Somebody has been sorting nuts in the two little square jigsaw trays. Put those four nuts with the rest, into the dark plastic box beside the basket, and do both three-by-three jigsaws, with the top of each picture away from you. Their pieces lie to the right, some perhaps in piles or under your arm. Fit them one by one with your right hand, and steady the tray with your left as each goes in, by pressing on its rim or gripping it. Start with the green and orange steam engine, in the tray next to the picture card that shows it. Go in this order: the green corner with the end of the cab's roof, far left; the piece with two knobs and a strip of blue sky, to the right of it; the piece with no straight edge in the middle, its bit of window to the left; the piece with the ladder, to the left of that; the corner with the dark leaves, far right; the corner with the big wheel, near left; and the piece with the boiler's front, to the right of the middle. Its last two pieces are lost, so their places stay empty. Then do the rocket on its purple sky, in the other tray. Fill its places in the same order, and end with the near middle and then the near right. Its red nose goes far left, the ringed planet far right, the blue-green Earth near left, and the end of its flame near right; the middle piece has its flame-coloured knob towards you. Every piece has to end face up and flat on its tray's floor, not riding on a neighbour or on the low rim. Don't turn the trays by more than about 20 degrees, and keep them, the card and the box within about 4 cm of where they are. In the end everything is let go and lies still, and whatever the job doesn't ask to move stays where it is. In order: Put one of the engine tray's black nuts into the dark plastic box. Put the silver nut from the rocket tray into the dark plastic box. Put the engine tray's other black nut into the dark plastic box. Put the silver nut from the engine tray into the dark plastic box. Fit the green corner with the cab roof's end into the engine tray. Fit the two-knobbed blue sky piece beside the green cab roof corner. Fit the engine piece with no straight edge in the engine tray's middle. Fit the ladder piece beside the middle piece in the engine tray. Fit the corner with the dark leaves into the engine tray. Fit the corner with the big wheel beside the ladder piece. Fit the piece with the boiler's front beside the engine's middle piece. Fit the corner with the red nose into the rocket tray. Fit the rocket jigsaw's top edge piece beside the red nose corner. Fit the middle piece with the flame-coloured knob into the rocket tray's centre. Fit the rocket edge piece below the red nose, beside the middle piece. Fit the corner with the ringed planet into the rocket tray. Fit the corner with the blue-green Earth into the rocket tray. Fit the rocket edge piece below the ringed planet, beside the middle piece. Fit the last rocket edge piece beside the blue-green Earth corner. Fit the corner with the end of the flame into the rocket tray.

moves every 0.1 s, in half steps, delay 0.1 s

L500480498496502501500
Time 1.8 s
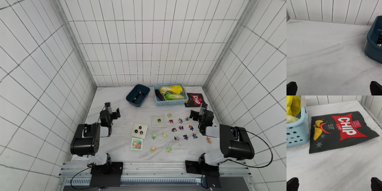C550 R608703377514543589598504483093 L432699383502535594600493501092

L502458498489504504500
L543458470476510510487
L582464443462516515487
L615504410448522518483
L615538392435520522489
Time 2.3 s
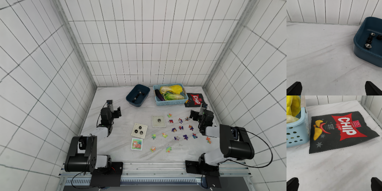C550 R608703377514543589598504483093 L445689377510543590600496491075

L600554385430516525485
L594550382430514525490
L590538383435514522485
L588530383439514521490
L583528386441516519485
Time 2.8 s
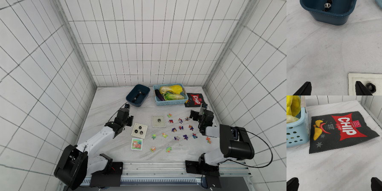C550 R608703377514543589598504483093 L472694357520574565596500471051

L583532388443516519490
L551534414454512516493
L524534441463506511500
L499526465476500508500
L496510481485500505500
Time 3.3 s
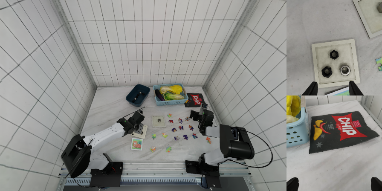C550 R608703377514543589598504483093 L485701343519589541592499460039

L500496492494500501500
L501492496
L502492498
L500492498
L500494500
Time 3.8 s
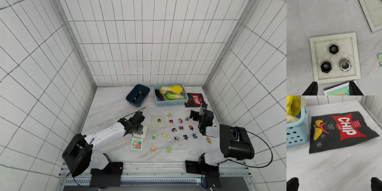C550 R608703377514543589598504483093 L485701342518590539592498460039

hold
hold
hold
hold
hold
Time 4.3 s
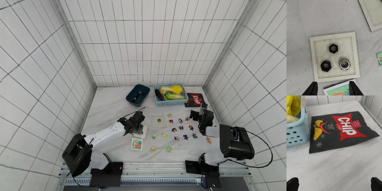C550 R608703377514543589598504483093 L485701342518591538592498460039

L503508507
L506516511
L511536525
L515550536502498498500
L516558544
L512558541
L508546532
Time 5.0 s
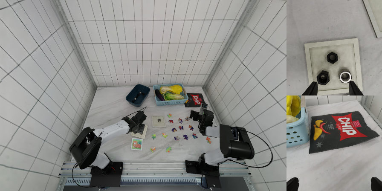C550 R608703377514543589598504483093 L488710347517591537592498462039

L504542523
L503538515
L500538510
L497536506
L495534505
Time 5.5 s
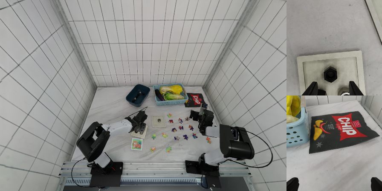C550 R608703377514543589598504483093 L490715351518591538592497462039

L493530505
L490532500
L490532498
L489532496
L489526496
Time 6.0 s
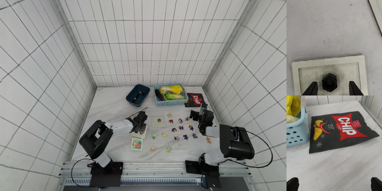C550 R608703377514543589598504483093 L490718352519590539592497462039

L489520494
L489516494
L487516493
L487518493
L487518493
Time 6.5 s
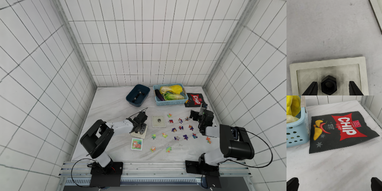C550 R608703377514543589598504483093 L490719352519590539592497462039

L489514494497500504471
L494508497500500502471
L498504500500500500485
L498502500500500502491
L496502499500498502491
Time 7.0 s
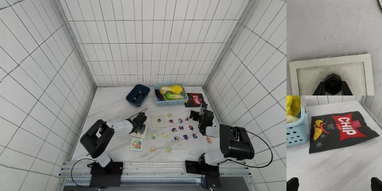C550 R608703377514543589598504483093 L489720352518590539592498461020

L496502497500498502491
L496502497
L496502497
L496502497
L496502497
L496502497
L496502499
L496502499
L496502499
L498502498
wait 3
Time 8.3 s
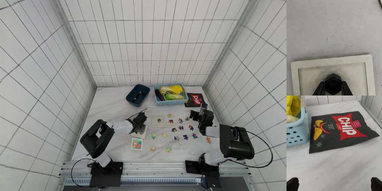C550 R608703377514543589598504483093 L489720352518590539593498462020

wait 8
L498480498
L498458500498502500490
L500404500500506500490
L505354505503508496490
L509326547510510490490
L505326580512512488490
L488376612507514493490
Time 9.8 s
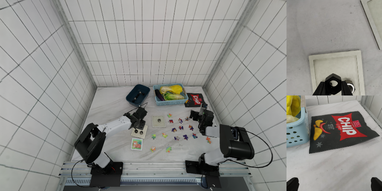C550 R608703377514543589598504483093 L487700357517590539592500461020

L483418629503518496490
L487448640501520496490
L490452645503522494490
L495438650510524492490
L498426657512524490490
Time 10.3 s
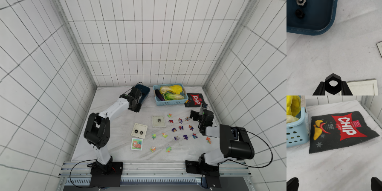C550 R608703377514543589598504483093 L480692385516592537591501459020

L496432656512524490490
L494442654512524490490
L497504609510524492490
L501558569508522491490
L509570526505520493490
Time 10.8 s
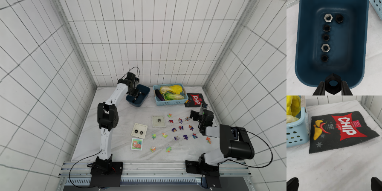C550 R608703377514543589598504483093 L476692411519591537588501452020

L519552526510518490490
L524508533519512487490
L523478539521510488490
L519464536521508488490
L518462532519508487490
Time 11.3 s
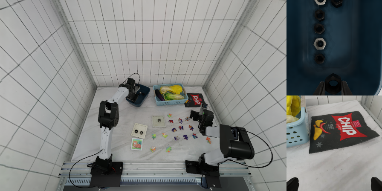C550 R608703377514543589598504483093 L476703411521592534586500448020

L517464530516506489490
L517466528516506489490
L513468525514504491490
L508470520512504492490
L505474515509502496490
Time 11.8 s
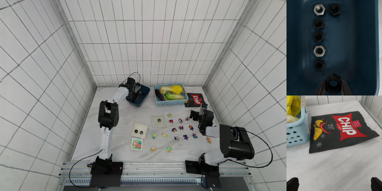C550 R608703377514543589598504483093 L478701413525589537584499446020

L502478511507500497490
L503482507
L502488500
L500492498
L500492498
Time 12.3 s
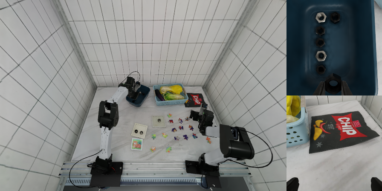C550 R608703377514543589598504483093 L479699415527588539584499446020

L500492498
L498492498
L500492498
L500494498
L500494498
L500496498
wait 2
L498504498
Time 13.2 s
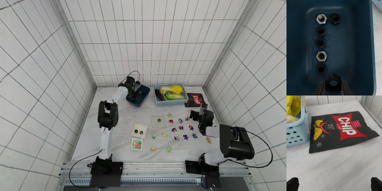C550 R608703377514543589598504483093 L479698415527588540584499446020

L498504498
L498504498
L509512514502500500490
L521520530505500497490
L534532554509500496490
L545552570509500494490
L545570560505500495490
L543590549501500496490
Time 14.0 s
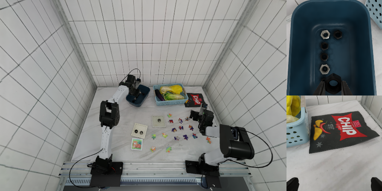C550 R608703377514543589598504483093 L483697424529583547584501446020

L540588545503500496490
L531568541
L526570536
L521568529502500498490
L519566526
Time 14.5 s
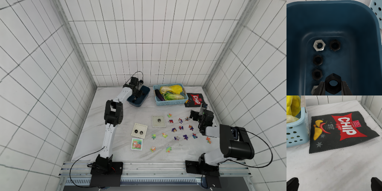C550 R608703377514543589598504483093 L487706429531582549584500446020

L517572520
L517570518500500500490
L515566515
L514558513
L511560508
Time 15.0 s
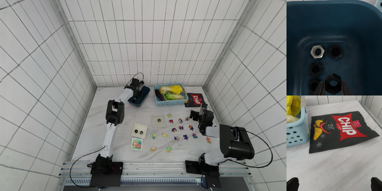C550 R608703377514543589598504483093 L489710432532580550584500446020

L509564504
L507566503
L506572499
L505578497493500503490
L505580495491500502490
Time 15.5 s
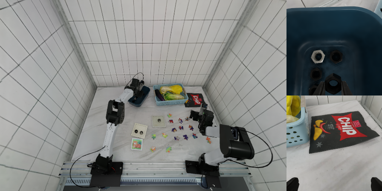C550 R608703377514543589598504483093 L489710433532579553584501446020

L503578493491500502490
L503574493489500502490
L504572491489500502490
L503568493491502502490
L503568493491502502490
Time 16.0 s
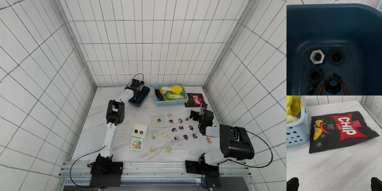C550 R608703377514543589598504483093 L490712433532579553585501447020

L504562491491502502514
L504542491493502503511
L505514495498502502508
L504494501
L502490502
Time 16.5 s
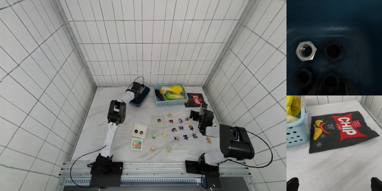C550 R608703377514543589598504483093 L490721432531581549584500446031

L500492502
L498492502
L498492502
L498492502
L498492502
L498492502
L498492502
L498492502
L500492502
L500492502
L500494502
L500494502
L500492502
L500492502
L500494502
L502492502
L502494502
L500494502
L500496500
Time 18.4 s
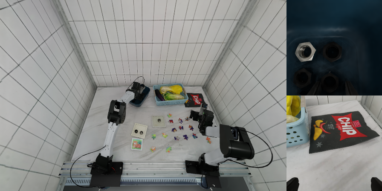C550 R608703377514543589598504483093 L490720432532581549584500446031

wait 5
L498476498
L495456495
L489408484
L485366475
L484336468
L482326466
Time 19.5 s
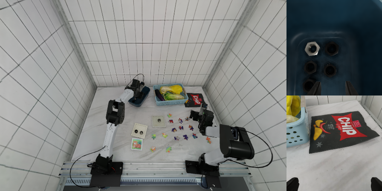C550 R608703377514543589598504483093 L489704429532581550584500446031

L500362437496500501500
L520410406487500504500
L548478377480500506504
L577526364478500508500
L594556361478498508500
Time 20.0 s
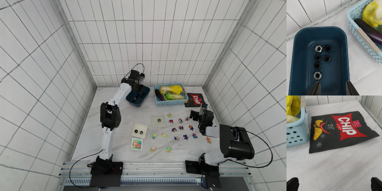C550 R608703377514543589598504483093 L495680413533580549583501444034

L594554376482496507500
L587542389489490506500
L581528396493488505500
L582524394495488503500
L580526391495488505500
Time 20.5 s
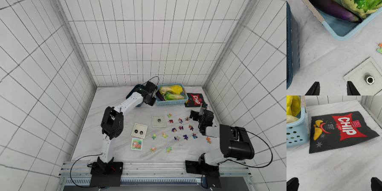C550 R608703377514543589598504483093 L516688387531586540580498440034

L575546396493488505505
L568566403491488506505
L537606436490486508500
L514636470490486508500
L497632495492486509500
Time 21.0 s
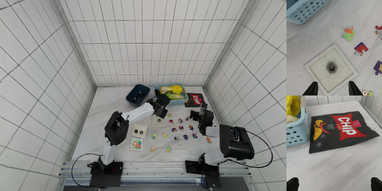C550 R608703377514543589598504483093 L531697366531588535580496440039

L492618511495488507500
L494582511497492506500
L494554511499492506500
L492542511499494506500
L488544508497494507500
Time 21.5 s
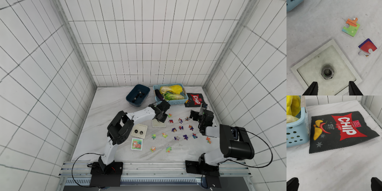C550 R608703377514543589598504483093 L532706367530589535581496442039

L487544506496494509500
L485546503496494509500
L485542503496494509500
L487528502497496506500
L492514500
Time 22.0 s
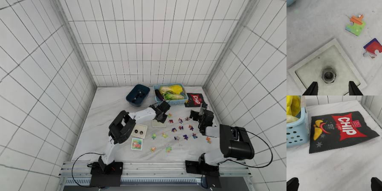C550 R608703377514543589598504483093 L530711368526590535582498443039

L496504499
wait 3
L498502498500506502500
L498504498500514502500
L498510500500530502500
L498514500500544502500
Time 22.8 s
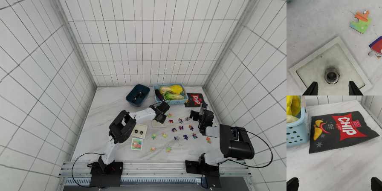C550 R608703377514543589598504483093 L529713368526591534581499441039

L500514500500554500500
L507514497500560498500
L511514494501552496500
L516514493501540496500
L514516491501530496500
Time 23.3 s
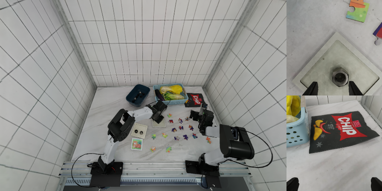C550 R608703377514543589598504483093 L527716369532591527563501423039

L514518492499524496500
L509514494499518496500
L509514496499512496500
L509516496499508496500
L509512496497508495500
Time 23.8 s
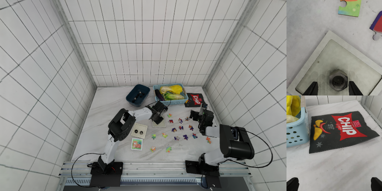C550 R608703377514543589598504483093 L528719369534591525558501418039

L509508496497508495500
L509502496497506495500
L509500496498506498500
L509500496496506497500
L507500495496506497500
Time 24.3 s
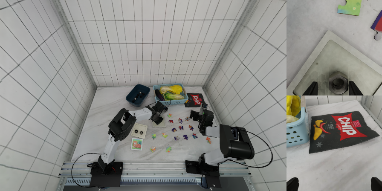C550 R608703377514543589598504483093 L528720369535591525557501418039

L507500495498504498500
L507498497498504498471
L504496499500502498471
L504496501500502498485
L502496502500500498488
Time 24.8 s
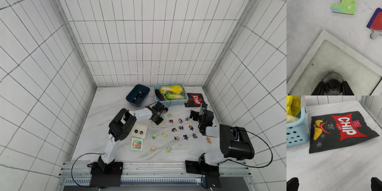C550 R608703377514543589598504483093 L529721368536591522555499416023

L502496502500500500488
L502496502502500500488
L502496502
L502496502
L502496502
L502496502
L502496502
L502496502
L502498502
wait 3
L500478500500498500490
L500454500500496500490
L500404502500488498490
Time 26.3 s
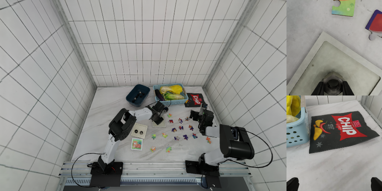C550 R608703377514543589598504483093 L529719368536591522555499416023

L498358500502482498490
L473336521505474497490
L450328539505470495490
L412376564503470496490
L379426588500470500490
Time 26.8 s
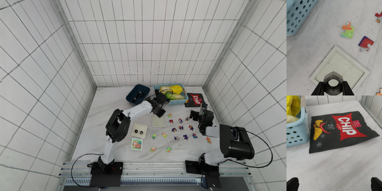C550 R608703377514543589598504483093 L528693376537588531564501423023

L360464601498470502490
L368470603498476500490
L388466602500482498490
L400474603501486496490
L401486599499486496490
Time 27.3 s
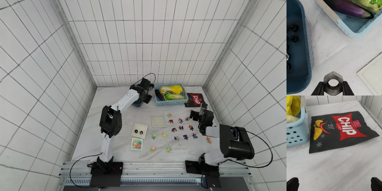C550 R608703377514543589598504483093 L500684401529586541579503439023

L396492594497486495490
L411526589495488495490
L430556586495490495490
L470604557493496497490
L503634535493502497490
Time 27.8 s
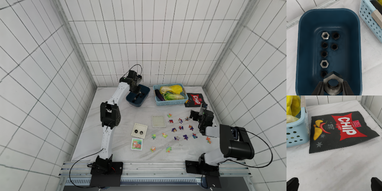C550 R608703377514543589598504483093 L480689422524586545586502449023

L520624520497504495490
L528604522501506494490
L530578524505504493490
L530566524507504493490
L528558516505504493490
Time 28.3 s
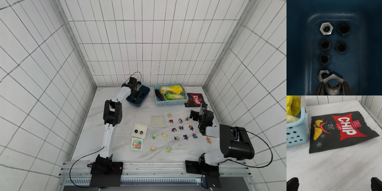C550 R608703377514543589598504483093 L481709425524587543586501449023

L524558511503504494490
L521552506501504496490
L518546501
L516538499
L515532497
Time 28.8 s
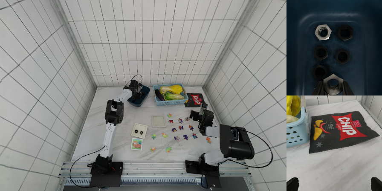C550 R608703377514543589598504483093 L483716428525586544586502449023

L515528495
L516526493
L514524492497504495490
L514524491497502495490
L512524490496502497490
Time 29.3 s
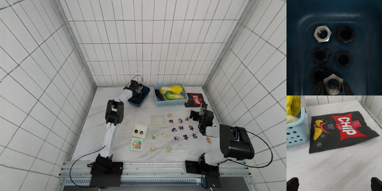C550 R608703377514543589598504483093 L483717428525586545586502449023

L512524490494502497490
L512518490494502497514
L508518491494502497511
L503514493496502499508
L499508494
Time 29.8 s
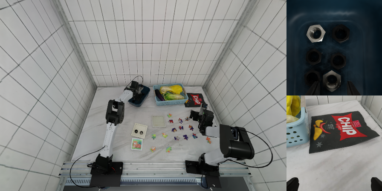C550 R608703377514543589598504483093 L485719427527586544585500447034

L498504498
hold
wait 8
L497480495
L494458491
L487406483
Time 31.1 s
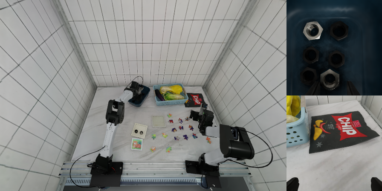C550 R608703377514543589598504483093 L485720426527587542585499447034

L482356478
L479306473509498498500
L479266473515498495500
L483280442517506495500
L482320405513514498500
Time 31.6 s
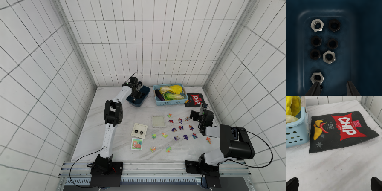C550 R608703377514543589598504483093 L483697420526588540585499447034

L484398360504522503500
L491452345501528504500
L498484343502534502500
L510484353508536500500
L514474364515538495500
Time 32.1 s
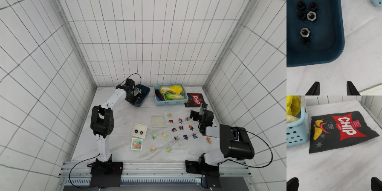C550 R608703377514543589598504483093 L479693387526593526576497435034

L514470366518536493500
L514470366518536493505
L514478364518536493505
L514500368514538492500
L511520372512540492500
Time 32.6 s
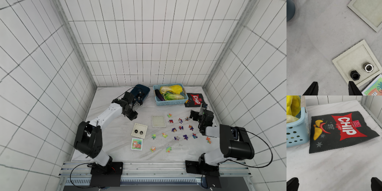C550 R608703377514543589598504483093 L480694356531593520560497420038

L510562416510538492500
L512594458510538490500
L515584497512530488500
L519558516517524487500
L521512529521516486500
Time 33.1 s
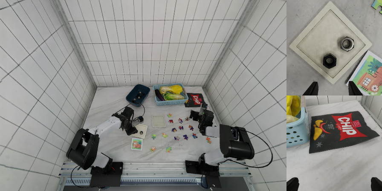C550 R608703377514543589598504483093 L479713341533594509543493410038

L519490530521508486500
L512484523516504489500
L508486514510502490500
L504488509508502491500
L505490507508502491500
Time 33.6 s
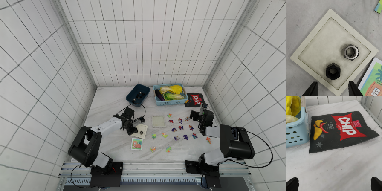C550 R608703377514543589598504483093 L481713344537592513539497408038

L503490505507502493500
L503488505505502495500
L503486505505500497500
L503490505
L502494502
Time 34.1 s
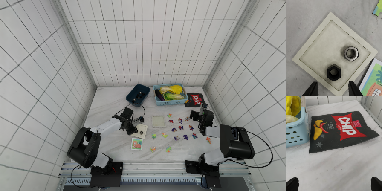C550 R608703377514543589598504483093 L481712344539591515539498408038

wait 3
L502508500500504500500
L504516501500510500500
L504526501500512500500
L502534498498512502500
L501540496496510501500
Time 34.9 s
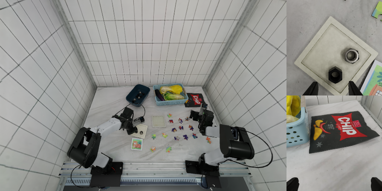C550 R608703377514543589598504483093 L483713345541590515535500406038

L497540493495510503500
L497538493496508501500
L497532493496506501500
L495532493496504501500
L496532491
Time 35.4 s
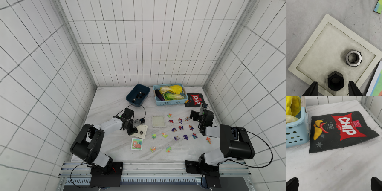C550 R608703377514543589598504483093 L483716346541590514531500405038

L496530491
L496526491495502503500
L495522493
L496520491495502503500
L494520489493502503500
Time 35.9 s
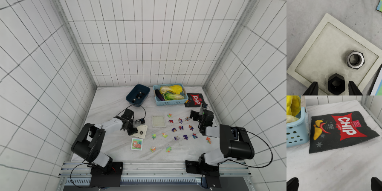C550 R608703377514543589598504483093 L483717346542590514531501405038

L494522489493502503500
L494518489493502503500
L495510493496500501472
L498502498498500500472
L500500500500500500485
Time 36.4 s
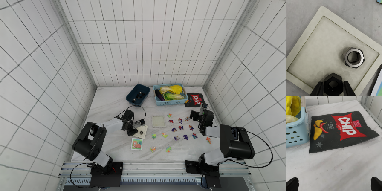C550 R608703377514543589598504483093 L483720345540591511530498405023

L500500500500500500488
L500500500500500500488
L500500500500500500488
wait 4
L500478500500498500490
L500456500500496498490
L498404510505488495490
L499354528510480492490
L492356584514474489490
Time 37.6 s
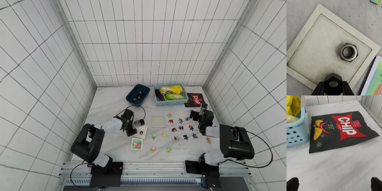C550 R608703377514543589598504483093 L482712345541590513532499405023

L479388618512472488490
L467442638504472491490
L466468642500476492490
L481468651504478489490
L493456660511480486490
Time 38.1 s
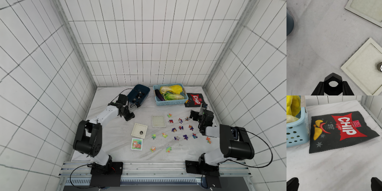C550 R608703377514543589598504483093 L476699373543587526550501413023

L513450662513480484490
L527448664513480484490
L540450663511478484490
L546454660509478483490
L552472653507476483490
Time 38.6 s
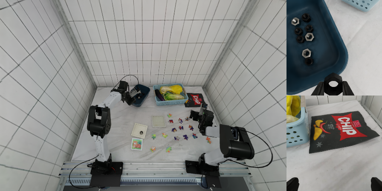C550 R608703377514543589598504483093 L479692406546580538560503420023

L555488647505476483490
L555536613503482486490
L560574581500488492490
L554588547498494498490
L548572546502494498490
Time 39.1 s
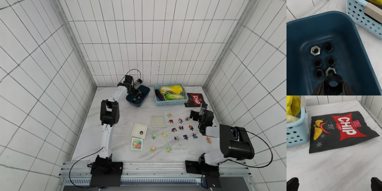C550 R608703377514543589598504483093 L488704427548578540567497426023

L540544546511494498490
L533520551515494499490
L528510546516494499490
L528510544515496499490
L526510534512496500490
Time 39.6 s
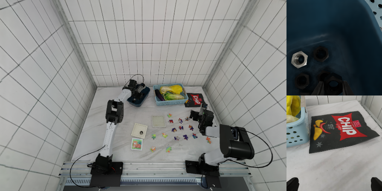C550 R608703377514543589598504483093 L492716431548578540567497426023

L524508531510496500490
L520512522508496502490
L517516518506496501490
L514518511
L513518509
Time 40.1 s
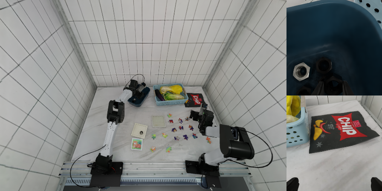C550 R608703377514543589598504483093 L494715435549575544567499426023

L513520507
L511520506
L511520504
L511520504
L511520504499496504514
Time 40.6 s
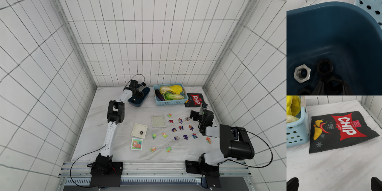C550 R608703377514543589598504483093 L494715435549575545567500426023

L510518502497496504511
L504518499497498504507
hold
L496498497
L496498497
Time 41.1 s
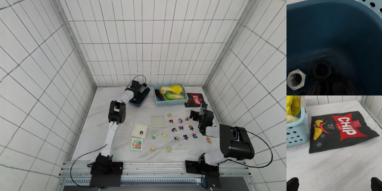C550 R608703377514543589598504483093 L496718436548575545568501427032

L496498497
L496498497
L496498497
L496498497
L496498497
L496498497
hold
L496498497
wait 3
L497476495
L495456493
L487404485
L479356482
L477308483509500498500
L475270491518500493500
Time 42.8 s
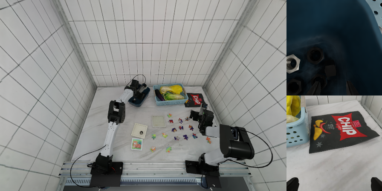C550 R608703377514543589598504483093 L494712429545581537568495427032

L475286459517496495500
L479328419511492498500
L490402374502488500500
L499448367502482500500
L517478369504480499500
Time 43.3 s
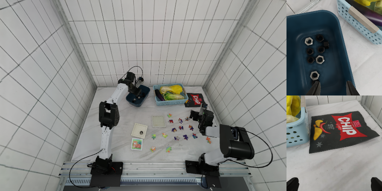C550 R608703377514543589598504483093 L487688408540584536573494432032

L525480383509478498500
L523472392515474497504
L518466396515472495500
L517466393515470495500
L517470391515470495500
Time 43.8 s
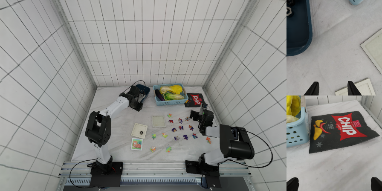C550 R608703377514543589598504483093 L489692375531589533581494441036

L516480387513468496500
L514486385511468496500
L511504390509464498500
L507524391505462497500
L503566433502460498500
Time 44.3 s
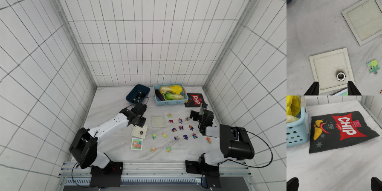C550 R608703377514543589598504483093 L491695345521591535588498452036

L501598472502458498500
L506586509507464495500
L517562528512472492500
L528518534517484485500
L532494535518492483500
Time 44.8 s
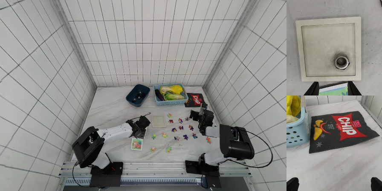C550 R608703377514543589598504483093 L487713338509594533595502469036

L527488528515496487500
L522488523514498491500
L519490520512498492500
L517490518512498492500
L515492515509500494500
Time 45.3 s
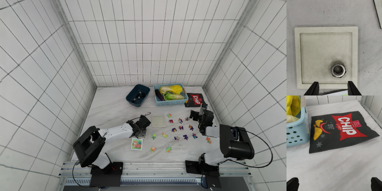C550 R608703377514543589598504483093 L489712340512592537596500471036

L510494510507500495500
L507496505
hold
hold
hold
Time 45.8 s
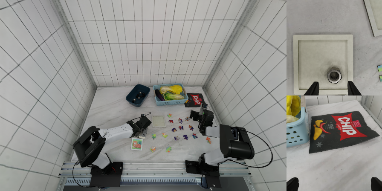C550 R608703377514543589598504483093 L491711342514590540596499471036

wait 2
L498502498498508502500
L498504498498516502500
L498508498496532501500
L503512496496548501500
L506510501496560499500
L512506500499566496500
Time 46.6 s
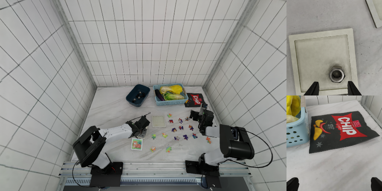C550 R608703377514543589598504483093 L489715341516592535590501455036

L516502501501570494500
L518500500503572493500
L518506500504564491500
L520514500504554489500
L518518500504538491500
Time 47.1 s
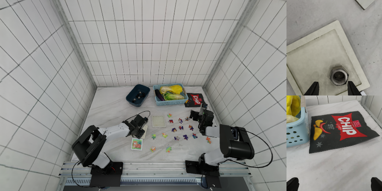C550 R608703377514543589598504483093 L489718341527592527569501428036

L518518500504526491500
L516510501502516492500
L516502503502510492500
L513496505500506492500
L511498504499506494500
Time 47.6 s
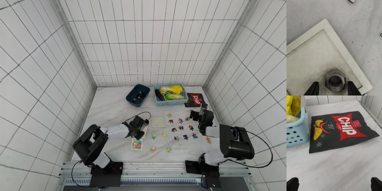C550 R608703377514543589598504483093 L491720341531591527563502422036

L510498502497506493500
L508498502497506493500
L508498502499504496474
L506498501499502496474
L506498501500502498486
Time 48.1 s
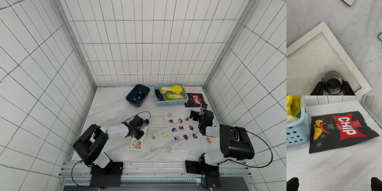C550 R608703377514543589598504483093 L492720341533591525561500421024

L504498501500500498487
L502498502500500500487
L502498502500500500487
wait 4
L502476502500498498490
L500452502
L500402512503496493490
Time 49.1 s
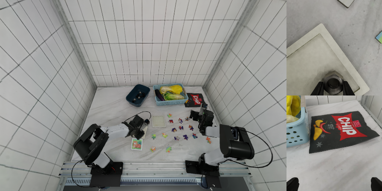C550 R608703377514543589598504483093 L492720341533591524560499420024

L497356524505492485490
L488366571506492481490
L478404604503492482490
L467454626498496487490
L471482629494500491490
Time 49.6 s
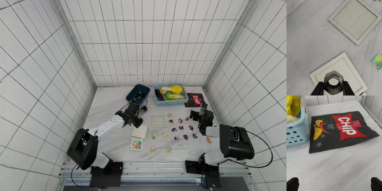C550 R608703377514543589598504483093 L489697360541585533567496426024

L480478633496504487490
L487466640501504484490
L490460643506504481490
L490462643504504480490
L507466640501506484490
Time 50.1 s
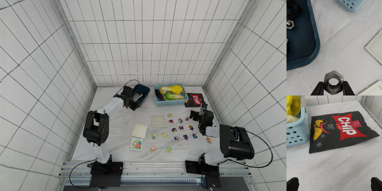C550 R608703377514543589598504483093 L484693393547581535570491429024

L522468639498506487490
L546474631498506491490
L557482623493506495490
L549534585490504498490
L534588543485502501490
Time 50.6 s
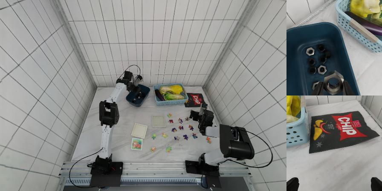C550 R608703377514543589598504483093 L489686429553574542568493427024

L522624492477502504490
L522612490485502501490
L520588494494502499490
L518566501
L519542508507502495490
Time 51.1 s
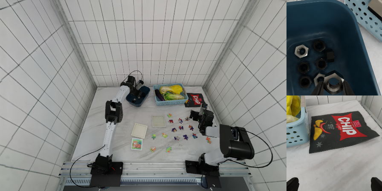C550 R608703377514543589598504483093 L490709427550580531568485428024

L518534510507502495490
L519526506507502495490
L518524503505502497490
L516524499
L517518497
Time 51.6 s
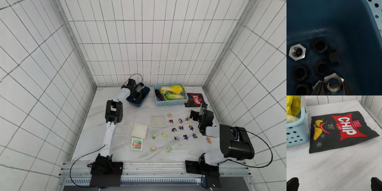C550 R608703377514543589598504483093 L490714428551579534568487428024

L515520497
L516522493
L514520491
L514520491
L514520491
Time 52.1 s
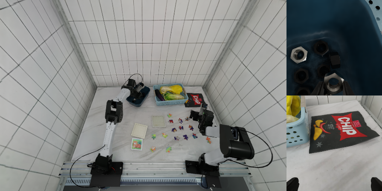C550 R608703377514543589598504483093 L490715429551578535568488428024

L514516491
L514516491496502497514
L514516491496500497511
L512512492496500499508
L507506495
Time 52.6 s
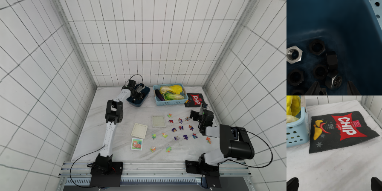C550 R608703377514543589598504483093 L492716428552578534568487427034

hold
hold
L496498501
L496498501
L496498501
L496498501
L498498502
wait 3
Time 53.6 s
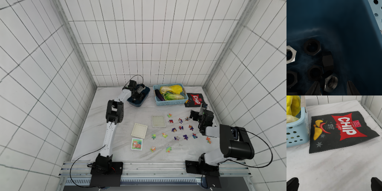C550 R608703377514543589598504483093 L493717428552579533568486428034

L500496502
L500496502
hold
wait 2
R500486500495496495500 L496478499
R500472500490492490500 L494458497
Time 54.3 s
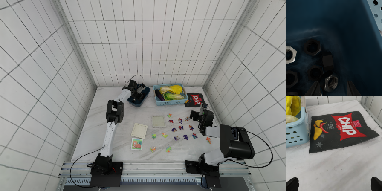C550 R608703376514543589598504483093 L493717428552579533568486428034

R485464501472474474493 L486408487502500500495
R473460505459460459493 L480364478502502498495
R447490500444444450488 L472326468504502499494
R427530486433436448491 L466288467509500498500
R413558475426428449489 L467306430516504503493
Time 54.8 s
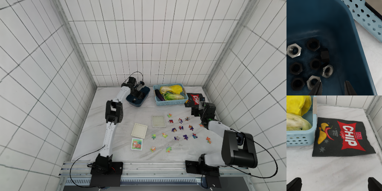C550 R602693382506555583598480506083 L490701425551580532568485428026

R416566471426426451492 L470344390518508510495
R420562472431422456489 L481420348519512518494
R422554471437418459492 L488462353532514523500
R420548470441412466489 L501494360540516524494
R416544469445406471492 L505502371544516525500
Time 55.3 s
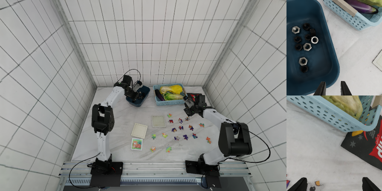C550 R586700383492581558575467557069 L486687395546583533564494424017

R415542467447402479489 L501494382550514526494
R413540465450400486492 L496486385552514526500
R414538463453398493489 L494486383550512526500
R412536460455396499492 L493492378548512526500
R410534458458396506489 L490500376544508527500
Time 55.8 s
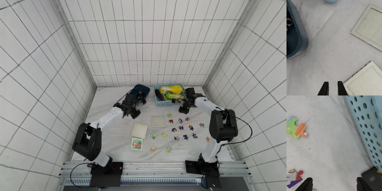C550 R570705386477594527526479594054 L488690365538582544552520417011

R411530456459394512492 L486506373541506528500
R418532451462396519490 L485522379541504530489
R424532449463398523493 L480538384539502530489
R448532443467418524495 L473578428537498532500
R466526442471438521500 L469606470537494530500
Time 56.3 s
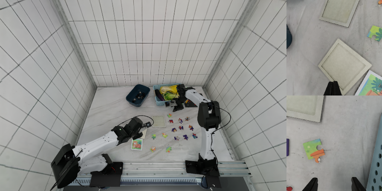C550 R556711388464593497469491595044 L490698334531579553531545416000

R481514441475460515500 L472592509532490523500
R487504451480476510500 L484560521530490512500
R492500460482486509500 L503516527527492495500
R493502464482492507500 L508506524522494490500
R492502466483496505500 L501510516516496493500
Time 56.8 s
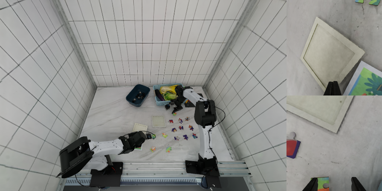C550 R555713384461591487454493589044 L487714334519576562527556422000

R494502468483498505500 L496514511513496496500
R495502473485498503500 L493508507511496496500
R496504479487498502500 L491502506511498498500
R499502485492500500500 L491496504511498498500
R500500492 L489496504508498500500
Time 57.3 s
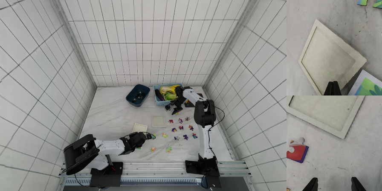C550 R554713381459589481453498588044 L488717335521575563528557423000

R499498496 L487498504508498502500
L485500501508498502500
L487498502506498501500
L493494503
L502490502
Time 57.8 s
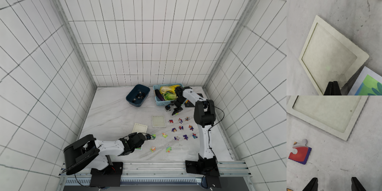C550 R554713380459589480453499588044 L486717335519573565528559425000

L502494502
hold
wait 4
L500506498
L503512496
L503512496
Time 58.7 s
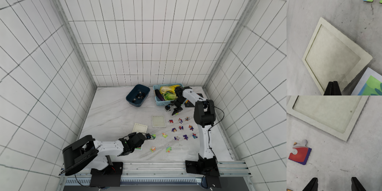C550 R554713380459589480453499588044 L486716335520572566529560426000

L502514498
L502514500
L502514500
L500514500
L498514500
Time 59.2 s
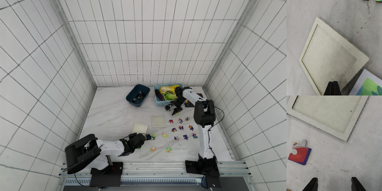C550 R554713380459589480453499588044 L487718335520572566528560425000

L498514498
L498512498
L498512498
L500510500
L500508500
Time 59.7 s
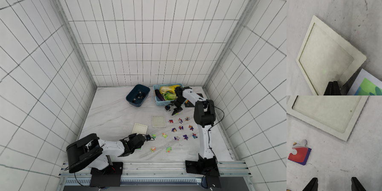C550 R554713380459589480453499589044 L486720335521572566528560425000

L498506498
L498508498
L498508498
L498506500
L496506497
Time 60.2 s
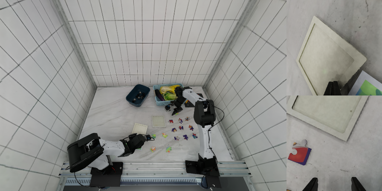C550 R554713380459589480453499589044 L487720335521571567529561426000

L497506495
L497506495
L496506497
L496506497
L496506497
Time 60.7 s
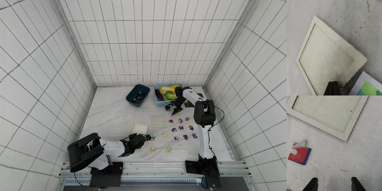C550 R554713380459589480453499588044 L487720335520571567530561426000

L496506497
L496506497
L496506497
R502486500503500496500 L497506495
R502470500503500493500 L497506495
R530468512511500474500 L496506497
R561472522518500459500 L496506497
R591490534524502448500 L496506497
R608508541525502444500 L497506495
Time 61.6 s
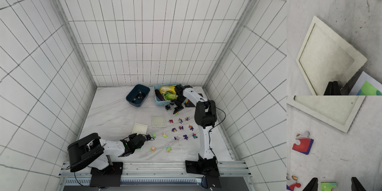C550 R559709382474596487452499588044 L487720335520571567530561426000

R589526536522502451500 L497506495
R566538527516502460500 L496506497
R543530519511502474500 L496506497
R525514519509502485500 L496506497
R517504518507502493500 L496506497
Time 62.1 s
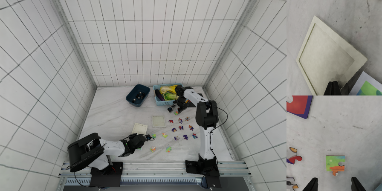C550 R569714384495600495452502588044 L487720335520571567530561426000

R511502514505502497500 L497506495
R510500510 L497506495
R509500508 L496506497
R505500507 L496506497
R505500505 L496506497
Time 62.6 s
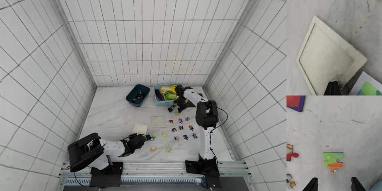C550 R569714385497600497452501588044 L487720335520571567530561426000

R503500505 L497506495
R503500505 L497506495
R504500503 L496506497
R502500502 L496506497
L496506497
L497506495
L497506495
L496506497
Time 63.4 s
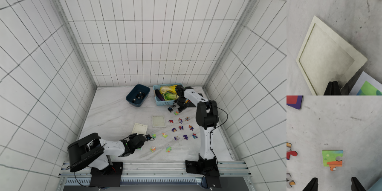C550 R570714386497600497452501588044 L487720335520571567530561426000

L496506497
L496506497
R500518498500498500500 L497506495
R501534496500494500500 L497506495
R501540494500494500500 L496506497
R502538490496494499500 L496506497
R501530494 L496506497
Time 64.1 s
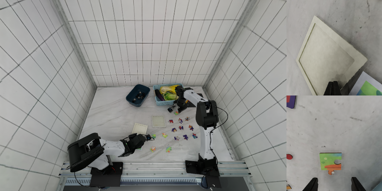C550 R569717386497600499452500588043 L487720335520571567530561426000

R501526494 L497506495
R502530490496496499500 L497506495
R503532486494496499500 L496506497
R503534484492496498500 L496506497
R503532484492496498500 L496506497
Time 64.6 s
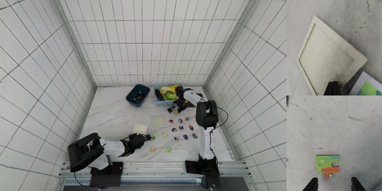C550 R569718387496600501452498588043 L487720335520571567530561426000

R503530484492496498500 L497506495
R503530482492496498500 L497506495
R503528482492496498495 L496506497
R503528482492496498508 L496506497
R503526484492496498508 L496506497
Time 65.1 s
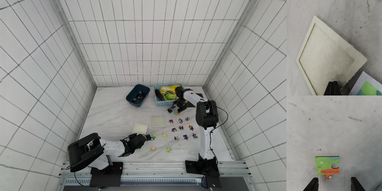C550 R569718387496600501452497588041 L487720335520571567530561426000

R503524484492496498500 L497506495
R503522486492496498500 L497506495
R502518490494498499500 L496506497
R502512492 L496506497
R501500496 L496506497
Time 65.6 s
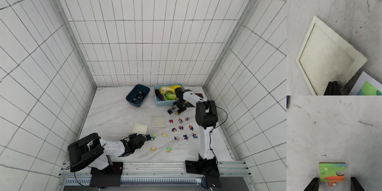C550 R570721386497600498450500587041 L487720335520571567530561426000

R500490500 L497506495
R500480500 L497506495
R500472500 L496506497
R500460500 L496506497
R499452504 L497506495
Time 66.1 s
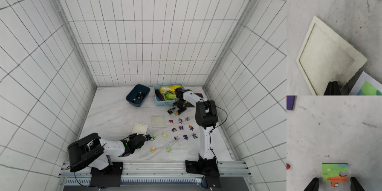C550 R570720385497600497450502587041 L487720335520571567530561426000

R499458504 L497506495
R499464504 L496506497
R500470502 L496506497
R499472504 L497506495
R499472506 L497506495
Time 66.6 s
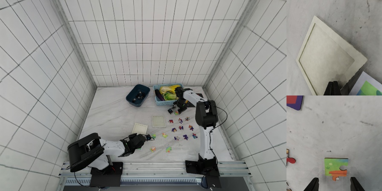C550 R570718384497600495450503587041 L487720335520571567530561426000

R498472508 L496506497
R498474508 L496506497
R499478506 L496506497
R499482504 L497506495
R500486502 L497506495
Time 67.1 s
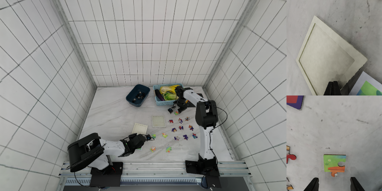C550 R570716385497600496450502587041 L487720335520571567530561426000

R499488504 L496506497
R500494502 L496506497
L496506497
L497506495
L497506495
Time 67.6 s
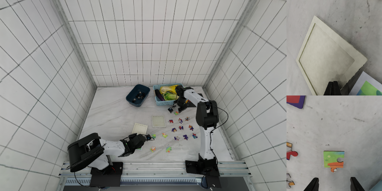C550 R570715385497600497450501587041 L487720335520571567530561426000

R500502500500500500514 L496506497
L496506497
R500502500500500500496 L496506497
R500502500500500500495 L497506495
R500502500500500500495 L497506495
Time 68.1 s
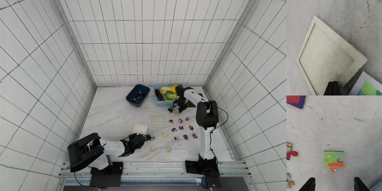C550 R570715385497600497450501587046 L487720335520571567530561426000

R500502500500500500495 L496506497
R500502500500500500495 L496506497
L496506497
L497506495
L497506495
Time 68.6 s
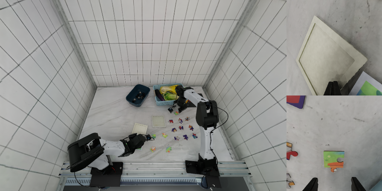C550 R570715386497600498450501587043 L487720335520571567530561426000

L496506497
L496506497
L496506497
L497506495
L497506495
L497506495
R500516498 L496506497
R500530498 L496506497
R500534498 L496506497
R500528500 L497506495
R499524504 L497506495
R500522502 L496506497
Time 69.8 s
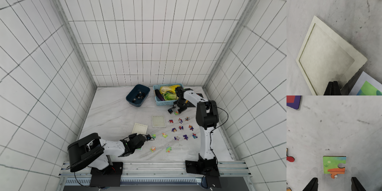C550 R570718385497600498450500587043 L487720335520571567530561426000

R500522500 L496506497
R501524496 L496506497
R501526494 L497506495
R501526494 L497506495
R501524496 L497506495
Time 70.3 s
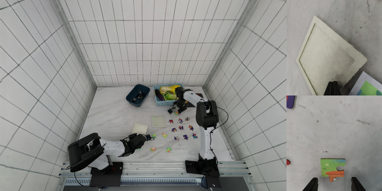C550 R570719385497600499450499587043 L487720335520571567530561426000

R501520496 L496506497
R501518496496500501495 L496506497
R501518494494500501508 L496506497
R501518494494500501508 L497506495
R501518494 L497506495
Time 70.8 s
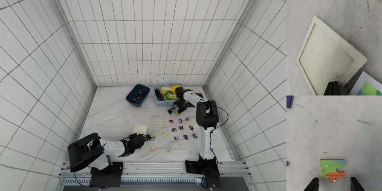C550 R570719386497600499450499587041 L487720335520571567530561426000

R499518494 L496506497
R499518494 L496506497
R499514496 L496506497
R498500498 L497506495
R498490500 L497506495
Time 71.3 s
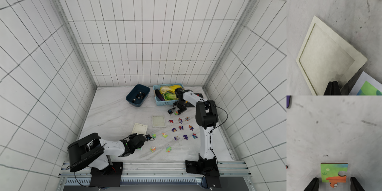C550 R570721385497600498451500587041 L487720335520571567530561426000

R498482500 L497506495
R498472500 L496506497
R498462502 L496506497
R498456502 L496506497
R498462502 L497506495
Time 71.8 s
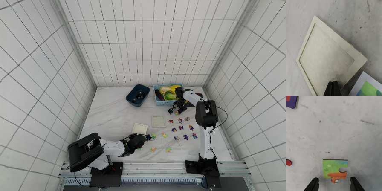C550 R570719385497600496451502587041 L487720335520571567530561426000

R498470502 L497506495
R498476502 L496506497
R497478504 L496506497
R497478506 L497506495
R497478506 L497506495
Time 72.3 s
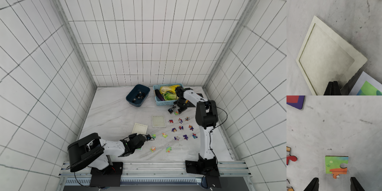C550 R570717385497600495451503587041 L487720335520571567530561426000

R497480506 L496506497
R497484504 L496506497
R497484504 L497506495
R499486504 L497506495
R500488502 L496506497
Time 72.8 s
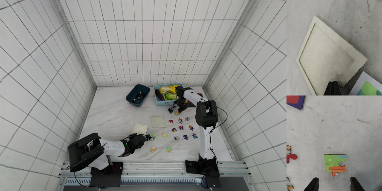C550 R570716385496600495450502587041 L487720335520571567530561426000

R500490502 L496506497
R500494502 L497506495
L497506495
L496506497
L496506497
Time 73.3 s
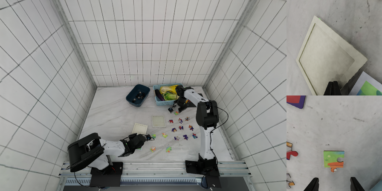C550 R570714385496600497450501587041 L487720335520571567530561426000

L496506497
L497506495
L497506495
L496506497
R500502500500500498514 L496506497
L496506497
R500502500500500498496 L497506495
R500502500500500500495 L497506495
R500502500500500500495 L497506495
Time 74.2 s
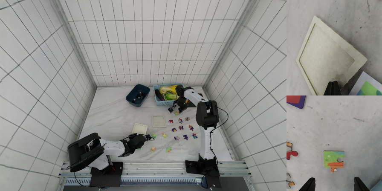C550 R570714385496600497450501587046 L487720335520571567530561426000

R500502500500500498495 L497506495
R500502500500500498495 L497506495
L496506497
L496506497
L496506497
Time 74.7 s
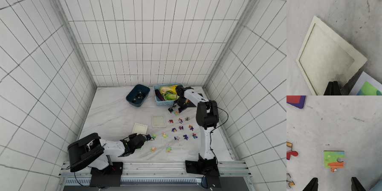C550 R570714385496600497450501587043 L487720335520571567530561426000

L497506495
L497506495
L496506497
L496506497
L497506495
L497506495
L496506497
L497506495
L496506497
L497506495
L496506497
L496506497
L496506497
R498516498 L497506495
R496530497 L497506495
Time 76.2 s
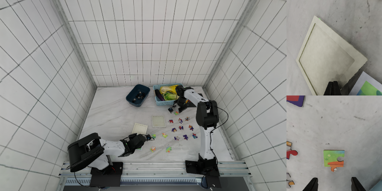C550 R570715385497600497450501587043 L487720335520571567530561426000

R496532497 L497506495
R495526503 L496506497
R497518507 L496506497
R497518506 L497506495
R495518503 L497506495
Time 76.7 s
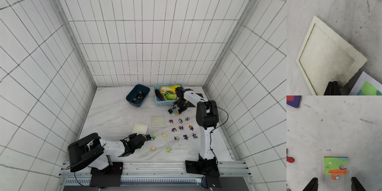C550 R570718385497600498450500587043 L487720335520571567530561426000

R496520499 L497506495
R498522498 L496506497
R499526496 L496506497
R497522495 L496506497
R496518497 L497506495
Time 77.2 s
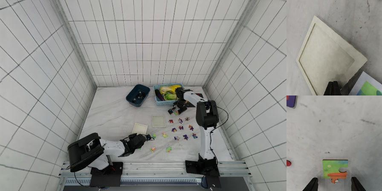C550 R570720385497600498450500587043 L487720335520571567530561426000

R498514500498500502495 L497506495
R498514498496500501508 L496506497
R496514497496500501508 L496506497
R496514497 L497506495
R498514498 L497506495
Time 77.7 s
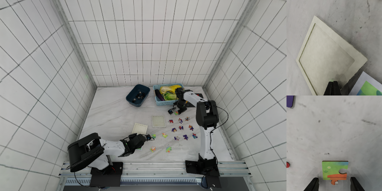C550 R570720385497600498450500587041 L487720335520571567530561426000

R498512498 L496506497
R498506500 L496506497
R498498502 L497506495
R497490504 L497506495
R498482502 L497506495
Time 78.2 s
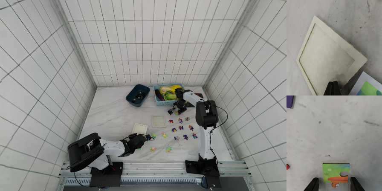C550 R570721385497600497450501587041 L487720335520571567530561426000

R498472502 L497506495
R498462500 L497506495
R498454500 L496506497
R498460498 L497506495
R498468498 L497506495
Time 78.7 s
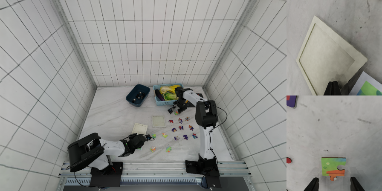C550 R570718386497600496450502587041 L487720335520571567530561426000

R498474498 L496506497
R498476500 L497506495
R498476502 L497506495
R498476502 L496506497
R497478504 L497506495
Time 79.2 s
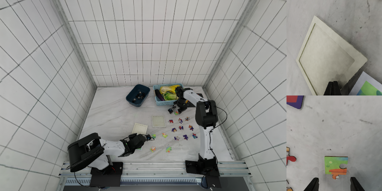C550 R570718385497600495450503587041 L487720335520571567530561426000

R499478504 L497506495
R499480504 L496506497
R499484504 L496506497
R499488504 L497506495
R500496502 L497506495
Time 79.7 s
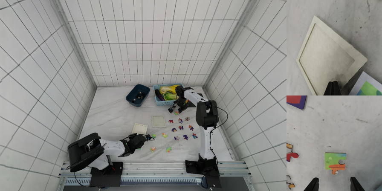C550 R570715385496600496450501587041 L487720335520571567530561426000

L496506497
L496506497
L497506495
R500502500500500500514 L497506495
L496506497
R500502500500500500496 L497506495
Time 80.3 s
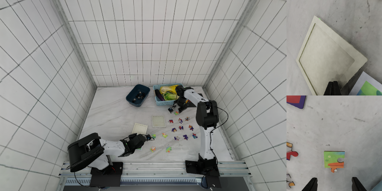C550 R570715385496600497450501587052 L487720335520571567530561426000

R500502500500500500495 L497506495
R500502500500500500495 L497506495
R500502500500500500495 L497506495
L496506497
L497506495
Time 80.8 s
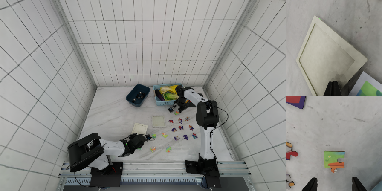C550 R570715385496600497450501587043 L487720335520571567530561426000

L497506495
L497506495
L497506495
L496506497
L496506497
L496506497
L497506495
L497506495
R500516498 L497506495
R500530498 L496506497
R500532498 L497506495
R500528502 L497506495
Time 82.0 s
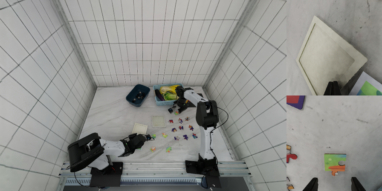C550 R570717385496600496450501587043 L487720335520571567530561426000

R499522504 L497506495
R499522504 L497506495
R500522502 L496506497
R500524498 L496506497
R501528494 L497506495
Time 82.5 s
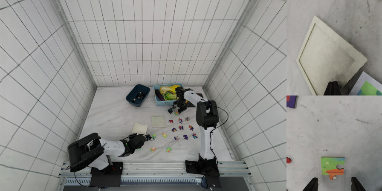C550 R570718386496600499450499587043 L487720335520571567530561426000

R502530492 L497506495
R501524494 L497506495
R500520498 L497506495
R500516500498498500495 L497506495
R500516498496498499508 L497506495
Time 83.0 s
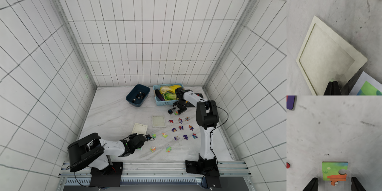C550 R570720385496600498450499587042 L487720335520571567530561426000

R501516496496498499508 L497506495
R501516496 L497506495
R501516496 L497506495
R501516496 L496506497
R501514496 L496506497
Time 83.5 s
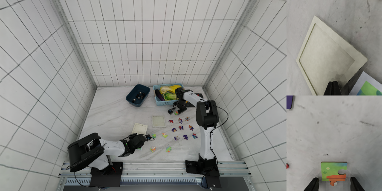C550 R570721385496600498450500587041 L487720335520571567530561426000

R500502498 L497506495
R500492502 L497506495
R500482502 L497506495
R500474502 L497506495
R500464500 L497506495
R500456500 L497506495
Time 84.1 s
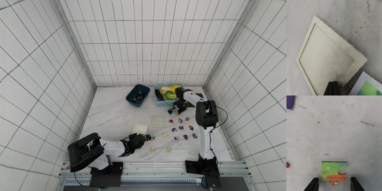C550 R570719385496600497450501587041 L487720335520571567530561426000

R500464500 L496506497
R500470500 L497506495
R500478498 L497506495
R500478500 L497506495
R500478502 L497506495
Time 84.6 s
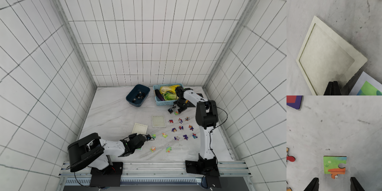C550 R570718385496600496450502587041 L487720335520571567530561426000

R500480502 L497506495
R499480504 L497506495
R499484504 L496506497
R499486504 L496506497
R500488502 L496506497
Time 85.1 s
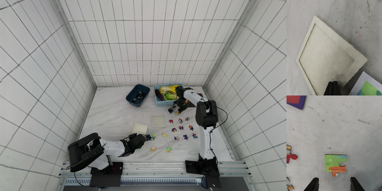C550 R570716385497600495450502586041 L487720335520571567530561426000

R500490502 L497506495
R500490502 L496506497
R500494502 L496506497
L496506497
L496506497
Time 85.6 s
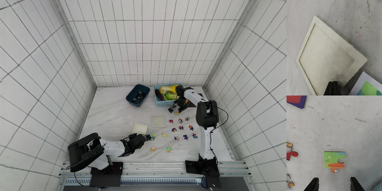C550 R570715385496600497450501586041 L487720335520571567530561426000

L496506497
R500508500500502498514 L496506497
R500514498 L496506497
R500512498500502498496 L496506497
R500512498500500498495 L496506497
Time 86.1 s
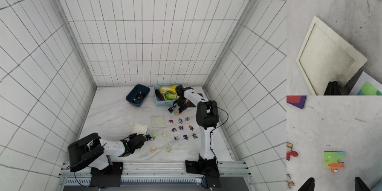C550 R570715385496600497450501586050 L487720335520571567530561426000

R500512498500500498495 L496506497
R501512496500502498495 L496506497
R501512496 L496506497
R501510496 L496506497
R500506500 L496506497
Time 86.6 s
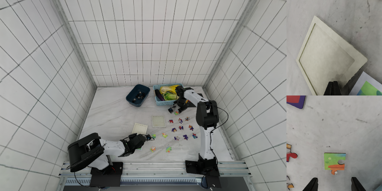C550 R570716385496600497450501586043 L487720335520571567530561426000

L496506497
L496506497
L496506497
L496506497
L496506497
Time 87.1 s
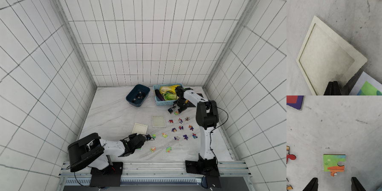C550 R570716385497600497450501587043 L487720335520571567530561426000

L496506497
L496506497
R500510500 L496506497
R500518500 L496506497
R500522502 L496504497
R500522502 L496506497
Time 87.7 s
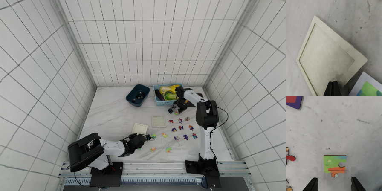C550 R570718385497600497450501587043 L487720335520571567530561426000

R499520504 L496506497
R500522502 L496506497
R500522500 L496506497
R500524498 L496506497
R500524498 L496506497
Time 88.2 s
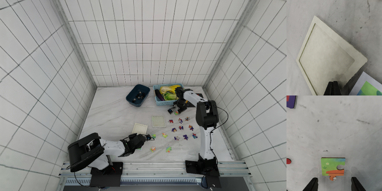C550 R570719385497600499450500587043 L487720335520571567530561426000

R500524498 L496506497
R500522498 L496506497
R501520496 L496506497
R500518498496500501481 L496506497
R500518498496498501481 L496506497
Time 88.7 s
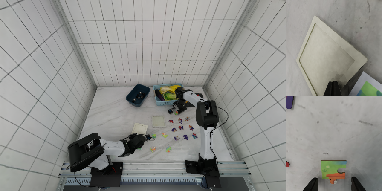C550 R570720385497600499450499587035 L487720335520571567530561426000

R500516498496498501489 L496506497
R500516498 L496504497
R500514498 L496506497
R500510498 L496506497
R500508498 L496506497
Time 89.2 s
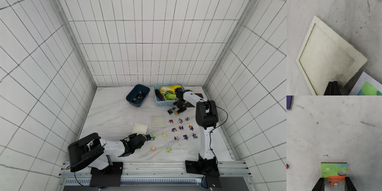C550 R570721385497600498450500587027 L487720335520571567530561426000

R500508500 L496506497
R500502500 L496506497
R498494500 L496506497
R498486500 L496504497
R498478500 L496506497
R498466500 L496504497
R498454500 L496504497
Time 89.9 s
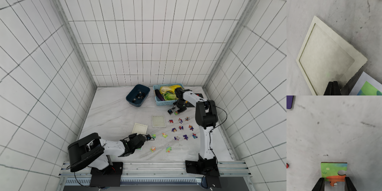C550 R570720385497600497450501586027 L487720335520571567530561426000

R498458500 L496506497
R500466498 L496506497
R501474496 L496506497
R500474498 L496504497
R500474500 L496506497
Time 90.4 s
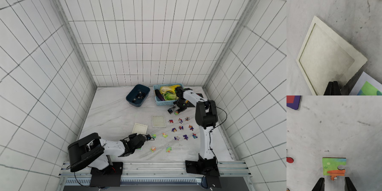C550 R569718385497600496449502586027 L487720335520571567530561426000

R500474502 L496504497
R500476502 L496506497
R499476504 L496506497
R499480504 L496506497
R499480504 L496506497
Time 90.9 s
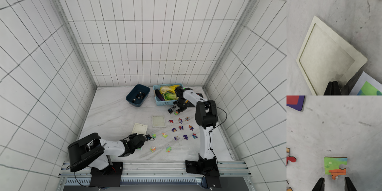C550 R570717385497600495449503586027 L487720335520571567530561426000

R499484504 L496506497
R499490504 L496506497
L496506497
L496506497
R500504500 L496506497
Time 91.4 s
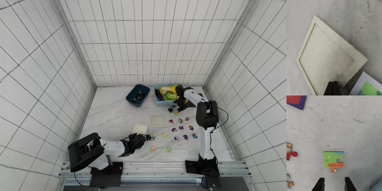C550 R569715385496600497449501586026 L487720335520571567530561426000

R500504500 L496506497
R500504500 L496506497
R500504500 L496506497
R500504500 L496506497
R500504500 L496506497
R500504500 L496504497
L496506497
L496506497
L496506497
L496506497
R500500500502514500500 L496504497
R500498500506526503500 L496506497
R498500498511556508504 L496506497
R497500493515582515500 L496504497
R495492493520600522506 L496504497
R495486505526610525505 L496506497
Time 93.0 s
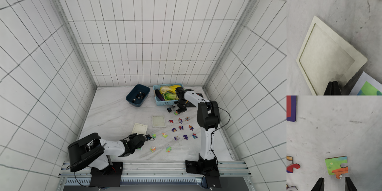C550 R569717382493600501477497597029 L487720335520571567530561426000

R495486513526616532507 L496506497
R495490515524618535506 L496504497
R493494515521618539508 L496506497
R493492517520618543506 L496506497
R492490519519614547505 L496504497
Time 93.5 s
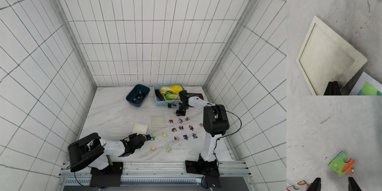C550 R569717380484597518543491590037 L487720335520571567530561426000

R493488523519612551500 L496506497
R495486527516590542500 L496504497
R494486529515570536500 L496504497
R494484529514544523500 L496506497
R498484522511528516500 L496506497
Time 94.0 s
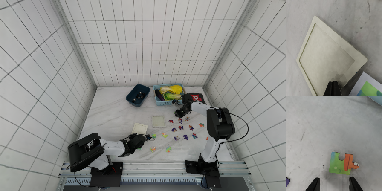C550 R569717381478592532582500557038 L487720335520571567530561426000

R500484518510516510500 L496504497
R501486515511510506500 L496506497
R504486513509508504500 L496504497
R504486511509506504500 L496506497
R502488511507506503500 L496506497
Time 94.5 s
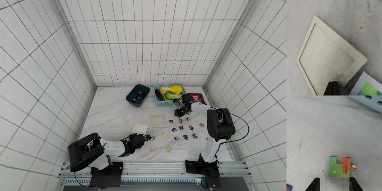C550 R569716382477591535585502552038 L487720335520571567530561426000

R503492507506504501500 L496504497
L496504497
L496506497
L496506497
L496506497
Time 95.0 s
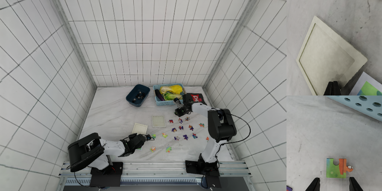C550 R569715383476589538586501551038 L487720335520571567530561426000

R501510504 L496504497
R500516508 L496506497
R500518508 L496504497
R501524506 L496504497
R502530502 L496504497
R502534500494500497500 L496506497
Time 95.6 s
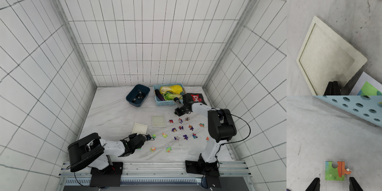C550 R569715385476588540586500551038 L487720335520571567530561426000

R503538496493500497500 L496506497
R503538494493500497500 L496504497
R503536494493500497500 L496504497
R503536493493500497500 L496504497
R503536493493500497500 L496506497
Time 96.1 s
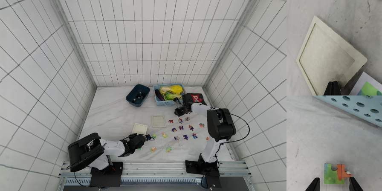C550 R569716385476588540586500551038 L487720335520571567530561426000

R503534493493500497500 L496506497
R503532493493500497500 L496506497
R503530494493500497500 L496504497
R503530493493500497500 L496506497
R503526493494500497500 L496506497
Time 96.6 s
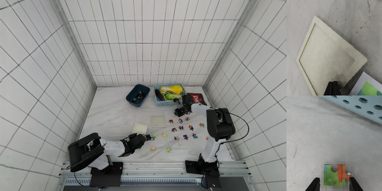C550 R569719385476589539586501551038 L487720335520571567530561426000

R503514496 L496504497
R502506498 L496504497
R500506498 L496506497
R501506496 L496506497
R501506496 L496504497
R501506496 L496504497
R501504496 L496506497
R501504496 L496506497
R499504496 L496506497
R500504498 L496504497
R501504496498500500486 L496504497
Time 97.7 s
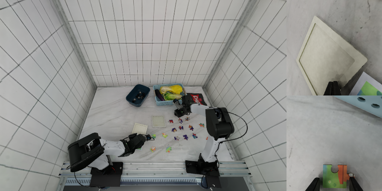C550 R569720385477589539586500551038 L487720335520571567530561426000

R501504496498500500486 L496506497
R501504496498500500489 L496504497
R501504496 L496504497
R501504496 L496506497
R501504496 L496506497
R501504496498500500506 L496506497
R501504496 L496504497
R501504496 L496506497
R501504496 L496506497
R501504496 L496504497
R501504496 L496504497
R501504496 L496504497
R501504496 L496506497
R501504496 L496506497
R501504496 L496506497
R501502496 L496504497
R500502498 L496504497
R500496498 L496506497
R500490498 L496506497
R500482498 L496504497
R500474498 L496504497
R500460502 L496506497
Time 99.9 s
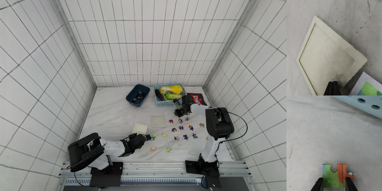C550 R569720385477589538586501551028 L487720335520571567530561426000

R500448502 L496506497
R499450506 L496504497
R497454507 L496504497
R495454513508500502500 L496506497
R495454513508500502500 L496506497
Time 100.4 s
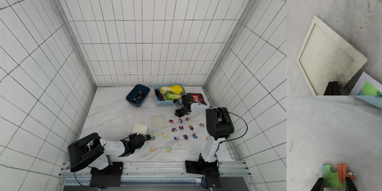C550 R570720383478591534586502550028 L487720335520571567530561426000

R497452516509500504500 L496506497
R497454518509500504500 L496504497
R494456519511498504500 L496506497
R493460523513498505500 L496504497
R495472517509498504500 L496506497
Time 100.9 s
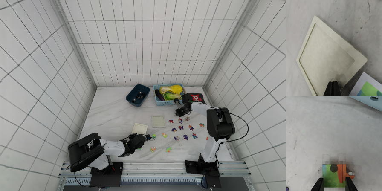C550 R570715383479591535586501550028 L487720335520571567530561426000

R494488509506498503500 L496504497
R497498506 L496504497
R498502502 L496506497
L496506497
L496504497
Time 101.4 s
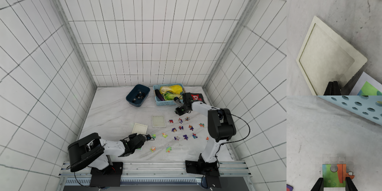C550 R570714384477590537586501551028 L487720335520571567530561426000

L496504497
L494506497
R500504498 L496504497
R500504498 L496504497
R501504496 L496504497
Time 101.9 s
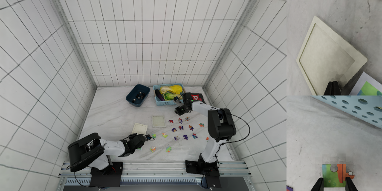C550 R569714385477590538586501551028 L487720335520571567530561426000

R503506496 L496504497
R501504496 L496504497
R501504496 L496506497
R501504496 L496506497
R501504496 L496506497
R501504496 L496504497
R502506492498510500500 L496504497
R501508486496520499500 L496506497
R499510475496538501500 L496506497
R498506469498556500500 L496504497
R494500478502552500500 L496506497
R497498495504546501500 L496504497
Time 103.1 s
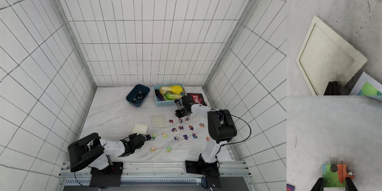C550 R569718378483592536594503535028 L487720335520571567530561426000

R502500511506532501500 L496504497
R506506511506522499500 L496506497
R502510509504514499500 L496506497
R501514506503508496500 L494506497
R499510506503506496500 L496506497
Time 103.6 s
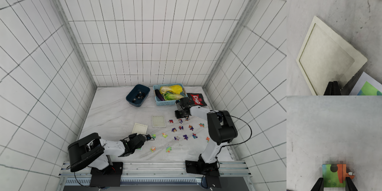C550 R570718379487591540597504523028 L487720335520571567530561426000

R497510504 L496504497
R498510502 L496504497
R498510502 L496504497
R498510502 L496506497
R498510500 L496506497
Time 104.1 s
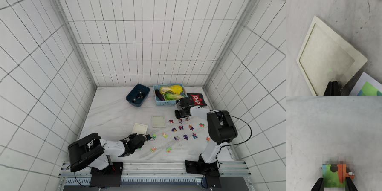C550 R570718379488590541597503522028 L487720335520571567530561426000

R498510500 L496506497
R500508500 L496504497
R502506500 L496504497
L496504497
L496506497
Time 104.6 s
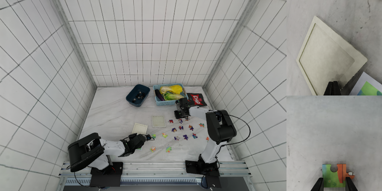C550 R570720379489591541598502521028 L487720335520571567530561426000

L496506497
L496506497
R500498500500500500515 L494506497
R500500500500500500515 L496504497
R500486500500500500511 L496506497
R500474500 L496506497
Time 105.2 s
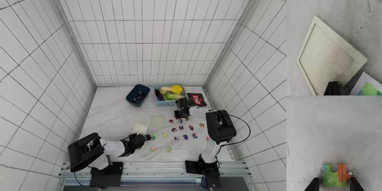C550 R570720379490591541598502521040 L487720335520571567530561426000

R500474500 L494504497
R499474504 L496504497
R499474506 L496504497
R499476506 L496504497
R499476506 L496506497
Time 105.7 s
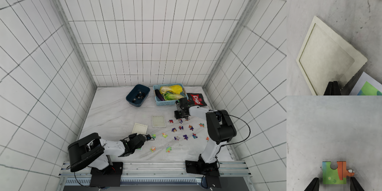C550 R570720378490592539598502521040 L487720335520571567530561426000

R498474508 L496504497
R498476508 L496504497
R499480506 L496504497
R500490502 L496504497
L496506497
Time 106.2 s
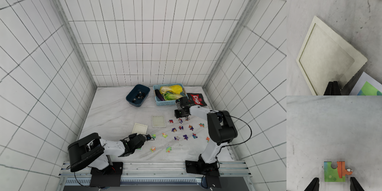C550 R570716379490591541598502521040 L487720335520571567530561427000

L496506497
L496504497
R500500500498488498500 L496504497
R500496498494478497500 L496506497
R500496500491452492500 L496506497
R500498502487428491500 L496506497
R502508498483412491500 L496506497
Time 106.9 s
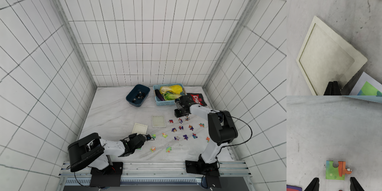C550 R569712381486591539593499536040 L487720335520571567530561427000

R504522491477402491500 L496504497
R502530480477396493500 L494506497
R499530475478392498500 L496506497
R497526473481392502500 L496506497
R497524473484392507500 L496504497
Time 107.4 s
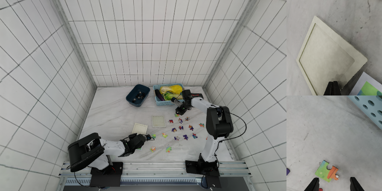C550 R570712384475594522559497581040 L487720335520571567530561427000

R497524473487392514500 L494504497
R496524471488392518500 L496504497
R494526468490394522500 L496506497
R493526464489396524500 L494504497
R491526462489416524500 L496504497
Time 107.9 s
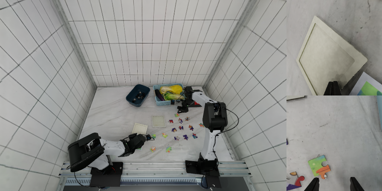C550 R570712386464593503502497600040 L487720335520571567530561427000

R492524460490434522500 L496506497
R492520460488458518500 L496504497
R493518464487476514500 L496504497
R496518471486488511500 L494504497
R497520475486494511500 L496506497
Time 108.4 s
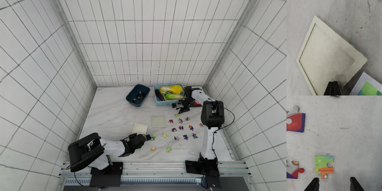C550 R569713383460591494475496597040 L487720335520571567530561427000

R496520477486496509500 L494506497
R496522477486498509500 L496504497
R498520479486498508500 L496504497
R499512485491500506500 L494506497
R498504491495500503500 L496504497
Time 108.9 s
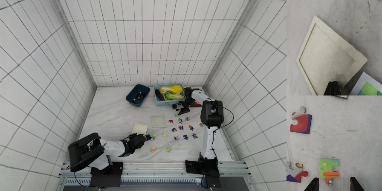C550 R569715381457589488474500596040 L487720335520571567530561427000

R499498496 L496504497
L497504495
L494506497
L494506497
R501508496 L496506497
R503516493500504500500 L497504495
R503520494 L496504497
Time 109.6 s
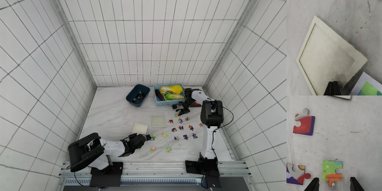C550 R569716380456589486474502596040 L487720335520571567530561427000

R504518503 L494506497
R504510511506502499500 L496506497
R502510511 L496506497
R502510509 L496504497
R503512507 L496504497
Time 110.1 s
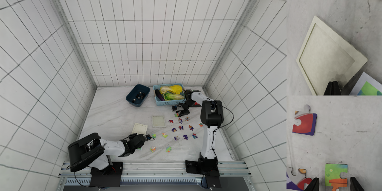C550 R569719379456589486474502597041 L487720335520571567530561427000

R503514505 L494504497
R504516503 L496504497
R504514503 L496504497
R503510505 L494506497
R503508505500502500483 L496506497
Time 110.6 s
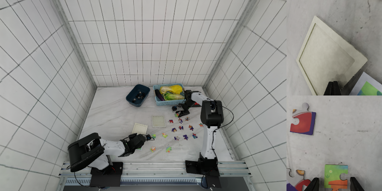C550 R569720379456589487474501597041 L487720335520571567530561427000

R503508505500502500483 L496504497
R504508503500502500488 L496504497
R502508502 L496504497
R502508502 L496504497
R502508500 L496504497
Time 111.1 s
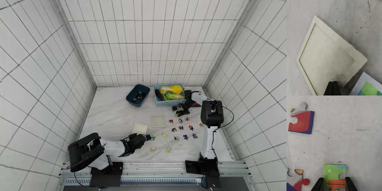C550 R570720380455589488474501597028 L487720335520571567530561427000

R502508500500502498506 L496504497
R502508500 L494504497
R500500500 L496504497
R500494502 L494506497
R500486500 L496504497
R500476500 L496504497
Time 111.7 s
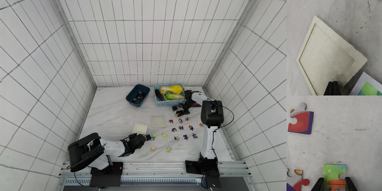C550 R570720380455588488475501597028 L487720335520571567530561427000

R500464500 L496504497
R500454500 L496504497
R500454502 L496504497
R500458502 L494506497
R500464500 L496504497
R500466498 L496504497
R500466500 L496504497
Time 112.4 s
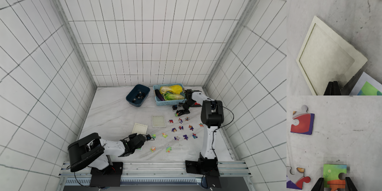C550 R570718380455588487475502597028 L487720335520571567530561427000

R500466500 L496504497
R500470502 L496504497
R502474502 L494506497
R502478502 L494506497
R500486502 L494504497
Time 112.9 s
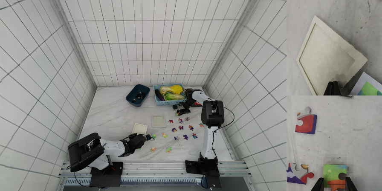C550 R570715380456589488476502597028 L487720335520571567530561427000

R500496500 L496504497
L497506495
R498504500 L496504497
R498504500 L496504497
L496506497
R498504500 L496506497
L494504497
L494504497
L496504497
L497506495
L497504495
L494504497
L496506497
L496506497
L496504497
L494506497
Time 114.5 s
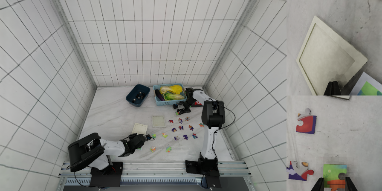C550 R570714380456589488476501597028 L487720335520571567530561427000

L494504497
L496504497
L497506495
R494490499496508497500 L495506495
R489478496497516495500 L496504497
R448478486494542487500 L496506497
R413478477492564478500 L497506495
R384480477495582475500 L496506497
R378484490501596474500 L494506497
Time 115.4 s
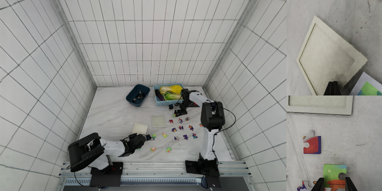C550 R557712374462592491496509600028 L487720335520571567530561427000

R387490496503608476500 L496506497
R394494502506614479500 L496504497
R393490506512618482500 L496504497
R389488505515618485500 L494506497
R389486503518620489500 L496504497
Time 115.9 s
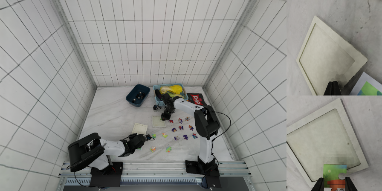C550 R531713366479598506551506586028 L487720335520571567530561427000

R389484507522620494500 L496504497
R385486514527620497500 L497506495
R386498510527620499500 L494504497
R392506501528618501500 L496504497
R395504496530618502500 L496506497
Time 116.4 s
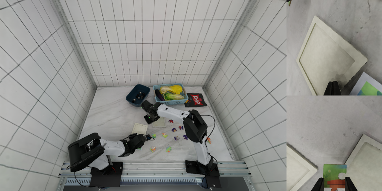C550 R505711361493596527592496539028 L487720335520571567530561427000

R401500495534614505500 L494506497
R405498496535610507500 L496504497
R445504501530590504500 L496506497
R482512507524572501500 L497504495
R517518507518548493500 L496504497
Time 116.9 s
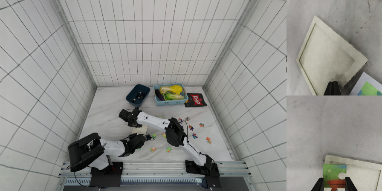C550 R482711355505591541599502486028 L487720335520571567530561427000

R522516512514530492500 L496504497
R512514512511516494500 L496506497
R503514515511508496500 L496504497
R502516513509504496500 L496504497
R500518510509500494500 L494506497
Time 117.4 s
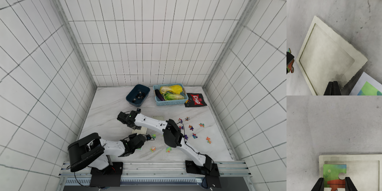C550 R484712355511590542596501474028 L487720335520571567530561427000

R500518510509500494500 L496504497
R500520512509500494500 L496504497
R501518515509500494500 L497504495
R503518517509502494500 L496504497
R505518517509502494500 L494504497
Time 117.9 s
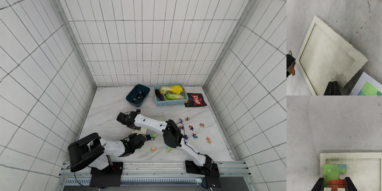C550 R484712354510590543597501474028 L487720335520571567530561427000

R505518515509502494500 L496506497
R504514513507500495500 L496506497
R502508509 L496504497
R501502506 L496504497
L494504497
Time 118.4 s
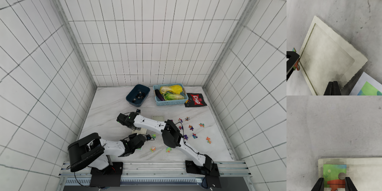C550 R484715356513588546596500474028 L487720335520571567530561427000

L496504497
L494506497
L496504497
R501506496 L494504497
R499512494500498500500 L496504497
R497510493 L494506497
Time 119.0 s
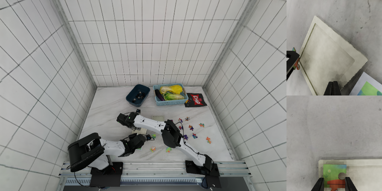C550 R485716356513588546596499474028 L487720335520571567530561427000

R493506493500496502500 L496506497
R489498494501494504500 L496504497
R491498494501494504500 L497504495
R491494492501494504500 L494506497
R491494492497496506500 L494506497
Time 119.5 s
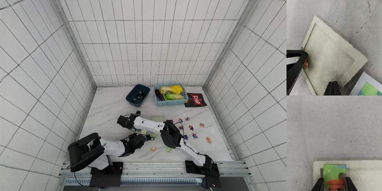C550 R485718356514587548597498475028 L487720335520571567530561427000

R492494490497496506500 L496504497
R490494490495496505500 L497504495
R492494490495496505500 L496504497
R492494490495496505500 L494506497
R492494490493496505500 L496504497
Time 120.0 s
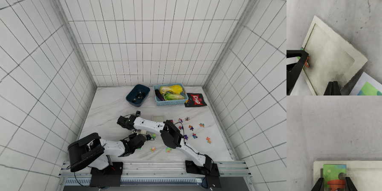C550 R485719356514586549597498475028 L487720335520571567530561427000

R492494490493496505500 L497506495
R492494490495496505500 L497504495
R491494492495498505500 L494506497
R495494495 L496506497
R497496495 L497506495
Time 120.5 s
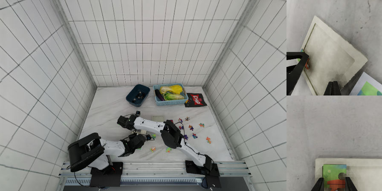C550 R484719355512587548597499477028 L487720335520571567530561427000

R498494498 L497504495
R498494500 L494504497
R498496500 L497506495
R500494502 L497506495
R500494502 L496504497
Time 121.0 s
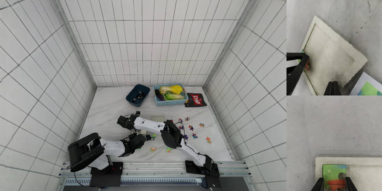C550 R484719354512588546597499477028 L487720335520571567530561427000

R498494502 L496506497
R499494506 L497506495
R499494506 L497506495
R499494506 L496504497
R499494506 L494504497
R499494506 L496504497
R501496506 L496504497
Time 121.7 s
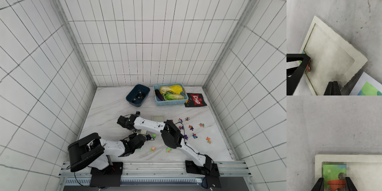C550 R484718354511589545597500477028 L487720335520571567530561427000

R501496506 L496504497
R503498507 L496504497
R501498504 L496504497
R501498504 L496504497
L496504497
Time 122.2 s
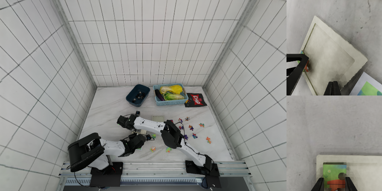C550 R484718354511588546597500477028 L487720335520571567530561427000

L496504497
L499504496
L499504496
R500502500500500500516 L498504498
R500502498498500500516 L496504497
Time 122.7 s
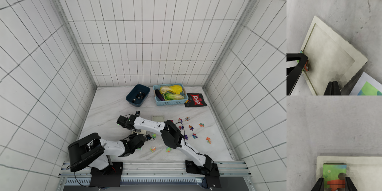C550 R484718354511588547597500477031 L487720335520571567530561427000

R500502498498500500511 L498504498
L499504496
L498504498
R502504498 L498504498
R502502498 L498504498
R501502496 L498502498
R502504498 L498504498
R503506496 L498504498
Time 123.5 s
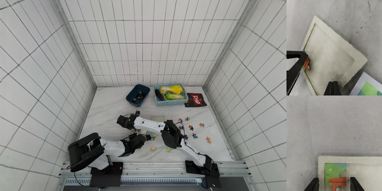C550 R483717355511588547597500477041 L487720335520571567530561426000

R503506496 L498502498
R503506496 L498504498
R502506498 L498502498
R500506498 L499502496
R500506498 L498504498
R500506498 L498502498
R500506498 L498502498
R500504498 L498502498
R500504500 L498502498
R500504500
R500504500 L499502496
R500504500 L498502498
L498502498
R500504500 L498502498
L498502498
L498502498
L498502498
L498502498
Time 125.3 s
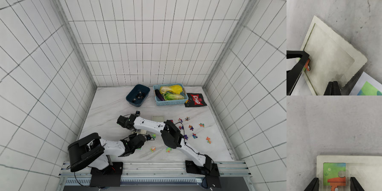C550 R484718354511588546597499477041 L487720335520571567530561426000

L498502498
L498502498
R500478500500494500500 L499502496
R500456500498488500500 L499502496
R498406500494468501500
R496360501492450500500 L498502498
R498320500491436502500 L498502498
R502292502493428505500 L498502498
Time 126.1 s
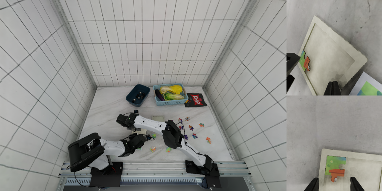C550 R481708353505590543600497495041 L487720335520571567530561426000

R543316478495420503500 L498502498
R583358451496414499500
R617414421498412498500 L498502498
R605438423504416511500 L498502498
R594462427509428518500 L498502498
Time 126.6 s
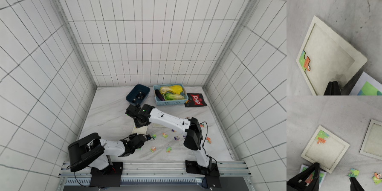C550 R500685342490593534591494542041 L487720335520571567530561426000

R587472429511442518500 L498502498
R587474429511462518500 L498502498
R593474429509476518500 L498502498
R600476424507486516500
R605482421506492513500
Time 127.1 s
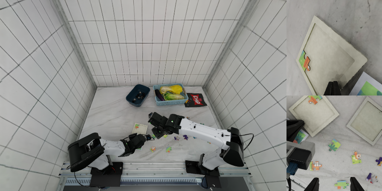C550 R523683326478592533580498561041 L487720335520571567530561426000

R604506418504494509500 L498502498
R606530419503496507500 L498502498
R576582446
R542618472 L498502498
R509638496
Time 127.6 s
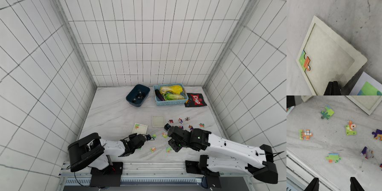C550 R544692311476592531577498564041 L487720335520571567530561426000

R486634508506502511500
R470594517509502516500 L498502498
R464556519512502523500
R459516521512502523500 L498502498
R468500516510502520500
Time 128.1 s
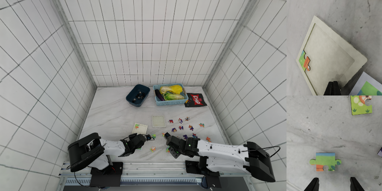C550 R545714310479593530577497564041 L487720335520571567530561426000

R479494512509502514500 L498502498
R486496509506502511500 L498502498
R493498507504502509500
R495500505505502507500
R497500504505502505500
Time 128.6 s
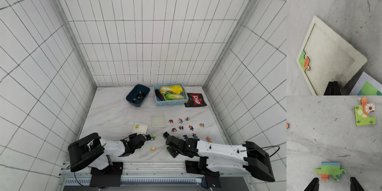C550 R542714311475591532577499563041 L487720335520571567530561426000

R497496504503502505500
R497494504
R498496502
hold
hold
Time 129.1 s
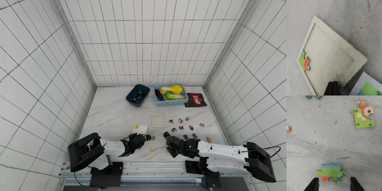C550 R542713312473590534578500563041 L487720335520571567530561426000

hold
R501508494502498500500
R502516490
R501520486504496503500
R496518487503496505500
R493514493503498505500
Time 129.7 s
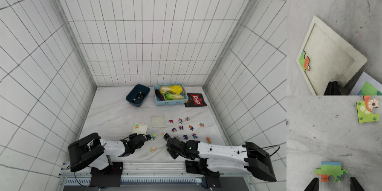C550 R543717310473590534577499564041 L487720335520571567530561426000

R492512498 L498502498
R494510501
R496512501
R498512500
R496510499
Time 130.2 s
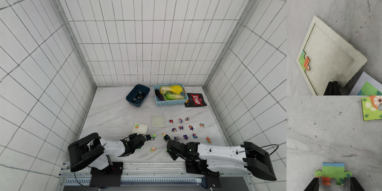C550 R542719309471589535577500564041 L487720335520571567530561426000

R498510498 L498502498
R501512496 L498502498
R503510496
R500506498
R500506498500498498482
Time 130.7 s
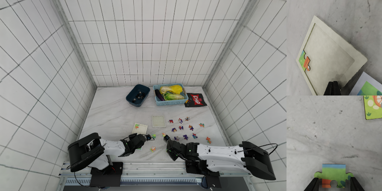C550 R542720309470589535577500564041 L487720335520571567530561426000

R502506498500498498482
R502506498498498498488
R505506497 L498502498
R505506497
R505506497 L498502498
R505504497498498498506 L498502498
R505504497
R502498498 L498502498
R502492498
R500482498 L498502498
R500474498
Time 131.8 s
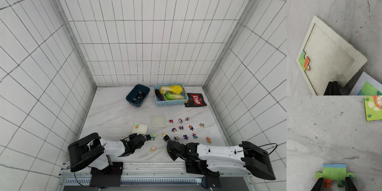C550 R542720309470589535577500564028 L487720335520571567530561426000

R500462498 L498502498
R496452501
R491456502
R491468502 L498502498
R494478501 L498502498
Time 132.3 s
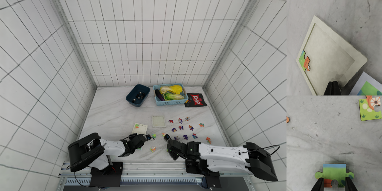C550 R543716309472590534577499564028 L487720335520571567530561426000

R491480502
R487478504
R485478505503500507500
R485480505501500506500
R489486502 L498502498
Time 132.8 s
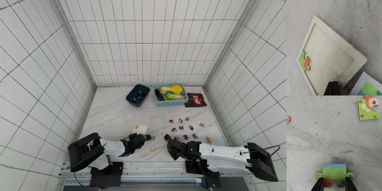C550 R542714309472589535576499564028 L487720335520571567530561426000

R496494501
hold
L498502498
hold
hold
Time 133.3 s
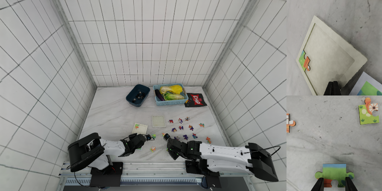C550 R542714309471589534576500565028 L487720335520571567530561426000

hold
R500480500500502500500
R500458500500506500500
R500410500498518500500
R506376501496528497500 L498502498
R507360505495538493500 L498502498
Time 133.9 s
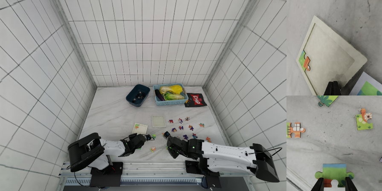C550 R539700310469588535579503562028 L487720335520571567530561426000

R514366511494546487500
R490418539492550480500
R463464566492552480500
R438504588493550482500
R423514603496548487500
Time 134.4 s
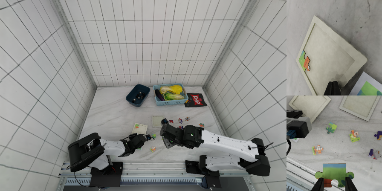C550 R528680319482591537592502540028 L487720335520571567530561426000

R410508607501546494500
R401502611505544497500
R401506609505544497500
R408512608505544495500
R414526606505548493500
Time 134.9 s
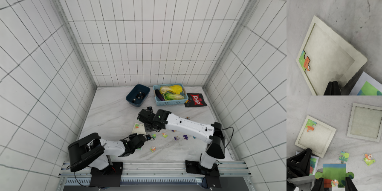C550 R504680341490591540599503516028 L487720335520571567530561426000

R421538603506550491500
R455588573504552489500
R489632545505552487500
R524660515503550484500
R520664512508548489500
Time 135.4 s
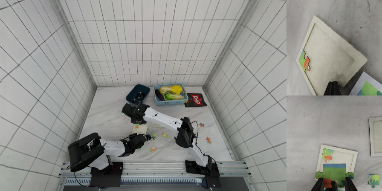C550 R492695353504591542599501490028 L487720335520571567530561426000

R510634512511538496500 L498502498
R505602515513530498500
R500564510512520500500
R499544504511512498500
R502538498507508493500
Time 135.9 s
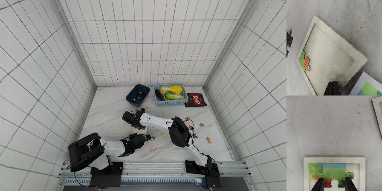C550 R492710355508589544597504474028 L487720335520571567530561426000

R505540493506504491500
R510542492504502489500
R512540492504502489500 L498502498
R516538493502504488500
R515536495502504488500
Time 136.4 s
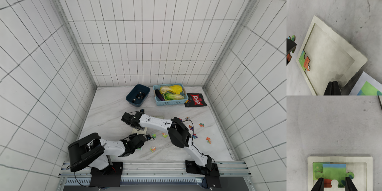C550 R490712354507589545597505474028 L487720335520571567530561426000

R517536495502504488500
R517536495502504488500
R517536495502504488500
R518534493503502486500
R515530495502502488500
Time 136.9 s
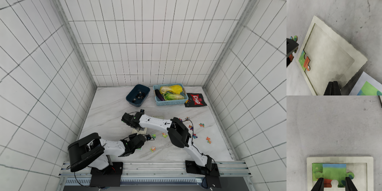C550 R491714354509589545596503474028 L487720335520571567530561426000

R511518496502502492500
R506504501
R504496503
R502496502
hold
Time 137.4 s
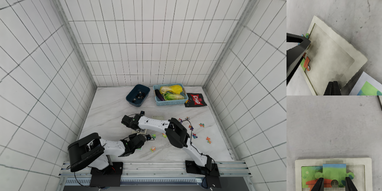C550 R492716353513588546596500473028 L487720335520571567530561426000

hold
R498500498500498500500
R497502495500496500500 L498502498
R497504495
R495506493500494500500
R493504495500494502500
R493502495500492502500
R493500497502494502500
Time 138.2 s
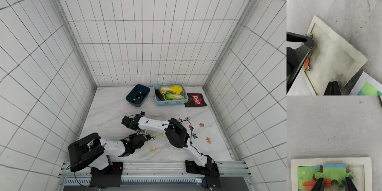C550 R492718353513588546596499473028 L487720335520571567530561426000

R491496496502494502500
R491494496500494502500
R491494496500494502500
R493494497500494502500
R493494497500494502500
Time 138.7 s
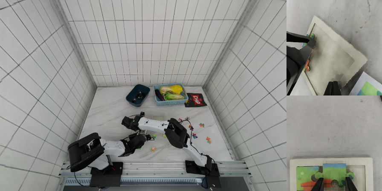C550 R492718353513588546597499474028 L487720335520571567530561426000

R493494497
R494494497
R496494497
R496494497
R498494498 L498502498
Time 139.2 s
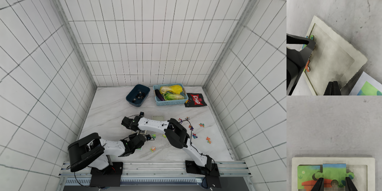C550 R491719353512587547597499476028 L487720335520571567530561426000

R498494498
R498494498
R498494498
R498494498
R498494500 L498502498
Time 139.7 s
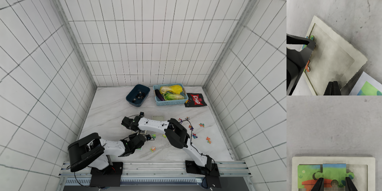C550 R491719352512588547597500477028 L487720335520571567530561426000

R500494500 L498502498
R500494502
R502496502
R502496502 L498502498
hold
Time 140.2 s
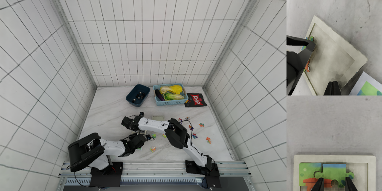C550 R491718352511588546597500477028 L487720335520571567530561426000

hold
L498502498
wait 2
R502490509500504500500
R507482516500506498500
R505484515 L498502498
R502492513
R505506505
R502512502500502500500
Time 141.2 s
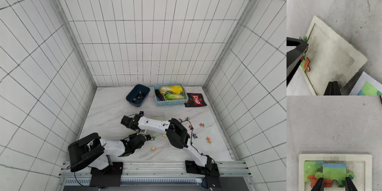C550 R491715352512588546597499477028 L487720335520571567530561426000

R500516502
R496518501
R498518500502500500500
R498518500
R500520500
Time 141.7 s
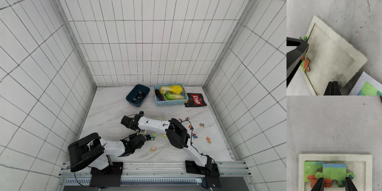C550 R491716352512588546597499477028 L487720335520571567530561426000

R498514500
R498514500
R498514500
R498512500
R498512500
R500512500
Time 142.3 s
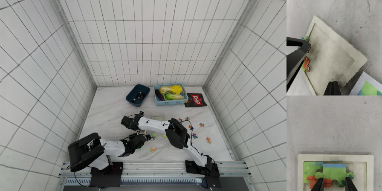C550 R491716352511588546597500477028 L487720335520571567530561426000

R502512500
R502510500
R502508502 L498502498
R502506502
R502506502
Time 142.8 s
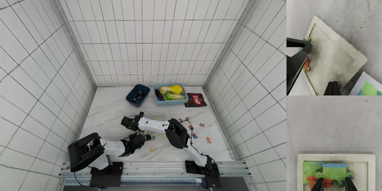C550 R491717352511588547597501476028 L487720335520571567530561426000

R502506500
R502506500
R502506500
R500506500
R500506500
R500506500
hold
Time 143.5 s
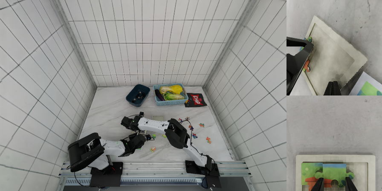C550 R491718352512588547597500476028 L487720335520571567530561426000

L498502498
hold
L498502498
L498502498
L498502498
L498502498
L498502498
L498502498
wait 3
R507492507498502500500
R511484514498504498500
R512486512
R511494508
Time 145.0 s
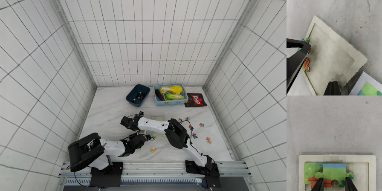C550 R490715353511587547597501476028 L487720335520571567530561426000

R514508503
R510512500498500498500
R506514499
R505516497
R505516495
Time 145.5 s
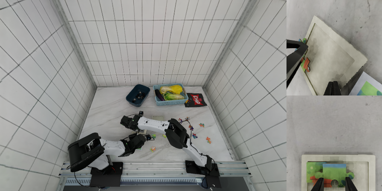C550 R490715353511587547597501476028 L487720335520571567530561426000

R507516495498500500500
R509518496 L498502498
R509516496
R505510497 L498502498
R505508497
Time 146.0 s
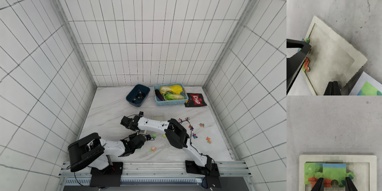C550 R490717353511588547597501476028 L487720335520571567530561426000

R507508497
R505508497
R502502498
hold
hold
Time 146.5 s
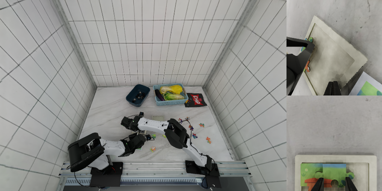C550 R491718352512588547597500476028 L487720335520571567530561426000

L498502498
R507490505498502500500
R511482514498504498500
R510482510
R506482509 L498502498
R501490504
R496494499500498502500
R492496498
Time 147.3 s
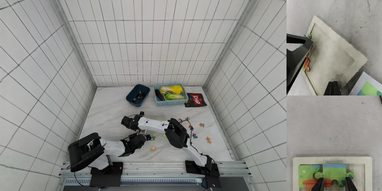C550 R492717353513588546597498475028 L487720335520571567530561426000

R491500496
R493502495
R495502495
R495502495500498502500
R495502495
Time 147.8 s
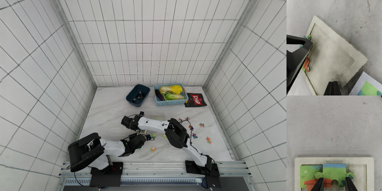C550 R491718353512588547597499475028 L487720335520571567530561426000

R495502495
R495498495
R495498495
R497498495
R497496495
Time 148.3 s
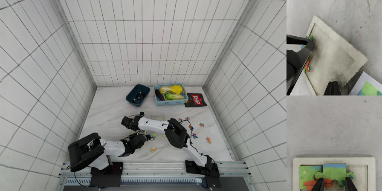C550 R491718353512588546597500476028 L487720335520571567530561426000

R496496497
R498496500
R498494500
R500494502
R500494502 L498502498
R500494502
R500496502
R500496502 L498502498
R500496502
R500496500 L498502498
R498496500
R498496502
R498496502
R498496500
R500496500
R500496500
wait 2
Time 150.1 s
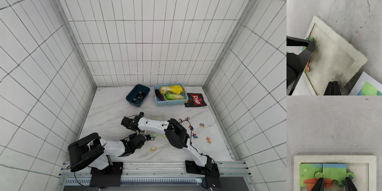C550 R491718352511588546597500476028 L487720335520571567530561426000

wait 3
R505492507500502498500
R509484514498504498500
R509484514
R506488511
R507502505
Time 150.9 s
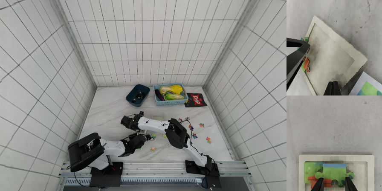C550 R490716352511588546597500476028 L487720335520571567530561426000

R504508501500500498500
R500508500
R500512498
R502512500
R502514500500500500500
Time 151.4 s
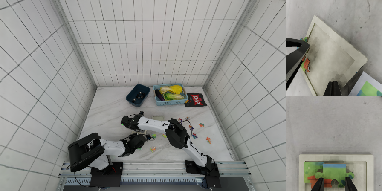C550 R491716352511588546597500476028 L487720335520571567530561426000

R502512498
R502512498
R500508498
R498506500 L498502498
R500506500
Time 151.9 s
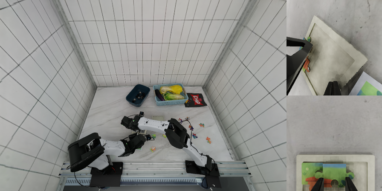C550 R491717352511588546597500476028 L487720335520571567530561426000

R500506498
R500506498
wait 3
R507494507500502498500
R511488514499504496500
R511488514
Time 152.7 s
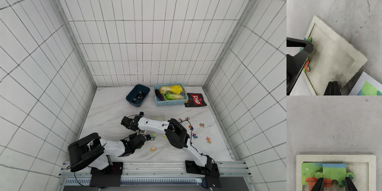C550 R491717352512588546597500476028 L487720335520571567530561426000

R508488512
R505500507500502498500
R504508503
R502508500500500500500 L498502498
R502512500
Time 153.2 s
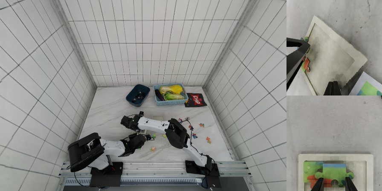C550 R491716352512588546597500476028 L487720335520571567530561426000

R502512500
R500508502 L498502498
R498506502 L498502498
R498506500
R500506500
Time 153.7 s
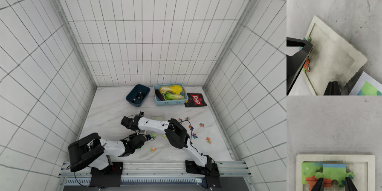C550 R491717352511588546597500476028 L487720335520571567530561426000

R500506500
R500506500
R500506500
R500506500
R500506500
R500506500
R500506500
R500506500
R500506500
R500506500
R500506500
R500506500 L498502498
R500504500
R502504500
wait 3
R500502500500498500516 L498502498
R500502500500500500516
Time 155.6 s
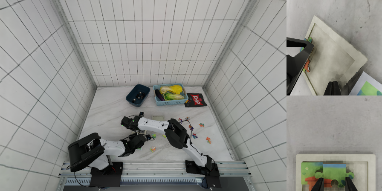C550 R491717352512588546597500476032 L487720335520572567530561426000

R500502500500500500511
hold
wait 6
R517476520500506500500
R531450539500510500500
R530452536500510500500
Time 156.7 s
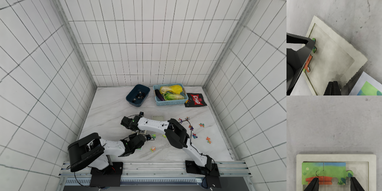C550 R491717352512588546597499475041 L487720335520572567530561426000

R522456531502508502500
R515468517
R507470507
R505470507
R503470507 L498502498
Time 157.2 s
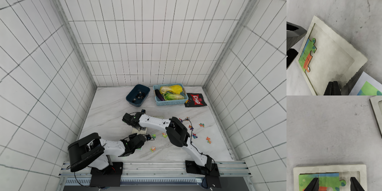C550 R494715356515588545596498472041 L487720335520572567530561426000

R501470506
R499472506
R497474506
R497480506
R499490506
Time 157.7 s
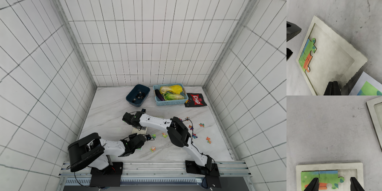C550 R494712356513588546596500472041 L487720335520572567530561426000

R501502504
R504506501
R502506500
R500506498 L498502498
R500506498
R500506498
R500506498
R500506498
R500506498
R500504498
R500504498
R500504498 L498502498
R500504498 L498502498
R500504498
R502482498498504500500
R502460500498508500500
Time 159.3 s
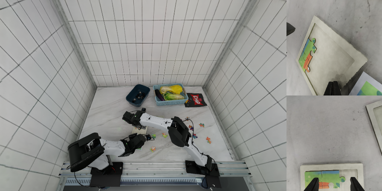C550 R494711356513588546596501471041 L487720335520572567530561426000

R536440491495520505500
R572434484492534509500
R627460468488542508500
R652468464489546512500
R658484464491548515500
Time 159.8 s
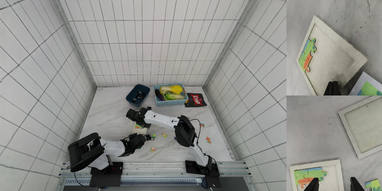C550 R511703352520590539590498457041 L487720335520572567530561426000

R645492467497548518500
R636502470497546518500
R635506467497546518500
R634504469499546518500
R636504470499544516500
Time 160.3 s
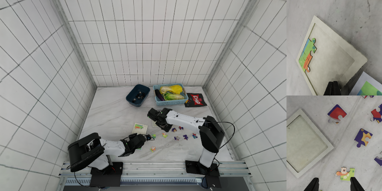C550 R545702344526592529574500433041 L487720335520572567530561426000

R637504468499544514500
R639506468498542512500
R639508466498542508500
R641508464497540507500
R641510464497536506500
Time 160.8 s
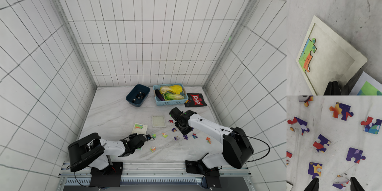C550 R577703337529594520549503413041 L487720335520572567530561426000

R643510465495532503500
R641510464495530503500
R641510466496528501500
R630526468496526501500
R619542474496526499500
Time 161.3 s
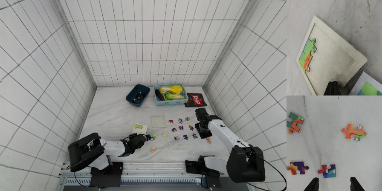C550 R609705328534594507519501402041 L487720335520572567530561426000

R574552488498516500500
R534554505502508500500
R507536516
R503520517
R501506515
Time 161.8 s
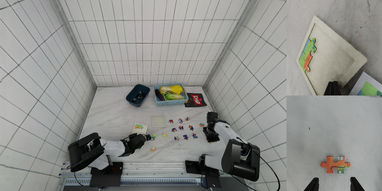C550 R619713326535594503510499400041 L487720335520572567530561426000

R500506510
R497506504
R497506504
R496506501
R496506499
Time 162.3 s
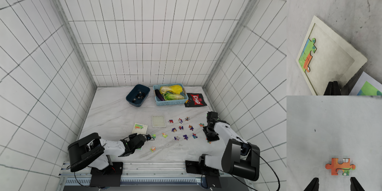C550 R619713327535594504510501401041 L487720335520572567530561426000

R498504500
hold
hold
L498502498
hold
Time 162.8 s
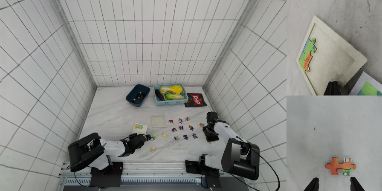C550 R619713327534594504510501401041 L487720335520572567530561426000

hold
R501508496
R502514490
R503522486498500502500
R505522487
R503518494 L498502498
R502516500 L498502498
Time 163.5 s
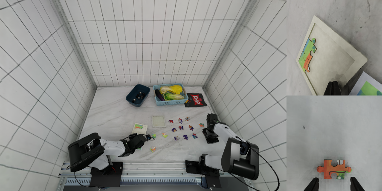C550 R619717324533594502510499401041 L487720335520572567530561426000

R503512505
R503512505
R502510502
R502508500
R500508500
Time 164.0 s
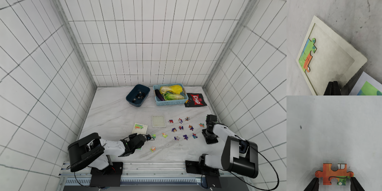C550 R619720324533594503511499401041 L487720335520572567530561426000

R500508498
R500506498
R498504498
R499504496500500502482
R499504496500500502482
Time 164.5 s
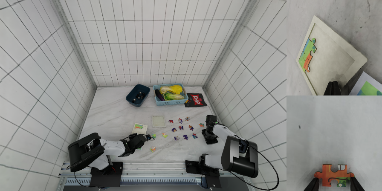C550 R619720324534594503511500401036 L487720335520572567530561426000

R499504496500500502488
R499504494500502500495
R499504494500502500495
R499504494500502502495
R499504494498502502505
R499504494
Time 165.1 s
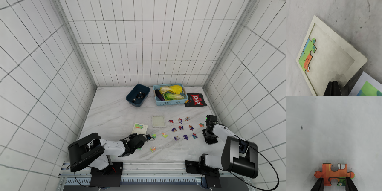C550 R619720325534594504511501401029 L487720335520572567530561426000

R499498496
R500492498
R500482498
R500474498
R500462500
R503452507
R504456509
R504468509
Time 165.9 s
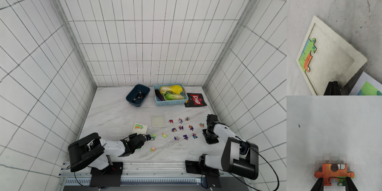C550 R619716324532595502511499401029 L487720335520572567530561426000

R503480505
R505482507
R506482511 L498502498
R506482511507500497500
R504482511507500497500
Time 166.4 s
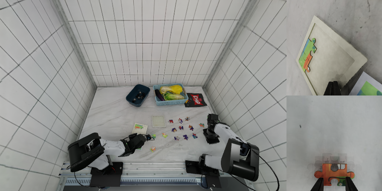C550 R619715323532595502510498401029 L487720335520572567530561426000

R503488507
R503494505
hold
L498502498
hold
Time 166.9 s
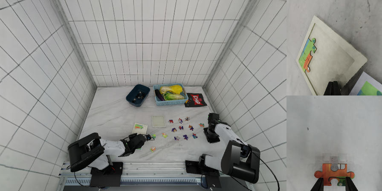C550 R619714324533594504510501401029 L487720335520572567530561426000

R500478500496492501500
R500454500495484503500
R489408504488456508500
R476376499481432513500
R422400501474414517500
R373442495470404521500
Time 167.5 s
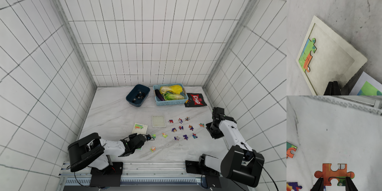C550 R618695330531595511534500406029 L487720335520572567530561426000

R329492491465400522500
R324508494468408520500
R330508505476416518500
R334508516482420517500
R335506521489422516500
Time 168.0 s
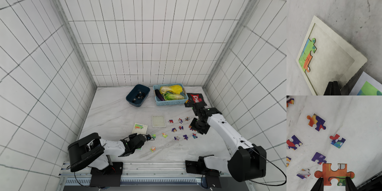C550 R584693334513599509585494448029 L487720335520572567530561426000

R335506523491420517500
R332506526495418517500
R330506528497418518500
R327506529500416518500
R327506529503414517500
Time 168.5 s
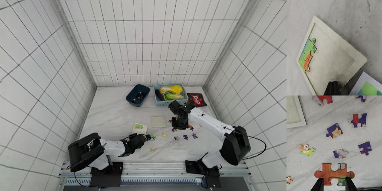C550 R550694340500600509600500500029 L487720335520572567530561426000

R325506529505412517500
R325508529507410518500
R326508527509410516500
R326510525509408516500
R328518524513406515500
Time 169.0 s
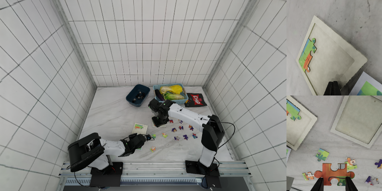C550 R516694347486599510585507552029 L487720335520572567530561426000

R331530520515402515500
R378576509518400514500
R416618500520400514500
R456616494516420511500
R466598497514438511500 L498502498
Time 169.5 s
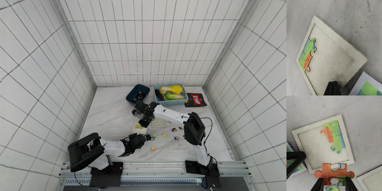C550 R496707349476597507543504590029 L487720335520572567530561426000

R463560501512460512500 L498502498
R464538495508474512500
R471532490502484509500
R479534484497488506500
R484536479495490503500
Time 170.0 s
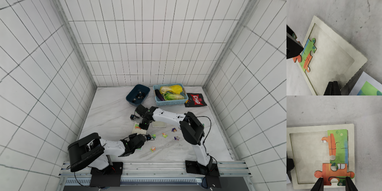C550 R492712350470595510529499596029 L487720335520572567530561426000

R486536477494492501500
R487534475494492501500
R487532475494494501500
R488530477494494501500
R490530478494494501500
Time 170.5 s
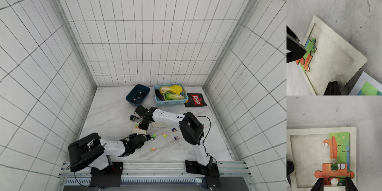C550 R492713350469595510528499596029 L487720335520572567530561426000

R490530478494494501500
R492530478494494501500
R494526480494496499500
R494516489
R494504497
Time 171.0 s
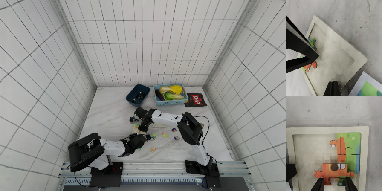C550 R491717347470595507525501597029 L487720335520572567530561426000

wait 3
L498502498
R498500498
R495504495500498500500
R493506493
R493508493
R493508493
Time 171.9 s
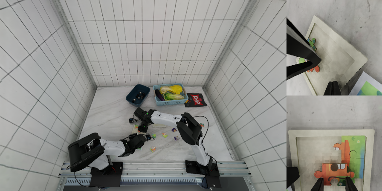C550 R490717346469595506524502597029 L487720335520572567530561426000

R497508495498498500500
R497508495 L498502498
R498508498
R498504498
hold
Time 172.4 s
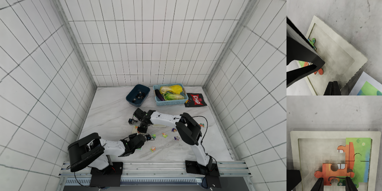C550 R489718346469595505524502597029 L487720335520572567530561426000

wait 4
L498502498
hold
R504494509500502498500
R509486516499504496500
R509484516
R508486514
R507494505500502498500
R506500501500500500500
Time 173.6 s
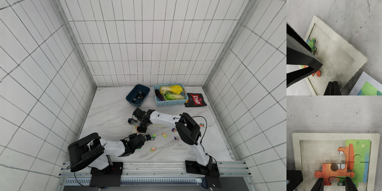C550 R489717346470595505524503597029 L487720335520572567530561426000

R504502501
R502506498
R504506499502500500500
R504506499
R502504498
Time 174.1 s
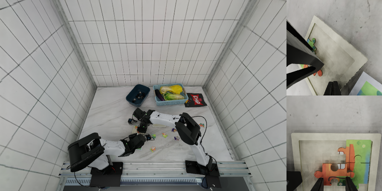C550 R489718346469595505524503597029 L487720335520572567530561426000

hold
hold
hold
R504500501
R504500499
R504498501
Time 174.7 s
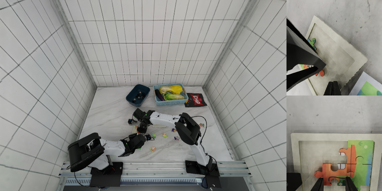C550 R488719345469595505523502597029 L487720335520572567530561426000

R504498501
R504498501
R504498501
R504498501
R504498501
R504498501
R502498500
hold
hold
L498502498
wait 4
R502490500
R500482500
R505482507
R508480514500502500500
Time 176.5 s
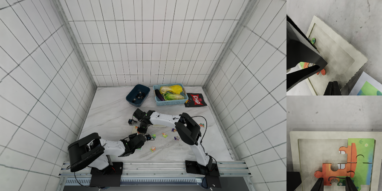C550 R489719345470595505524502597029 L487720335520572567530561426000

R504480519
R499480518
R496480520
R491484517503502507500 L498502498
R488488512505500507500
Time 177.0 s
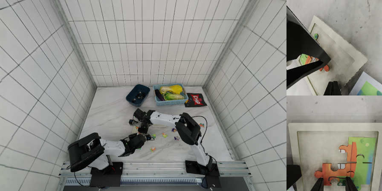C550 R491719345473596504524503597029 L487720335520572567530561426000

R484490507505498507500
R483494505504498509500
R483494505504498509500
R483496505504498509500
R485496503503498507500
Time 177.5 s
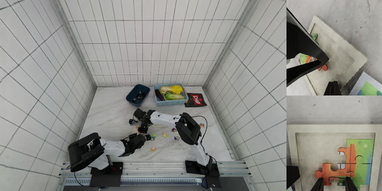C550 R491719345472596504524503597029 L487720335520572567530561426000

R487496502503498507500 L498502498
R487496502503498507500
R489496502503498507500 L498502498
R489496502503498507500
R489496502503498507500
R490496500
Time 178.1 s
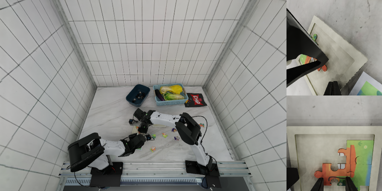C550 R490719346471595505524502597029 L487720335520572567530561426000

R492496500
R492496498
R494496499 L498502498
R496496499
R498498498
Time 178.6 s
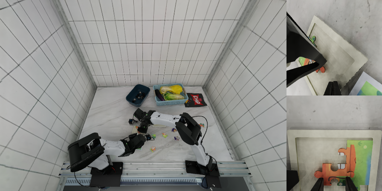C550 R489719346469595506524502597029 L487720335520572567530561426000

hold
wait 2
R500490498 L498502498
R500484498
R505484505498502498500
R510486512497504495500
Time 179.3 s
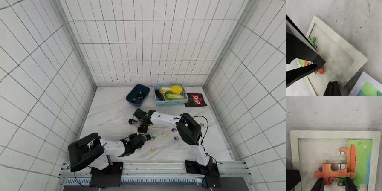C550 R490718346469595506523502597029 L487720335520572567530561426000

R507488516
R505490515
R506496511
R505504507
R501506504500502500500
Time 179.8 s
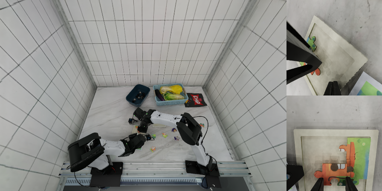C550 R490716345470595505523502597029 L487720335520572567530561426000

R497508504
R498512502500500500500
R500512502
R500514500
R500514500
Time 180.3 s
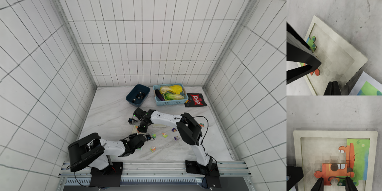C550 R489716346469595506523502597029 L487720335520572567530561426000

R500514498
R502514498
R502514498
R502514498
R502512500
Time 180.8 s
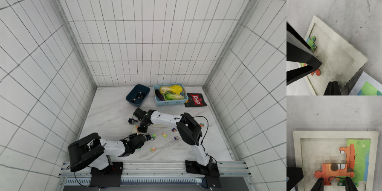C550 R489717346469595506523502597029 L487720335520572567530561426000

R502512500
R502512500
R502512500
R502512500
R502510500
R502512500
R502510500 L498502498
R500506500
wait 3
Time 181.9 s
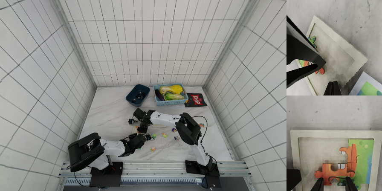C550 R489718346470595505523502597029 L487720335520572567530561426000

R506490509
R511484516500504498500
R511484516
R508484512
R504490509
R501496504502500500500
R499498504
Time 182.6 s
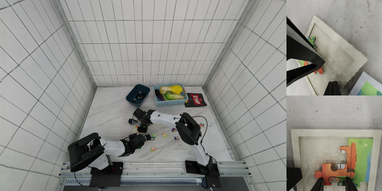C550 R489718346470595505523503597029 L487720335520572567530561426000

R500500502
R500502502502500502500
R500502500
R502504500
hold
hold
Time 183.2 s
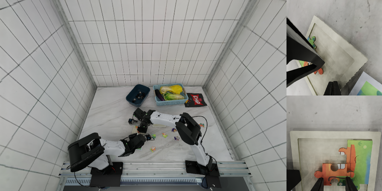C550 R489718346469595505523502597029 L487720335520572567530561426000

R504502499
R504502499
R504500499
hold
hold
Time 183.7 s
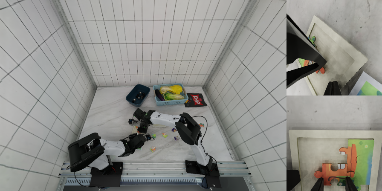C550 R490719346470595505524502597029 L487720335520572567530561426000

hold
R500496500
R500496500
R500496502
R500496500
R500496500
R500496500
R500496500
R500494500 L498502498
R500494500
R500494502
R500496500
R500496500
R500496502
R500496500
R500496500
R500496500
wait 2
L498502498
hold
R500500500500500500515
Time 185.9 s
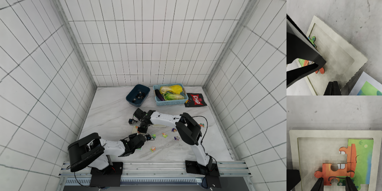C550 R489718346469595505524502597029 L487720335520572567530561426000

R500500500500500500515
R500500500500500500511
hold
hold
hold
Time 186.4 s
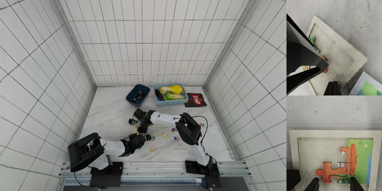C550 R489718346469595505524502597041 L487720335520572567530561426000

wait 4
R514476521500506500500 L498502498
R529450540500512500500 L498502498
R523452537500510500500
R512460533502508502500
R501480515
R499496504
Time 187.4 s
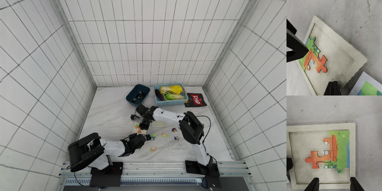C550 R494713350470595507529502596041 L487720335520572567530561426000

R495498503
R493496505
R493496505
R495498505
R498504502
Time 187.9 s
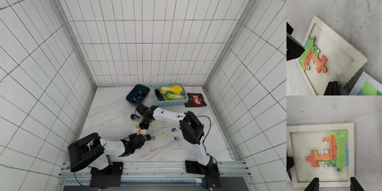C550 R493711351469595507529502596041 L487720335520572567530561426000

R500506500
R498506500
R500506500
R500506500
R500506500
R500506500
R500504500
R500506500
R500504500
R500504500
R500504500
R500504500
R500504500
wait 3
L498502498
L498500500
L500496500
L502494500
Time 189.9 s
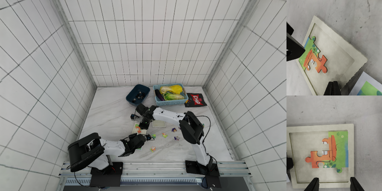C550 R493712351470595507529502596041 L487720335520572567530561426000

L504490501
L504484503
L504476503
L506470503
L509462506505498495500
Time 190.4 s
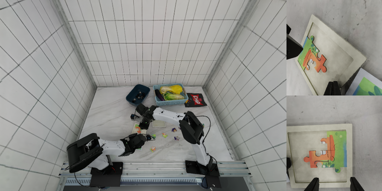C550 R493712351470595507529502596041 L486720334518575564526559424000

L510444510507498493500
L512422512510496490500
L515404517513496486500
L522392523516494483500
L504406509516494483500
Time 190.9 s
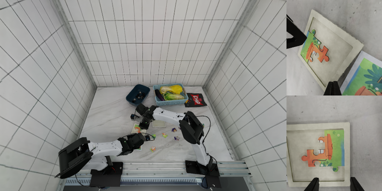C550 R493712351470595507529502596041 L484713332516578561523557421000

L485422493515494485500
L469432480515494485500
L462440474515494487500
L449448478514492491500
L445450481514490492500
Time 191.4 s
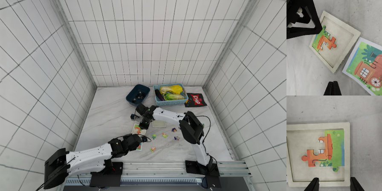C550 R493712351470595507529502596041 L477704325520577560523556420000

L442450485516488493500
L442450485516490493500
L448446504507480483500
L457438524499470473500
L466430538493464464500
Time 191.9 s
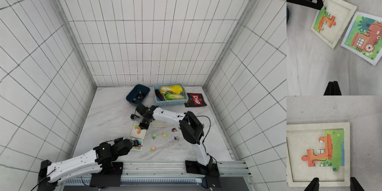C550 R493712351470595507529502596041 L464701320516579559529553421000

L484418542492468456500
L495416546495474454500
L502418551495476454500
L505422556496478456500
L505424560496478458500
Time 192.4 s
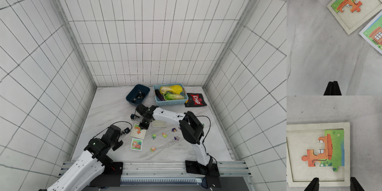C550 R493712351470595507529502596041 L454693325515586548561530427000

L507442556499478463500
L510458553501478465500
L509472549502476470500
L505472550505474473500
L504466552512476478500
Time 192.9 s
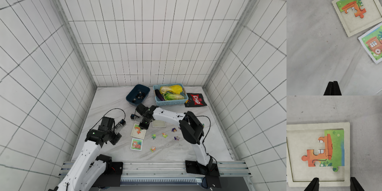C550 R493712351470595507529502596041 L453695327523591534576505436000

L504464552518480483500
L504466552521484486500
L502466551524486490500
L502470551524486492500
L502474551524486492500
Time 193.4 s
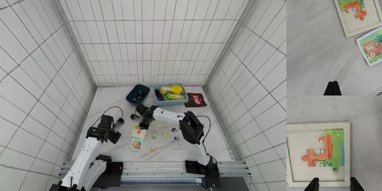C550 R493712351470595507529502596041 L453696327526591531582496442000

L500476551524488494500
L501476549525490495500
L499474549525492497500
L497474546525494499500
L497472546527494499500
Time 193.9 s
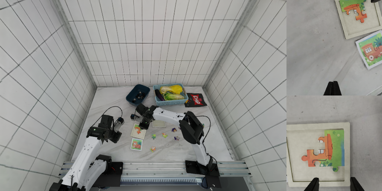C550 R493712351470595507529502596041 L453697327527591530583493445000

L497472546527494499500
L497474544525496499500
L497480536520496500500
L497482528516498501500
L498488520512498502500
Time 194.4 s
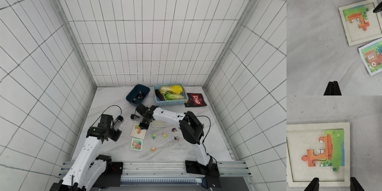C550 R493712351470595507529502596041 L453695332528588538584497446000

L498494512506500501500
L499496506
hold
hold
hold
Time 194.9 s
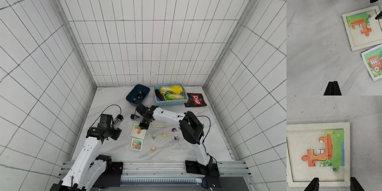C550 R493712351470595507528502596041 L453694333527587540585498447000

R500482500500492500500
R500462500500486500500
R517462465498460502500
R532468429497438504500
R554486390497420506500
R561484375498412510500
R554484372500408518500
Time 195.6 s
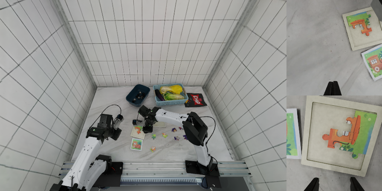C550 R502713337472596492498508600041 L453694333527587540584499446000

R543488372503406525500
R541494375502408531500
R540496379502410533500
R520500418502428531500
R503504452503444527500
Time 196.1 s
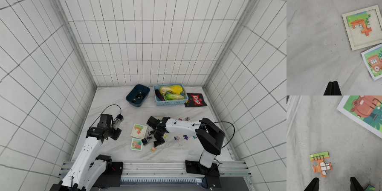C550 R514715313470592474448507585041 L453694333527587540584499446000

R490500480504464521500
R490494488503478515500
R494492491500486510500
R498492489499490506500
R500494490497494504500
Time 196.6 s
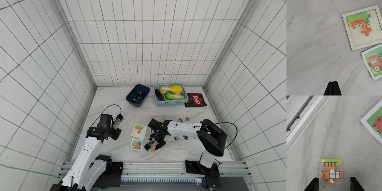C550 R512716312466590472436500577041 L453694333527587540584499446000

R502494490497496504500
R504494491
R503494493
R501492496
R498492500
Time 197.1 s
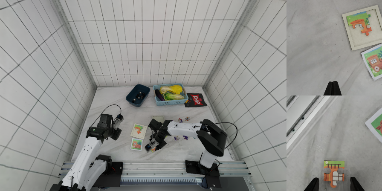C550 R513716310466589470435500576041 L453694333527587540584499446000

R500494500
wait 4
R500508498498500498500
R500516498499502496500
R500520498
R500524500
R500526500
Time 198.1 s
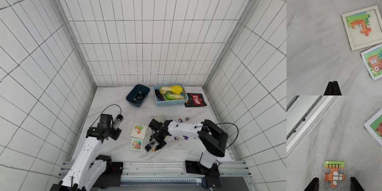C550 R513715310465589470435500576041 L453693333527587540584498446000

R500528502
R500528502
R500528502
R500528502
R502528500
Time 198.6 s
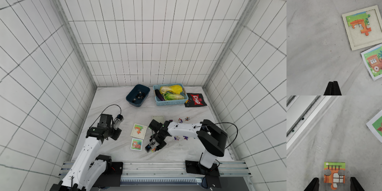C550 R513717310465589470435499576041 L453693333527587540584498446000

R502526500
R502522502
R500520502499502496482
R502520502499502496482
R502516502499502496488
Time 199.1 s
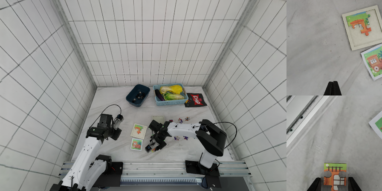C550 R513719310466589470435501576026 L453693333527587540584498446000

R502508502
R502508502
R502508502
R502508502
R502508502
R500500502
R500494502
R500486502
R500476502
R500466502
R497456504
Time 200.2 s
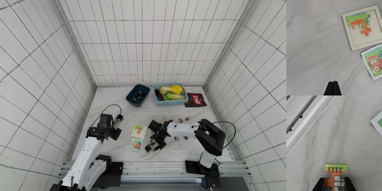C550 R513719310467589469435502576026 L453693333527587540584498446000

R495458503
R497464504
R497470504
R497472506505500505500
R495472507505500505500
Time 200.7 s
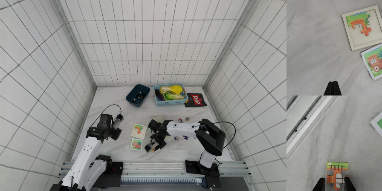C550 R513717309468589468435505576026 L453693333527587540584498446000

R493472507505500505500
R495476507505500505500
R495484505
R500494502
hold
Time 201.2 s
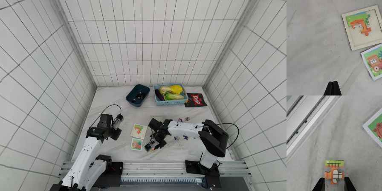C550 R512713310466589470435501576026 L453693333527587540584498446000

hold
hold
hold
R500506500500500500518 L500486500504508503500
R500512502502500502518 L500470500506516503500
R500512502502500502512 L512476502515542509500
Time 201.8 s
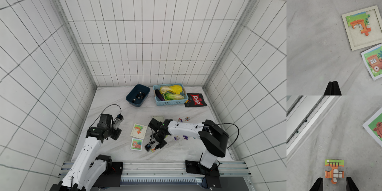C550 R513713310466589470435501576041 L453692334528587541583500445000

R500512500 L524490501520568514500
R505512497 L543528500527586518500
R505514497 L552548504533594519500
R507514495 L560568508539596520500
R507514495 L565572511543598519500
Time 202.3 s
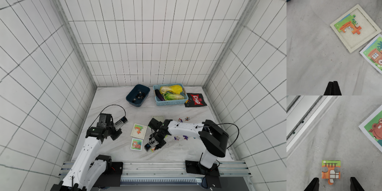C550 R512714311465589471435499576041 L459694335538584540551517416000

R507512495 L568566517551598518500
R502506498 L570560520558596515500
L569554522562594514500
L567552521565590513500
L551536518557572509500
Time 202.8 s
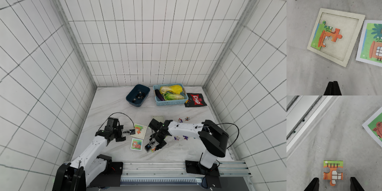C550 R512714310465589471435499576041 L471709336550579536497543410000

L536524513548556505500
L523518509535536501500
L516526501520524500500
L512534492508514500500
L508534489504510499500
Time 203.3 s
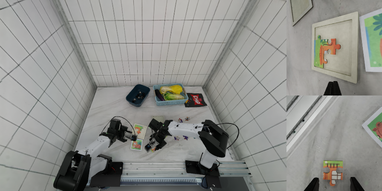C550 R512714310465589471435499576041 L475713339555574538476558422000

L508524489502506498500
L506516489502506498500
L505512487
L503514484
L504516480496504499500
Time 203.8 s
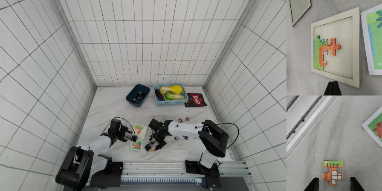C550 R512715310465589471435500576041 L476714340556572541476561425000

L504518478494504499500
L501516482494504499500
L504508489
L503502494
hold
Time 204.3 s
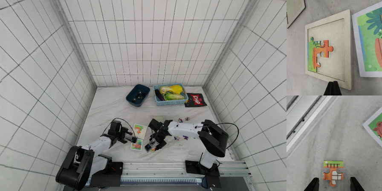C550 R512715310465589471435500576041 L476716338557573538475560424000

hold
hold
hold
L497506495
L494510491
L494512489
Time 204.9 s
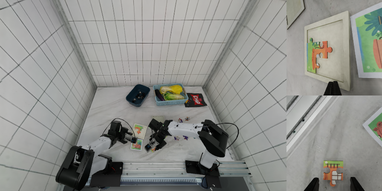C550 R512715310465589471435500576041 L476717337557573537474559424000

L495508495
L497504504
L498502508
L499506506
L497508504
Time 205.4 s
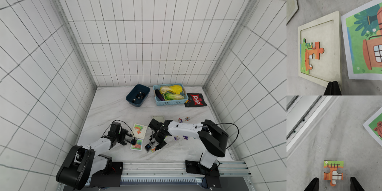C550 R512715310465589471435500576041 L475719335558573537474559424000

L497508504
L497506504
L496508501
L494508499
L494506499
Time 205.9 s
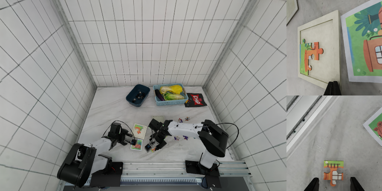C550 R512715310465589471435500576041 L476720336559572538474561425000

L493506497
L493508497
L493508497
L494508497
L494506497
L494506497
L494506497
L494506497
L494506497
L494506497
L496506497
L496506497
L496504497
L496504497
L496504497
L496504499
L496504499
L496504497
L496504497
L498504498
L498504498
L498504498
L498504498
hold
L498504498
R500508500500500498500 L498504498
R500516498499500496500 L498504498
R500516500
R500516500 L498504498
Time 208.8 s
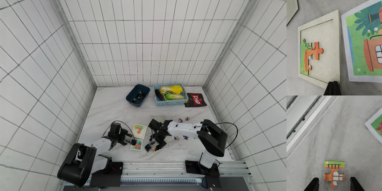C550 R513717310467589469435502576041 L476720336559571538474561425000

R498512502
R496512501
R498514502
R500514500
R500514500
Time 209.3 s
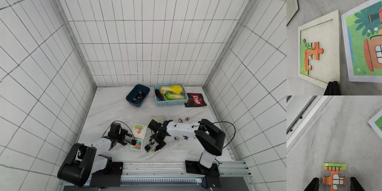C550 R513718310467589469435502576041 L476720336559571538474561425000

R502514500 L498504498
R502514500 L498504498
R502510500
R502508502
R502508502502500500482
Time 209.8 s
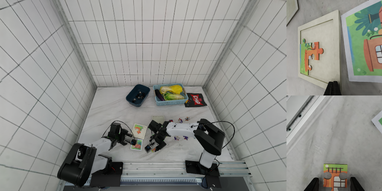C550 R513720310467589469435502576041 L476720336559571538474561425000

R502508500502500500482
R502508500502500500488 L498502498
R504508499
R504506499 L498504498
R504506499
R504506499500500498506 L498504498
R504508499 L498504498
R504506499
R504506499
R504506499 L498504498
R504506499
R504506499 L498504498
R504506499 L498504498
R504506499
R504506499 L498504498
R502500500 L498504498
R500492500
R500484500
R500476500
R500464500
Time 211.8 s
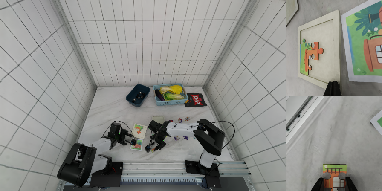C550 R513720310467589469435503576028 L476720336559571538474561425000

R495452503
R493456505503500505500
R491462504505500505500
R493470505505500505500
R493474505505500505500 L498502498
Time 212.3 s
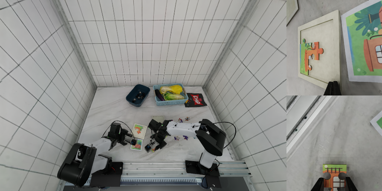C550 R514717309469590468435505576028 L476720336559571538474561425000

R491476506505500505500 L498502498
R491476506505500505500
R491478506505500505500 L498504498
R493486503 L498504498
R498494502
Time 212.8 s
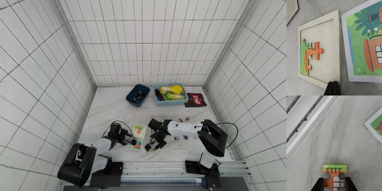C550 R513714310467589470435501576028 L476720336559571538474561425000

hold
hold
hold
R498480500500508500500 L498504498
R500460500500516498500
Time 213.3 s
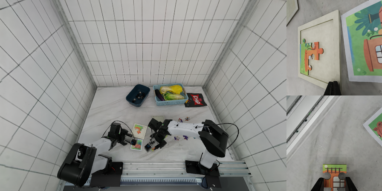C550 R513713310467590470436502577028 L476720336559571538474561425000

R471452535503540496500
R445454571505560495500
R422478605503574493500
R417506620500582492500
R418530627496586491500 L498504498
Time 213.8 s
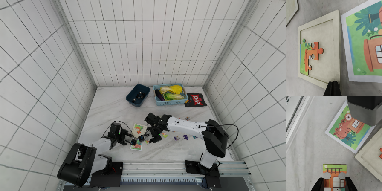C550 R500703323460590485462498592028 L476720336559571538474561425000

R419532631497588495500
R419530635499590504500 L498504498
R419534633500590510500 L498502498
R447546596500574510500
R471556564500558508500
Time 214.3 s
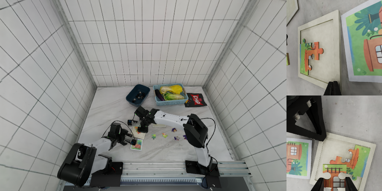C550 R485708344457590505511500599028 L476720336559571538474561425000

R487550534501538506500 L498504498
R492544519501522504500 L498504498
R494544511502512502500
R495544507
R495542503
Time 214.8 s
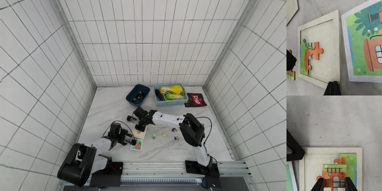C550 R483711348456589512526500597028 L476720336559571538474561425000

R496542501500500498500
R496538501 L498502498
R498538502
R500536502
R498534502 L498504498
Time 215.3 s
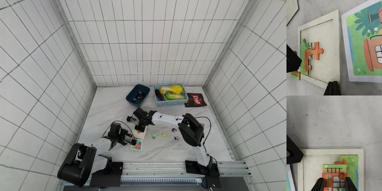C550 R483712348456589512526500597028 L476720336559571538474561425000

R498534502
R500534502
R502530500
R502518500
R498504502
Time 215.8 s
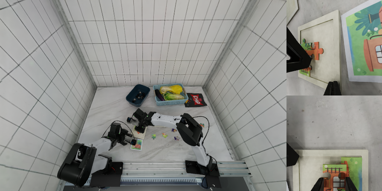C550 R483717347457590512526500597028 L476720336559571538474561425000

R497496504
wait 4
R498502498
R495504495
R493506495
R491508494500498500500
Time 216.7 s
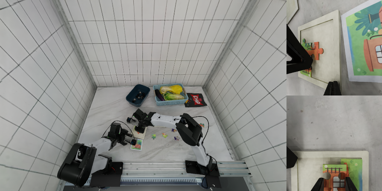C550 R482717347456589512526499597028 L476720336559571538474561425000

R493508497
R494508499
R494504499
R494504499
R494504499 L498504498
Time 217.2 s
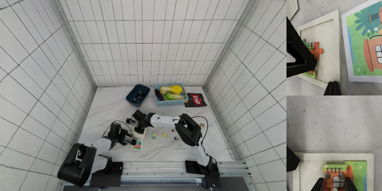C550 R482718347457589512525499597028 L476720336559571538474561425000

R496504499 L498504498
R498502502
R498502502 L498504498
hold
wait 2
R498498502
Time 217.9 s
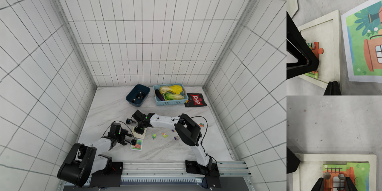C550 R481718346457589512525499597028 L476720336559571538474561425000

R498496502 L498504498
R498496502
R498496502
R498496502
R498496502
R498496502
L498502498
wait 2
L498504498
L498504498
R505492507498500498500 L498502498
R509484514498502498500
R512488512
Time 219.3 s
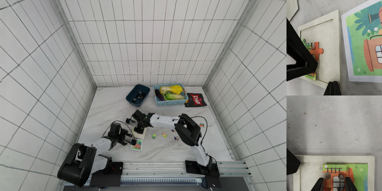C550 R480716347456589512525499597028 L476720336559571538474561425000

R513498505 L498502498
R515508499 L498504498
R511510498
R509512496498500498500
R507514493 L498504498
R507516495498498498500 L498504498
R509516496
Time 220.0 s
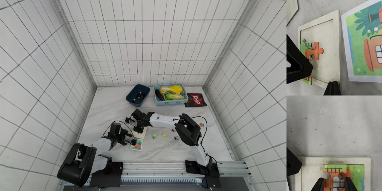C550 R480716347456589512525499597028 L476720336559571538474561425000

R509518494
R509518494 L498502498
R509518494
R510520492 L498504498
R512520492 L498504498
R510518492 L498504498
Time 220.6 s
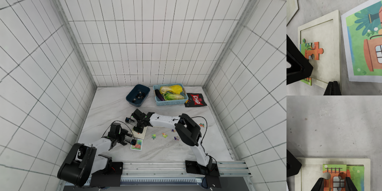C550 R480717347456589512525499597028 L476720336559571538474561425000

R507510495
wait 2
L498502498
R505490507500502500500
R509482514 L498504498
R509484514
R506484509
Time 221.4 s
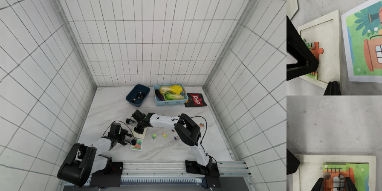C550 R481718346457590511525500597028 L476720336559571538474561425000

R503486507
R499490504
R498492502
R496494499502500502500
R496494499
R498496502
R498496500
R498496500
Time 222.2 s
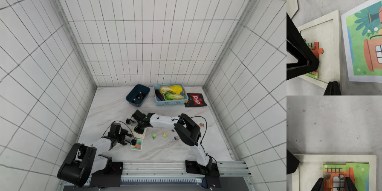C550 R481718347457590512525499597028 L476720336559571538474561425000

hold
R500496498
R500496498 L498504498
R500496498 L498502498
R500496498
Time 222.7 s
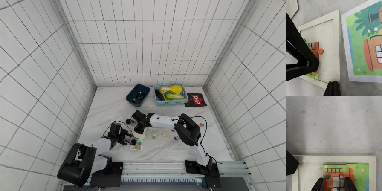C550 R481719347457589512525499597028 L476720336559571538474561425000

R500496498 L498504498
R500496498 L498504498
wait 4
L498504498
hold
R500496500
R500496500
R502496502 L498504498
R500496500
hold
R500496500 L498504498
R500496500
L498504498
R500496502
hold
R500496502
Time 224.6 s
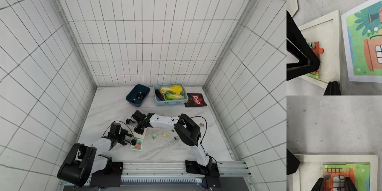C550 R481719346457590512525499597028 L476720336559571538474561425000

R500496502
R498488502
R497480504 L498504498
R502480511 L498502498
R503480517500502502500
R500480520
R497482518
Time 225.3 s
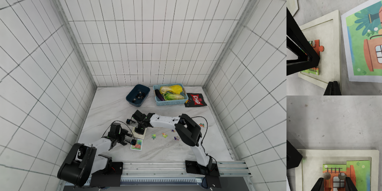C550 R483718345459591510525500597028 L476720336559571538474561425000

R495482517
R491488513
R488490510503498507500
R486492508505498507500
R485496505505498507500
R485496505505498507500 L498504498
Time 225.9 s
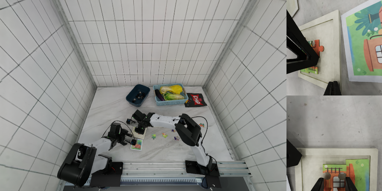C550 R483718346459591510525500597028 L476720336559571538474561425000

R489500506503498507500 L498504498
R489500504503498507500
R489500502503498505500
R491500502503498505500
R489498504503498505500
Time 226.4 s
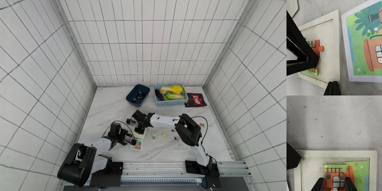C550 R482718346459590511525500597028 L476720336559571538474561425000

R491498504
R489498502
R491498502
R494500501
L498504498
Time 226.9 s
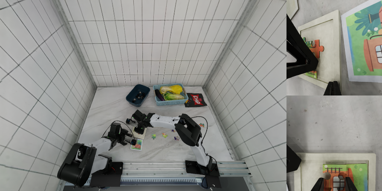C550 R481718346457589512525499597028 L476720336559571538474561425000

hold
L498502498
hold
R509486496
R515468495
R537464487
R552464486
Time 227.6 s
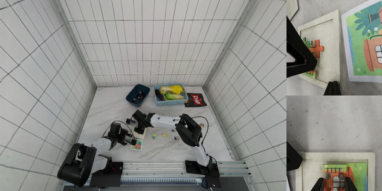C550 R482715345456589512525499597028 L476720336559571538474561425000

R560476483
R551486490
R543492498
R534494503 L498504498
R523492507
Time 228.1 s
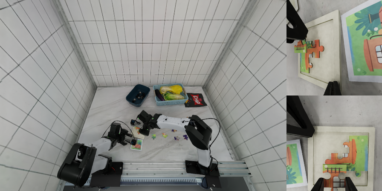C550 R492712341457590511524499597028 L476720336559571538474561425000

R517490505 L498502498
R517490505
R522492504
R523492507
R521492506 L498504498
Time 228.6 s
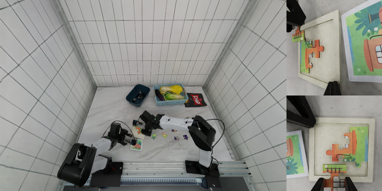C550 R495711340457590511523499597028 L476720336559571538474561425000

R517492507 L498504498
R511494508 L498504498
R506496509
R506498509
R506498509
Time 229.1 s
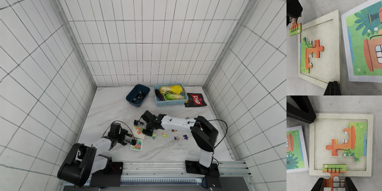C550 R496710340457589511523499597028 L476720336559571538474561425000

R506498509
R504498509
R503498505 L498504498
hold
hold
L498504498
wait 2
R500478500498490498500
R500456498499482496500
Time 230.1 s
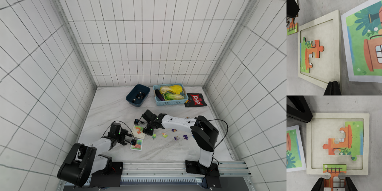C550 R497710340457589511523499597028 L476720336559571538474561425000

R517458463499454494500
R535470425500428492500
R562504380498408489500
R578534352496398489500
R576560350493394493500
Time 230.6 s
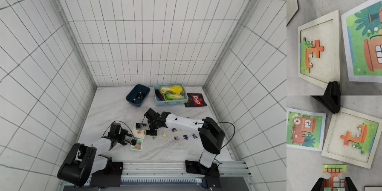C550 R505705329458591496486498599028 L476720336559571538474561425000

R562564359494392501500
R535558405493414507500
R515550442494434509500
R497534473498458510500
R495536483497474504500
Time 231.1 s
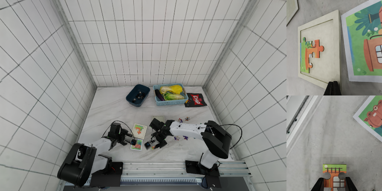C550 R512714312463589475441498581028 L476720336559571538474561425000

R503538482494486499500
R505536483493492495500
R505530483491496494500
R505526485491496494500
R507522485491496492500
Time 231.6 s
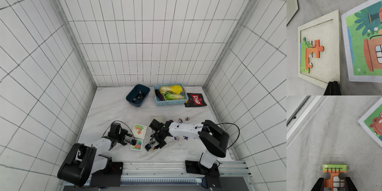C550 R512716312462589475437495578028 L476720336559571538474561425000

R509522483491498492500
R510522482491498492500
R509522483491498492500
R509518485491498492500
R506512489495498495500
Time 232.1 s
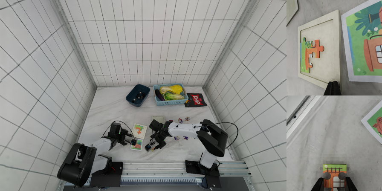C550 R512719311464589472437498577028 L476720336559571538474561425000

R502504492
R501500494
R501500494
R501500496
hold
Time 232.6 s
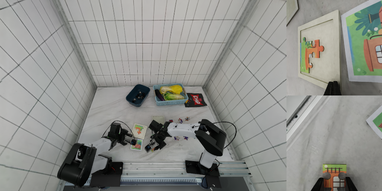C550 R512719310464589471436499577028 L476720336559571538474561425000

L498502498
L498502498
L498504498
R500500500500500500516 L498504498
R500500502500500500516
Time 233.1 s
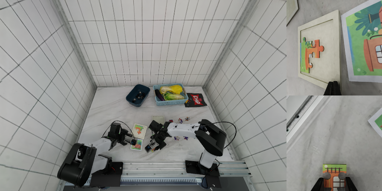C550 R513719310465589471436500577032 L476720336559571538474561425000

R500486502500500500511
R500474500
R498474502
R493474507
R490476508503500505500 L498504498
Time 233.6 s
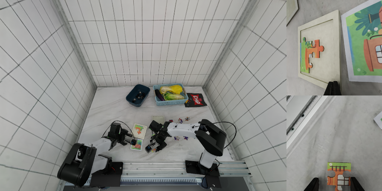C550 R514719309467589469436503577041 L476720336559571538474561425000

R488476508505500507500
R488478510505500507500
R488478510505500507500
R488480508505500507500
R491486506503502505500
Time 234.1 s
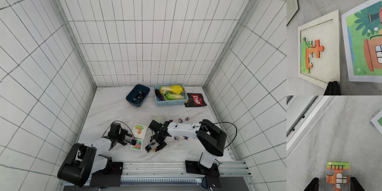C550 R513717310466589470436501577041 L476720336559571538474561425000

R497494504
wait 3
R500498502
hold
R500488500
R500480502
R500454502498526489493
R502434500496550477493
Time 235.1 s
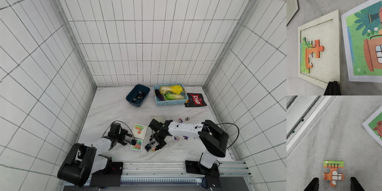C550 R512713311464589472438500578041 L476720336559571538474561425000

R504420503496576467489
R509418508496594458492
R509440526496606456489
R508460542499614455492
R500486565500618457491
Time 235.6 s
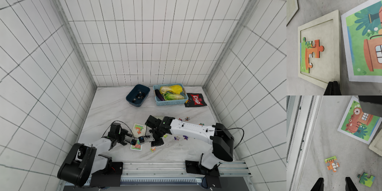C550 R507695314467593487483507598026 L476720336559571538474561425000

R489510579502620460493
R482526592505620464490
R479528596510620469492
R477520599515620476490 L498504498
R474516603518620481493
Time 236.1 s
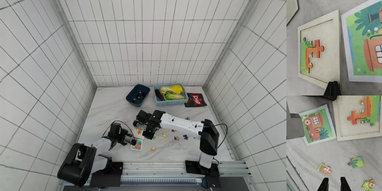C550 R499694329480598506550505586013 L476720336559571538474561425000

R479526596521620486494 L498502498
R485540587525620489500
R499562569528620491500
R503576560531620496500 L498504498
R506590542536616503500
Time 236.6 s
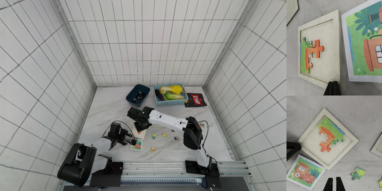C550 R495699343496597525594496533006 L476720336559571538474561425000

R506600532541612508500
R509588526537590507500 L498504498
R509574526533570507500
R509548528526546503500 L498502498
R511530527521528498500
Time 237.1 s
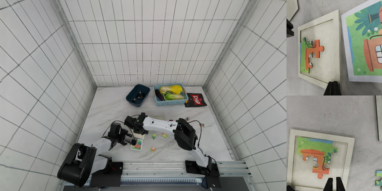C550 R495711344505592538599501483006 L476720336559571538474561425000

R512528521516516493500 L498504498
R515532517512508490500
R515536515512506488500
R516540513511504488500
R518538514511504486500
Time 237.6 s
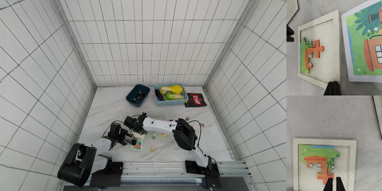C550 R494711345505591540597505478005 L476720336559571538474561425000

R518536512509502485500
R518534512509502485500 L498504498
R518530512509502485500
R518530512509502485500
R518530510509502485500
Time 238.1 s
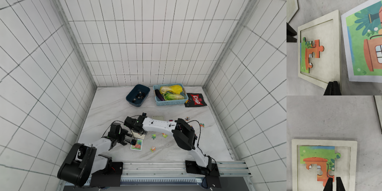C550 R494712345506591541597504478005 L476720336559571538474561425000

R517526509508502489500
R513514507507502493500
R505502505505502497500
R499496504
hold
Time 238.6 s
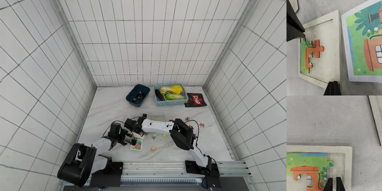C550 R496716346511589544597500477005 L476720336559571538474561425000

hold
R496498499
R496496499
R498498500
R498498500
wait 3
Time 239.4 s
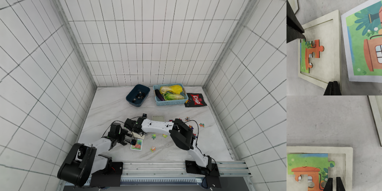C550 R496716346511589544597500476005 L476720336559571538474561425000

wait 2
R500506500 L498502498
R500510502
R500514502 L498504498
R500518502
R498516502
R500516502
R502516500
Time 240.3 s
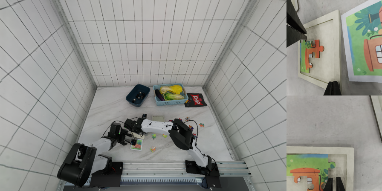C550 R496717347511589544597500476005 L476720336559571538474561425000

R502516500
R502516500
R500516500
R500514500
R496510501
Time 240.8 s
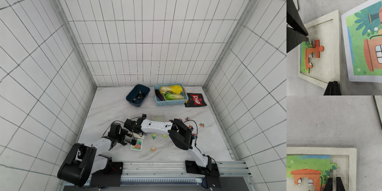C550 R496718347511589544597499476005 L476720336559571538474561425000

R496506501
R496502501 L498502498
hold
hold
L498504498
L498504498
hold
L498502498
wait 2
L498502498
hold
L498504498
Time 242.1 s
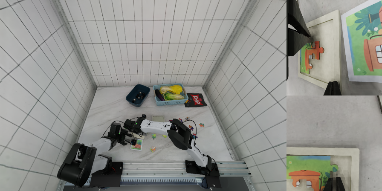C550 R495719347511589544597500476005 L476720336559571538474561425000

hold
hold
R500500500
R500500502
R498500502
R496500501
R496500501
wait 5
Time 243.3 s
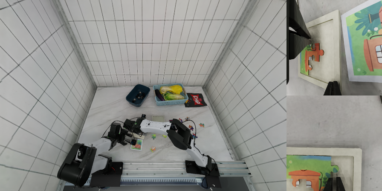C550 R494719347511589544597500476005 L476720336559571538474561425000

L498502498
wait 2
L498504498
R504498499 L498504498
R509496498 L498502498
R509490498
R509484498
R509474498
R509464498 L498504498
R507454497498498500538
R502446500500498502538
R500450502501498504523
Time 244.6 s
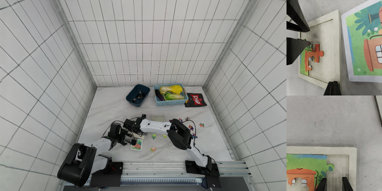C550 R495717347513590542597497476040 L476720336559571538474561425000

R502460502 L498502498
R502464502
R499464504503500505500 L498504498
R497464504503500507500 L498504498
R497466506503500507500
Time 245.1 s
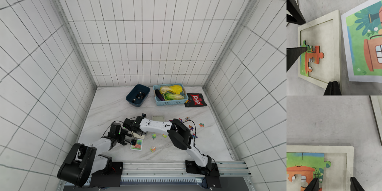C550 R496716346514590542597496476041 L476720336559571538474561425000

R495474503503500507500 L498502498
R498488502
R498500500 L498504498
R500508502 L498504498
R500506500
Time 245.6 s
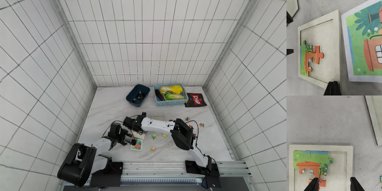C550 R495711347510589543597500477041 L476720336559571538474561425000

R500508500
R500508500
R500506500
R500506500
R500506500
R500506500
R500506500
R500506500
R502506500
R502506500
R502506498
R500506498
R502506498 L498502498
R502506498
R502488498
R502470498
R531464496 L498502498
R560464495 L498504498
R575466492 L498502498
R580458499
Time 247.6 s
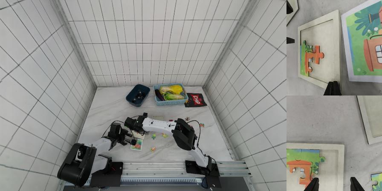C550 R503711344515590541597494477041 L476720336559571538474561425000

R572460506506500509500
R575470502506500509500
R567478503504498509500
R552480504504498509500 L498502498
R540480506504498509500
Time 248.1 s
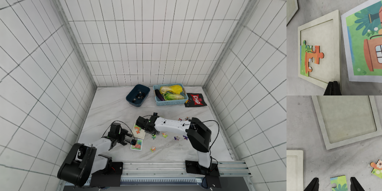C550 R519709343514590541597495477041 L476720336559571538474561425000

R530482504504498509500 L498502498
R526482503505500507500
R522482504505500507500
R513482505505500507500 L498504498
R509488504505500507500
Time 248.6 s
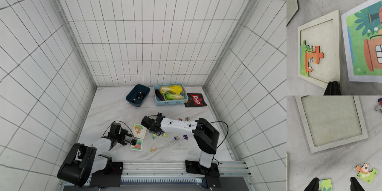C550 R524709343513590542597496477041 L476720336559571538474561425000

R507492505505500507500
R507496503505500507500 L498502498
R505498505505502507500
R503494507505502507500
R501488506505502507500 L498502498
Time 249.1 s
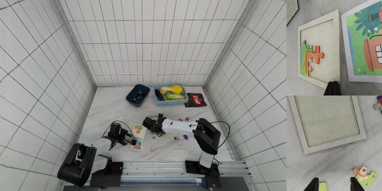C550 R526711343513590542597496478041 L476720336559571538474561425000

R501484506505502507500 L498504498
R501484504503502505500
R503484505503502505500 L498504498
R503484505
R501484504
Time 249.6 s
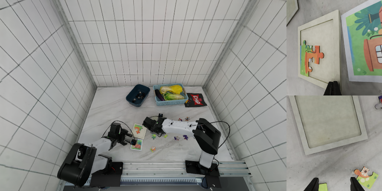C550 R526711343512590542597498477041 L476720336559571538474561425000

R502488502
R500496500
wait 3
L500496500
L504490503
L502474502
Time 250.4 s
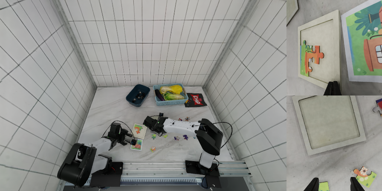C550 R526709343511589543597500477041 L476720336559572538474561425000

L503460505
L507450516479492492500
L516438532463484483500
L527436562442474472500
L536442574427466465500
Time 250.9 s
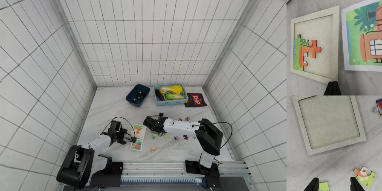C550 R526709343511589543597500477041 L473717338552581526481541411000

L542452576415462465500
L545454572411458466500
L547452572408456470500
L546452568405452475500
L543454563404452481500
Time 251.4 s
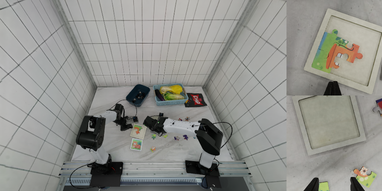C550 R526709343511589543597500477041 L476717354556582492511483402000

L540456557403452485500
L534462535423462489500
L530470514441470489500
L525480499464480487500
L525488507484486487500
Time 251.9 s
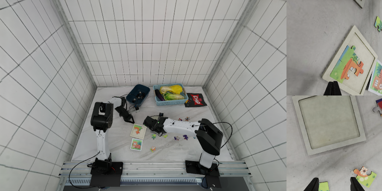C550 R526709343511589543597500477041 L478718358558574466531441426000

L525496519499490485500
L525500527505492485500
L525496527507494483500
L525494529509496483500
L525488529512496482500
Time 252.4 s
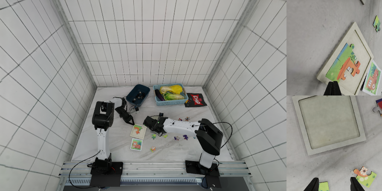C550 R526709343511589543597500477041 L477720357558572463534437430000

L525486529512496482500
L525486529512496482500
L525486529512496482500
L521486527511496484500
L516488521509496487500
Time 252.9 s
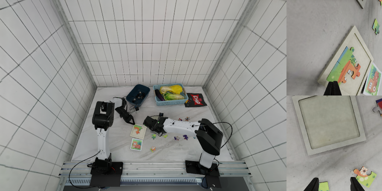C550 R526709343511589543597500477041 L479720359562571465532437429000

L511490516505498493500
L506492511
L503496507
hold
hold
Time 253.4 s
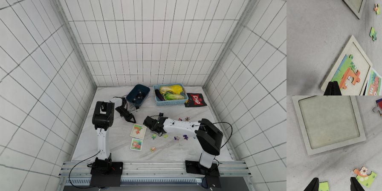C550 R526709343511589543597500477041 L481719361565569468530438428000

hold
L495506495
L493510493
L491512492
L491514492
L492518490
L494520489
L494520489
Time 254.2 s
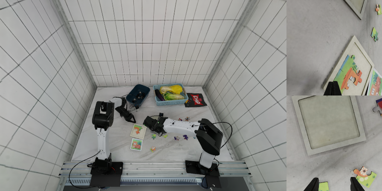C550 R526709343511590543597499477041 L480719362565569469531438427000

L494520489
L494518489
L492518486
L492518486
L492516488
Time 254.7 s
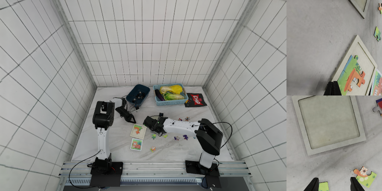C550 R526709343511590543597499477041 L480721362565569469531438427000

L492514488
L492510488
L494510489
L494510489
L494508489
L494508489
L494506491
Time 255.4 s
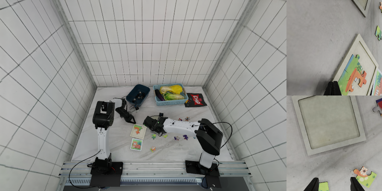C550 R526709343511590543597499477041 L480722361566569468530438428000

L495506493
L495506493
L495506495
L495506495
R480500500500500500493 L495506495
R461500503500500500493 L495506495
R411502505502500502484 L495506495
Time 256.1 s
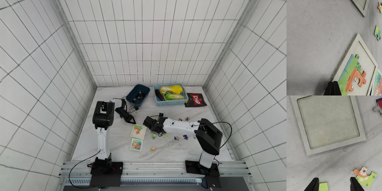C550 R525711344513590542597497477037 L480722361566568468530437428000

R366496506503500505487 L495506495
R342496506505500505483 L495506495
R344498504504502503488 L496506497
R361500501502504500486 L496506497
R371498501502504498490 L496506497
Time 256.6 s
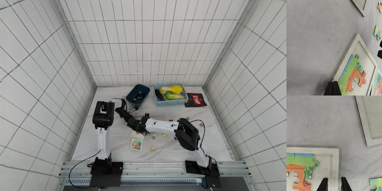C550 R494713346508590543598501479013 L480722361566568468530437428000

R411500497501504496494 L496506497
R446502494501504494500 L496506497
R489498492500504490500 L496506497
R503492494502502492500 L496506497
R507492497 L496506497
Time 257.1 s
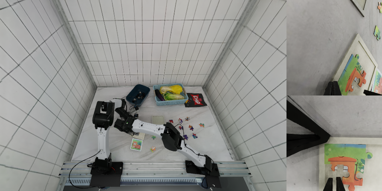C550 R481715346510590542597500477005 L480722361566568468530437428000

R502496498 L496506497
R498500498 L496506497
R498502498 L496506497
L496506497
L496506497
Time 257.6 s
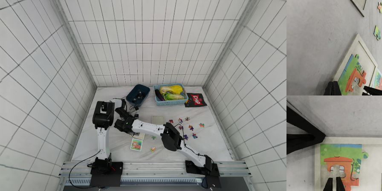C550 R482716346511590542597499477005 L480722361566568468530437428000

R494498501 L496506497
R494498501 L496506497
R496498499 L496506497
R496498497 L496506497
L496506497
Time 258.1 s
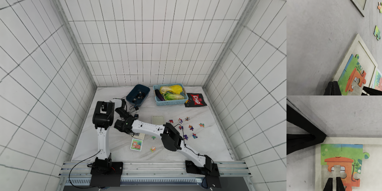C550 R481716345511589543597499477005 L480722361566568468530437428000

R498496502 L494506497
R500496502 L496506497
R500496502 L496506497
L496506497
L496506497
L496506497
L496506497
L496506497
L496506497
L496506497
L496506497
L496506497
L496506497
R496502497499500504500 L496506497
R495506493 L494506497
R495510493 L496506497
R497510493 L496506497
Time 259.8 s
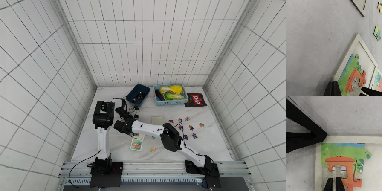C550 R481717345511589544597500477005 L480722361566568468530437428000

R497508495 L496506497
R499508494 L496506497
R499506494 L496506497
R499506494 L496506497
R502504492 L496506497
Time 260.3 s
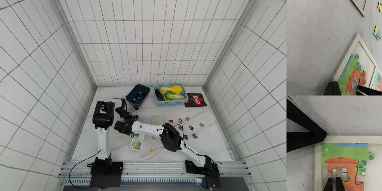C550 R481719345510589544597500477005 L480722361566568468530437428000

R503502493 L496506497
R506500491 L496506497
R508500491 L496506497
R508500491 L496506497
R508500491 L496506497
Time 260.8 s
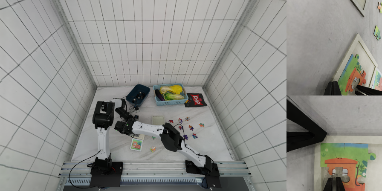C550 R481719345509589545597502477005 L480722361566568468530437428000

R508500491 L496506497
R508500491 L496506497
R508500491 L496506497
R503500493 L496506497
R502500492 L494506497
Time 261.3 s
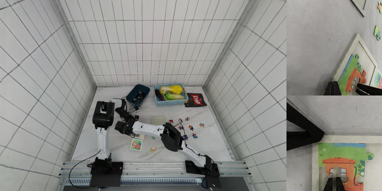C550 R481719345509589544597501477005 L480722361566568468530437428000

R501500494 L496506497
R501500494 L496506497
R501500494 L496506497
R501500494 L496506497
R501500496 L496506497
L496506497
L496506497
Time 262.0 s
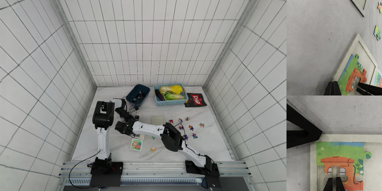C550 R482719345510589544597501477005 L480722361566568468530437428000

L496506497
L496506497
R498500498 L496506497
R501500496 L496506497
R501500496 L496506497
R501500496 L496506497
L496506497
L496506497
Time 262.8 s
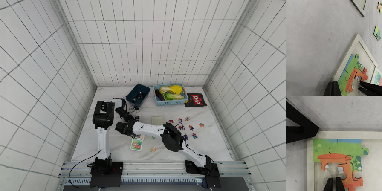C550 R483719343510590543597500477005 L480722361566568468530437428000

R495500503 L496506497
R495500505 L496506497
R495500505 L496506497
R495500503 L494506497
R495500503 L496506497
R495500503 L496506497
R495500503 L496506497
R495500503 L496506497
R497500504 L496506497
L496506497
L496506497
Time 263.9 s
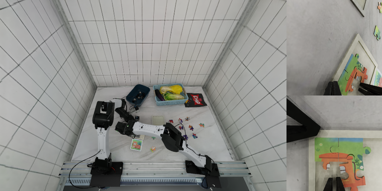C550 R482719343509590543597501477005 L480722361566568468530437428000

L496506497
L496506497
L496506497
L496506497
L496506497
L496506497
L496506497
L496506497
R499498504 L496506497
R495496503 L496506497
R493490503 L496506497
R493484505 L496506497
R495482503 L496506497
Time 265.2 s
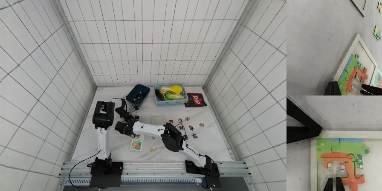C550 R481717344509590543597502477005 L480722361566568468530437428000

R498480502 L496506497
R498476502500500500538 L496506497
R498472502502500500538 L496506497
R500482502500500500523 L496506497
R497484504 L496506497
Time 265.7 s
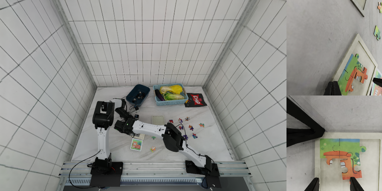C550 R482714344510590543597500477041 L480722361566568468530437428000

R493484503 L496504497
R493486503 L496506497
R493488505 L496506497
R491488504 L496506497
R493490503 L496506497
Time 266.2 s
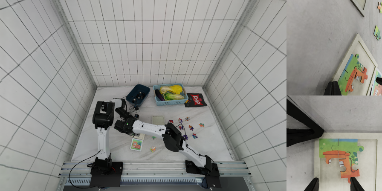C550 R481713344509590543597501477041 L480722361566568468530437428000

R496496501 L496506497
L496506497
L496506497
L496506497
L496506497
R513504498 L496506497
R527504497 L496506497
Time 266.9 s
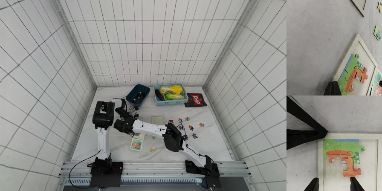C550 R481712344509590544597502477041 L480722361566568468530437428000

R546506493500500498500 L496506497
R546494495 L496506497
R535482499505500507500 L496506497
R524480505504500509500 L496506497
R521486508505500507500 L496506497
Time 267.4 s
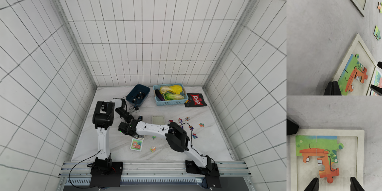C550 R490714340512590542597498477041 L480722361566568468530437428000

R521496508 L496506497
R521498508 L496506497
R517496507 L496506497
R513492509 L496506497
R506488509503500505465 L496506497
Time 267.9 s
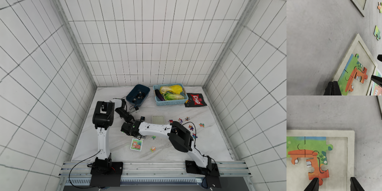C550 R493716340512590542597498477041 L480722361566568468530437428000

R504488511504500503465 L496506497
R504488509504500503481 L496506497
R504488509 L496506497
R504488509 L496506497
R505490507 L496506497
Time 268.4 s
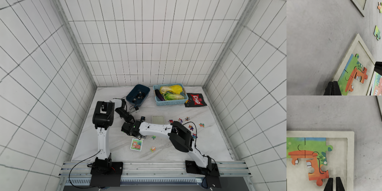C550 R493715340511590543597499477005 L480722361566568468530437428000

R505496505 L496506497
R502504502 L496506497
R502510500 L496506497
R500514498 L496506497
R500514498 L496506497
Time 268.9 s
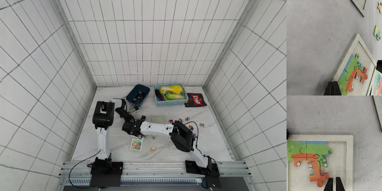C550 R494715341510589544597501477005 L480722361566568468530437428000

R500510498 L496506497
R500508500 L496506497
R502508498 L496506497
R502508498 L496506497
R502508498 L496506497
R502508498 L496506497
R502508498 L496506497
R502508498 L496506497
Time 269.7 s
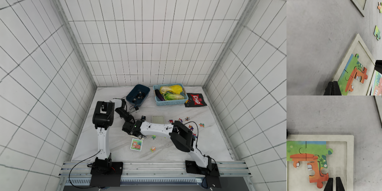C550 R494715341510589544597501477005 L480722361566568468530437428000

R500506498 L496506497
R500504500 L496506497
R500504500 L496506497
R500504500 L496506497
R500504500 L496506497
R500504500 L496506497
R500504500 L496506497
R500504500 L496506497
R500504500 L496506497
R500504500 L496506497
L496506497
L496506497
L496506497
L496506497
L496506497
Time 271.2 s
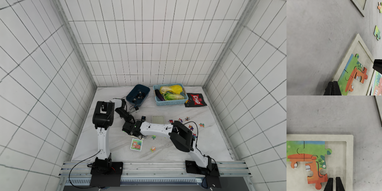C550 R494716341510589544597500477005 L480722361566568468530437428000

L496506497
L496506497
R498504500 L496506497
R496510499498498500500 L496504497
R496514499 L496506497
R496516499 L496506497
R496512499 L496506497
R496510499 L496506497
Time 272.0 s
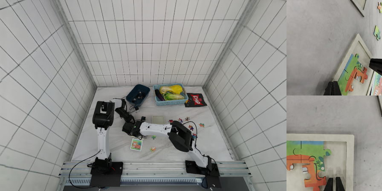C550 R494718341511589544597499478005 L480722361566568468530437428000

R498510498 L496506497
R501512496 L496506497
R501512496 L496506497
R499512496 L496506497
R496512497 L496506497
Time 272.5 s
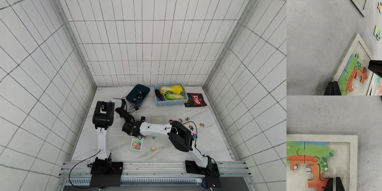C550 R493718342510589544597500478005 L480722361566568468530437428000

R494510497 L496506497
R494504499 L496506497
R494500499 L496506497
R496500497 L496506497
R496500497 L496506497
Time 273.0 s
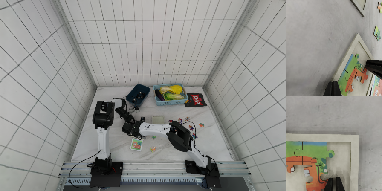C550 R493719342511589544597499478004 L480722361566568468530437428000

R496500497 L496506497
R496500497 L496506497
R496500497 L496506497
R496500497 L496506497
R496502497 L496506497
L496506497
L496506497
L496506497
L496506497
L496506497
R496500497 L496506497
R494500497 L496506497
R494500499 L496506497
L496506497
L496506497
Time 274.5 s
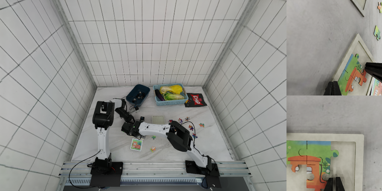C550 R492719342510590543597500478004 L480722361566568468530437428000

L496506497
R504500499 L496506497
R504500499 L496506497
L496506497
L496506497
L496506497
L496506497
L496506497
L496506497
L496506497
R506498499 L496506497
R511498498 L496506497
R511490498 L496506497
R511484498 L496506497
R511476498 L496506497
R509466498 L496506497
R507456497500500500539 L496506497
R502446500502500502539 L496506497
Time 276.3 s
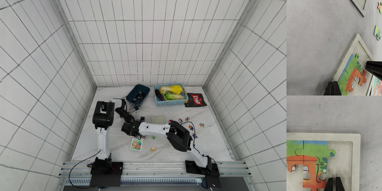C550 R494719341513590542597496478020 L480722361566568468530437428000

R493448503503500507523 L496506497
R493454503504500509500 L496506497
R491460504504500509500 L496504497
R489460506504500511500 L496504499
R489460506504500511500 L494504499
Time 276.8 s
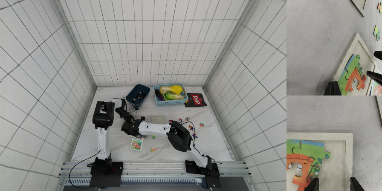C550 R495717341515590541597494478041 L480722360566568468530437428000

R487460506506500511500 L494504499
R487464506506500511500 L496504499
R489476504504500509500 L496504497
R493492505 L496504499
R495504503 L494504499
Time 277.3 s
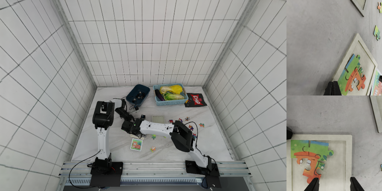C550 R494712341511590543597499478041 L480722360566568468530437428000

R495506503 L494504499
R498506502 L496504499
R500506500 L496504499
R500506500 L496504499
R502506500 L496504499
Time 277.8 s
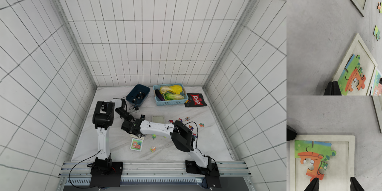C550 R493712342509590544597501478041 L480722360566568468530437428000

R502506500 L496504499
R502506500 L494504499
R502506498 L494504499
R502506498 L496504499
R502506500 L496504497
R504506501 L496504499
R504506501 L496504499
R502506498 L496504499
R502504498 L496504499
R502506498 L494504499
R489504504 L494504499
R476504508 L494504499
R457504514 L496504499
R453502513 L496504497
R459502510 L496504499
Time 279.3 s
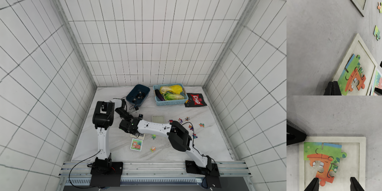C550 R486713344508589544597502477041 L480722360566568468530437428000

R473502505 L496504499
R480502500497500493500 L496504499
R484504497499500494500 L496504499
R489506496 L494504499
R493506495499498494500 L494504499
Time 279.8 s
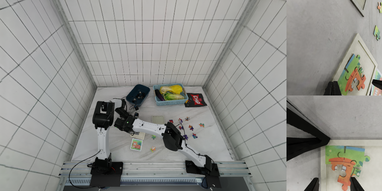C550 R480713347509589544597502476041 L480722360566568468530437428000

R493504495 L496504499
R495502493499498496466 L496504499
R500500492498498498466 L496504499
R502500492498498498481 L494504499
R500500492 L496504499
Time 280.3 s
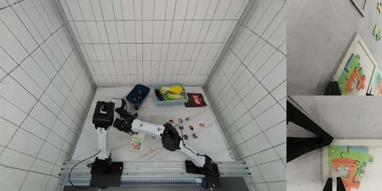C550 R479714347510589544597501476006 L480722360566568468530437428000

R500500492 L496504499
R500500492 L496504499
R499502496 L496504499
R500506498 L496504499
R500510500 L496504499
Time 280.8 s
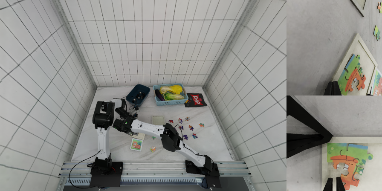C550 R479714346510589544597500477006 L480722360566568468530437428000

R500514500 L494504499
R500512500 L494504499
R500512500 L494504499
R500508502 L496504499
R500508502 L496504497
R500508500 L496504499
R500508500 L496504499
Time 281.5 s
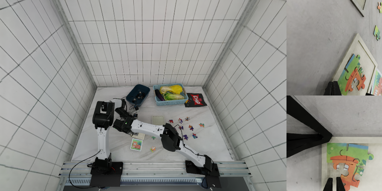C550 R479715346510589544597500477006 L480722360566568468530437428000

R500506500 L496504499
L496504499
L494504499
L494504499
L496504499
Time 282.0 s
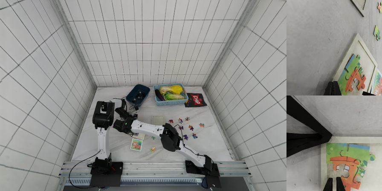C550 R479716346510589544597500477006 L480722360566568468530437428000

L496504499
L496504499
R498504498 L494504499
R497510495500498502500 L496504499
R499514496 L496504499
R497512495 L496504499
R490500498 L494504499
R490500498 L494504499
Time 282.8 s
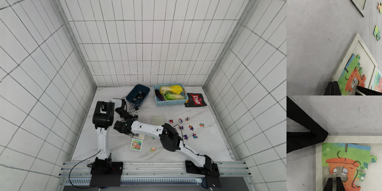C550 R480719345511589544597499477006 L480722360566568468530437428000

R493502497 L496504499
R494502497 L496504499
R497502495 L496504499
R501502494 L496504499
R503502494 L496504499
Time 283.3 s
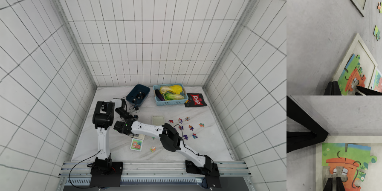C550 R480719345511589544597500477006 L480722360566568468530437428000

R503502494 L496504499
R503502494 L494504499
R503502494 L494504499
R503502494 L496504499
R503502494 L496504497
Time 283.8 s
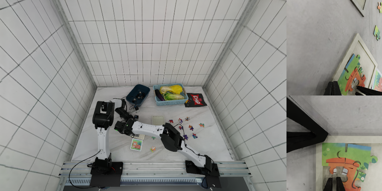C550 R480719345509589545597502477006 L480722360566568468530437428000

R503502494 L496504499
R503502494 L496504499
R503502494 L496504499
R503502494 L496504499
R503502494 L494504499
R503502494 L494504499
R503502496 L496504499
R503502496 L496504499
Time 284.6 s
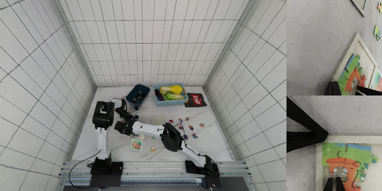C550 R480719345509589545598502478006 L480722360566568468530437428000

R503502496 L496504499
R503502496 L496504499
R503502496 L496504499
R503502496 L494504499
L494504499
L496504499
L496504499
L496504499
R503502496 L496504499
R505502497 L496504499
R505502495 L496504499
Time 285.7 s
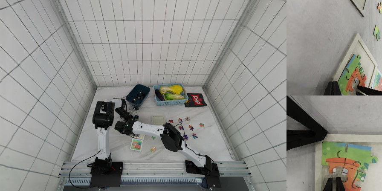C550 R481719345509589544598501478005 L480722360566568468530437428000

R503504496 L494504499
L494504499
L496504499
L496504499
L496504499
L496504499
L496504499
L496504499
L494504499
L494504499
R500502500 L496504499
R500502498 L496504499
R503502496 L496504499
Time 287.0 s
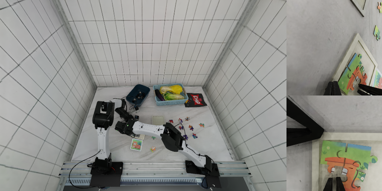C550 R482719344509590543598501478005 L480722360566568468530437428000

R503502496 L496504499
L496504499
L496504499
R496502499 L494504499
R496502501 L494504499
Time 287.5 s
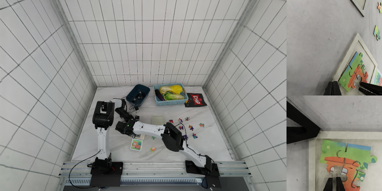C550 R482719344509590543598500478005 L480722360566568468530437428000

R496502501 L496504499
R496502499 L496504499
R496502499 L496504499
R496502499 L496504499
R496502499 L496504499
R496502499 L496504499
R492502500 L494504499
R487500502 L494504499
R487494502 L496504499
R487486502 L496504497
R486478508 L496504499
R486468511507502503500 L494504499
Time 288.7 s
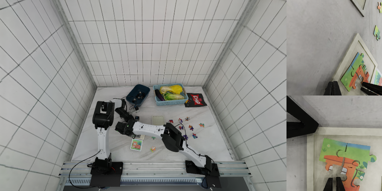C550 R483718342510591540598498479005 L480722360566568468530437428000

R485460515509502504538 L496504499
R484456517509502504538 L496504499
R484466517509502504523 L496504499
R487476516509502504500 L496504499
R489488516509502504500 L496504499
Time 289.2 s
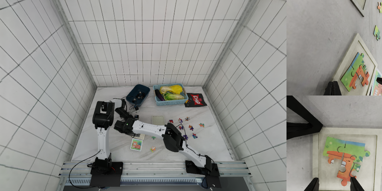C550 R482713342510591540598498479041 L480722360566568468530437428000

R489490516509502504500 L494504499
R486490518509502506500 L494504499
R486490518509502506500 L496504499
R487490516509502506500 L496504499
R487492516509502504500 L496504499
R489492514507502503500 L496504499
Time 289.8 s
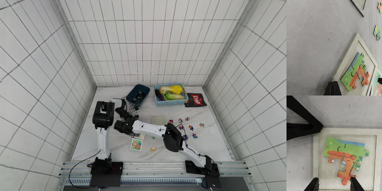C550 R481713342510591541598499479041 L480722360566568468530437428000

R494496511506500501500 L496504499
R499498506 L496504499
L494504499
L494504499
L496504499
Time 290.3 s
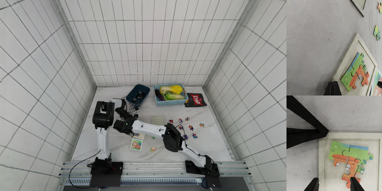C550 R480712344509589544598501478041 L480722360566568468530437428000

L496504499
R519500506 L496504499
R538502512 L496504499
R561500520500502500500 L496504499
R562476528 L496504499
R548456538506502513500 L494504499
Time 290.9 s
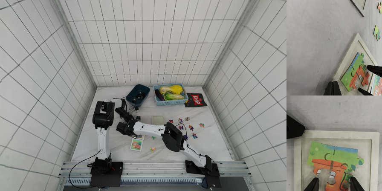C550 R489718343514590542597495478041 L480722360566568468530437428000

R540460534504500511500 L496504499
R530470526504498509500 L496504499
R519476516503498507500 L496504499
R518478514503498507500 L494504499
R516476513503498507500 L494504499
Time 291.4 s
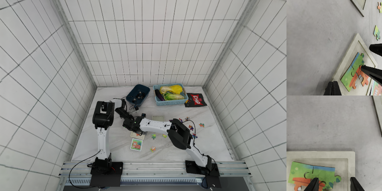C550 R495717347513589543597497477041 L480722360566568468530437428000

R522474514503498507500 L496504499
R519472516503500507500 L496504499
R514472513503500507500 L496504499
R508472510503500507465 L496504499
R507472505501498506465 L496504499
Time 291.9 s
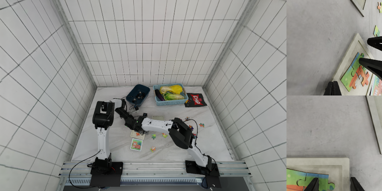C550 R498718349513589543597497477026 L480722360566568468530437428000

R507470505501498506481 L496504499
R505470505501498506500 L494504499
R505470505501500506500 L496504499
R503474505 L496504499
R502490502 L496504499
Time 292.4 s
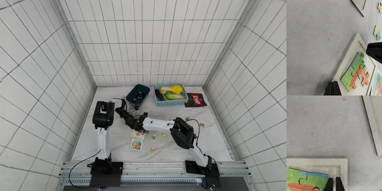C550 R498714350510589544597500477005 L480722360566568468530437428000

R502506498 L494504499
R503516494 L494504499
R501520496 L496504499
R499516496 L496504499
R496512497 L496504499
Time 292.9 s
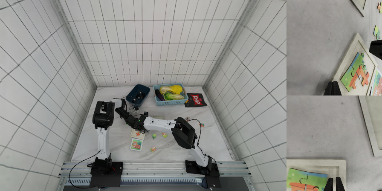C550 R499714350510589544597500477005 L480722360566568468530437428000

R498510498 L496504499
R498510498 L496504499
R499510496 L496504499
R499510496 L494504499
R499510496 L494504499
R499510496 L496504499
R501510496 L496504499
R500508498 L496504499
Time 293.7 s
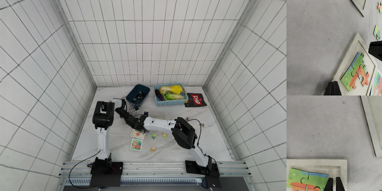C550 R499715350510589544597501477005 L480722360566568468530437428000

R500508498 L496504499
R500508498 L496504499
R500506498 L496504499
R500506500 L494504499
R502506500 L494504499
R500506500 L496504499
R500506500 L496504499
L496504499
L496504499
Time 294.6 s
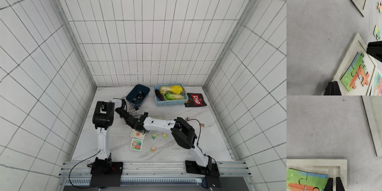C550 R499716349510590543597500477005 L480722360566568468530437428000

L496504499
L496504499
L494504499
L496504499
L496504499
R498504500 L496504499
R498510500500496500500 L494504499
R498514500 L494504499
R498516500 L496504499
R502520498 L496504499
R503520496 L496504499
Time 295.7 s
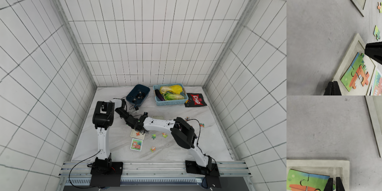C550 R498717350509589544597501478005 L480722360566568468530437428000

R505518497 L496504499
R505516497 L496504499
R500514498 L496504499
R498512498 L494504499
R496510499 L494504499
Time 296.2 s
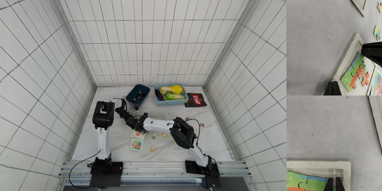C550 R498718350510589544597500478005 L480722360566568468530437428000

R492506500 L496504499
R492500500 L496504499
R494500501 L496504499
R496500499 L496504499
R496500499 L496504499
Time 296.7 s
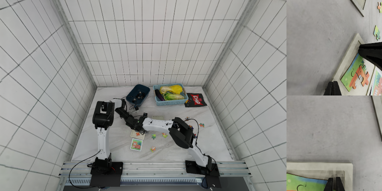C550 R497719350510589544597500478005 L480722360566568468530437428000

R496500499 L496504499
L496504499
L494504499
L494504499
L496504499
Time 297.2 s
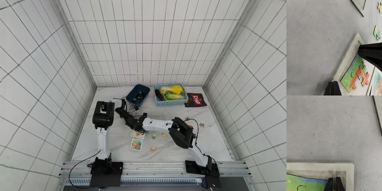C550 R497719350510589544598500478005 L480722360566568468530437428000

L496504499
R498500500 L496504499
R496500499 L494504499
R494500499 L496504499
R494500499 L496504499
R496500499 L496504499
L496504499
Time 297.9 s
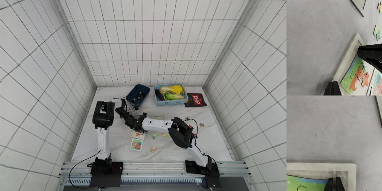C550 R496719351510590543598500478005 L480722360566568468530437428000

L496504499
L496504499
L494504499
L494504499
L496504499
L496504499
L496504499
L496504499
R498500500 L496504499
L496504499
R498500500 L494504499
R498500500 L494504499
L496504499
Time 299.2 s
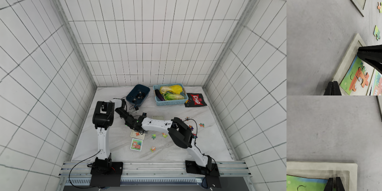C550 R496719350510590543598500478005 L480722360566568468530437428000

L496504499
L496504499
L496504499
L496504499
L496504499
L496504499
L494504499
L494504499
L496504499
R502500498 L496504499
R507498497 L496504499
R507492497 L496504499
R507486497 L496504499
R507476497 L496504499
R507466497 L494504499
R506456499500500500539 L494504499
R502446500502500502539 L496504499
R502452502501500504523 L496504499
R504460501 L496504499
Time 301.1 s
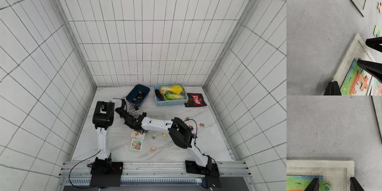C550 R496717350511590542598498478041 L480722360566568468530437428000

R504466501 L496504499
R500466502503500507500 L496504499
R500466502503500507500 L496504499
R500466502503500507500 L494504499
R500468502503500507500 L494504499
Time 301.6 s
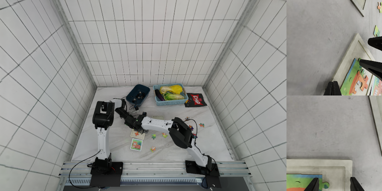C550 R497715350511590542598498478041 L480722360566568468530437428000

R500478500 L496504499
R502492500 L496504499
R504506499 L496504499
R506510499 L496504499
R504510499 L496504499
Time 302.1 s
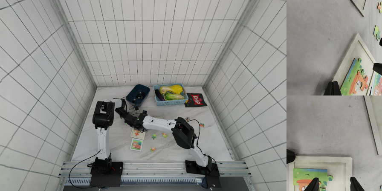C550 R496711350508589544598501478041 L480722360566568468530437428000

R504510499 L496504499
R502508498 L494504499
R502506500 L494504499
R500504500 L496504499
L496504499
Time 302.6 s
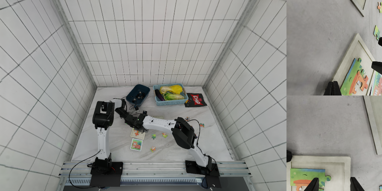C550 R497712350509590543598501478041 L480722360566568468530437428000

L496504499
L496504499
L496504499
L496504499
L496504499
L496504499
L494504499
R500496500496490497495 L494504499
R498488500494480497495 L496504499
R495476495489454496488 L496504499
R491464492484432497490 L496504499
R483462484484416499487 L496504499
R470460476487408506491 L496504499
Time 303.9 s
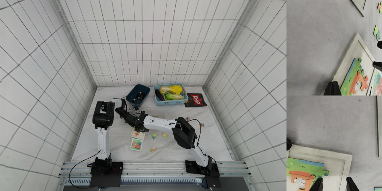C550 R497712348504593536600494504028 L480722360566568468530437428000

R459468468490404508487 L496504499
R453478460494402511490 L494504499
R447482459498400512488 L494504499
R445480459501400516491 L496504499
R444480463506398520487 L496504499
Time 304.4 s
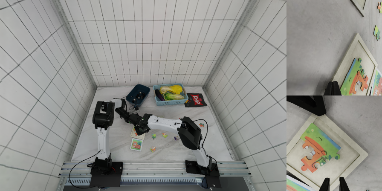C550 R492712342485596525582498557009 L480722360566568468530437428000

R444482463508398524492 L496504499
R448490472513400527500 L496504499
R451496480515402529500 L496504499
R459494490515420527500 L496504499
R462484499515438527500 L496504499
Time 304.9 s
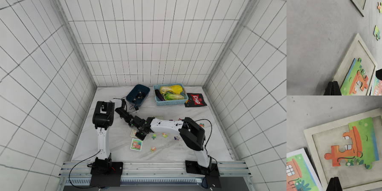C550 R488718334468594511539502592000 L480722360566568468530437428000

R466476508513460525500 L496504499
R472474509510476520500 L494504499
R474474509507486518500 L494504499
R478478508505492515500 L496504499
R482480507503494515500 L496504499
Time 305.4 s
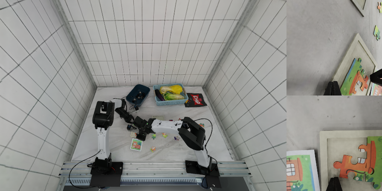C550 R485719334461592509524500597000 L480722360566568468530437428000

R487480506502496513500 L496504499
R487478506502498511500 L494504499
R487476506502498511500 L496504499
R487476506502498511500 L496504499
R487476506502498511500 L496504499
R487478506502498511500 L496504499
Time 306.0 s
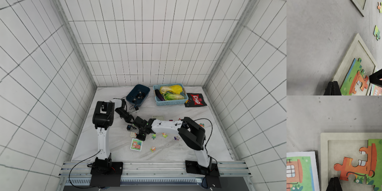C550 R485719334460591509523501597000 L480722360566568468530437428000

R491480504502498509500 L496504499
R493486503501500506500 L496504499
R498496500 L494504499
L494504499
R502506498 L496504499
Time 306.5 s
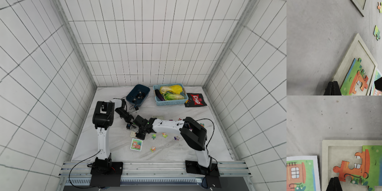C550 R483716335456589510523501597000 L480722360566568468530437428000

R502504498 L496504499
L496504499
L496504499
R500506498500500498500 L496504499
R498510498500498498500 L496504499
R498514498 L494504499
R498518500 L496504499
R500520498 L496504499
R500522498 L496504499
R501524496 L494504499
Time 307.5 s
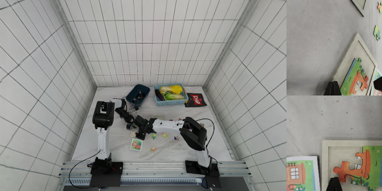C550 R483716335455589510523501597000 L480722360566568468530437428000

R500522498 L496504499
R500522498 L496504499
R500522498 L496504499
R502522498 L496504499
R504522501 L496504499
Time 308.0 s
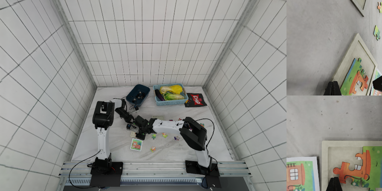C550 R483716335455589510523500597000 L480722360566568468530437428000

R508522502 L496504499
R512520502 L494504499
R516514503 L494504499
R516512503 L496504499
R513506507 L496504499
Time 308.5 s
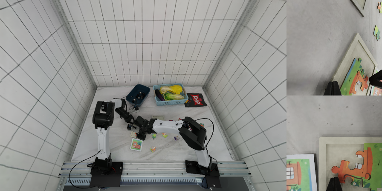C550 R485719335457590510522500597000 L480722360566568468530437428000

R507502507 L496504499
R508500512 L496504499
R508500512 L496504499
R504500509 L496504499
R503500505 L494504499
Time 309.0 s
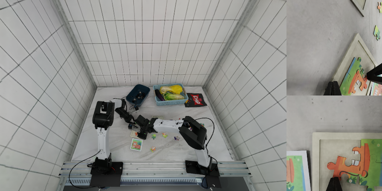C550 R486719337456589510522500597000 L480722360566568468530437428000

L496504499
L496504499
L496504499
L494504499
L496504499
L496504499
L496504499
L496504499
R500494498 L496504499
R500490500 L496504499
R500482500 L494504499
R500476500 L494504499
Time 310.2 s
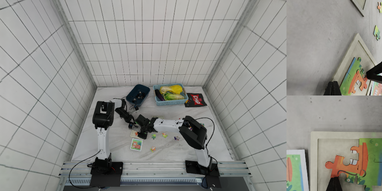C550 R486719337457590509522501598000 L480722360566568468530437428000

R498474500 L496504499
R496472501 L496504499
R476472506 L496504499
R460474506503500505500 L496504499
R460476506503500505500 L496504499
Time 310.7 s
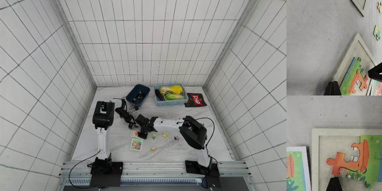C550 R485716338457590509522501598000 L480722360566568468530437428000

R463496503 L496504499
R471512494 L496504499
R469514492 L494504499
R471508490 L494504499
R481506492 L496504499
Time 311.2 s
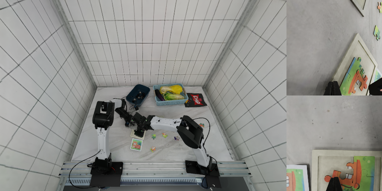C550 R480716339456589509521501598000 L480722360566568468530437428000

R487510493 L496504499
R491514494 L496504499
R491518494 L496504499
R491518496 L496504499
R491518496 L496504499
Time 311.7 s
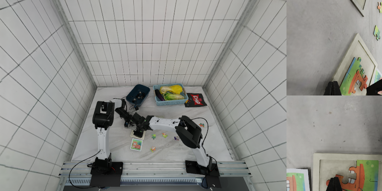C550 R479717339456590508521501598000 L480722360566568468530437428000

R491516496 L494504499
R493516497 L496504499
R493514495 L496504499
R495514495 L496504499
R495516493 L494504499
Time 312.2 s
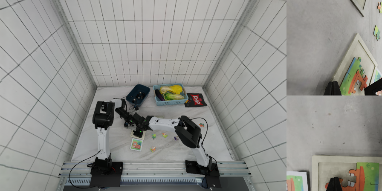C550 R479717340456589509521501598000 L480722360566568468530437428000

R495516493 L496504499
R497514493 L496504499
R499510496 L496504499
R502504498 L494504499
R504504501 L496504499
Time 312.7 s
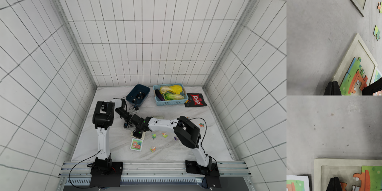C550 R478719339456589509522501598000 L480722360566568468530437428000

L496504499
L496504499
R503500496 L496504499
R505500495 L496504499
R509500494 L496504499
R512500492 L494504499
R516500491 L494504499
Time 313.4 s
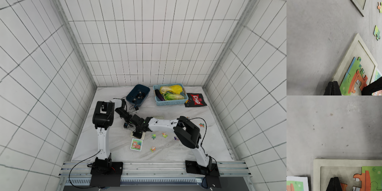C550 R478719339455589510522500598000 L480722360566568468530437428000

R520500490 L496504499
R525500489 L496504499
R527500489 L496504499
R524500490497500495500 L496504499
R524498490497500493500 L496504499
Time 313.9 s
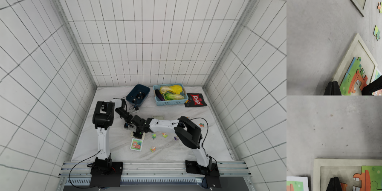C550 R478719339453587511522499598000 L480722360566568468530437428000

R524498490495500493500 L496504499
R524498490495500493500 L496504499
R522498490495500493500 L494504499
R524498492496500491500 L494504499
R520500492495500493500 L496504499
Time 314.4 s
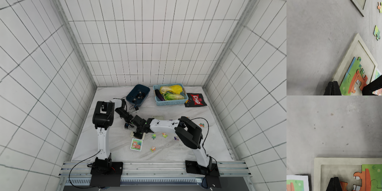C550 R479719338453588511522500598000 L480722360566568468530437428000

R515498495497500493500 L496504499
R509498496 L496504499
L496504499
L496504499
R498498502 L496504499
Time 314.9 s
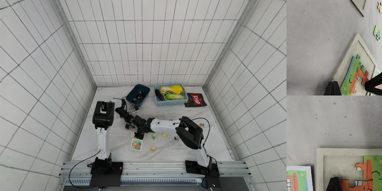C550 R481719337456589509522501598000 L480722360566568468530437428000

R495498503 L494504499
R495498503 L496504499
R495498503 L496504499
R495498503 L496504499
R495498503 L496504499
R496498501 L496504499
R496498501 L496504499
R496498501 L494504499
R497498504 L494504499
R497498504 L496504499
R497498504 L496504499
R496498501 L496504499
L496504499
L496504499
L496504499
R499500506 L494504499
R498500508 L494504499
R498498510 L496504499
R500498512 L496504499
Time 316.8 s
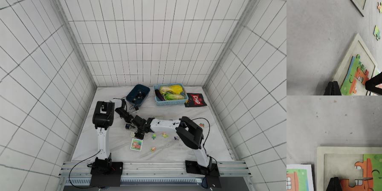C550 R481719337457590509522501598000 L480722360566568468530437428000

R499498516 L496504499
R499498518 L496504499
R497498518 L496504499
R495498517 L496504499
R493498515 L496504499
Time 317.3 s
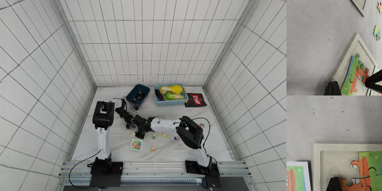C550 R483719338458590509522501598000 L480722360566568468530437428000

R491498515 L496504499
R489498512503500507500 L496504499
R489498512503500507500 L496504499
R490500510503500507500 L494504499
R490500508 L494504499
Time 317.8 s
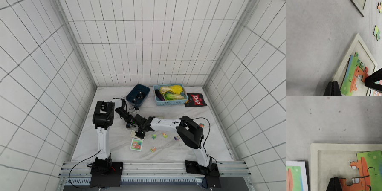C550 R482719339457590509522500598000 L480722360566568468530437428000

R493500505 L496504499
R497500504 L496504499
L496504499
L496504499
L496504499
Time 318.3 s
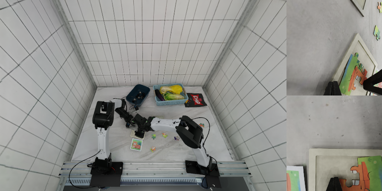C550 R481719339455589510522500598000 L480722360566568468530437428000

R502502498 L496504499
R503502496 L494504499
R503502496 L494504499
R503502496 L496504499
R503502496 L496504499
R503502496 L496504499
R503502496 L496504499
R503502496 L496504499
R503502496 L496504499
R503502496 L496504499
R503502496 L496504499
R503502496 L496504499
R502502498 L494504499
L496504499
L496504499
L496504499
R503504496 L494504499
R503504494 L496504499
R503504494 L496504499
R505502495 L496504499
R507502497 L496504499
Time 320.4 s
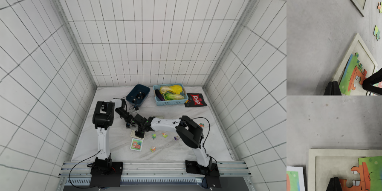C550 R481719339455589510522500598000 L480722360566568468530437428000

R507502497 L496504499
R507502497 L496504499
R507502497 L494504499
R507502497 L494504499
R507502497 L496504499
R507502497 L496504499
R507502497 L496504499
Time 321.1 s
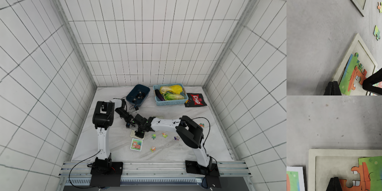C550 R481719339454588510522500598000 L480722360566568468530437428000

R505502497 L496504499
R505500497 L496504499
L496504499
L496504499
L496504499
L494504499
R502500500498500498514 L494504499
R502500500498500498508 L496504499
R500500500500500498506 L496504499
L496504499
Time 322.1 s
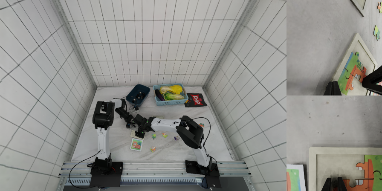C550 R482719339455589510522500598009 L480722360566568468530437428000

L496504499
L496504499
L496504499
R497500504 L494504499
R495500503 L494504499
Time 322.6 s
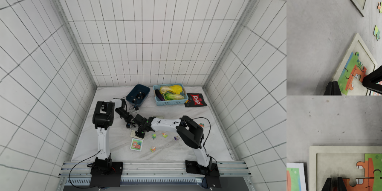C550 R482719339456589509522501598009 L480722360566568468530437428000

R495500503 L496504499
R495500503 L496504499
R495500503 L496504499
R495500503 L494504499
R495500503 L496504499
L496504499
L496504499
L494504499
L494504499
L496504499
L496504499
L496504499
L494504499
L496504499
L496504499
R498500502500500502492 L496504499
R500500502500500502492 L494504499
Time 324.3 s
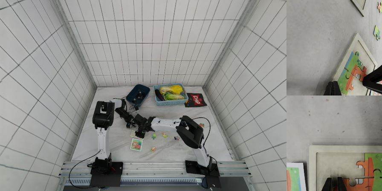C550 R482719339456589509522500598001 L480722360566568468530437428000

R498496500 L494504499
R496492499 L496504499
R494486499 L496504499
R494480499 L496504499
R496472497 L496504499
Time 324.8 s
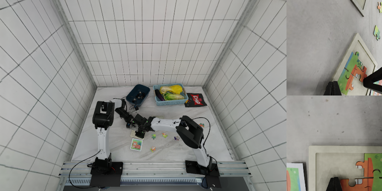C550 R482719339457590510522500597000 L480722360566568468530437428000

R497464495 L496504499
R502458492 L496504499
R508452489499498506500 L494504499
R511452488500498508500 L494504499
R515450487500498508500 L494504499
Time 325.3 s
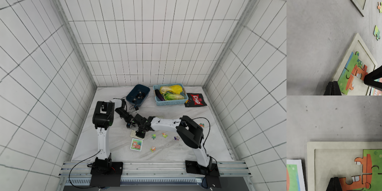C550 R484719339460591509523500597000 L480722360566568468530437428000

R515452487500498508500 L496504499
R506454491502498509500 L496504499
R501458494502498511500 L496504499
R499462496500498510500 L496504499
R499462496500498510500 L496504499
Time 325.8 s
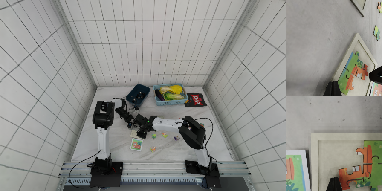C550 R486718337460591509523500597000 L480722360566568468530437428000

R497458495502498511500 L496504499
R495460495502498511500 L494504499
R494464497500498510500 L494504499
R494476497500498508500 L496504499
R497492495 L496504499
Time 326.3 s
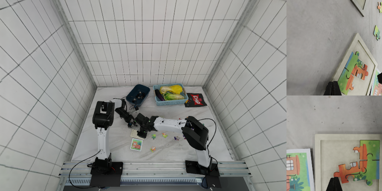C550 R486712337456589510522500597000 L480722360566568468530437428000

R499502496 L496504499
L494504499
L496504499
L496504499
L496504499
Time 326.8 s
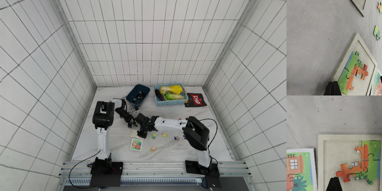C550 R486713337456589509522500598000 L480722360566568468530437428000

L494504499
L494504499
L496504499
R500498500497512495514 L496504499
R502496500493524493508 L496504499
R504490503490552488512 L496504499
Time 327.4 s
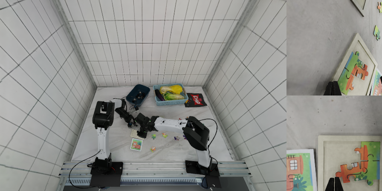C550 R486713337457590510524501597009 L480722360566568468530437428000

R501484506487576485505 L496504499
R501484504487594483513 L496504499
R507494503487606481511 L494504499
R519510506490612478514 L494504499
R527516509492614478510 L496504499
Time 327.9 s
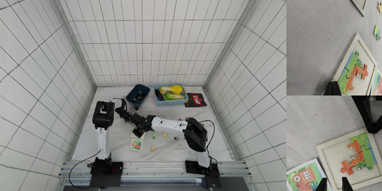C550 R483706337467592522566506575024 L480722360566568468530437428000

R530516514498616481514 L496504499
R529514518503618484510 L496504499
R529514520511618488514 L494504499
R528516522516616489510 L496504499
R530526526518606489520 L496504499
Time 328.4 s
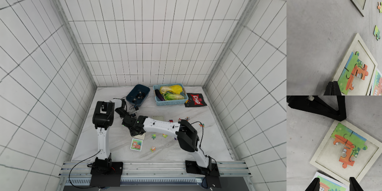C550 R484706339490593534598504519043 L480722360566568468530437428000

R530532534522598492517 L496504499
R531546528518570489510 L494504499
R531554518514544489500 L494504499
R526546511511524488500 L496504499
R523536509508514489500 L496504499
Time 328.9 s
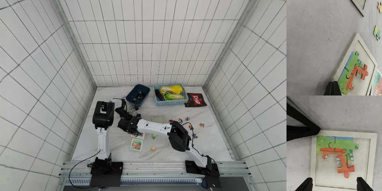C550 R485711342504591541598504481057 L480722360566568468530437428000

R519534508508510489500 L496504499
R519536508507508487500 L496504499
R517530507507506487500 L496504499
R517526507507506487500 L496504499
R517524507507504487500 L494504499
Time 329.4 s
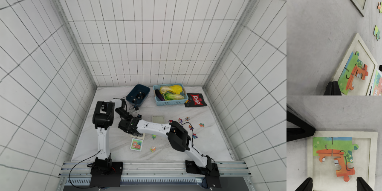C550 R485713342504591541598505479057 L480722360566568468530437428000

R517524507507504487500 L494504499
R517524507507504487500 L496504499
R517520505506504489500 L496504499
R512512502503502493500 L496504499
R508502500 L494504499
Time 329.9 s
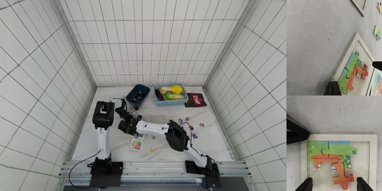C550 R487716344509590543597501477057 L480722360566568468530437428000

R505498497 L496504499
R503500496 L496504499
R503500496 L496504499
L494504499
L496504499
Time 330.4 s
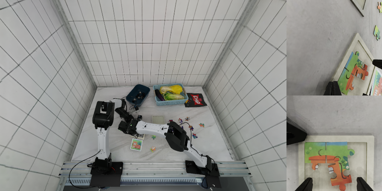C550 R488716343510589544597500477057 L480722360566568468530437428000

L496504499
L496504499
L494504499
R500500498 L494504499
R499500496500498502500 L496504499
R499504496 L496504499
R494504497 L496504499
R488500500501498506500 L496504499
R485500501500498508500 L496504499
R487500502500498508500 L496504499
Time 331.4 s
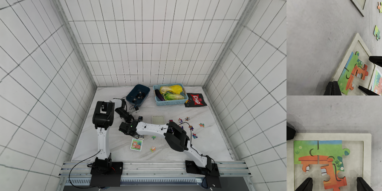C550 R489719343512589543597498478057 L480722360566568468530437428000

R489500502501498506500 L494504499
R489498502501498506500 L494504499
R489500502501498506500 L496504499
R489500502501498506500 L496504499
R489500502499498506500 L496504499
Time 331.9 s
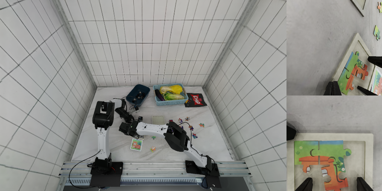C550 R489719343511589544597499478057 L480722360566568468530437428000

R489500502499498506500 L494504499
R490500500499498506500 L496504499
R490500500 L496504499
R492500498 L496504499
R494500499 L496504499
R494500499 L496504499
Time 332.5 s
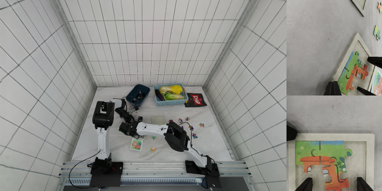C550 R488719343510589544598500478057 L480722360566568468530437428000

L496504499
L494504501
L494504499
L496504499
R496498497 L496504499
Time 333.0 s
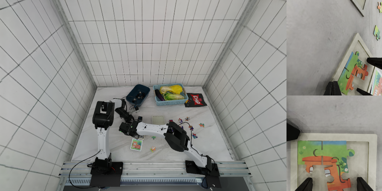C550 R488719343510589544598500479057 L480722360566568468530437428000

R494498499 L496504499
R494496499500500502493 L496504499
R492496500500500502493 L496504499
R492498500500502502494 L496504499
R494498501 L494504499
R494498501 L494504499
R495498503 L496504499
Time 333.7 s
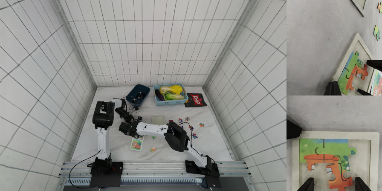C550 R487719342508590543598501479053 L480722360566568468530437428000

R499498504502502498492 L496504499
R503500505502502498492 L496504499
R507504503503502496495 L494504499
R507504503 L496504499
R507504503 L496504499
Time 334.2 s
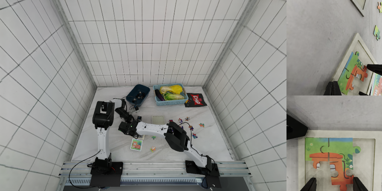C550 R486718342507590543598503479048 L480722360566568468530437428000

R507502503 L496504499
R507502503503500496493 L494504499
R506502501503500496493 L496504499
R504502501500500498495 L496504499
L496504499
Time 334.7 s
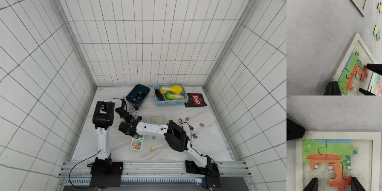C550 R487719343508590543598501479043 L480722360566568468530437428000

L494504499
L496504499
R500502500500500500494 L496504499
R500502500500500500494 L496504499
R500502500500500500495 L494504499
L496504499
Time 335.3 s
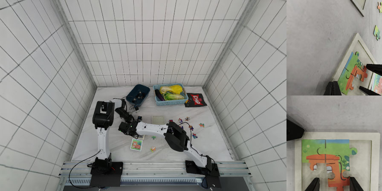C550 R487719343509590543598501479039 L480722360566568468530437428000

L496504499
L496504499
R500502500500500500495 L494504499
R500500500500500500505 L494504499
L496504499
L496504499
L496504499
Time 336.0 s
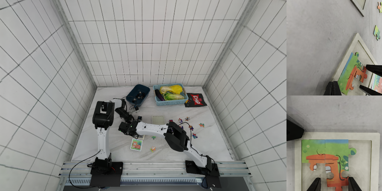C550 R487719343509590543598501479036 L480722360566568468530437428000

L496504499
L496504499
L496504499
L496504499
L494504499
L494504499
L496504499
L496504499
L496504499
R500500500500500500514 L494504499
R500500500500500500514 L496504499
R500500500500500500510 L496504499
L496504499
L494504499
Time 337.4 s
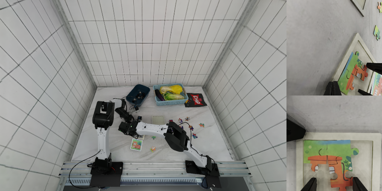C550 R487719343508589544598502479047 L480722360566568468530437428000

L496504499
R502504498 L496504499
R504504499 L496504499
R504504499 L496504499
R504504499 L496504499
R504504499 L494504499
R502504498 L494504499
R502504498 L496504499
R502504498 L496504499
R504504499 L496504499
R502504498 L496504499
R502504498 L496504499
R503504496 L496504499
R502504498 L494504499
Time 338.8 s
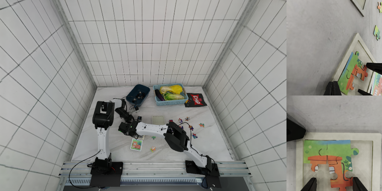C550 R487719343508589545598502479047 L480722360566568468530437428000

R502504498 L494504499
R501504496 L496504499
R501504496 L496504499
R501504496498500500493 L496504499
R501504496498500500493 L496504499
R501504496498500500494 L496504499
R498504498 L496504499
R498504500 L494504499
R498504500 L494504499
R498504498498500502494 L496504499
R498504498498500502494 L496504499
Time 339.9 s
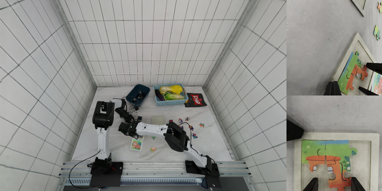C550 R487719343509589545598500479041 L480722360566568468530437428000

R496504499498500502495 L496504499
R494504499 L496504499
R494504499 L496504499
R494504499 L496504499
R494504499497500504494 L496504499
R494504499497500504494 L494504499
R492502498 L494504499
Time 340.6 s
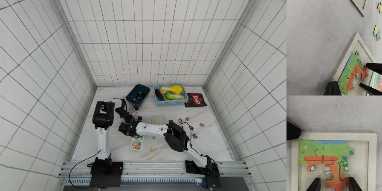C550 R488719343511589544598499479035 L480722360566568468530437428000

R490502498 L494504499
R490502498 L496504499
R490502498 L496504499
R490502498497500506495 L496504499
R490502498497500506505 L496504499
R488502498499500506500 L496504499
R490504498497500506500 L496504499
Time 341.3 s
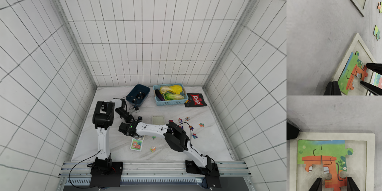C550 R488719342511589544598499479032 L480722360566568468530437428000

R490504498 L494504499
R492502498 L496504499
R492502498 L496504499
R492502498 L496504499
R492502498 L494504499
R492502498 L496504499
R492502498 L496504499
R492502498 L496504499
R492502498 L494504499
R492502498 L496504499
R492498498499500504514 L496504499
R492492498 L496504499
R494488499498500502496 L494504499
R500484498498500500489 L496504499
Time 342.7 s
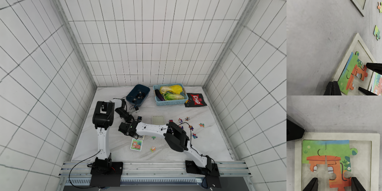C550 R487719343509589545598501479041 L480722360566568468530437428000

R498482498498500502491 L496504499
R498480500 L496504499
R496480499 L496504499
R498480502 L496504499
R498480502500500502520 L494504499
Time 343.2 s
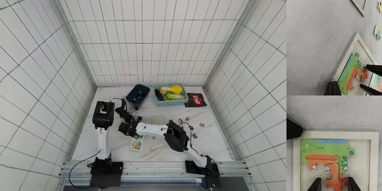C550 R487719342509589544598500479034 L480722360566568468530437428000

R498480502500500502520 L494504499
R500480500500500500514 L496504499
R506482501 L496504499
R506482503 L496504499
R503484507 L496504499
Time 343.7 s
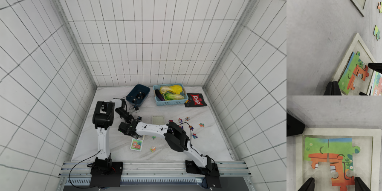C550 R487718341509591542598500479052 L480722360566568468530437428000

R500484508 L496504499
R498486508 L496504499
R498488508 L496504499
R498490508 L496504499
R499490506 L494504501
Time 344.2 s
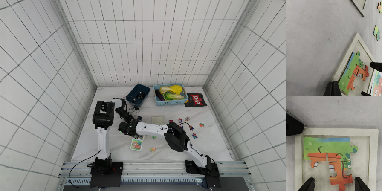C550 R487717342509590542598500479052 L480722360566568468530437428000

R501492506 L494504501
R499494504 L496504499
R500494502 L496504499
R500494502 L496504499
R498496502 L496504499
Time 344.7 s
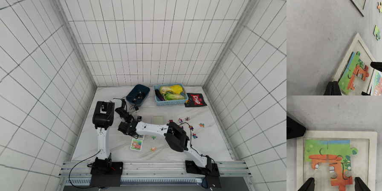C550 R487717342509590543598500479052 L480722360566568468530437428000

R498496500 L496504499
R498496500 L496504499
R498496500 L494504499
L494504499
L496504499
L496504499
L496504499
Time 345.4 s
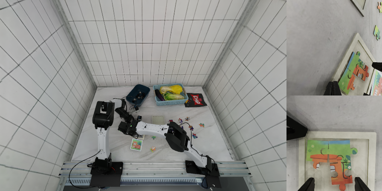C550 R487716342508590543598501479052 L480722360566568468530437428000

R506502501498500498500 L496504499
R512502502 L496504499
R512506502 L496504499
R510510500 L494504499
R508514500 L494504499
R507518497 L496504499
R507518497 L496504499
R509518498 L496504499
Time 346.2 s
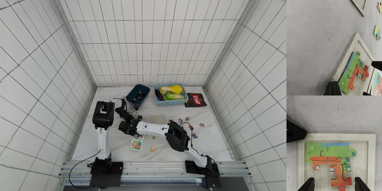C550 R487717343508590544598502478052 L480722360566568468530437428000

R509518498497500493500 L496504499
R509518498497500493500 L496504499
R509516498497500493500 L496504499
R507516497497498493500 L496504499
R507516497497500493500 L494504499
R507516497497500493500 L494504501
R507516497 L496504499
R506516499 L496504499
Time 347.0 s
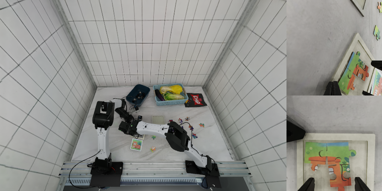C550 R487716343509590544598501478052 L480722360566568468530437428000

R504518499 L496504499
R504516499 L496504499
R502512498 L496504499
R502504500 L496504499
L496504499
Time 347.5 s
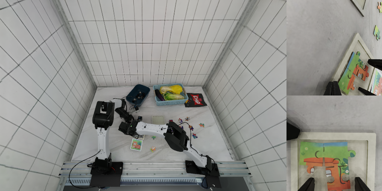C550 R488719343511590543598499478052 L480722360566568468530437428000

L496504499
R500500500500500502494 L496504499
R500500500500500502494 L494504501
R500502500500500500492 L494504501
R500504500500500500495 L496504499
L496504499
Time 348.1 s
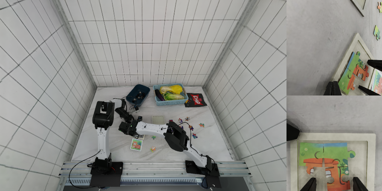C550 R488719343511590543598499478046 L480722360566568468530437428000

L496504499
L496504499
L496504499
L496504499
L496504499
L496504499
L496504501
R502502498 L494504501
L496504499
L496504499
L496504499
R499502494500498500500 L496504499
R496502491 L496504499
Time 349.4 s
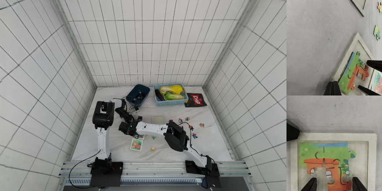C550 R488719343511590543598499478046 L480722360566568468530437428000

R496500491 L496504499
R497500493 L494504499
R499500496 L494504499
R499500496 L496504499
R497500495 L496504499
R497500495 L496504499
R497500495 L496504499
R499500496 L496504499
R499500496 L496504499
R499500496 L496504499
R499500496 L494504499
R499500496 L494504501
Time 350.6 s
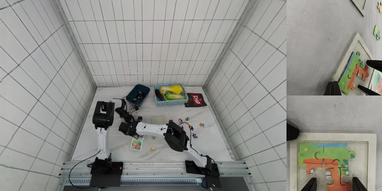C550 R488719343511589544598499478046 L480722360566568468530437428000

R499500496 L496504499
R499500496498498502495 L496504499
R499500496498498502505 L496504499
L496504499
R501500496 L496504499
R501500496 L496504499
R501500496 L496504499
R501500496498500500505 L496504499
R501500496 L496504499
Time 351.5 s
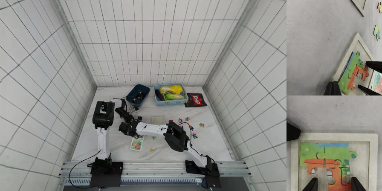C550 R488719343510589544598500479043 L480722360566568468530437428000

R501500496 L494504499
R503500496 L494504501
R503500496 L496504499
R503500496 L496504499
R503500496498500500504 L496504499
R503500496 L496504499
R503500496 L496504499
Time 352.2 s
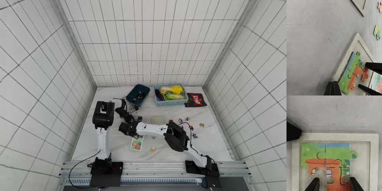C550 R488719343509589544598500479038 L480722360566568468530437428000

R503500496 L496504499
R503500496 L496504499
R503500496 L496504499
R503500496 L496504499
L494504501
L494504501
L496504499
L496504499
L496504499
L496504499
L496504499
R502500498498500498504 L496504499
L496504499
L496504499
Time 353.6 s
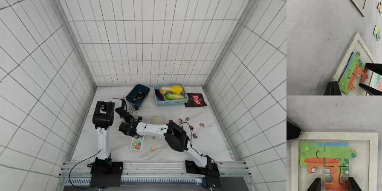C550 R488719342509590543598500479034 L480722360566568468530437428000

L496504501
L496504501
L496504499
R500500502500500500490 L496504499
R497500504 L496504499
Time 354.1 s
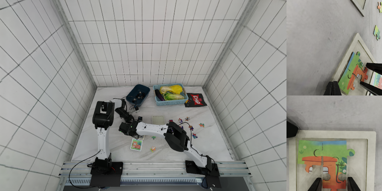C550 R488719342510590542598499479030 L480722360566568468530437428000

R495500505 L494504501
R495500505 L494504501
R495500505 L496504499
R495500505 L496504499
R495500507504500503506 L496504499
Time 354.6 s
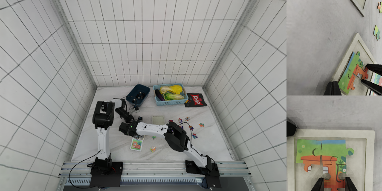C550 R488719342511590542598499479028 L480722360566568468530437428000

R495500505 L496504499
R495500505 L496504499
R495500505 L496504499
R495500505 L496504499
R495500505 L496504499
R495500505 L496504501
R495500505 L494504501
L496504501
L496504499
R504500501 L496504499
R504500501 L496504499
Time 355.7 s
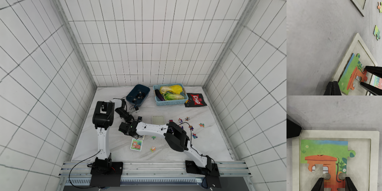C550 R487719342509590543598500479028 L480722360566568468530437428000

R504500501 L496504499
R504500501 L496504499
L496504499
L496504501
L496504499
R504500503 L496504501
R503500505 L496504499
R503500507 L496504501
R503500507 L496504499
R502500509 L496504501
R502500511 L496504499
R502500509 L496504501
R500500508 L496504499
R500500508 L496504501
R500500508 L496504499
R500500508 L496504501
R500500508 L496504499
R501500506 L494504501
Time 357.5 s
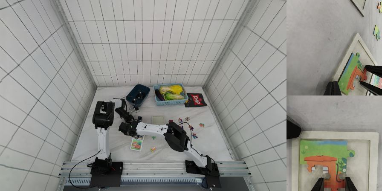C550 R488719342509590543598500479028 L480722360566568468530437428000

R501500506 L496504499
R501500506 L496504499
R501498504 L496504499
L496504501
L496504499
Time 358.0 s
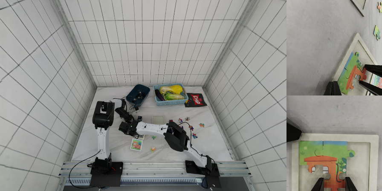C550 R488719343510590543598500479028 L480722360566568468530437428000

L496504499
R498500502 L496504499
L494504499
R496500501 L496504499
R496500501 L496504499
R496500501 L496504499
R496500501 L496504501
R496500501 L496504499
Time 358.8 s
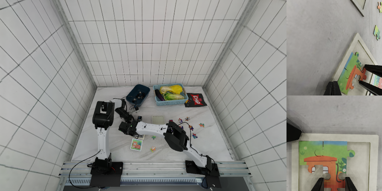C550 R488719343510590543598499479028 L480722360566568468530437428000

R496500501 L496504499
R496500501 L496504499
R496500501 L494504501
R496500501 L494504501
R496500501 L496504499
R496500501 L496504499
L496504499
L496504499
L496504499
R496500497 L496504499
R496500497 L496504499
R497500495 L496504499
R497500495 L496504499
R497500495 L496504501
R497500495 L496504501
R497500495 L496504501
R497500495 L496504499
R496500497 L496504499
R496500497 L496504499
L496504501
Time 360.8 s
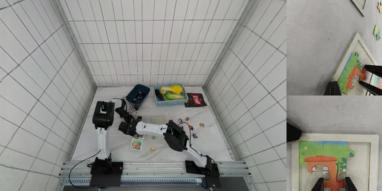C550 R487719343510590543598499479028 L480722360566568468530437428000

L494504501
L496504499
R500500498500500500524 L496504499
R501500496500500500524 L496504499
R503494496498500500516 L496504501
R507490495 L496504499
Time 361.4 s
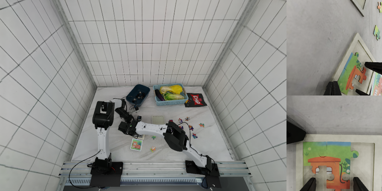C550 R486719344509590544598500479049 L480722360566568468530437428000

R507480495 L496504499
R507472495 L496504499
R507464495 L496504501
R509460494 L496504501
R512468492 L496504501
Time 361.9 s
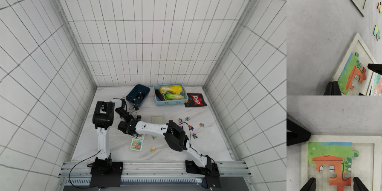C550 R486716344508589544598501479049 L480722360566568468530437428000

R514476492 L496504501
R514482492 L496504499
R512482492 L496504499
R510482492 L496504501
R509482494 L496504501
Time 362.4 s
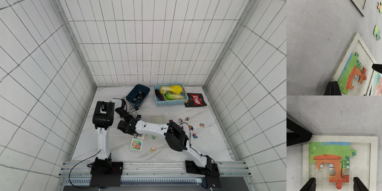C550 R486715344510590543598500479049 L480722360566568468530437428000

R507482495 L496504501
R505482497 L496504499
R500482498 L496504499
R498484500 L496504499
R498484500 L496504501
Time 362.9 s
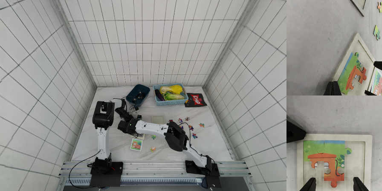C550 R488715343512590542598497479049 L480722360566568468530437428000

R496486501 L494504501
R498492502 L496504499
L496504499
L496504499
L496504499
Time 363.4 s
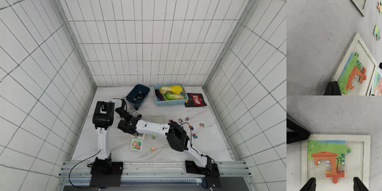C550 R487713343510590543598499479049 L480722360566568468530437428000

L496504499
L496504499
L496504501
L496504501
L496504499
R500482500 L496504499
R502460500 L496504501
R552458496 L494504501
R604462492 L496504499
R647476486 L496504499
R647480498 L496504499
R634492504505496505500 L496504501
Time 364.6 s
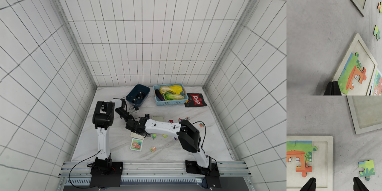C550 R508706340512590541597497477049 L480722360566568468530437428000

R626504500503494505500 L496504499
R583522502504492503500 L496504499
R542532506502492502500 L496504501
R505532507502492502500 L496504501
R497524506500494500500 L496504499
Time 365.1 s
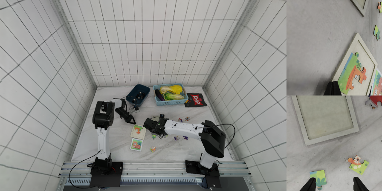C550 R526707339510590543597500477049 L480722360566568468530437428000

R499516504 L496504499
R504516503 L496504499
R506516501499496496500 L496504501
R506516501497496495500 L496504499
R508516500497498495500 L496504499
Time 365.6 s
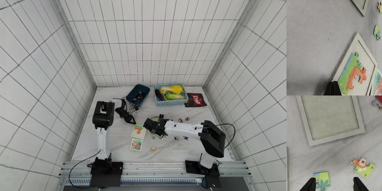C550 R525708340509590544598501479049 L480722360566568468530437428000

R506512499 L496504501
R505512497 L494504501
R503510496 L496504499
R500506498 L496504499
L496504499
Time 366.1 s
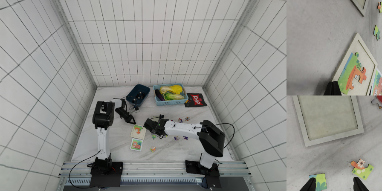C550 R526709340510590543598499479049 L480722360566568468530437428000

L496504499
L496504499
L496504499
L496504501
L498498500
L502490500
L502476500
L500460500
L498450491522508500500
L499438485548516495500
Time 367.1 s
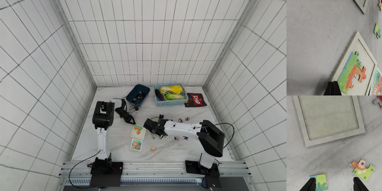C550 R526710340509590543598500479049 L478722359563570467531438428000

L499438471578528489500
L503444472601536483500
L505456474615544486500
L507464483620548489500
L508464491624550494500
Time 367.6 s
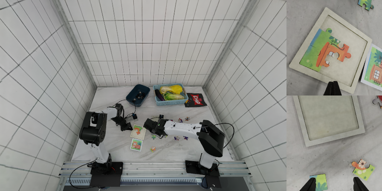C550 R526710340509590543598500479049 L475717343558581490513478403000

L509460496625552498500
L509458496624552504500
L509456496621552507500
L512462511598542507500
L515466527577532503500
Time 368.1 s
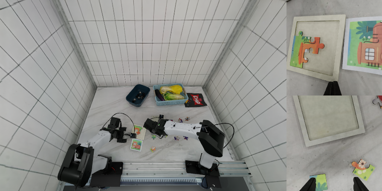C550 R526710340509590543598500479049 L472716332554580526482541411000

L519476536551520498500
L520486534534512494500
L522486531524510490500
L525486529519508487500
L526478525519508487500
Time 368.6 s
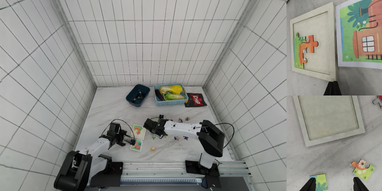C550 R526710340509590543598500479049 L472720333552579533473552419000

L526470525517506487500
L524466521515506487500
L524466521513506486500
L523466517511506486500
L523468517511506486500
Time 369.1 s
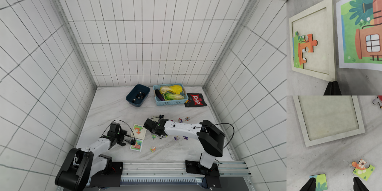C550 R526710340509590543598500479049 L472720334552578536473555421000

L522470514509506487500
L520472512508506489500
L517478509506504491500
L511482508505502493500
L505488507
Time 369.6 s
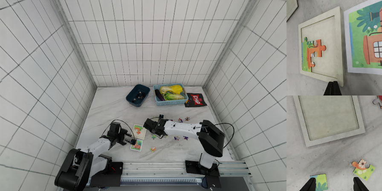C550 R526709340509590543598500479049 L475717335557573537474559423000

L501494504
L499498504
hold
hold
hold
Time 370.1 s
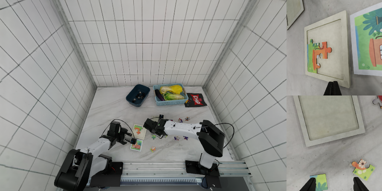C550 R526709340509590543598500479049 L475716336558572538475560424000

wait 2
L499508496
L498514491
L498516489
L496522487
L495528485
L495528485
L495528485
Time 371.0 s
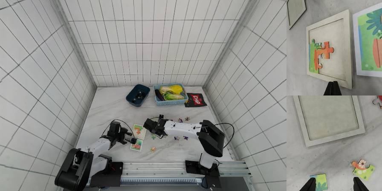C550 R526709340509590543598500479049 L475717337558571539475561425000

L495526485
L495526483
L493526482
L493524482
L493522482
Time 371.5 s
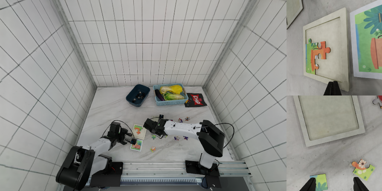C550 R526709340509590543598500479049 L475718337558571539476561425000

L495520485
L495520485
L495520483
L493520482
L495516485
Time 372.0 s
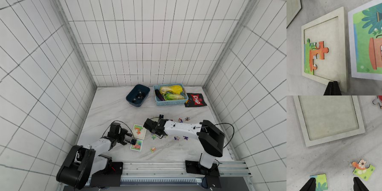C550 R526709340509590543598500479049 L475719335558572539475561424000

L498510491
L497508493
L497508493
L495508493
L497508493
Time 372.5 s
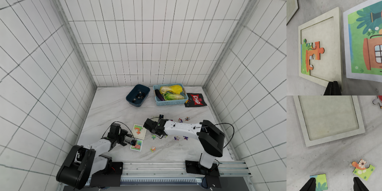C550 R526709340509590543598500479049 L475720335558571539475561425000

L497506495
L497506495
L497506495
L497506495
L497506495
L497506495
L497506495
L497504495
L497504495
L497504495
L496504497
L496504497
L497504495
L496504497
L497504495
L499504496
R489498502498488500495 L499504496
R477498504494478497495 L498504498
R448502506489452496488 L499504496
R425506508485428495490 L499504496
R411510507482412497486 L499504496
R405508508484404497490 L498504498
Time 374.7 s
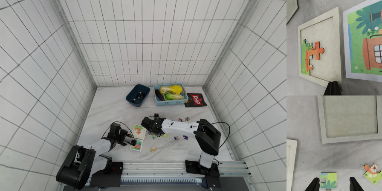C550 R517710341501592538600497505036 L475720335558571539475561425000

R400506509490400500486 L499504496
R400506511493398503490 L499504496
R400508511497396506486 L499504496
R398506513498396508490 L499504496
R396504512504396511489 L499504496
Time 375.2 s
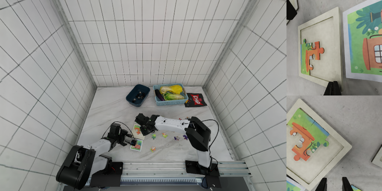C550 R498712343482595527581499559016 L475720335558571539475561425000

R394502512508396514492 L499504496
R396502510511398516487 L499504496
R398502511515400519491 L499504496
R421502509513418517500 L499504496
R442502505511436516500 L499504496
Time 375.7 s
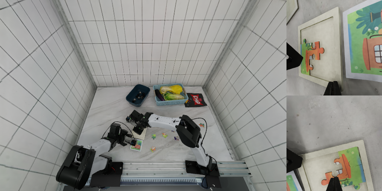C550 R480714345464592515537499593000 L475720335558571539475561425000

R465504503508458514500 L499504496
R477504502506474511500 L499504496
R483506503504484509500 L499504496
R487512502501490506500 L499504496
R492514500499492506500 L499504496
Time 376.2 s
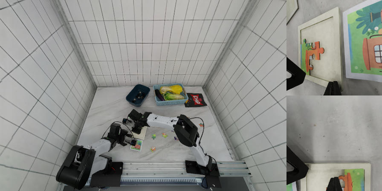C550 R476714346458590512522497597000 L475720335558571539475561425000

R494514499499492504500 L499504496
R494512499499494506500 L499504496
R494510499499494504500 L499504496
R496510499499494504500 L501504496
R496510497497494504500 L501504496
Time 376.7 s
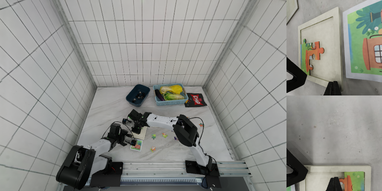C550 R476714346458590512521497598000 L475720335558571539475561425000

R498510498 L499504496
R500510498 L498504498
R500506500 L498504498
L499504496
L499504496
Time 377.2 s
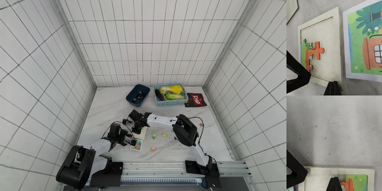C550 R476716345456589510519498598000 L475720335558571539475561425000

L499504496
L499504496
R502500502502502500500 L499504496
R501504504506504501500 L499504496
R501508504 L499504496
R501508504 L499504496
R499504506 L499504496
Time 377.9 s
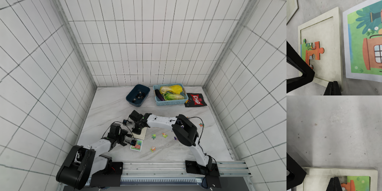C550 R476718345456589511519498598000 L475720335558571539475561425000

R499504506 L499504496
R501506504 L499504496
R502508502 L499504496
R502506502 L499504496
R502508502 L499504496
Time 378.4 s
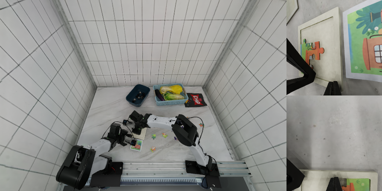C550 R476718346455588511519497598000 L475720335558572539475561425000

R502506502 L501504496
R504506503 L501504496
R504506501 L499504496
R504504501 L498504498
R502504500 L498504498
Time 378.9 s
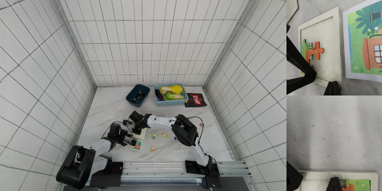C550 R476719346455589512519496598000 L475720335558572539475561425000

L499504496
L499504496
L499504496
L499504496
L499504496
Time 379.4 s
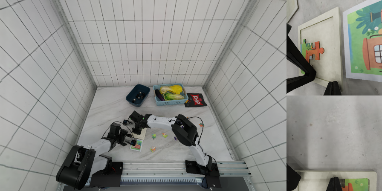C550 R476719346456589513520496598000 L475720335558572539475561425000

R500500500498500500514 L499504496
R500500500498500500511 L499504496
R500500498498498500509 L501504496
R501502496 L501504496
R501502496 L499504496
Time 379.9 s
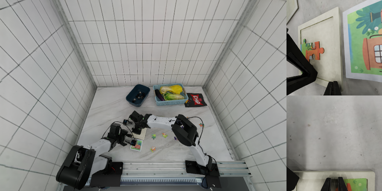C550 R476719347456589514521495598010 L475720335558572539475561425000

R501500496 L498504498
R501500496498498500508 L498504498
R499500496498498500508 L499504496
R499502496498498500506 L499504496
R501502496 L499504496
L499504496
L499504496
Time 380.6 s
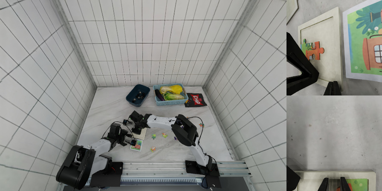C550 R476719346456589513521496598016 L475720335558572539475561425000

R502502498500500498509 L499504496
R502500498500500498509 L499504496
R502500500500500498505 L501504496
L501504496
L499504496
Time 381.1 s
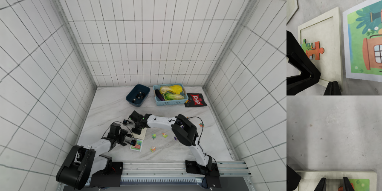C550 R476719346456589513520496598022 L475720335558572539475561425000

L498504498
L498504498
L499504496
L499504496
L499504496
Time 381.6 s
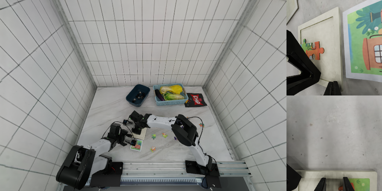C550 R476719346456589512520496598022 L475720335558572539475561425000

L499504496
L499504496
L499504496
L501504496
L499504496
L499504496
L498504498
L499504496
L499504496
L499504496
L499504496
L501504496
L501504496
L499504496
L498504498
L498504498
L499504496
L499504496
L499504496
L499504496
L499504496
L499504496
L499504496
L501504496
L501504496
L499504496
L498504498
R500500500500500500478 L498504498
R500500500500500500478 L499504496
R500500500500500500490 L499504496
L499504496
L499504496
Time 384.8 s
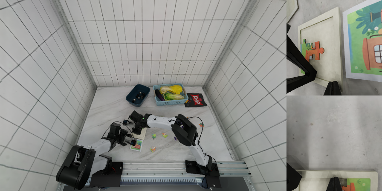C550 R476719346456589512520497598000 L475720335558572539475561425000

L499504496
R498496498 L499504496
R499492496 L499504496
R497484493 L501504496
R497476493 L501504496
R500468490 L499504496
R500460488 L498504498
R514454480 L498504498
R528448473501500506500 L499504496
R526448472501500506500 L499504496
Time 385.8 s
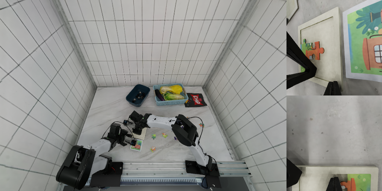C550 R479719344460591511520497598000 L475720335558572539475561425000

R523448478502500509500 L501504496
R516452483504500511500 L499504496
R520460481504500511500 L499504496
R512458488506500513500 L498504498
R501454494507500516500 L499504496
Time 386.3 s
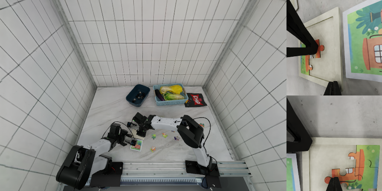C550 R487718340462592510520498598000 L475720335558572539475561425000

R498452498507500516500 L499504496
R498454500507500516500 L501504496
R500456498505500515500 L501504496
R503456496506500513500 L498504498
R498458498506500513500 L498504498
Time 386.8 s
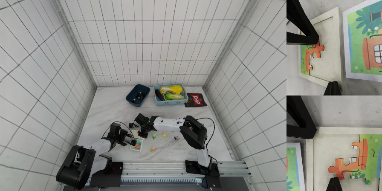C550 R489718338462592510520497598000 L475720335558572539475561425000

R492458500506498513500 L499504496
R489458504505500515500 L499504496
R487460504506500513500 L499504496
R487458502506500513500 L499504496
R487460502506498513500 L501504496
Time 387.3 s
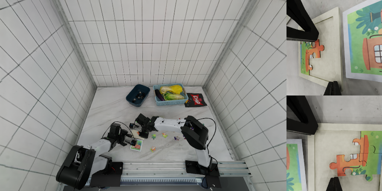C550 R490717338461592511520497598000 L475720335558572539475561425000

R489464502504500513500 L499504496
R491476502502500509500 L499504496
R494492497 L498504498
R499504496 L499504496
R501506496 L499504496
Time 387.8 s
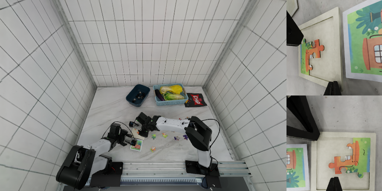C550 R488711339456589514520495598000 L475720335558572539475561425000

R500506498 L499504496
R500504498 L499504496
R500504498 L499504496
L499504496
L499504496
R502504500 L499504496
R502504500 L501504496
L499504496
L499504496
L498504498
L499504496
L499504496
L499504496
R500490500494512497500 L499504496
R502478500489524496500 L499504496
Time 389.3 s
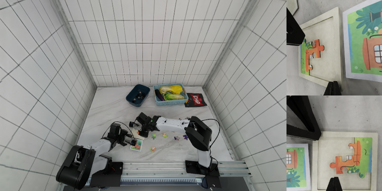C550 R488712338456589513521496598000 L475720335558572539475561425000

R502450502479552492500 L501504496
R499424506474576489500 L499504496
R503414505471596484500 L499504496
R515424495467604479500 L498504498
R542480492467612473500 L501504496
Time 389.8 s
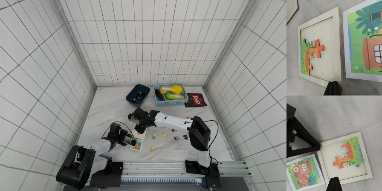C550 R485695341462591516558510581000 L475720335558572539475561425000

R564526494467614469500 L499504496
R564570496474618468500 L499504496
R545588499479618471500 L498504498
R524586505490616478500 L499504496
R513578505500614482500 L499504496
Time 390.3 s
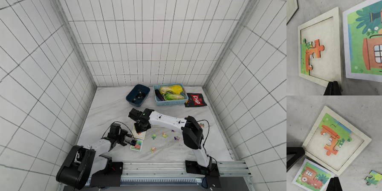C550 R493707340489598515597507524000 L475720335558572539475561425000

R509554508505592487500 L499504496
R508534510508572489500 L499504496
R508514512510546492500 L499504496
R508506512509526494500 L501504496
R509508508507512493500 L499504496
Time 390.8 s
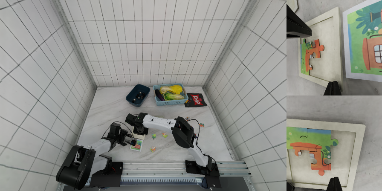C550 R493715340499599517598504482000 L475720335558572539475561425000

R509510506507506493500 L499504496
R509510506506504491500 L498504498
R511510504506502491500 L499504496
R511510504506500491500 L499504496
R511510504506500489500 L499504496
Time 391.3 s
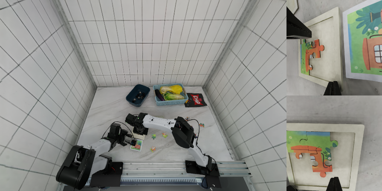C550 R493715340499598518598505480000 L475720335558572539475561425000

R511510504506500489500 L499504496
R512508502504500491500 L499504496
R508504502502500492500 L501504496
R506498501 L501504496
R502496500 L499504496
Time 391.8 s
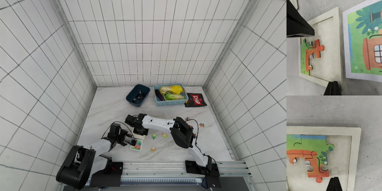C550 R494717341504598520598500480000 L475720335558572539475561425000

R498494502 L498504498
R496494501 L498504498
R496496501 L499504496
L499504496
L499504496
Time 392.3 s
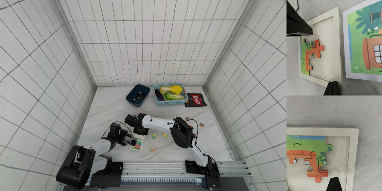C550 R494716341504598520598500480000 L475720335558572539475561425000

L499504496
R500502500 L499504496
R500504500502500498500 L499504496
R500508500 L499504496
R500512500 L501504496
R502514500 L501504496
R502516502 L499504496
R502516502 L498504498
R504520501 L498504498
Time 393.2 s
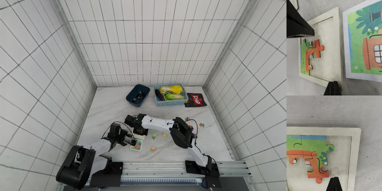C550 R494717341504598521598501480000 L475720335558572539475561425000

R506520499 L499504496
R506518499 L499504496
R506514499 L499504496
R506512499 L499504496
R506512499 L501504496
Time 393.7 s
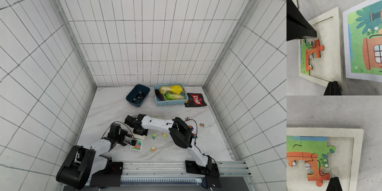C550 R493718341504598521598501480000 L475720335558572539475561425000

R506512499 L499504496
R506510499 L499504496
R504506501 L498504498
L499504496
L499504496
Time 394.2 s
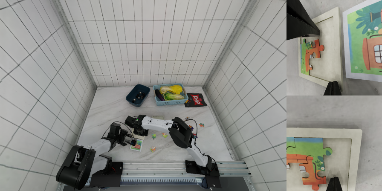C550 R494720341505598521598500480000 L475720335558572539475561425000

L499504496
L501504496
L499504496
R502500498500500500514 L499504496
R502500498500500500509 L498504498
R500500500500500500507 L499504496
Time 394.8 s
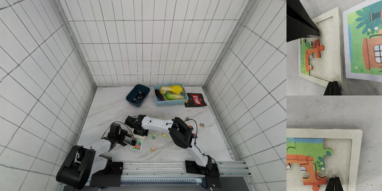C550 R495720341506598521598498480009 L475720335558572539475561425000

L499504496
R496500499 L499504496
R496500499 L499504496
R496500499 L499504496
L499504496
L499504496
L499504496
L499504496
R498500500498500502507 L501504496
R498500500498500502507 L501504496
R496500499498500502506 L499504496
R494500499 L498504498
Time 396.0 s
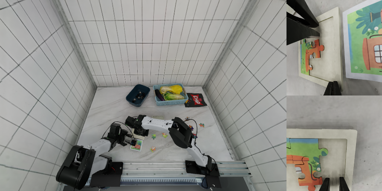C550 R496720341507598521598498480013 L475720335558572539475561425000

R494500499 L498504498
R494500499 L499504496
R494500499 L499504496
R494500499 L501504496
R494500499 L501504496
R494500499 L499504496
R494500499 L498504498
R494500499 L498504498
R494500499 L499504496
R494500499 L499504496
R494500499499500504505 L499504496
R494500499499500504505 L499504496
R494500501 L499504496
R492500500 L501504496
R492500500 L499504496
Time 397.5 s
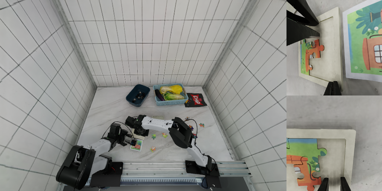C550 R496720341507598521598497480016 L475720335558572539475561425000

R492500500 L499504496
R492500500 L498504498
R492500500 L499504496
R492500500 L499504496
R492500500 L499504496
R492500500 L499504496
R492500500499500504506 L499504496
R492500500499500504506 L499504496
R492500498499500504505 L501504496
R494500499 L501504496
R496500497 L499504496
R496500497 L498504498
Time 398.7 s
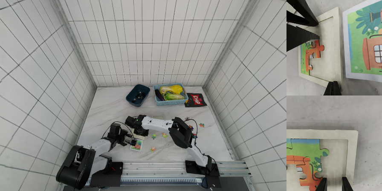C550 R495720341506597522598499480020 L475720335558572539475561425000

L498504498
L499504496
L499504496
L499504496
L501504496
L499504496
L499504496
L498504498
L499504496
L499504496
L501504496
L501504496
L499504496
L498504498
L498504498
L499504496
L499504496
L499504496
L499504496
L499504496
L499504496
L499504496
L501504496
L501504496
L498504498
L498504498
L499504496
L501504496
L499504496
L498504498
L498504498
L499504496
L501504496
L501504496
L499504496
L498504498
L498504498
L499504496
L499504496
L499504496
L499504496
L501504496
L501504496
L499504496
L498504498
L498504498
L499504496
L499504496
L501504496
L499504496
L498504498
L498504498
L501504496
L501504496
L499504496
L498504498
L498504498
L499504496
L501504496
L501504496
L498504498
L498504498
L498504498
L501504496
R498500500498500502505 L501504496
R498500500498500502505 L499504496
L498504498
L498504498
L499504496
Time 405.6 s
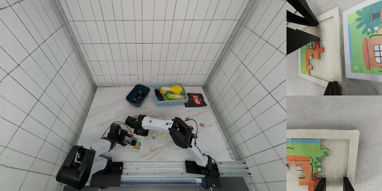C550 R495720341505598521598499480023 L475720335558572539475561425000

L499504496
L501504496
L501504496
L498504498
L498504498
L498504498
L501504496
L501504496
L499504496
R502498498500500500489 L498504498
R507500497500498500489 L498504498
R509498498500500498485 L499504496
R515498497500500498491 L501504496
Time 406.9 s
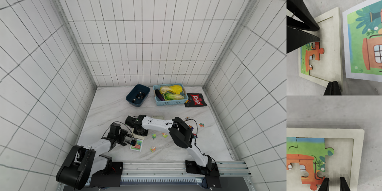C550 R494720341503598521598501480009 L475720335558572539475561425000

R513492498 L501504496
R513488498 L498504498
R513480498 L498504498
R513472498 L498504498
R511462498 L501504496
R509454496 L501504496
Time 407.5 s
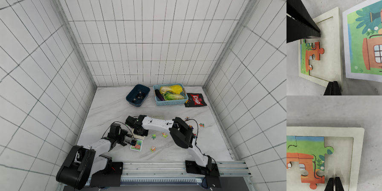C550 R494720340503598519598501480003 L475720335558572539475561425000

R505450497 L499504496
R502448502507500497500 L498504498
R503454505507500497500 L498504498
R506462503507500497500 L499504496
R506468503507500497500 L499504496
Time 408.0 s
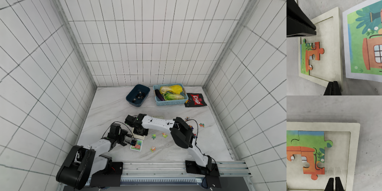C550 R494717339503598518598500480003 L475720335558572539475561425000

R506470503507500497500 L501504496
R503468505507500497500 L499504496
R503468505508500500500 L498504498
R501472504508500500500 L498504498
R505478505506500499500 L499504496
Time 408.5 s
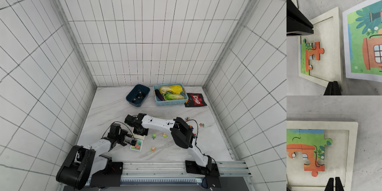C550 R494715339504598518598500480003 L475720335558572539475561425000

R505482507506500499500 L501504496
R502486509 L501504496
R499492506 L499504496
R497496504 L498504498
L498504498
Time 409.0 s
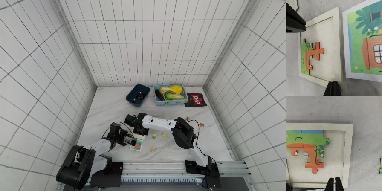C550 R495713340505598521598499480003 L475720335558572539475561425000

L499504496
L501504496
R498486500498492502506 L499504496
R498472500496484501506 L499504496
R498448500490454500508 L498504498
R500432498484428499507 L501504496
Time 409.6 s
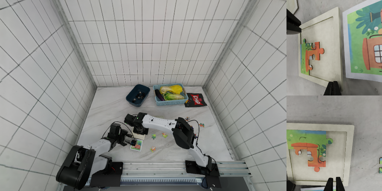C550 R494709340503598521599500486007 L475720335558572539475561425000

R507432487480408500510 L499504496
R518440479478398500508 L498504498
R532466463480392500510 L498504498
R534482452479388504507 L499504496
R541506437482386507510 L501504496
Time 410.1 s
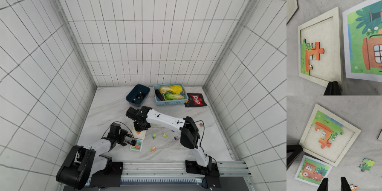C550 R495697337492599512591502541019 L475720335558572539475561425000

R540520432484386511507 L499504496
R537528434486386518510 L498504498
R529528436490388522508 L498504498
R526526438492388529510 L501504496
R524524438494388531507 L501504496
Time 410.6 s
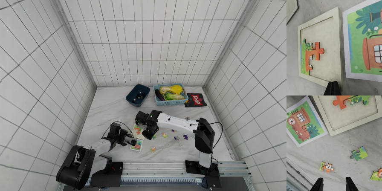C550 R506699324486599497547509588032 L475720335558572539475561425000

R520530441495388534510 L498504498
R515534446497390536508 L498504498
R509546455499390538506 L498504498
R506554460498390540500 L501504496
R498562471502394543500 L501504496
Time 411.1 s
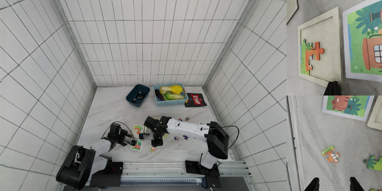C550 R513705313477596484484512598041 L475720335558572539475561425000

R490568478503396547500 L499504496
R485556483502414543500 L498504498
R480544488501432537500 L498504498
R480530488497456526500 L499504496
R489528484491472515500 L499504496
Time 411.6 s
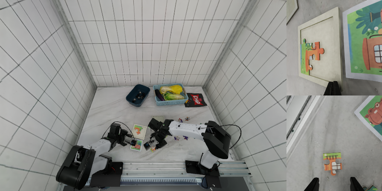C550 R512712312467592477440498580041 L475720335558572539475561425000

R497526483488484508500 L501504496
R503526482487490504500 L501504496
R506526481485494501500 L499504496
R506526481484494501500 L498504498
R505522483486496499500 L498504498
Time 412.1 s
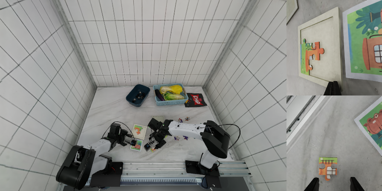C550 R512714312466590474436498577041 L475720335558572539475561425000

R502512488492498500500 L499504496
R500502492 L501504496
R499498496 L501504496
L498504498
L498504498
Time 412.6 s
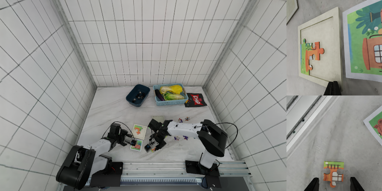C550 R512715310466589470435500576041 L475720335558572539475561425000

L498504498
R502506500500504498500 L501504496
R502514500498506498500 L501504496
R502514500498506498500 L499504496
R500514502 L498504498
R500516502 L498504498
R500518502 L499504496
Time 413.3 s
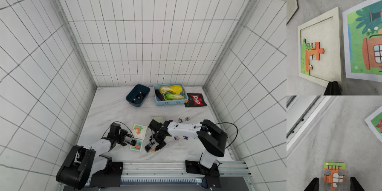C550 R512717310465589471436500576041 L475720335558572539475561425000

R500518502 L501504496
R500516502 L501504496
R500516502 L498504498
R502516500 L498504498
R504516501 L498504498
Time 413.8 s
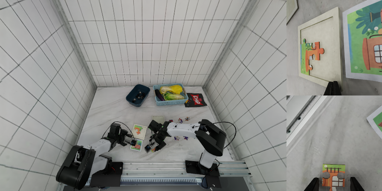C550 R512719310465589471436500577041 L475720335558572539475561425000

R504512501 L501504496
R504510503 L501504496
R502508502498504498482 L499504496
R502508502498504498482 L498504498
R504508501498504498488 L498504498
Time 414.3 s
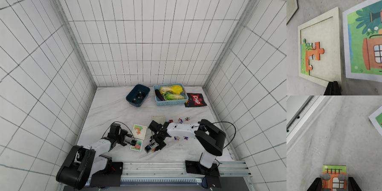C550 R512719310465589471436500577028 L475720335558572539475561425000

R504506501 L499504496
R504506501 L499504496
R504506501 L501504496
R504506501501502496506 L501504496
R504506501 L498504498
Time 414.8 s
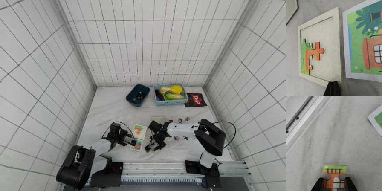C550 R512719310464589471437500577028 L475720335558572539475561425000

R504506501 L498504498
R504506501 L498504498
R504506501 L501504496
R504506501 L501504496
R504506501 L499504496
R504506501 L498504498
R504506501 L498504498
R504506501 L501504496
R502500500 L501504496
R502492500 L498504498
R502484502 L498504498
R502474502 L499504496
R502464502 L501504496
R500452502 L501504496
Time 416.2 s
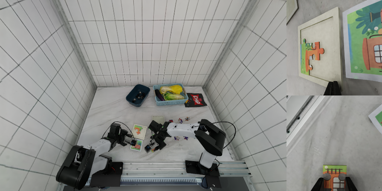C550 R513719309467589470437503578028 L475720335558572539475561425000

R493454505 L498504498
R491458506505498505500 L498504498
R488462508505498507500 L498504498
R486464508507498507500 L501504496
R484462509506498509500 L501504496
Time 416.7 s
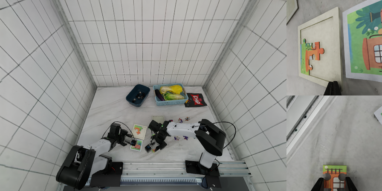C550 R514718309469590468438506578028 L475720335558572539475561425000

R484464509506498509500 L499504496
R486468509506498509500 L498504498
R491480504505498505500 L498504498
R498494500 L499504496
L501504496
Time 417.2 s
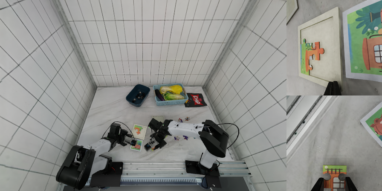C550 R512713310466589471438502578028 L475720335558572539475561425000

L501504496
L499504496
L498504498
R500480502500506500500 L498504498
R500458502502512498500 L501504496
R470450537503536496500 L501504496
R441452570505558495500 L498504498
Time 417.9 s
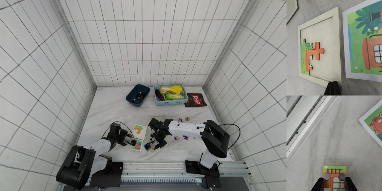C550 R512709312465590474441501581028 L475720335558572539475561425000

R416476598503572494500 L498504498
R411506611500578492500 L498504498
R412528617495580493500 L501504496
R407526622496582497500 L501504496
R408528625499584504500 L499504496
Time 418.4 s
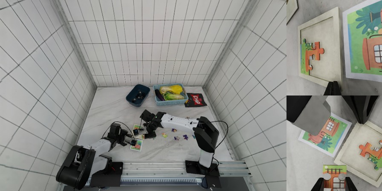C550 R493705332460591492479499598028 L475720335558572539475561425000

R410532625500586508500 L498504498
R440546588500572508500 L498504498
R467556557500558508500 L499504496
R484548528499536506500 L499504496
R487542514499522506500 L501504496
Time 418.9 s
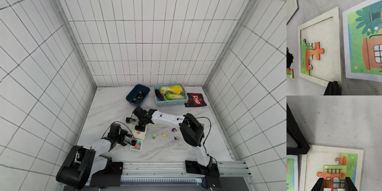C550 R483710347457590509517498599028 L475720335558572539475561425000

R487538506499512504500 L501504496
R492542500500506502500 L498504498
R494542499 L498504498
R493540497 L498504498
R492536498 L501504496
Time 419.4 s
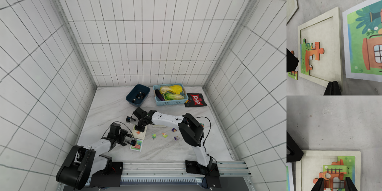C550 R482712347455589511521498598028 L475720335558572539475561425000

R493536497 L499504496
R495536495 L499504496
R495534495 L498504498
R497534495 L501504496
R496532497 L499504496
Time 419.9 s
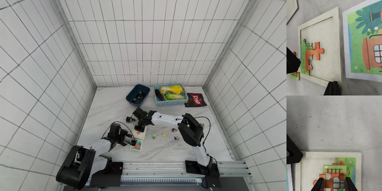C550 R482712347455588511521498598028 L475720335558572539475561425000

R496532497 L498504498
R496530497 L498504498
R498518498 L501504496
R498504500 L501504496
R498496502 L498504498
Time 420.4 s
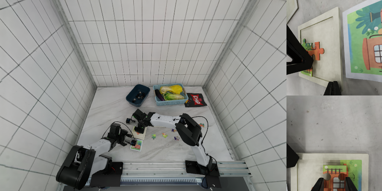C550 R482717347456589511522499598028 L475720335558572539475561425000

R498496502 L498504498
L499504496
L501504496
L499504496
R499500496 L498504498
R495502493 L498504498
R496504491 L501504496
R496506491500498500500 L501504496
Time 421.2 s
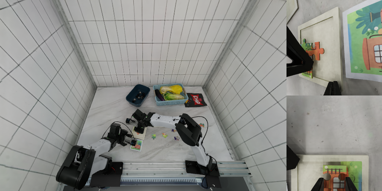C550 R481716346455589511522498598028 L475720335558572539475561425000

R497506493 L498504498
R497506495 L498504498
R496506497 L498504498
R498506498 L501504496
R500506498 L501504496
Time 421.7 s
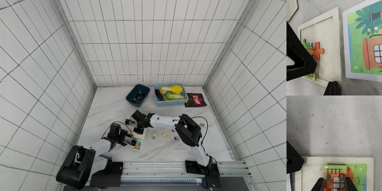C550 R480717345455589511521498598028 L475720335558572539475561425000

R502506500 L499504496
R502506500 L498504498
R502506500 L498504498
R502506500 L499504496
R502506500 L499504496
R500506500 L501504496
L499504496
L498504498
L498504498
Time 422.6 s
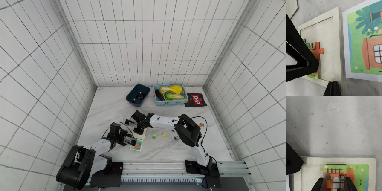C550 R480718345456589511521499598028 L475720335558572539475561425000

L501504496
L501504496
R500498500500500500516 L498504498
R500500500500500500516 L498504498
R500500500500500500511 L498504498
L501504496
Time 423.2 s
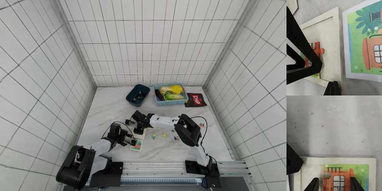C550 R480718345456589511521499598041 L475720335558572539475561425000

L501504496
L499504496
L498504498
L498504498
L499504496
L501504496
R500500500500500500494 L501504496
R500502500500500500494 L499504496
R500502500500500500495 L498504498
L498504498
L499504496
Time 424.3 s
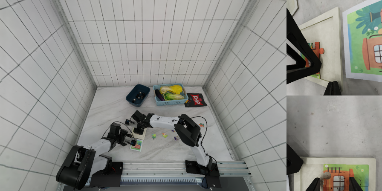C550 R480718345455589511521498598038 L475720335558572539475561425000

L501504496
L501504496
L498504498
R502504498 L498504498
L498504498
L501504496
L501504496
L498504498
L498504498
L498504498
R500502500 L501504496
L501504496
L499504496
L498504498
L498504498
L499504496
L501504496
L501504496
L498504498
L498504498
L498504498
R500500500500500500492 L501504496
R500500500500500500492 L501504496
R500500500500500500495 L499504496
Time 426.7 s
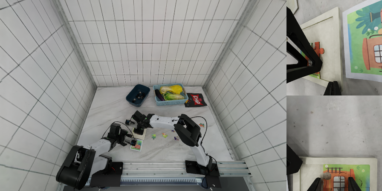C550 R480718345456589511521499598032 L475720335558572539475561425000

L498504498
L498504498
L499504496
R500500500500500500494 L499504496
R500500500500500500494 L501504496
L501504496
L498504498
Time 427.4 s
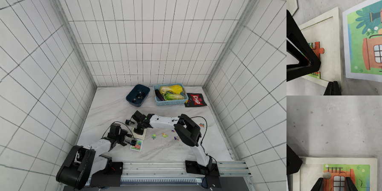C550 R480718345456589511521499598029 L475720335558572539475561425000

L498504498
L498504498
R500500500500500500495 L501504496
R500500500500500500505 L501504496
L499504496
L498504498
L498504498
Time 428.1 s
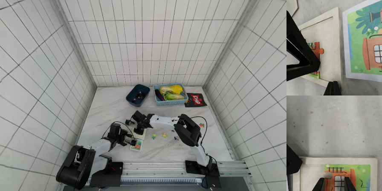C550 R480719345456589511521499598026 L475720335558572539475561425000

L499504496
L501504496
L501504496
L498504498
L498504498
L498504498
L501504496
L501504496
L499504496
R500494500500500500514 L498504498
R500488500 L498504498
R500480500500500500496 L499504496
R500472500500500500489 L501504496
R498464502500500500491 L501504496
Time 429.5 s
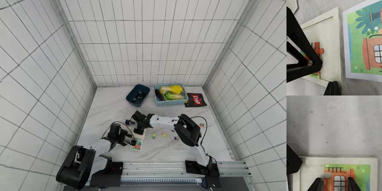C550 R480719345456589511521499598029 L475720335558572539475561425000

R498458502 L498504498
R509456508502502502507 L498504498
R520458512502506502508 L498504498
R528456514503508505506 L501504496
R524456511503506505500 L501504496
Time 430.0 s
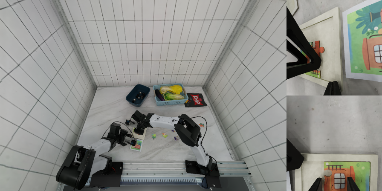C550 R482718344458590509521500598033 L475720335558572539475561425000

R523454517505506507510 L499504496
R517454520505504507510 L498504498
R519458518505504507507 L498504498
R519458518505502507500 L499504496
R519458518505500507500 L501504496
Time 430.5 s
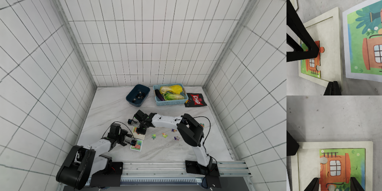C550 R486718345459591510524500597041 L475720335558572539475561425000

R515456517505500507500 L501504496
R509456516506498509500 L498504498
R504458511505498507500 L498504498
R500458508505498507500 L498504498
R498458510504498509500 L501504496
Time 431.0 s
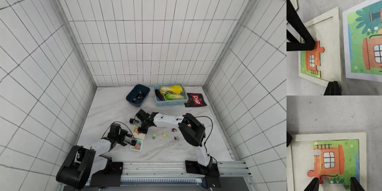C550 R489717346460591511525500597041 L475720335558572539475561425000

R498458510504498509500 L501504496
R498458510504498509500 L499504496
R498462508505498507500 L498504498
R499476504503498505500 L498504498
R500492500 L499504496
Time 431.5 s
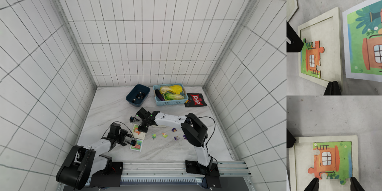C550 R488712348456589513525498597041 L475720335558572539475561425000

R500502498 L499504496
R500504498 L501504496
R500504498 L499504496
L498504498
L498504498
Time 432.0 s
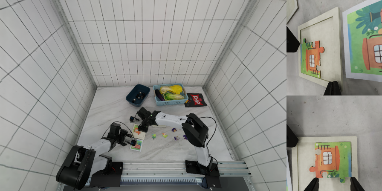C550 R488712347456589513525498597041 L475720335558572539475561425000

L501504496
L501504496
L498504498
L498504498
R500484500500498500500 L498504498
R500468500498496500500 L501504496
R527468489498490500500 L501504496
R551470477500486500500 L498504498
R565480472500486500500 L498504498
R572496465500484500500 L498504498
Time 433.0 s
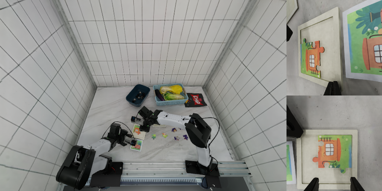C550 R495708345457590510521500598041 L475720335558572539475561425000

R570506465500482502500 L501504496
R572516463500482502500 L501504496
R561512469502484502500 L499504496
R547504477503484505500 L498504498
R534502482503486507500 L498504498
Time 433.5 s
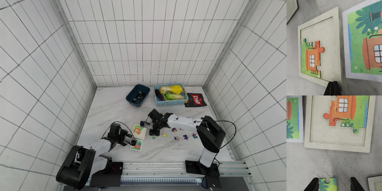C550 R510712337458591504513501599041 L475720335558572539475561425000

R527502485503488507500 L501504496
R523502486503490505500 L501504496
R519502487503492505500 L498504498
R512498492501492504500 L498504498
R507502495501494504500 L498504498
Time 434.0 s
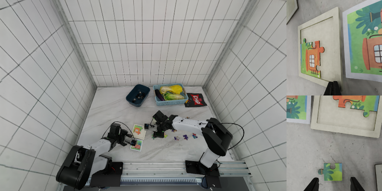C550 R515713335457590502508501600041 L475720335558572539475561425000

R505508497501494504500 L501504496
R505514495502494502500 L501504496
R505516495500494502500 L499504496
R503512496 L498504498
R502508498 L498504498
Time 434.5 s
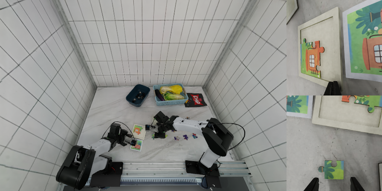C550 R516714334456590502505500600041 L475720335558572539475561425000

R503508496 L499504496
R501506496 L499504496
R501506496 L501504496
R503506496 L501504496
R503506496 L498504498
R502506498 L498504498
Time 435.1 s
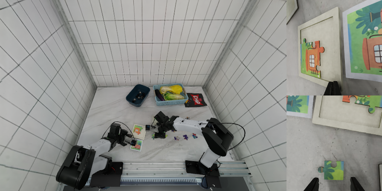C550 R516715334456590501504501600041 L475720335558572539475561425000

L498504498
L501504496
L501504496
L499504496
L498504498
R500510498502502500500 L498504498
R500518500 L499504496
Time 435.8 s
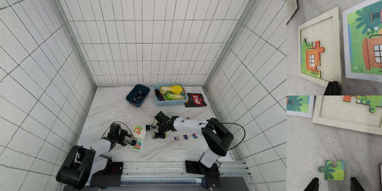C550 R516715334455589501504501600041 L475720335558572539475561425000

R500516500 L499504496
R495512503 L501504496
R495514503 L501504496
R498516502 L498504498
R500516500 L498504498
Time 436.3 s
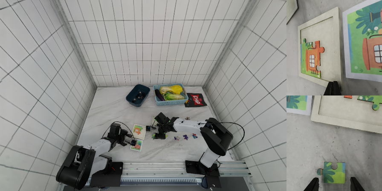C550 R517718334454589502504500600041 L475720335558572539475561425000

R498512502 L498504498
R498510502 L501504496
R500512500 L501504496
R502514498 L499504496
R502510498 L498504498
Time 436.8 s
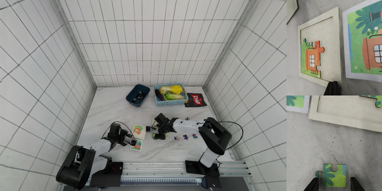C550 R517719334454589502504500600041 L475720335558572539475561425000

R500508500 L498504498
R500506500500502498482 L499504496
R500506500500502498482 L499504496
R502506500500502498488 L499504496
R502506500 L501504496
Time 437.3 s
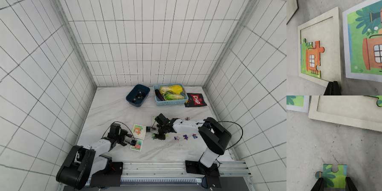C550 R516720334454589502504500600028 L475720335558572539475561425000

R502506500 L501504496
R502506498 L498504498
R502506500500502498505 L498504498
R504506501 L498504498
R504506501 L501504496
R504506501 L501504496
R504506499 L498504498
R504506499 L498504498
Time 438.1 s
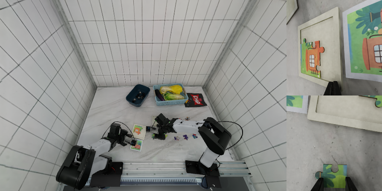C550 R516720334453588503505500600028 L475720335558572539475561425000

R504506499 L498504498
R504504499 L501504496
R504506499 L501504496
R504506499 L499504496
R502498500 L498504498
R502492500 L498504498
R502484500 L499504496
R502474500 L499504496
R502462500 L501504496
R502452502 L499504496
R498452502 L498504498
R493454505 L498504498
R491458506505500505500 L501504496
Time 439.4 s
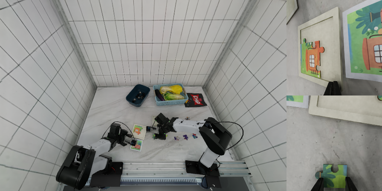C550 R518719333457590501506501600028 L475720335558572539475561425000

R488460508505500507500 L501504496
R486460509505500507500 L498504498
R486460509507500507500 L498504498
R486464508505500507500 L498504498
R491478502 L501504496
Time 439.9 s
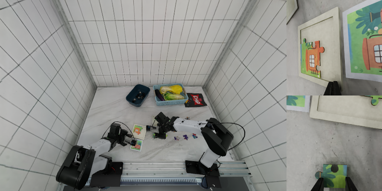C550 R517715335456589503506499600028 L475720335558572539475561425000

R496494499 L501504496
R499502496 L499504496
R499504496 L498504498
L498504498
L499504496
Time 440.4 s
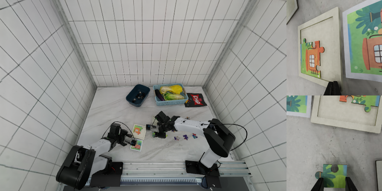C550 R517713335455589503506499600028 L475720335558572539475561425000

L501504496
L501504496
R493490505 L498504498
R490478510500504502500 L498504498
R470482531498510502500 L498504498
R454494546496514501500 L501504496
R449510553494516499500 L501504496
R452520550493516497500 L501504496
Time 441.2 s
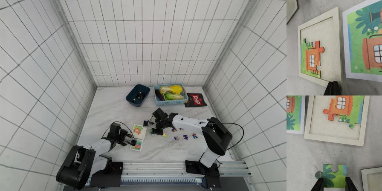C550 R509709342453588506511499599028 L475720335558572539475561425000

R459520545493516497500 L498504498
R465516542494516497500 L498504498
R473516535496514497500 L498504498
R487516524497510495500 L499504496
R492520519497510495500 L501504496
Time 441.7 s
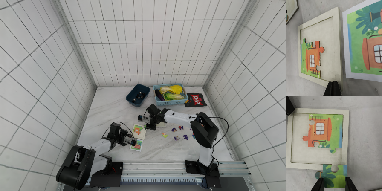C550 R501710350452587507519502598028 L475720335558572539475561425000

R493522517497508493500 L501504496
R495524517499508494500 L498504498
R496526509499506494500 L498504498
R500528502 L498504498
R500524502 L501504496
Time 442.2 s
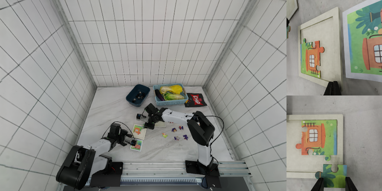C550 R499712351453588507522504597028 L475720335558572539475561425000

R500524502501500496500 L501504496
R500526502 L499504496
R500526500 L498504498
R500528500 L498504498
R502526500 L501504496
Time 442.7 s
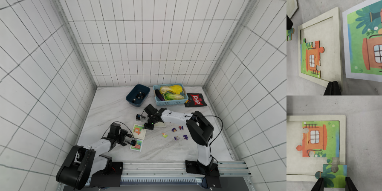C550 R498713351453588507521503598028 L475720335558572539475561425000

R504528501 L498504498
R506528499 L498504498
R508528500 L498504498
R508526500 L501504496
R510526500 L501504496
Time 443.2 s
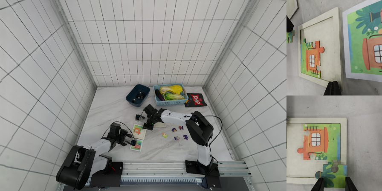C550 R497713351452587508521503598028 L475720335558572539475561425000

R510528500 L499504496
R510524500 L498504498
R508516500 L498504498
R504506501 L499504496
L501504496
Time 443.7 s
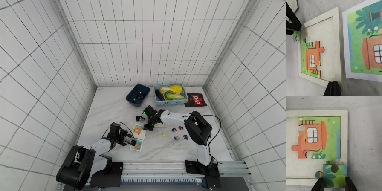C550 R499716351455589507522503598028 L475720335558572539475561425000

L501504496
L498504498
L498504498
R496500497500498500500 L498504498
R495502493 L501504496
R493504493 L501504496
R492506490500496500500 L499504496
R493506493 L498504498
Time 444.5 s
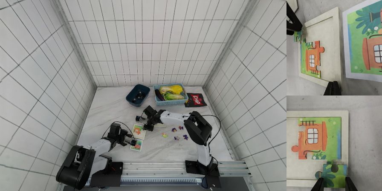C550 R498717350454589508521503598028 L475720335558572539475561425000

R493506493 L498504498
R495506493 L501504496
R495506493 L499504496
R497506495 L498504498
R498504498 L498504498
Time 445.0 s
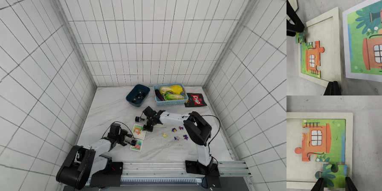C550 R497717349454589507520502598028 L475720335558572539475561425000

R498504498 L501504496
R500504498 L501504496
L498504498
L498504498
L498504498
L501504496
R505492505498500498500 L501504496
R509484514498504498500 L498504498
R510484512 L498504498
R506482513 L498504498
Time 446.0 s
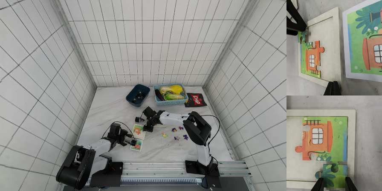C550 R498717348456589506520503598028 L475720335558572539475561425000

R498486510 L501504496
R495490507502500502500 L501504496
R493492507 L501504496
R493494507 L498504498
R493494507503498505500 L498504498
R493496505 L498504498
R493496503 L500504498
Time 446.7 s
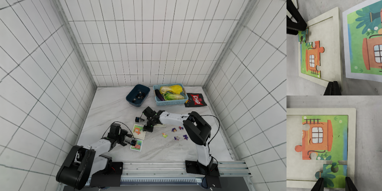C550 R497718349455589506521503598028 L475720335558572539475561425000

R496498501 L501504496
R496498499 L499504496
R498498500 L498504498
L498504498
L499504496
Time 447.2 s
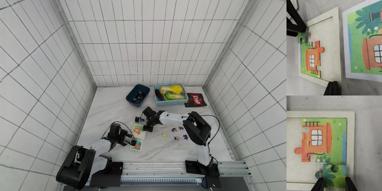C550 R497718349454589507520503598028 L475720335558572539475561425000

L499504496
L501504496
L501504496
L498504498
L498504498
L498504498
L501504496
L501504496
L499504496
L498504498
L498504498
R504488509500502498500 L499504496
R509480516498504498500 L501504496
R509480516 L501504496
R503480515 L498504498
R500486510 L498504498
R497492504 L498504498
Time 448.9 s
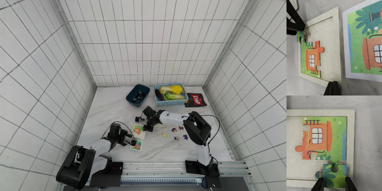C550 R498717349456589506520504598028 L475720335558572539475561425000

R493494503502500502500 L501504496
R492496500 L501504496
R493498503 L499504496
R494500501 L498504498
R496500499502500502500 L498504498
R496502497 L501504496
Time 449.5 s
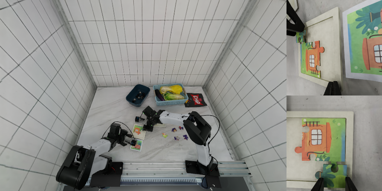C550 R497717349455589506520503598028 L475720335558572539475561425000

R496502497 L501504496
R494498499 L498504498
R494496499 L498504498
R496496499 L498504498
R496496499 L501504496
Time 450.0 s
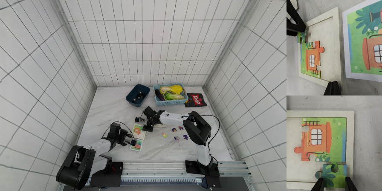C550 R497718349455589506520503598028 L475720335558572539475561425000

L501504496
L499504496
L498504498
L498504498
L499504496
L501504496
L501504496
L498504498
L498504498
R504490509500502498500 L498504498
R509482516498504498500 L501504496
R509482516 L501504496
R510488512 L499504496
R509500504 L498504498
R508506500500502498500 L498504498
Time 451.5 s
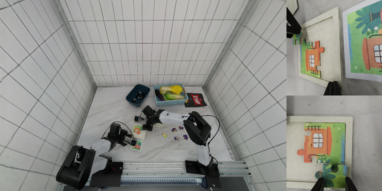C550 R496715349455589506520503598028 L475720335558572539475561425000

R504508499 L498504498
R502510498500500500500 L501504496
R506512499 L501504496
R507514497 L501504496
R507514495 L498504498
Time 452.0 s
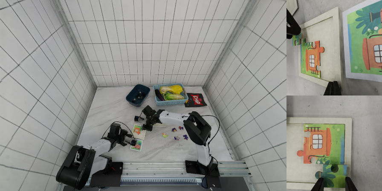C550 R496715350454588507520503598028 L475720335558572539475561425000

R507514495 L498504498
R507514495 L498504498
R507514493 L501504496
R507514493 L501504496
R507514493 L498504498
R507510495 L498504498
R505508497 L498504498
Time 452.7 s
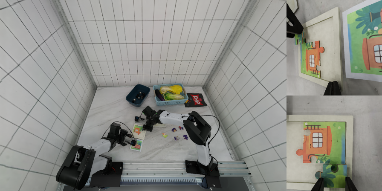C550 R496717349454589507520503598028 L475720335558572539475561425000

R502504498 L501504496
L501504496
L499504496
L498504498
R500500500502500500516 L498504498
R500500500500500500516 L501504496
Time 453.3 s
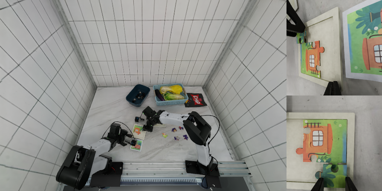C550 R497717349454589506520503598032 L475720335558572539475561425000

R500500500500500500511 L499504496
L498504498
L498504498
L501504496
L501504496
L499504496
L498504498
L498504498
R500480500500492498500 L499504496
R500462500501486496500 L501504496
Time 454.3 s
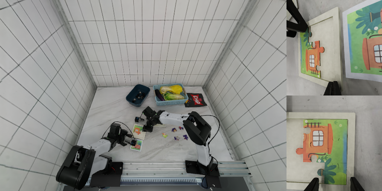C550 R497717349455589506520503598041 L475720335558572539475561425000

R536458491503460494500 L501504496
R571460481505436493500 L498504498
R613476463504418491500 L498504498
R639484458503410493500 L498504498
R644494449501402496500 L501504496
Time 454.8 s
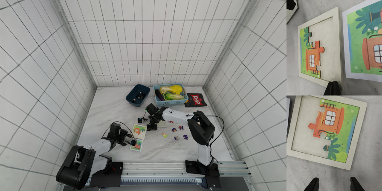C550 R509712347459591495489501599041 L475720335558572539475561425000

R642498442498398500500 L501504496
R634500441497398506500 L499504496
R631500436494398509500 L498504498
R592504447493414513500 L498504498
R555510456493432513500 L499504496
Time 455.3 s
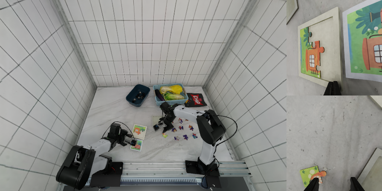C550 R534714341468591475440501580041 L475720335558572539475561425000

R523506464494454511500 L501504496
R513506466491472506500 L501504496
R512506470489484502500 L498504498
R512506472488492500500 L498504498
R512506472486494499500 L498504498
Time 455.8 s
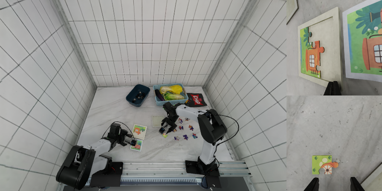C550 R536714340468591472427495568041 L475720335558572539475561425000

R512506472486496499500 L501504496
R509504475488496498500 L501504496
R507504483492498498500 L498504498
R503500493 L498504498
L498504498
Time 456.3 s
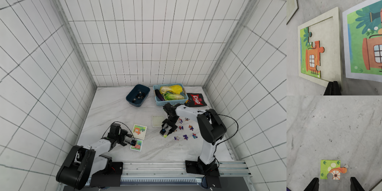C550 R537715336469589467425499566041 L475720335558572539475561425000

L501504496
L501504496
L499504496
R504508501500504498500 L498504498
R506516499 L498504498
R506516499 L501504496
R501516506 L499504496
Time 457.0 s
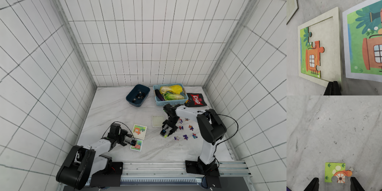C550 R538716334470589464425502566041 L475720335558572539475561425000

R498514512504504501500 L498504498
R498514512506504501500 L498504498
R498514510504504501500 L501504496
R498512512504504501500 L501504496
R497512514504504501500 L498504498
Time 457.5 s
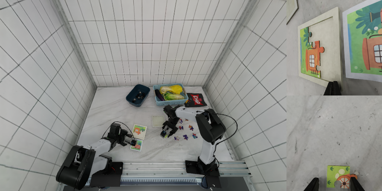C550 R538719334470589465425502566041 L475720335558572539475561425000

R498510512504504501500 L498504498
R500510510504504501500 L498504498
R500508510 L501504496
R500508510 L501504496
R500508510504502499482 L498504498
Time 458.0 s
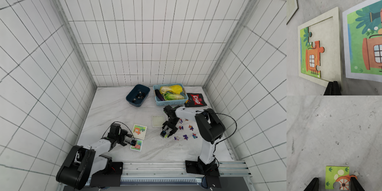C550 R538719334469588465426501567041 L475720335558572539475561425000

R500508510504502499482 L498504498
R500508508504502499488 L498504498
R503506507 L501504496
R503506507 L501504496
R503506507 L501504496
R503506507505502497506 L498504498
R503506507 L498504498
R503506507 L498504498
R503506507 L499504496
R503506507 L501504496
R503506507 L501504496
R503506507 L498504498
R503506507 L498504498
R503506507 L498504498
R503506507 L501504496
R501500506 L501504496
R501494506 L499504496
R501484506 L498504498
R501476506 L498504498
R501464506 L499504496
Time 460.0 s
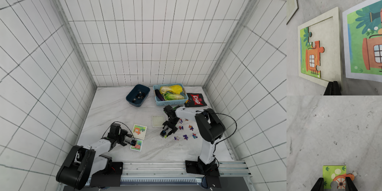C550 R538720334468588465426500567028 L475720335558572539475561425000

R501452506 L501504496
R500454508 L501504496
R496458509506500499500 L498504498
R497466507 L498504498
R497470507 L498504498
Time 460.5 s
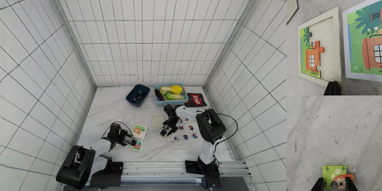C550 R538717334470588464426502568028 L475720335558572539475561425000

R497472507 L501504496
R496472509506500501500 L501504496
R496474509506500501500 L499504496
R497482506 L498504498
R500494500 L498504498
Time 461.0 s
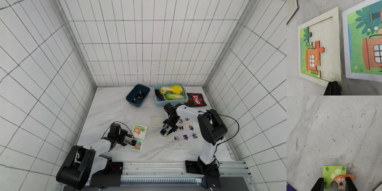C550 R538714336469589467427500568028 L475720335558572539475561425000

L499504496
L501504496
L501504496
L498504498
R488490500500510500500 L498504498
R477478502502518498500 L498504498
R426480506505542497500 L501504496
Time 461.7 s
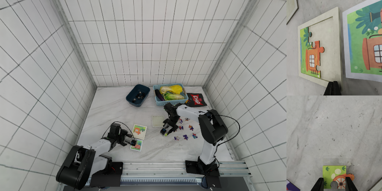C550 R538713336470589467429502571028 L475720335558572539475561425000

R376484510507562495500 L501504496
R339494520507580497500 L499504496
R327498531506594501500 L498504498
R325506541503604505500 L498504498
R324516543500608508500 L499504496
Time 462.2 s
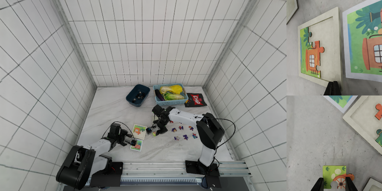C550 R511709335463592484461500592028 L475720335558572539475561425000

R327516542500606512500 L501504496
R329512542499604516500 L501504496
R366510541500586518500 L498504498
R403512538500568518500 L498504498
R446518528502544513500 L498504498
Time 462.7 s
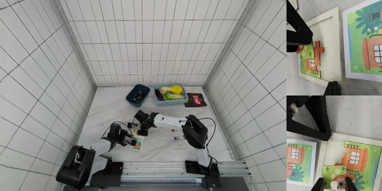C550 R484712337457590504512502599028 L475720335558572539475561425000

R461520521502526511500 L501504496
R466518518504512509500 L501504496
R467518510506504509500 L499504496
R468518506507500507500 L498504498
R470518506507500507500 L498504498
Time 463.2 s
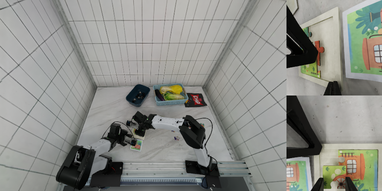C550 R482713339456590508523503597028 L475720335558572539475561425000

R475520505505500505500 L501504496
R478520506505500505500 L499504496
R480520506503500505500 L498504498
R478518506505498505500 L498504498
R480518506505498505500 L501504496
R480518506505498505500 L501504496
R480518506503498505500 L498504498
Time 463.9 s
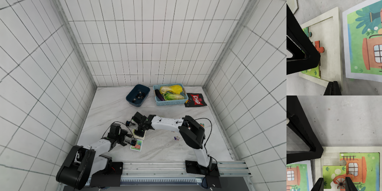C550 R481714339456589509523502597028 L475720335558572539475561425000

R485516505 L498504498
R489508504 L498504498
R491500504 L501504496
R493496503 L501504496
R498498502 L501504496
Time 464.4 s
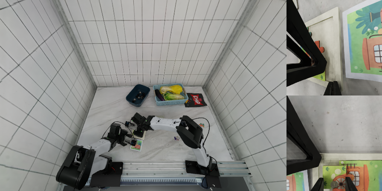C550 R480716340454588509523501597028 L475720335558572539475561425000

L498504498
L498504498
L498504498
R499502496 L501504496
R497504493 L501504496
R496506491 L498504498
R496508491 L498504498
R497508493 L498504498
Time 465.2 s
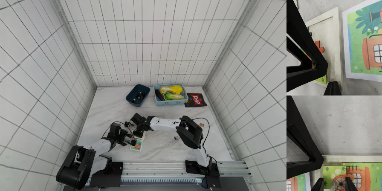C550 R479716339454588509522501598028 L475720335558572539475561425000

R499508496 L501504496
R500508498 L501504496
R501510496 L499504496
R503510496 L498504498
R503508496 L498504498
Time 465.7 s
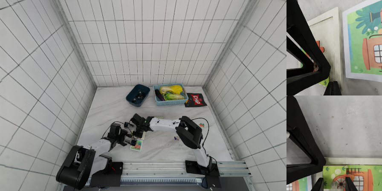C550 R478716338453588510521501598028 L475720335558572539475561425000

R503508496 L501504496
R503508496 L500504498
R503508494 L498504498
R505508495 L498504498
R505506495 L498504498
R503506494 L501504496
R503502494 L501504496
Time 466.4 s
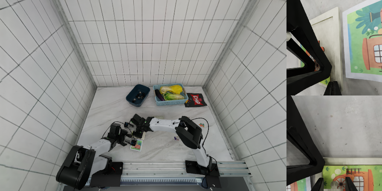C550 R478717339454588510523501597028 L475720335558572539475561425000

R503502496 L501504496
L498504498
L498504498
L498504498
R506492503 L498504498
R508484510498502498500 L501504496
R508484512 L501504496
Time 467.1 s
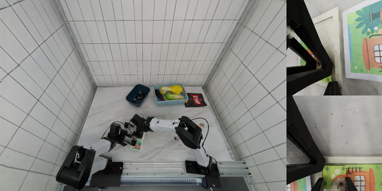C550 R479718338455589509523502597028 L475720335558572539475561425000

R503482515 L501504496
R495482513 L498504498
R492486509503500505500 L498504498
R490488508503498505500 L498504498
R491490506503498505500 L501504496
R489492504503498507500 L501504496
R489492504503498507500 L498504498
R491494504503498507500 L498504498
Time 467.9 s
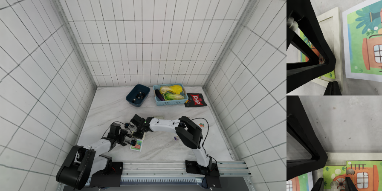C550 R479718337456589508522502597028 L475720335558572539475561425000

R491494504503498505500 L498504498
R493494507 L501504496
R495494507 L501504496
R495494507 L501504496
R495494507 L498504498
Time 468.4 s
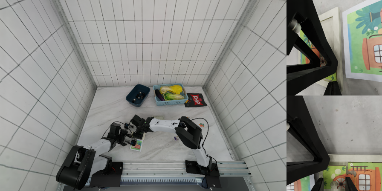C550 R479718337455589508522502598028 L475720335558572539475561425000

R495494507 L498504498
R497494507 L498504498
R497494507 L499504496
R497494507 L501504496
R497494506 L501504496
R497496506 L498504498
R495496503 L498504498
R495496503 L498504498
R495496503 L501504496
R495496503 L501504496
R496496501 L498504498
R496496501 L498504498
R495496503 L498504498
R497496504 L501504496
R496496501 L499504496
R496496501 L498504498
R496496501 L498504498
R497496504 L501504496
R498496502 L501504496
R498496502 L498504498
R496496501 L498504498
R498490502 L498504498
R498484502 L501504496
R498480502 L501504496
R498476502 L499504496
R498476502 L498504498
R496476501 L498504498
R500478510500502500500 L501504496
R503478517 L501504496
R506480522500504500500 L498504498
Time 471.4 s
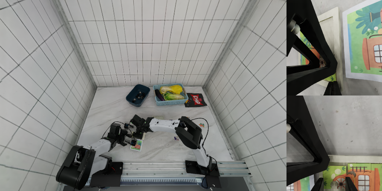C550 R479718337455589508521502598028 L475720335558572539475561425000

R504482519 L498504498
R504486511 L498504498
R510496502497502495500 L501504496
R516504493495500493500 L500504498
R514510489497500493500
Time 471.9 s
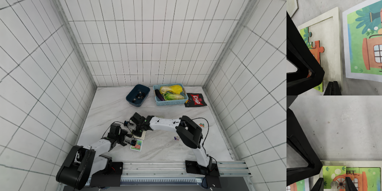C550 R477715340452587510522501597028 L475720335558572539475561425000

R513514486497498493500
R511514486497498493500
R511516484497498493500
R511518484497498493500
R511518486497498493500
R511518486
R511520486497498493500
R511520486497498493500
R511520486497498493500
R511518486497498493500
R511516488
R508512491
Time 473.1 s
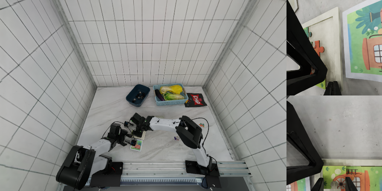C550 R478716339453588509522501598028 L475720335558572539475561425000

R507508495
R504504499
R502504498
R502504498
R502504498
R502504498
R502504500
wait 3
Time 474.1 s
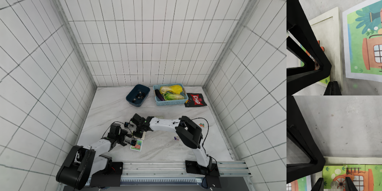C550 R479717338454589509522502598028 L475720335558572539475561425000

hold
R498496502
R498494502
R498494502
R500488508502502502500
R506482513500504500500
R506482513
R504482511
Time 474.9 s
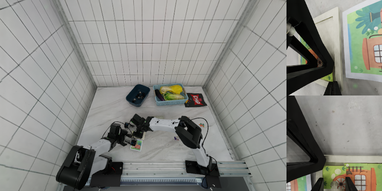C550 R479718338456590508522502598028 L475720335558572539475561425000

R497484507
R493488505
R493490505503502505500
R493492505503502505500
R491492502503502505500
R492494500503502505500
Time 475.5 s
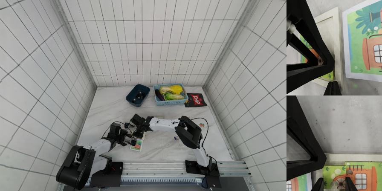C550 R479718338456589508521502598028 L475720335558572539475561425000

R494496501
R496496501
R497496504
R497496504
R497496504
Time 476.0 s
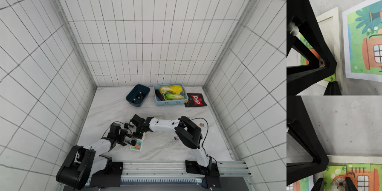C550 R479718337455589508521502598028 L475720335558572539475561425000

R499496504
R499494504
R499494504
R500494502
R500494502
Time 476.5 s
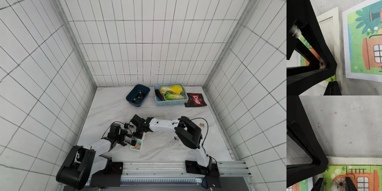C550 R478718337455589508521502598028 L475720335558572539475561425000

R500494502
R500494500
R500494500
R500494500
R500494500
R500496500
R500494500
R500494500
R500496502
R498496500
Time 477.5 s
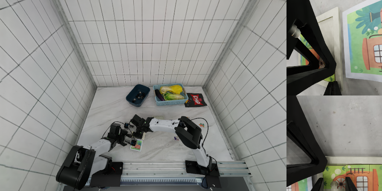C550 R479718338455589509522501597028 L475720335558572539475561425000

R498496500
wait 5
R500500500500498500515
R500500500500500500515
R500500500500500500511
hold
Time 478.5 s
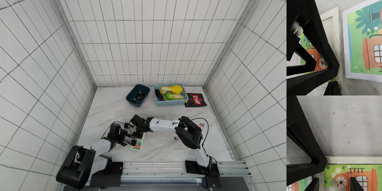C550 R478718338455589509522501597040 L475720335558572539475561425000

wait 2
R512476523500504500500
R524450543500510500500
R521450541500510502500
R511460537501508504500
R504482519
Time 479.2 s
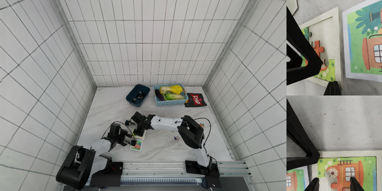C550 R481712342454588512526501597040 L475720335558572539475561425000

R503500507
R501502506
R499502506
R497500506
R497500506
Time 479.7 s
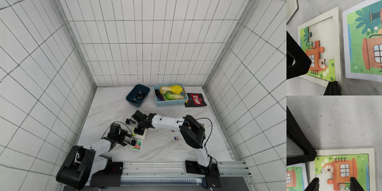C550 R481711342455588511526501596040 L475720335558572539475561425000

R499502506
R502506502
R502508502
R500508500
R500508498
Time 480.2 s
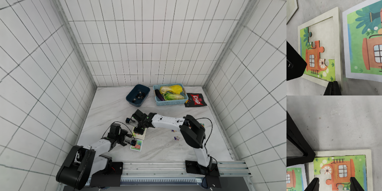C550 R481711343454588511527501596040 L475720335558572539475561425000

R500508500
R500508500
R500506500
R500506500
R500506500
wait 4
R500478500500504498500
R502456500498510498500
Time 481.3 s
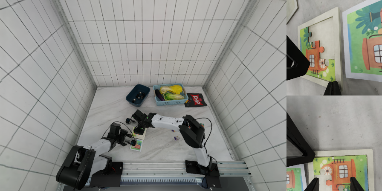C550 R481711343455588511527502596040 L475720335558572539475561425000

R556458505495526493500
R613470508492542490500
R664486507491554486500
R680484515492560486500
R674486518496560491500
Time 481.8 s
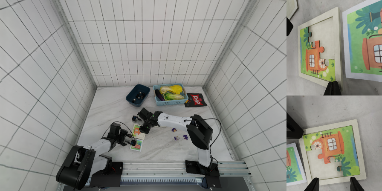C550 R500708344462592514546505589040 L475720335558572539475561425000

R670492515498558491500
R671498513498558491500
R669498513500558492500
R669500513502558492500
R669500511503558493500
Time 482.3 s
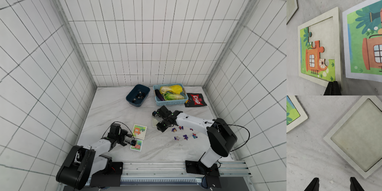C550 R534709348474594523575505566040 L475720335558572539475561425000

R669502509503556493500
R668504508505556493500
R668506506505554493500
R666506506507552493500
R664506506509550494500
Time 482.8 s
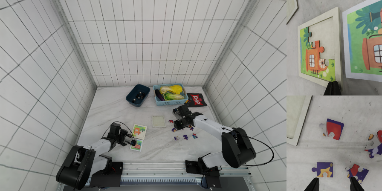C550 R569710352487594531595503531040 L475720335558572539475561425000

R662506507511548494500
R660506507511546494500
R657506508513544496500
R651506509515540497500
R645508510515538499500
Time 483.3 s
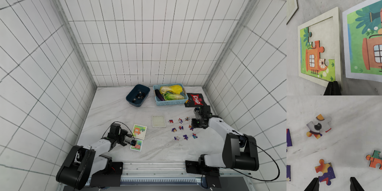C550 R604711354503592540600500493041 L475720335558572539475561425000

R597524507510528500500
R554530506510518500500
R517518509511508498500
R501510504506502499500
R500504500
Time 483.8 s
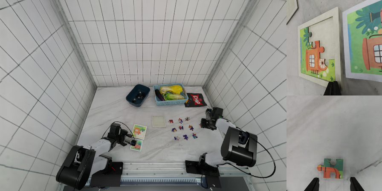C550 R618715355509590543598500480041 L475720335558572539475561425000

R498504498
R497504495
R497504493
R497504493
R497504493
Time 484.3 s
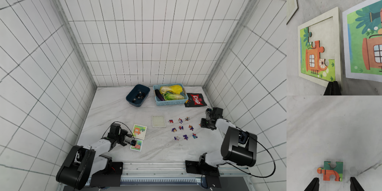C550 R618715355509590544598500480041 L475720335558572539475561425000

R499500496
hold
hold
hold
hold
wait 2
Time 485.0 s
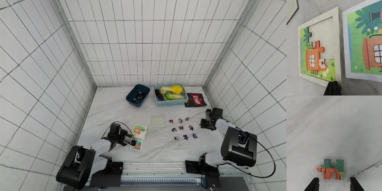C550 R617715355509590543598500479041 L475720335558572539475561425000

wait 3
R499508504500502500500
R497514506500504500500
R499514506
R501518504
R499522504
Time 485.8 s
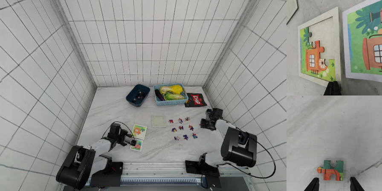C550 R618716355509589545597501477041 L475720335558572539475561425000

R498524502
R498524502
R500520502
R499518504
R498520500
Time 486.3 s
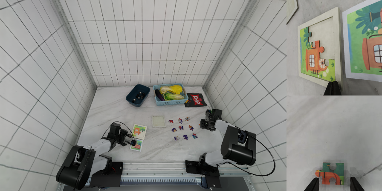C550 R618718355509589545597501477041 L475720335558572539475561425000

R496520497
R496518497
R498514500
R500512502498500500483
R498512502496500499483
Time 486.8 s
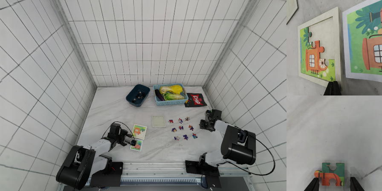C550 R618719355510589545597501477036 L475720335558572539475561425000

R498512500496500499488
R498510500
R498508500
R498506498
R499506496
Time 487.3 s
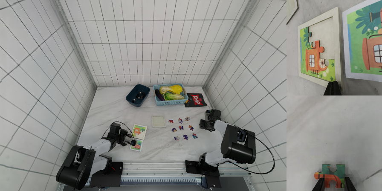C550 R618719355510589545597501477026 L475720335558572539475561425000

R499506496
R499508496
R499506496
R499506496
R499506496
R499506496
R499506496
R499506496
R499506496
R498500498
R500494498
R500484498
R500476498
R500466498
R500454502
R501456506
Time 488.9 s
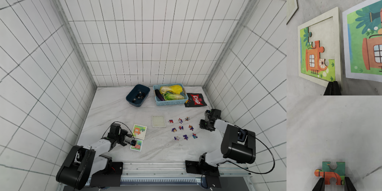C550 R617719354509591541597501477026 L475720335558572539475561425000

R502460509
R505472507
R505474507
R504474509507500497500
R506474509507500497500
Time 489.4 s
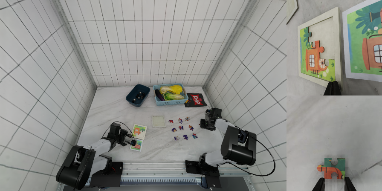C550 R617717354508591541597501477026 L475720335558572539475561425000

R506476511507500497500
R504482509
R504492503
hold
hold
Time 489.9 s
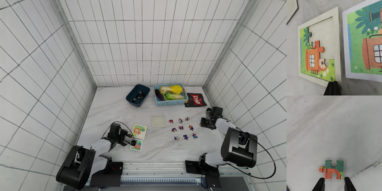C550 R617714355510589544597501477026 L475720335558572539475561425000

hold
hold
R500508500500500500518
R498512502500500500518
R498512500500500500512
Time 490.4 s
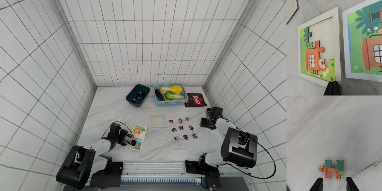C550 R617714355510589544597501477041 L475720335558572539475561425000

R498512500
R498514498
R498514498
R499514496
R497514495
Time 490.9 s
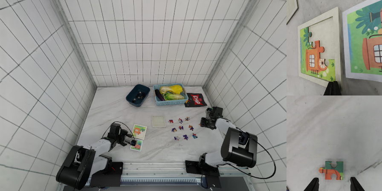C550 R617713356510589545597501477041 L475720335558572539475561425000

R497516495
R497514493
R498510498
R498504498
hold
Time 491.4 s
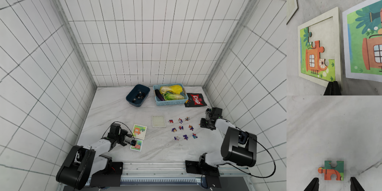C550 R617715355510589544597501477041 L475720335558572539475561425000

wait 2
R498510500
R496516497
R496516497
R498514500
R501510504
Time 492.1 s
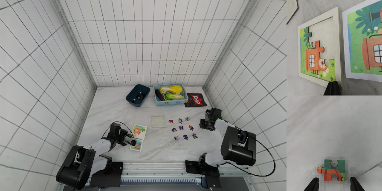C550 R617718354509590543597501476041 L475720335558572539475561425000

R501510504
R501510504
R501510504
R501508504
R500508500
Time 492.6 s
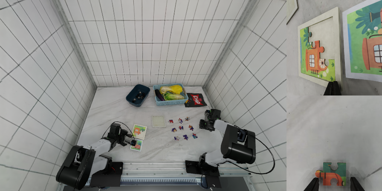C550 R617720355510590543597501476041 L475720335558572539475561425000

R498506498
R498506498
R499506496
R497506495
R497506495
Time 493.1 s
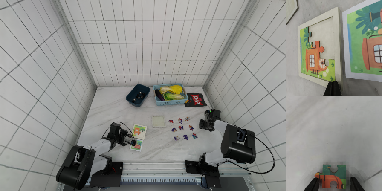C550 R617720355510589545597501476041 L475720335558572539475561425000

R497506493498498502482
R497506493498498502482
R497506493498498502488
R497506493
R497506493
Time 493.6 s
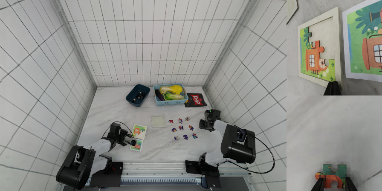C550 R617720355510589545597500476028 L475720335558572539475561425000

R497504493
R497506493496500501506
R497504493
R497504493
R497504493
R497504493
R497504493
R497504493
R497504495
R498502498
R498496500
R500490500
R500480500
R500472502
R501462504
R502450509
R504452513509500498500
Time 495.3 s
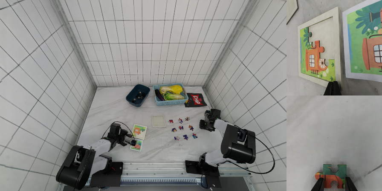C550 R616720352508592538597502476028 L475720335558572539475561425000

R508454522513500494500
R510456531518500493500
R513458535518500493500
R513458537518500493500
R515458538520500492500
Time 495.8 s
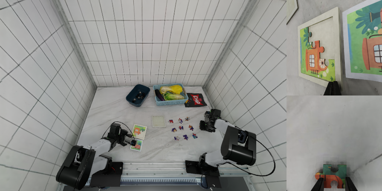C550 R615719351507593536597502476028 L475720335558572539475561425000

R513462535518500493500
R509474526513498494500
R505486517509498498500
R502496509
hold
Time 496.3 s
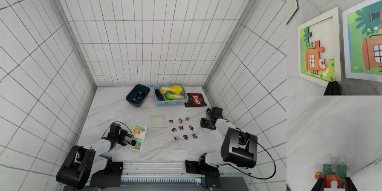C550 R617714355510590543597501476028 L475720335558572539475561425000

hold
hold
hold
hold
hold
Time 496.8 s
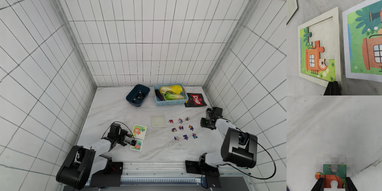C550 R617714355510589544597500477028 L475720335558572539475561425000

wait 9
R489490496
R478478496
R429480490
R385488486
R356502476494506501500
R358512466492514500500
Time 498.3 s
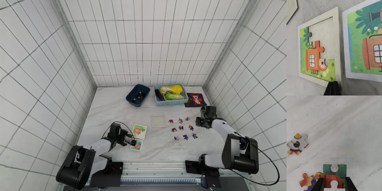C550 R599709356505588547599502487028 L475720335558572539475561425000

R370514466492522498500
R376512470494526497500
R379510472494526497500
R379506481497528495500
R378500490501528496500
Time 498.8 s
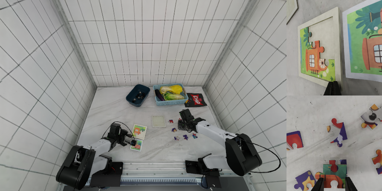C550 R566712350503590543599502489028 L475720335558572539475561425000

R375496494503526494500
R377500492503526494500
R378500490503524494500
R378502488503522493500
R376502488503520493500
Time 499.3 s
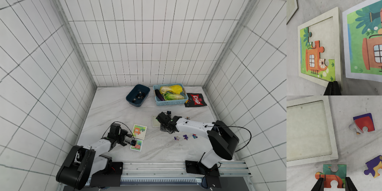C550 R534711347503590543599504486028 L475720335558572539475561425000

R376504490502518490500
R378506488502518490500
R384508488502516488500
R389510484503514486500
R429514488503514484500
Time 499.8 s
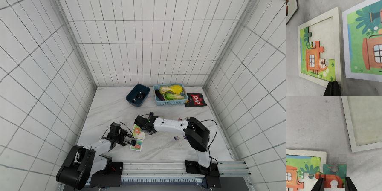C550 R501711345501590543598507483028 L475720335558572539475561425000

R465520491503512484500
R505524493501510482500
R517526495503508482500
R516524499505506485500
R513524498505504487500
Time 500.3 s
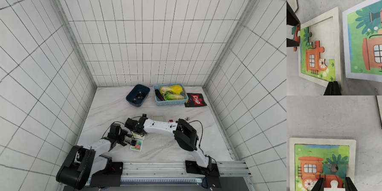C550 R494713343503591541598505481028 L475720335558572539475561425000

R513522498507502487500
R513522498507502487500
R513522498507504487500
R515524499505504487500
R516524501505504487500
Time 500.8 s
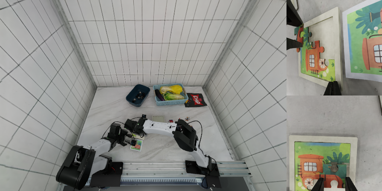C550 R494713342503591542598505481028 L475720335558572539475561425000

R518522503505504487500
R516520503505504487500
R516520503505504487500
R516520503506504489500
R514514503504502489500
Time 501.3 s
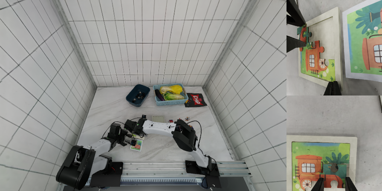C550 R494716343506591542598503480028 L475720335558572539475561425000

R510506502503502493500
R508502502
R504498501
hold
R498496500
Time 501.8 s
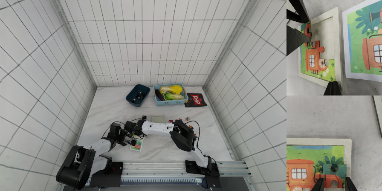C550 R496717343510590543598499480028 L475720335558572539475561425000

R496496499
R496496499
R496498499
hold
hold
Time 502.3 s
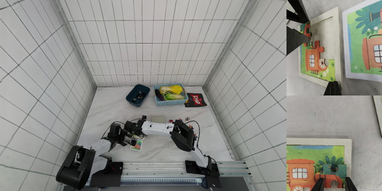C550 R496716343509589544598500480028 L475720335558572539475561425000

hold
R496502497
R495504493
R495504493
R495506493
R497508493500498500500
R499508496
R499508496
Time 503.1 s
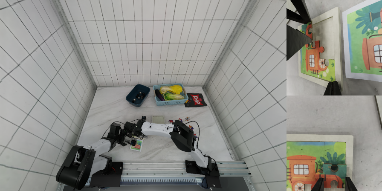C550 R495716341509589544598500480028 L475720335558572539475561425000

R500508498
R500508498
R502508498
R502508500
R502508498
R504508499
R504508499
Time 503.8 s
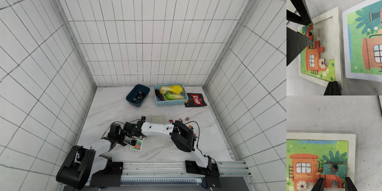C550 R494716341508589544598501481028 L475720335558572539475561425000

R504508499
R502506498
R502504498
hold
hold
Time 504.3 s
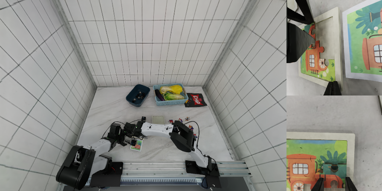C550 R495717341509589544598500481028 L475720335558572539475561425000

hold
R507492507500502498500
R511484514499504496500
R511484514
R508484514
R502490509
R499494506502502502500
R495498503
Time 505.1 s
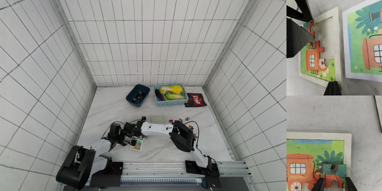C550 R496717341511590543598498480028 L475720335558572539475561425000

R494502501501500504500
R494504499
R496504499
R498504498
hold
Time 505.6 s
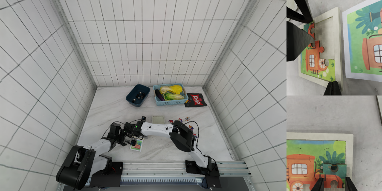C550 R495717341510590543598499480028 L475720335558572539475561425000

hold
hold
hold
hold
hold
hold
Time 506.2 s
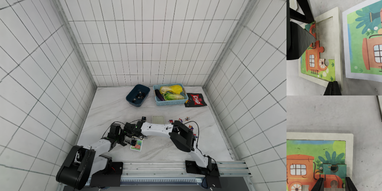C550 R495718341510590543598499480028 L475720335558572539475561425000

hold
R503490507
R509482514500502498500
R508482514
R506482509
R501486506
R495488505
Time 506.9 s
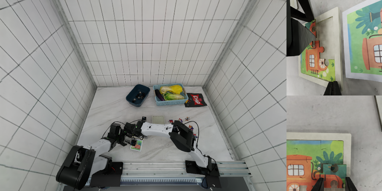C550 R496718341511590543598498480028 L475720335558572539475561425000

R493492503502498502500
R492494500
R492494500
R494496501
R494496501
R494498499
R496498499
R496498499
R496498499
R496498499
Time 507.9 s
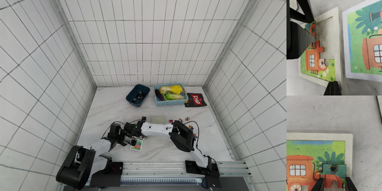C550 R495718341510590543598499480028 L475720335558572539475561425000

R496498499
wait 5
R502490509
R507482516500504498500
R507482516
R508486512
R511500504
R510508500498500498500
R506510499
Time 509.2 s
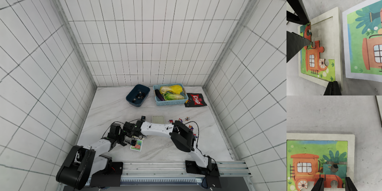C550 R494715341509589544598500480028 L475720335558572539475561425000

R505512497
R507514497498498500500
R507516497
R509514496
R505508497
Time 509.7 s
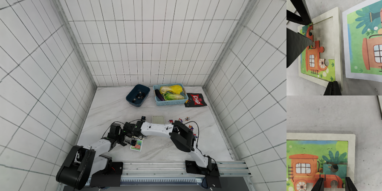C550 R494716341509589544598500480028 L475720335558572539475561425000

R505508497
R505506497
R507506497
R507506497
R507506497
R502502498
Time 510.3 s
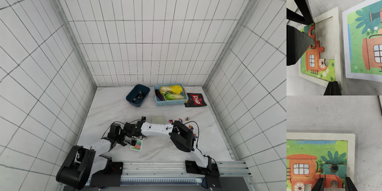C550 R495717341509589544598500480028 L475720335558572539475561425000

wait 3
R505490507500502500500
R511480514498504498500
R510482512
R506482511
R499488506
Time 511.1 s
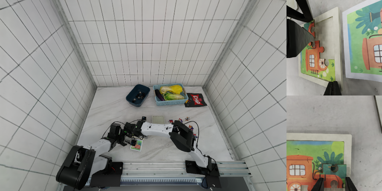C550 R496717341511590543598498480028 L475720335558572539475561425000

R494492501502500502500
R492496498
R493498497
R494500499501500504500
R494500497
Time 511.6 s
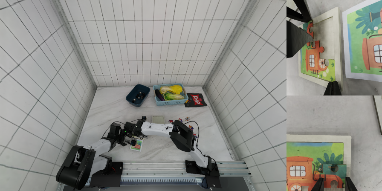C550 R496717342510589543598499480028 L475720335558572539475561425000

R495500495
R493498495
R495498495
R495496495
R495498495
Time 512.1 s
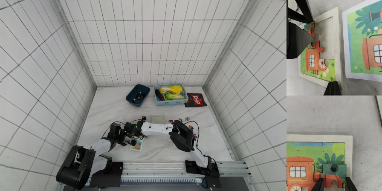C550 R496718342510589544598499480028 L475720335558572539475561425000

R497496495
R497496495
R497496495
R496496497
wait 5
R500498500500500500516
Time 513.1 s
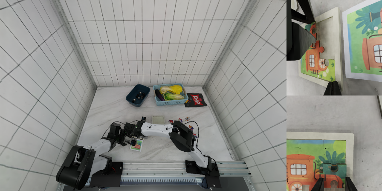C550 R495718341510589544598499480028 L475720335558572539475561425000

R500498500500500500516
R500498500500500500511
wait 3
R500496500
R500492500
R500484500
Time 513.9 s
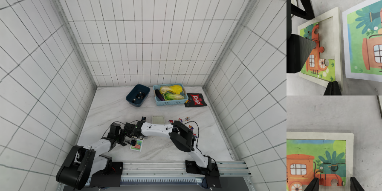C550 R495718341510590543598499480041 L475720335558572539475561425000

R498474502
R496472501
R496474501
R491480492482500507480
R485484485463500511480
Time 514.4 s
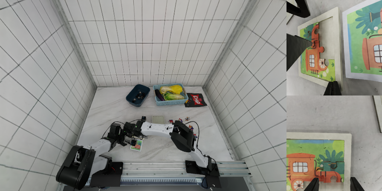C550 R495715340510590542598498480034 L475720335558572539475561425000

R476488477446500516466
R481500474434500516477
R495522475437498508492
R505542473447494500500
R512550472462492495500
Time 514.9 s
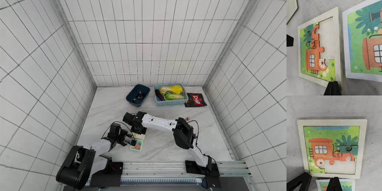C550 R490710339497599514597506477000 L475720335558572539475561425000

R508544479476492495500
R506538489487494495500
R507538497491496496500
R508538500493498495500
R508538502495498495500
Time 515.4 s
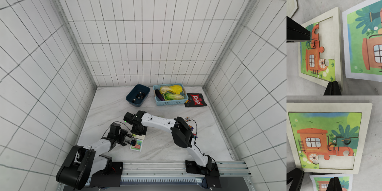C550 R490712336497600506598505479000 L475720335558572539475561425000

R510538502495498493500
R510536502495498493500
R509536504495498493500
R509536504495498493500
R507532503495498495500
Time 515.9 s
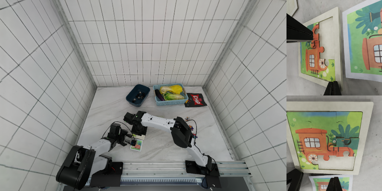C550 R490714336498600505598503479000 L475720335558572539475561425000

R506520503
R504506503
hold
hold
hold
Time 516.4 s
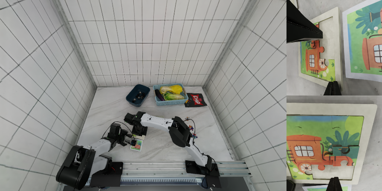C550 R491717336499600503598501480000 L475720335558572539475561425000

hold
R502504500
R506508503
R503510505
R501508506
R498504508
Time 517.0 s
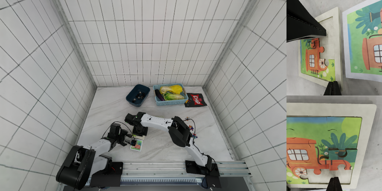C550 R492719337500600503598501480000 L475720335558572539475561425000

R499506506
R499506506
R499506506
R499506504
R500506502
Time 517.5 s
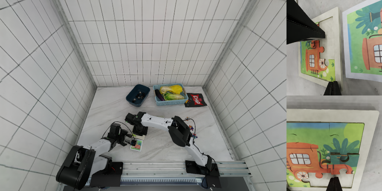C550 R492719338499600503598502480000 L475720335558572539475561425000

R502506500
R502506500
R502506500
hold
hold
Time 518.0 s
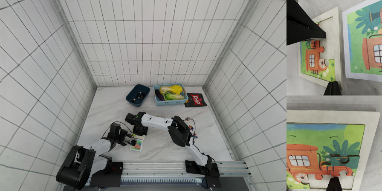C550 R492720338499600503598502480000 L475720335558572539475561425000

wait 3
R500498502
hold
R499498504
R499498504
R499498504
R499496504
R499496506
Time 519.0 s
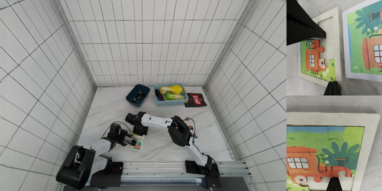C550 R492720338499600503598501480000 L475720335558572539475561425000

R499496506
R499496504
hold
hold
hold
hold
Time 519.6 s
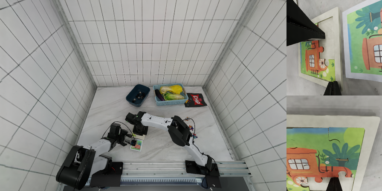C550 R492720339499600503598502480000 L475720335558572539475561425000

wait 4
R498498498
R499498494
R498492491
R500486488
R505474487513500496500
R509462487524500494500
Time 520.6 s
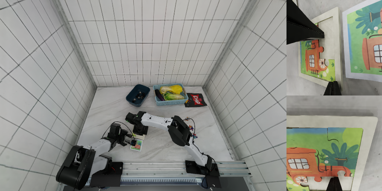C550 R492720339500600503598501480000 L475720335558572539475561425000

R512452488534500490500
R516442489540502492500
R511446498533504496500
R509458504524506501500
R504472509516506503500
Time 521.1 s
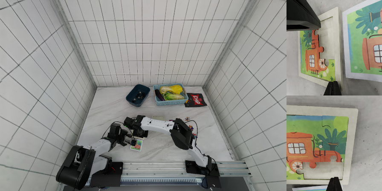C550 R494715336506598519598497482000 L475720335558572539475561425000

R505480505510504502500
R502478502507504503500
R500478502507504505500
R500480500507504505500
R498484500505502505500
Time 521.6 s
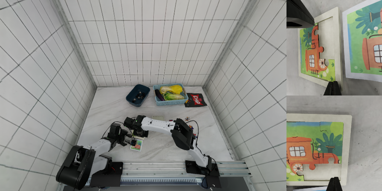C550 R495713337507597522598498480000 L475720335558572539475561425000

R496492499
R496500497
R499506496
R501504496
hold
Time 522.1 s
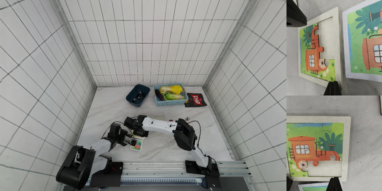C550 R495712336505597523598500479000 L475720335558572539475561425000

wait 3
R502480500498500500514 L500496502
R502458500498500500507 L502490502
R548460524500500500510 L502476502
R593468545 L502464502
R637488561502494500512 L531450518502494498500
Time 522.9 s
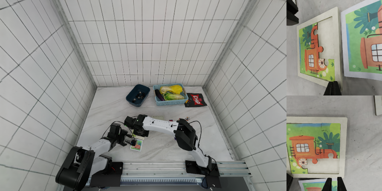C550 R500709337506597523598499479010 L474720333556574536474558422000

R645498581506488503510 L564438539507486497500
R634508585515474505514 L609436568512476492500
R622512583521462506510 L633432599516464489500
R618510584525454507514 L653426624524454482500
R614506594529452506510 L662422631529450477500
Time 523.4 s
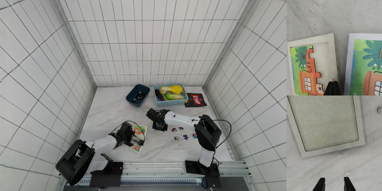C550 R534711349506596526599498486029 L490720335545583533472548417000

R614504596532452504513 L659426623527448475500
R608504594534450505509 L666418622528450469500
R567512574528454503507 L637424604529458467500
R527518558524458505500 L604434581527466467500
R490510541517466505500 L568452558523478468500
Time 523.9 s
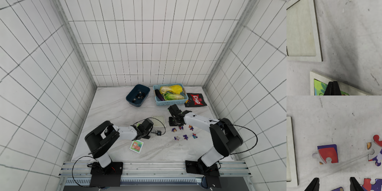C550 R558715360501592539600498504041 L511719348534582547490552415000

R480502529513476507500 L557462550520486469500
R483498523509486506500 L555464543518492469500
R488500518505492507500 L552472539516496471500
R491500513503494507500 L550464534516498471500
R492502511501494506500 L547462530516500472500
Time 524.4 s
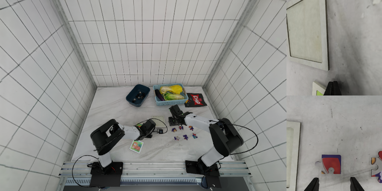C550 R556715363496590544599498513041 L512721351533579551496555417000

R495504507 L544464525513500476500
R495504505 L542464525513500476500
R498504502 L542464525513500476500
R500506500 L542464525513500476500
R500504500 L541464522510500478500
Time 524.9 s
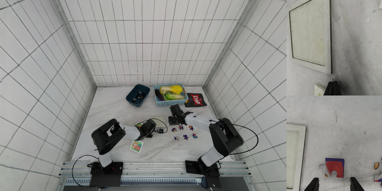C550 R555715364492589544599501515041 L513721352534578553498557418000

L537464521510502480500
L535464519510502482500
L533464519510502482500
L529466518509502483500
L526470515509502487500
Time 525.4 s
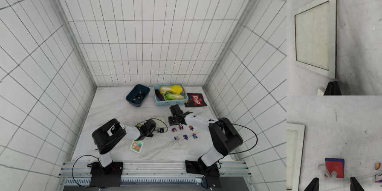C550 R556715363493590544599501515041 L515720353537575554500558419000

L518476512506500491500
L513482509505500495500
L506492503
hold
hold
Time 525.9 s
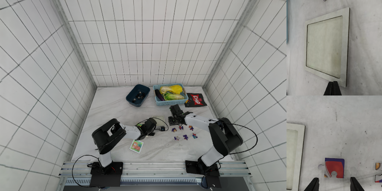C550 R556715363493590544599501515041 L518717354541572556503560420000

hold
L500506498
L504510499
L502510498
L500514500
L500516500
L498520500
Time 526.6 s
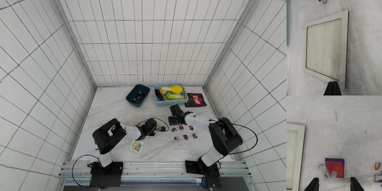C550 R555715364493590544599501515041 L519717354542572556502561421000

L498520500
L496520499
L494520497
L493520497
L491522496
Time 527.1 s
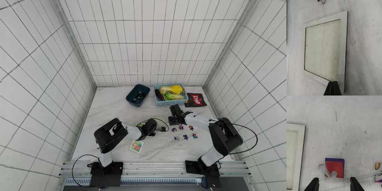C550 R555715364493590544599501515041 L519718354542571556503561421000

L489522494
L487522493495498503500
L487522493495498505500
L487522493495498505500
L487522493497498506500
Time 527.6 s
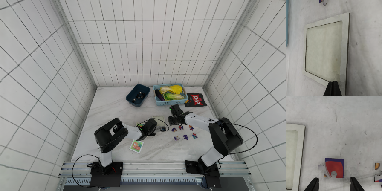C550 R556715364493590544599500515041 L520718355542571557504561421000

L487520493497498506500
L489516494
L493510497
L493508497
L493508497
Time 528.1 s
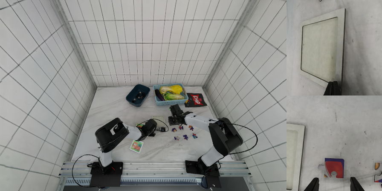C550 R556715364493590544599500515041 L519720354542571556503561420000

L494508497
L494508497
L494508497
L494508497
L494508497
L494508497
L494508497
L494508497
L494506497
L494506497
L494506497
L494506497
L494506497
L494506497
L494506497
L496506497
L496504497
R500508502502504500500 L496504497
R497516504502508500500 L496504497
R497516504502508500500 L496504497
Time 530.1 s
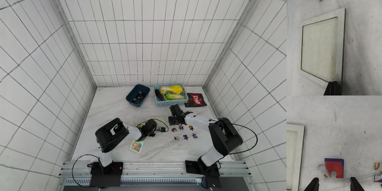C550 R556715364494590544599500514041 L519720354542571556503561421000

R500518502 L496504497
R498516500 L496504497
R496518497 L496504497
R499522496 L496504497
R500522492 L496504497
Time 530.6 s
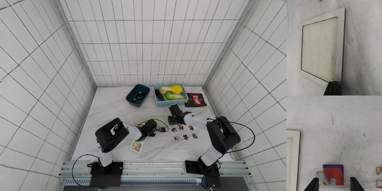C550 R556717366494589545599501511041 L519720354542571556503561421000

R500522490 L496504497
R500520488 L496504497
R503520486 L496504497
R503518486 L496504497
R501518486 L496504497
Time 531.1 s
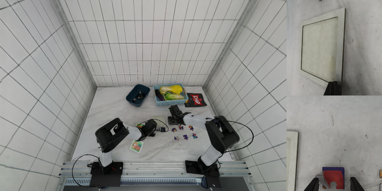C550 R556719365494589545599501511041 L519720354542571556504561421000

R500514488 L496504497
R500514488 L496504497
R501514486498498498482 L496504497
R501514486498498498482 L496504497
R502512488498498500488 L496504497
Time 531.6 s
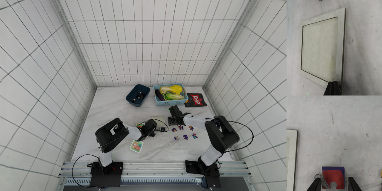C550 R556719365495589546599500511026 L519720354542571557504561421000

R502510490 L496504497
R502510490 L496504497
R504508489 L496504497
R504508489 L496504497
R505508487494498499500 L496504497
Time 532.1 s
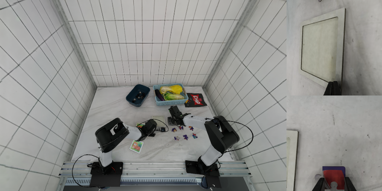C550 R555719365494588547599501511026 L519720354542571557504561421000

R505510487494498499500 L496504497
R504508489494498499500 L496504497
R504508489494498499500 L496504497
R505508487494498499500 L496504497
R505510487494498499500 L496504497
R505510487494498499500 L496504497
R504502489494498499500 L496504497
R502496490494498499500 L496504497
R502488490494498499500 L496504497
R504478491494498499500 L498504498
R502466490494498499500 L496504497
R502456492 L496504497
R498458498 L496504497
R495460505 L496504497
R494466509 L496504497
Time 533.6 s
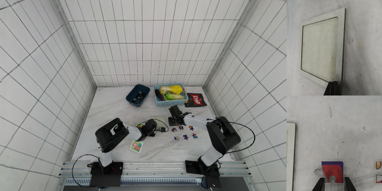C550 R557718363496590543599499511026 L519720354542571557504561421000

R492470511505498505500 L496504497
R491468513505498505500 L496504497
R491468515507498505500 L496504497
R491472513507498505500 L498504498
R494482509 L498504498
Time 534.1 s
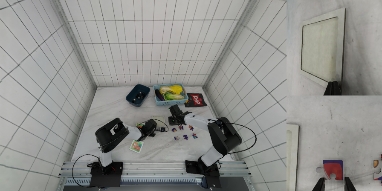C550 R556714364495589545599500511026 L519720354542571557504561421000

R498494502 L498504498
L498504498
L498504498
L498504498
L498504498
R501512496500500498518 L498504498
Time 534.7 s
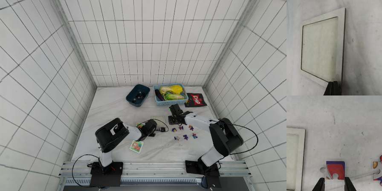C550 R555714364494589545599501512026 L519720354542571557504561421000

R503520494498500498518 L498504498
R503526493500500500512 L498504498
R504528491 L498504498
R506532489 L498504498
R503530493 L498504498
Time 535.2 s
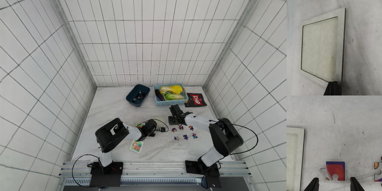C550 R556715364494589546599501512041 L519720354542571557504561421000

R503530494 L498504498
R503534494 L498504498
R503536493 L498504498
R504536491494500497500 L498504498
R506534489494500497500 L498504498
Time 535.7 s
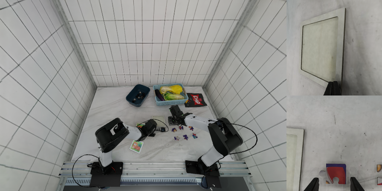C550 R555716364493588547599502512041 L519720354542571557504561421000

R507532487494500497500 L498504498
R507530487494500497500 L498504498
R507528487494500497500 L498504498
R506528489494500497500 L498504498
R506528489494500497500 L498504498
R506528489494500497500 L498504498
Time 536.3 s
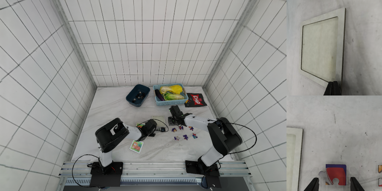C550 R555717364493588547599502512041 L519720354542571557504561421000

R506524489 L498504498
R503512494 L498504498
L498504498
R500504498 L498504498
R502504498 L498504498
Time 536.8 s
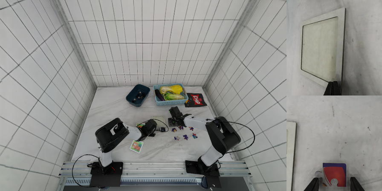C550 R556720363494589545599501512041 L519720354542571557504561421000

R503504496 L498504498
R503504496 L498504498
R501504496 L498504498
R501504494 L498504498
R501502494 L498504498
R501502494498500500482 L498504498
R501502494498500500482 L498504498
R501502494498500500488 L498504498
R501502494498500500495 L498504498
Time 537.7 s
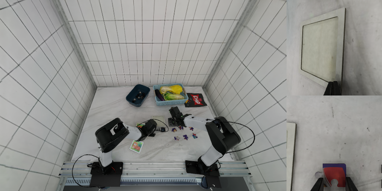C550 R556720363494589546599501512029 L519720354542571557504561421000

R501502494498500500495 L498504498
R502502492498500500495 L498504498
R502504492498500500505 L498504498
R501502494 L498504498
R501502494 L498504498
R501502494 L498504498
R501502494 L498504498
R501502494 L498504498
R501502494 L498504498
R501502494 L498504498
R501498496 L498504498
R500492498 L498504498
R500482498 L498504498
R500474498 L498504498
R500462498 L498504498
R498452500 L498504498
R497452504 L498504498
R493454513506500503500 L498504498
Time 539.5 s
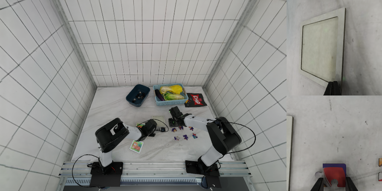C550 R557719361496591542599499512029 L519720354542571557504561421000

R491460517507500503500 L498504498
R491462517507500503500 L498504498
R490462518509500506500 L498504498
R490464520509500506500 L498504498
R490466518509500506500 L498504498
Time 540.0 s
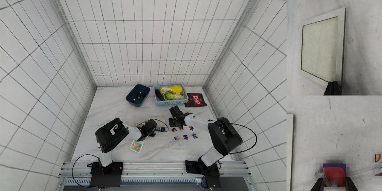C550 R557716361495591542599500512029 L519720354542571557504561421000

R493478513507500503500 L498504498
R499492506 L498504498
L498504498
L498504498
L498504498
R498490500498492498500 L498504498
R498480500494482497500 L498504498
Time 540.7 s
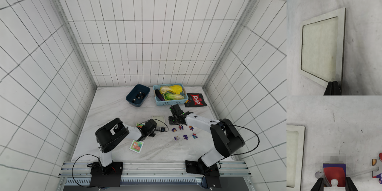C550 R556713363494589545599501513029 L519720354542571557504561421000

R473480511491454494500 L498504498
R451484519487430491500 L498504498
R438500525485410491500 L498504498
R436520516482400488500 L498504498
R437530508482396490500 L498504498
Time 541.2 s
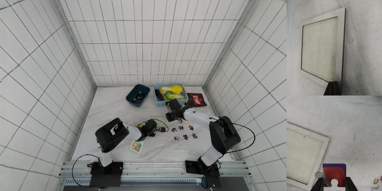C550 R546708370481591538587498549029 L519720354542571557504561421000

R436526506485394493500 L498504498
R433520509490392500500 L498504498
R433520509493392505500 L498504498
R436522506496392509500 L498504498
R438522502498394512500 L498504498
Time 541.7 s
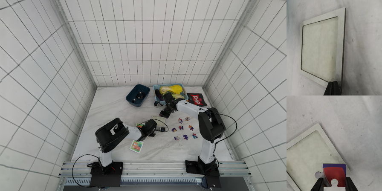C550 R532709376464591518541498591029 L519720354542571557504561421000

R455526491498416512500 L498504498
R472528484496434509500 L498504498
R485532475493458507500 L498504498
R489534475491474504500 L498504498
R490534478491486502500 L498504498
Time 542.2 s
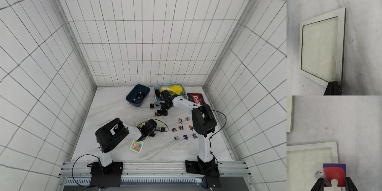C550 R525710377455589506504495600029 L519720354542571557504561421000

R490534478489490502500 L498504498
R490536478489492502500 L498504498
R492538478487494502500 L498504498
R492538478487496502500 L498504498
R492538476487496502500 L498504498
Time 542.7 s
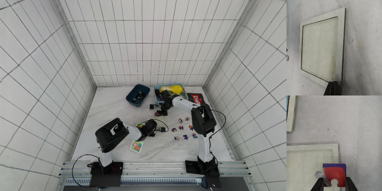C550 R525711377455589505501494600029 L519720354542571557504561421000

R492536476488496500500 L498504498
R493536474488496500500 L498504498
R495536475486496499500 L498504498
R495536475486496499500 L498504498
R496536477486496499500 L498504498
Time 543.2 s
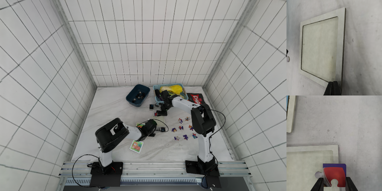C550 R524711376454589505501495600029 L519720354542571557504561421000

R496530477488498500500 L498504498
R497518483492498500500 L498504498
R500504490 L498504498
L498504498
L498504498
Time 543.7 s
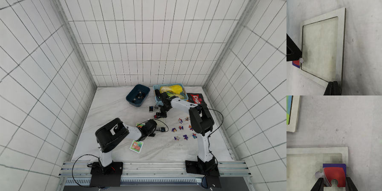C550 R524715374454589500499500600029 L519720354541571557504561421000

L498504498
L498504498
R498504502 L498504498
R492506498500498500500 L498504498
R492508498 L498504498
R491510496500496500500 L498504498
R489510496 L498504498
R488508498 L498504498
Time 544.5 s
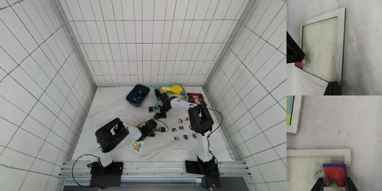C550 R523716373454589499498501600029 L519720354541571557504561421000

R488508498500496500500 L498504498
R492508498 L498504498
R494508501 L498504498
R493502503 L498504498
R493498503 L498504498
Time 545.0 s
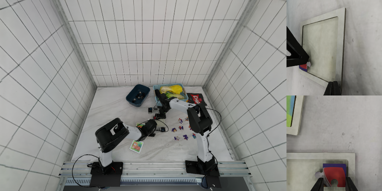C550 R522718372455589497497501600029 L519720354541571557504561421000

R495498503 L498504498
R495498505 L498504498
R495498505 L498504498
R495498505 L498504498
R495496505 L498504498
R497494506 L498504498
R499494506 L498504498
R499496504 L498504498
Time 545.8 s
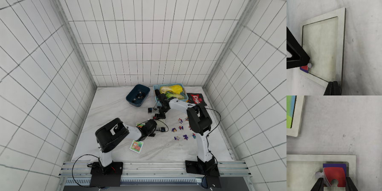C550 R521718372454589497496501600029 L519720354541571557504561421000

L498504498
L498504498
L498504498
R509490508500502500500 L498504498
R515482515498504498500 L498504498
R514484513 L498504498
R513492505 L498504498
R514512492494502497500 L498504498
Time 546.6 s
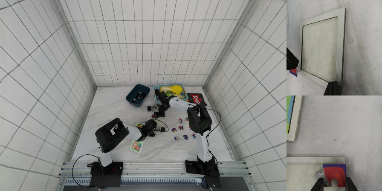C550 R520714375453588500496498600029 L519720354541571557504561421000

R512518488494502497500 L498504498
R510520490 L498504498
R509522485494500497500 L498504498
R507522485 L498504498
R507522487 L498504498
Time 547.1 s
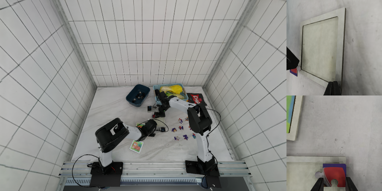C550 R520715375453588499496498600029 L519720354541571557504561421000

R509522487 L498504498
R509522487 L498504498
R509522485 L498504498
R509522485 L498504498
R509520485 L498504498
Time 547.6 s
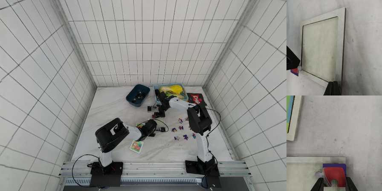C550 R520716374453588499496499600029 L519720354541571557504561421000

R506516489 L498504498
R503508494 L498504498
R502504498 L498504498
L498504498
L498504498
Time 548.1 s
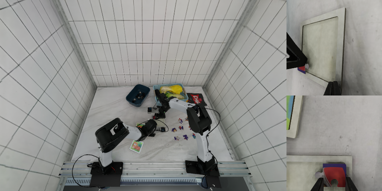C550 R521717373454589498496501600029 L519720354541571557504561421000

R500500500500500500515 L498504498
R500500500500500500515 L498504498
R500500500500500500511 L498504498
L498504498
L498504498
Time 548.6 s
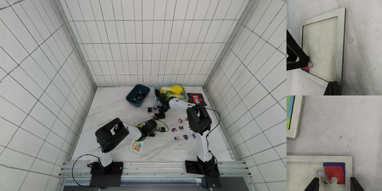C550 R521718373454589498496501600041 L519720354541571557504561421000

L498504498
L498504498
L498504498
L498504498
L498504498
R500482500500508498500 L498504498
R502462500499516496500 L498504498
R540458496496546489500 L498504498
R575452492495572485500 L498504498
R612452489499592484500 L498504498
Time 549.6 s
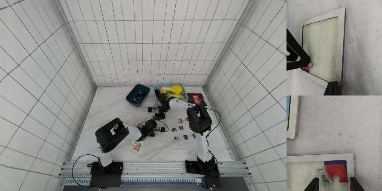C550 R524718370458591499510506599041 L519720354541571557504561421000

R630454501505604485500 L498504498
R643464510511610488500 L498504498
R644472514514612491500 L498504498
R640476513517612495500 L498504498
R638474515523612498500 L498504498
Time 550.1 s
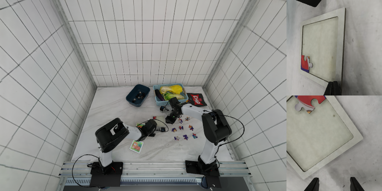C550 R551716364474595517568505573041 L519720354541571557504561421000

R635472518528608503500 L498504498
R631474519530606504500 L498504498
R593482526529584506500 L498504498
R555490531528564503500 L498504498
R526486536524540503500 L498504498
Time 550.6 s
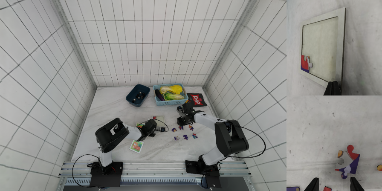C550 R573718361489593535597502525041 L519720354541571557504561421000

R515478536520526500500 L498504498
R510472533518516500500 L498504498
R509474526516510499500 L498504498
R510476522515508497500 L498504498
R510476520513506496500 L498504498
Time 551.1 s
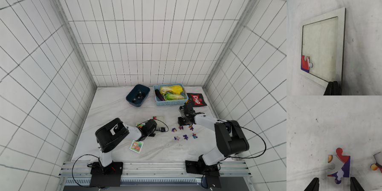C550 R574718363491591540599503516041 L519720354541571557504561421000

R509478518511504498500 L498504498
R506482513509502498500 L498504498
R502490509 L498504498
R501494506 L498504498
L498504498
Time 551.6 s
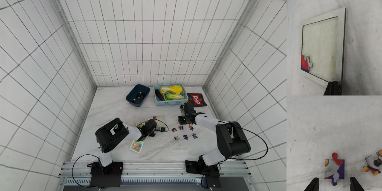C550 R575715365493589544599500515041 L519720354541571557504561421000

L498504498
L498504498
R498506500 L498504498
R498512500502500500500 L498504498
R498514500 L498504498
R501520496 L498504498
R501524494 L498504498
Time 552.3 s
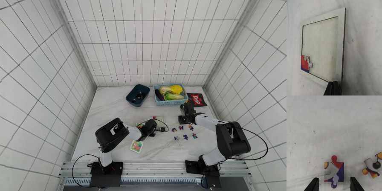C550 R575715366493588546599500515041 L519720354541571557504561421000

R501526494 L498504498
R502530492 L498504498
R502532490 L498504498
R502532488494500499500 L498504498
R503530486494500499500 L498504498
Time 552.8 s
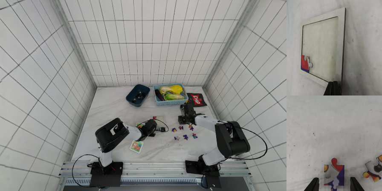C550 R575717366493588548599500515041 L519720354541571557504561421000

R500528488494500499500 L498504498
R500526488492500498500 L498504498
R502524488492500498500 L498504498
R502524488492500498500 L498504498
R500522488492500498500 L498504498
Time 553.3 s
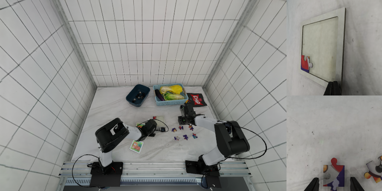C550 R575717366493588548599500515041 L519720354541571557504561421000

R500522488492500498500 L498504498
R502520488494500499500 L498504498
R500512492 L498504498
R499506496 L498504498
R498504498 L498504498
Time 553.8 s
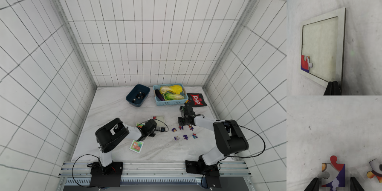C550 R575720365493589546599500514041 L519720354541571557504561421000

L498504498
L498504498
R499502496 L498504498
R501502494 L498504498
R501502494498500500483 L498504498
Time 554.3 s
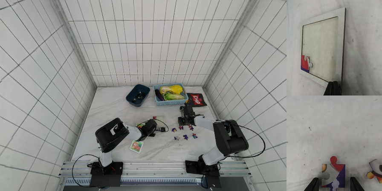C550 R575720365493589546599500514041 L519720354541571557504561421000

R501502494498500502483 L498504498
R501502494498500500488 L498504498
R503502494498500500495 L498504498
R503502494498500500495 L498504498
R503502494498500500495 L498504498
R503502494498500500505 L498504498
R501502494 L498504498
R501498496 L498504498
R502492498 L498504498
R502482498 L498504498
R502474498 L498504498
R500462500 L498504498
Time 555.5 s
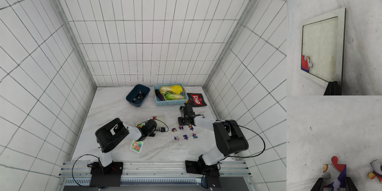C550 R575720365493589545599500514029 L519720354541571557504561421000

R500452502 L498504498
R500452510 L498504498
R499456518508500502500 L498504498
R498462522510500502500 L498504498
R496466522510500502500 L498504498
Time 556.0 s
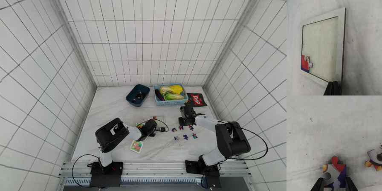C550 R575718362494591541599500514029 L519720354541571557504561421000

R495466524510500502500 L498504498
R497466526512500502500 L498504498
R497468524512500502500 L498504498
R497480516508500502500 L498504498
R498490510 L498504498
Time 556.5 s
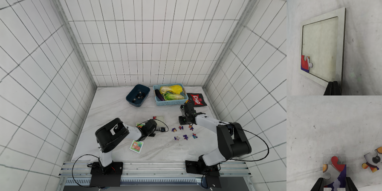C550 R575714364493589545599500514029 L519720354541571557504561421000

R499498504 L498504498
L498504498
L498504498
L498504498
R496490501498492500500 L498504498
R491478502494482497500 L498504498
R460482508491454496500 L498504498
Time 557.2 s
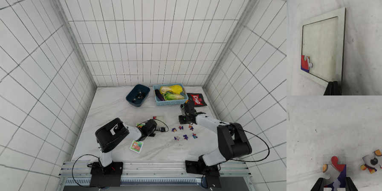C550 R575712366493589545599500516029 L519720354541571557504561421000

R429492511485428493500 L498504498
R407512506479410492500 L498504498
R393528497477398491500 L498504498
R393528493480394496500 L498504498
R396524492484392501500 L498504498
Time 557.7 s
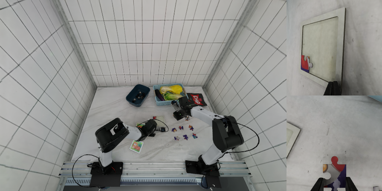C550 R559709373478591534580497560029 L519720354541571557504561421000

R395522494489390506500 L498504498
R392520491492390509500 L498504498
R392522487495392513500 L498504498
R395520486497394516500 L498504498
R423524479495414515500 L498504498
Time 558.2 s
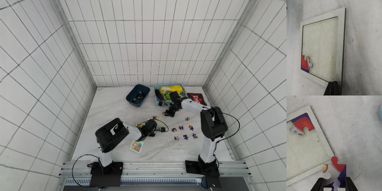C550 R539710378460590515529497596029 L519720354541571557504561421000

R448528474495432513500 L498504498
R470530464492456509500 L498504498
R477532463489472506500 L498504498
R480530466489482506500 L498504498
R480530468489486504500 L498504498
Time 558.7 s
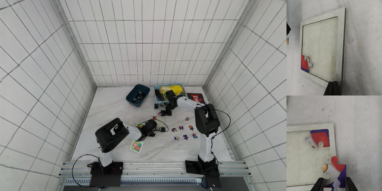C550 R533712377454588506504495600029 L519720354541571557504561421000

R481530470487490504500 L498504498
R483532470487492504500 L498504498
R487532471487492504500 L498504498
R489532471487492504500 L498504498
R489530471487494504500 L498504498
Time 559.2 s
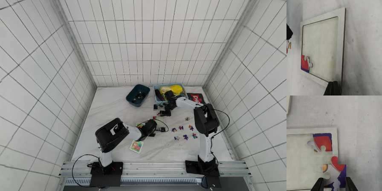C550 R532712377453588506501494600029 L519720354541571557504561421000

R492532470485494503500 L498504498
R492532470485494501500 L498504498
R492532468485494501500 L498504498
R494528470485496501500 L498504498
R498516479489496502500 L498504498
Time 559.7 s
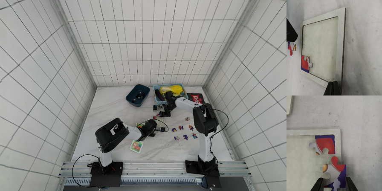C550 R531716375452588501499498600029 L519720354541571557504561421000

R500504490 L498504498
L498504498
L498504498
L498504498
L498504498
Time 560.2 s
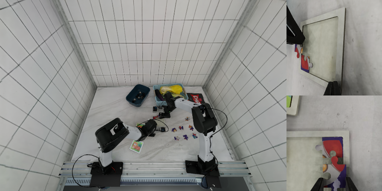C550 R530716374451587499498500600029 L519720354541571557504561421000

L498504498
L498504498
L498504498
R498502502 L498504498
R494504501 L498504498
R492506500 L498504498
R492508500500498500500 L498504498
R492508498 L498504498
R492510498 L498504498
R490506500 L498504498
R490504500 L498504498
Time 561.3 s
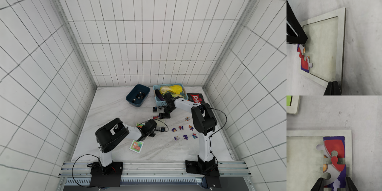C550 R530717373452587498498501600029 L519720354541571557504561421000

R490504500 L498504498
R492504500 L498504498
R494504501 L498504498
R494504501 L498504498
R494504501 L498504498
R494502501 L498504498
R496502501 L498504498
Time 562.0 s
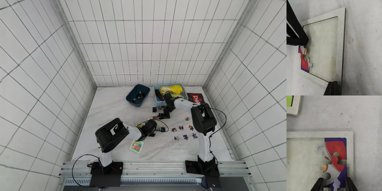C550 R529718373452587497497501600029 L519720354541571557504561421000

L498504498
L498504498
L498504498
L498504498
L498504498
R507492507498502500500 L498504498
R512484512496504497500 L498504498
R511484514 L498504498
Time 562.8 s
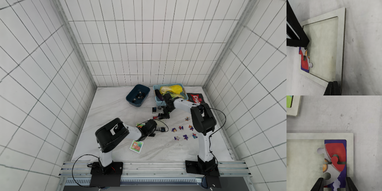C550 R529718373452587497497501600029 L519720354541571557504561421000

R508484510 L498504498
R506494501 L498504498
R504502499500502500500 L498504498
R500504500 L498504498
R500506498502500500500 L498504498
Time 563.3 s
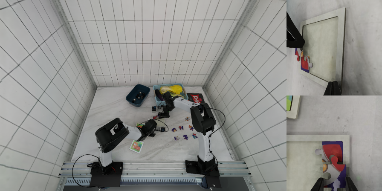C550 R528717374452587497497501600029 L519720354541571557504561421000

R501506496 L498504498
R501506496 L498504498
R501504496 L498504498
L498504498
L498504498
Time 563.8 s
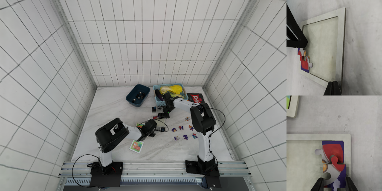C550 R528718374451587498497501600029 L519720354541571557504561421000

L498504498
L498504498
L498504498
L498504498
R500496500 L498504498
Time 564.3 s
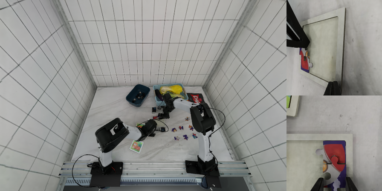C550 R528718373452587497497501600029 L519720354541571557504561421000

R500496502 L498504498
R500496502 L498504498
R500496502 L498504498
R500496502 L498504498
R500496502 L498504498
R500496502 L498504498
R500496502 L498504498
R500496502 L498504498
R500496502 L498504498
R500496502 L498504498
R502496502 L498504498
R500496502 L498504498
R500496502 L498504498
R500496502 L498504498
R500496502 L498504498
R500496502 L498504498
R500496502 L498504498
R500496502 L498504498
R500496502 L498504498
R500490502 L498504498
R500484502 L498504498
R500480502 L498504498
R499480504 L498504498
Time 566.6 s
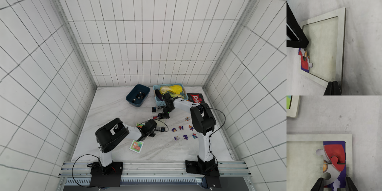C550 R528717373451587498497501600029 L519720354541571557504561421000

R500486502 L498504498
R500492500 L498504498
R507496503498502500500 L498504498
R513498509496504499500 L498504498
R516498511 L498504498
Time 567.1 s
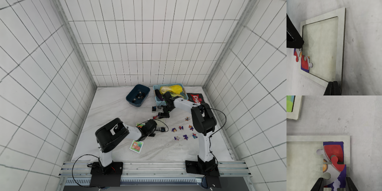C550 R528715373451587498497500600029 L519720354541571557504561421000

R513500509 L498504498
R513504505 L498504498
R508510502 L498504498
R504514499498500500500 L498504498
R502516498 L498504498
R501518496 L498504498
R503520494 L498504498
R503522494496500499500 L498504498
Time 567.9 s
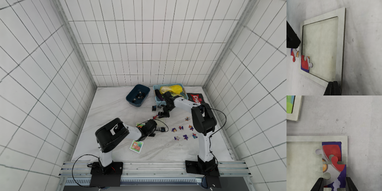C550 R528715374451587499497500600029 L519720354541571557504561421000

R503522493 L498504498
R502522492 L498504498
R502522490 L498504498
R504522491 L498504498
R504520491 L498504498
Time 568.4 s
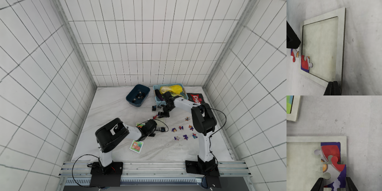C550 R528715374451587499497499600029 L519720354541571557504561421000

R504520491 L498504498
R504520491 L498504498
R503518493 L498504498
R501516494 L498504498
R501512496 L498504498
R500512498 L498504498
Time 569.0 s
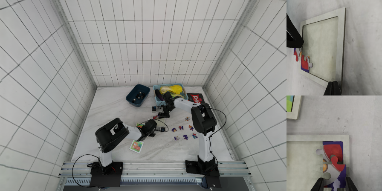C550 R528716374451587499497500600029 L519720354541571557504561421000

R501512496 L498504498
R500508498 L498504498
R500504498 L498504498
L498504498
L498504498
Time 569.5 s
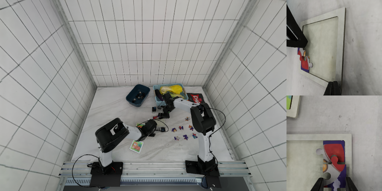C550 R529717373452588497497501600029 L519720354541571557504561421000

L498504498
R507492505 L498504498
R515486509498504500500 L498504498
R512486511 L498504498
R508484510 L498504498
R502488511 L498504498
R498494508504500501500 L498504498
R497496507 L498504498
R495498505504498501500 L498504498
R497500504 L498504498
R498502502 L498504498
L498504498
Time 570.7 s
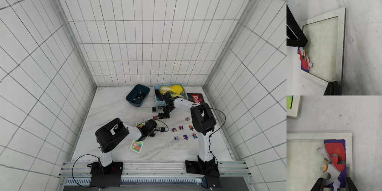C550 R529717373452588497498502600029 L519720354541571557504561421000

R498502500 L498504498
R498502500 L498504498
L498504498
L498504498
L498504498
L498504498
L498504498
L498504498
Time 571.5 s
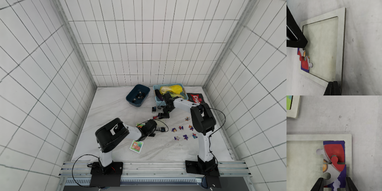C550 R528717373452588497497501600029 L519720354541571557504561421000

L498504498
R507494503 L498504498
R517486509498504500500 L498504498
R515486509 L498504498
R510486510 L498504498
R504488511 L498504498
R500492510504500501500 L498504498
R498494508 L498504498
R497496507 L498504498
R498498508504500501500 L498504498
R499500504 L498504498
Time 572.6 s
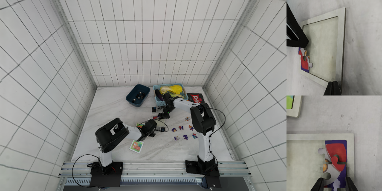C550 R529717373452588497497502600029 L519720354541571557504561421000

L498504498
R500502502 L498504498
L498504498
L498504498
L498504498
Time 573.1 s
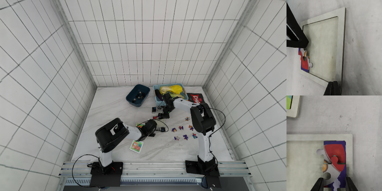C550 R528718373452588497497501600029 L519720354541571557504561421000

L498504498
L498504498
L498504498
L498504498
L498504498
R500500500500500500515 L498504498
R500500500500500500515 L498504498
R500500500500500500511 L498504498
L498504498
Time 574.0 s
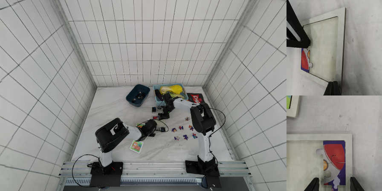C550 R528718373452588498497501600041 L519720354541571557504561421000

L498504498
L498504498
L498504498
L498504498
L498504498
L498504498
R500478500500504500500 L498504498
R500458500498510498500 L498504498
R547454499499530496500 L498504498
R594450500500548492500 L498504498
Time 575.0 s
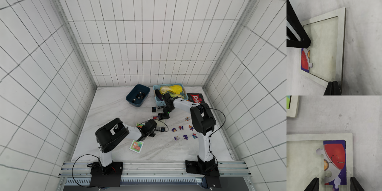C550 R529718373453588497501503600041 L519720354541571557504561421000

R635454498503560493500 L498504498
R657458510505568493500 L498504498
R659470513509568494500 L498504498
R653476511509566496500 L498504498
R651480509511564498500 L498504498
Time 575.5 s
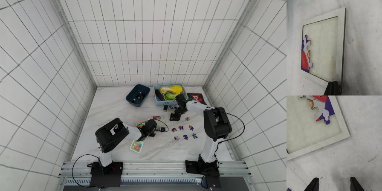C550 R558715369461591512541506591041 L519720354541571557504561421000

R651476511513564498500 L498504498
R648476513516562501500 L498504498
R645476510516560501500 L498504498
R604488512516548501500 L498504498
R564500515516536501500 L498504498
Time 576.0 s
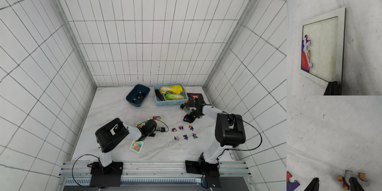C550 R588716368470591528575504566041 L519720354541571557504561421000

R528496516514520501500 L498504498
R513486517512510500500 L498504498
R510478520513506498500 L498504498
R511478516511504498500 L498504498
R509478514511504498500 L498504498
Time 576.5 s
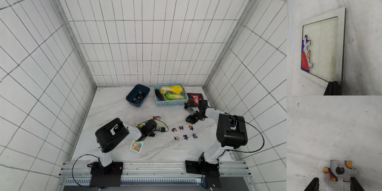C550 R590718369471590532579503561041 L519720354541571557504561421000

R510480512508504500500 L498504498
R510480510508502500500 L498504498
R509484508506502499500 L498504498
R505490505 L498504498
R499494504 L498504498
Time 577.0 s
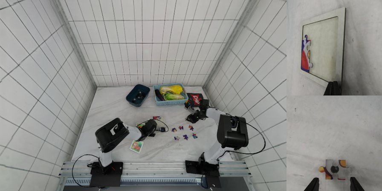C550 R591715370472589535580501560041 L519720354541571557504561421000

L498504498
L498504498
L498504498
R500508500 L498504498
R502514498 L498504498
R502516498 L498504498
R501522494 L498504498
R500526492 L498504498
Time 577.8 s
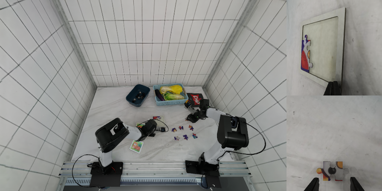C550 R591715371473589537580499560041 L519720354541571557504561421000

R500530492 L498504498
R500530492493500503500 L498504498
R500532492493500503500 L498504498
R498534489493500503500 L498504498
R498532487493500503500 L498504498
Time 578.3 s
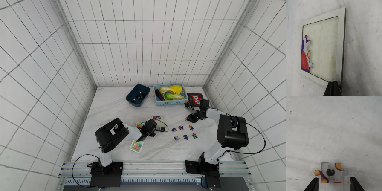C550 R592716371473588538580499560041 L519720354541571557504561421000

R497530485493498503500 L498504498
R496528487493498503500 L498504498
R496528487491498502500 L498504498
R496526487491500502500 L498504498
R496526487491498502500 L498504498
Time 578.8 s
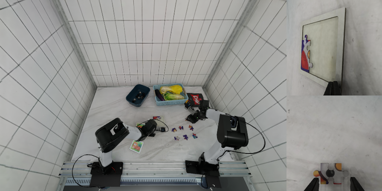C550 R592717371473588538580499560041 L519720354541571557504561421000

R496524487493498503500 L498504498
R496522489493498503500 L498504498
R498512491 L498504498
R498504498 L498504498
R498504498 L498504498
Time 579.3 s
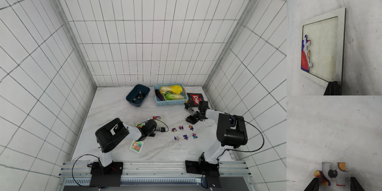C550 R591720370472589536580501560041 L519720354541571557504561421000

R498504498 L498504498
R498504498 L498504498
R498504498 L498504498
R499504496 L498504498
R501502496 L498504498
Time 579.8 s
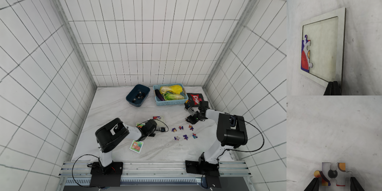C550 R591720370472589536580501560041 L519720354541571557504561421000

R501504496498500500482 L498504498
R501502496498500500482 L498504498
R499502494498502500488 L498504498
R500502492496502499495 L498504498
R500502492496500499495 L498504498
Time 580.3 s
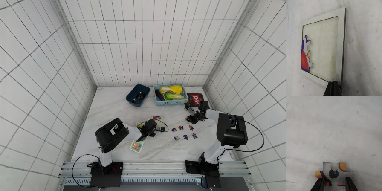C550 R592720370472589537580501560029 L519720354541571557504561421000

R500502492498500500495 L498504498
R499502494498500500505 L498504498
R499502496 L498504498
R498496498 L498504498
R498490500 L498504498
R500482500 L498504498
R500474500 L498504498
R500462500 L498504498
R501450504 L498504498
R502452509 L498504498
R505454517509502498500 L498504498
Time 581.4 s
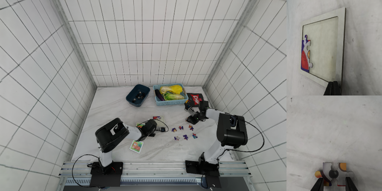C550 R591719367470591530580506560029 L519720354541571557504561421000

R505456525513502496500 L498504498
R506456532515502497500 L498504498
R508456534517502497500 L498504498
R507456536517502495500 L498504498
R506462532517502497500 L498504498
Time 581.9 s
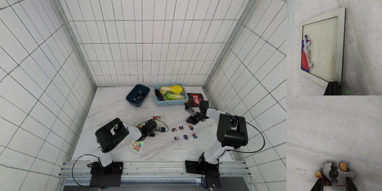C550 R591717367471590531580505560029 L519720354541571557504561421000

R504476521511502498500 L498504498
R502492511 L498504498
R501500504 L498504498
R501502504 L498504498
L498504498
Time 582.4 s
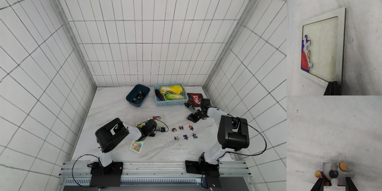C550 R592714370472589535580502559029 L519720354541571557504561421000

L498504498
L498504498
L498504498
L498504498
R488492498498492498500 L498504498
R476480497498484498500 L498504498
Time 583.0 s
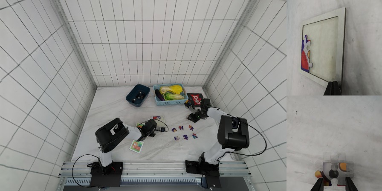C550 R592713370472589536580501559029 L519720354541571557504561421000

R424482493497462495500 L498504498
R378492486493442495500 L498504498
R345504480493428495500 L498504498
R341512477491424494500 L498504498
R346520474493426497500 L498504498
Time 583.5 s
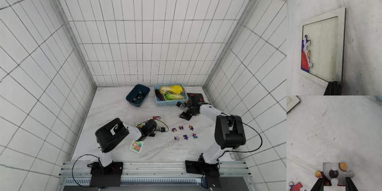C550 R568709371464590526556498583029 L519720354541571557504561421000

R348520474494424499500 L498504498
R350518473495426503500 L498504498
R352516475497426507500 L498504498
R389518474495440507500 L498504498
R425520475495454507500 L498504498
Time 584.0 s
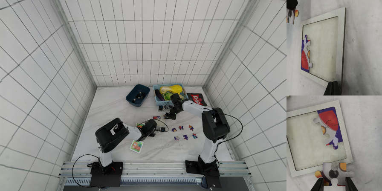C550 R536711370456589509513496599029 L519720354541571557504561421000

R465524473493470505500 L498504498
R483526474493480503500 L498504498
R490524476491488502500 L498504498
R490524476491490502500 L498504498
R489526475491490502500 L498504498
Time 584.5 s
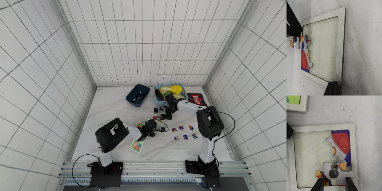C550 R532713369454589505503496600029 L519720354541571557504561421000

R489526475491490502500 L498504498
R490526476491492502500 L498504498
R495524475491492502500 L498504498
R497524475489494502500 L498504498
R497524473490494500500 L498504498
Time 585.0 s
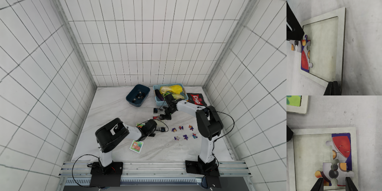C550 R531713369454589505501495600029 L519720354541571557504561421000

R497524473490494500500 L498504498
R497524473490494500500 L498504498
R498522477490494500500 L498504498
R499514484494496501500 L498504498
R500506490 L498504498
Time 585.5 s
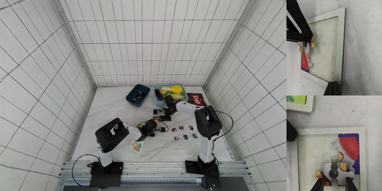C550 R531716367454589501499499600029 L519720354541571557504561421000

R501500494 L498504498
L498504498
R500496502 L498504498
R500496502 L498504498
R500496502 L498504498
R500496502 L498504498
R500496502 L498504498
R500496502 L498504498
R500496502 L498504498
R500496502 L498504498
R500496502 L498504498
R500496502 L498504498
R500496502 L498504498
R500496502 L498504498
R500496502 L498504498
R500496502 L498504498
R500496502 L498504498
R500496502 L498504498
R498498502 L498504498
R494502501500498500500 L498504498
R492504498 L498504498
R492506498 L498504498
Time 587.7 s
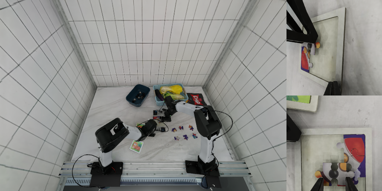C550 R530717366453588499498499600029 L519720354541571557504561421000

R494506501 L498504498
R496508501 L498504498
R496508501 L498504498
R496508501 L498504498
R498508502 L498504498
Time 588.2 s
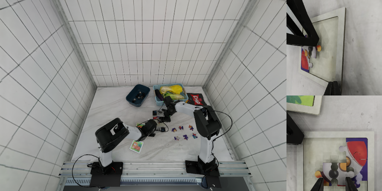C550 R529717365453588499497499600029 L519720354541571557504561421000

R500508502 L498504498
R500508502 L498504498
R502508502 L498504498
R502508502 L498504498
R502508500 L498504498
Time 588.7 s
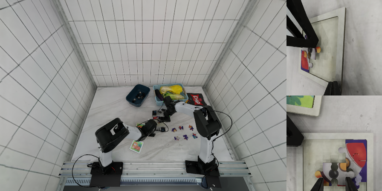C550 R529717365453588500497499600029 L519720354541571557504561421000

R502508500 L498504498
R502508500 L498504498
R502508500 L498504498
R502504500 L498504498
L498504498
L498504498
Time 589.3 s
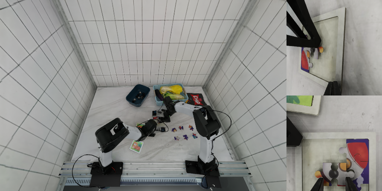C550 R529718365453588499497500600029 L519720354541571557504561421000

L498504498
R509490508 L498504498
R516484513498504498500 L498504498
R512484512 L498504498
R511490508 L498504498
R509502498 L498504498
R503508493498498498500 L498504498
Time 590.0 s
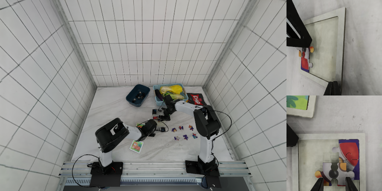C550 R529715367453588500498499600029 L519720354541571557504561421000

R502510492 L498504498
R500514490 L498504498
R500514488498496498500 L498504498
R500516488 L498504498
R500516488 L498504498
R500516488 L498504498
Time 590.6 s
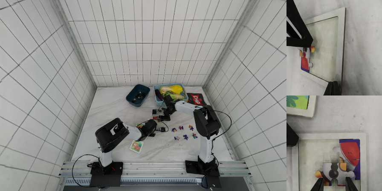C550 R529716367453588500498499600029 L519720354541571557504561421000

R500514488 L498504498
R501512486 L498504498
R501512486 L498504498
R503512486 L498504498
R502510490 L498504498
R501506496 L498504498
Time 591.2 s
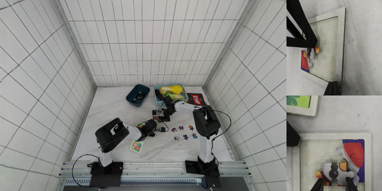C550 R529717366454589499498500600029 L519720354541571557504561421000

L498504498
L498504498
L498504498
L498504498
R509492504500502500500 L498504498
R515484509498504500500 L498504498
R515484507 L498504498
R511484508 L498504498
R504486509 L498504498
R500490510 L498504498
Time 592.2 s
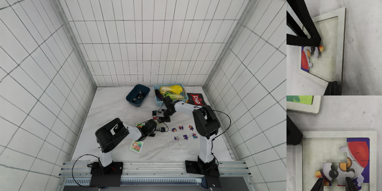C550 R529718365454589498497501600029 L519720354541571557504561421000

R497492507504500503500 L498504498
R495494507 L498504498
R497496506 L498504498
R497498504 L498504498
L498504498
L498504498
L498504498
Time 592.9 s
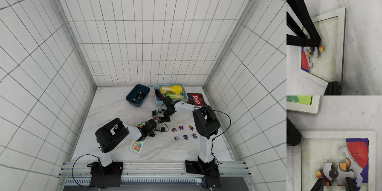C550 R529718366454589498497500600029 L519720354541571557504561421000

L498504498
L498504498
L498504498
L498504498
L498504498
L498504498
L498504498
R507490505 L498504498
R515482509498504500500 L498504498
R512482511 L498504498
R508482510 L498504498
R502486511 L498504498
R498490508504500503500 L498504498
R497492507 L498504498
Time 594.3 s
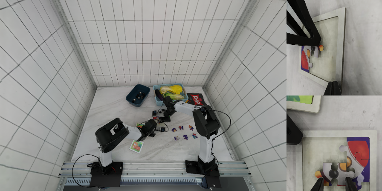C550 R530718365454589498497501600029 L519720354541571557504561421000

R495496507 L498504498
R495498503 L498504498
R497498504504500503500 L498504498
R498500502 L498504498
R496498499 L498504498
R496496501 L498504498
R496494501 L498504498
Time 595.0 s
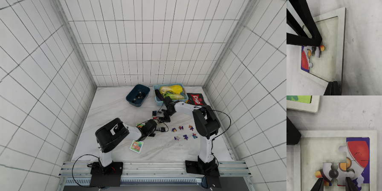C550 R529718365454589499497500600029 L519720354541571557504561421000

R498494502 L498504498
R498494502 L498504498
R498494502 L498504498
R498494502 L498504498
R498494502 L498504498
R498494502 L498504498
R498494502 L498504498
R498494500 L498504498
R498494500 L498504498
R498494500 L498504498
R498494502 L498504498
R500494502 L498504498
R500494502 L498504498
R500494502 L498504498
R500496502 L498504498
L498504498
L498504498
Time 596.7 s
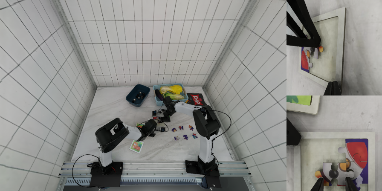C550 R529718365454589499497500600029 L519720354541571557504561421000

L498504498
R500500500500500500515 L498504498
R500500500500500500515 L498504498
R500500500500500500511 L498504498
L498504498
L498504498
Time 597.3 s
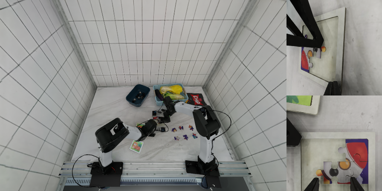C550 R529718365453589499497500600041 L519720354541571557504561421000

L498504498
L498504498
L498504498
L498504498
L498504498
R500478500 L498504498
R500458500 L498504498
R514416492500496500500 L498504498
R528382481500492498500 L498504498
R571408451498490498500 L498504498
R607452421496490497500 L498504498
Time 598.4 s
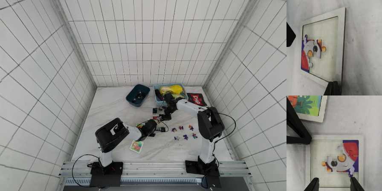C550 R531702364452588501495496600041 L519720354541571557504561421000

R634500396491490494500 L498504498
R635524384487488491500 L498504498
R606522374491484494500 L498504498
R584518364494482497500 L498504498
R555548374496482499500 L498504498
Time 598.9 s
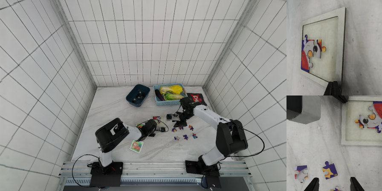C550 R555701343454589498493499600041 L519720354541571557504561421000

R539582395496482499500 L498504498
R522592439494486499500 L498504498
R510578478498490500500 L498504498
R502544509504494501500 L498504498
R502528511 L498504498
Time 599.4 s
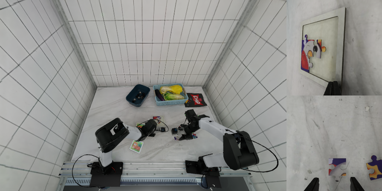C550 R559713329455589493485501599041 L519720354541571557504561421000

R504518503 L498504498
R505516495 L498504498
R506516491494498499500 L498504498
R506516489494498499500 L498504498
R506514489494498499500 L498504498
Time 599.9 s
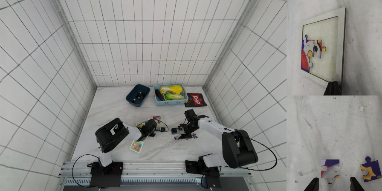C550 R559714330455589494485499599041 L519720354541571557504561421000

R503508493 L498504498
R500504498 L498504498
L498504498
L498504498
L498504498
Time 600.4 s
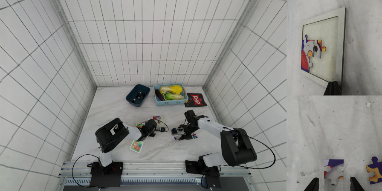C550 R560715330455589492484500599041 L519720354541571557504561421000

L498504498
R500508498 L498504498
R498514498 L498504498
R498514498 L498504498
R498514500 L498504498
R497512504 L498504498
R498514502 L498504498
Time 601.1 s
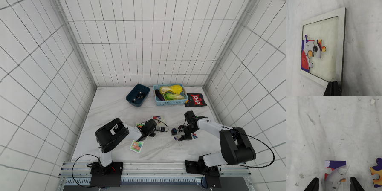C550 R560718329455589492484501599041 L519720354541571557504561421000

R498512502 L498504498
R498510502 L498504498
R498510502 L498504498
R500508500 L498504498
R500508498 L498504498
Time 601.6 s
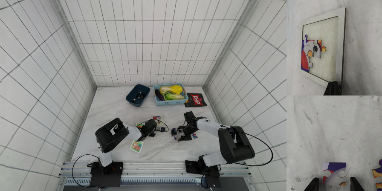C550 R560720329455589492484501599041 L519720354541571557504561421000

R500504500 L498504498
L498504498
L498504498
L498504498
L498504498
L498504498
L498504498
L498504498
L498504498
L498504498
R502504498 L498504498
R504504499 L498504498
R504504499500500498482 L498504498
R504504499500500498482 L498504498
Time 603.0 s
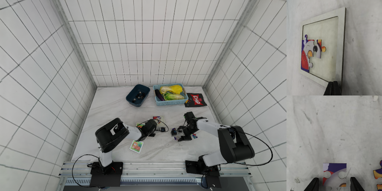C550 R560720329454588492484500599036 L519720354541571557504561421000

R504504501500500498488 L498504498
R504504501501500496495 L498504498
R504504501501500496495 L498504498
R504504501501500496495 L498504498
R504502501501500496505 L498504498
R504504501 L498504498
R502498500 L498504498
R500492502 L498504498
R502484502 L498504498
R502474502 L498504498
R502462502 L498504498
R501452504 L498504498
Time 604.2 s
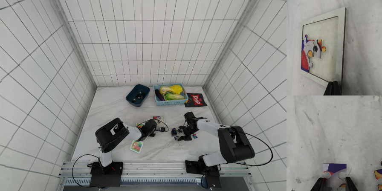C550 R560719328454589491484502599029 L519720354541571557504561421000

R498456508 L498504498
R499466506 L498504498
R500478502 L498504498
R500480502 L498504498
R499480506 L498504498
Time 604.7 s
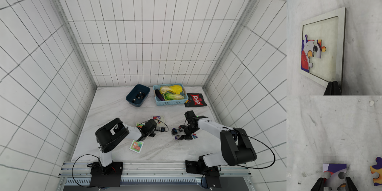C550 R560716329455589491484502599029 L519720354541571557504561421000

R498480508 L498504498
R498482508 L498504498
R499488504 L498504498
R500496498 L498504498
L498504498
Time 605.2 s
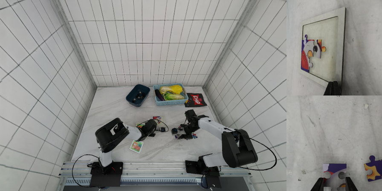C550 R560714329455589493484500599029 L519720354541571557504561421000

L498504498
L498504498
L498504498
R500480502 L498504498
R500458502 L498504498
R488430528502504502500 L498504498
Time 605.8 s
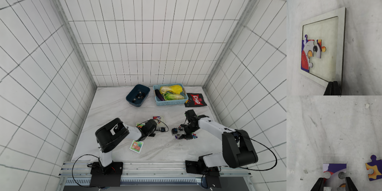C550 R560711330455589493485500599029 L519720354541571557504561421000

R478416551500508502500 L498504498
R457444583496510501500 L498504498
R442482601492510500500 L498504498
R419514600488512500500 L498504498
R403520599492512500500 L498504498
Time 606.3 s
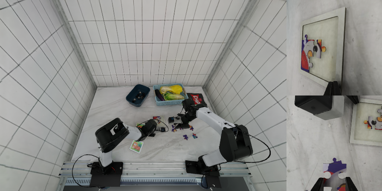C550 R551700347454589496488499599029 L519720354541571557504561421000

R387512600498514502500 L498504498
R378508601502516502500 L498504498
R393538589502518502500 L498504498
R407570578500518502500 L498504498
R447582551498516502500 L498504498
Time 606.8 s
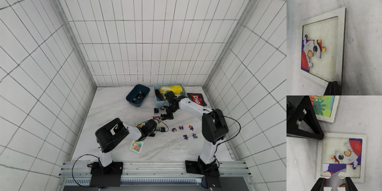C550 R528704363453588497493499600029 L519720354541571557504561421000

R473576535500514502500 L498504498
R485550524506508503500 L498504498
R489538514506504503500 L498504498
R489536506 L498504498
R490536500 L498504498
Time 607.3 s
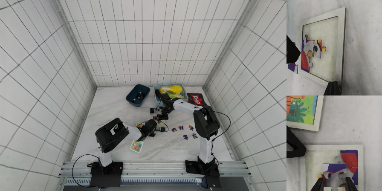C550 R524711367453588500498499600029 L519720354541571557504561421000

R494536499498498500500 L498504498
R496538497 L498504498
R498536498 L498504498
R498534498 L498504498
R498530498 L498504498
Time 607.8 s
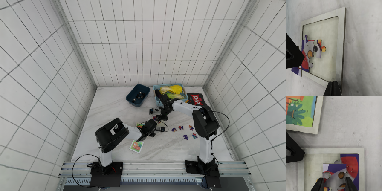C550 R523712367453588500497499600029 L519720354541571557504561421000

R499530496 L498504498
R501530496 L498504498
R501530496 L498504498
R500526498 L498504498
R500516500 L498504498
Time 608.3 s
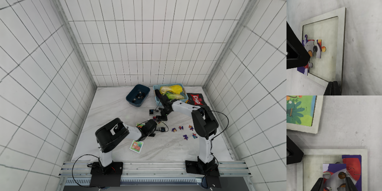C550 R523716366453588499497500600029 L519720354541571557504561421000

R498504502 L498504498
L498504498
L498504498
L498504498
L498504498
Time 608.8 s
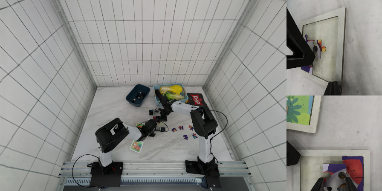C550 R523716366453588499497500600029 L519720354541571557504561421000

R496500497 L498504498
R493502497500498500500 L498504498
R493504497 L498504498
R493506497 L498504498
R494508499500498500500 L498504498
R494508499 L498504498
R496508499 L498504498
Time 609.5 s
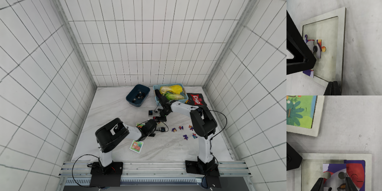C550 R522717366453588499496499600029 L519720354541571557504561421000

R496506499 L498504498
R498504500 L498504498
L498504498
L498504498
L498504498
L498504498
L498504498
L498504498
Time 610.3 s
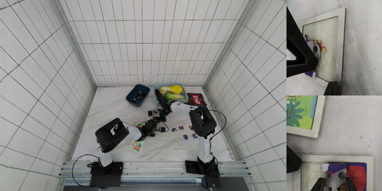C550 R521717366453588498495499600029 L519720354541571557504561421000

L498504498
L498504498
R507492503498502500500 L498504498
R517486507496504497500 L498504498
R515486507 L498504498
R511486508 L498504498
R504488511 L498504498
R500492510504500501500 L498504498
R496494509 L498504498
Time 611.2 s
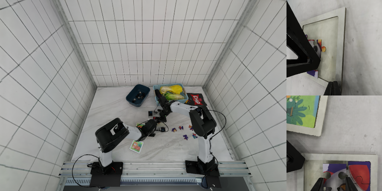C550 R522718365454589497495501600029 L519720354541571557504561421000

R497498507 L498504498
R499498506 L498504498
R499500504504500501500 L498504498
R500502502 L498504498
L498504498
R497498504 L498504498
R499496504 L498504498
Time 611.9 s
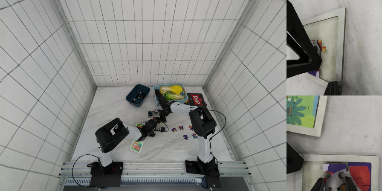C550 R521718365453588498495500600029 L519720354541571557504561421000

R499496504 L498504498
R501496504 L498504498
R502496502 L498504498
R502496502 L498504498
R502496502 L498504498
R500496502 L498504498
R500496502 L498504498
R500496502 L498504498
R500496502 L498504498
R500496502 L498504498
R500496502 L498504498
R500496502 L498504498
R500496502 L498504498
L498504498
L498504498
L498504498
L498504498
R500496502 L498504498
L498504498
L498504498
L498504498
L498504498
L498504498
R507488507498502500500 L498504498
R514480513498504500500 L498504498
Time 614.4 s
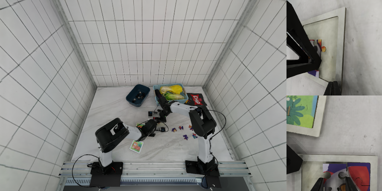C550 R521718365454589498495500600029 L519720354541571557504561421000

R512480512 L498504498
R511488506 L498504498
R506498499 L498504498
R499502496500498500500 L498504498
R497504495 L498504498
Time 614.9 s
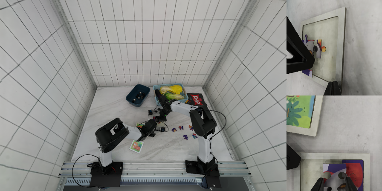C550 R522716366454589498496500600029 L519720354541571557504561421000

R495506493 L498504498
R497508493 L498504498
R498510491500498502500 L498504498
R498510491 L498504498
R498512489 L498504498
R496508489 L498504498
R496508491 L498504498
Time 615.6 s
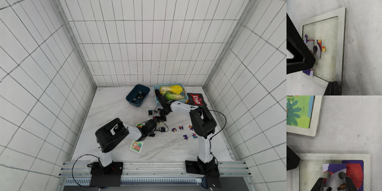C550 R522717366453588499496499600029 L519720354541571557504561421000

R498508489 L498504498
R498508489 L498504498
R498506491 L498504498
R497502493 L498504498
R496500497 L498504498
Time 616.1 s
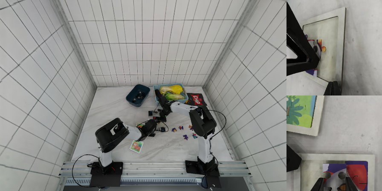C550 R521718365454589498496500600029 L519720354541571557504561421000

L498504498
L498504498
L498504498
L498504498
L498504498
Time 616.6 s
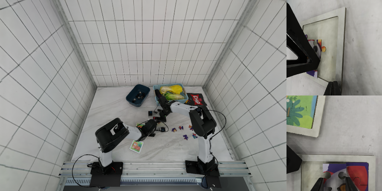C550 R521718365453588498495500600029 L519720354541571557504561421000

R500500500500500500515 L498504498
R500500500500500498515 L498504498
R502500500500500498511 L498504498
L498504498
L498504498
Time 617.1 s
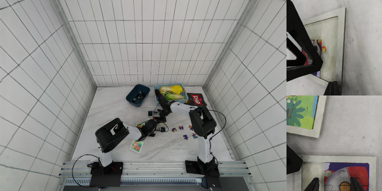C550 R521718365453588498495500600041 L519720354541571557504561421000

L498504498
L498504498
L498504498
L498504498
L498504498
L498504498
L498504498
L498504498
L498504498
L498504498
L498504498
L498504498
L498504498
L498504498
L498504498
L498504498
R519474518500506502500 L498504498
R539448532500512502500 L498504498
R535452529502512502500 L498504498
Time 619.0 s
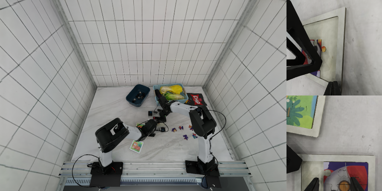C550 R522716366454589498497500600041 L519720354541571557504561421000

R527464518502508502500 L498504498
R510486500 L498504498
R503500494 L498504498
R501502496 L498504498
L498504498
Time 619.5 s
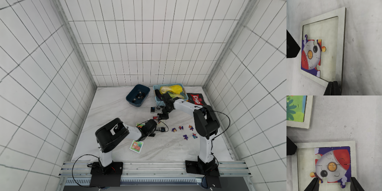C550 R526711369453588502501499600041 L519720354541571557504561421000

L498504498
L498504498
R500478500498506500500 L498504498
R500454500496514497500 L498504498
R530436479495540493500 L498504498
R563426457494564489500 L498504498
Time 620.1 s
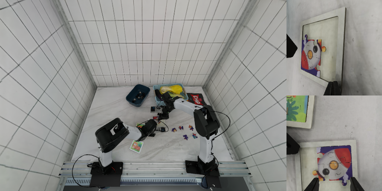C550 R527708369454589503506500600041 L519720354541571557504561421000

R604454425492580486500 L498504498
R629490411491586486500 L498504498
R643526406490590488500 L498504498
R646534419496592491500 L498504498
R643526426503592496500 L498504498
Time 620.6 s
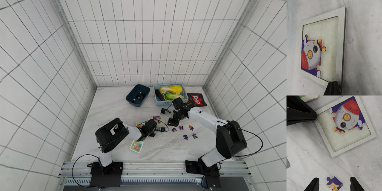C550 R550702349466592517551503586041 L519720354541571557504561421000

R640518431506590499500 L498504498
R631532436510592502500 L498504498
R620550438509592504500 L498504498
R581564459506574503500 L498504498
R545562486504556503500 L498504498
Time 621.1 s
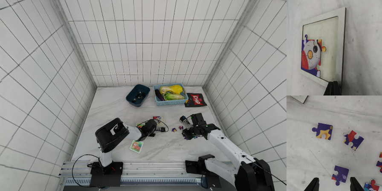C550 R575708332479590537588501547041 L519720354541571557504561421000

R518538512506534501500 L498504498
R511520518506522501500 L498504498
R507508518506514499500 L498504498
R506506513506510499500 L498504498
R506508509504508499500 L498504498
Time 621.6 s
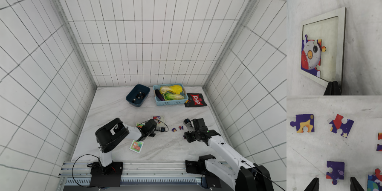C550 R577712333482590540593502536041 L519720354541571557504561421000

R507508505503506496500 L498504498
R506508503 L498504498
R504504503 L498504498
R502504500 L498504498
L498504498
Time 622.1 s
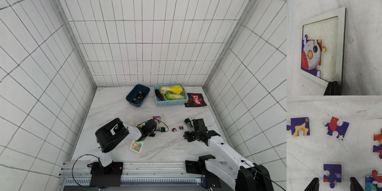C550 R578713334485589542594501533041 L519720354541571557504561421000

L498504498
L498504498
L498504498
R497508493 L498504498
R498516489 L498504498
R499522485502500500500 L498504498
R498518487 L498504498
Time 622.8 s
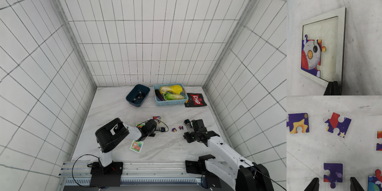C550 R578716332485590540594501534041 L519720354541571557504561421000

R499508496506502501500 L498504498
R499502504506502501500 L498504498
R500504508 L498504498
R499506506 L498504498
R499508504 L498504498
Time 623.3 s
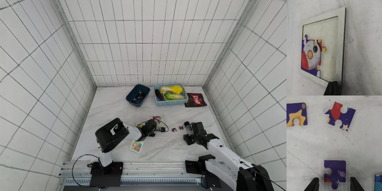C550 R578719331485590542594500533041 L519720354541571557504561421000

R499508504 L498504498
R499506504 L498504498
R499504504 L498504498
R500504502 L498504498
L498504498
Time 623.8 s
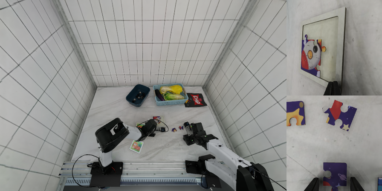C550 R577720331485589543594500533041 L519720354541571557504561421000

L498504498
R503504496 L498504498
R503504496 L498504498
R501504496 L498504498
R503504496 L498504498
R503504496 L498504498
R501504496 L498504498
R501502496 L498504498
R503502496 L498504498
R503502494 L498504498
R503502493 L498504498
R502502492498498500482 L498504498
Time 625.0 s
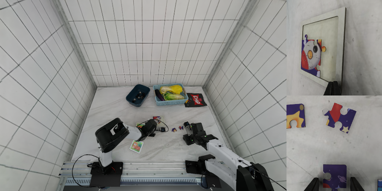C550 R577720331485589544594500533041 L519720354541571557504561421000

R502502492498498500483 L498504498
R501502494498498500488 L498504498
R502502492496498499495 L498504498
R502502492496498499495 L498504498
R502502492496498499495 L498504498
R501502494496498499505 L498504498
R503502494 L498504498
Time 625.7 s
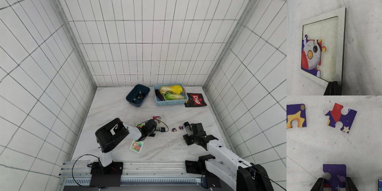C550 R577720331484588544594500533029 L519720354541571557504561421000

R502496498 L498504498
R502490502 L498504498
R499480504 L498504498
R499472506 L498504498
R499462506 L498504498
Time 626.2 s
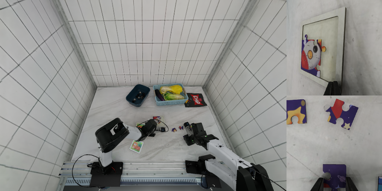C550 R578720330485590540594501534029 L519720354541571557504561421000

R497452514506502501500 L498504498
R496454522510502502500 L498504498
R495462526512502502500 L498504498
R495474524510502502500 L498504498
R495474526512502502500 L498504498
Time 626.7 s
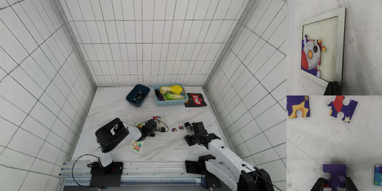C550 R578717327485592537594501534029 L519720354541571557504561421000

R494474531514502503500 L498504498
R494472531514502503500 L498504498
R494474531514502503500 L498504498
R495482526512502502500 L498504498
R497490516508502502500 L498504498
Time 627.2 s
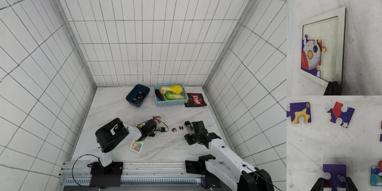C550 R578714330485590541594500534029 L519720354541571557504561421000

R498496508 L498504498
L498504498
L498504498
L498504498
L498504498
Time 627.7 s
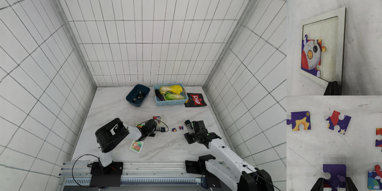C550 R578714331485589543594500533029 L519720354541571557504561421000

L498504498
R498478498500502500500 L498504498
R498456498500506500500 L498504498
R484430528500520502500 L498504498
R472424550496532501500 L498504498
R451454584492540500500 L498504498
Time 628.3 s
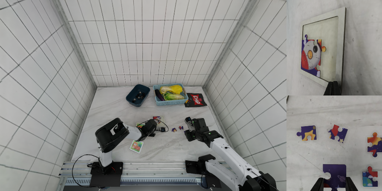C550 R574701337485586549596500529029 L519720354541571557504561421000

R443494605490546500500 L498504498
R434518618492548498500 L498504498
R426514628502548500500 L498504498
R406496624510536502500 L498504498
R390494613510524502500 L498504498
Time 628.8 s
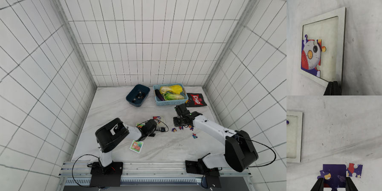C550 R557702360496590544600501507029 L519720354541571557504561421000

R396528586506516501500 L498504498
R410564566500512498500 L498504498
R454580536497510495500 L498504498
R484574519499508496500 L498504498
R501546506503506496500 L498504498
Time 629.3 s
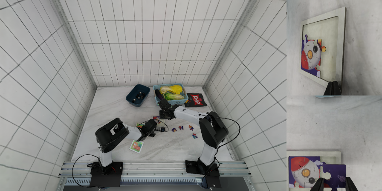C550 R539711373497589545600502503029 L519720354541571557504561421000

R502532502 L498504498
R503534493 L498504498
R505538487495500493500 L498504498
R509540485493500493500 L498504498
R511540484493500493500 L498504498
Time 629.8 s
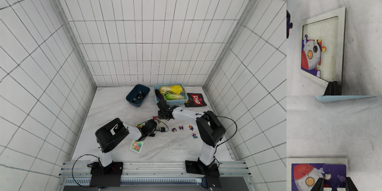C550 R537711374496587549600504502029 L519720354541571557504561421000

R513538484493500493500 L498504498
R513536484493500493500 L498504498
R513534484493500493500 L498504498
R513534486493500493500 L498504498
R513534484494500491500 L498504498
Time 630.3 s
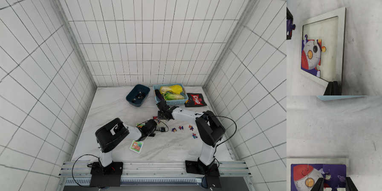C550 R537712374495587549600504502029 L519720354541571557504561421000

R513534484492500490500 L498504498
R513528486493500493500 L498504498
R510516492497500495500 L498504498
R507504495 L498504498
R504498501 L498504498
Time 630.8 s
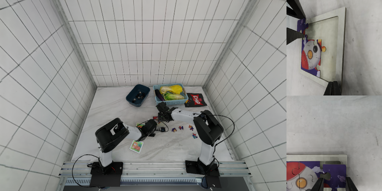C550 R538717372498589546600501502029 L519720354541571557504561421000

R502496502 L498504498
R500496502 L498504498
R500496502 L498504498
L498504498
L498504498
L498504498
L498504498
L498504498
L498504498
L498504498
L498504498
L498504498
R495500503 L498504498
R491502502500498500500 L498504498
R489502504 L498504498
R487504506 L498504498
R487506506 L498504498
R485506505 L498504498
R487508506500496500500 L498504498
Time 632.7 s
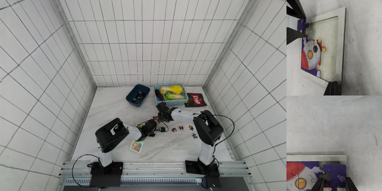C550 R538717372498589546600501502029 L519720354541571557504561421000

R487506506 L498504498
R489504506 L498504498
R489504506 L498504498
R489506504 L498504498
R489506504 L498504498
R489504504 L498504498
R493502503 L498504498
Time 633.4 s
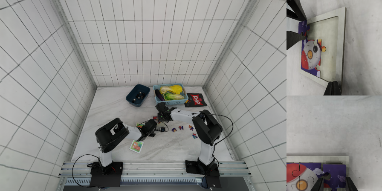C550 R537717373498589546600500504029 L519720354541571557504561421000

R496500501 L498504498
L498504498
L498504498
L498504498
R508494502498502500500 L498504498
R515486505496504497500 L498504498
R513486505496504497500 L498504498
R512492500 L498504498
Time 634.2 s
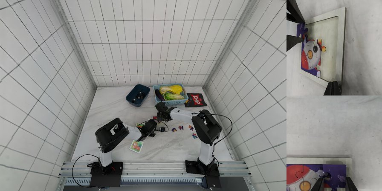C550 R536716374498588547600501504029 L519720354541571557504561421000

R511502494 L498504498
R508510491496502499500 L498504498
R506510491 L498504498
R504512491498500500500 L498504498
R506514491 L498504498
R504516489 L498504498
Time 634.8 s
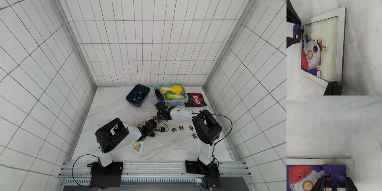C550 R535715374497588547600501504029 L519720354541571557504561421000

R507518487 L498504498
R507518487 L498504498
R507518487 L498504498
R509516487 L498504498
R509516487 L498504498
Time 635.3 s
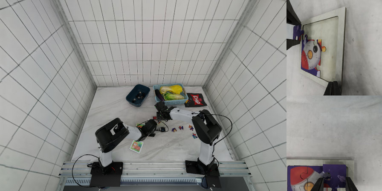C550 R535716374497588548600501504029 L519720354541571557504561421000

R509516487 L498504498
R508512489 L501504496
R505508493 L499504496
R503504496 L498504498
L498504498
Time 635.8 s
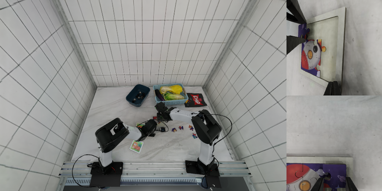C550 R536717373498589546600500504029 L519720354541571557504561421000

L498504498
L498504498
L498504498
R507492503 L498504498
R517484507498506500500 L498504498
R515484507 L498504498
R511484506 L498504498
R502486509502502500500 L498504498
R497488507 L498504498
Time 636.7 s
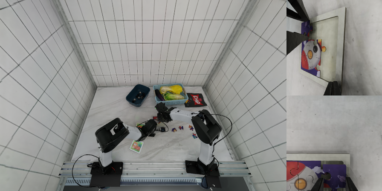C550 R537718372499590544600499504029 L519720354541571557504561421000

R495490507504500503500 L498504498
R493492507 L498504498
R495494507506500503500 L498504498
R495496505 L498504498
R495496503 L498504498
R495496503 L498504498
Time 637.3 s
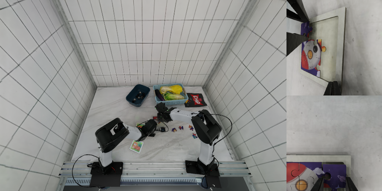C550 R537718372499589545600500504029 L519720354541571557504561421000

R495494503 L499504496
R497494504 L501504496
R498494502 L498504498
R498494502 L498504498
R498494502 L498504498
R500496502 L498504498
R499496504 L498504498
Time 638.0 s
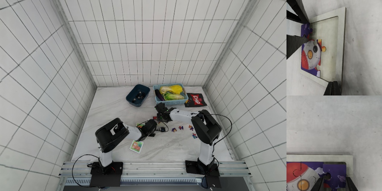C550 R536718372498589546600500503029 L519720354541571557504561421000

R500496502 L498504498
R500496502 L498504498
R502496502 L498504498
R502496502 L498504498
R502496502 L498504498
R502496502 L498504498
R500496502 L498504498
L499504496
L501504496
L498504498
L498504498
L498504498
L498504498
L498504498
L498504498
L498504498
L498504498
R507488505 L498504498
R516480511498504500500 L498504498
R514480511 L498504498
R511482508 L498504498
R506494501 L498504498
R503502496498498500500 L499504496
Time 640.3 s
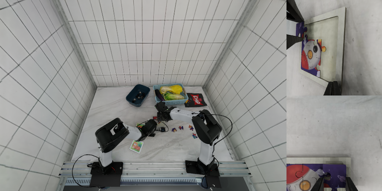C550 R536716373499589546600500503029 L519720354541571557504561421000

R501504496 L499504496
R497506495500496500500 L498504498
R497508495 L498504498
R499508496 L498504498
R499510494 L498504498
R500512492 L498504498
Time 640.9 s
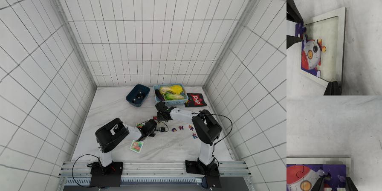C550 R536716374498588547600500503029 L519720354541571557504561421000

R500512492 L498504498
R502512492 L498504498
R502512492 L498504498
R503512493 L499504496
R503512493 L501504496
R503512493 L498504498
R501508494 L498504498
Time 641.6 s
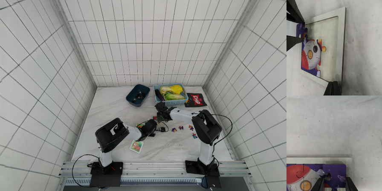C550 R536717373498589546600500503029 L519720354541571557504561421000

R498504498 L498504498
L498504498
L498504498
L498504498
L498504498
R507494503498502500500 L498504498
R515488507498504500500 L498504498
R515488507 L498504498
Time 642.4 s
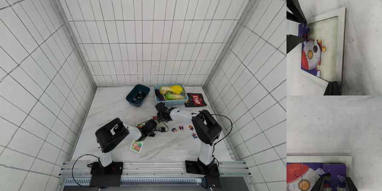C550 R536717372499589546600500504029 L519720354541571557504561421000

R509488506 L498504498
R505490507 L498504498
R499492506502502502500 L498504498
R497496506 L498504498
R495498503502500502500 L499504496
R497498506 L501504496
R497500504 L498504498
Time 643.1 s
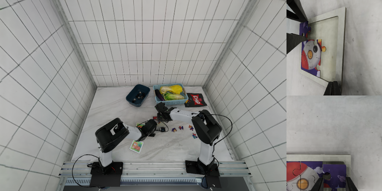C550 R536717372499589546600499504029 L519720354541571557504561421000

L498504498
R498502502502500502500 L498504498
L498504498
L498504498
L498504498
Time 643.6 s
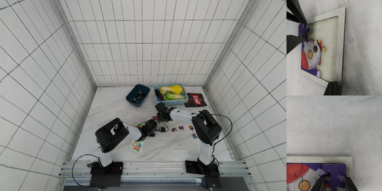C550 R536717373498588547600500504029 L519720354541571557504561421000

L498504498
R501502496 L498504498
L498504498
L501504496
L499504496
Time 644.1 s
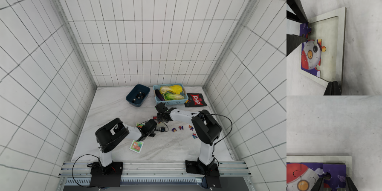C550 R536718372498589546600500504029 L519720354541571557504561421000

L498504498
R505490505498502500500 L498504498
R515482509498504500500 L498504498
R515482509 L498504498
R508482510 L498504498
R502484511 L498504498
R498486512 L498504498
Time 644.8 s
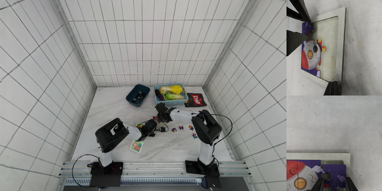C550 R537718371499589545600499504029 L519720354541571557504561421000

R494488509504500503500 L498504498
R492492509 L498504498
R494492509 L498504498
R494494509 L498504498
R495496507 L498504498
R495496505 L498504498
R495496505 L499504496
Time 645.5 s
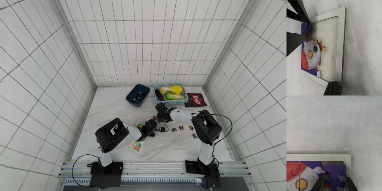C550 R537718372499589546600500504029 L519720354541571557504561421000

R495496505 L498504498
R497496506 L498504498
R497496506 L498504498
R497498506 L499504496
R497496506 L498504498
R497496506 L498504498
R497498506 L498504498
R500500502 L498504498
L498504498
L498504498
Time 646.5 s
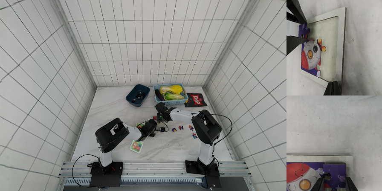C550 R536717373498589546600500504029 L519720354541571557504561421000

L499504496
L499504496
L498504498
R509494504 L498504498
R519488508498504498500 L498504498
R517488507 L498504498
R513488507 L498504498
R510496502 L498504498
R508502500498500500500 L498504498
R507504497 L498504498
R503506496500498500500 L500504498
R503508496 L501504496
R503510496 L501504496
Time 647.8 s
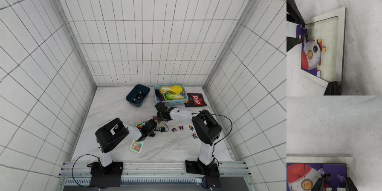C550 R535716373498588547600501504029 L519720354541571557504561421000

R507512493 L498504498
R508512491 L498504498
R508514491 L498504498
R508512491 L498504498
R508512491 L498504498
R508512491 L498504498
R508510491 L498504498
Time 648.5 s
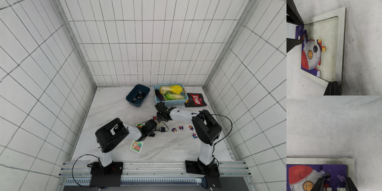C550 R536717373497588547600501504029 L519720354541571557504561421000

R505508495 L498504498
R503504496 L498504498
L498504498
L498504498
L498504498
R509492506498502500500 L501504496
R517484509498504498500 L501504496
R515484509 L498504498
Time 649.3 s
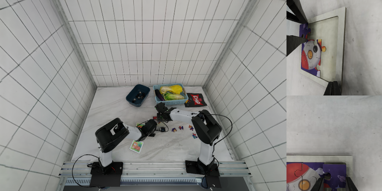C550 R536718372498589546600500503029 L519720354541571557504561421000

R510484510 L498504498
R500486508 L498504498
R493488507504498503500 L498504498
R491490506 L498504498
R489492506 L498504498
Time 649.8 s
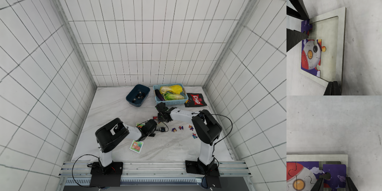C550 R538718372499589545600499503029 L519720354541571557504561421000

R491494504 L498504498
R491496502 L498504498
R491498502502498502500 L498504498
R492498500 L499504496
R492500498 L499504496
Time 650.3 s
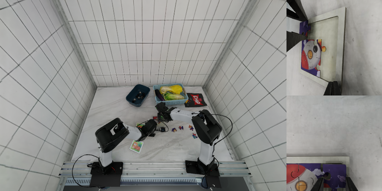C550 R537718373499589546600500503029 L519720354541571557504561421000

R494500499 L498504498
R494500497 L498504498
R494500497 L498504498
R494500497 L498504498
R496500497 L498504498
L498504498
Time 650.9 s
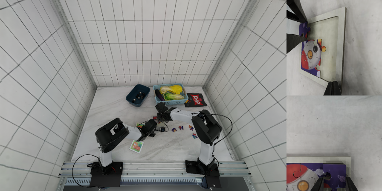C550 R536718373498589546600501503029 L519720354541571557504561421000

L499504496
L501504496
R500500500500500500515 L498504498
R500500500500500500515 L498504498
R500500500500500500511 L498504498
L498504498
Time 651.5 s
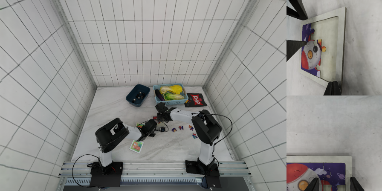C550 R536718373498589546600501503041 L519720354541571557504561421000

L498504498
L498504498
L498504498
L498504498
L499504496
L501504496
R500478500500498500500 L498504498
R500458500 L498504498
R536444483500492500500 L498504498
R572428467502486500500 L498504498
R610436450504482503500 L498504498
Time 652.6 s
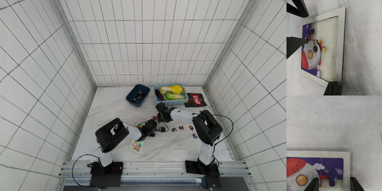C550 R539715369497590544600500508041 L519720354541571557504561421000

R635458443502484500500 L498504498
R639482437500482500500 L500498498
R629490435500478500500 L502490500
R621488434504474501500 L502476500
R615484433506472501500 L502462500
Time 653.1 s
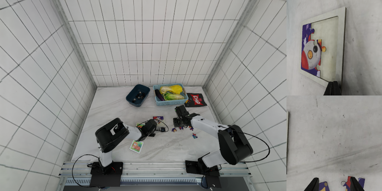C550 R569711355494590542599500513041 L518720354541572557504561421000

R609486419504472501500 L504450511480494486500
R604492408502470500500 L509438526463486468500
R593504398500468500500 L516436552443474448500
R584514394498466502500 L523436570431466436500
R544528423496466501500 L533434580424460428500
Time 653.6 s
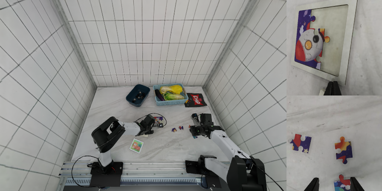C550 R595711338492589545598499519041 L512720358539583540520535408000

R509536453497466504500 L548436579421460425500
R481526480499470504500 L551436575418462429500
R487510495503482505500 L549432575415462433500
R495494507507492503500 L546430576416462439500
R498492508506496503500 L541430573417462443500
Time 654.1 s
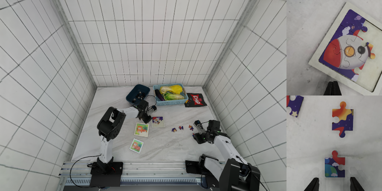C550 R596716332486590541595500532041 L512720372555583508553472420000

R499494506 L537438550434472454500
R499494504 L535446531452480462500
R499494504 L533458517478492469500
R499494504 L534466523497498473500
R499494504 L534468533511500476500
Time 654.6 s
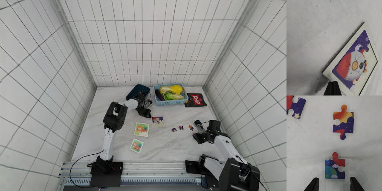C550 R595716332484590541594501533041 L512722374565575487560439448000

R500494502 L533472539519502477500
R502496502 L530470543520502480500
R502496502 L529470540520504480500
R502496502 L527468540522502482500
R502496502 L525468540522502482500
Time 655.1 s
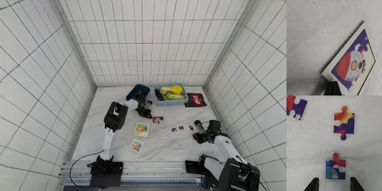C550 R595716332484590541594501533041 L513723374567573486559437450000

R502496502 L525470541521502484500
L523468539521504484500
L521470537519504485500
L520470534519502487500
L516472532516502489500
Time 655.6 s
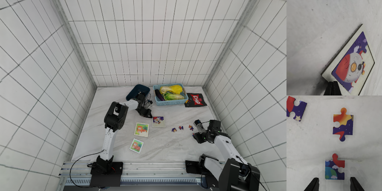C550 R595715332484589542594501533041 L515722376569572489557437447000

L513476525514502491500
L507482516509502494500
L503488507
L500494502
L498494502
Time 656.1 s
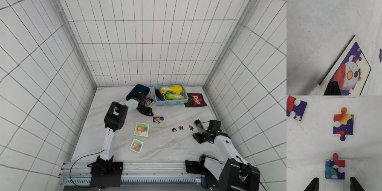C550 R595715332484590542594501533041 L517720379572569492554438443000

L498494500
L498496500
L498496500
L500496498
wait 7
L500500502500502500500
L500504502500504500500
L502508502
L500514502
L498522500
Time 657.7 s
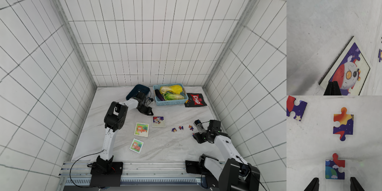C550 R595715332484589542594501533041 L517718379572569492553438442000

L498526498
L498528498
L498530498
L496532497
L496534497
L497534495
L497534495
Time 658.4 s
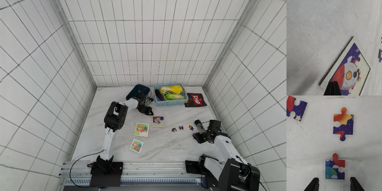C550 R595715332484589542594501533041 L517718380572569492553439441000

L495536495
L495536493
L495536493
L495534493
L495526493
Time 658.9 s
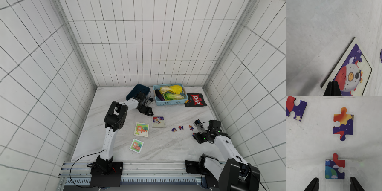C550 R595715332484590542594501533041 L517721380572569492553438441000

L497514493
L499506496
L498506498
L496506497
L496506497
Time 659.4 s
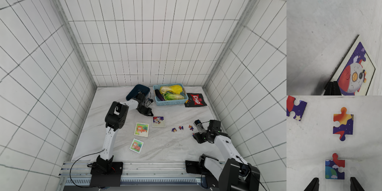C550 R596715332484590542594501533041 L517722379572568491552437442000

L496506497
L496506497
L496506497
L498504498
L498504498
L498504498
L498504498
L498504498
L498504498
L498504498
L498504500
hold
L498504500
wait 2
L498506500
L498506498
L498506498
L498508498
L496508497
L498508498
L498508498
L498508498
L498508498
L498508498
L498508498
L498508498
L498508498
L498508498
R500508500 L498508498
R502514500502502500500 L498508498
R500516500 L498508498
R500522498 L498508498
R497526493 L498508498
R498528491 L498508498
R498526491 L498508498
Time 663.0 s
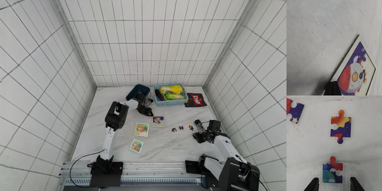C550 R596716333485589544594500533041 L517722379572568491552437442000

R498524491 L498508498
R498522491 L498508498
R498522491 L498508498
R496522489 L498508498
R496520487 L498508498
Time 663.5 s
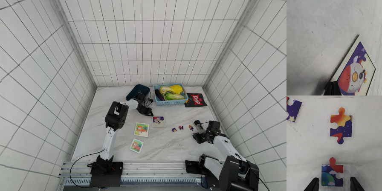C550 R596718333485589544594499533041 L517722379572568491552437442000

R496516487 L498508498
R496514489 L498508498
R498514489 L498508498
R496514489 L498508498
R498512491 L498508498
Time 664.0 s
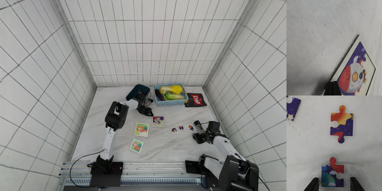C550 R596719333485589543595500533041 L517722379572568491552437442000

R497508495 L498508498
L498508498
L498508498
R498502498 L498508498
R499502496 L498508498
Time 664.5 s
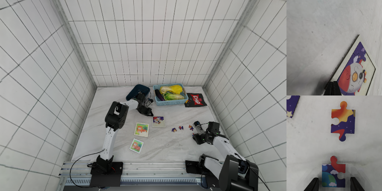C550 R596720332485589543595500532041 L517722379572568491552437442000

R499502496 L498508498
R499502496 L498508498
R499502496 L498508498
R498502498 L498508498
R498502498 L498508498
R498502498 L498508498
R499502496 L498508498
R499502494 L498508498
R499502494498500502482 L498508498
R499502494498498500482 L498508498
R499502494498498500488 L498508498
R497502493498498500495 L498508498
R497502493498498500495 L498508498
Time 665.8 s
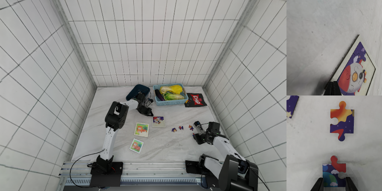C550 R596720332485589544595500532029 L517722379572568491552437442000

R497502493498498500495 L498508498
R499502496498498500505 L498508498
R499502496 L498508498
R500496500 L498508498
R499490504 L498508498
R499480504 L498508498
R499472504 L498508498
R501460506 L498508498
R504452513 L498508498
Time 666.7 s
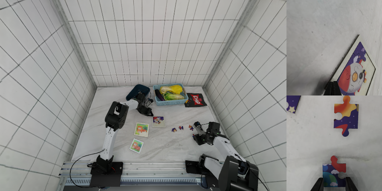C550 R595719330483590539595504532029 L517722379572568491552437442000

R508454522509500498500 L498508498
R508464524509500496500 L498508498
R508474522509500498500 L498508498
R508474524509500496500 L498508498
R509474528511500496500 L498508498
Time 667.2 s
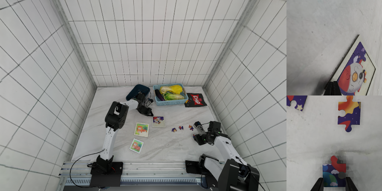C550 R595717329483591538595505532029 L517722379572568491552437442000

R508472530513500496500 L498508498
R509476528511500496500 L498508498
R506484520509500498500 L498508498
R504492513507500497500 L498508498
R503496507 L498508498
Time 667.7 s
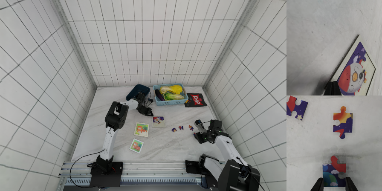C550 R596714332484589542595502532029 L517722379572568491552437442000

R501498504 L498508498
L498508498
L498508498
L498508498
L498508498
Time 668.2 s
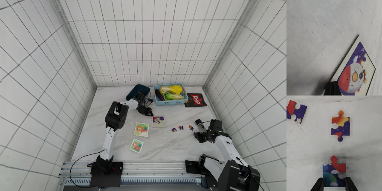C550 R596713333485589543595501532029 L517722379572568491552437442000

L498508498
R490490500498502500500 L498508498
R481480502498504500500 L498508498
R457480514498510502500 L498508498
R441486521498516502500 L498508498
R428498525495522503500 L498508498
R453500521498526502500 L498508498
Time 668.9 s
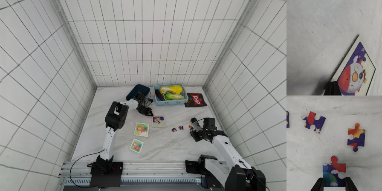C550 R584711335483589542593500537029 L517722379572568491552437442000

R457498530500530502500 L498508498
R452496537502532500500 L498508498
R434494544504528501500 L498508498
R450494539506526501500 L498508498
R454492540508530502500 L498508498
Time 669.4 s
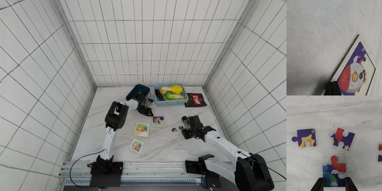C550 R571712339486591540595501530029 L517722379572568491552437442000

R447494541508530502500 L498508498
R430494545506526501500 L498508498
R447494541506524501500 L498508498
R449494541506526501500 L498508498
R446496538506526501500 L498508498
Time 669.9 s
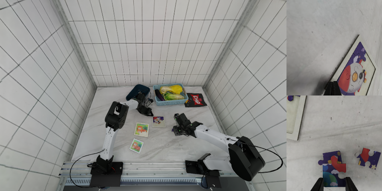C550 R559712344490590542598501521029 L517722379572568491552437442000

R431498542506524499500 L498508498
R448498535506522499500 L498508498
R450498535506522499500 L498508498
R446500534504524499500 L498508498
R433502538504522499500 L498508498
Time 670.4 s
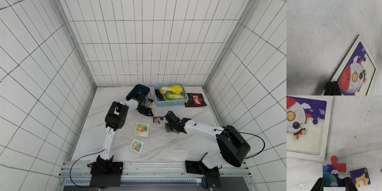C550 R544711350492589545599502513029 L517722379572568491552437442000

R452504527502520498500 L498508498
R459506525501520496500 L498508498
R461506523501520494500 L498508498
R454508526501518494500 L498508498
R464510519501516494500 L498508498
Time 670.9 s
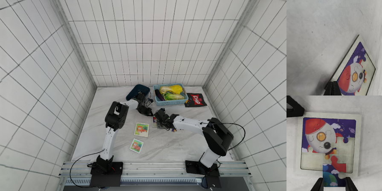C550 R529711356494588546600504507029 L517722379572568491552437442000

R485510513499516494500 L498508498
R494512511500514492500 L498508498
R496516509500512492500 L498508498
R494518509500512492500 L498508498
R501516506500510492500 L498508498
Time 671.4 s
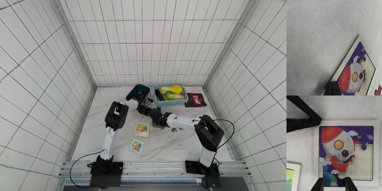C550 R524712358496589546600504502029 L517722379572568491552437442000

R506516503500506492500 L498508498
R508518500502504492500 L498508498
R509518498502504492500 L498508498
R509522498502504492500 L498508498
R509524498500504492500 L498508498
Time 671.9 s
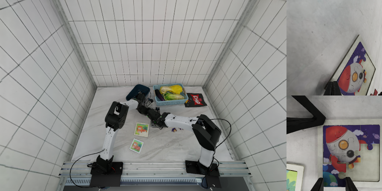C550 R522713358496588546600504501029 L517722379572568491552437442000

R511526498500504492500 L498508498
R511526498500502492500 L498508498
R511522498502502492500 L498508498
R513520498502502492500 L498508498
R515522499500504492500 L498508498
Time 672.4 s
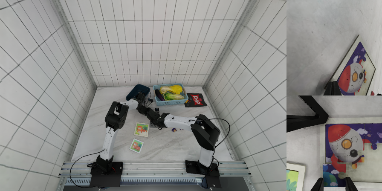C550 R521714358495588547600504502029 L517722379572568491552437442000

R517522497500504492500 L498508498
R519522498500504492500 L498508498
R519522498500504492500 L498508498
R517520497500504492500 L498508498
R510512500499502494500 L498508498
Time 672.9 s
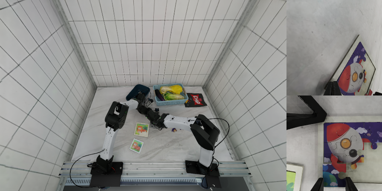C550 R522716357498589546600502501029 L517722379572568491552437442000

R506504501 L498508498
L498508498
L498508498
L498508498
R498502500502500500500 L498508498
R494504497504502501500 L498508498
R493506497 L498508498
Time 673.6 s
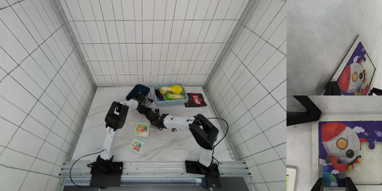C550 R523717357500588547600500500029 L517722379572568491552437442000

R489506496506500503500 L498508498
R490506498 L498508498
R492506498 L498508498
R492502500 L498508498
R492502500 L498508498
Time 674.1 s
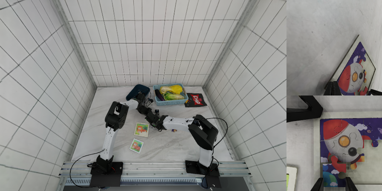C550 R522717357499587549600501500029 L517722379572568491552437442000

R494504501 L496508497
R496504499 L498508498
R496502499 L498508498
R496502499 L498508498
L498508498
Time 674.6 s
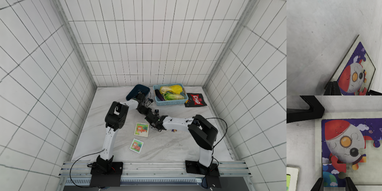C550 R522717357499587549600501500029 L517722379572568491552437442000

L498508498
L498508498
L496508497
L498508498
L498508498
R507492505500504500500 L498508498
R514484511500506498500 L498508498
R512484511 L498508498
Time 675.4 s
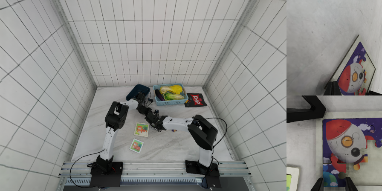C550 R522718356499587549600502500029 L517722379572568491552437442000

R510484510 L498508498
R501486506 L498508498
R495490505502500502500 L498508498
R493492505 L498508498
R493494505 L498508498
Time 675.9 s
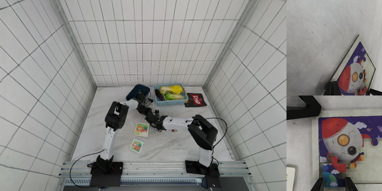C550 R522718356500587549600500499029 L517722379572568491552437442000

R493494505503498505500 L498508498
R493496503 L498508498
R494498501 L498508498
R494496501 L498508498
R494494501 L496508497
R496494501 L496508497
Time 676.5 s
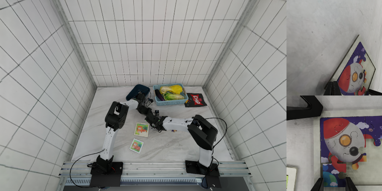C550 R522718356499587550600502499029 L517722379572568491552437442000

R496496501 L498508498
R498494502 L498508498
R498496502 L498508498
R498496502 L498508498
R498496500 L498508498
R498496500 L498508498
R498496500 L498508498
R498496500 L498508498
R498496502 L498508498
R498496500 L496508497
R498496500 L498508498
R498496500 L498508498
R498496500 L498508498
R498496502 L498508498
R498496502 L498508498
R498496502 L498508498
L498508498
L498508498
L498508498
L496508497
L498508498
L498508498
L498508498
R505488507498502500500 L496508497
R512480512498506498500 L498508498
R512482512 L498508498
R511490506 L498508498
R512502500498502498500 L498508498
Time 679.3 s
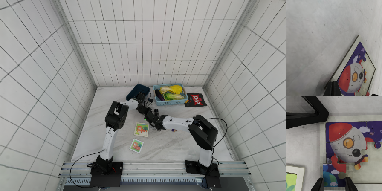C550 R521715357498587550600502500029 L517722379572568491552437442000

R509510498 L498508498
R507512497 L498508498
R505514497500500500500 L498508498
R505514497 L498508498
R505516497 L498508498
R507518495 L496508497
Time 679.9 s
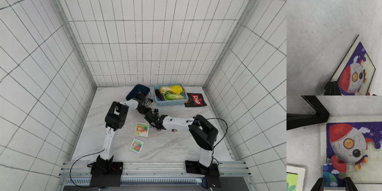C550 R520715357498586550600503500029 L517722379573568491552437442000

R507518493 L496508497
R507518493 L498508498
R510518492 L498508498
R510518492 L498508498
R510518492 L498508498
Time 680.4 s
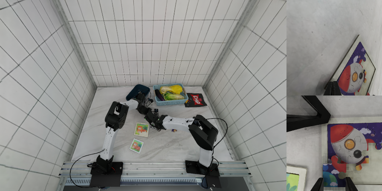C550 R520716357498586551600503500029 L517722379573568491552437442000

R507516493 L498508498
R503510496 L498508498
R500506498 L498508498
R502506500 L498508498
R504506501 L498508498
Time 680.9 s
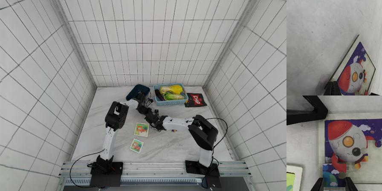C550 R521717356498587550600502500029 L517722379573568491552437442000

R504506499 L498508498
R504506499 L498508498
R502506500 L498508498
R502504500 L498508498
L498508498
L496508497
L496508497
L498508498
L498508498
L498508498
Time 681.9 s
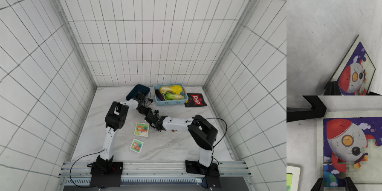C550 R521718356499587550600502499029 L517722379573568491552437442000

L498508498
R509492508 L498508498
R516486513498504498500 L498508498
R514486513 L498508498
R510486510 L498508498
R499488506 L498508498
R493492503502498502500 L496508497
R489494502 L496508497
R489496502 L498508498
R489498502504498503500 L498508498
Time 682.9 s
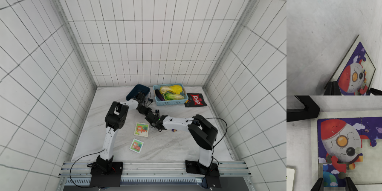C550 R523718357500587549600501498029 L517722379573568491552437442000

R490500500 L498508498
R490500498 L498508498
R493502497 L498508498
R496502497 L496508497
L496508497
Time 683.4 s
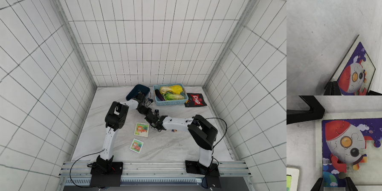C550 R521718357499587550600502499029 L517722379573568491552437442000

L498508498
L498508498
L498508498
L498508498
L498508498
L498508498
L498508498
R500500500500498500515 L498508498
R500500500500498500515 L496508497
R500500500500500500511 L496508497
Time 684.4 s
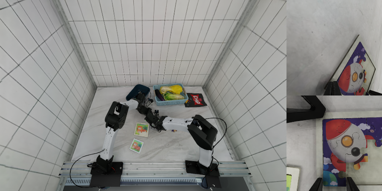C550 R521718356499587550600502499040 L517722379573568491552437442000

L498508498
L498508498
L498508498
L498508498
L498508498
L498508498
L498508498
R500476500 L498508498
R500456500 L496508497
R550452493498500500500 L496508497
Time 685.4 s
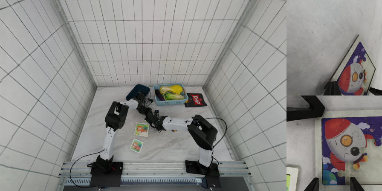C550 R522718356500587549600500499041 L517722379573568491552437442000

R597452492 L496508497
R642462485498500502500 L498508498
R658476486496500501500 L498508498
R645488486495496503500 L498508498
R638492484495492505500 L498508498
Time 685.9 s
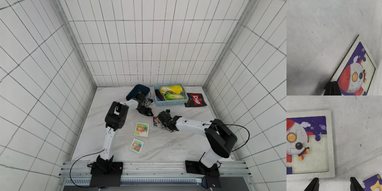C550 R549713353505588547600498494041 L517722379573568491552437442000

R631492485497490506500 L498508498
R627492486499488506500 L498508498
R582504489499486506500 L496508497
R542516494499484506500 L496508497
R502514500501484506500 L498508498
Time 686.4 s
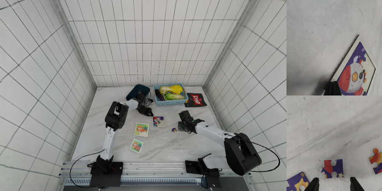C550 R575714349506590544600497491041 L517722379573568491552437442000

R491506504503486507500 L498508498
R491500506503492507500 L498508498
R493498507503494507500 L498508498
R493500503501496506500 L498508498
R496500501501496506500 L498508498
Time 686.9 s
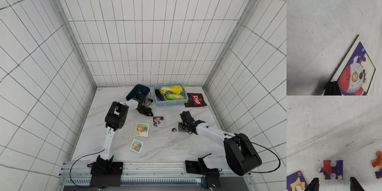C550 R574715350503589545600498496041 L517722379573568491552437442000

R496500501 L496508497
L496508497
R498496502 L496508497
L498508498
L498508498
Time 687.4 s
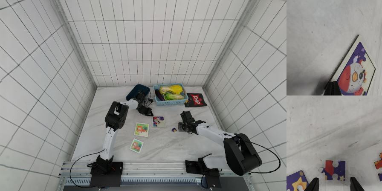C550 R573716350500590544600501498041 L517722379573568491552437442000

L498508498
L498508498
R500504498 L498508498
R503512496 L498508498
R503514496 L498508498
R500512500 L496508497
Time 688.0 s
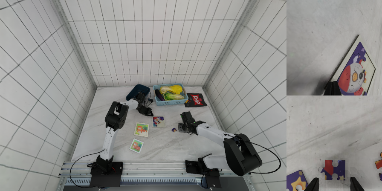C550 R574717349500590545600501498041 L517722379573568491552437442000

R499512504 L496508497
R500514502 L498508498
R500518500 L498508498
R500518500 L498508498
R500518500 L498508498
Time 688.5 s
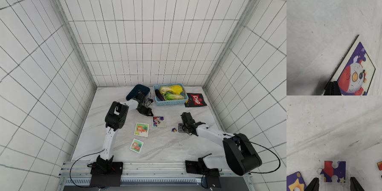C550 R573718349500589546600501498041 L517722379573568491552437442000

R500516498 L498508498
R501514496 L498508498
R501512496 L496508497
R500510498 L498508498
R500510498 L498508498
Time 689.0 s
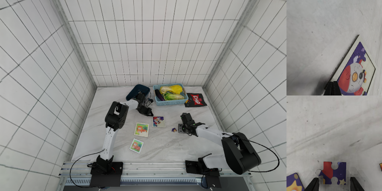C550 R573719349500589546600501498041 L517722379573568491552437442000

R500508498 L498508498
R500510498 L496508497
R500508498 L496508497
R500504498 L498508498
L498508498
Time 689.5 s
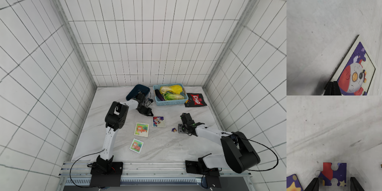C550 R573720349500589546600501498041 L517722379573568491552437442000

L498508498
L498508498
L498508498
L498508498
L496508497
L496508497
L498508498
R502502498 L498508498
R503502496 L498508498
R503502496498500498482 L496508497
R501502496498500498482 L498508498
R501502496498500500488 L498508498
R501502494498500500495 L498508498
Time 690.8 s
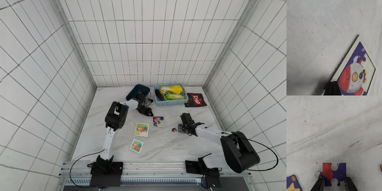C550 R574720349501589546600500498029 L517722379573568491552437442000

R501502494498500500495 L498508498
R501502494498500500495 L498508498
R501502496498500500505 L496508497
R501502496 L496508497
R500496498 L498508498
R500490500 L498508498
R500482500 L498508498
R499472504 L498508498
R499460506 L498508498
R498450508 L496508497
R495452515507500503500 L496508497
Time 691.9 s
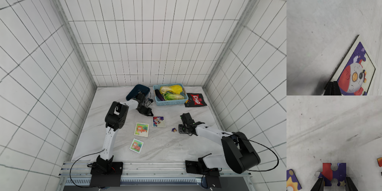C550 R575719347503591541600498498029 L517722379573568491552437442000

R492458521511500504500 L498508498
R492470519509500504500 L498508498
R492472521509500504500 L498508498
R491472525511500504500 L496508497
R491470527513500505500 L496508497
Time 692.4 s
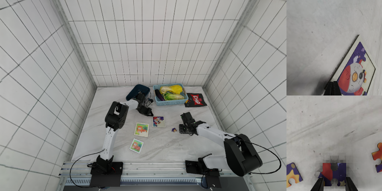C550 R575717346503592540600498498029 L517722379573568491552437442000

R491474525513500505500 L498508498
R494480519509500504500 L498508498
R495490513506500503500 L498508498
R497496507 L498508498
L496508497
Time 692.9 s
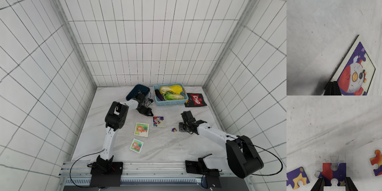C550 R574713349501589545600500498029 L517722379573568491552437442000

L498508498
L498508498
L498508498
L496508497
R494490501 L496508497
R487478506 L498508498
R462482517 L498508498
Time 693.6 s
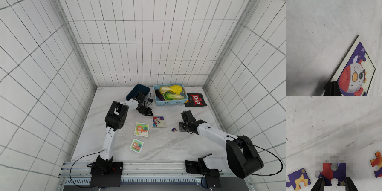C550 R573712350501589546600501497029 L517722379573568491552437442000

R438492525 L498508498
R426510526494500497500 L496508497
R430516527493504495500 L496508497
R433512532495506495500 L498508498
R434508534497508495500 L498508498
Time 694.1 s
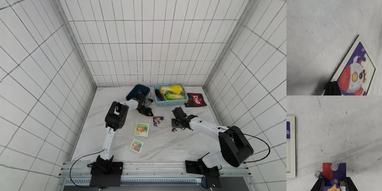C550 R557711357497589545600503501029 L517722379573568491552437442000

R437508532499508496500 L498508498
R446512526497506493500 L498508498
R457514520497506493500 L498508498
R469514514495506493500 L498508498
R482512507496506491500 L496508497
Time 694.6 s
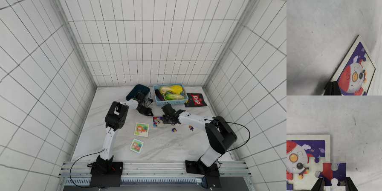C550 R543711365496589546600505500029 L517722379573568491552437442000

R489516504496504491500 L498508498
R492520500496502491500 L498508498
R494522501496502491500 L498508498
R497524495496502491500 L496508497
R498524491498500491500 L496508497
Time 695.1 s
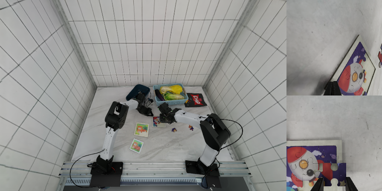C550 R539712366496589545600504499029 L517722379573568491552437442000

R502520492498500491500 L498508498
R502522492500500492500 L498508498
R503524493498500491500 L498508498
R503524493500500492500 L498508498
R506526491498500491500 L496508497
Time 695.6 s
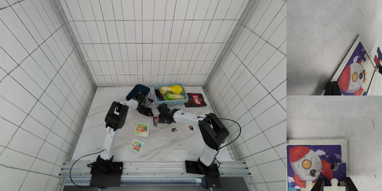C550 R538713366496589545600504500029 L517722379573568491552437442000

R508524491498500491500 L496508497
R508526489498500491500 L498508498
R511524488498500491500 L498508498
R511524488496500491500 L498508498
R512524488496500491500 L498508498
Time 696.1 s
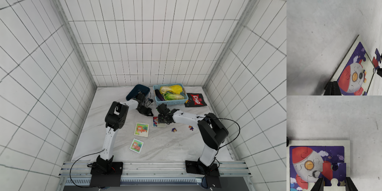C550 R537713366495589546600505501029 L517722379573568491552437442000

R513524486496500491500 L498508498
R512522488496500491500 L496508497
R510514492497500493500 L496508497
R507506497 L498508498
R504502499 L498508498
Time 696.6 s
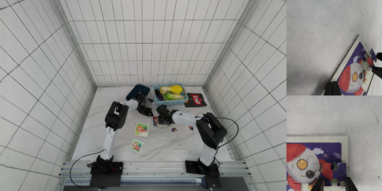C550 R538716365498590544600502501029 L517722379573568491552437442000

L498508498
L496508497
L496508497
R496502497 L498508498
R495506495 L498508498
R493506495 L498508498
R493508495 L498508498
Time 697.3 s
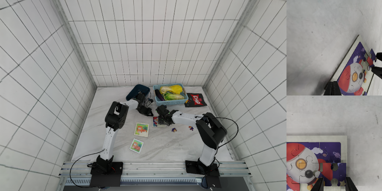C550 R538717365499590544600501502029 L517722379573568491552437442000

R494508497 L498508498
R494506499500500502500 L496508497
R494504501 L496508497
R494504501 L498508498
R494502501 L498508498
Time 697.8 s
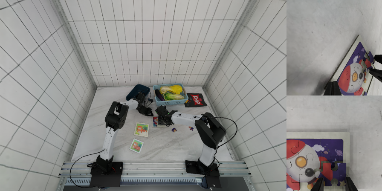C550 R537718364499590544600500502029 L517722379573568491552437442000

R494502501 L498508498
R496502501 L496508497
R496502501 L498508498
R496502501 L498508498
R496500501 L498508498
L496508497
L496508497
L498508498
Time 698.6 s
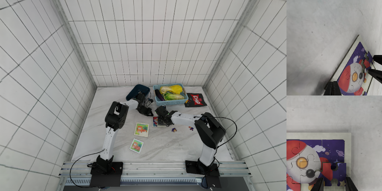C550 R537718364499590544600501501029 L517722379573568491552437442000

R506492503500502500500 L498508498
R513484509498504498500 L498508498
R511484508 L496508497
R509484508 L498508498
R503488507 L498508498
R499492506502500500500 L498508498
R495494505 L496506497
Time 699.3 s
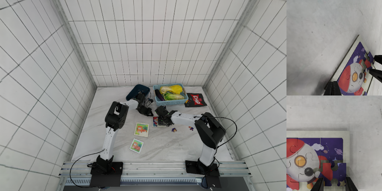C550 R537718363500590543600500501029 L517722379573568491552437442000

R495496505504500503500 L496508497
R495498505 L498508498
R495500503 L498508498
L496508497
R498502498500498500500 L496508497
L498508498
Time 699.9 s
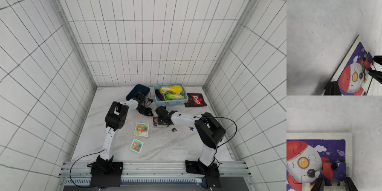C550 R536718364498590544600501501029 L517722379573568491552437442000

L498506498
L498508498
L498508498
L496506497
L496506497
L496508497
L498508498
R507492505500502498500 L498508498
R515484509498504498500 L498508498
R515484509 L498508498
R510484510 L498508498
R502486511 L496508497
R496488509504500503500 L496508497
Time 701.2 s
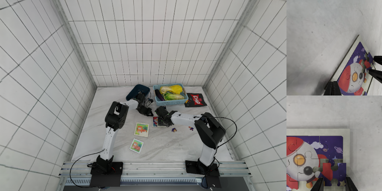C550 R537718363500591542600500501029 L517722379573568491552437442000

R494490509 L496506497
R492492509 L498508498
R494494509 L498508498
R495496507504500503500 L498508498
R495498505 L496506497
R495498503 L496508497
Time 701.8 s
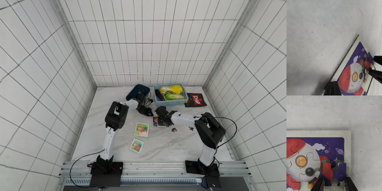C550 R537718364499590544600501501029 L517722379573568491552437442000

L498508498
L498508498
L498508498
L496508497
L498506498
L496508497
L498508498
L496508497
R509492506500502498500 L498508498
R516484511498504498500 L498508498
R516484511 L498508498
R510484510 L496508497
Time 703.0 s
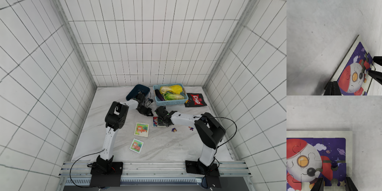C550 R537718363499590543600500501029 L517722379573568491552437442000

R504488511 L496508497
R497490507502500500500 L498508498
R495492507 L498508498
R493496507504498503500 L498508498
R495496507 L496508497
R495498505 L496506497
R496500501 L496508497
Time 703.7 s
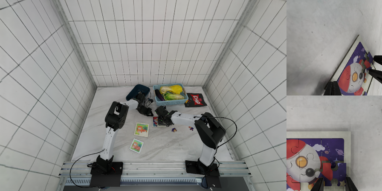C550 R537718364499590544600501501029 L517722379573568491552437442000

L498508498
L498508498
L498508498
L496508497
L496508497
L496508497
L498508498
L498508498
L498506498
R500500500500500500515 L496508497
R500500500500500500515 L496508497
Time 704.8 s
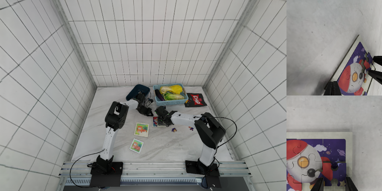C550 R536718364498590544600501501032 L517722379573568491552437442000

R500500500500500500511 L498508498
L498508498
L498506498
L496506497
L496508497
L496508497
L498508498
L498508498
R500484500498492498500 L498506498
R500466500497486495500 L496508497
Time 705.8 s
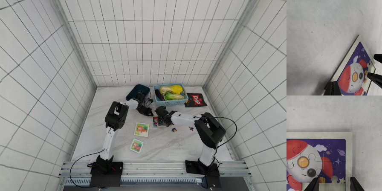C550 R536718364498590544600501502041 L517722379573568491552437442000

R527458495491460486500 L496508497
R550450493485436481500 L498508498
R582454489483418480500 L498508498
R600464487483408480500 L498508498
R607482474481400480500 L496508497
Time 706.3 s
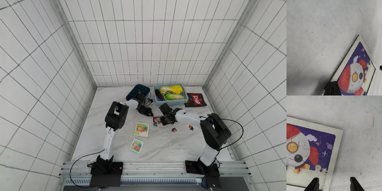C550 R547713363495593536594492533041 L517722379573568491552437442000

R607494464480394480500 L496508497
R603496463479390484500 L496508497
R601492465482388488500 L498506498
R599490464483386495500 L498508498
R597490462484384497500 L498508498
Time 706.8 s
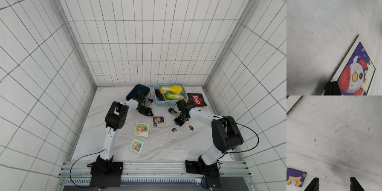C550 R570714360491598519559490580041 L517722379573568491552437442000

R596490460484384501500 L496506497
R593488461485382505500 L496508497
R586490466486384509500 L496508497
R581496469488386512500 L498508498
R549508469487406514500 L498506498
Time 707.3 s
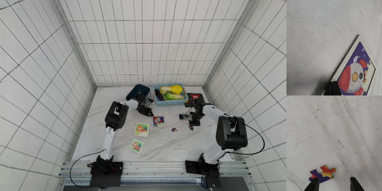C550 R591714355486599503501497600041 L517722379573568491552437442000

R519512473489426514500 L498506498
R496506479493452513500 L496508497
R489496486496472511500 L496508497
R490490490496486509500 L496508497
R490490488494494509500 L498508498
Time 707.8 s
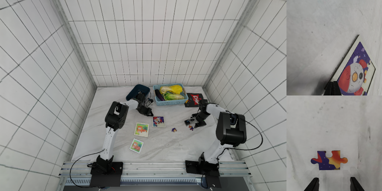C550 R595717353484599496471499596041 L517722379573568491552437442000

R492490488494496509500 L498508498
R492490488494498509500 L498506498
R494492491495500507500 L496508497
R495494493497502506500 L496508497
R499496496 L496506497
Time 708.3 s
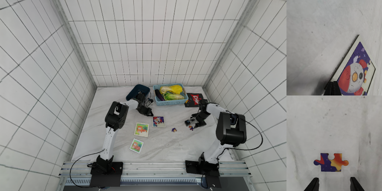C550 R593716352480598494469500595041 L517722379573568491552437442000

L498506498
L498508498
L498508498
L496508497
L496508497
R502508500500500500500 L496508497
R500516498 L498508498
R501518496498500500500 L498508498
R501522496 L498508498
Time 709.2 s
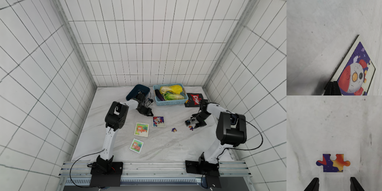C550 R594716351479598493470500595041 L517722379573568491552437442000

R499524494 L496508497
R499526494 L496508497
R499524494 L496508497
R499524494 L498508498
R499522494 L498508498
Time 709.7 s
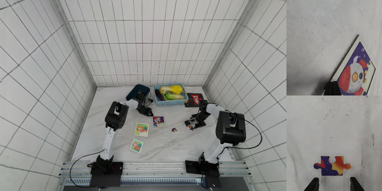C550 R594718352479598493470500595041 L517722379573568491552437442000

R500520492 L498506498
R500520492 L496508497
R500516492 L496508497
R500516492 L496508497
R500514492 L498508498
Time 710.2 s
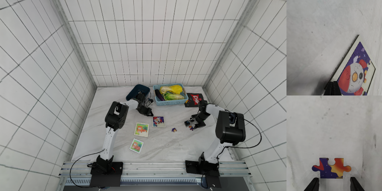C550 R594719352479598493470500595041 L517722379573568491552437442000

R500514492 L498508498
R500512492 L498508498
R501506496 L496508497
L496508497
L496508497
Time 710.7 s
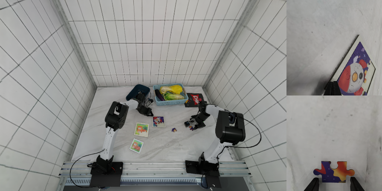C550 R594720351479597492470501595041 L517722379573568491552437442000

R500504498 L498508498
L498508498
R502502498 L498508498
L496506497
R502502498500500500482 L496508497
R502502498500500500482 L496508497
R502502498500500500488 L496506497
R500502500500500498495 L496508497
R500502500500500498495 L498508498
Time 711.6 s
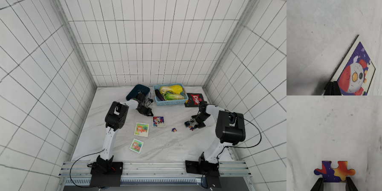C550 R594720351479597492470501595029 L517722379573568491552437442000

R500502500500500498495 L498508498
R502502500500500498505 L496506497
L496508497
R500498500 L496508497
R500492500 L498508498
R500482500 L498508498
R500474500 L498508498
R500462500 L496506497
R500450500 L496506497
R501452504 L496506497
R500458508 L498508498
R501466506 L498506498
R501472504 L496508497
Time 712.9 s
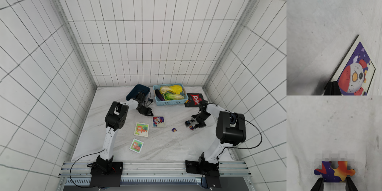C550 R593718350478597491470502595029 L517722379573568491552437442000

R501472506 L496506497
R500472508 L496508497
R500474508 L498508498
R501484504 L498508498
R500494500 L498508498
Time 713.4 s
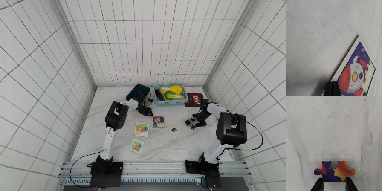C550 R594714351479598493470500595029 L517722379573568491551437442000

L496508497
L496508497
L496508497
L498508498
R493490503500510500500 L498508498
R487478504498520498500 L496508497
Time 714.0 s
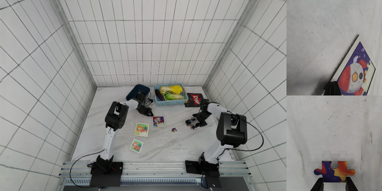C550 R594714351479598492471501596029 L517722379573568491551437442000

R446480506499550494500 L496508497
R411486509498578491500 L496506497
R382496508498600491500 L498508498
R380508507497616493500 L498508498
R386514512499626494500 L496508497
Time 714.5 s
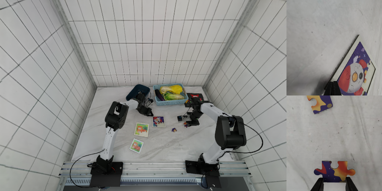C550 R576711352483599498507503600029 L517722379573568491551437442000

R388512519503632494500 L496508497
R388510523507634497500 L496508497
R387512525508634500500 L498508498
R384512532510634502500 L498508498
R381514538511634504500 L496508497
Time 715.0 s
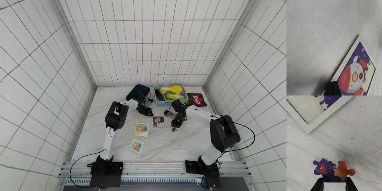C550 R552711353491599508570501571029 L517722379573568491551437442000

R383512536513632507500 L496508497
R387512535515628507500 L496506497
R419514531515606507500 L496508497
R450520527513584507500 L498508498
R480524519509554504500 L498508498
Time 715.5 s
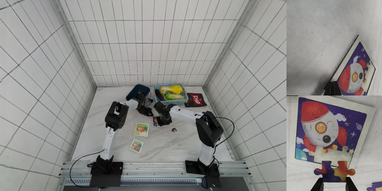C550 R532712355496598518599501515029 L517722379573568491551437442000

R489526516508532502500 L498508498
R491524515506516499500 L496508497
R488524512506506499500 L496508497
R489524512506502499500 L496508497
R489524512506500499500 L498508498
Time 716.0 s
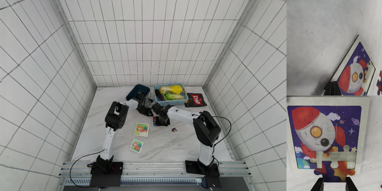C550 R532714355499598518600501502029 L517722379573568491551437442000

R491524513506500499500 L496508497
R494524509 L496508497
R496524509 L496508497
R498524508 L498508498
R498522508 L498508498
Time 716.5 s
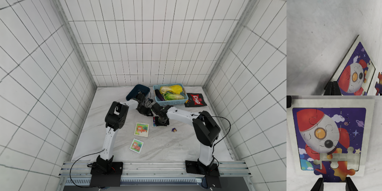C550 R531714356498598520600502502029 L517722379573568491551437442000

R501524506 L498508498
R501520504 L496508497
R501514504 L496508497
R499504504 L496508497
L496508497
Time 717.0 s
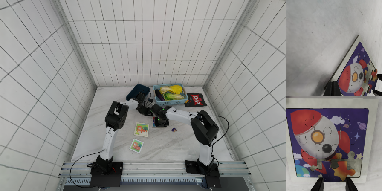C550 R531717357499598521600501502029 L517722379573568491551437442000

L498506498
L498508498
L496508497
R497502495 L496508497
R493504495 L496508497
R491506494 L498508498
R493508495 L496508497
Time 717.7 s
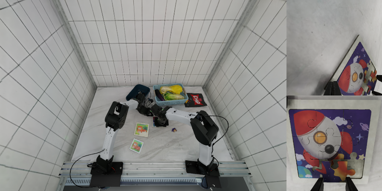C550 R530717356499598521600501502029 L517722379573568491551437442000

R494508497 L496508497
R496506497 L496508497
R496504499 L498508498
R498504500 L498508498
R500504500 L496508497
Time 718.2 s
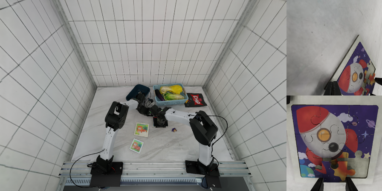C550 R529718356499598521600501502029 L517722379573568491551437442000

L496508497
L496508497
L498508498
L496508497
L496508497
L496508497
L496508497
R500500500500500500515 L498508498
R500500500500500500515 L498508498
R500500500500500500511 L498508498
L496508497
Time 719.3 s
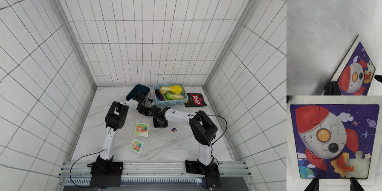C550 R529718356499598521600501502041 L517722379573568491551437442000

L496508497
L496508497
L496508497
L496508497
L498508498
L498508498
R500478500 L496508497
R500454500 L496506497
R519412498 L496508497
R535374497 L498508498
R565388490501478504500 L498508498
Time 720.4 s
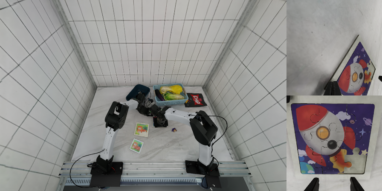C550 R530713355500598520600499502041 L517722379573568491551437442000

R588418487497456506500 L498508498
R591460481491426504500 L496508497
R579490473485402503500 L496508497
R558494473486384509500 L496508497
R548488475491376517500 L496508497
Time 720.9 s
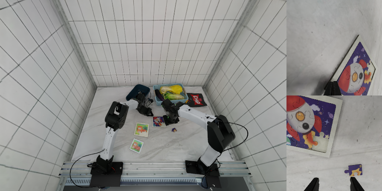C550 R547705353494599513593501536041 L517722379573568491551437442000

R541484477498374522500 L496508497
R537486477501372527500 L496508497
R529496477504370529500 L498506498
R521502478506370532500 L498508498
R510512478509370536500 L496508497
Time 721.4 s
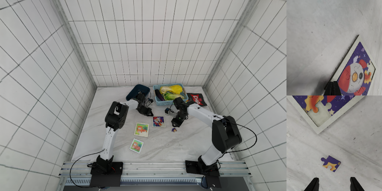C550 R557707352479598501548510587041 L517722379573568491551437442000

R504522480511372539500 L496508497
R496536481512376541500 L496508497
R489544482516382544500 L496508497
R484532487516404542500 L496508497
R481518492515426538500 L498508498
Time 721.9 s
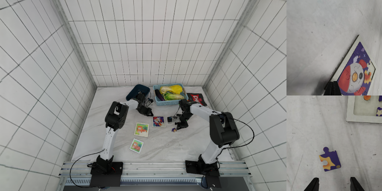C550 R560715348466593485480508598041 L517722379573568491551437442000

R482500497511454529500 L496508497
R483492495506472522500 L496508497
R487490493501486516500 L496508497
R489490494499492514500 L498508498
R489490492497496514500 L496508497
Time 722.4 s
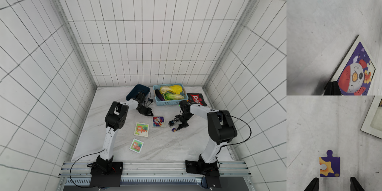C550 R559716348463591484461501592041 L517722379573568491551437442000

R489490492498498512500 L498508498
R491490492496498509500 L496508497
R493492493497500507500 L496508497
R497494493 L496508497
R501496494 L498508498
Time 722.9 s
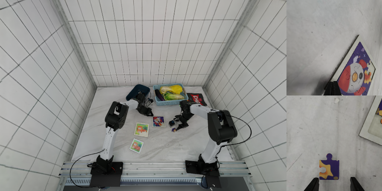C550 R557715348458589483460499592041 L517722379573568491551437442000

R501498496 L496508497
L496508497
L496508497
L496508497
L498508498
R505506495 L496508497
R508512491500498500500 L496508497
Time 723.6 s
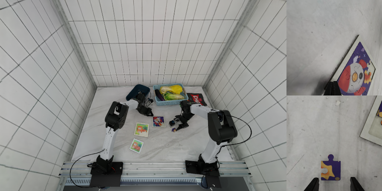C550 R558715347458589482460500592041 L517722379573568491551437442000

R507514493 L496508497
R504512503 L498508498
R500514508 L496508497
R500516508 L496508497
R500516508 L496508497
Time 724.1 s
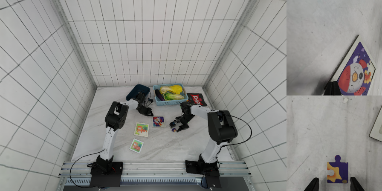C550 R558717345458588480460501592041 L517722379573568491551437442000

R500516508 L498508498
R500516508 L498508498
R500516508 L496508497
R503516507 L496508497
R503514507 L496508497
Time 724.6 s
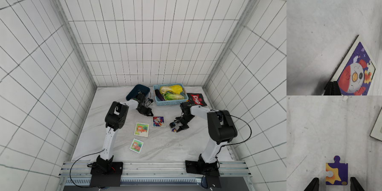C550 R558719345458589481460500592041 L517722379573568491551437442000

R501512504 L498508498
R501512504 L496508497
R501510504 L496508497
R501510504 L496508497
R501508504 L496508497
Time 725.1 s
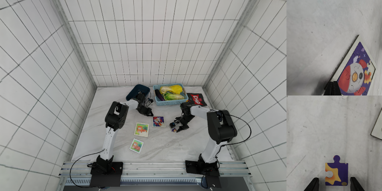C550 R559719346458589481460500591041 L517722379573568491551437442000

R499506504 L496508497
R500502502 L498508498
L498508498
L496508497
L496508497
L496508497
L498508498
L496506497
R502502502 L496508497
R504502503 L496508497
R504502503500500498482 L498508498
R504502503500500498482 L498508498
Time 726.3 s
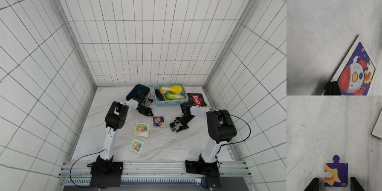C550 R559720346457588481460500592036 L517722379573568491551437442000

R503502505502500498488 L496508497
R503502505502500498495 L496508497
R503502505502500498495 L496508497
R503502505502500498495 L496508497
R503502505502500498505 L498508498
R503502505 L496508497
R501496504 L496508497
R499490504 L496508497
R499482504 L498508498
R499474504 L498508498
R499462504 L496508497
R499450504 L496506497
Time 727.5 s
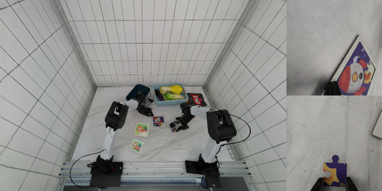C550 R559719346457589481460500592029 L517722379573568491551437442000

R498452500 L496508497
R499458494 L496508497
R500466492 L496508497
R500468492 L496508497
R499470494 L496508497
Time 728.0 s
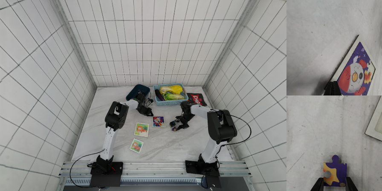C550 R559717347458589481460500592029 L517722379573568491551437442000

R499470496 L496506497
R498474498 L498508498
R498484498 L498508498
R501494496 L496508497
R501500496 L496506497
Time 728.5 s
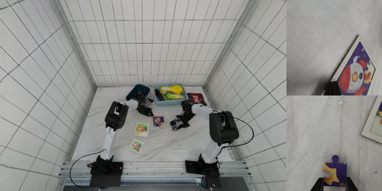C550 R559713346458589482460499591029 L517722379573568491551437442000

L496508497
L496508497
L496508497
R500490502499510496500 L498508498
R500480502499518494500 L498508498
R488480508499546485500 L496508497
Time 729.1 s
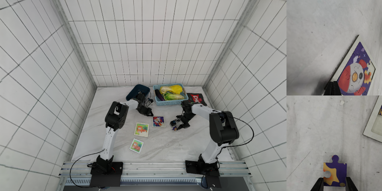C550 R559713346458589482463501593029 L517722379573568491551437442000

R477484514496568479500 L496506497
R466498518496588477500 L496508497
R466512520494600476500 L498508498
R469518524498610479500 L496508497
R469514533503614484500 L496506497
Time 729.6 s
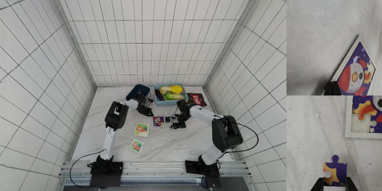C550 R552710348467594497507505600029 L517722379573568491551437442000

R468512539508616489500 L496508497
R468508541512616492500 L496508497
R467508543517616497500 L498508498
R467508543520618502500 L498506498
R469508543523618507500 L496508497
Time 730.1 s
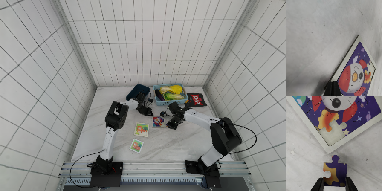C550 R546712352481597518566499575029 L517722379573568491551437442000

R467506544526616511500 L496508497
R469508545529614516500 L496508497
R471512543531610518500 L496508497
R483518537528590516500 L496508497
R494520531524570513500 L496508497
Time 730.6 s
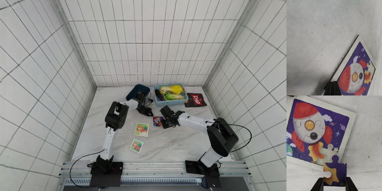C550 R539711356493592539597498522029 L517722379573568491551437442000

R499522524517546509500 L498508498
R497524516513526505500 L498506498
R494526511510512502500 L496508497
R492526509508506500500 L496508497
R494524509508504500500 L496508497
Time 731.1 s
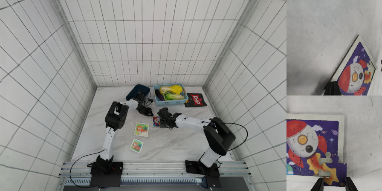C550 R539713356497590544600501505029 L517722379573568491551437442000

R494522509508502500500 L496508497
R495520507506500499500 L496508497
R496520509507500497500 L498508498
R496518509507500497500 L496508497
R496518509507500497500 L496508497
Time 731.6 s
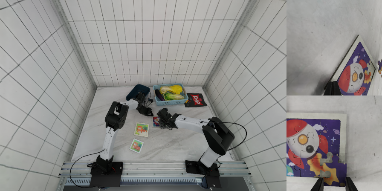C550 R539714356496590544600502505029 L517722379573568491551437442000

R498516510507502497500 L496508497
R498516510507502497500 L498508498
R500512508 L496508497
R501506506 L496508497
R499500506 L496508497
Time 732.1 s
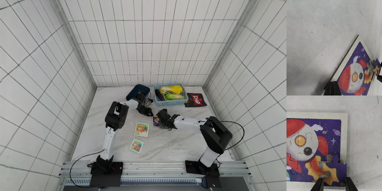C550 R538716357498589546600500504029 L517722379573568491551437442000

L498508498
L496508497
L496508497
R501502496 L496508497
L498508498
L498508498
L496508497
L496508497
R499504496 L496508497
R495506495 L496508497
R493508493500498500500 L496508497
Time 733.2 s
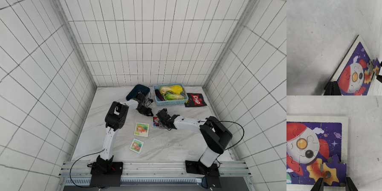C550 R538716357498588547600501504029 L517722379573568491551437442000

R493508495 L496508497
R494504497 L496508497
R491500502 L498508498
R493498503 L498508498
R493500503 L498508498
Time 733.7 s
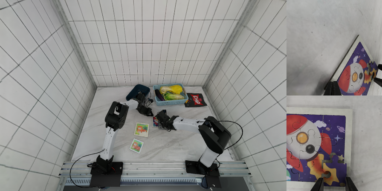C550 R537718356498589546600500505029 L517722379573568491551437442000

R495498505 L496508497
R497498506 L496508497
R497498506 L496508497
R497496506 L496508497
R499496506 L496508497
R499498504 L496508497
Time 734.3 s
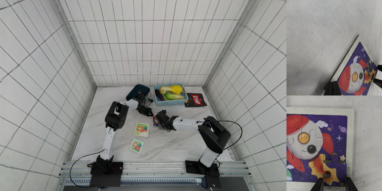C550 R536718356497588547600500505029 L517722379573568491551437442000

L496508497
L496508497
L496508497
L498508498
R507492505498502498500 L498508498
R516484511498504498500 L496508497
R514484511 L496508497
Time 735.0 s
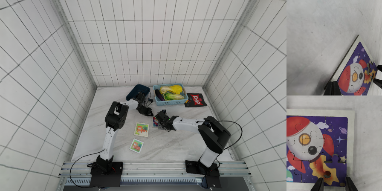C550 R537718356498588547600500505029 L517722379573568491551437442000

R508482512 L496508497
R500486508 L496506497
R495490505502498502500 L496508497
R493494503 L496508497
R490496500 L498508498
R490498500502496502500 L496508497
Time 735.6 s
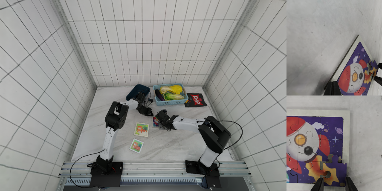C550 R537718356499589546600500504029 L517722379573568491551437442000

R492500500 L496508497
R492500498 L496508497
R494502497 L496508497
R495502495 L496508497
R497502495 L496508497
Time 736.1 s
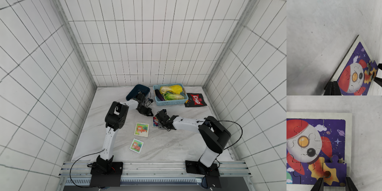C550 R537717357497588547600501504029 L517722379573568491551437442000

R497504495 L496508497
R499502496 L496508497
R498502498 L498508498
L496508497
L496508497
L496508497
R506492503498502500500 L498508498
R515484509498504498500 L498506498
R513484509 L496506497
R506484509 L496508497
R500486510 L496508497
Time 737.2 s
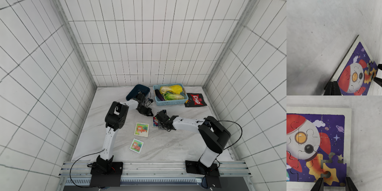C550 R537718356499589545600499504029 L517722379573568491551437442000

R496488509504500503500 L496508497
R494490509 L496508497
R493494507503498505500 L496508497
R493494507 L496508497
R493496505 L496508497
R495498503 L498508498
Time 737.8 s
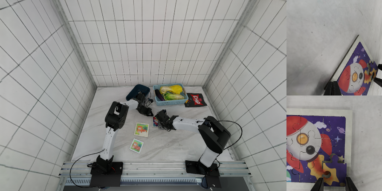C550 R537718356498589546600500504029 L517722379573568491551437442000

R496500501 L498508498
L496508497
L496508497
L496508497
L496508497
L496508497
L496508497
L496508497
L496506497
R507492503500502500500 L498508498
R515484509498504498500 L498508498
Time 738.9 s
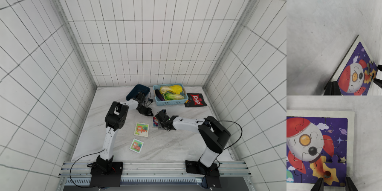C550 R536718356497588547600501505029 L517722379573568491551437442000

R515484509 L496508497
R511484508 L496508497
R502486509 L496508497
R496488509504500503500 L496508497
R495492507 L496506497
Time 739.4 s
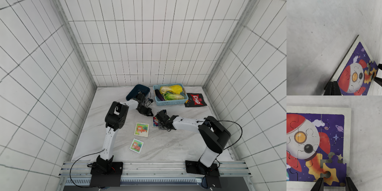C550 R537718356499589545600499504029 L517722379573568491551437442000

R493496505 L496508497
R491496502 L496508497
R491498502504498503500 L496508497
R496500501 L496508497
R496500501 L498508498
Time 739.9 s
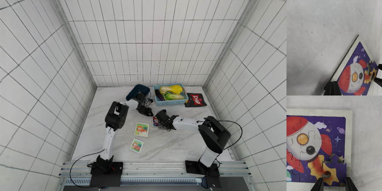C550 R537717356498589546600500505029 L517722379573568491551437442000

L496508497
L496508497
L496508497
L496508497
L496508497
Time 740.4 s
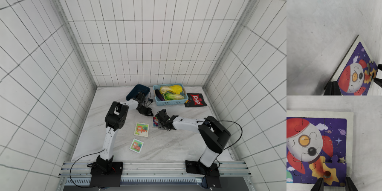C550 R537718356497588547600500505029 L517722379573568491551437442000

L496506497
L496508497
L496508497
L496508497
R507492505500506500500 L498508498
R515484509498510498500 L496508497
R515484509498510498500 L496506497
R510482510498510498500 L496508497
R502486511502508500500 L496508497
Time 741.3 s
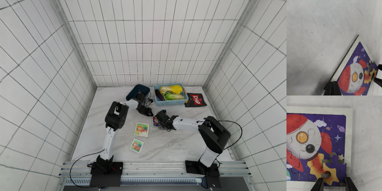C550 R537718356499589545600499505029 L517722379573568491551437442000

R498492508504506503500 L498508498
R497496506504504503500 L496508497
R497498506504504503500 L496508497
R497500504 L496508497
R498502502 L498508498
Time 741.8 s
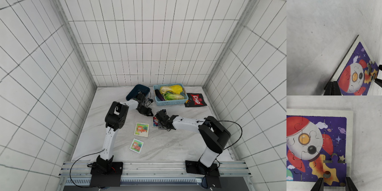C550 R536717356498589546600500505029 L517722379573568491551437442000

L496508497
R500504502 L496508497
R502504502 L496508497
R504504501 L496508497
R504504501 L496508497
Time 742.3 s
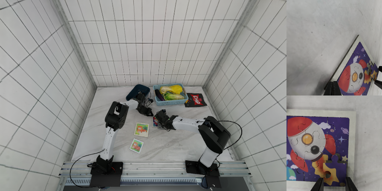C550 R536717356497589546600501505029 L517722379573568491551437442000

R504504501 L496508497
R504504501 L498508498
R504504501 L496508497
R504502503 L496508497
L496508497
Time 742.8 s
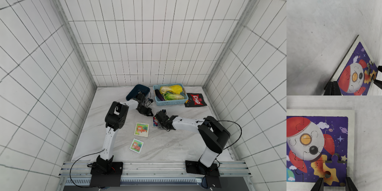C550 R536718356498589546600501503029 L517722379573568491551437442000

L496508497
L496506497
L496506497
R509492506500502500500 L496508497
R516484511498504498500 L498508498
R514484511 L498508498
R510484510 L496508497
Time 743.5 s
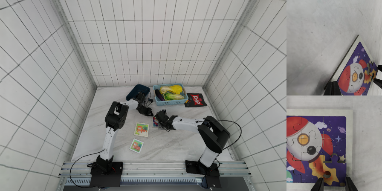C550 R537718356500589546600499502029 L517722379573568491551437442000

R500486508 L496508497
R495492505502498502500 L496508497
R493494505 L496508497
R491496504 L496508497
R491498502504498503500 L496508497
R491498502 L496508497
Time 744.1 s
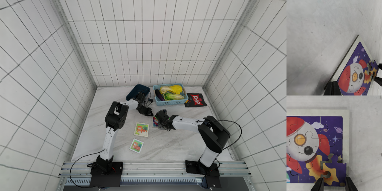C550 R537718356500589546600499502029 L517722379573568491551437442000

R494500501 L496508497
R496502499 L496508497
L496508497
L496508497
L496508497
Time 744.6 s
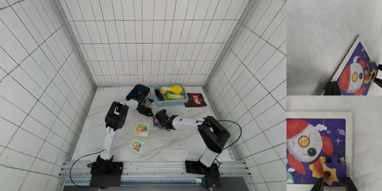C550 R536717357499588547600500502029 L517722379573568491551437442000

L498508498
L496508497
L496508497
L496506497
L496508497
R507492503 L496508497
R515484509498504500500 L496508497
R515484509 L496508497
R511484508 L498508498
R501486506 L496506497
R495488505502498502500 L496508497
R491490504 L496508497
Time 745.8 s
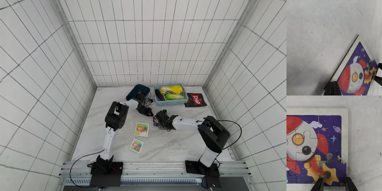C550 R538718356501589545600498502029 L517722379573568491551437442000

R489494504 L498508498
R487494504503496505500 L496508497
R489496504503498505500 L496506497
R489496502503498505500 L496508497
R490498500 L496508497
R492498498 L496508497
R493500497 L496508497
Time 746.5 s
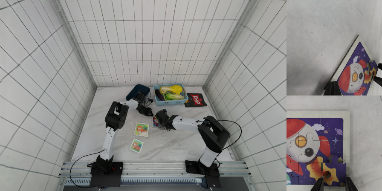C550 R537718357499589546600500502029 L517722379573568491551437442000

R494500497 L496508497
R494500497 L496508497
R496500497 L496508497
R496498497 L496508497
L496508497
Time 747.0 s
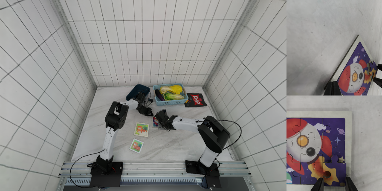C550 R537718356499588547600500502029 L517722379573568491551437442000

L496508497
L496508497
L496508497
R507490505498502500500 L496508497
R514482511498504498500 L496508497
R512482511 L496508497
R508480512 L496508497
R500484510 L496508497
R497488507502500502500 L496508497
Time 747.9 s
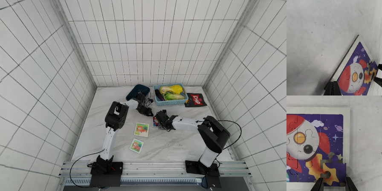C550 R537718356500589545600498502029 L517722379573568491551437442000

R493490507 L496508497
R491492506503498505500 L496508497
R493494507 L498508498
R493496507 L498508498
R495498503 L496508497
R496498501 L496508497
L496508497
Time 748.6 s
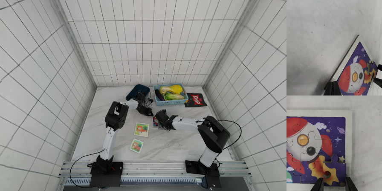C550 R537718356499589546600500502029 L517722379573568491551437442000

L496508497
L496508497
L496508497
L496508497
L496508497
L496508497
L496508497
R507492505500502500500 L496508497
R514484511498504498500 L496508497
R514484511 L496508497
R510484510 L496508497
R504486509 L498506498
R498490508504500503500 L498508498
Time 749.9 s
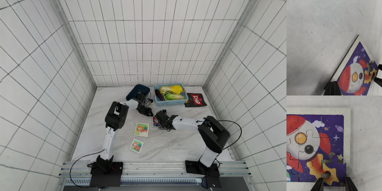C550 R537717356500589545600499502029 L517722379573568491551437442000

R493494505 L496508497
R493500503 L496508497
R494504501 L496508497
R496504499502498500500 L496508497
R496506497 L496508497
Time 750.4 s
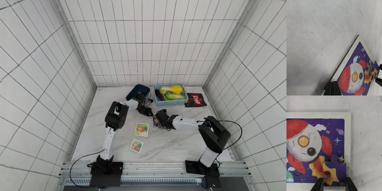C550 R537717357499589546600500502029 L517722379573568491551437442000

R496508497 L496508497
R499508496 L496508497
R499508496 L496506497
R501508496 L496508497
R501508496 L496508497
R501508496 L496508497
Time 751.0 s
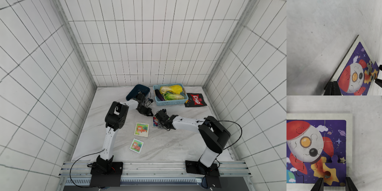C550 R536717357498588547600501502029 L517722379573568491551437442000

R501506496 L496506497
R500504498 L498506498
L496508497
L496508497
L496508497
L496508497
L496508497
L496508497
L496508497
L496508497
L496508497
L496508497
L496508497
L496508497
L498508498
R509494506500502500500 L498506498
R516486511498506498500 L496508497
R516486511 L496506497
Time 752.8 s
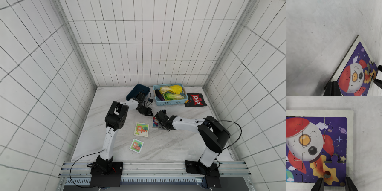C550 R536718356499589546600500503029 L517722379573568491551437442000

R510486510 L496508497
R505492507500502502500 L496508497
R499496504 L496508497
R496498501502500502500 L496508497
R494502501 L496508497
R494502501501500504500 L496508497
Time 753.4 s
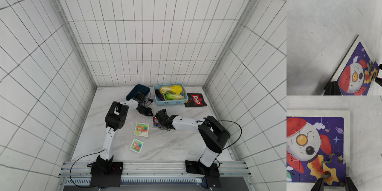C550 R537717356500589546600499502029 L517722379573568491551437442000

R496504501 L496508497
R496504499502500502500 L496508497
R499506496 L496506497
R499506496 L496508497
R501506496 L498508498
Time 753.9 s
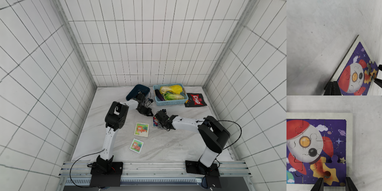C550 R536717357499588547600500503029 L517722379573568491551437442000

R500504498 L496508497
R501504496 L496508497
L496508497
L496508497
L496508497
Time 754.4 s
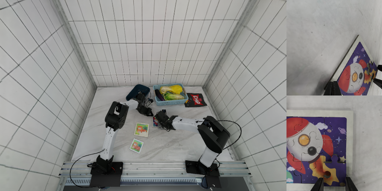C550 R536718356499588547600500503029 L517722379573568491551437442000

L496508497
L496508497
R507492505498502500500 L496508497
R516484511498506500500 L496508497
R514484511 L496508497
R510482510 L496508497
R500484510 L496508497
R494488509502500502500 L496508497
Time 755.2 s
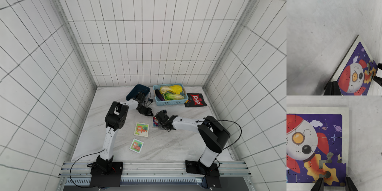C550 R538718356501589545600498502029 L517722379573568491551437442000

R490490508503498505500 L498508498
R489492506 L496508497
R489492506503498505500 L496508497
R491496504 L496508497
R493496503 L496508497
R494498501 L496506497
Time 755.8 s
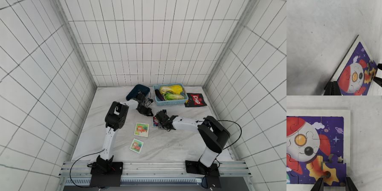C550 R537718356499589546600500502029 L517722379573568491551437442000

R494498499 L496508497
R496498499 L496508497
L496508497
L496508497
L496508497
L496508497
L498508498
L496508497
R505490505500502500500 L496508497
R512482511498504500500 L496508497
R512484511 L496508497
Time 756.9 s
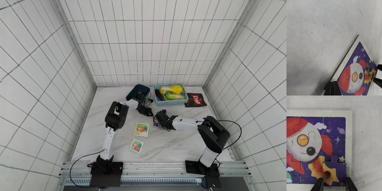C550 R537718356499589546600499503029 L517722379573568491551437442000

R508482510 L496508497
R498486508 L496508497
R491488504502500502500 L496508497
R489490504503498505500 L496506497
R489492504 L496506497
R489494504 L496508497
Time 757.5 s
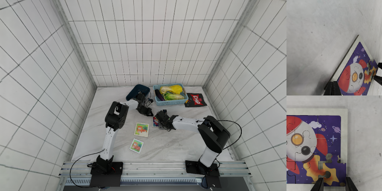C550 R538718356500589546600499502029 L517722379573568491551437442000

R489496502 L496508497
R490498500 L496508497
R492500498 L498508498
R494500499 L496508497
R496500499 L496508497
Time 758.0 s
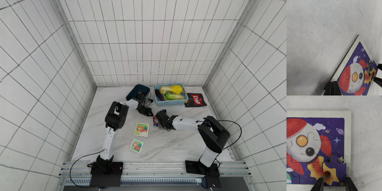C550 R537718357499588547600500502029 L517722379573568491551437442000

R496500497 L496506497
R496500497 L496508497
L496508497
L496508497
L496508497
L496508497
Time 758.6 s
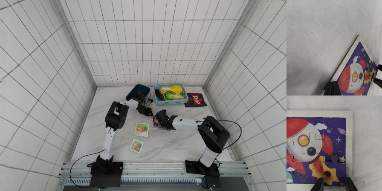C550 R536718356499588547600500502029 L517722379573568491551437442000

R507492505 L496508497
R514484511498504498500 L496508497
R514484511 L496508497
R510482510 L496508497
R502486509 L498508498
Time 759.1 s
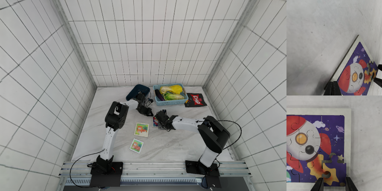C550 R537718356500589545600499502029 L517722379573568491551437442000

R498490508504500503500 L496508497
R495492507 L496508497
R493494507504498503500 L496508497
R495496505 L498508498
R495498503 L496508497
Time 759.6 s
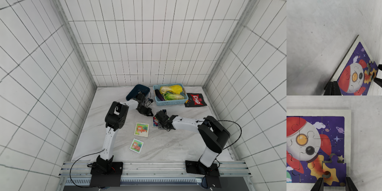C550 R537718356499589546600500502029 L517722379573568491551437442000

L496508497
R498500500 L496508497
L496508497
L496508497
L496506497
L496508497
L496508497
L496508497
L496508497
L496508497
R507492505 L496508497
R516484511498504498500 L496508497
R514484511 L496508497
R510484510 L496508497
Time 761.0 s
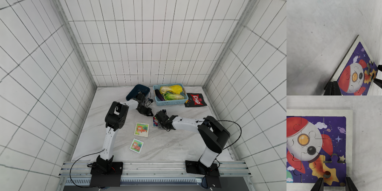C550 R537718356500589545600499502029 L517722379573568491551437442000

R502486511 L496508497
R496490509504500503500 L496508497
R495492507 L496508497
R491494506504498503500 L496508497
R493496505 L496508497
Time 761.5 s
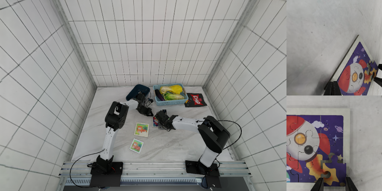C550 R537718356500589545600499502029 L517722379573568491551437442000

R495498503 L496508497
R496500501502498502500 L496508497
L496508497
L496508497
R496498501 L496508497
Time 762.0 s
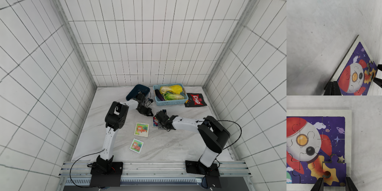C550 R537718356499589546600500502029 L517722379573568491551437442000

R496498501 L496508497
L496508497
L496508497
L498506498
L498506498
L496508497
R507490507500502498500 L496508497
R514482511498504498500 L496508497
R514482511 L496508497
R510482510 L496508497
R505488507 L496508497
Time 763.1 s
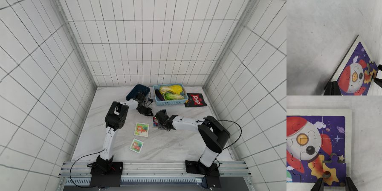C550 R537717356499589545600500502029 L517722379573568491551437442000

R501492506502500500500 L496508497
R497494506 L496508497
R495496503504498503500 L496508497
R495498503 L496508497
R495500503 L496508497
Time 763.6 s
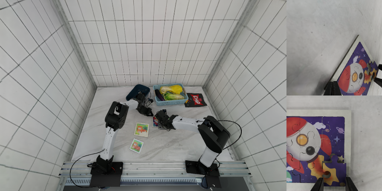C550 R537717356499589546600500502029 L517722379573568491551437442000

L496508497
R500502498 L496508497
L496508497
R503502496 L496508497
L496508497
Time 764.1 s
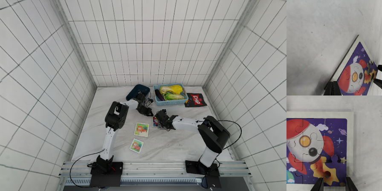C550 R536718356498589546600501503029 L517722379573568491551437442000

L496508497
L496508497
L496508497
L496508497
L496508497
R500500500500500500515 L496508497
R500500500500500500515 L496508497
R500500500500500500511 L496508497
L496508497
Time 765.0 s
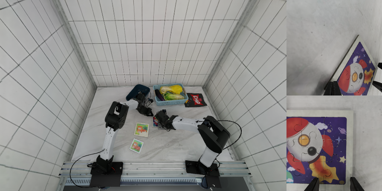C550 R536718356498589546600501503041 L517722379573568491551437442000

L496508497
L496508497
L496508497
L496508497
L496508497
L496508497
R500488500 L500500500
R500476500 L502492500
R500466500 L502476500
R500458502 L500462502
R541444490 L476444487504496509500
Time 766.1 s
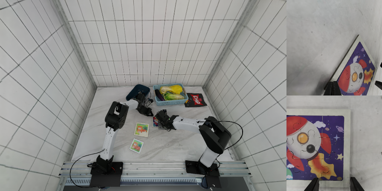C550 R537715356499589546600500503041 L516722379572569490552437442000

R584434476 L456428473512494512500
R624430459 L426418449519490518500
R648440451 L410410440527490519500
R643454446495498495500 L402402448537488517500
R635462443491494494500 L401404456542488516500
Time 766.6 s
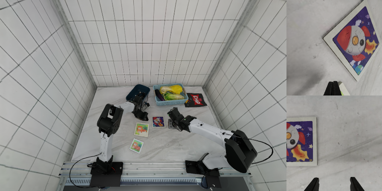C550 R559700350497586550600504500041 L500717364559581495565449445000

R603476453489492494500 L401412456544488517516
R571486461489490494500 L401418456544488517516
R532504472487490495500 L399422452541488518516
R512512480488492498500 L398424449539488518505
R506512489490496498500 L396428447539488518507
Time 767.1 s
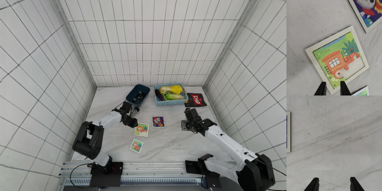C550 R572696344498587549600501502041 L478707349544588515577471443020

R503508493494498499500 L393432442537488519505
R505506495 L396436439535490521507
R505506497 L398440437533490521500
R505506497 L422452450528494516500
R502504498 L444462463520498510500
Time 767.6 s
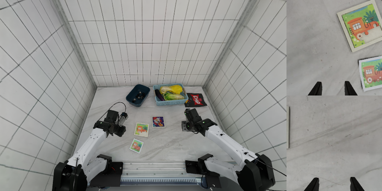C550 R573696343497588547600501503041 L456697335528589535585494448028

R500504498 L475472483513502505500
L494476497512504500500
L505478505513504496500
L508476510513504494500
L509474514513502494500
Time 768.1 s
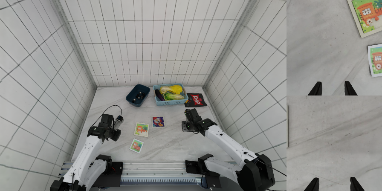C550 R573696343498588547600501503041 L452697331524591535585498447028

L509470516516502493500
L509472516514502492500
L509474516514502492500
L509480514509502494500
L508484512507500495500
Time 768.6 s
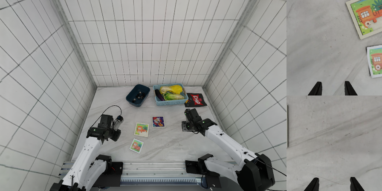C550 R573697343498589546600501503041 L452695332526589538585499447028

L504486509
L503490507
L502494502
hold
hold
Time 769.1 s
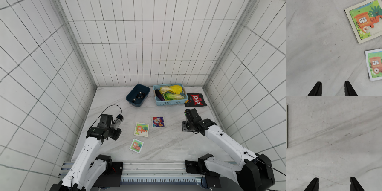C550 R573697343498589546600501503041 L453694333527587540584499446028

hold
hold
hold
hold
hold
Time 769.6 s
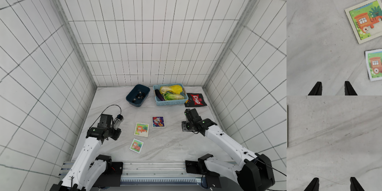C550 R573697343498589546600501503041 L453694333527587541585499447028

hold
hold
hold
hold
hold
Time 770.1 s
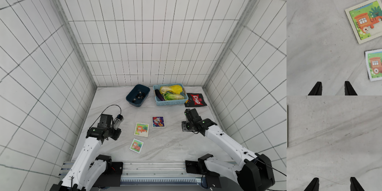C550 R573697343498589546600501503041 L453694333527587541585499447028

done
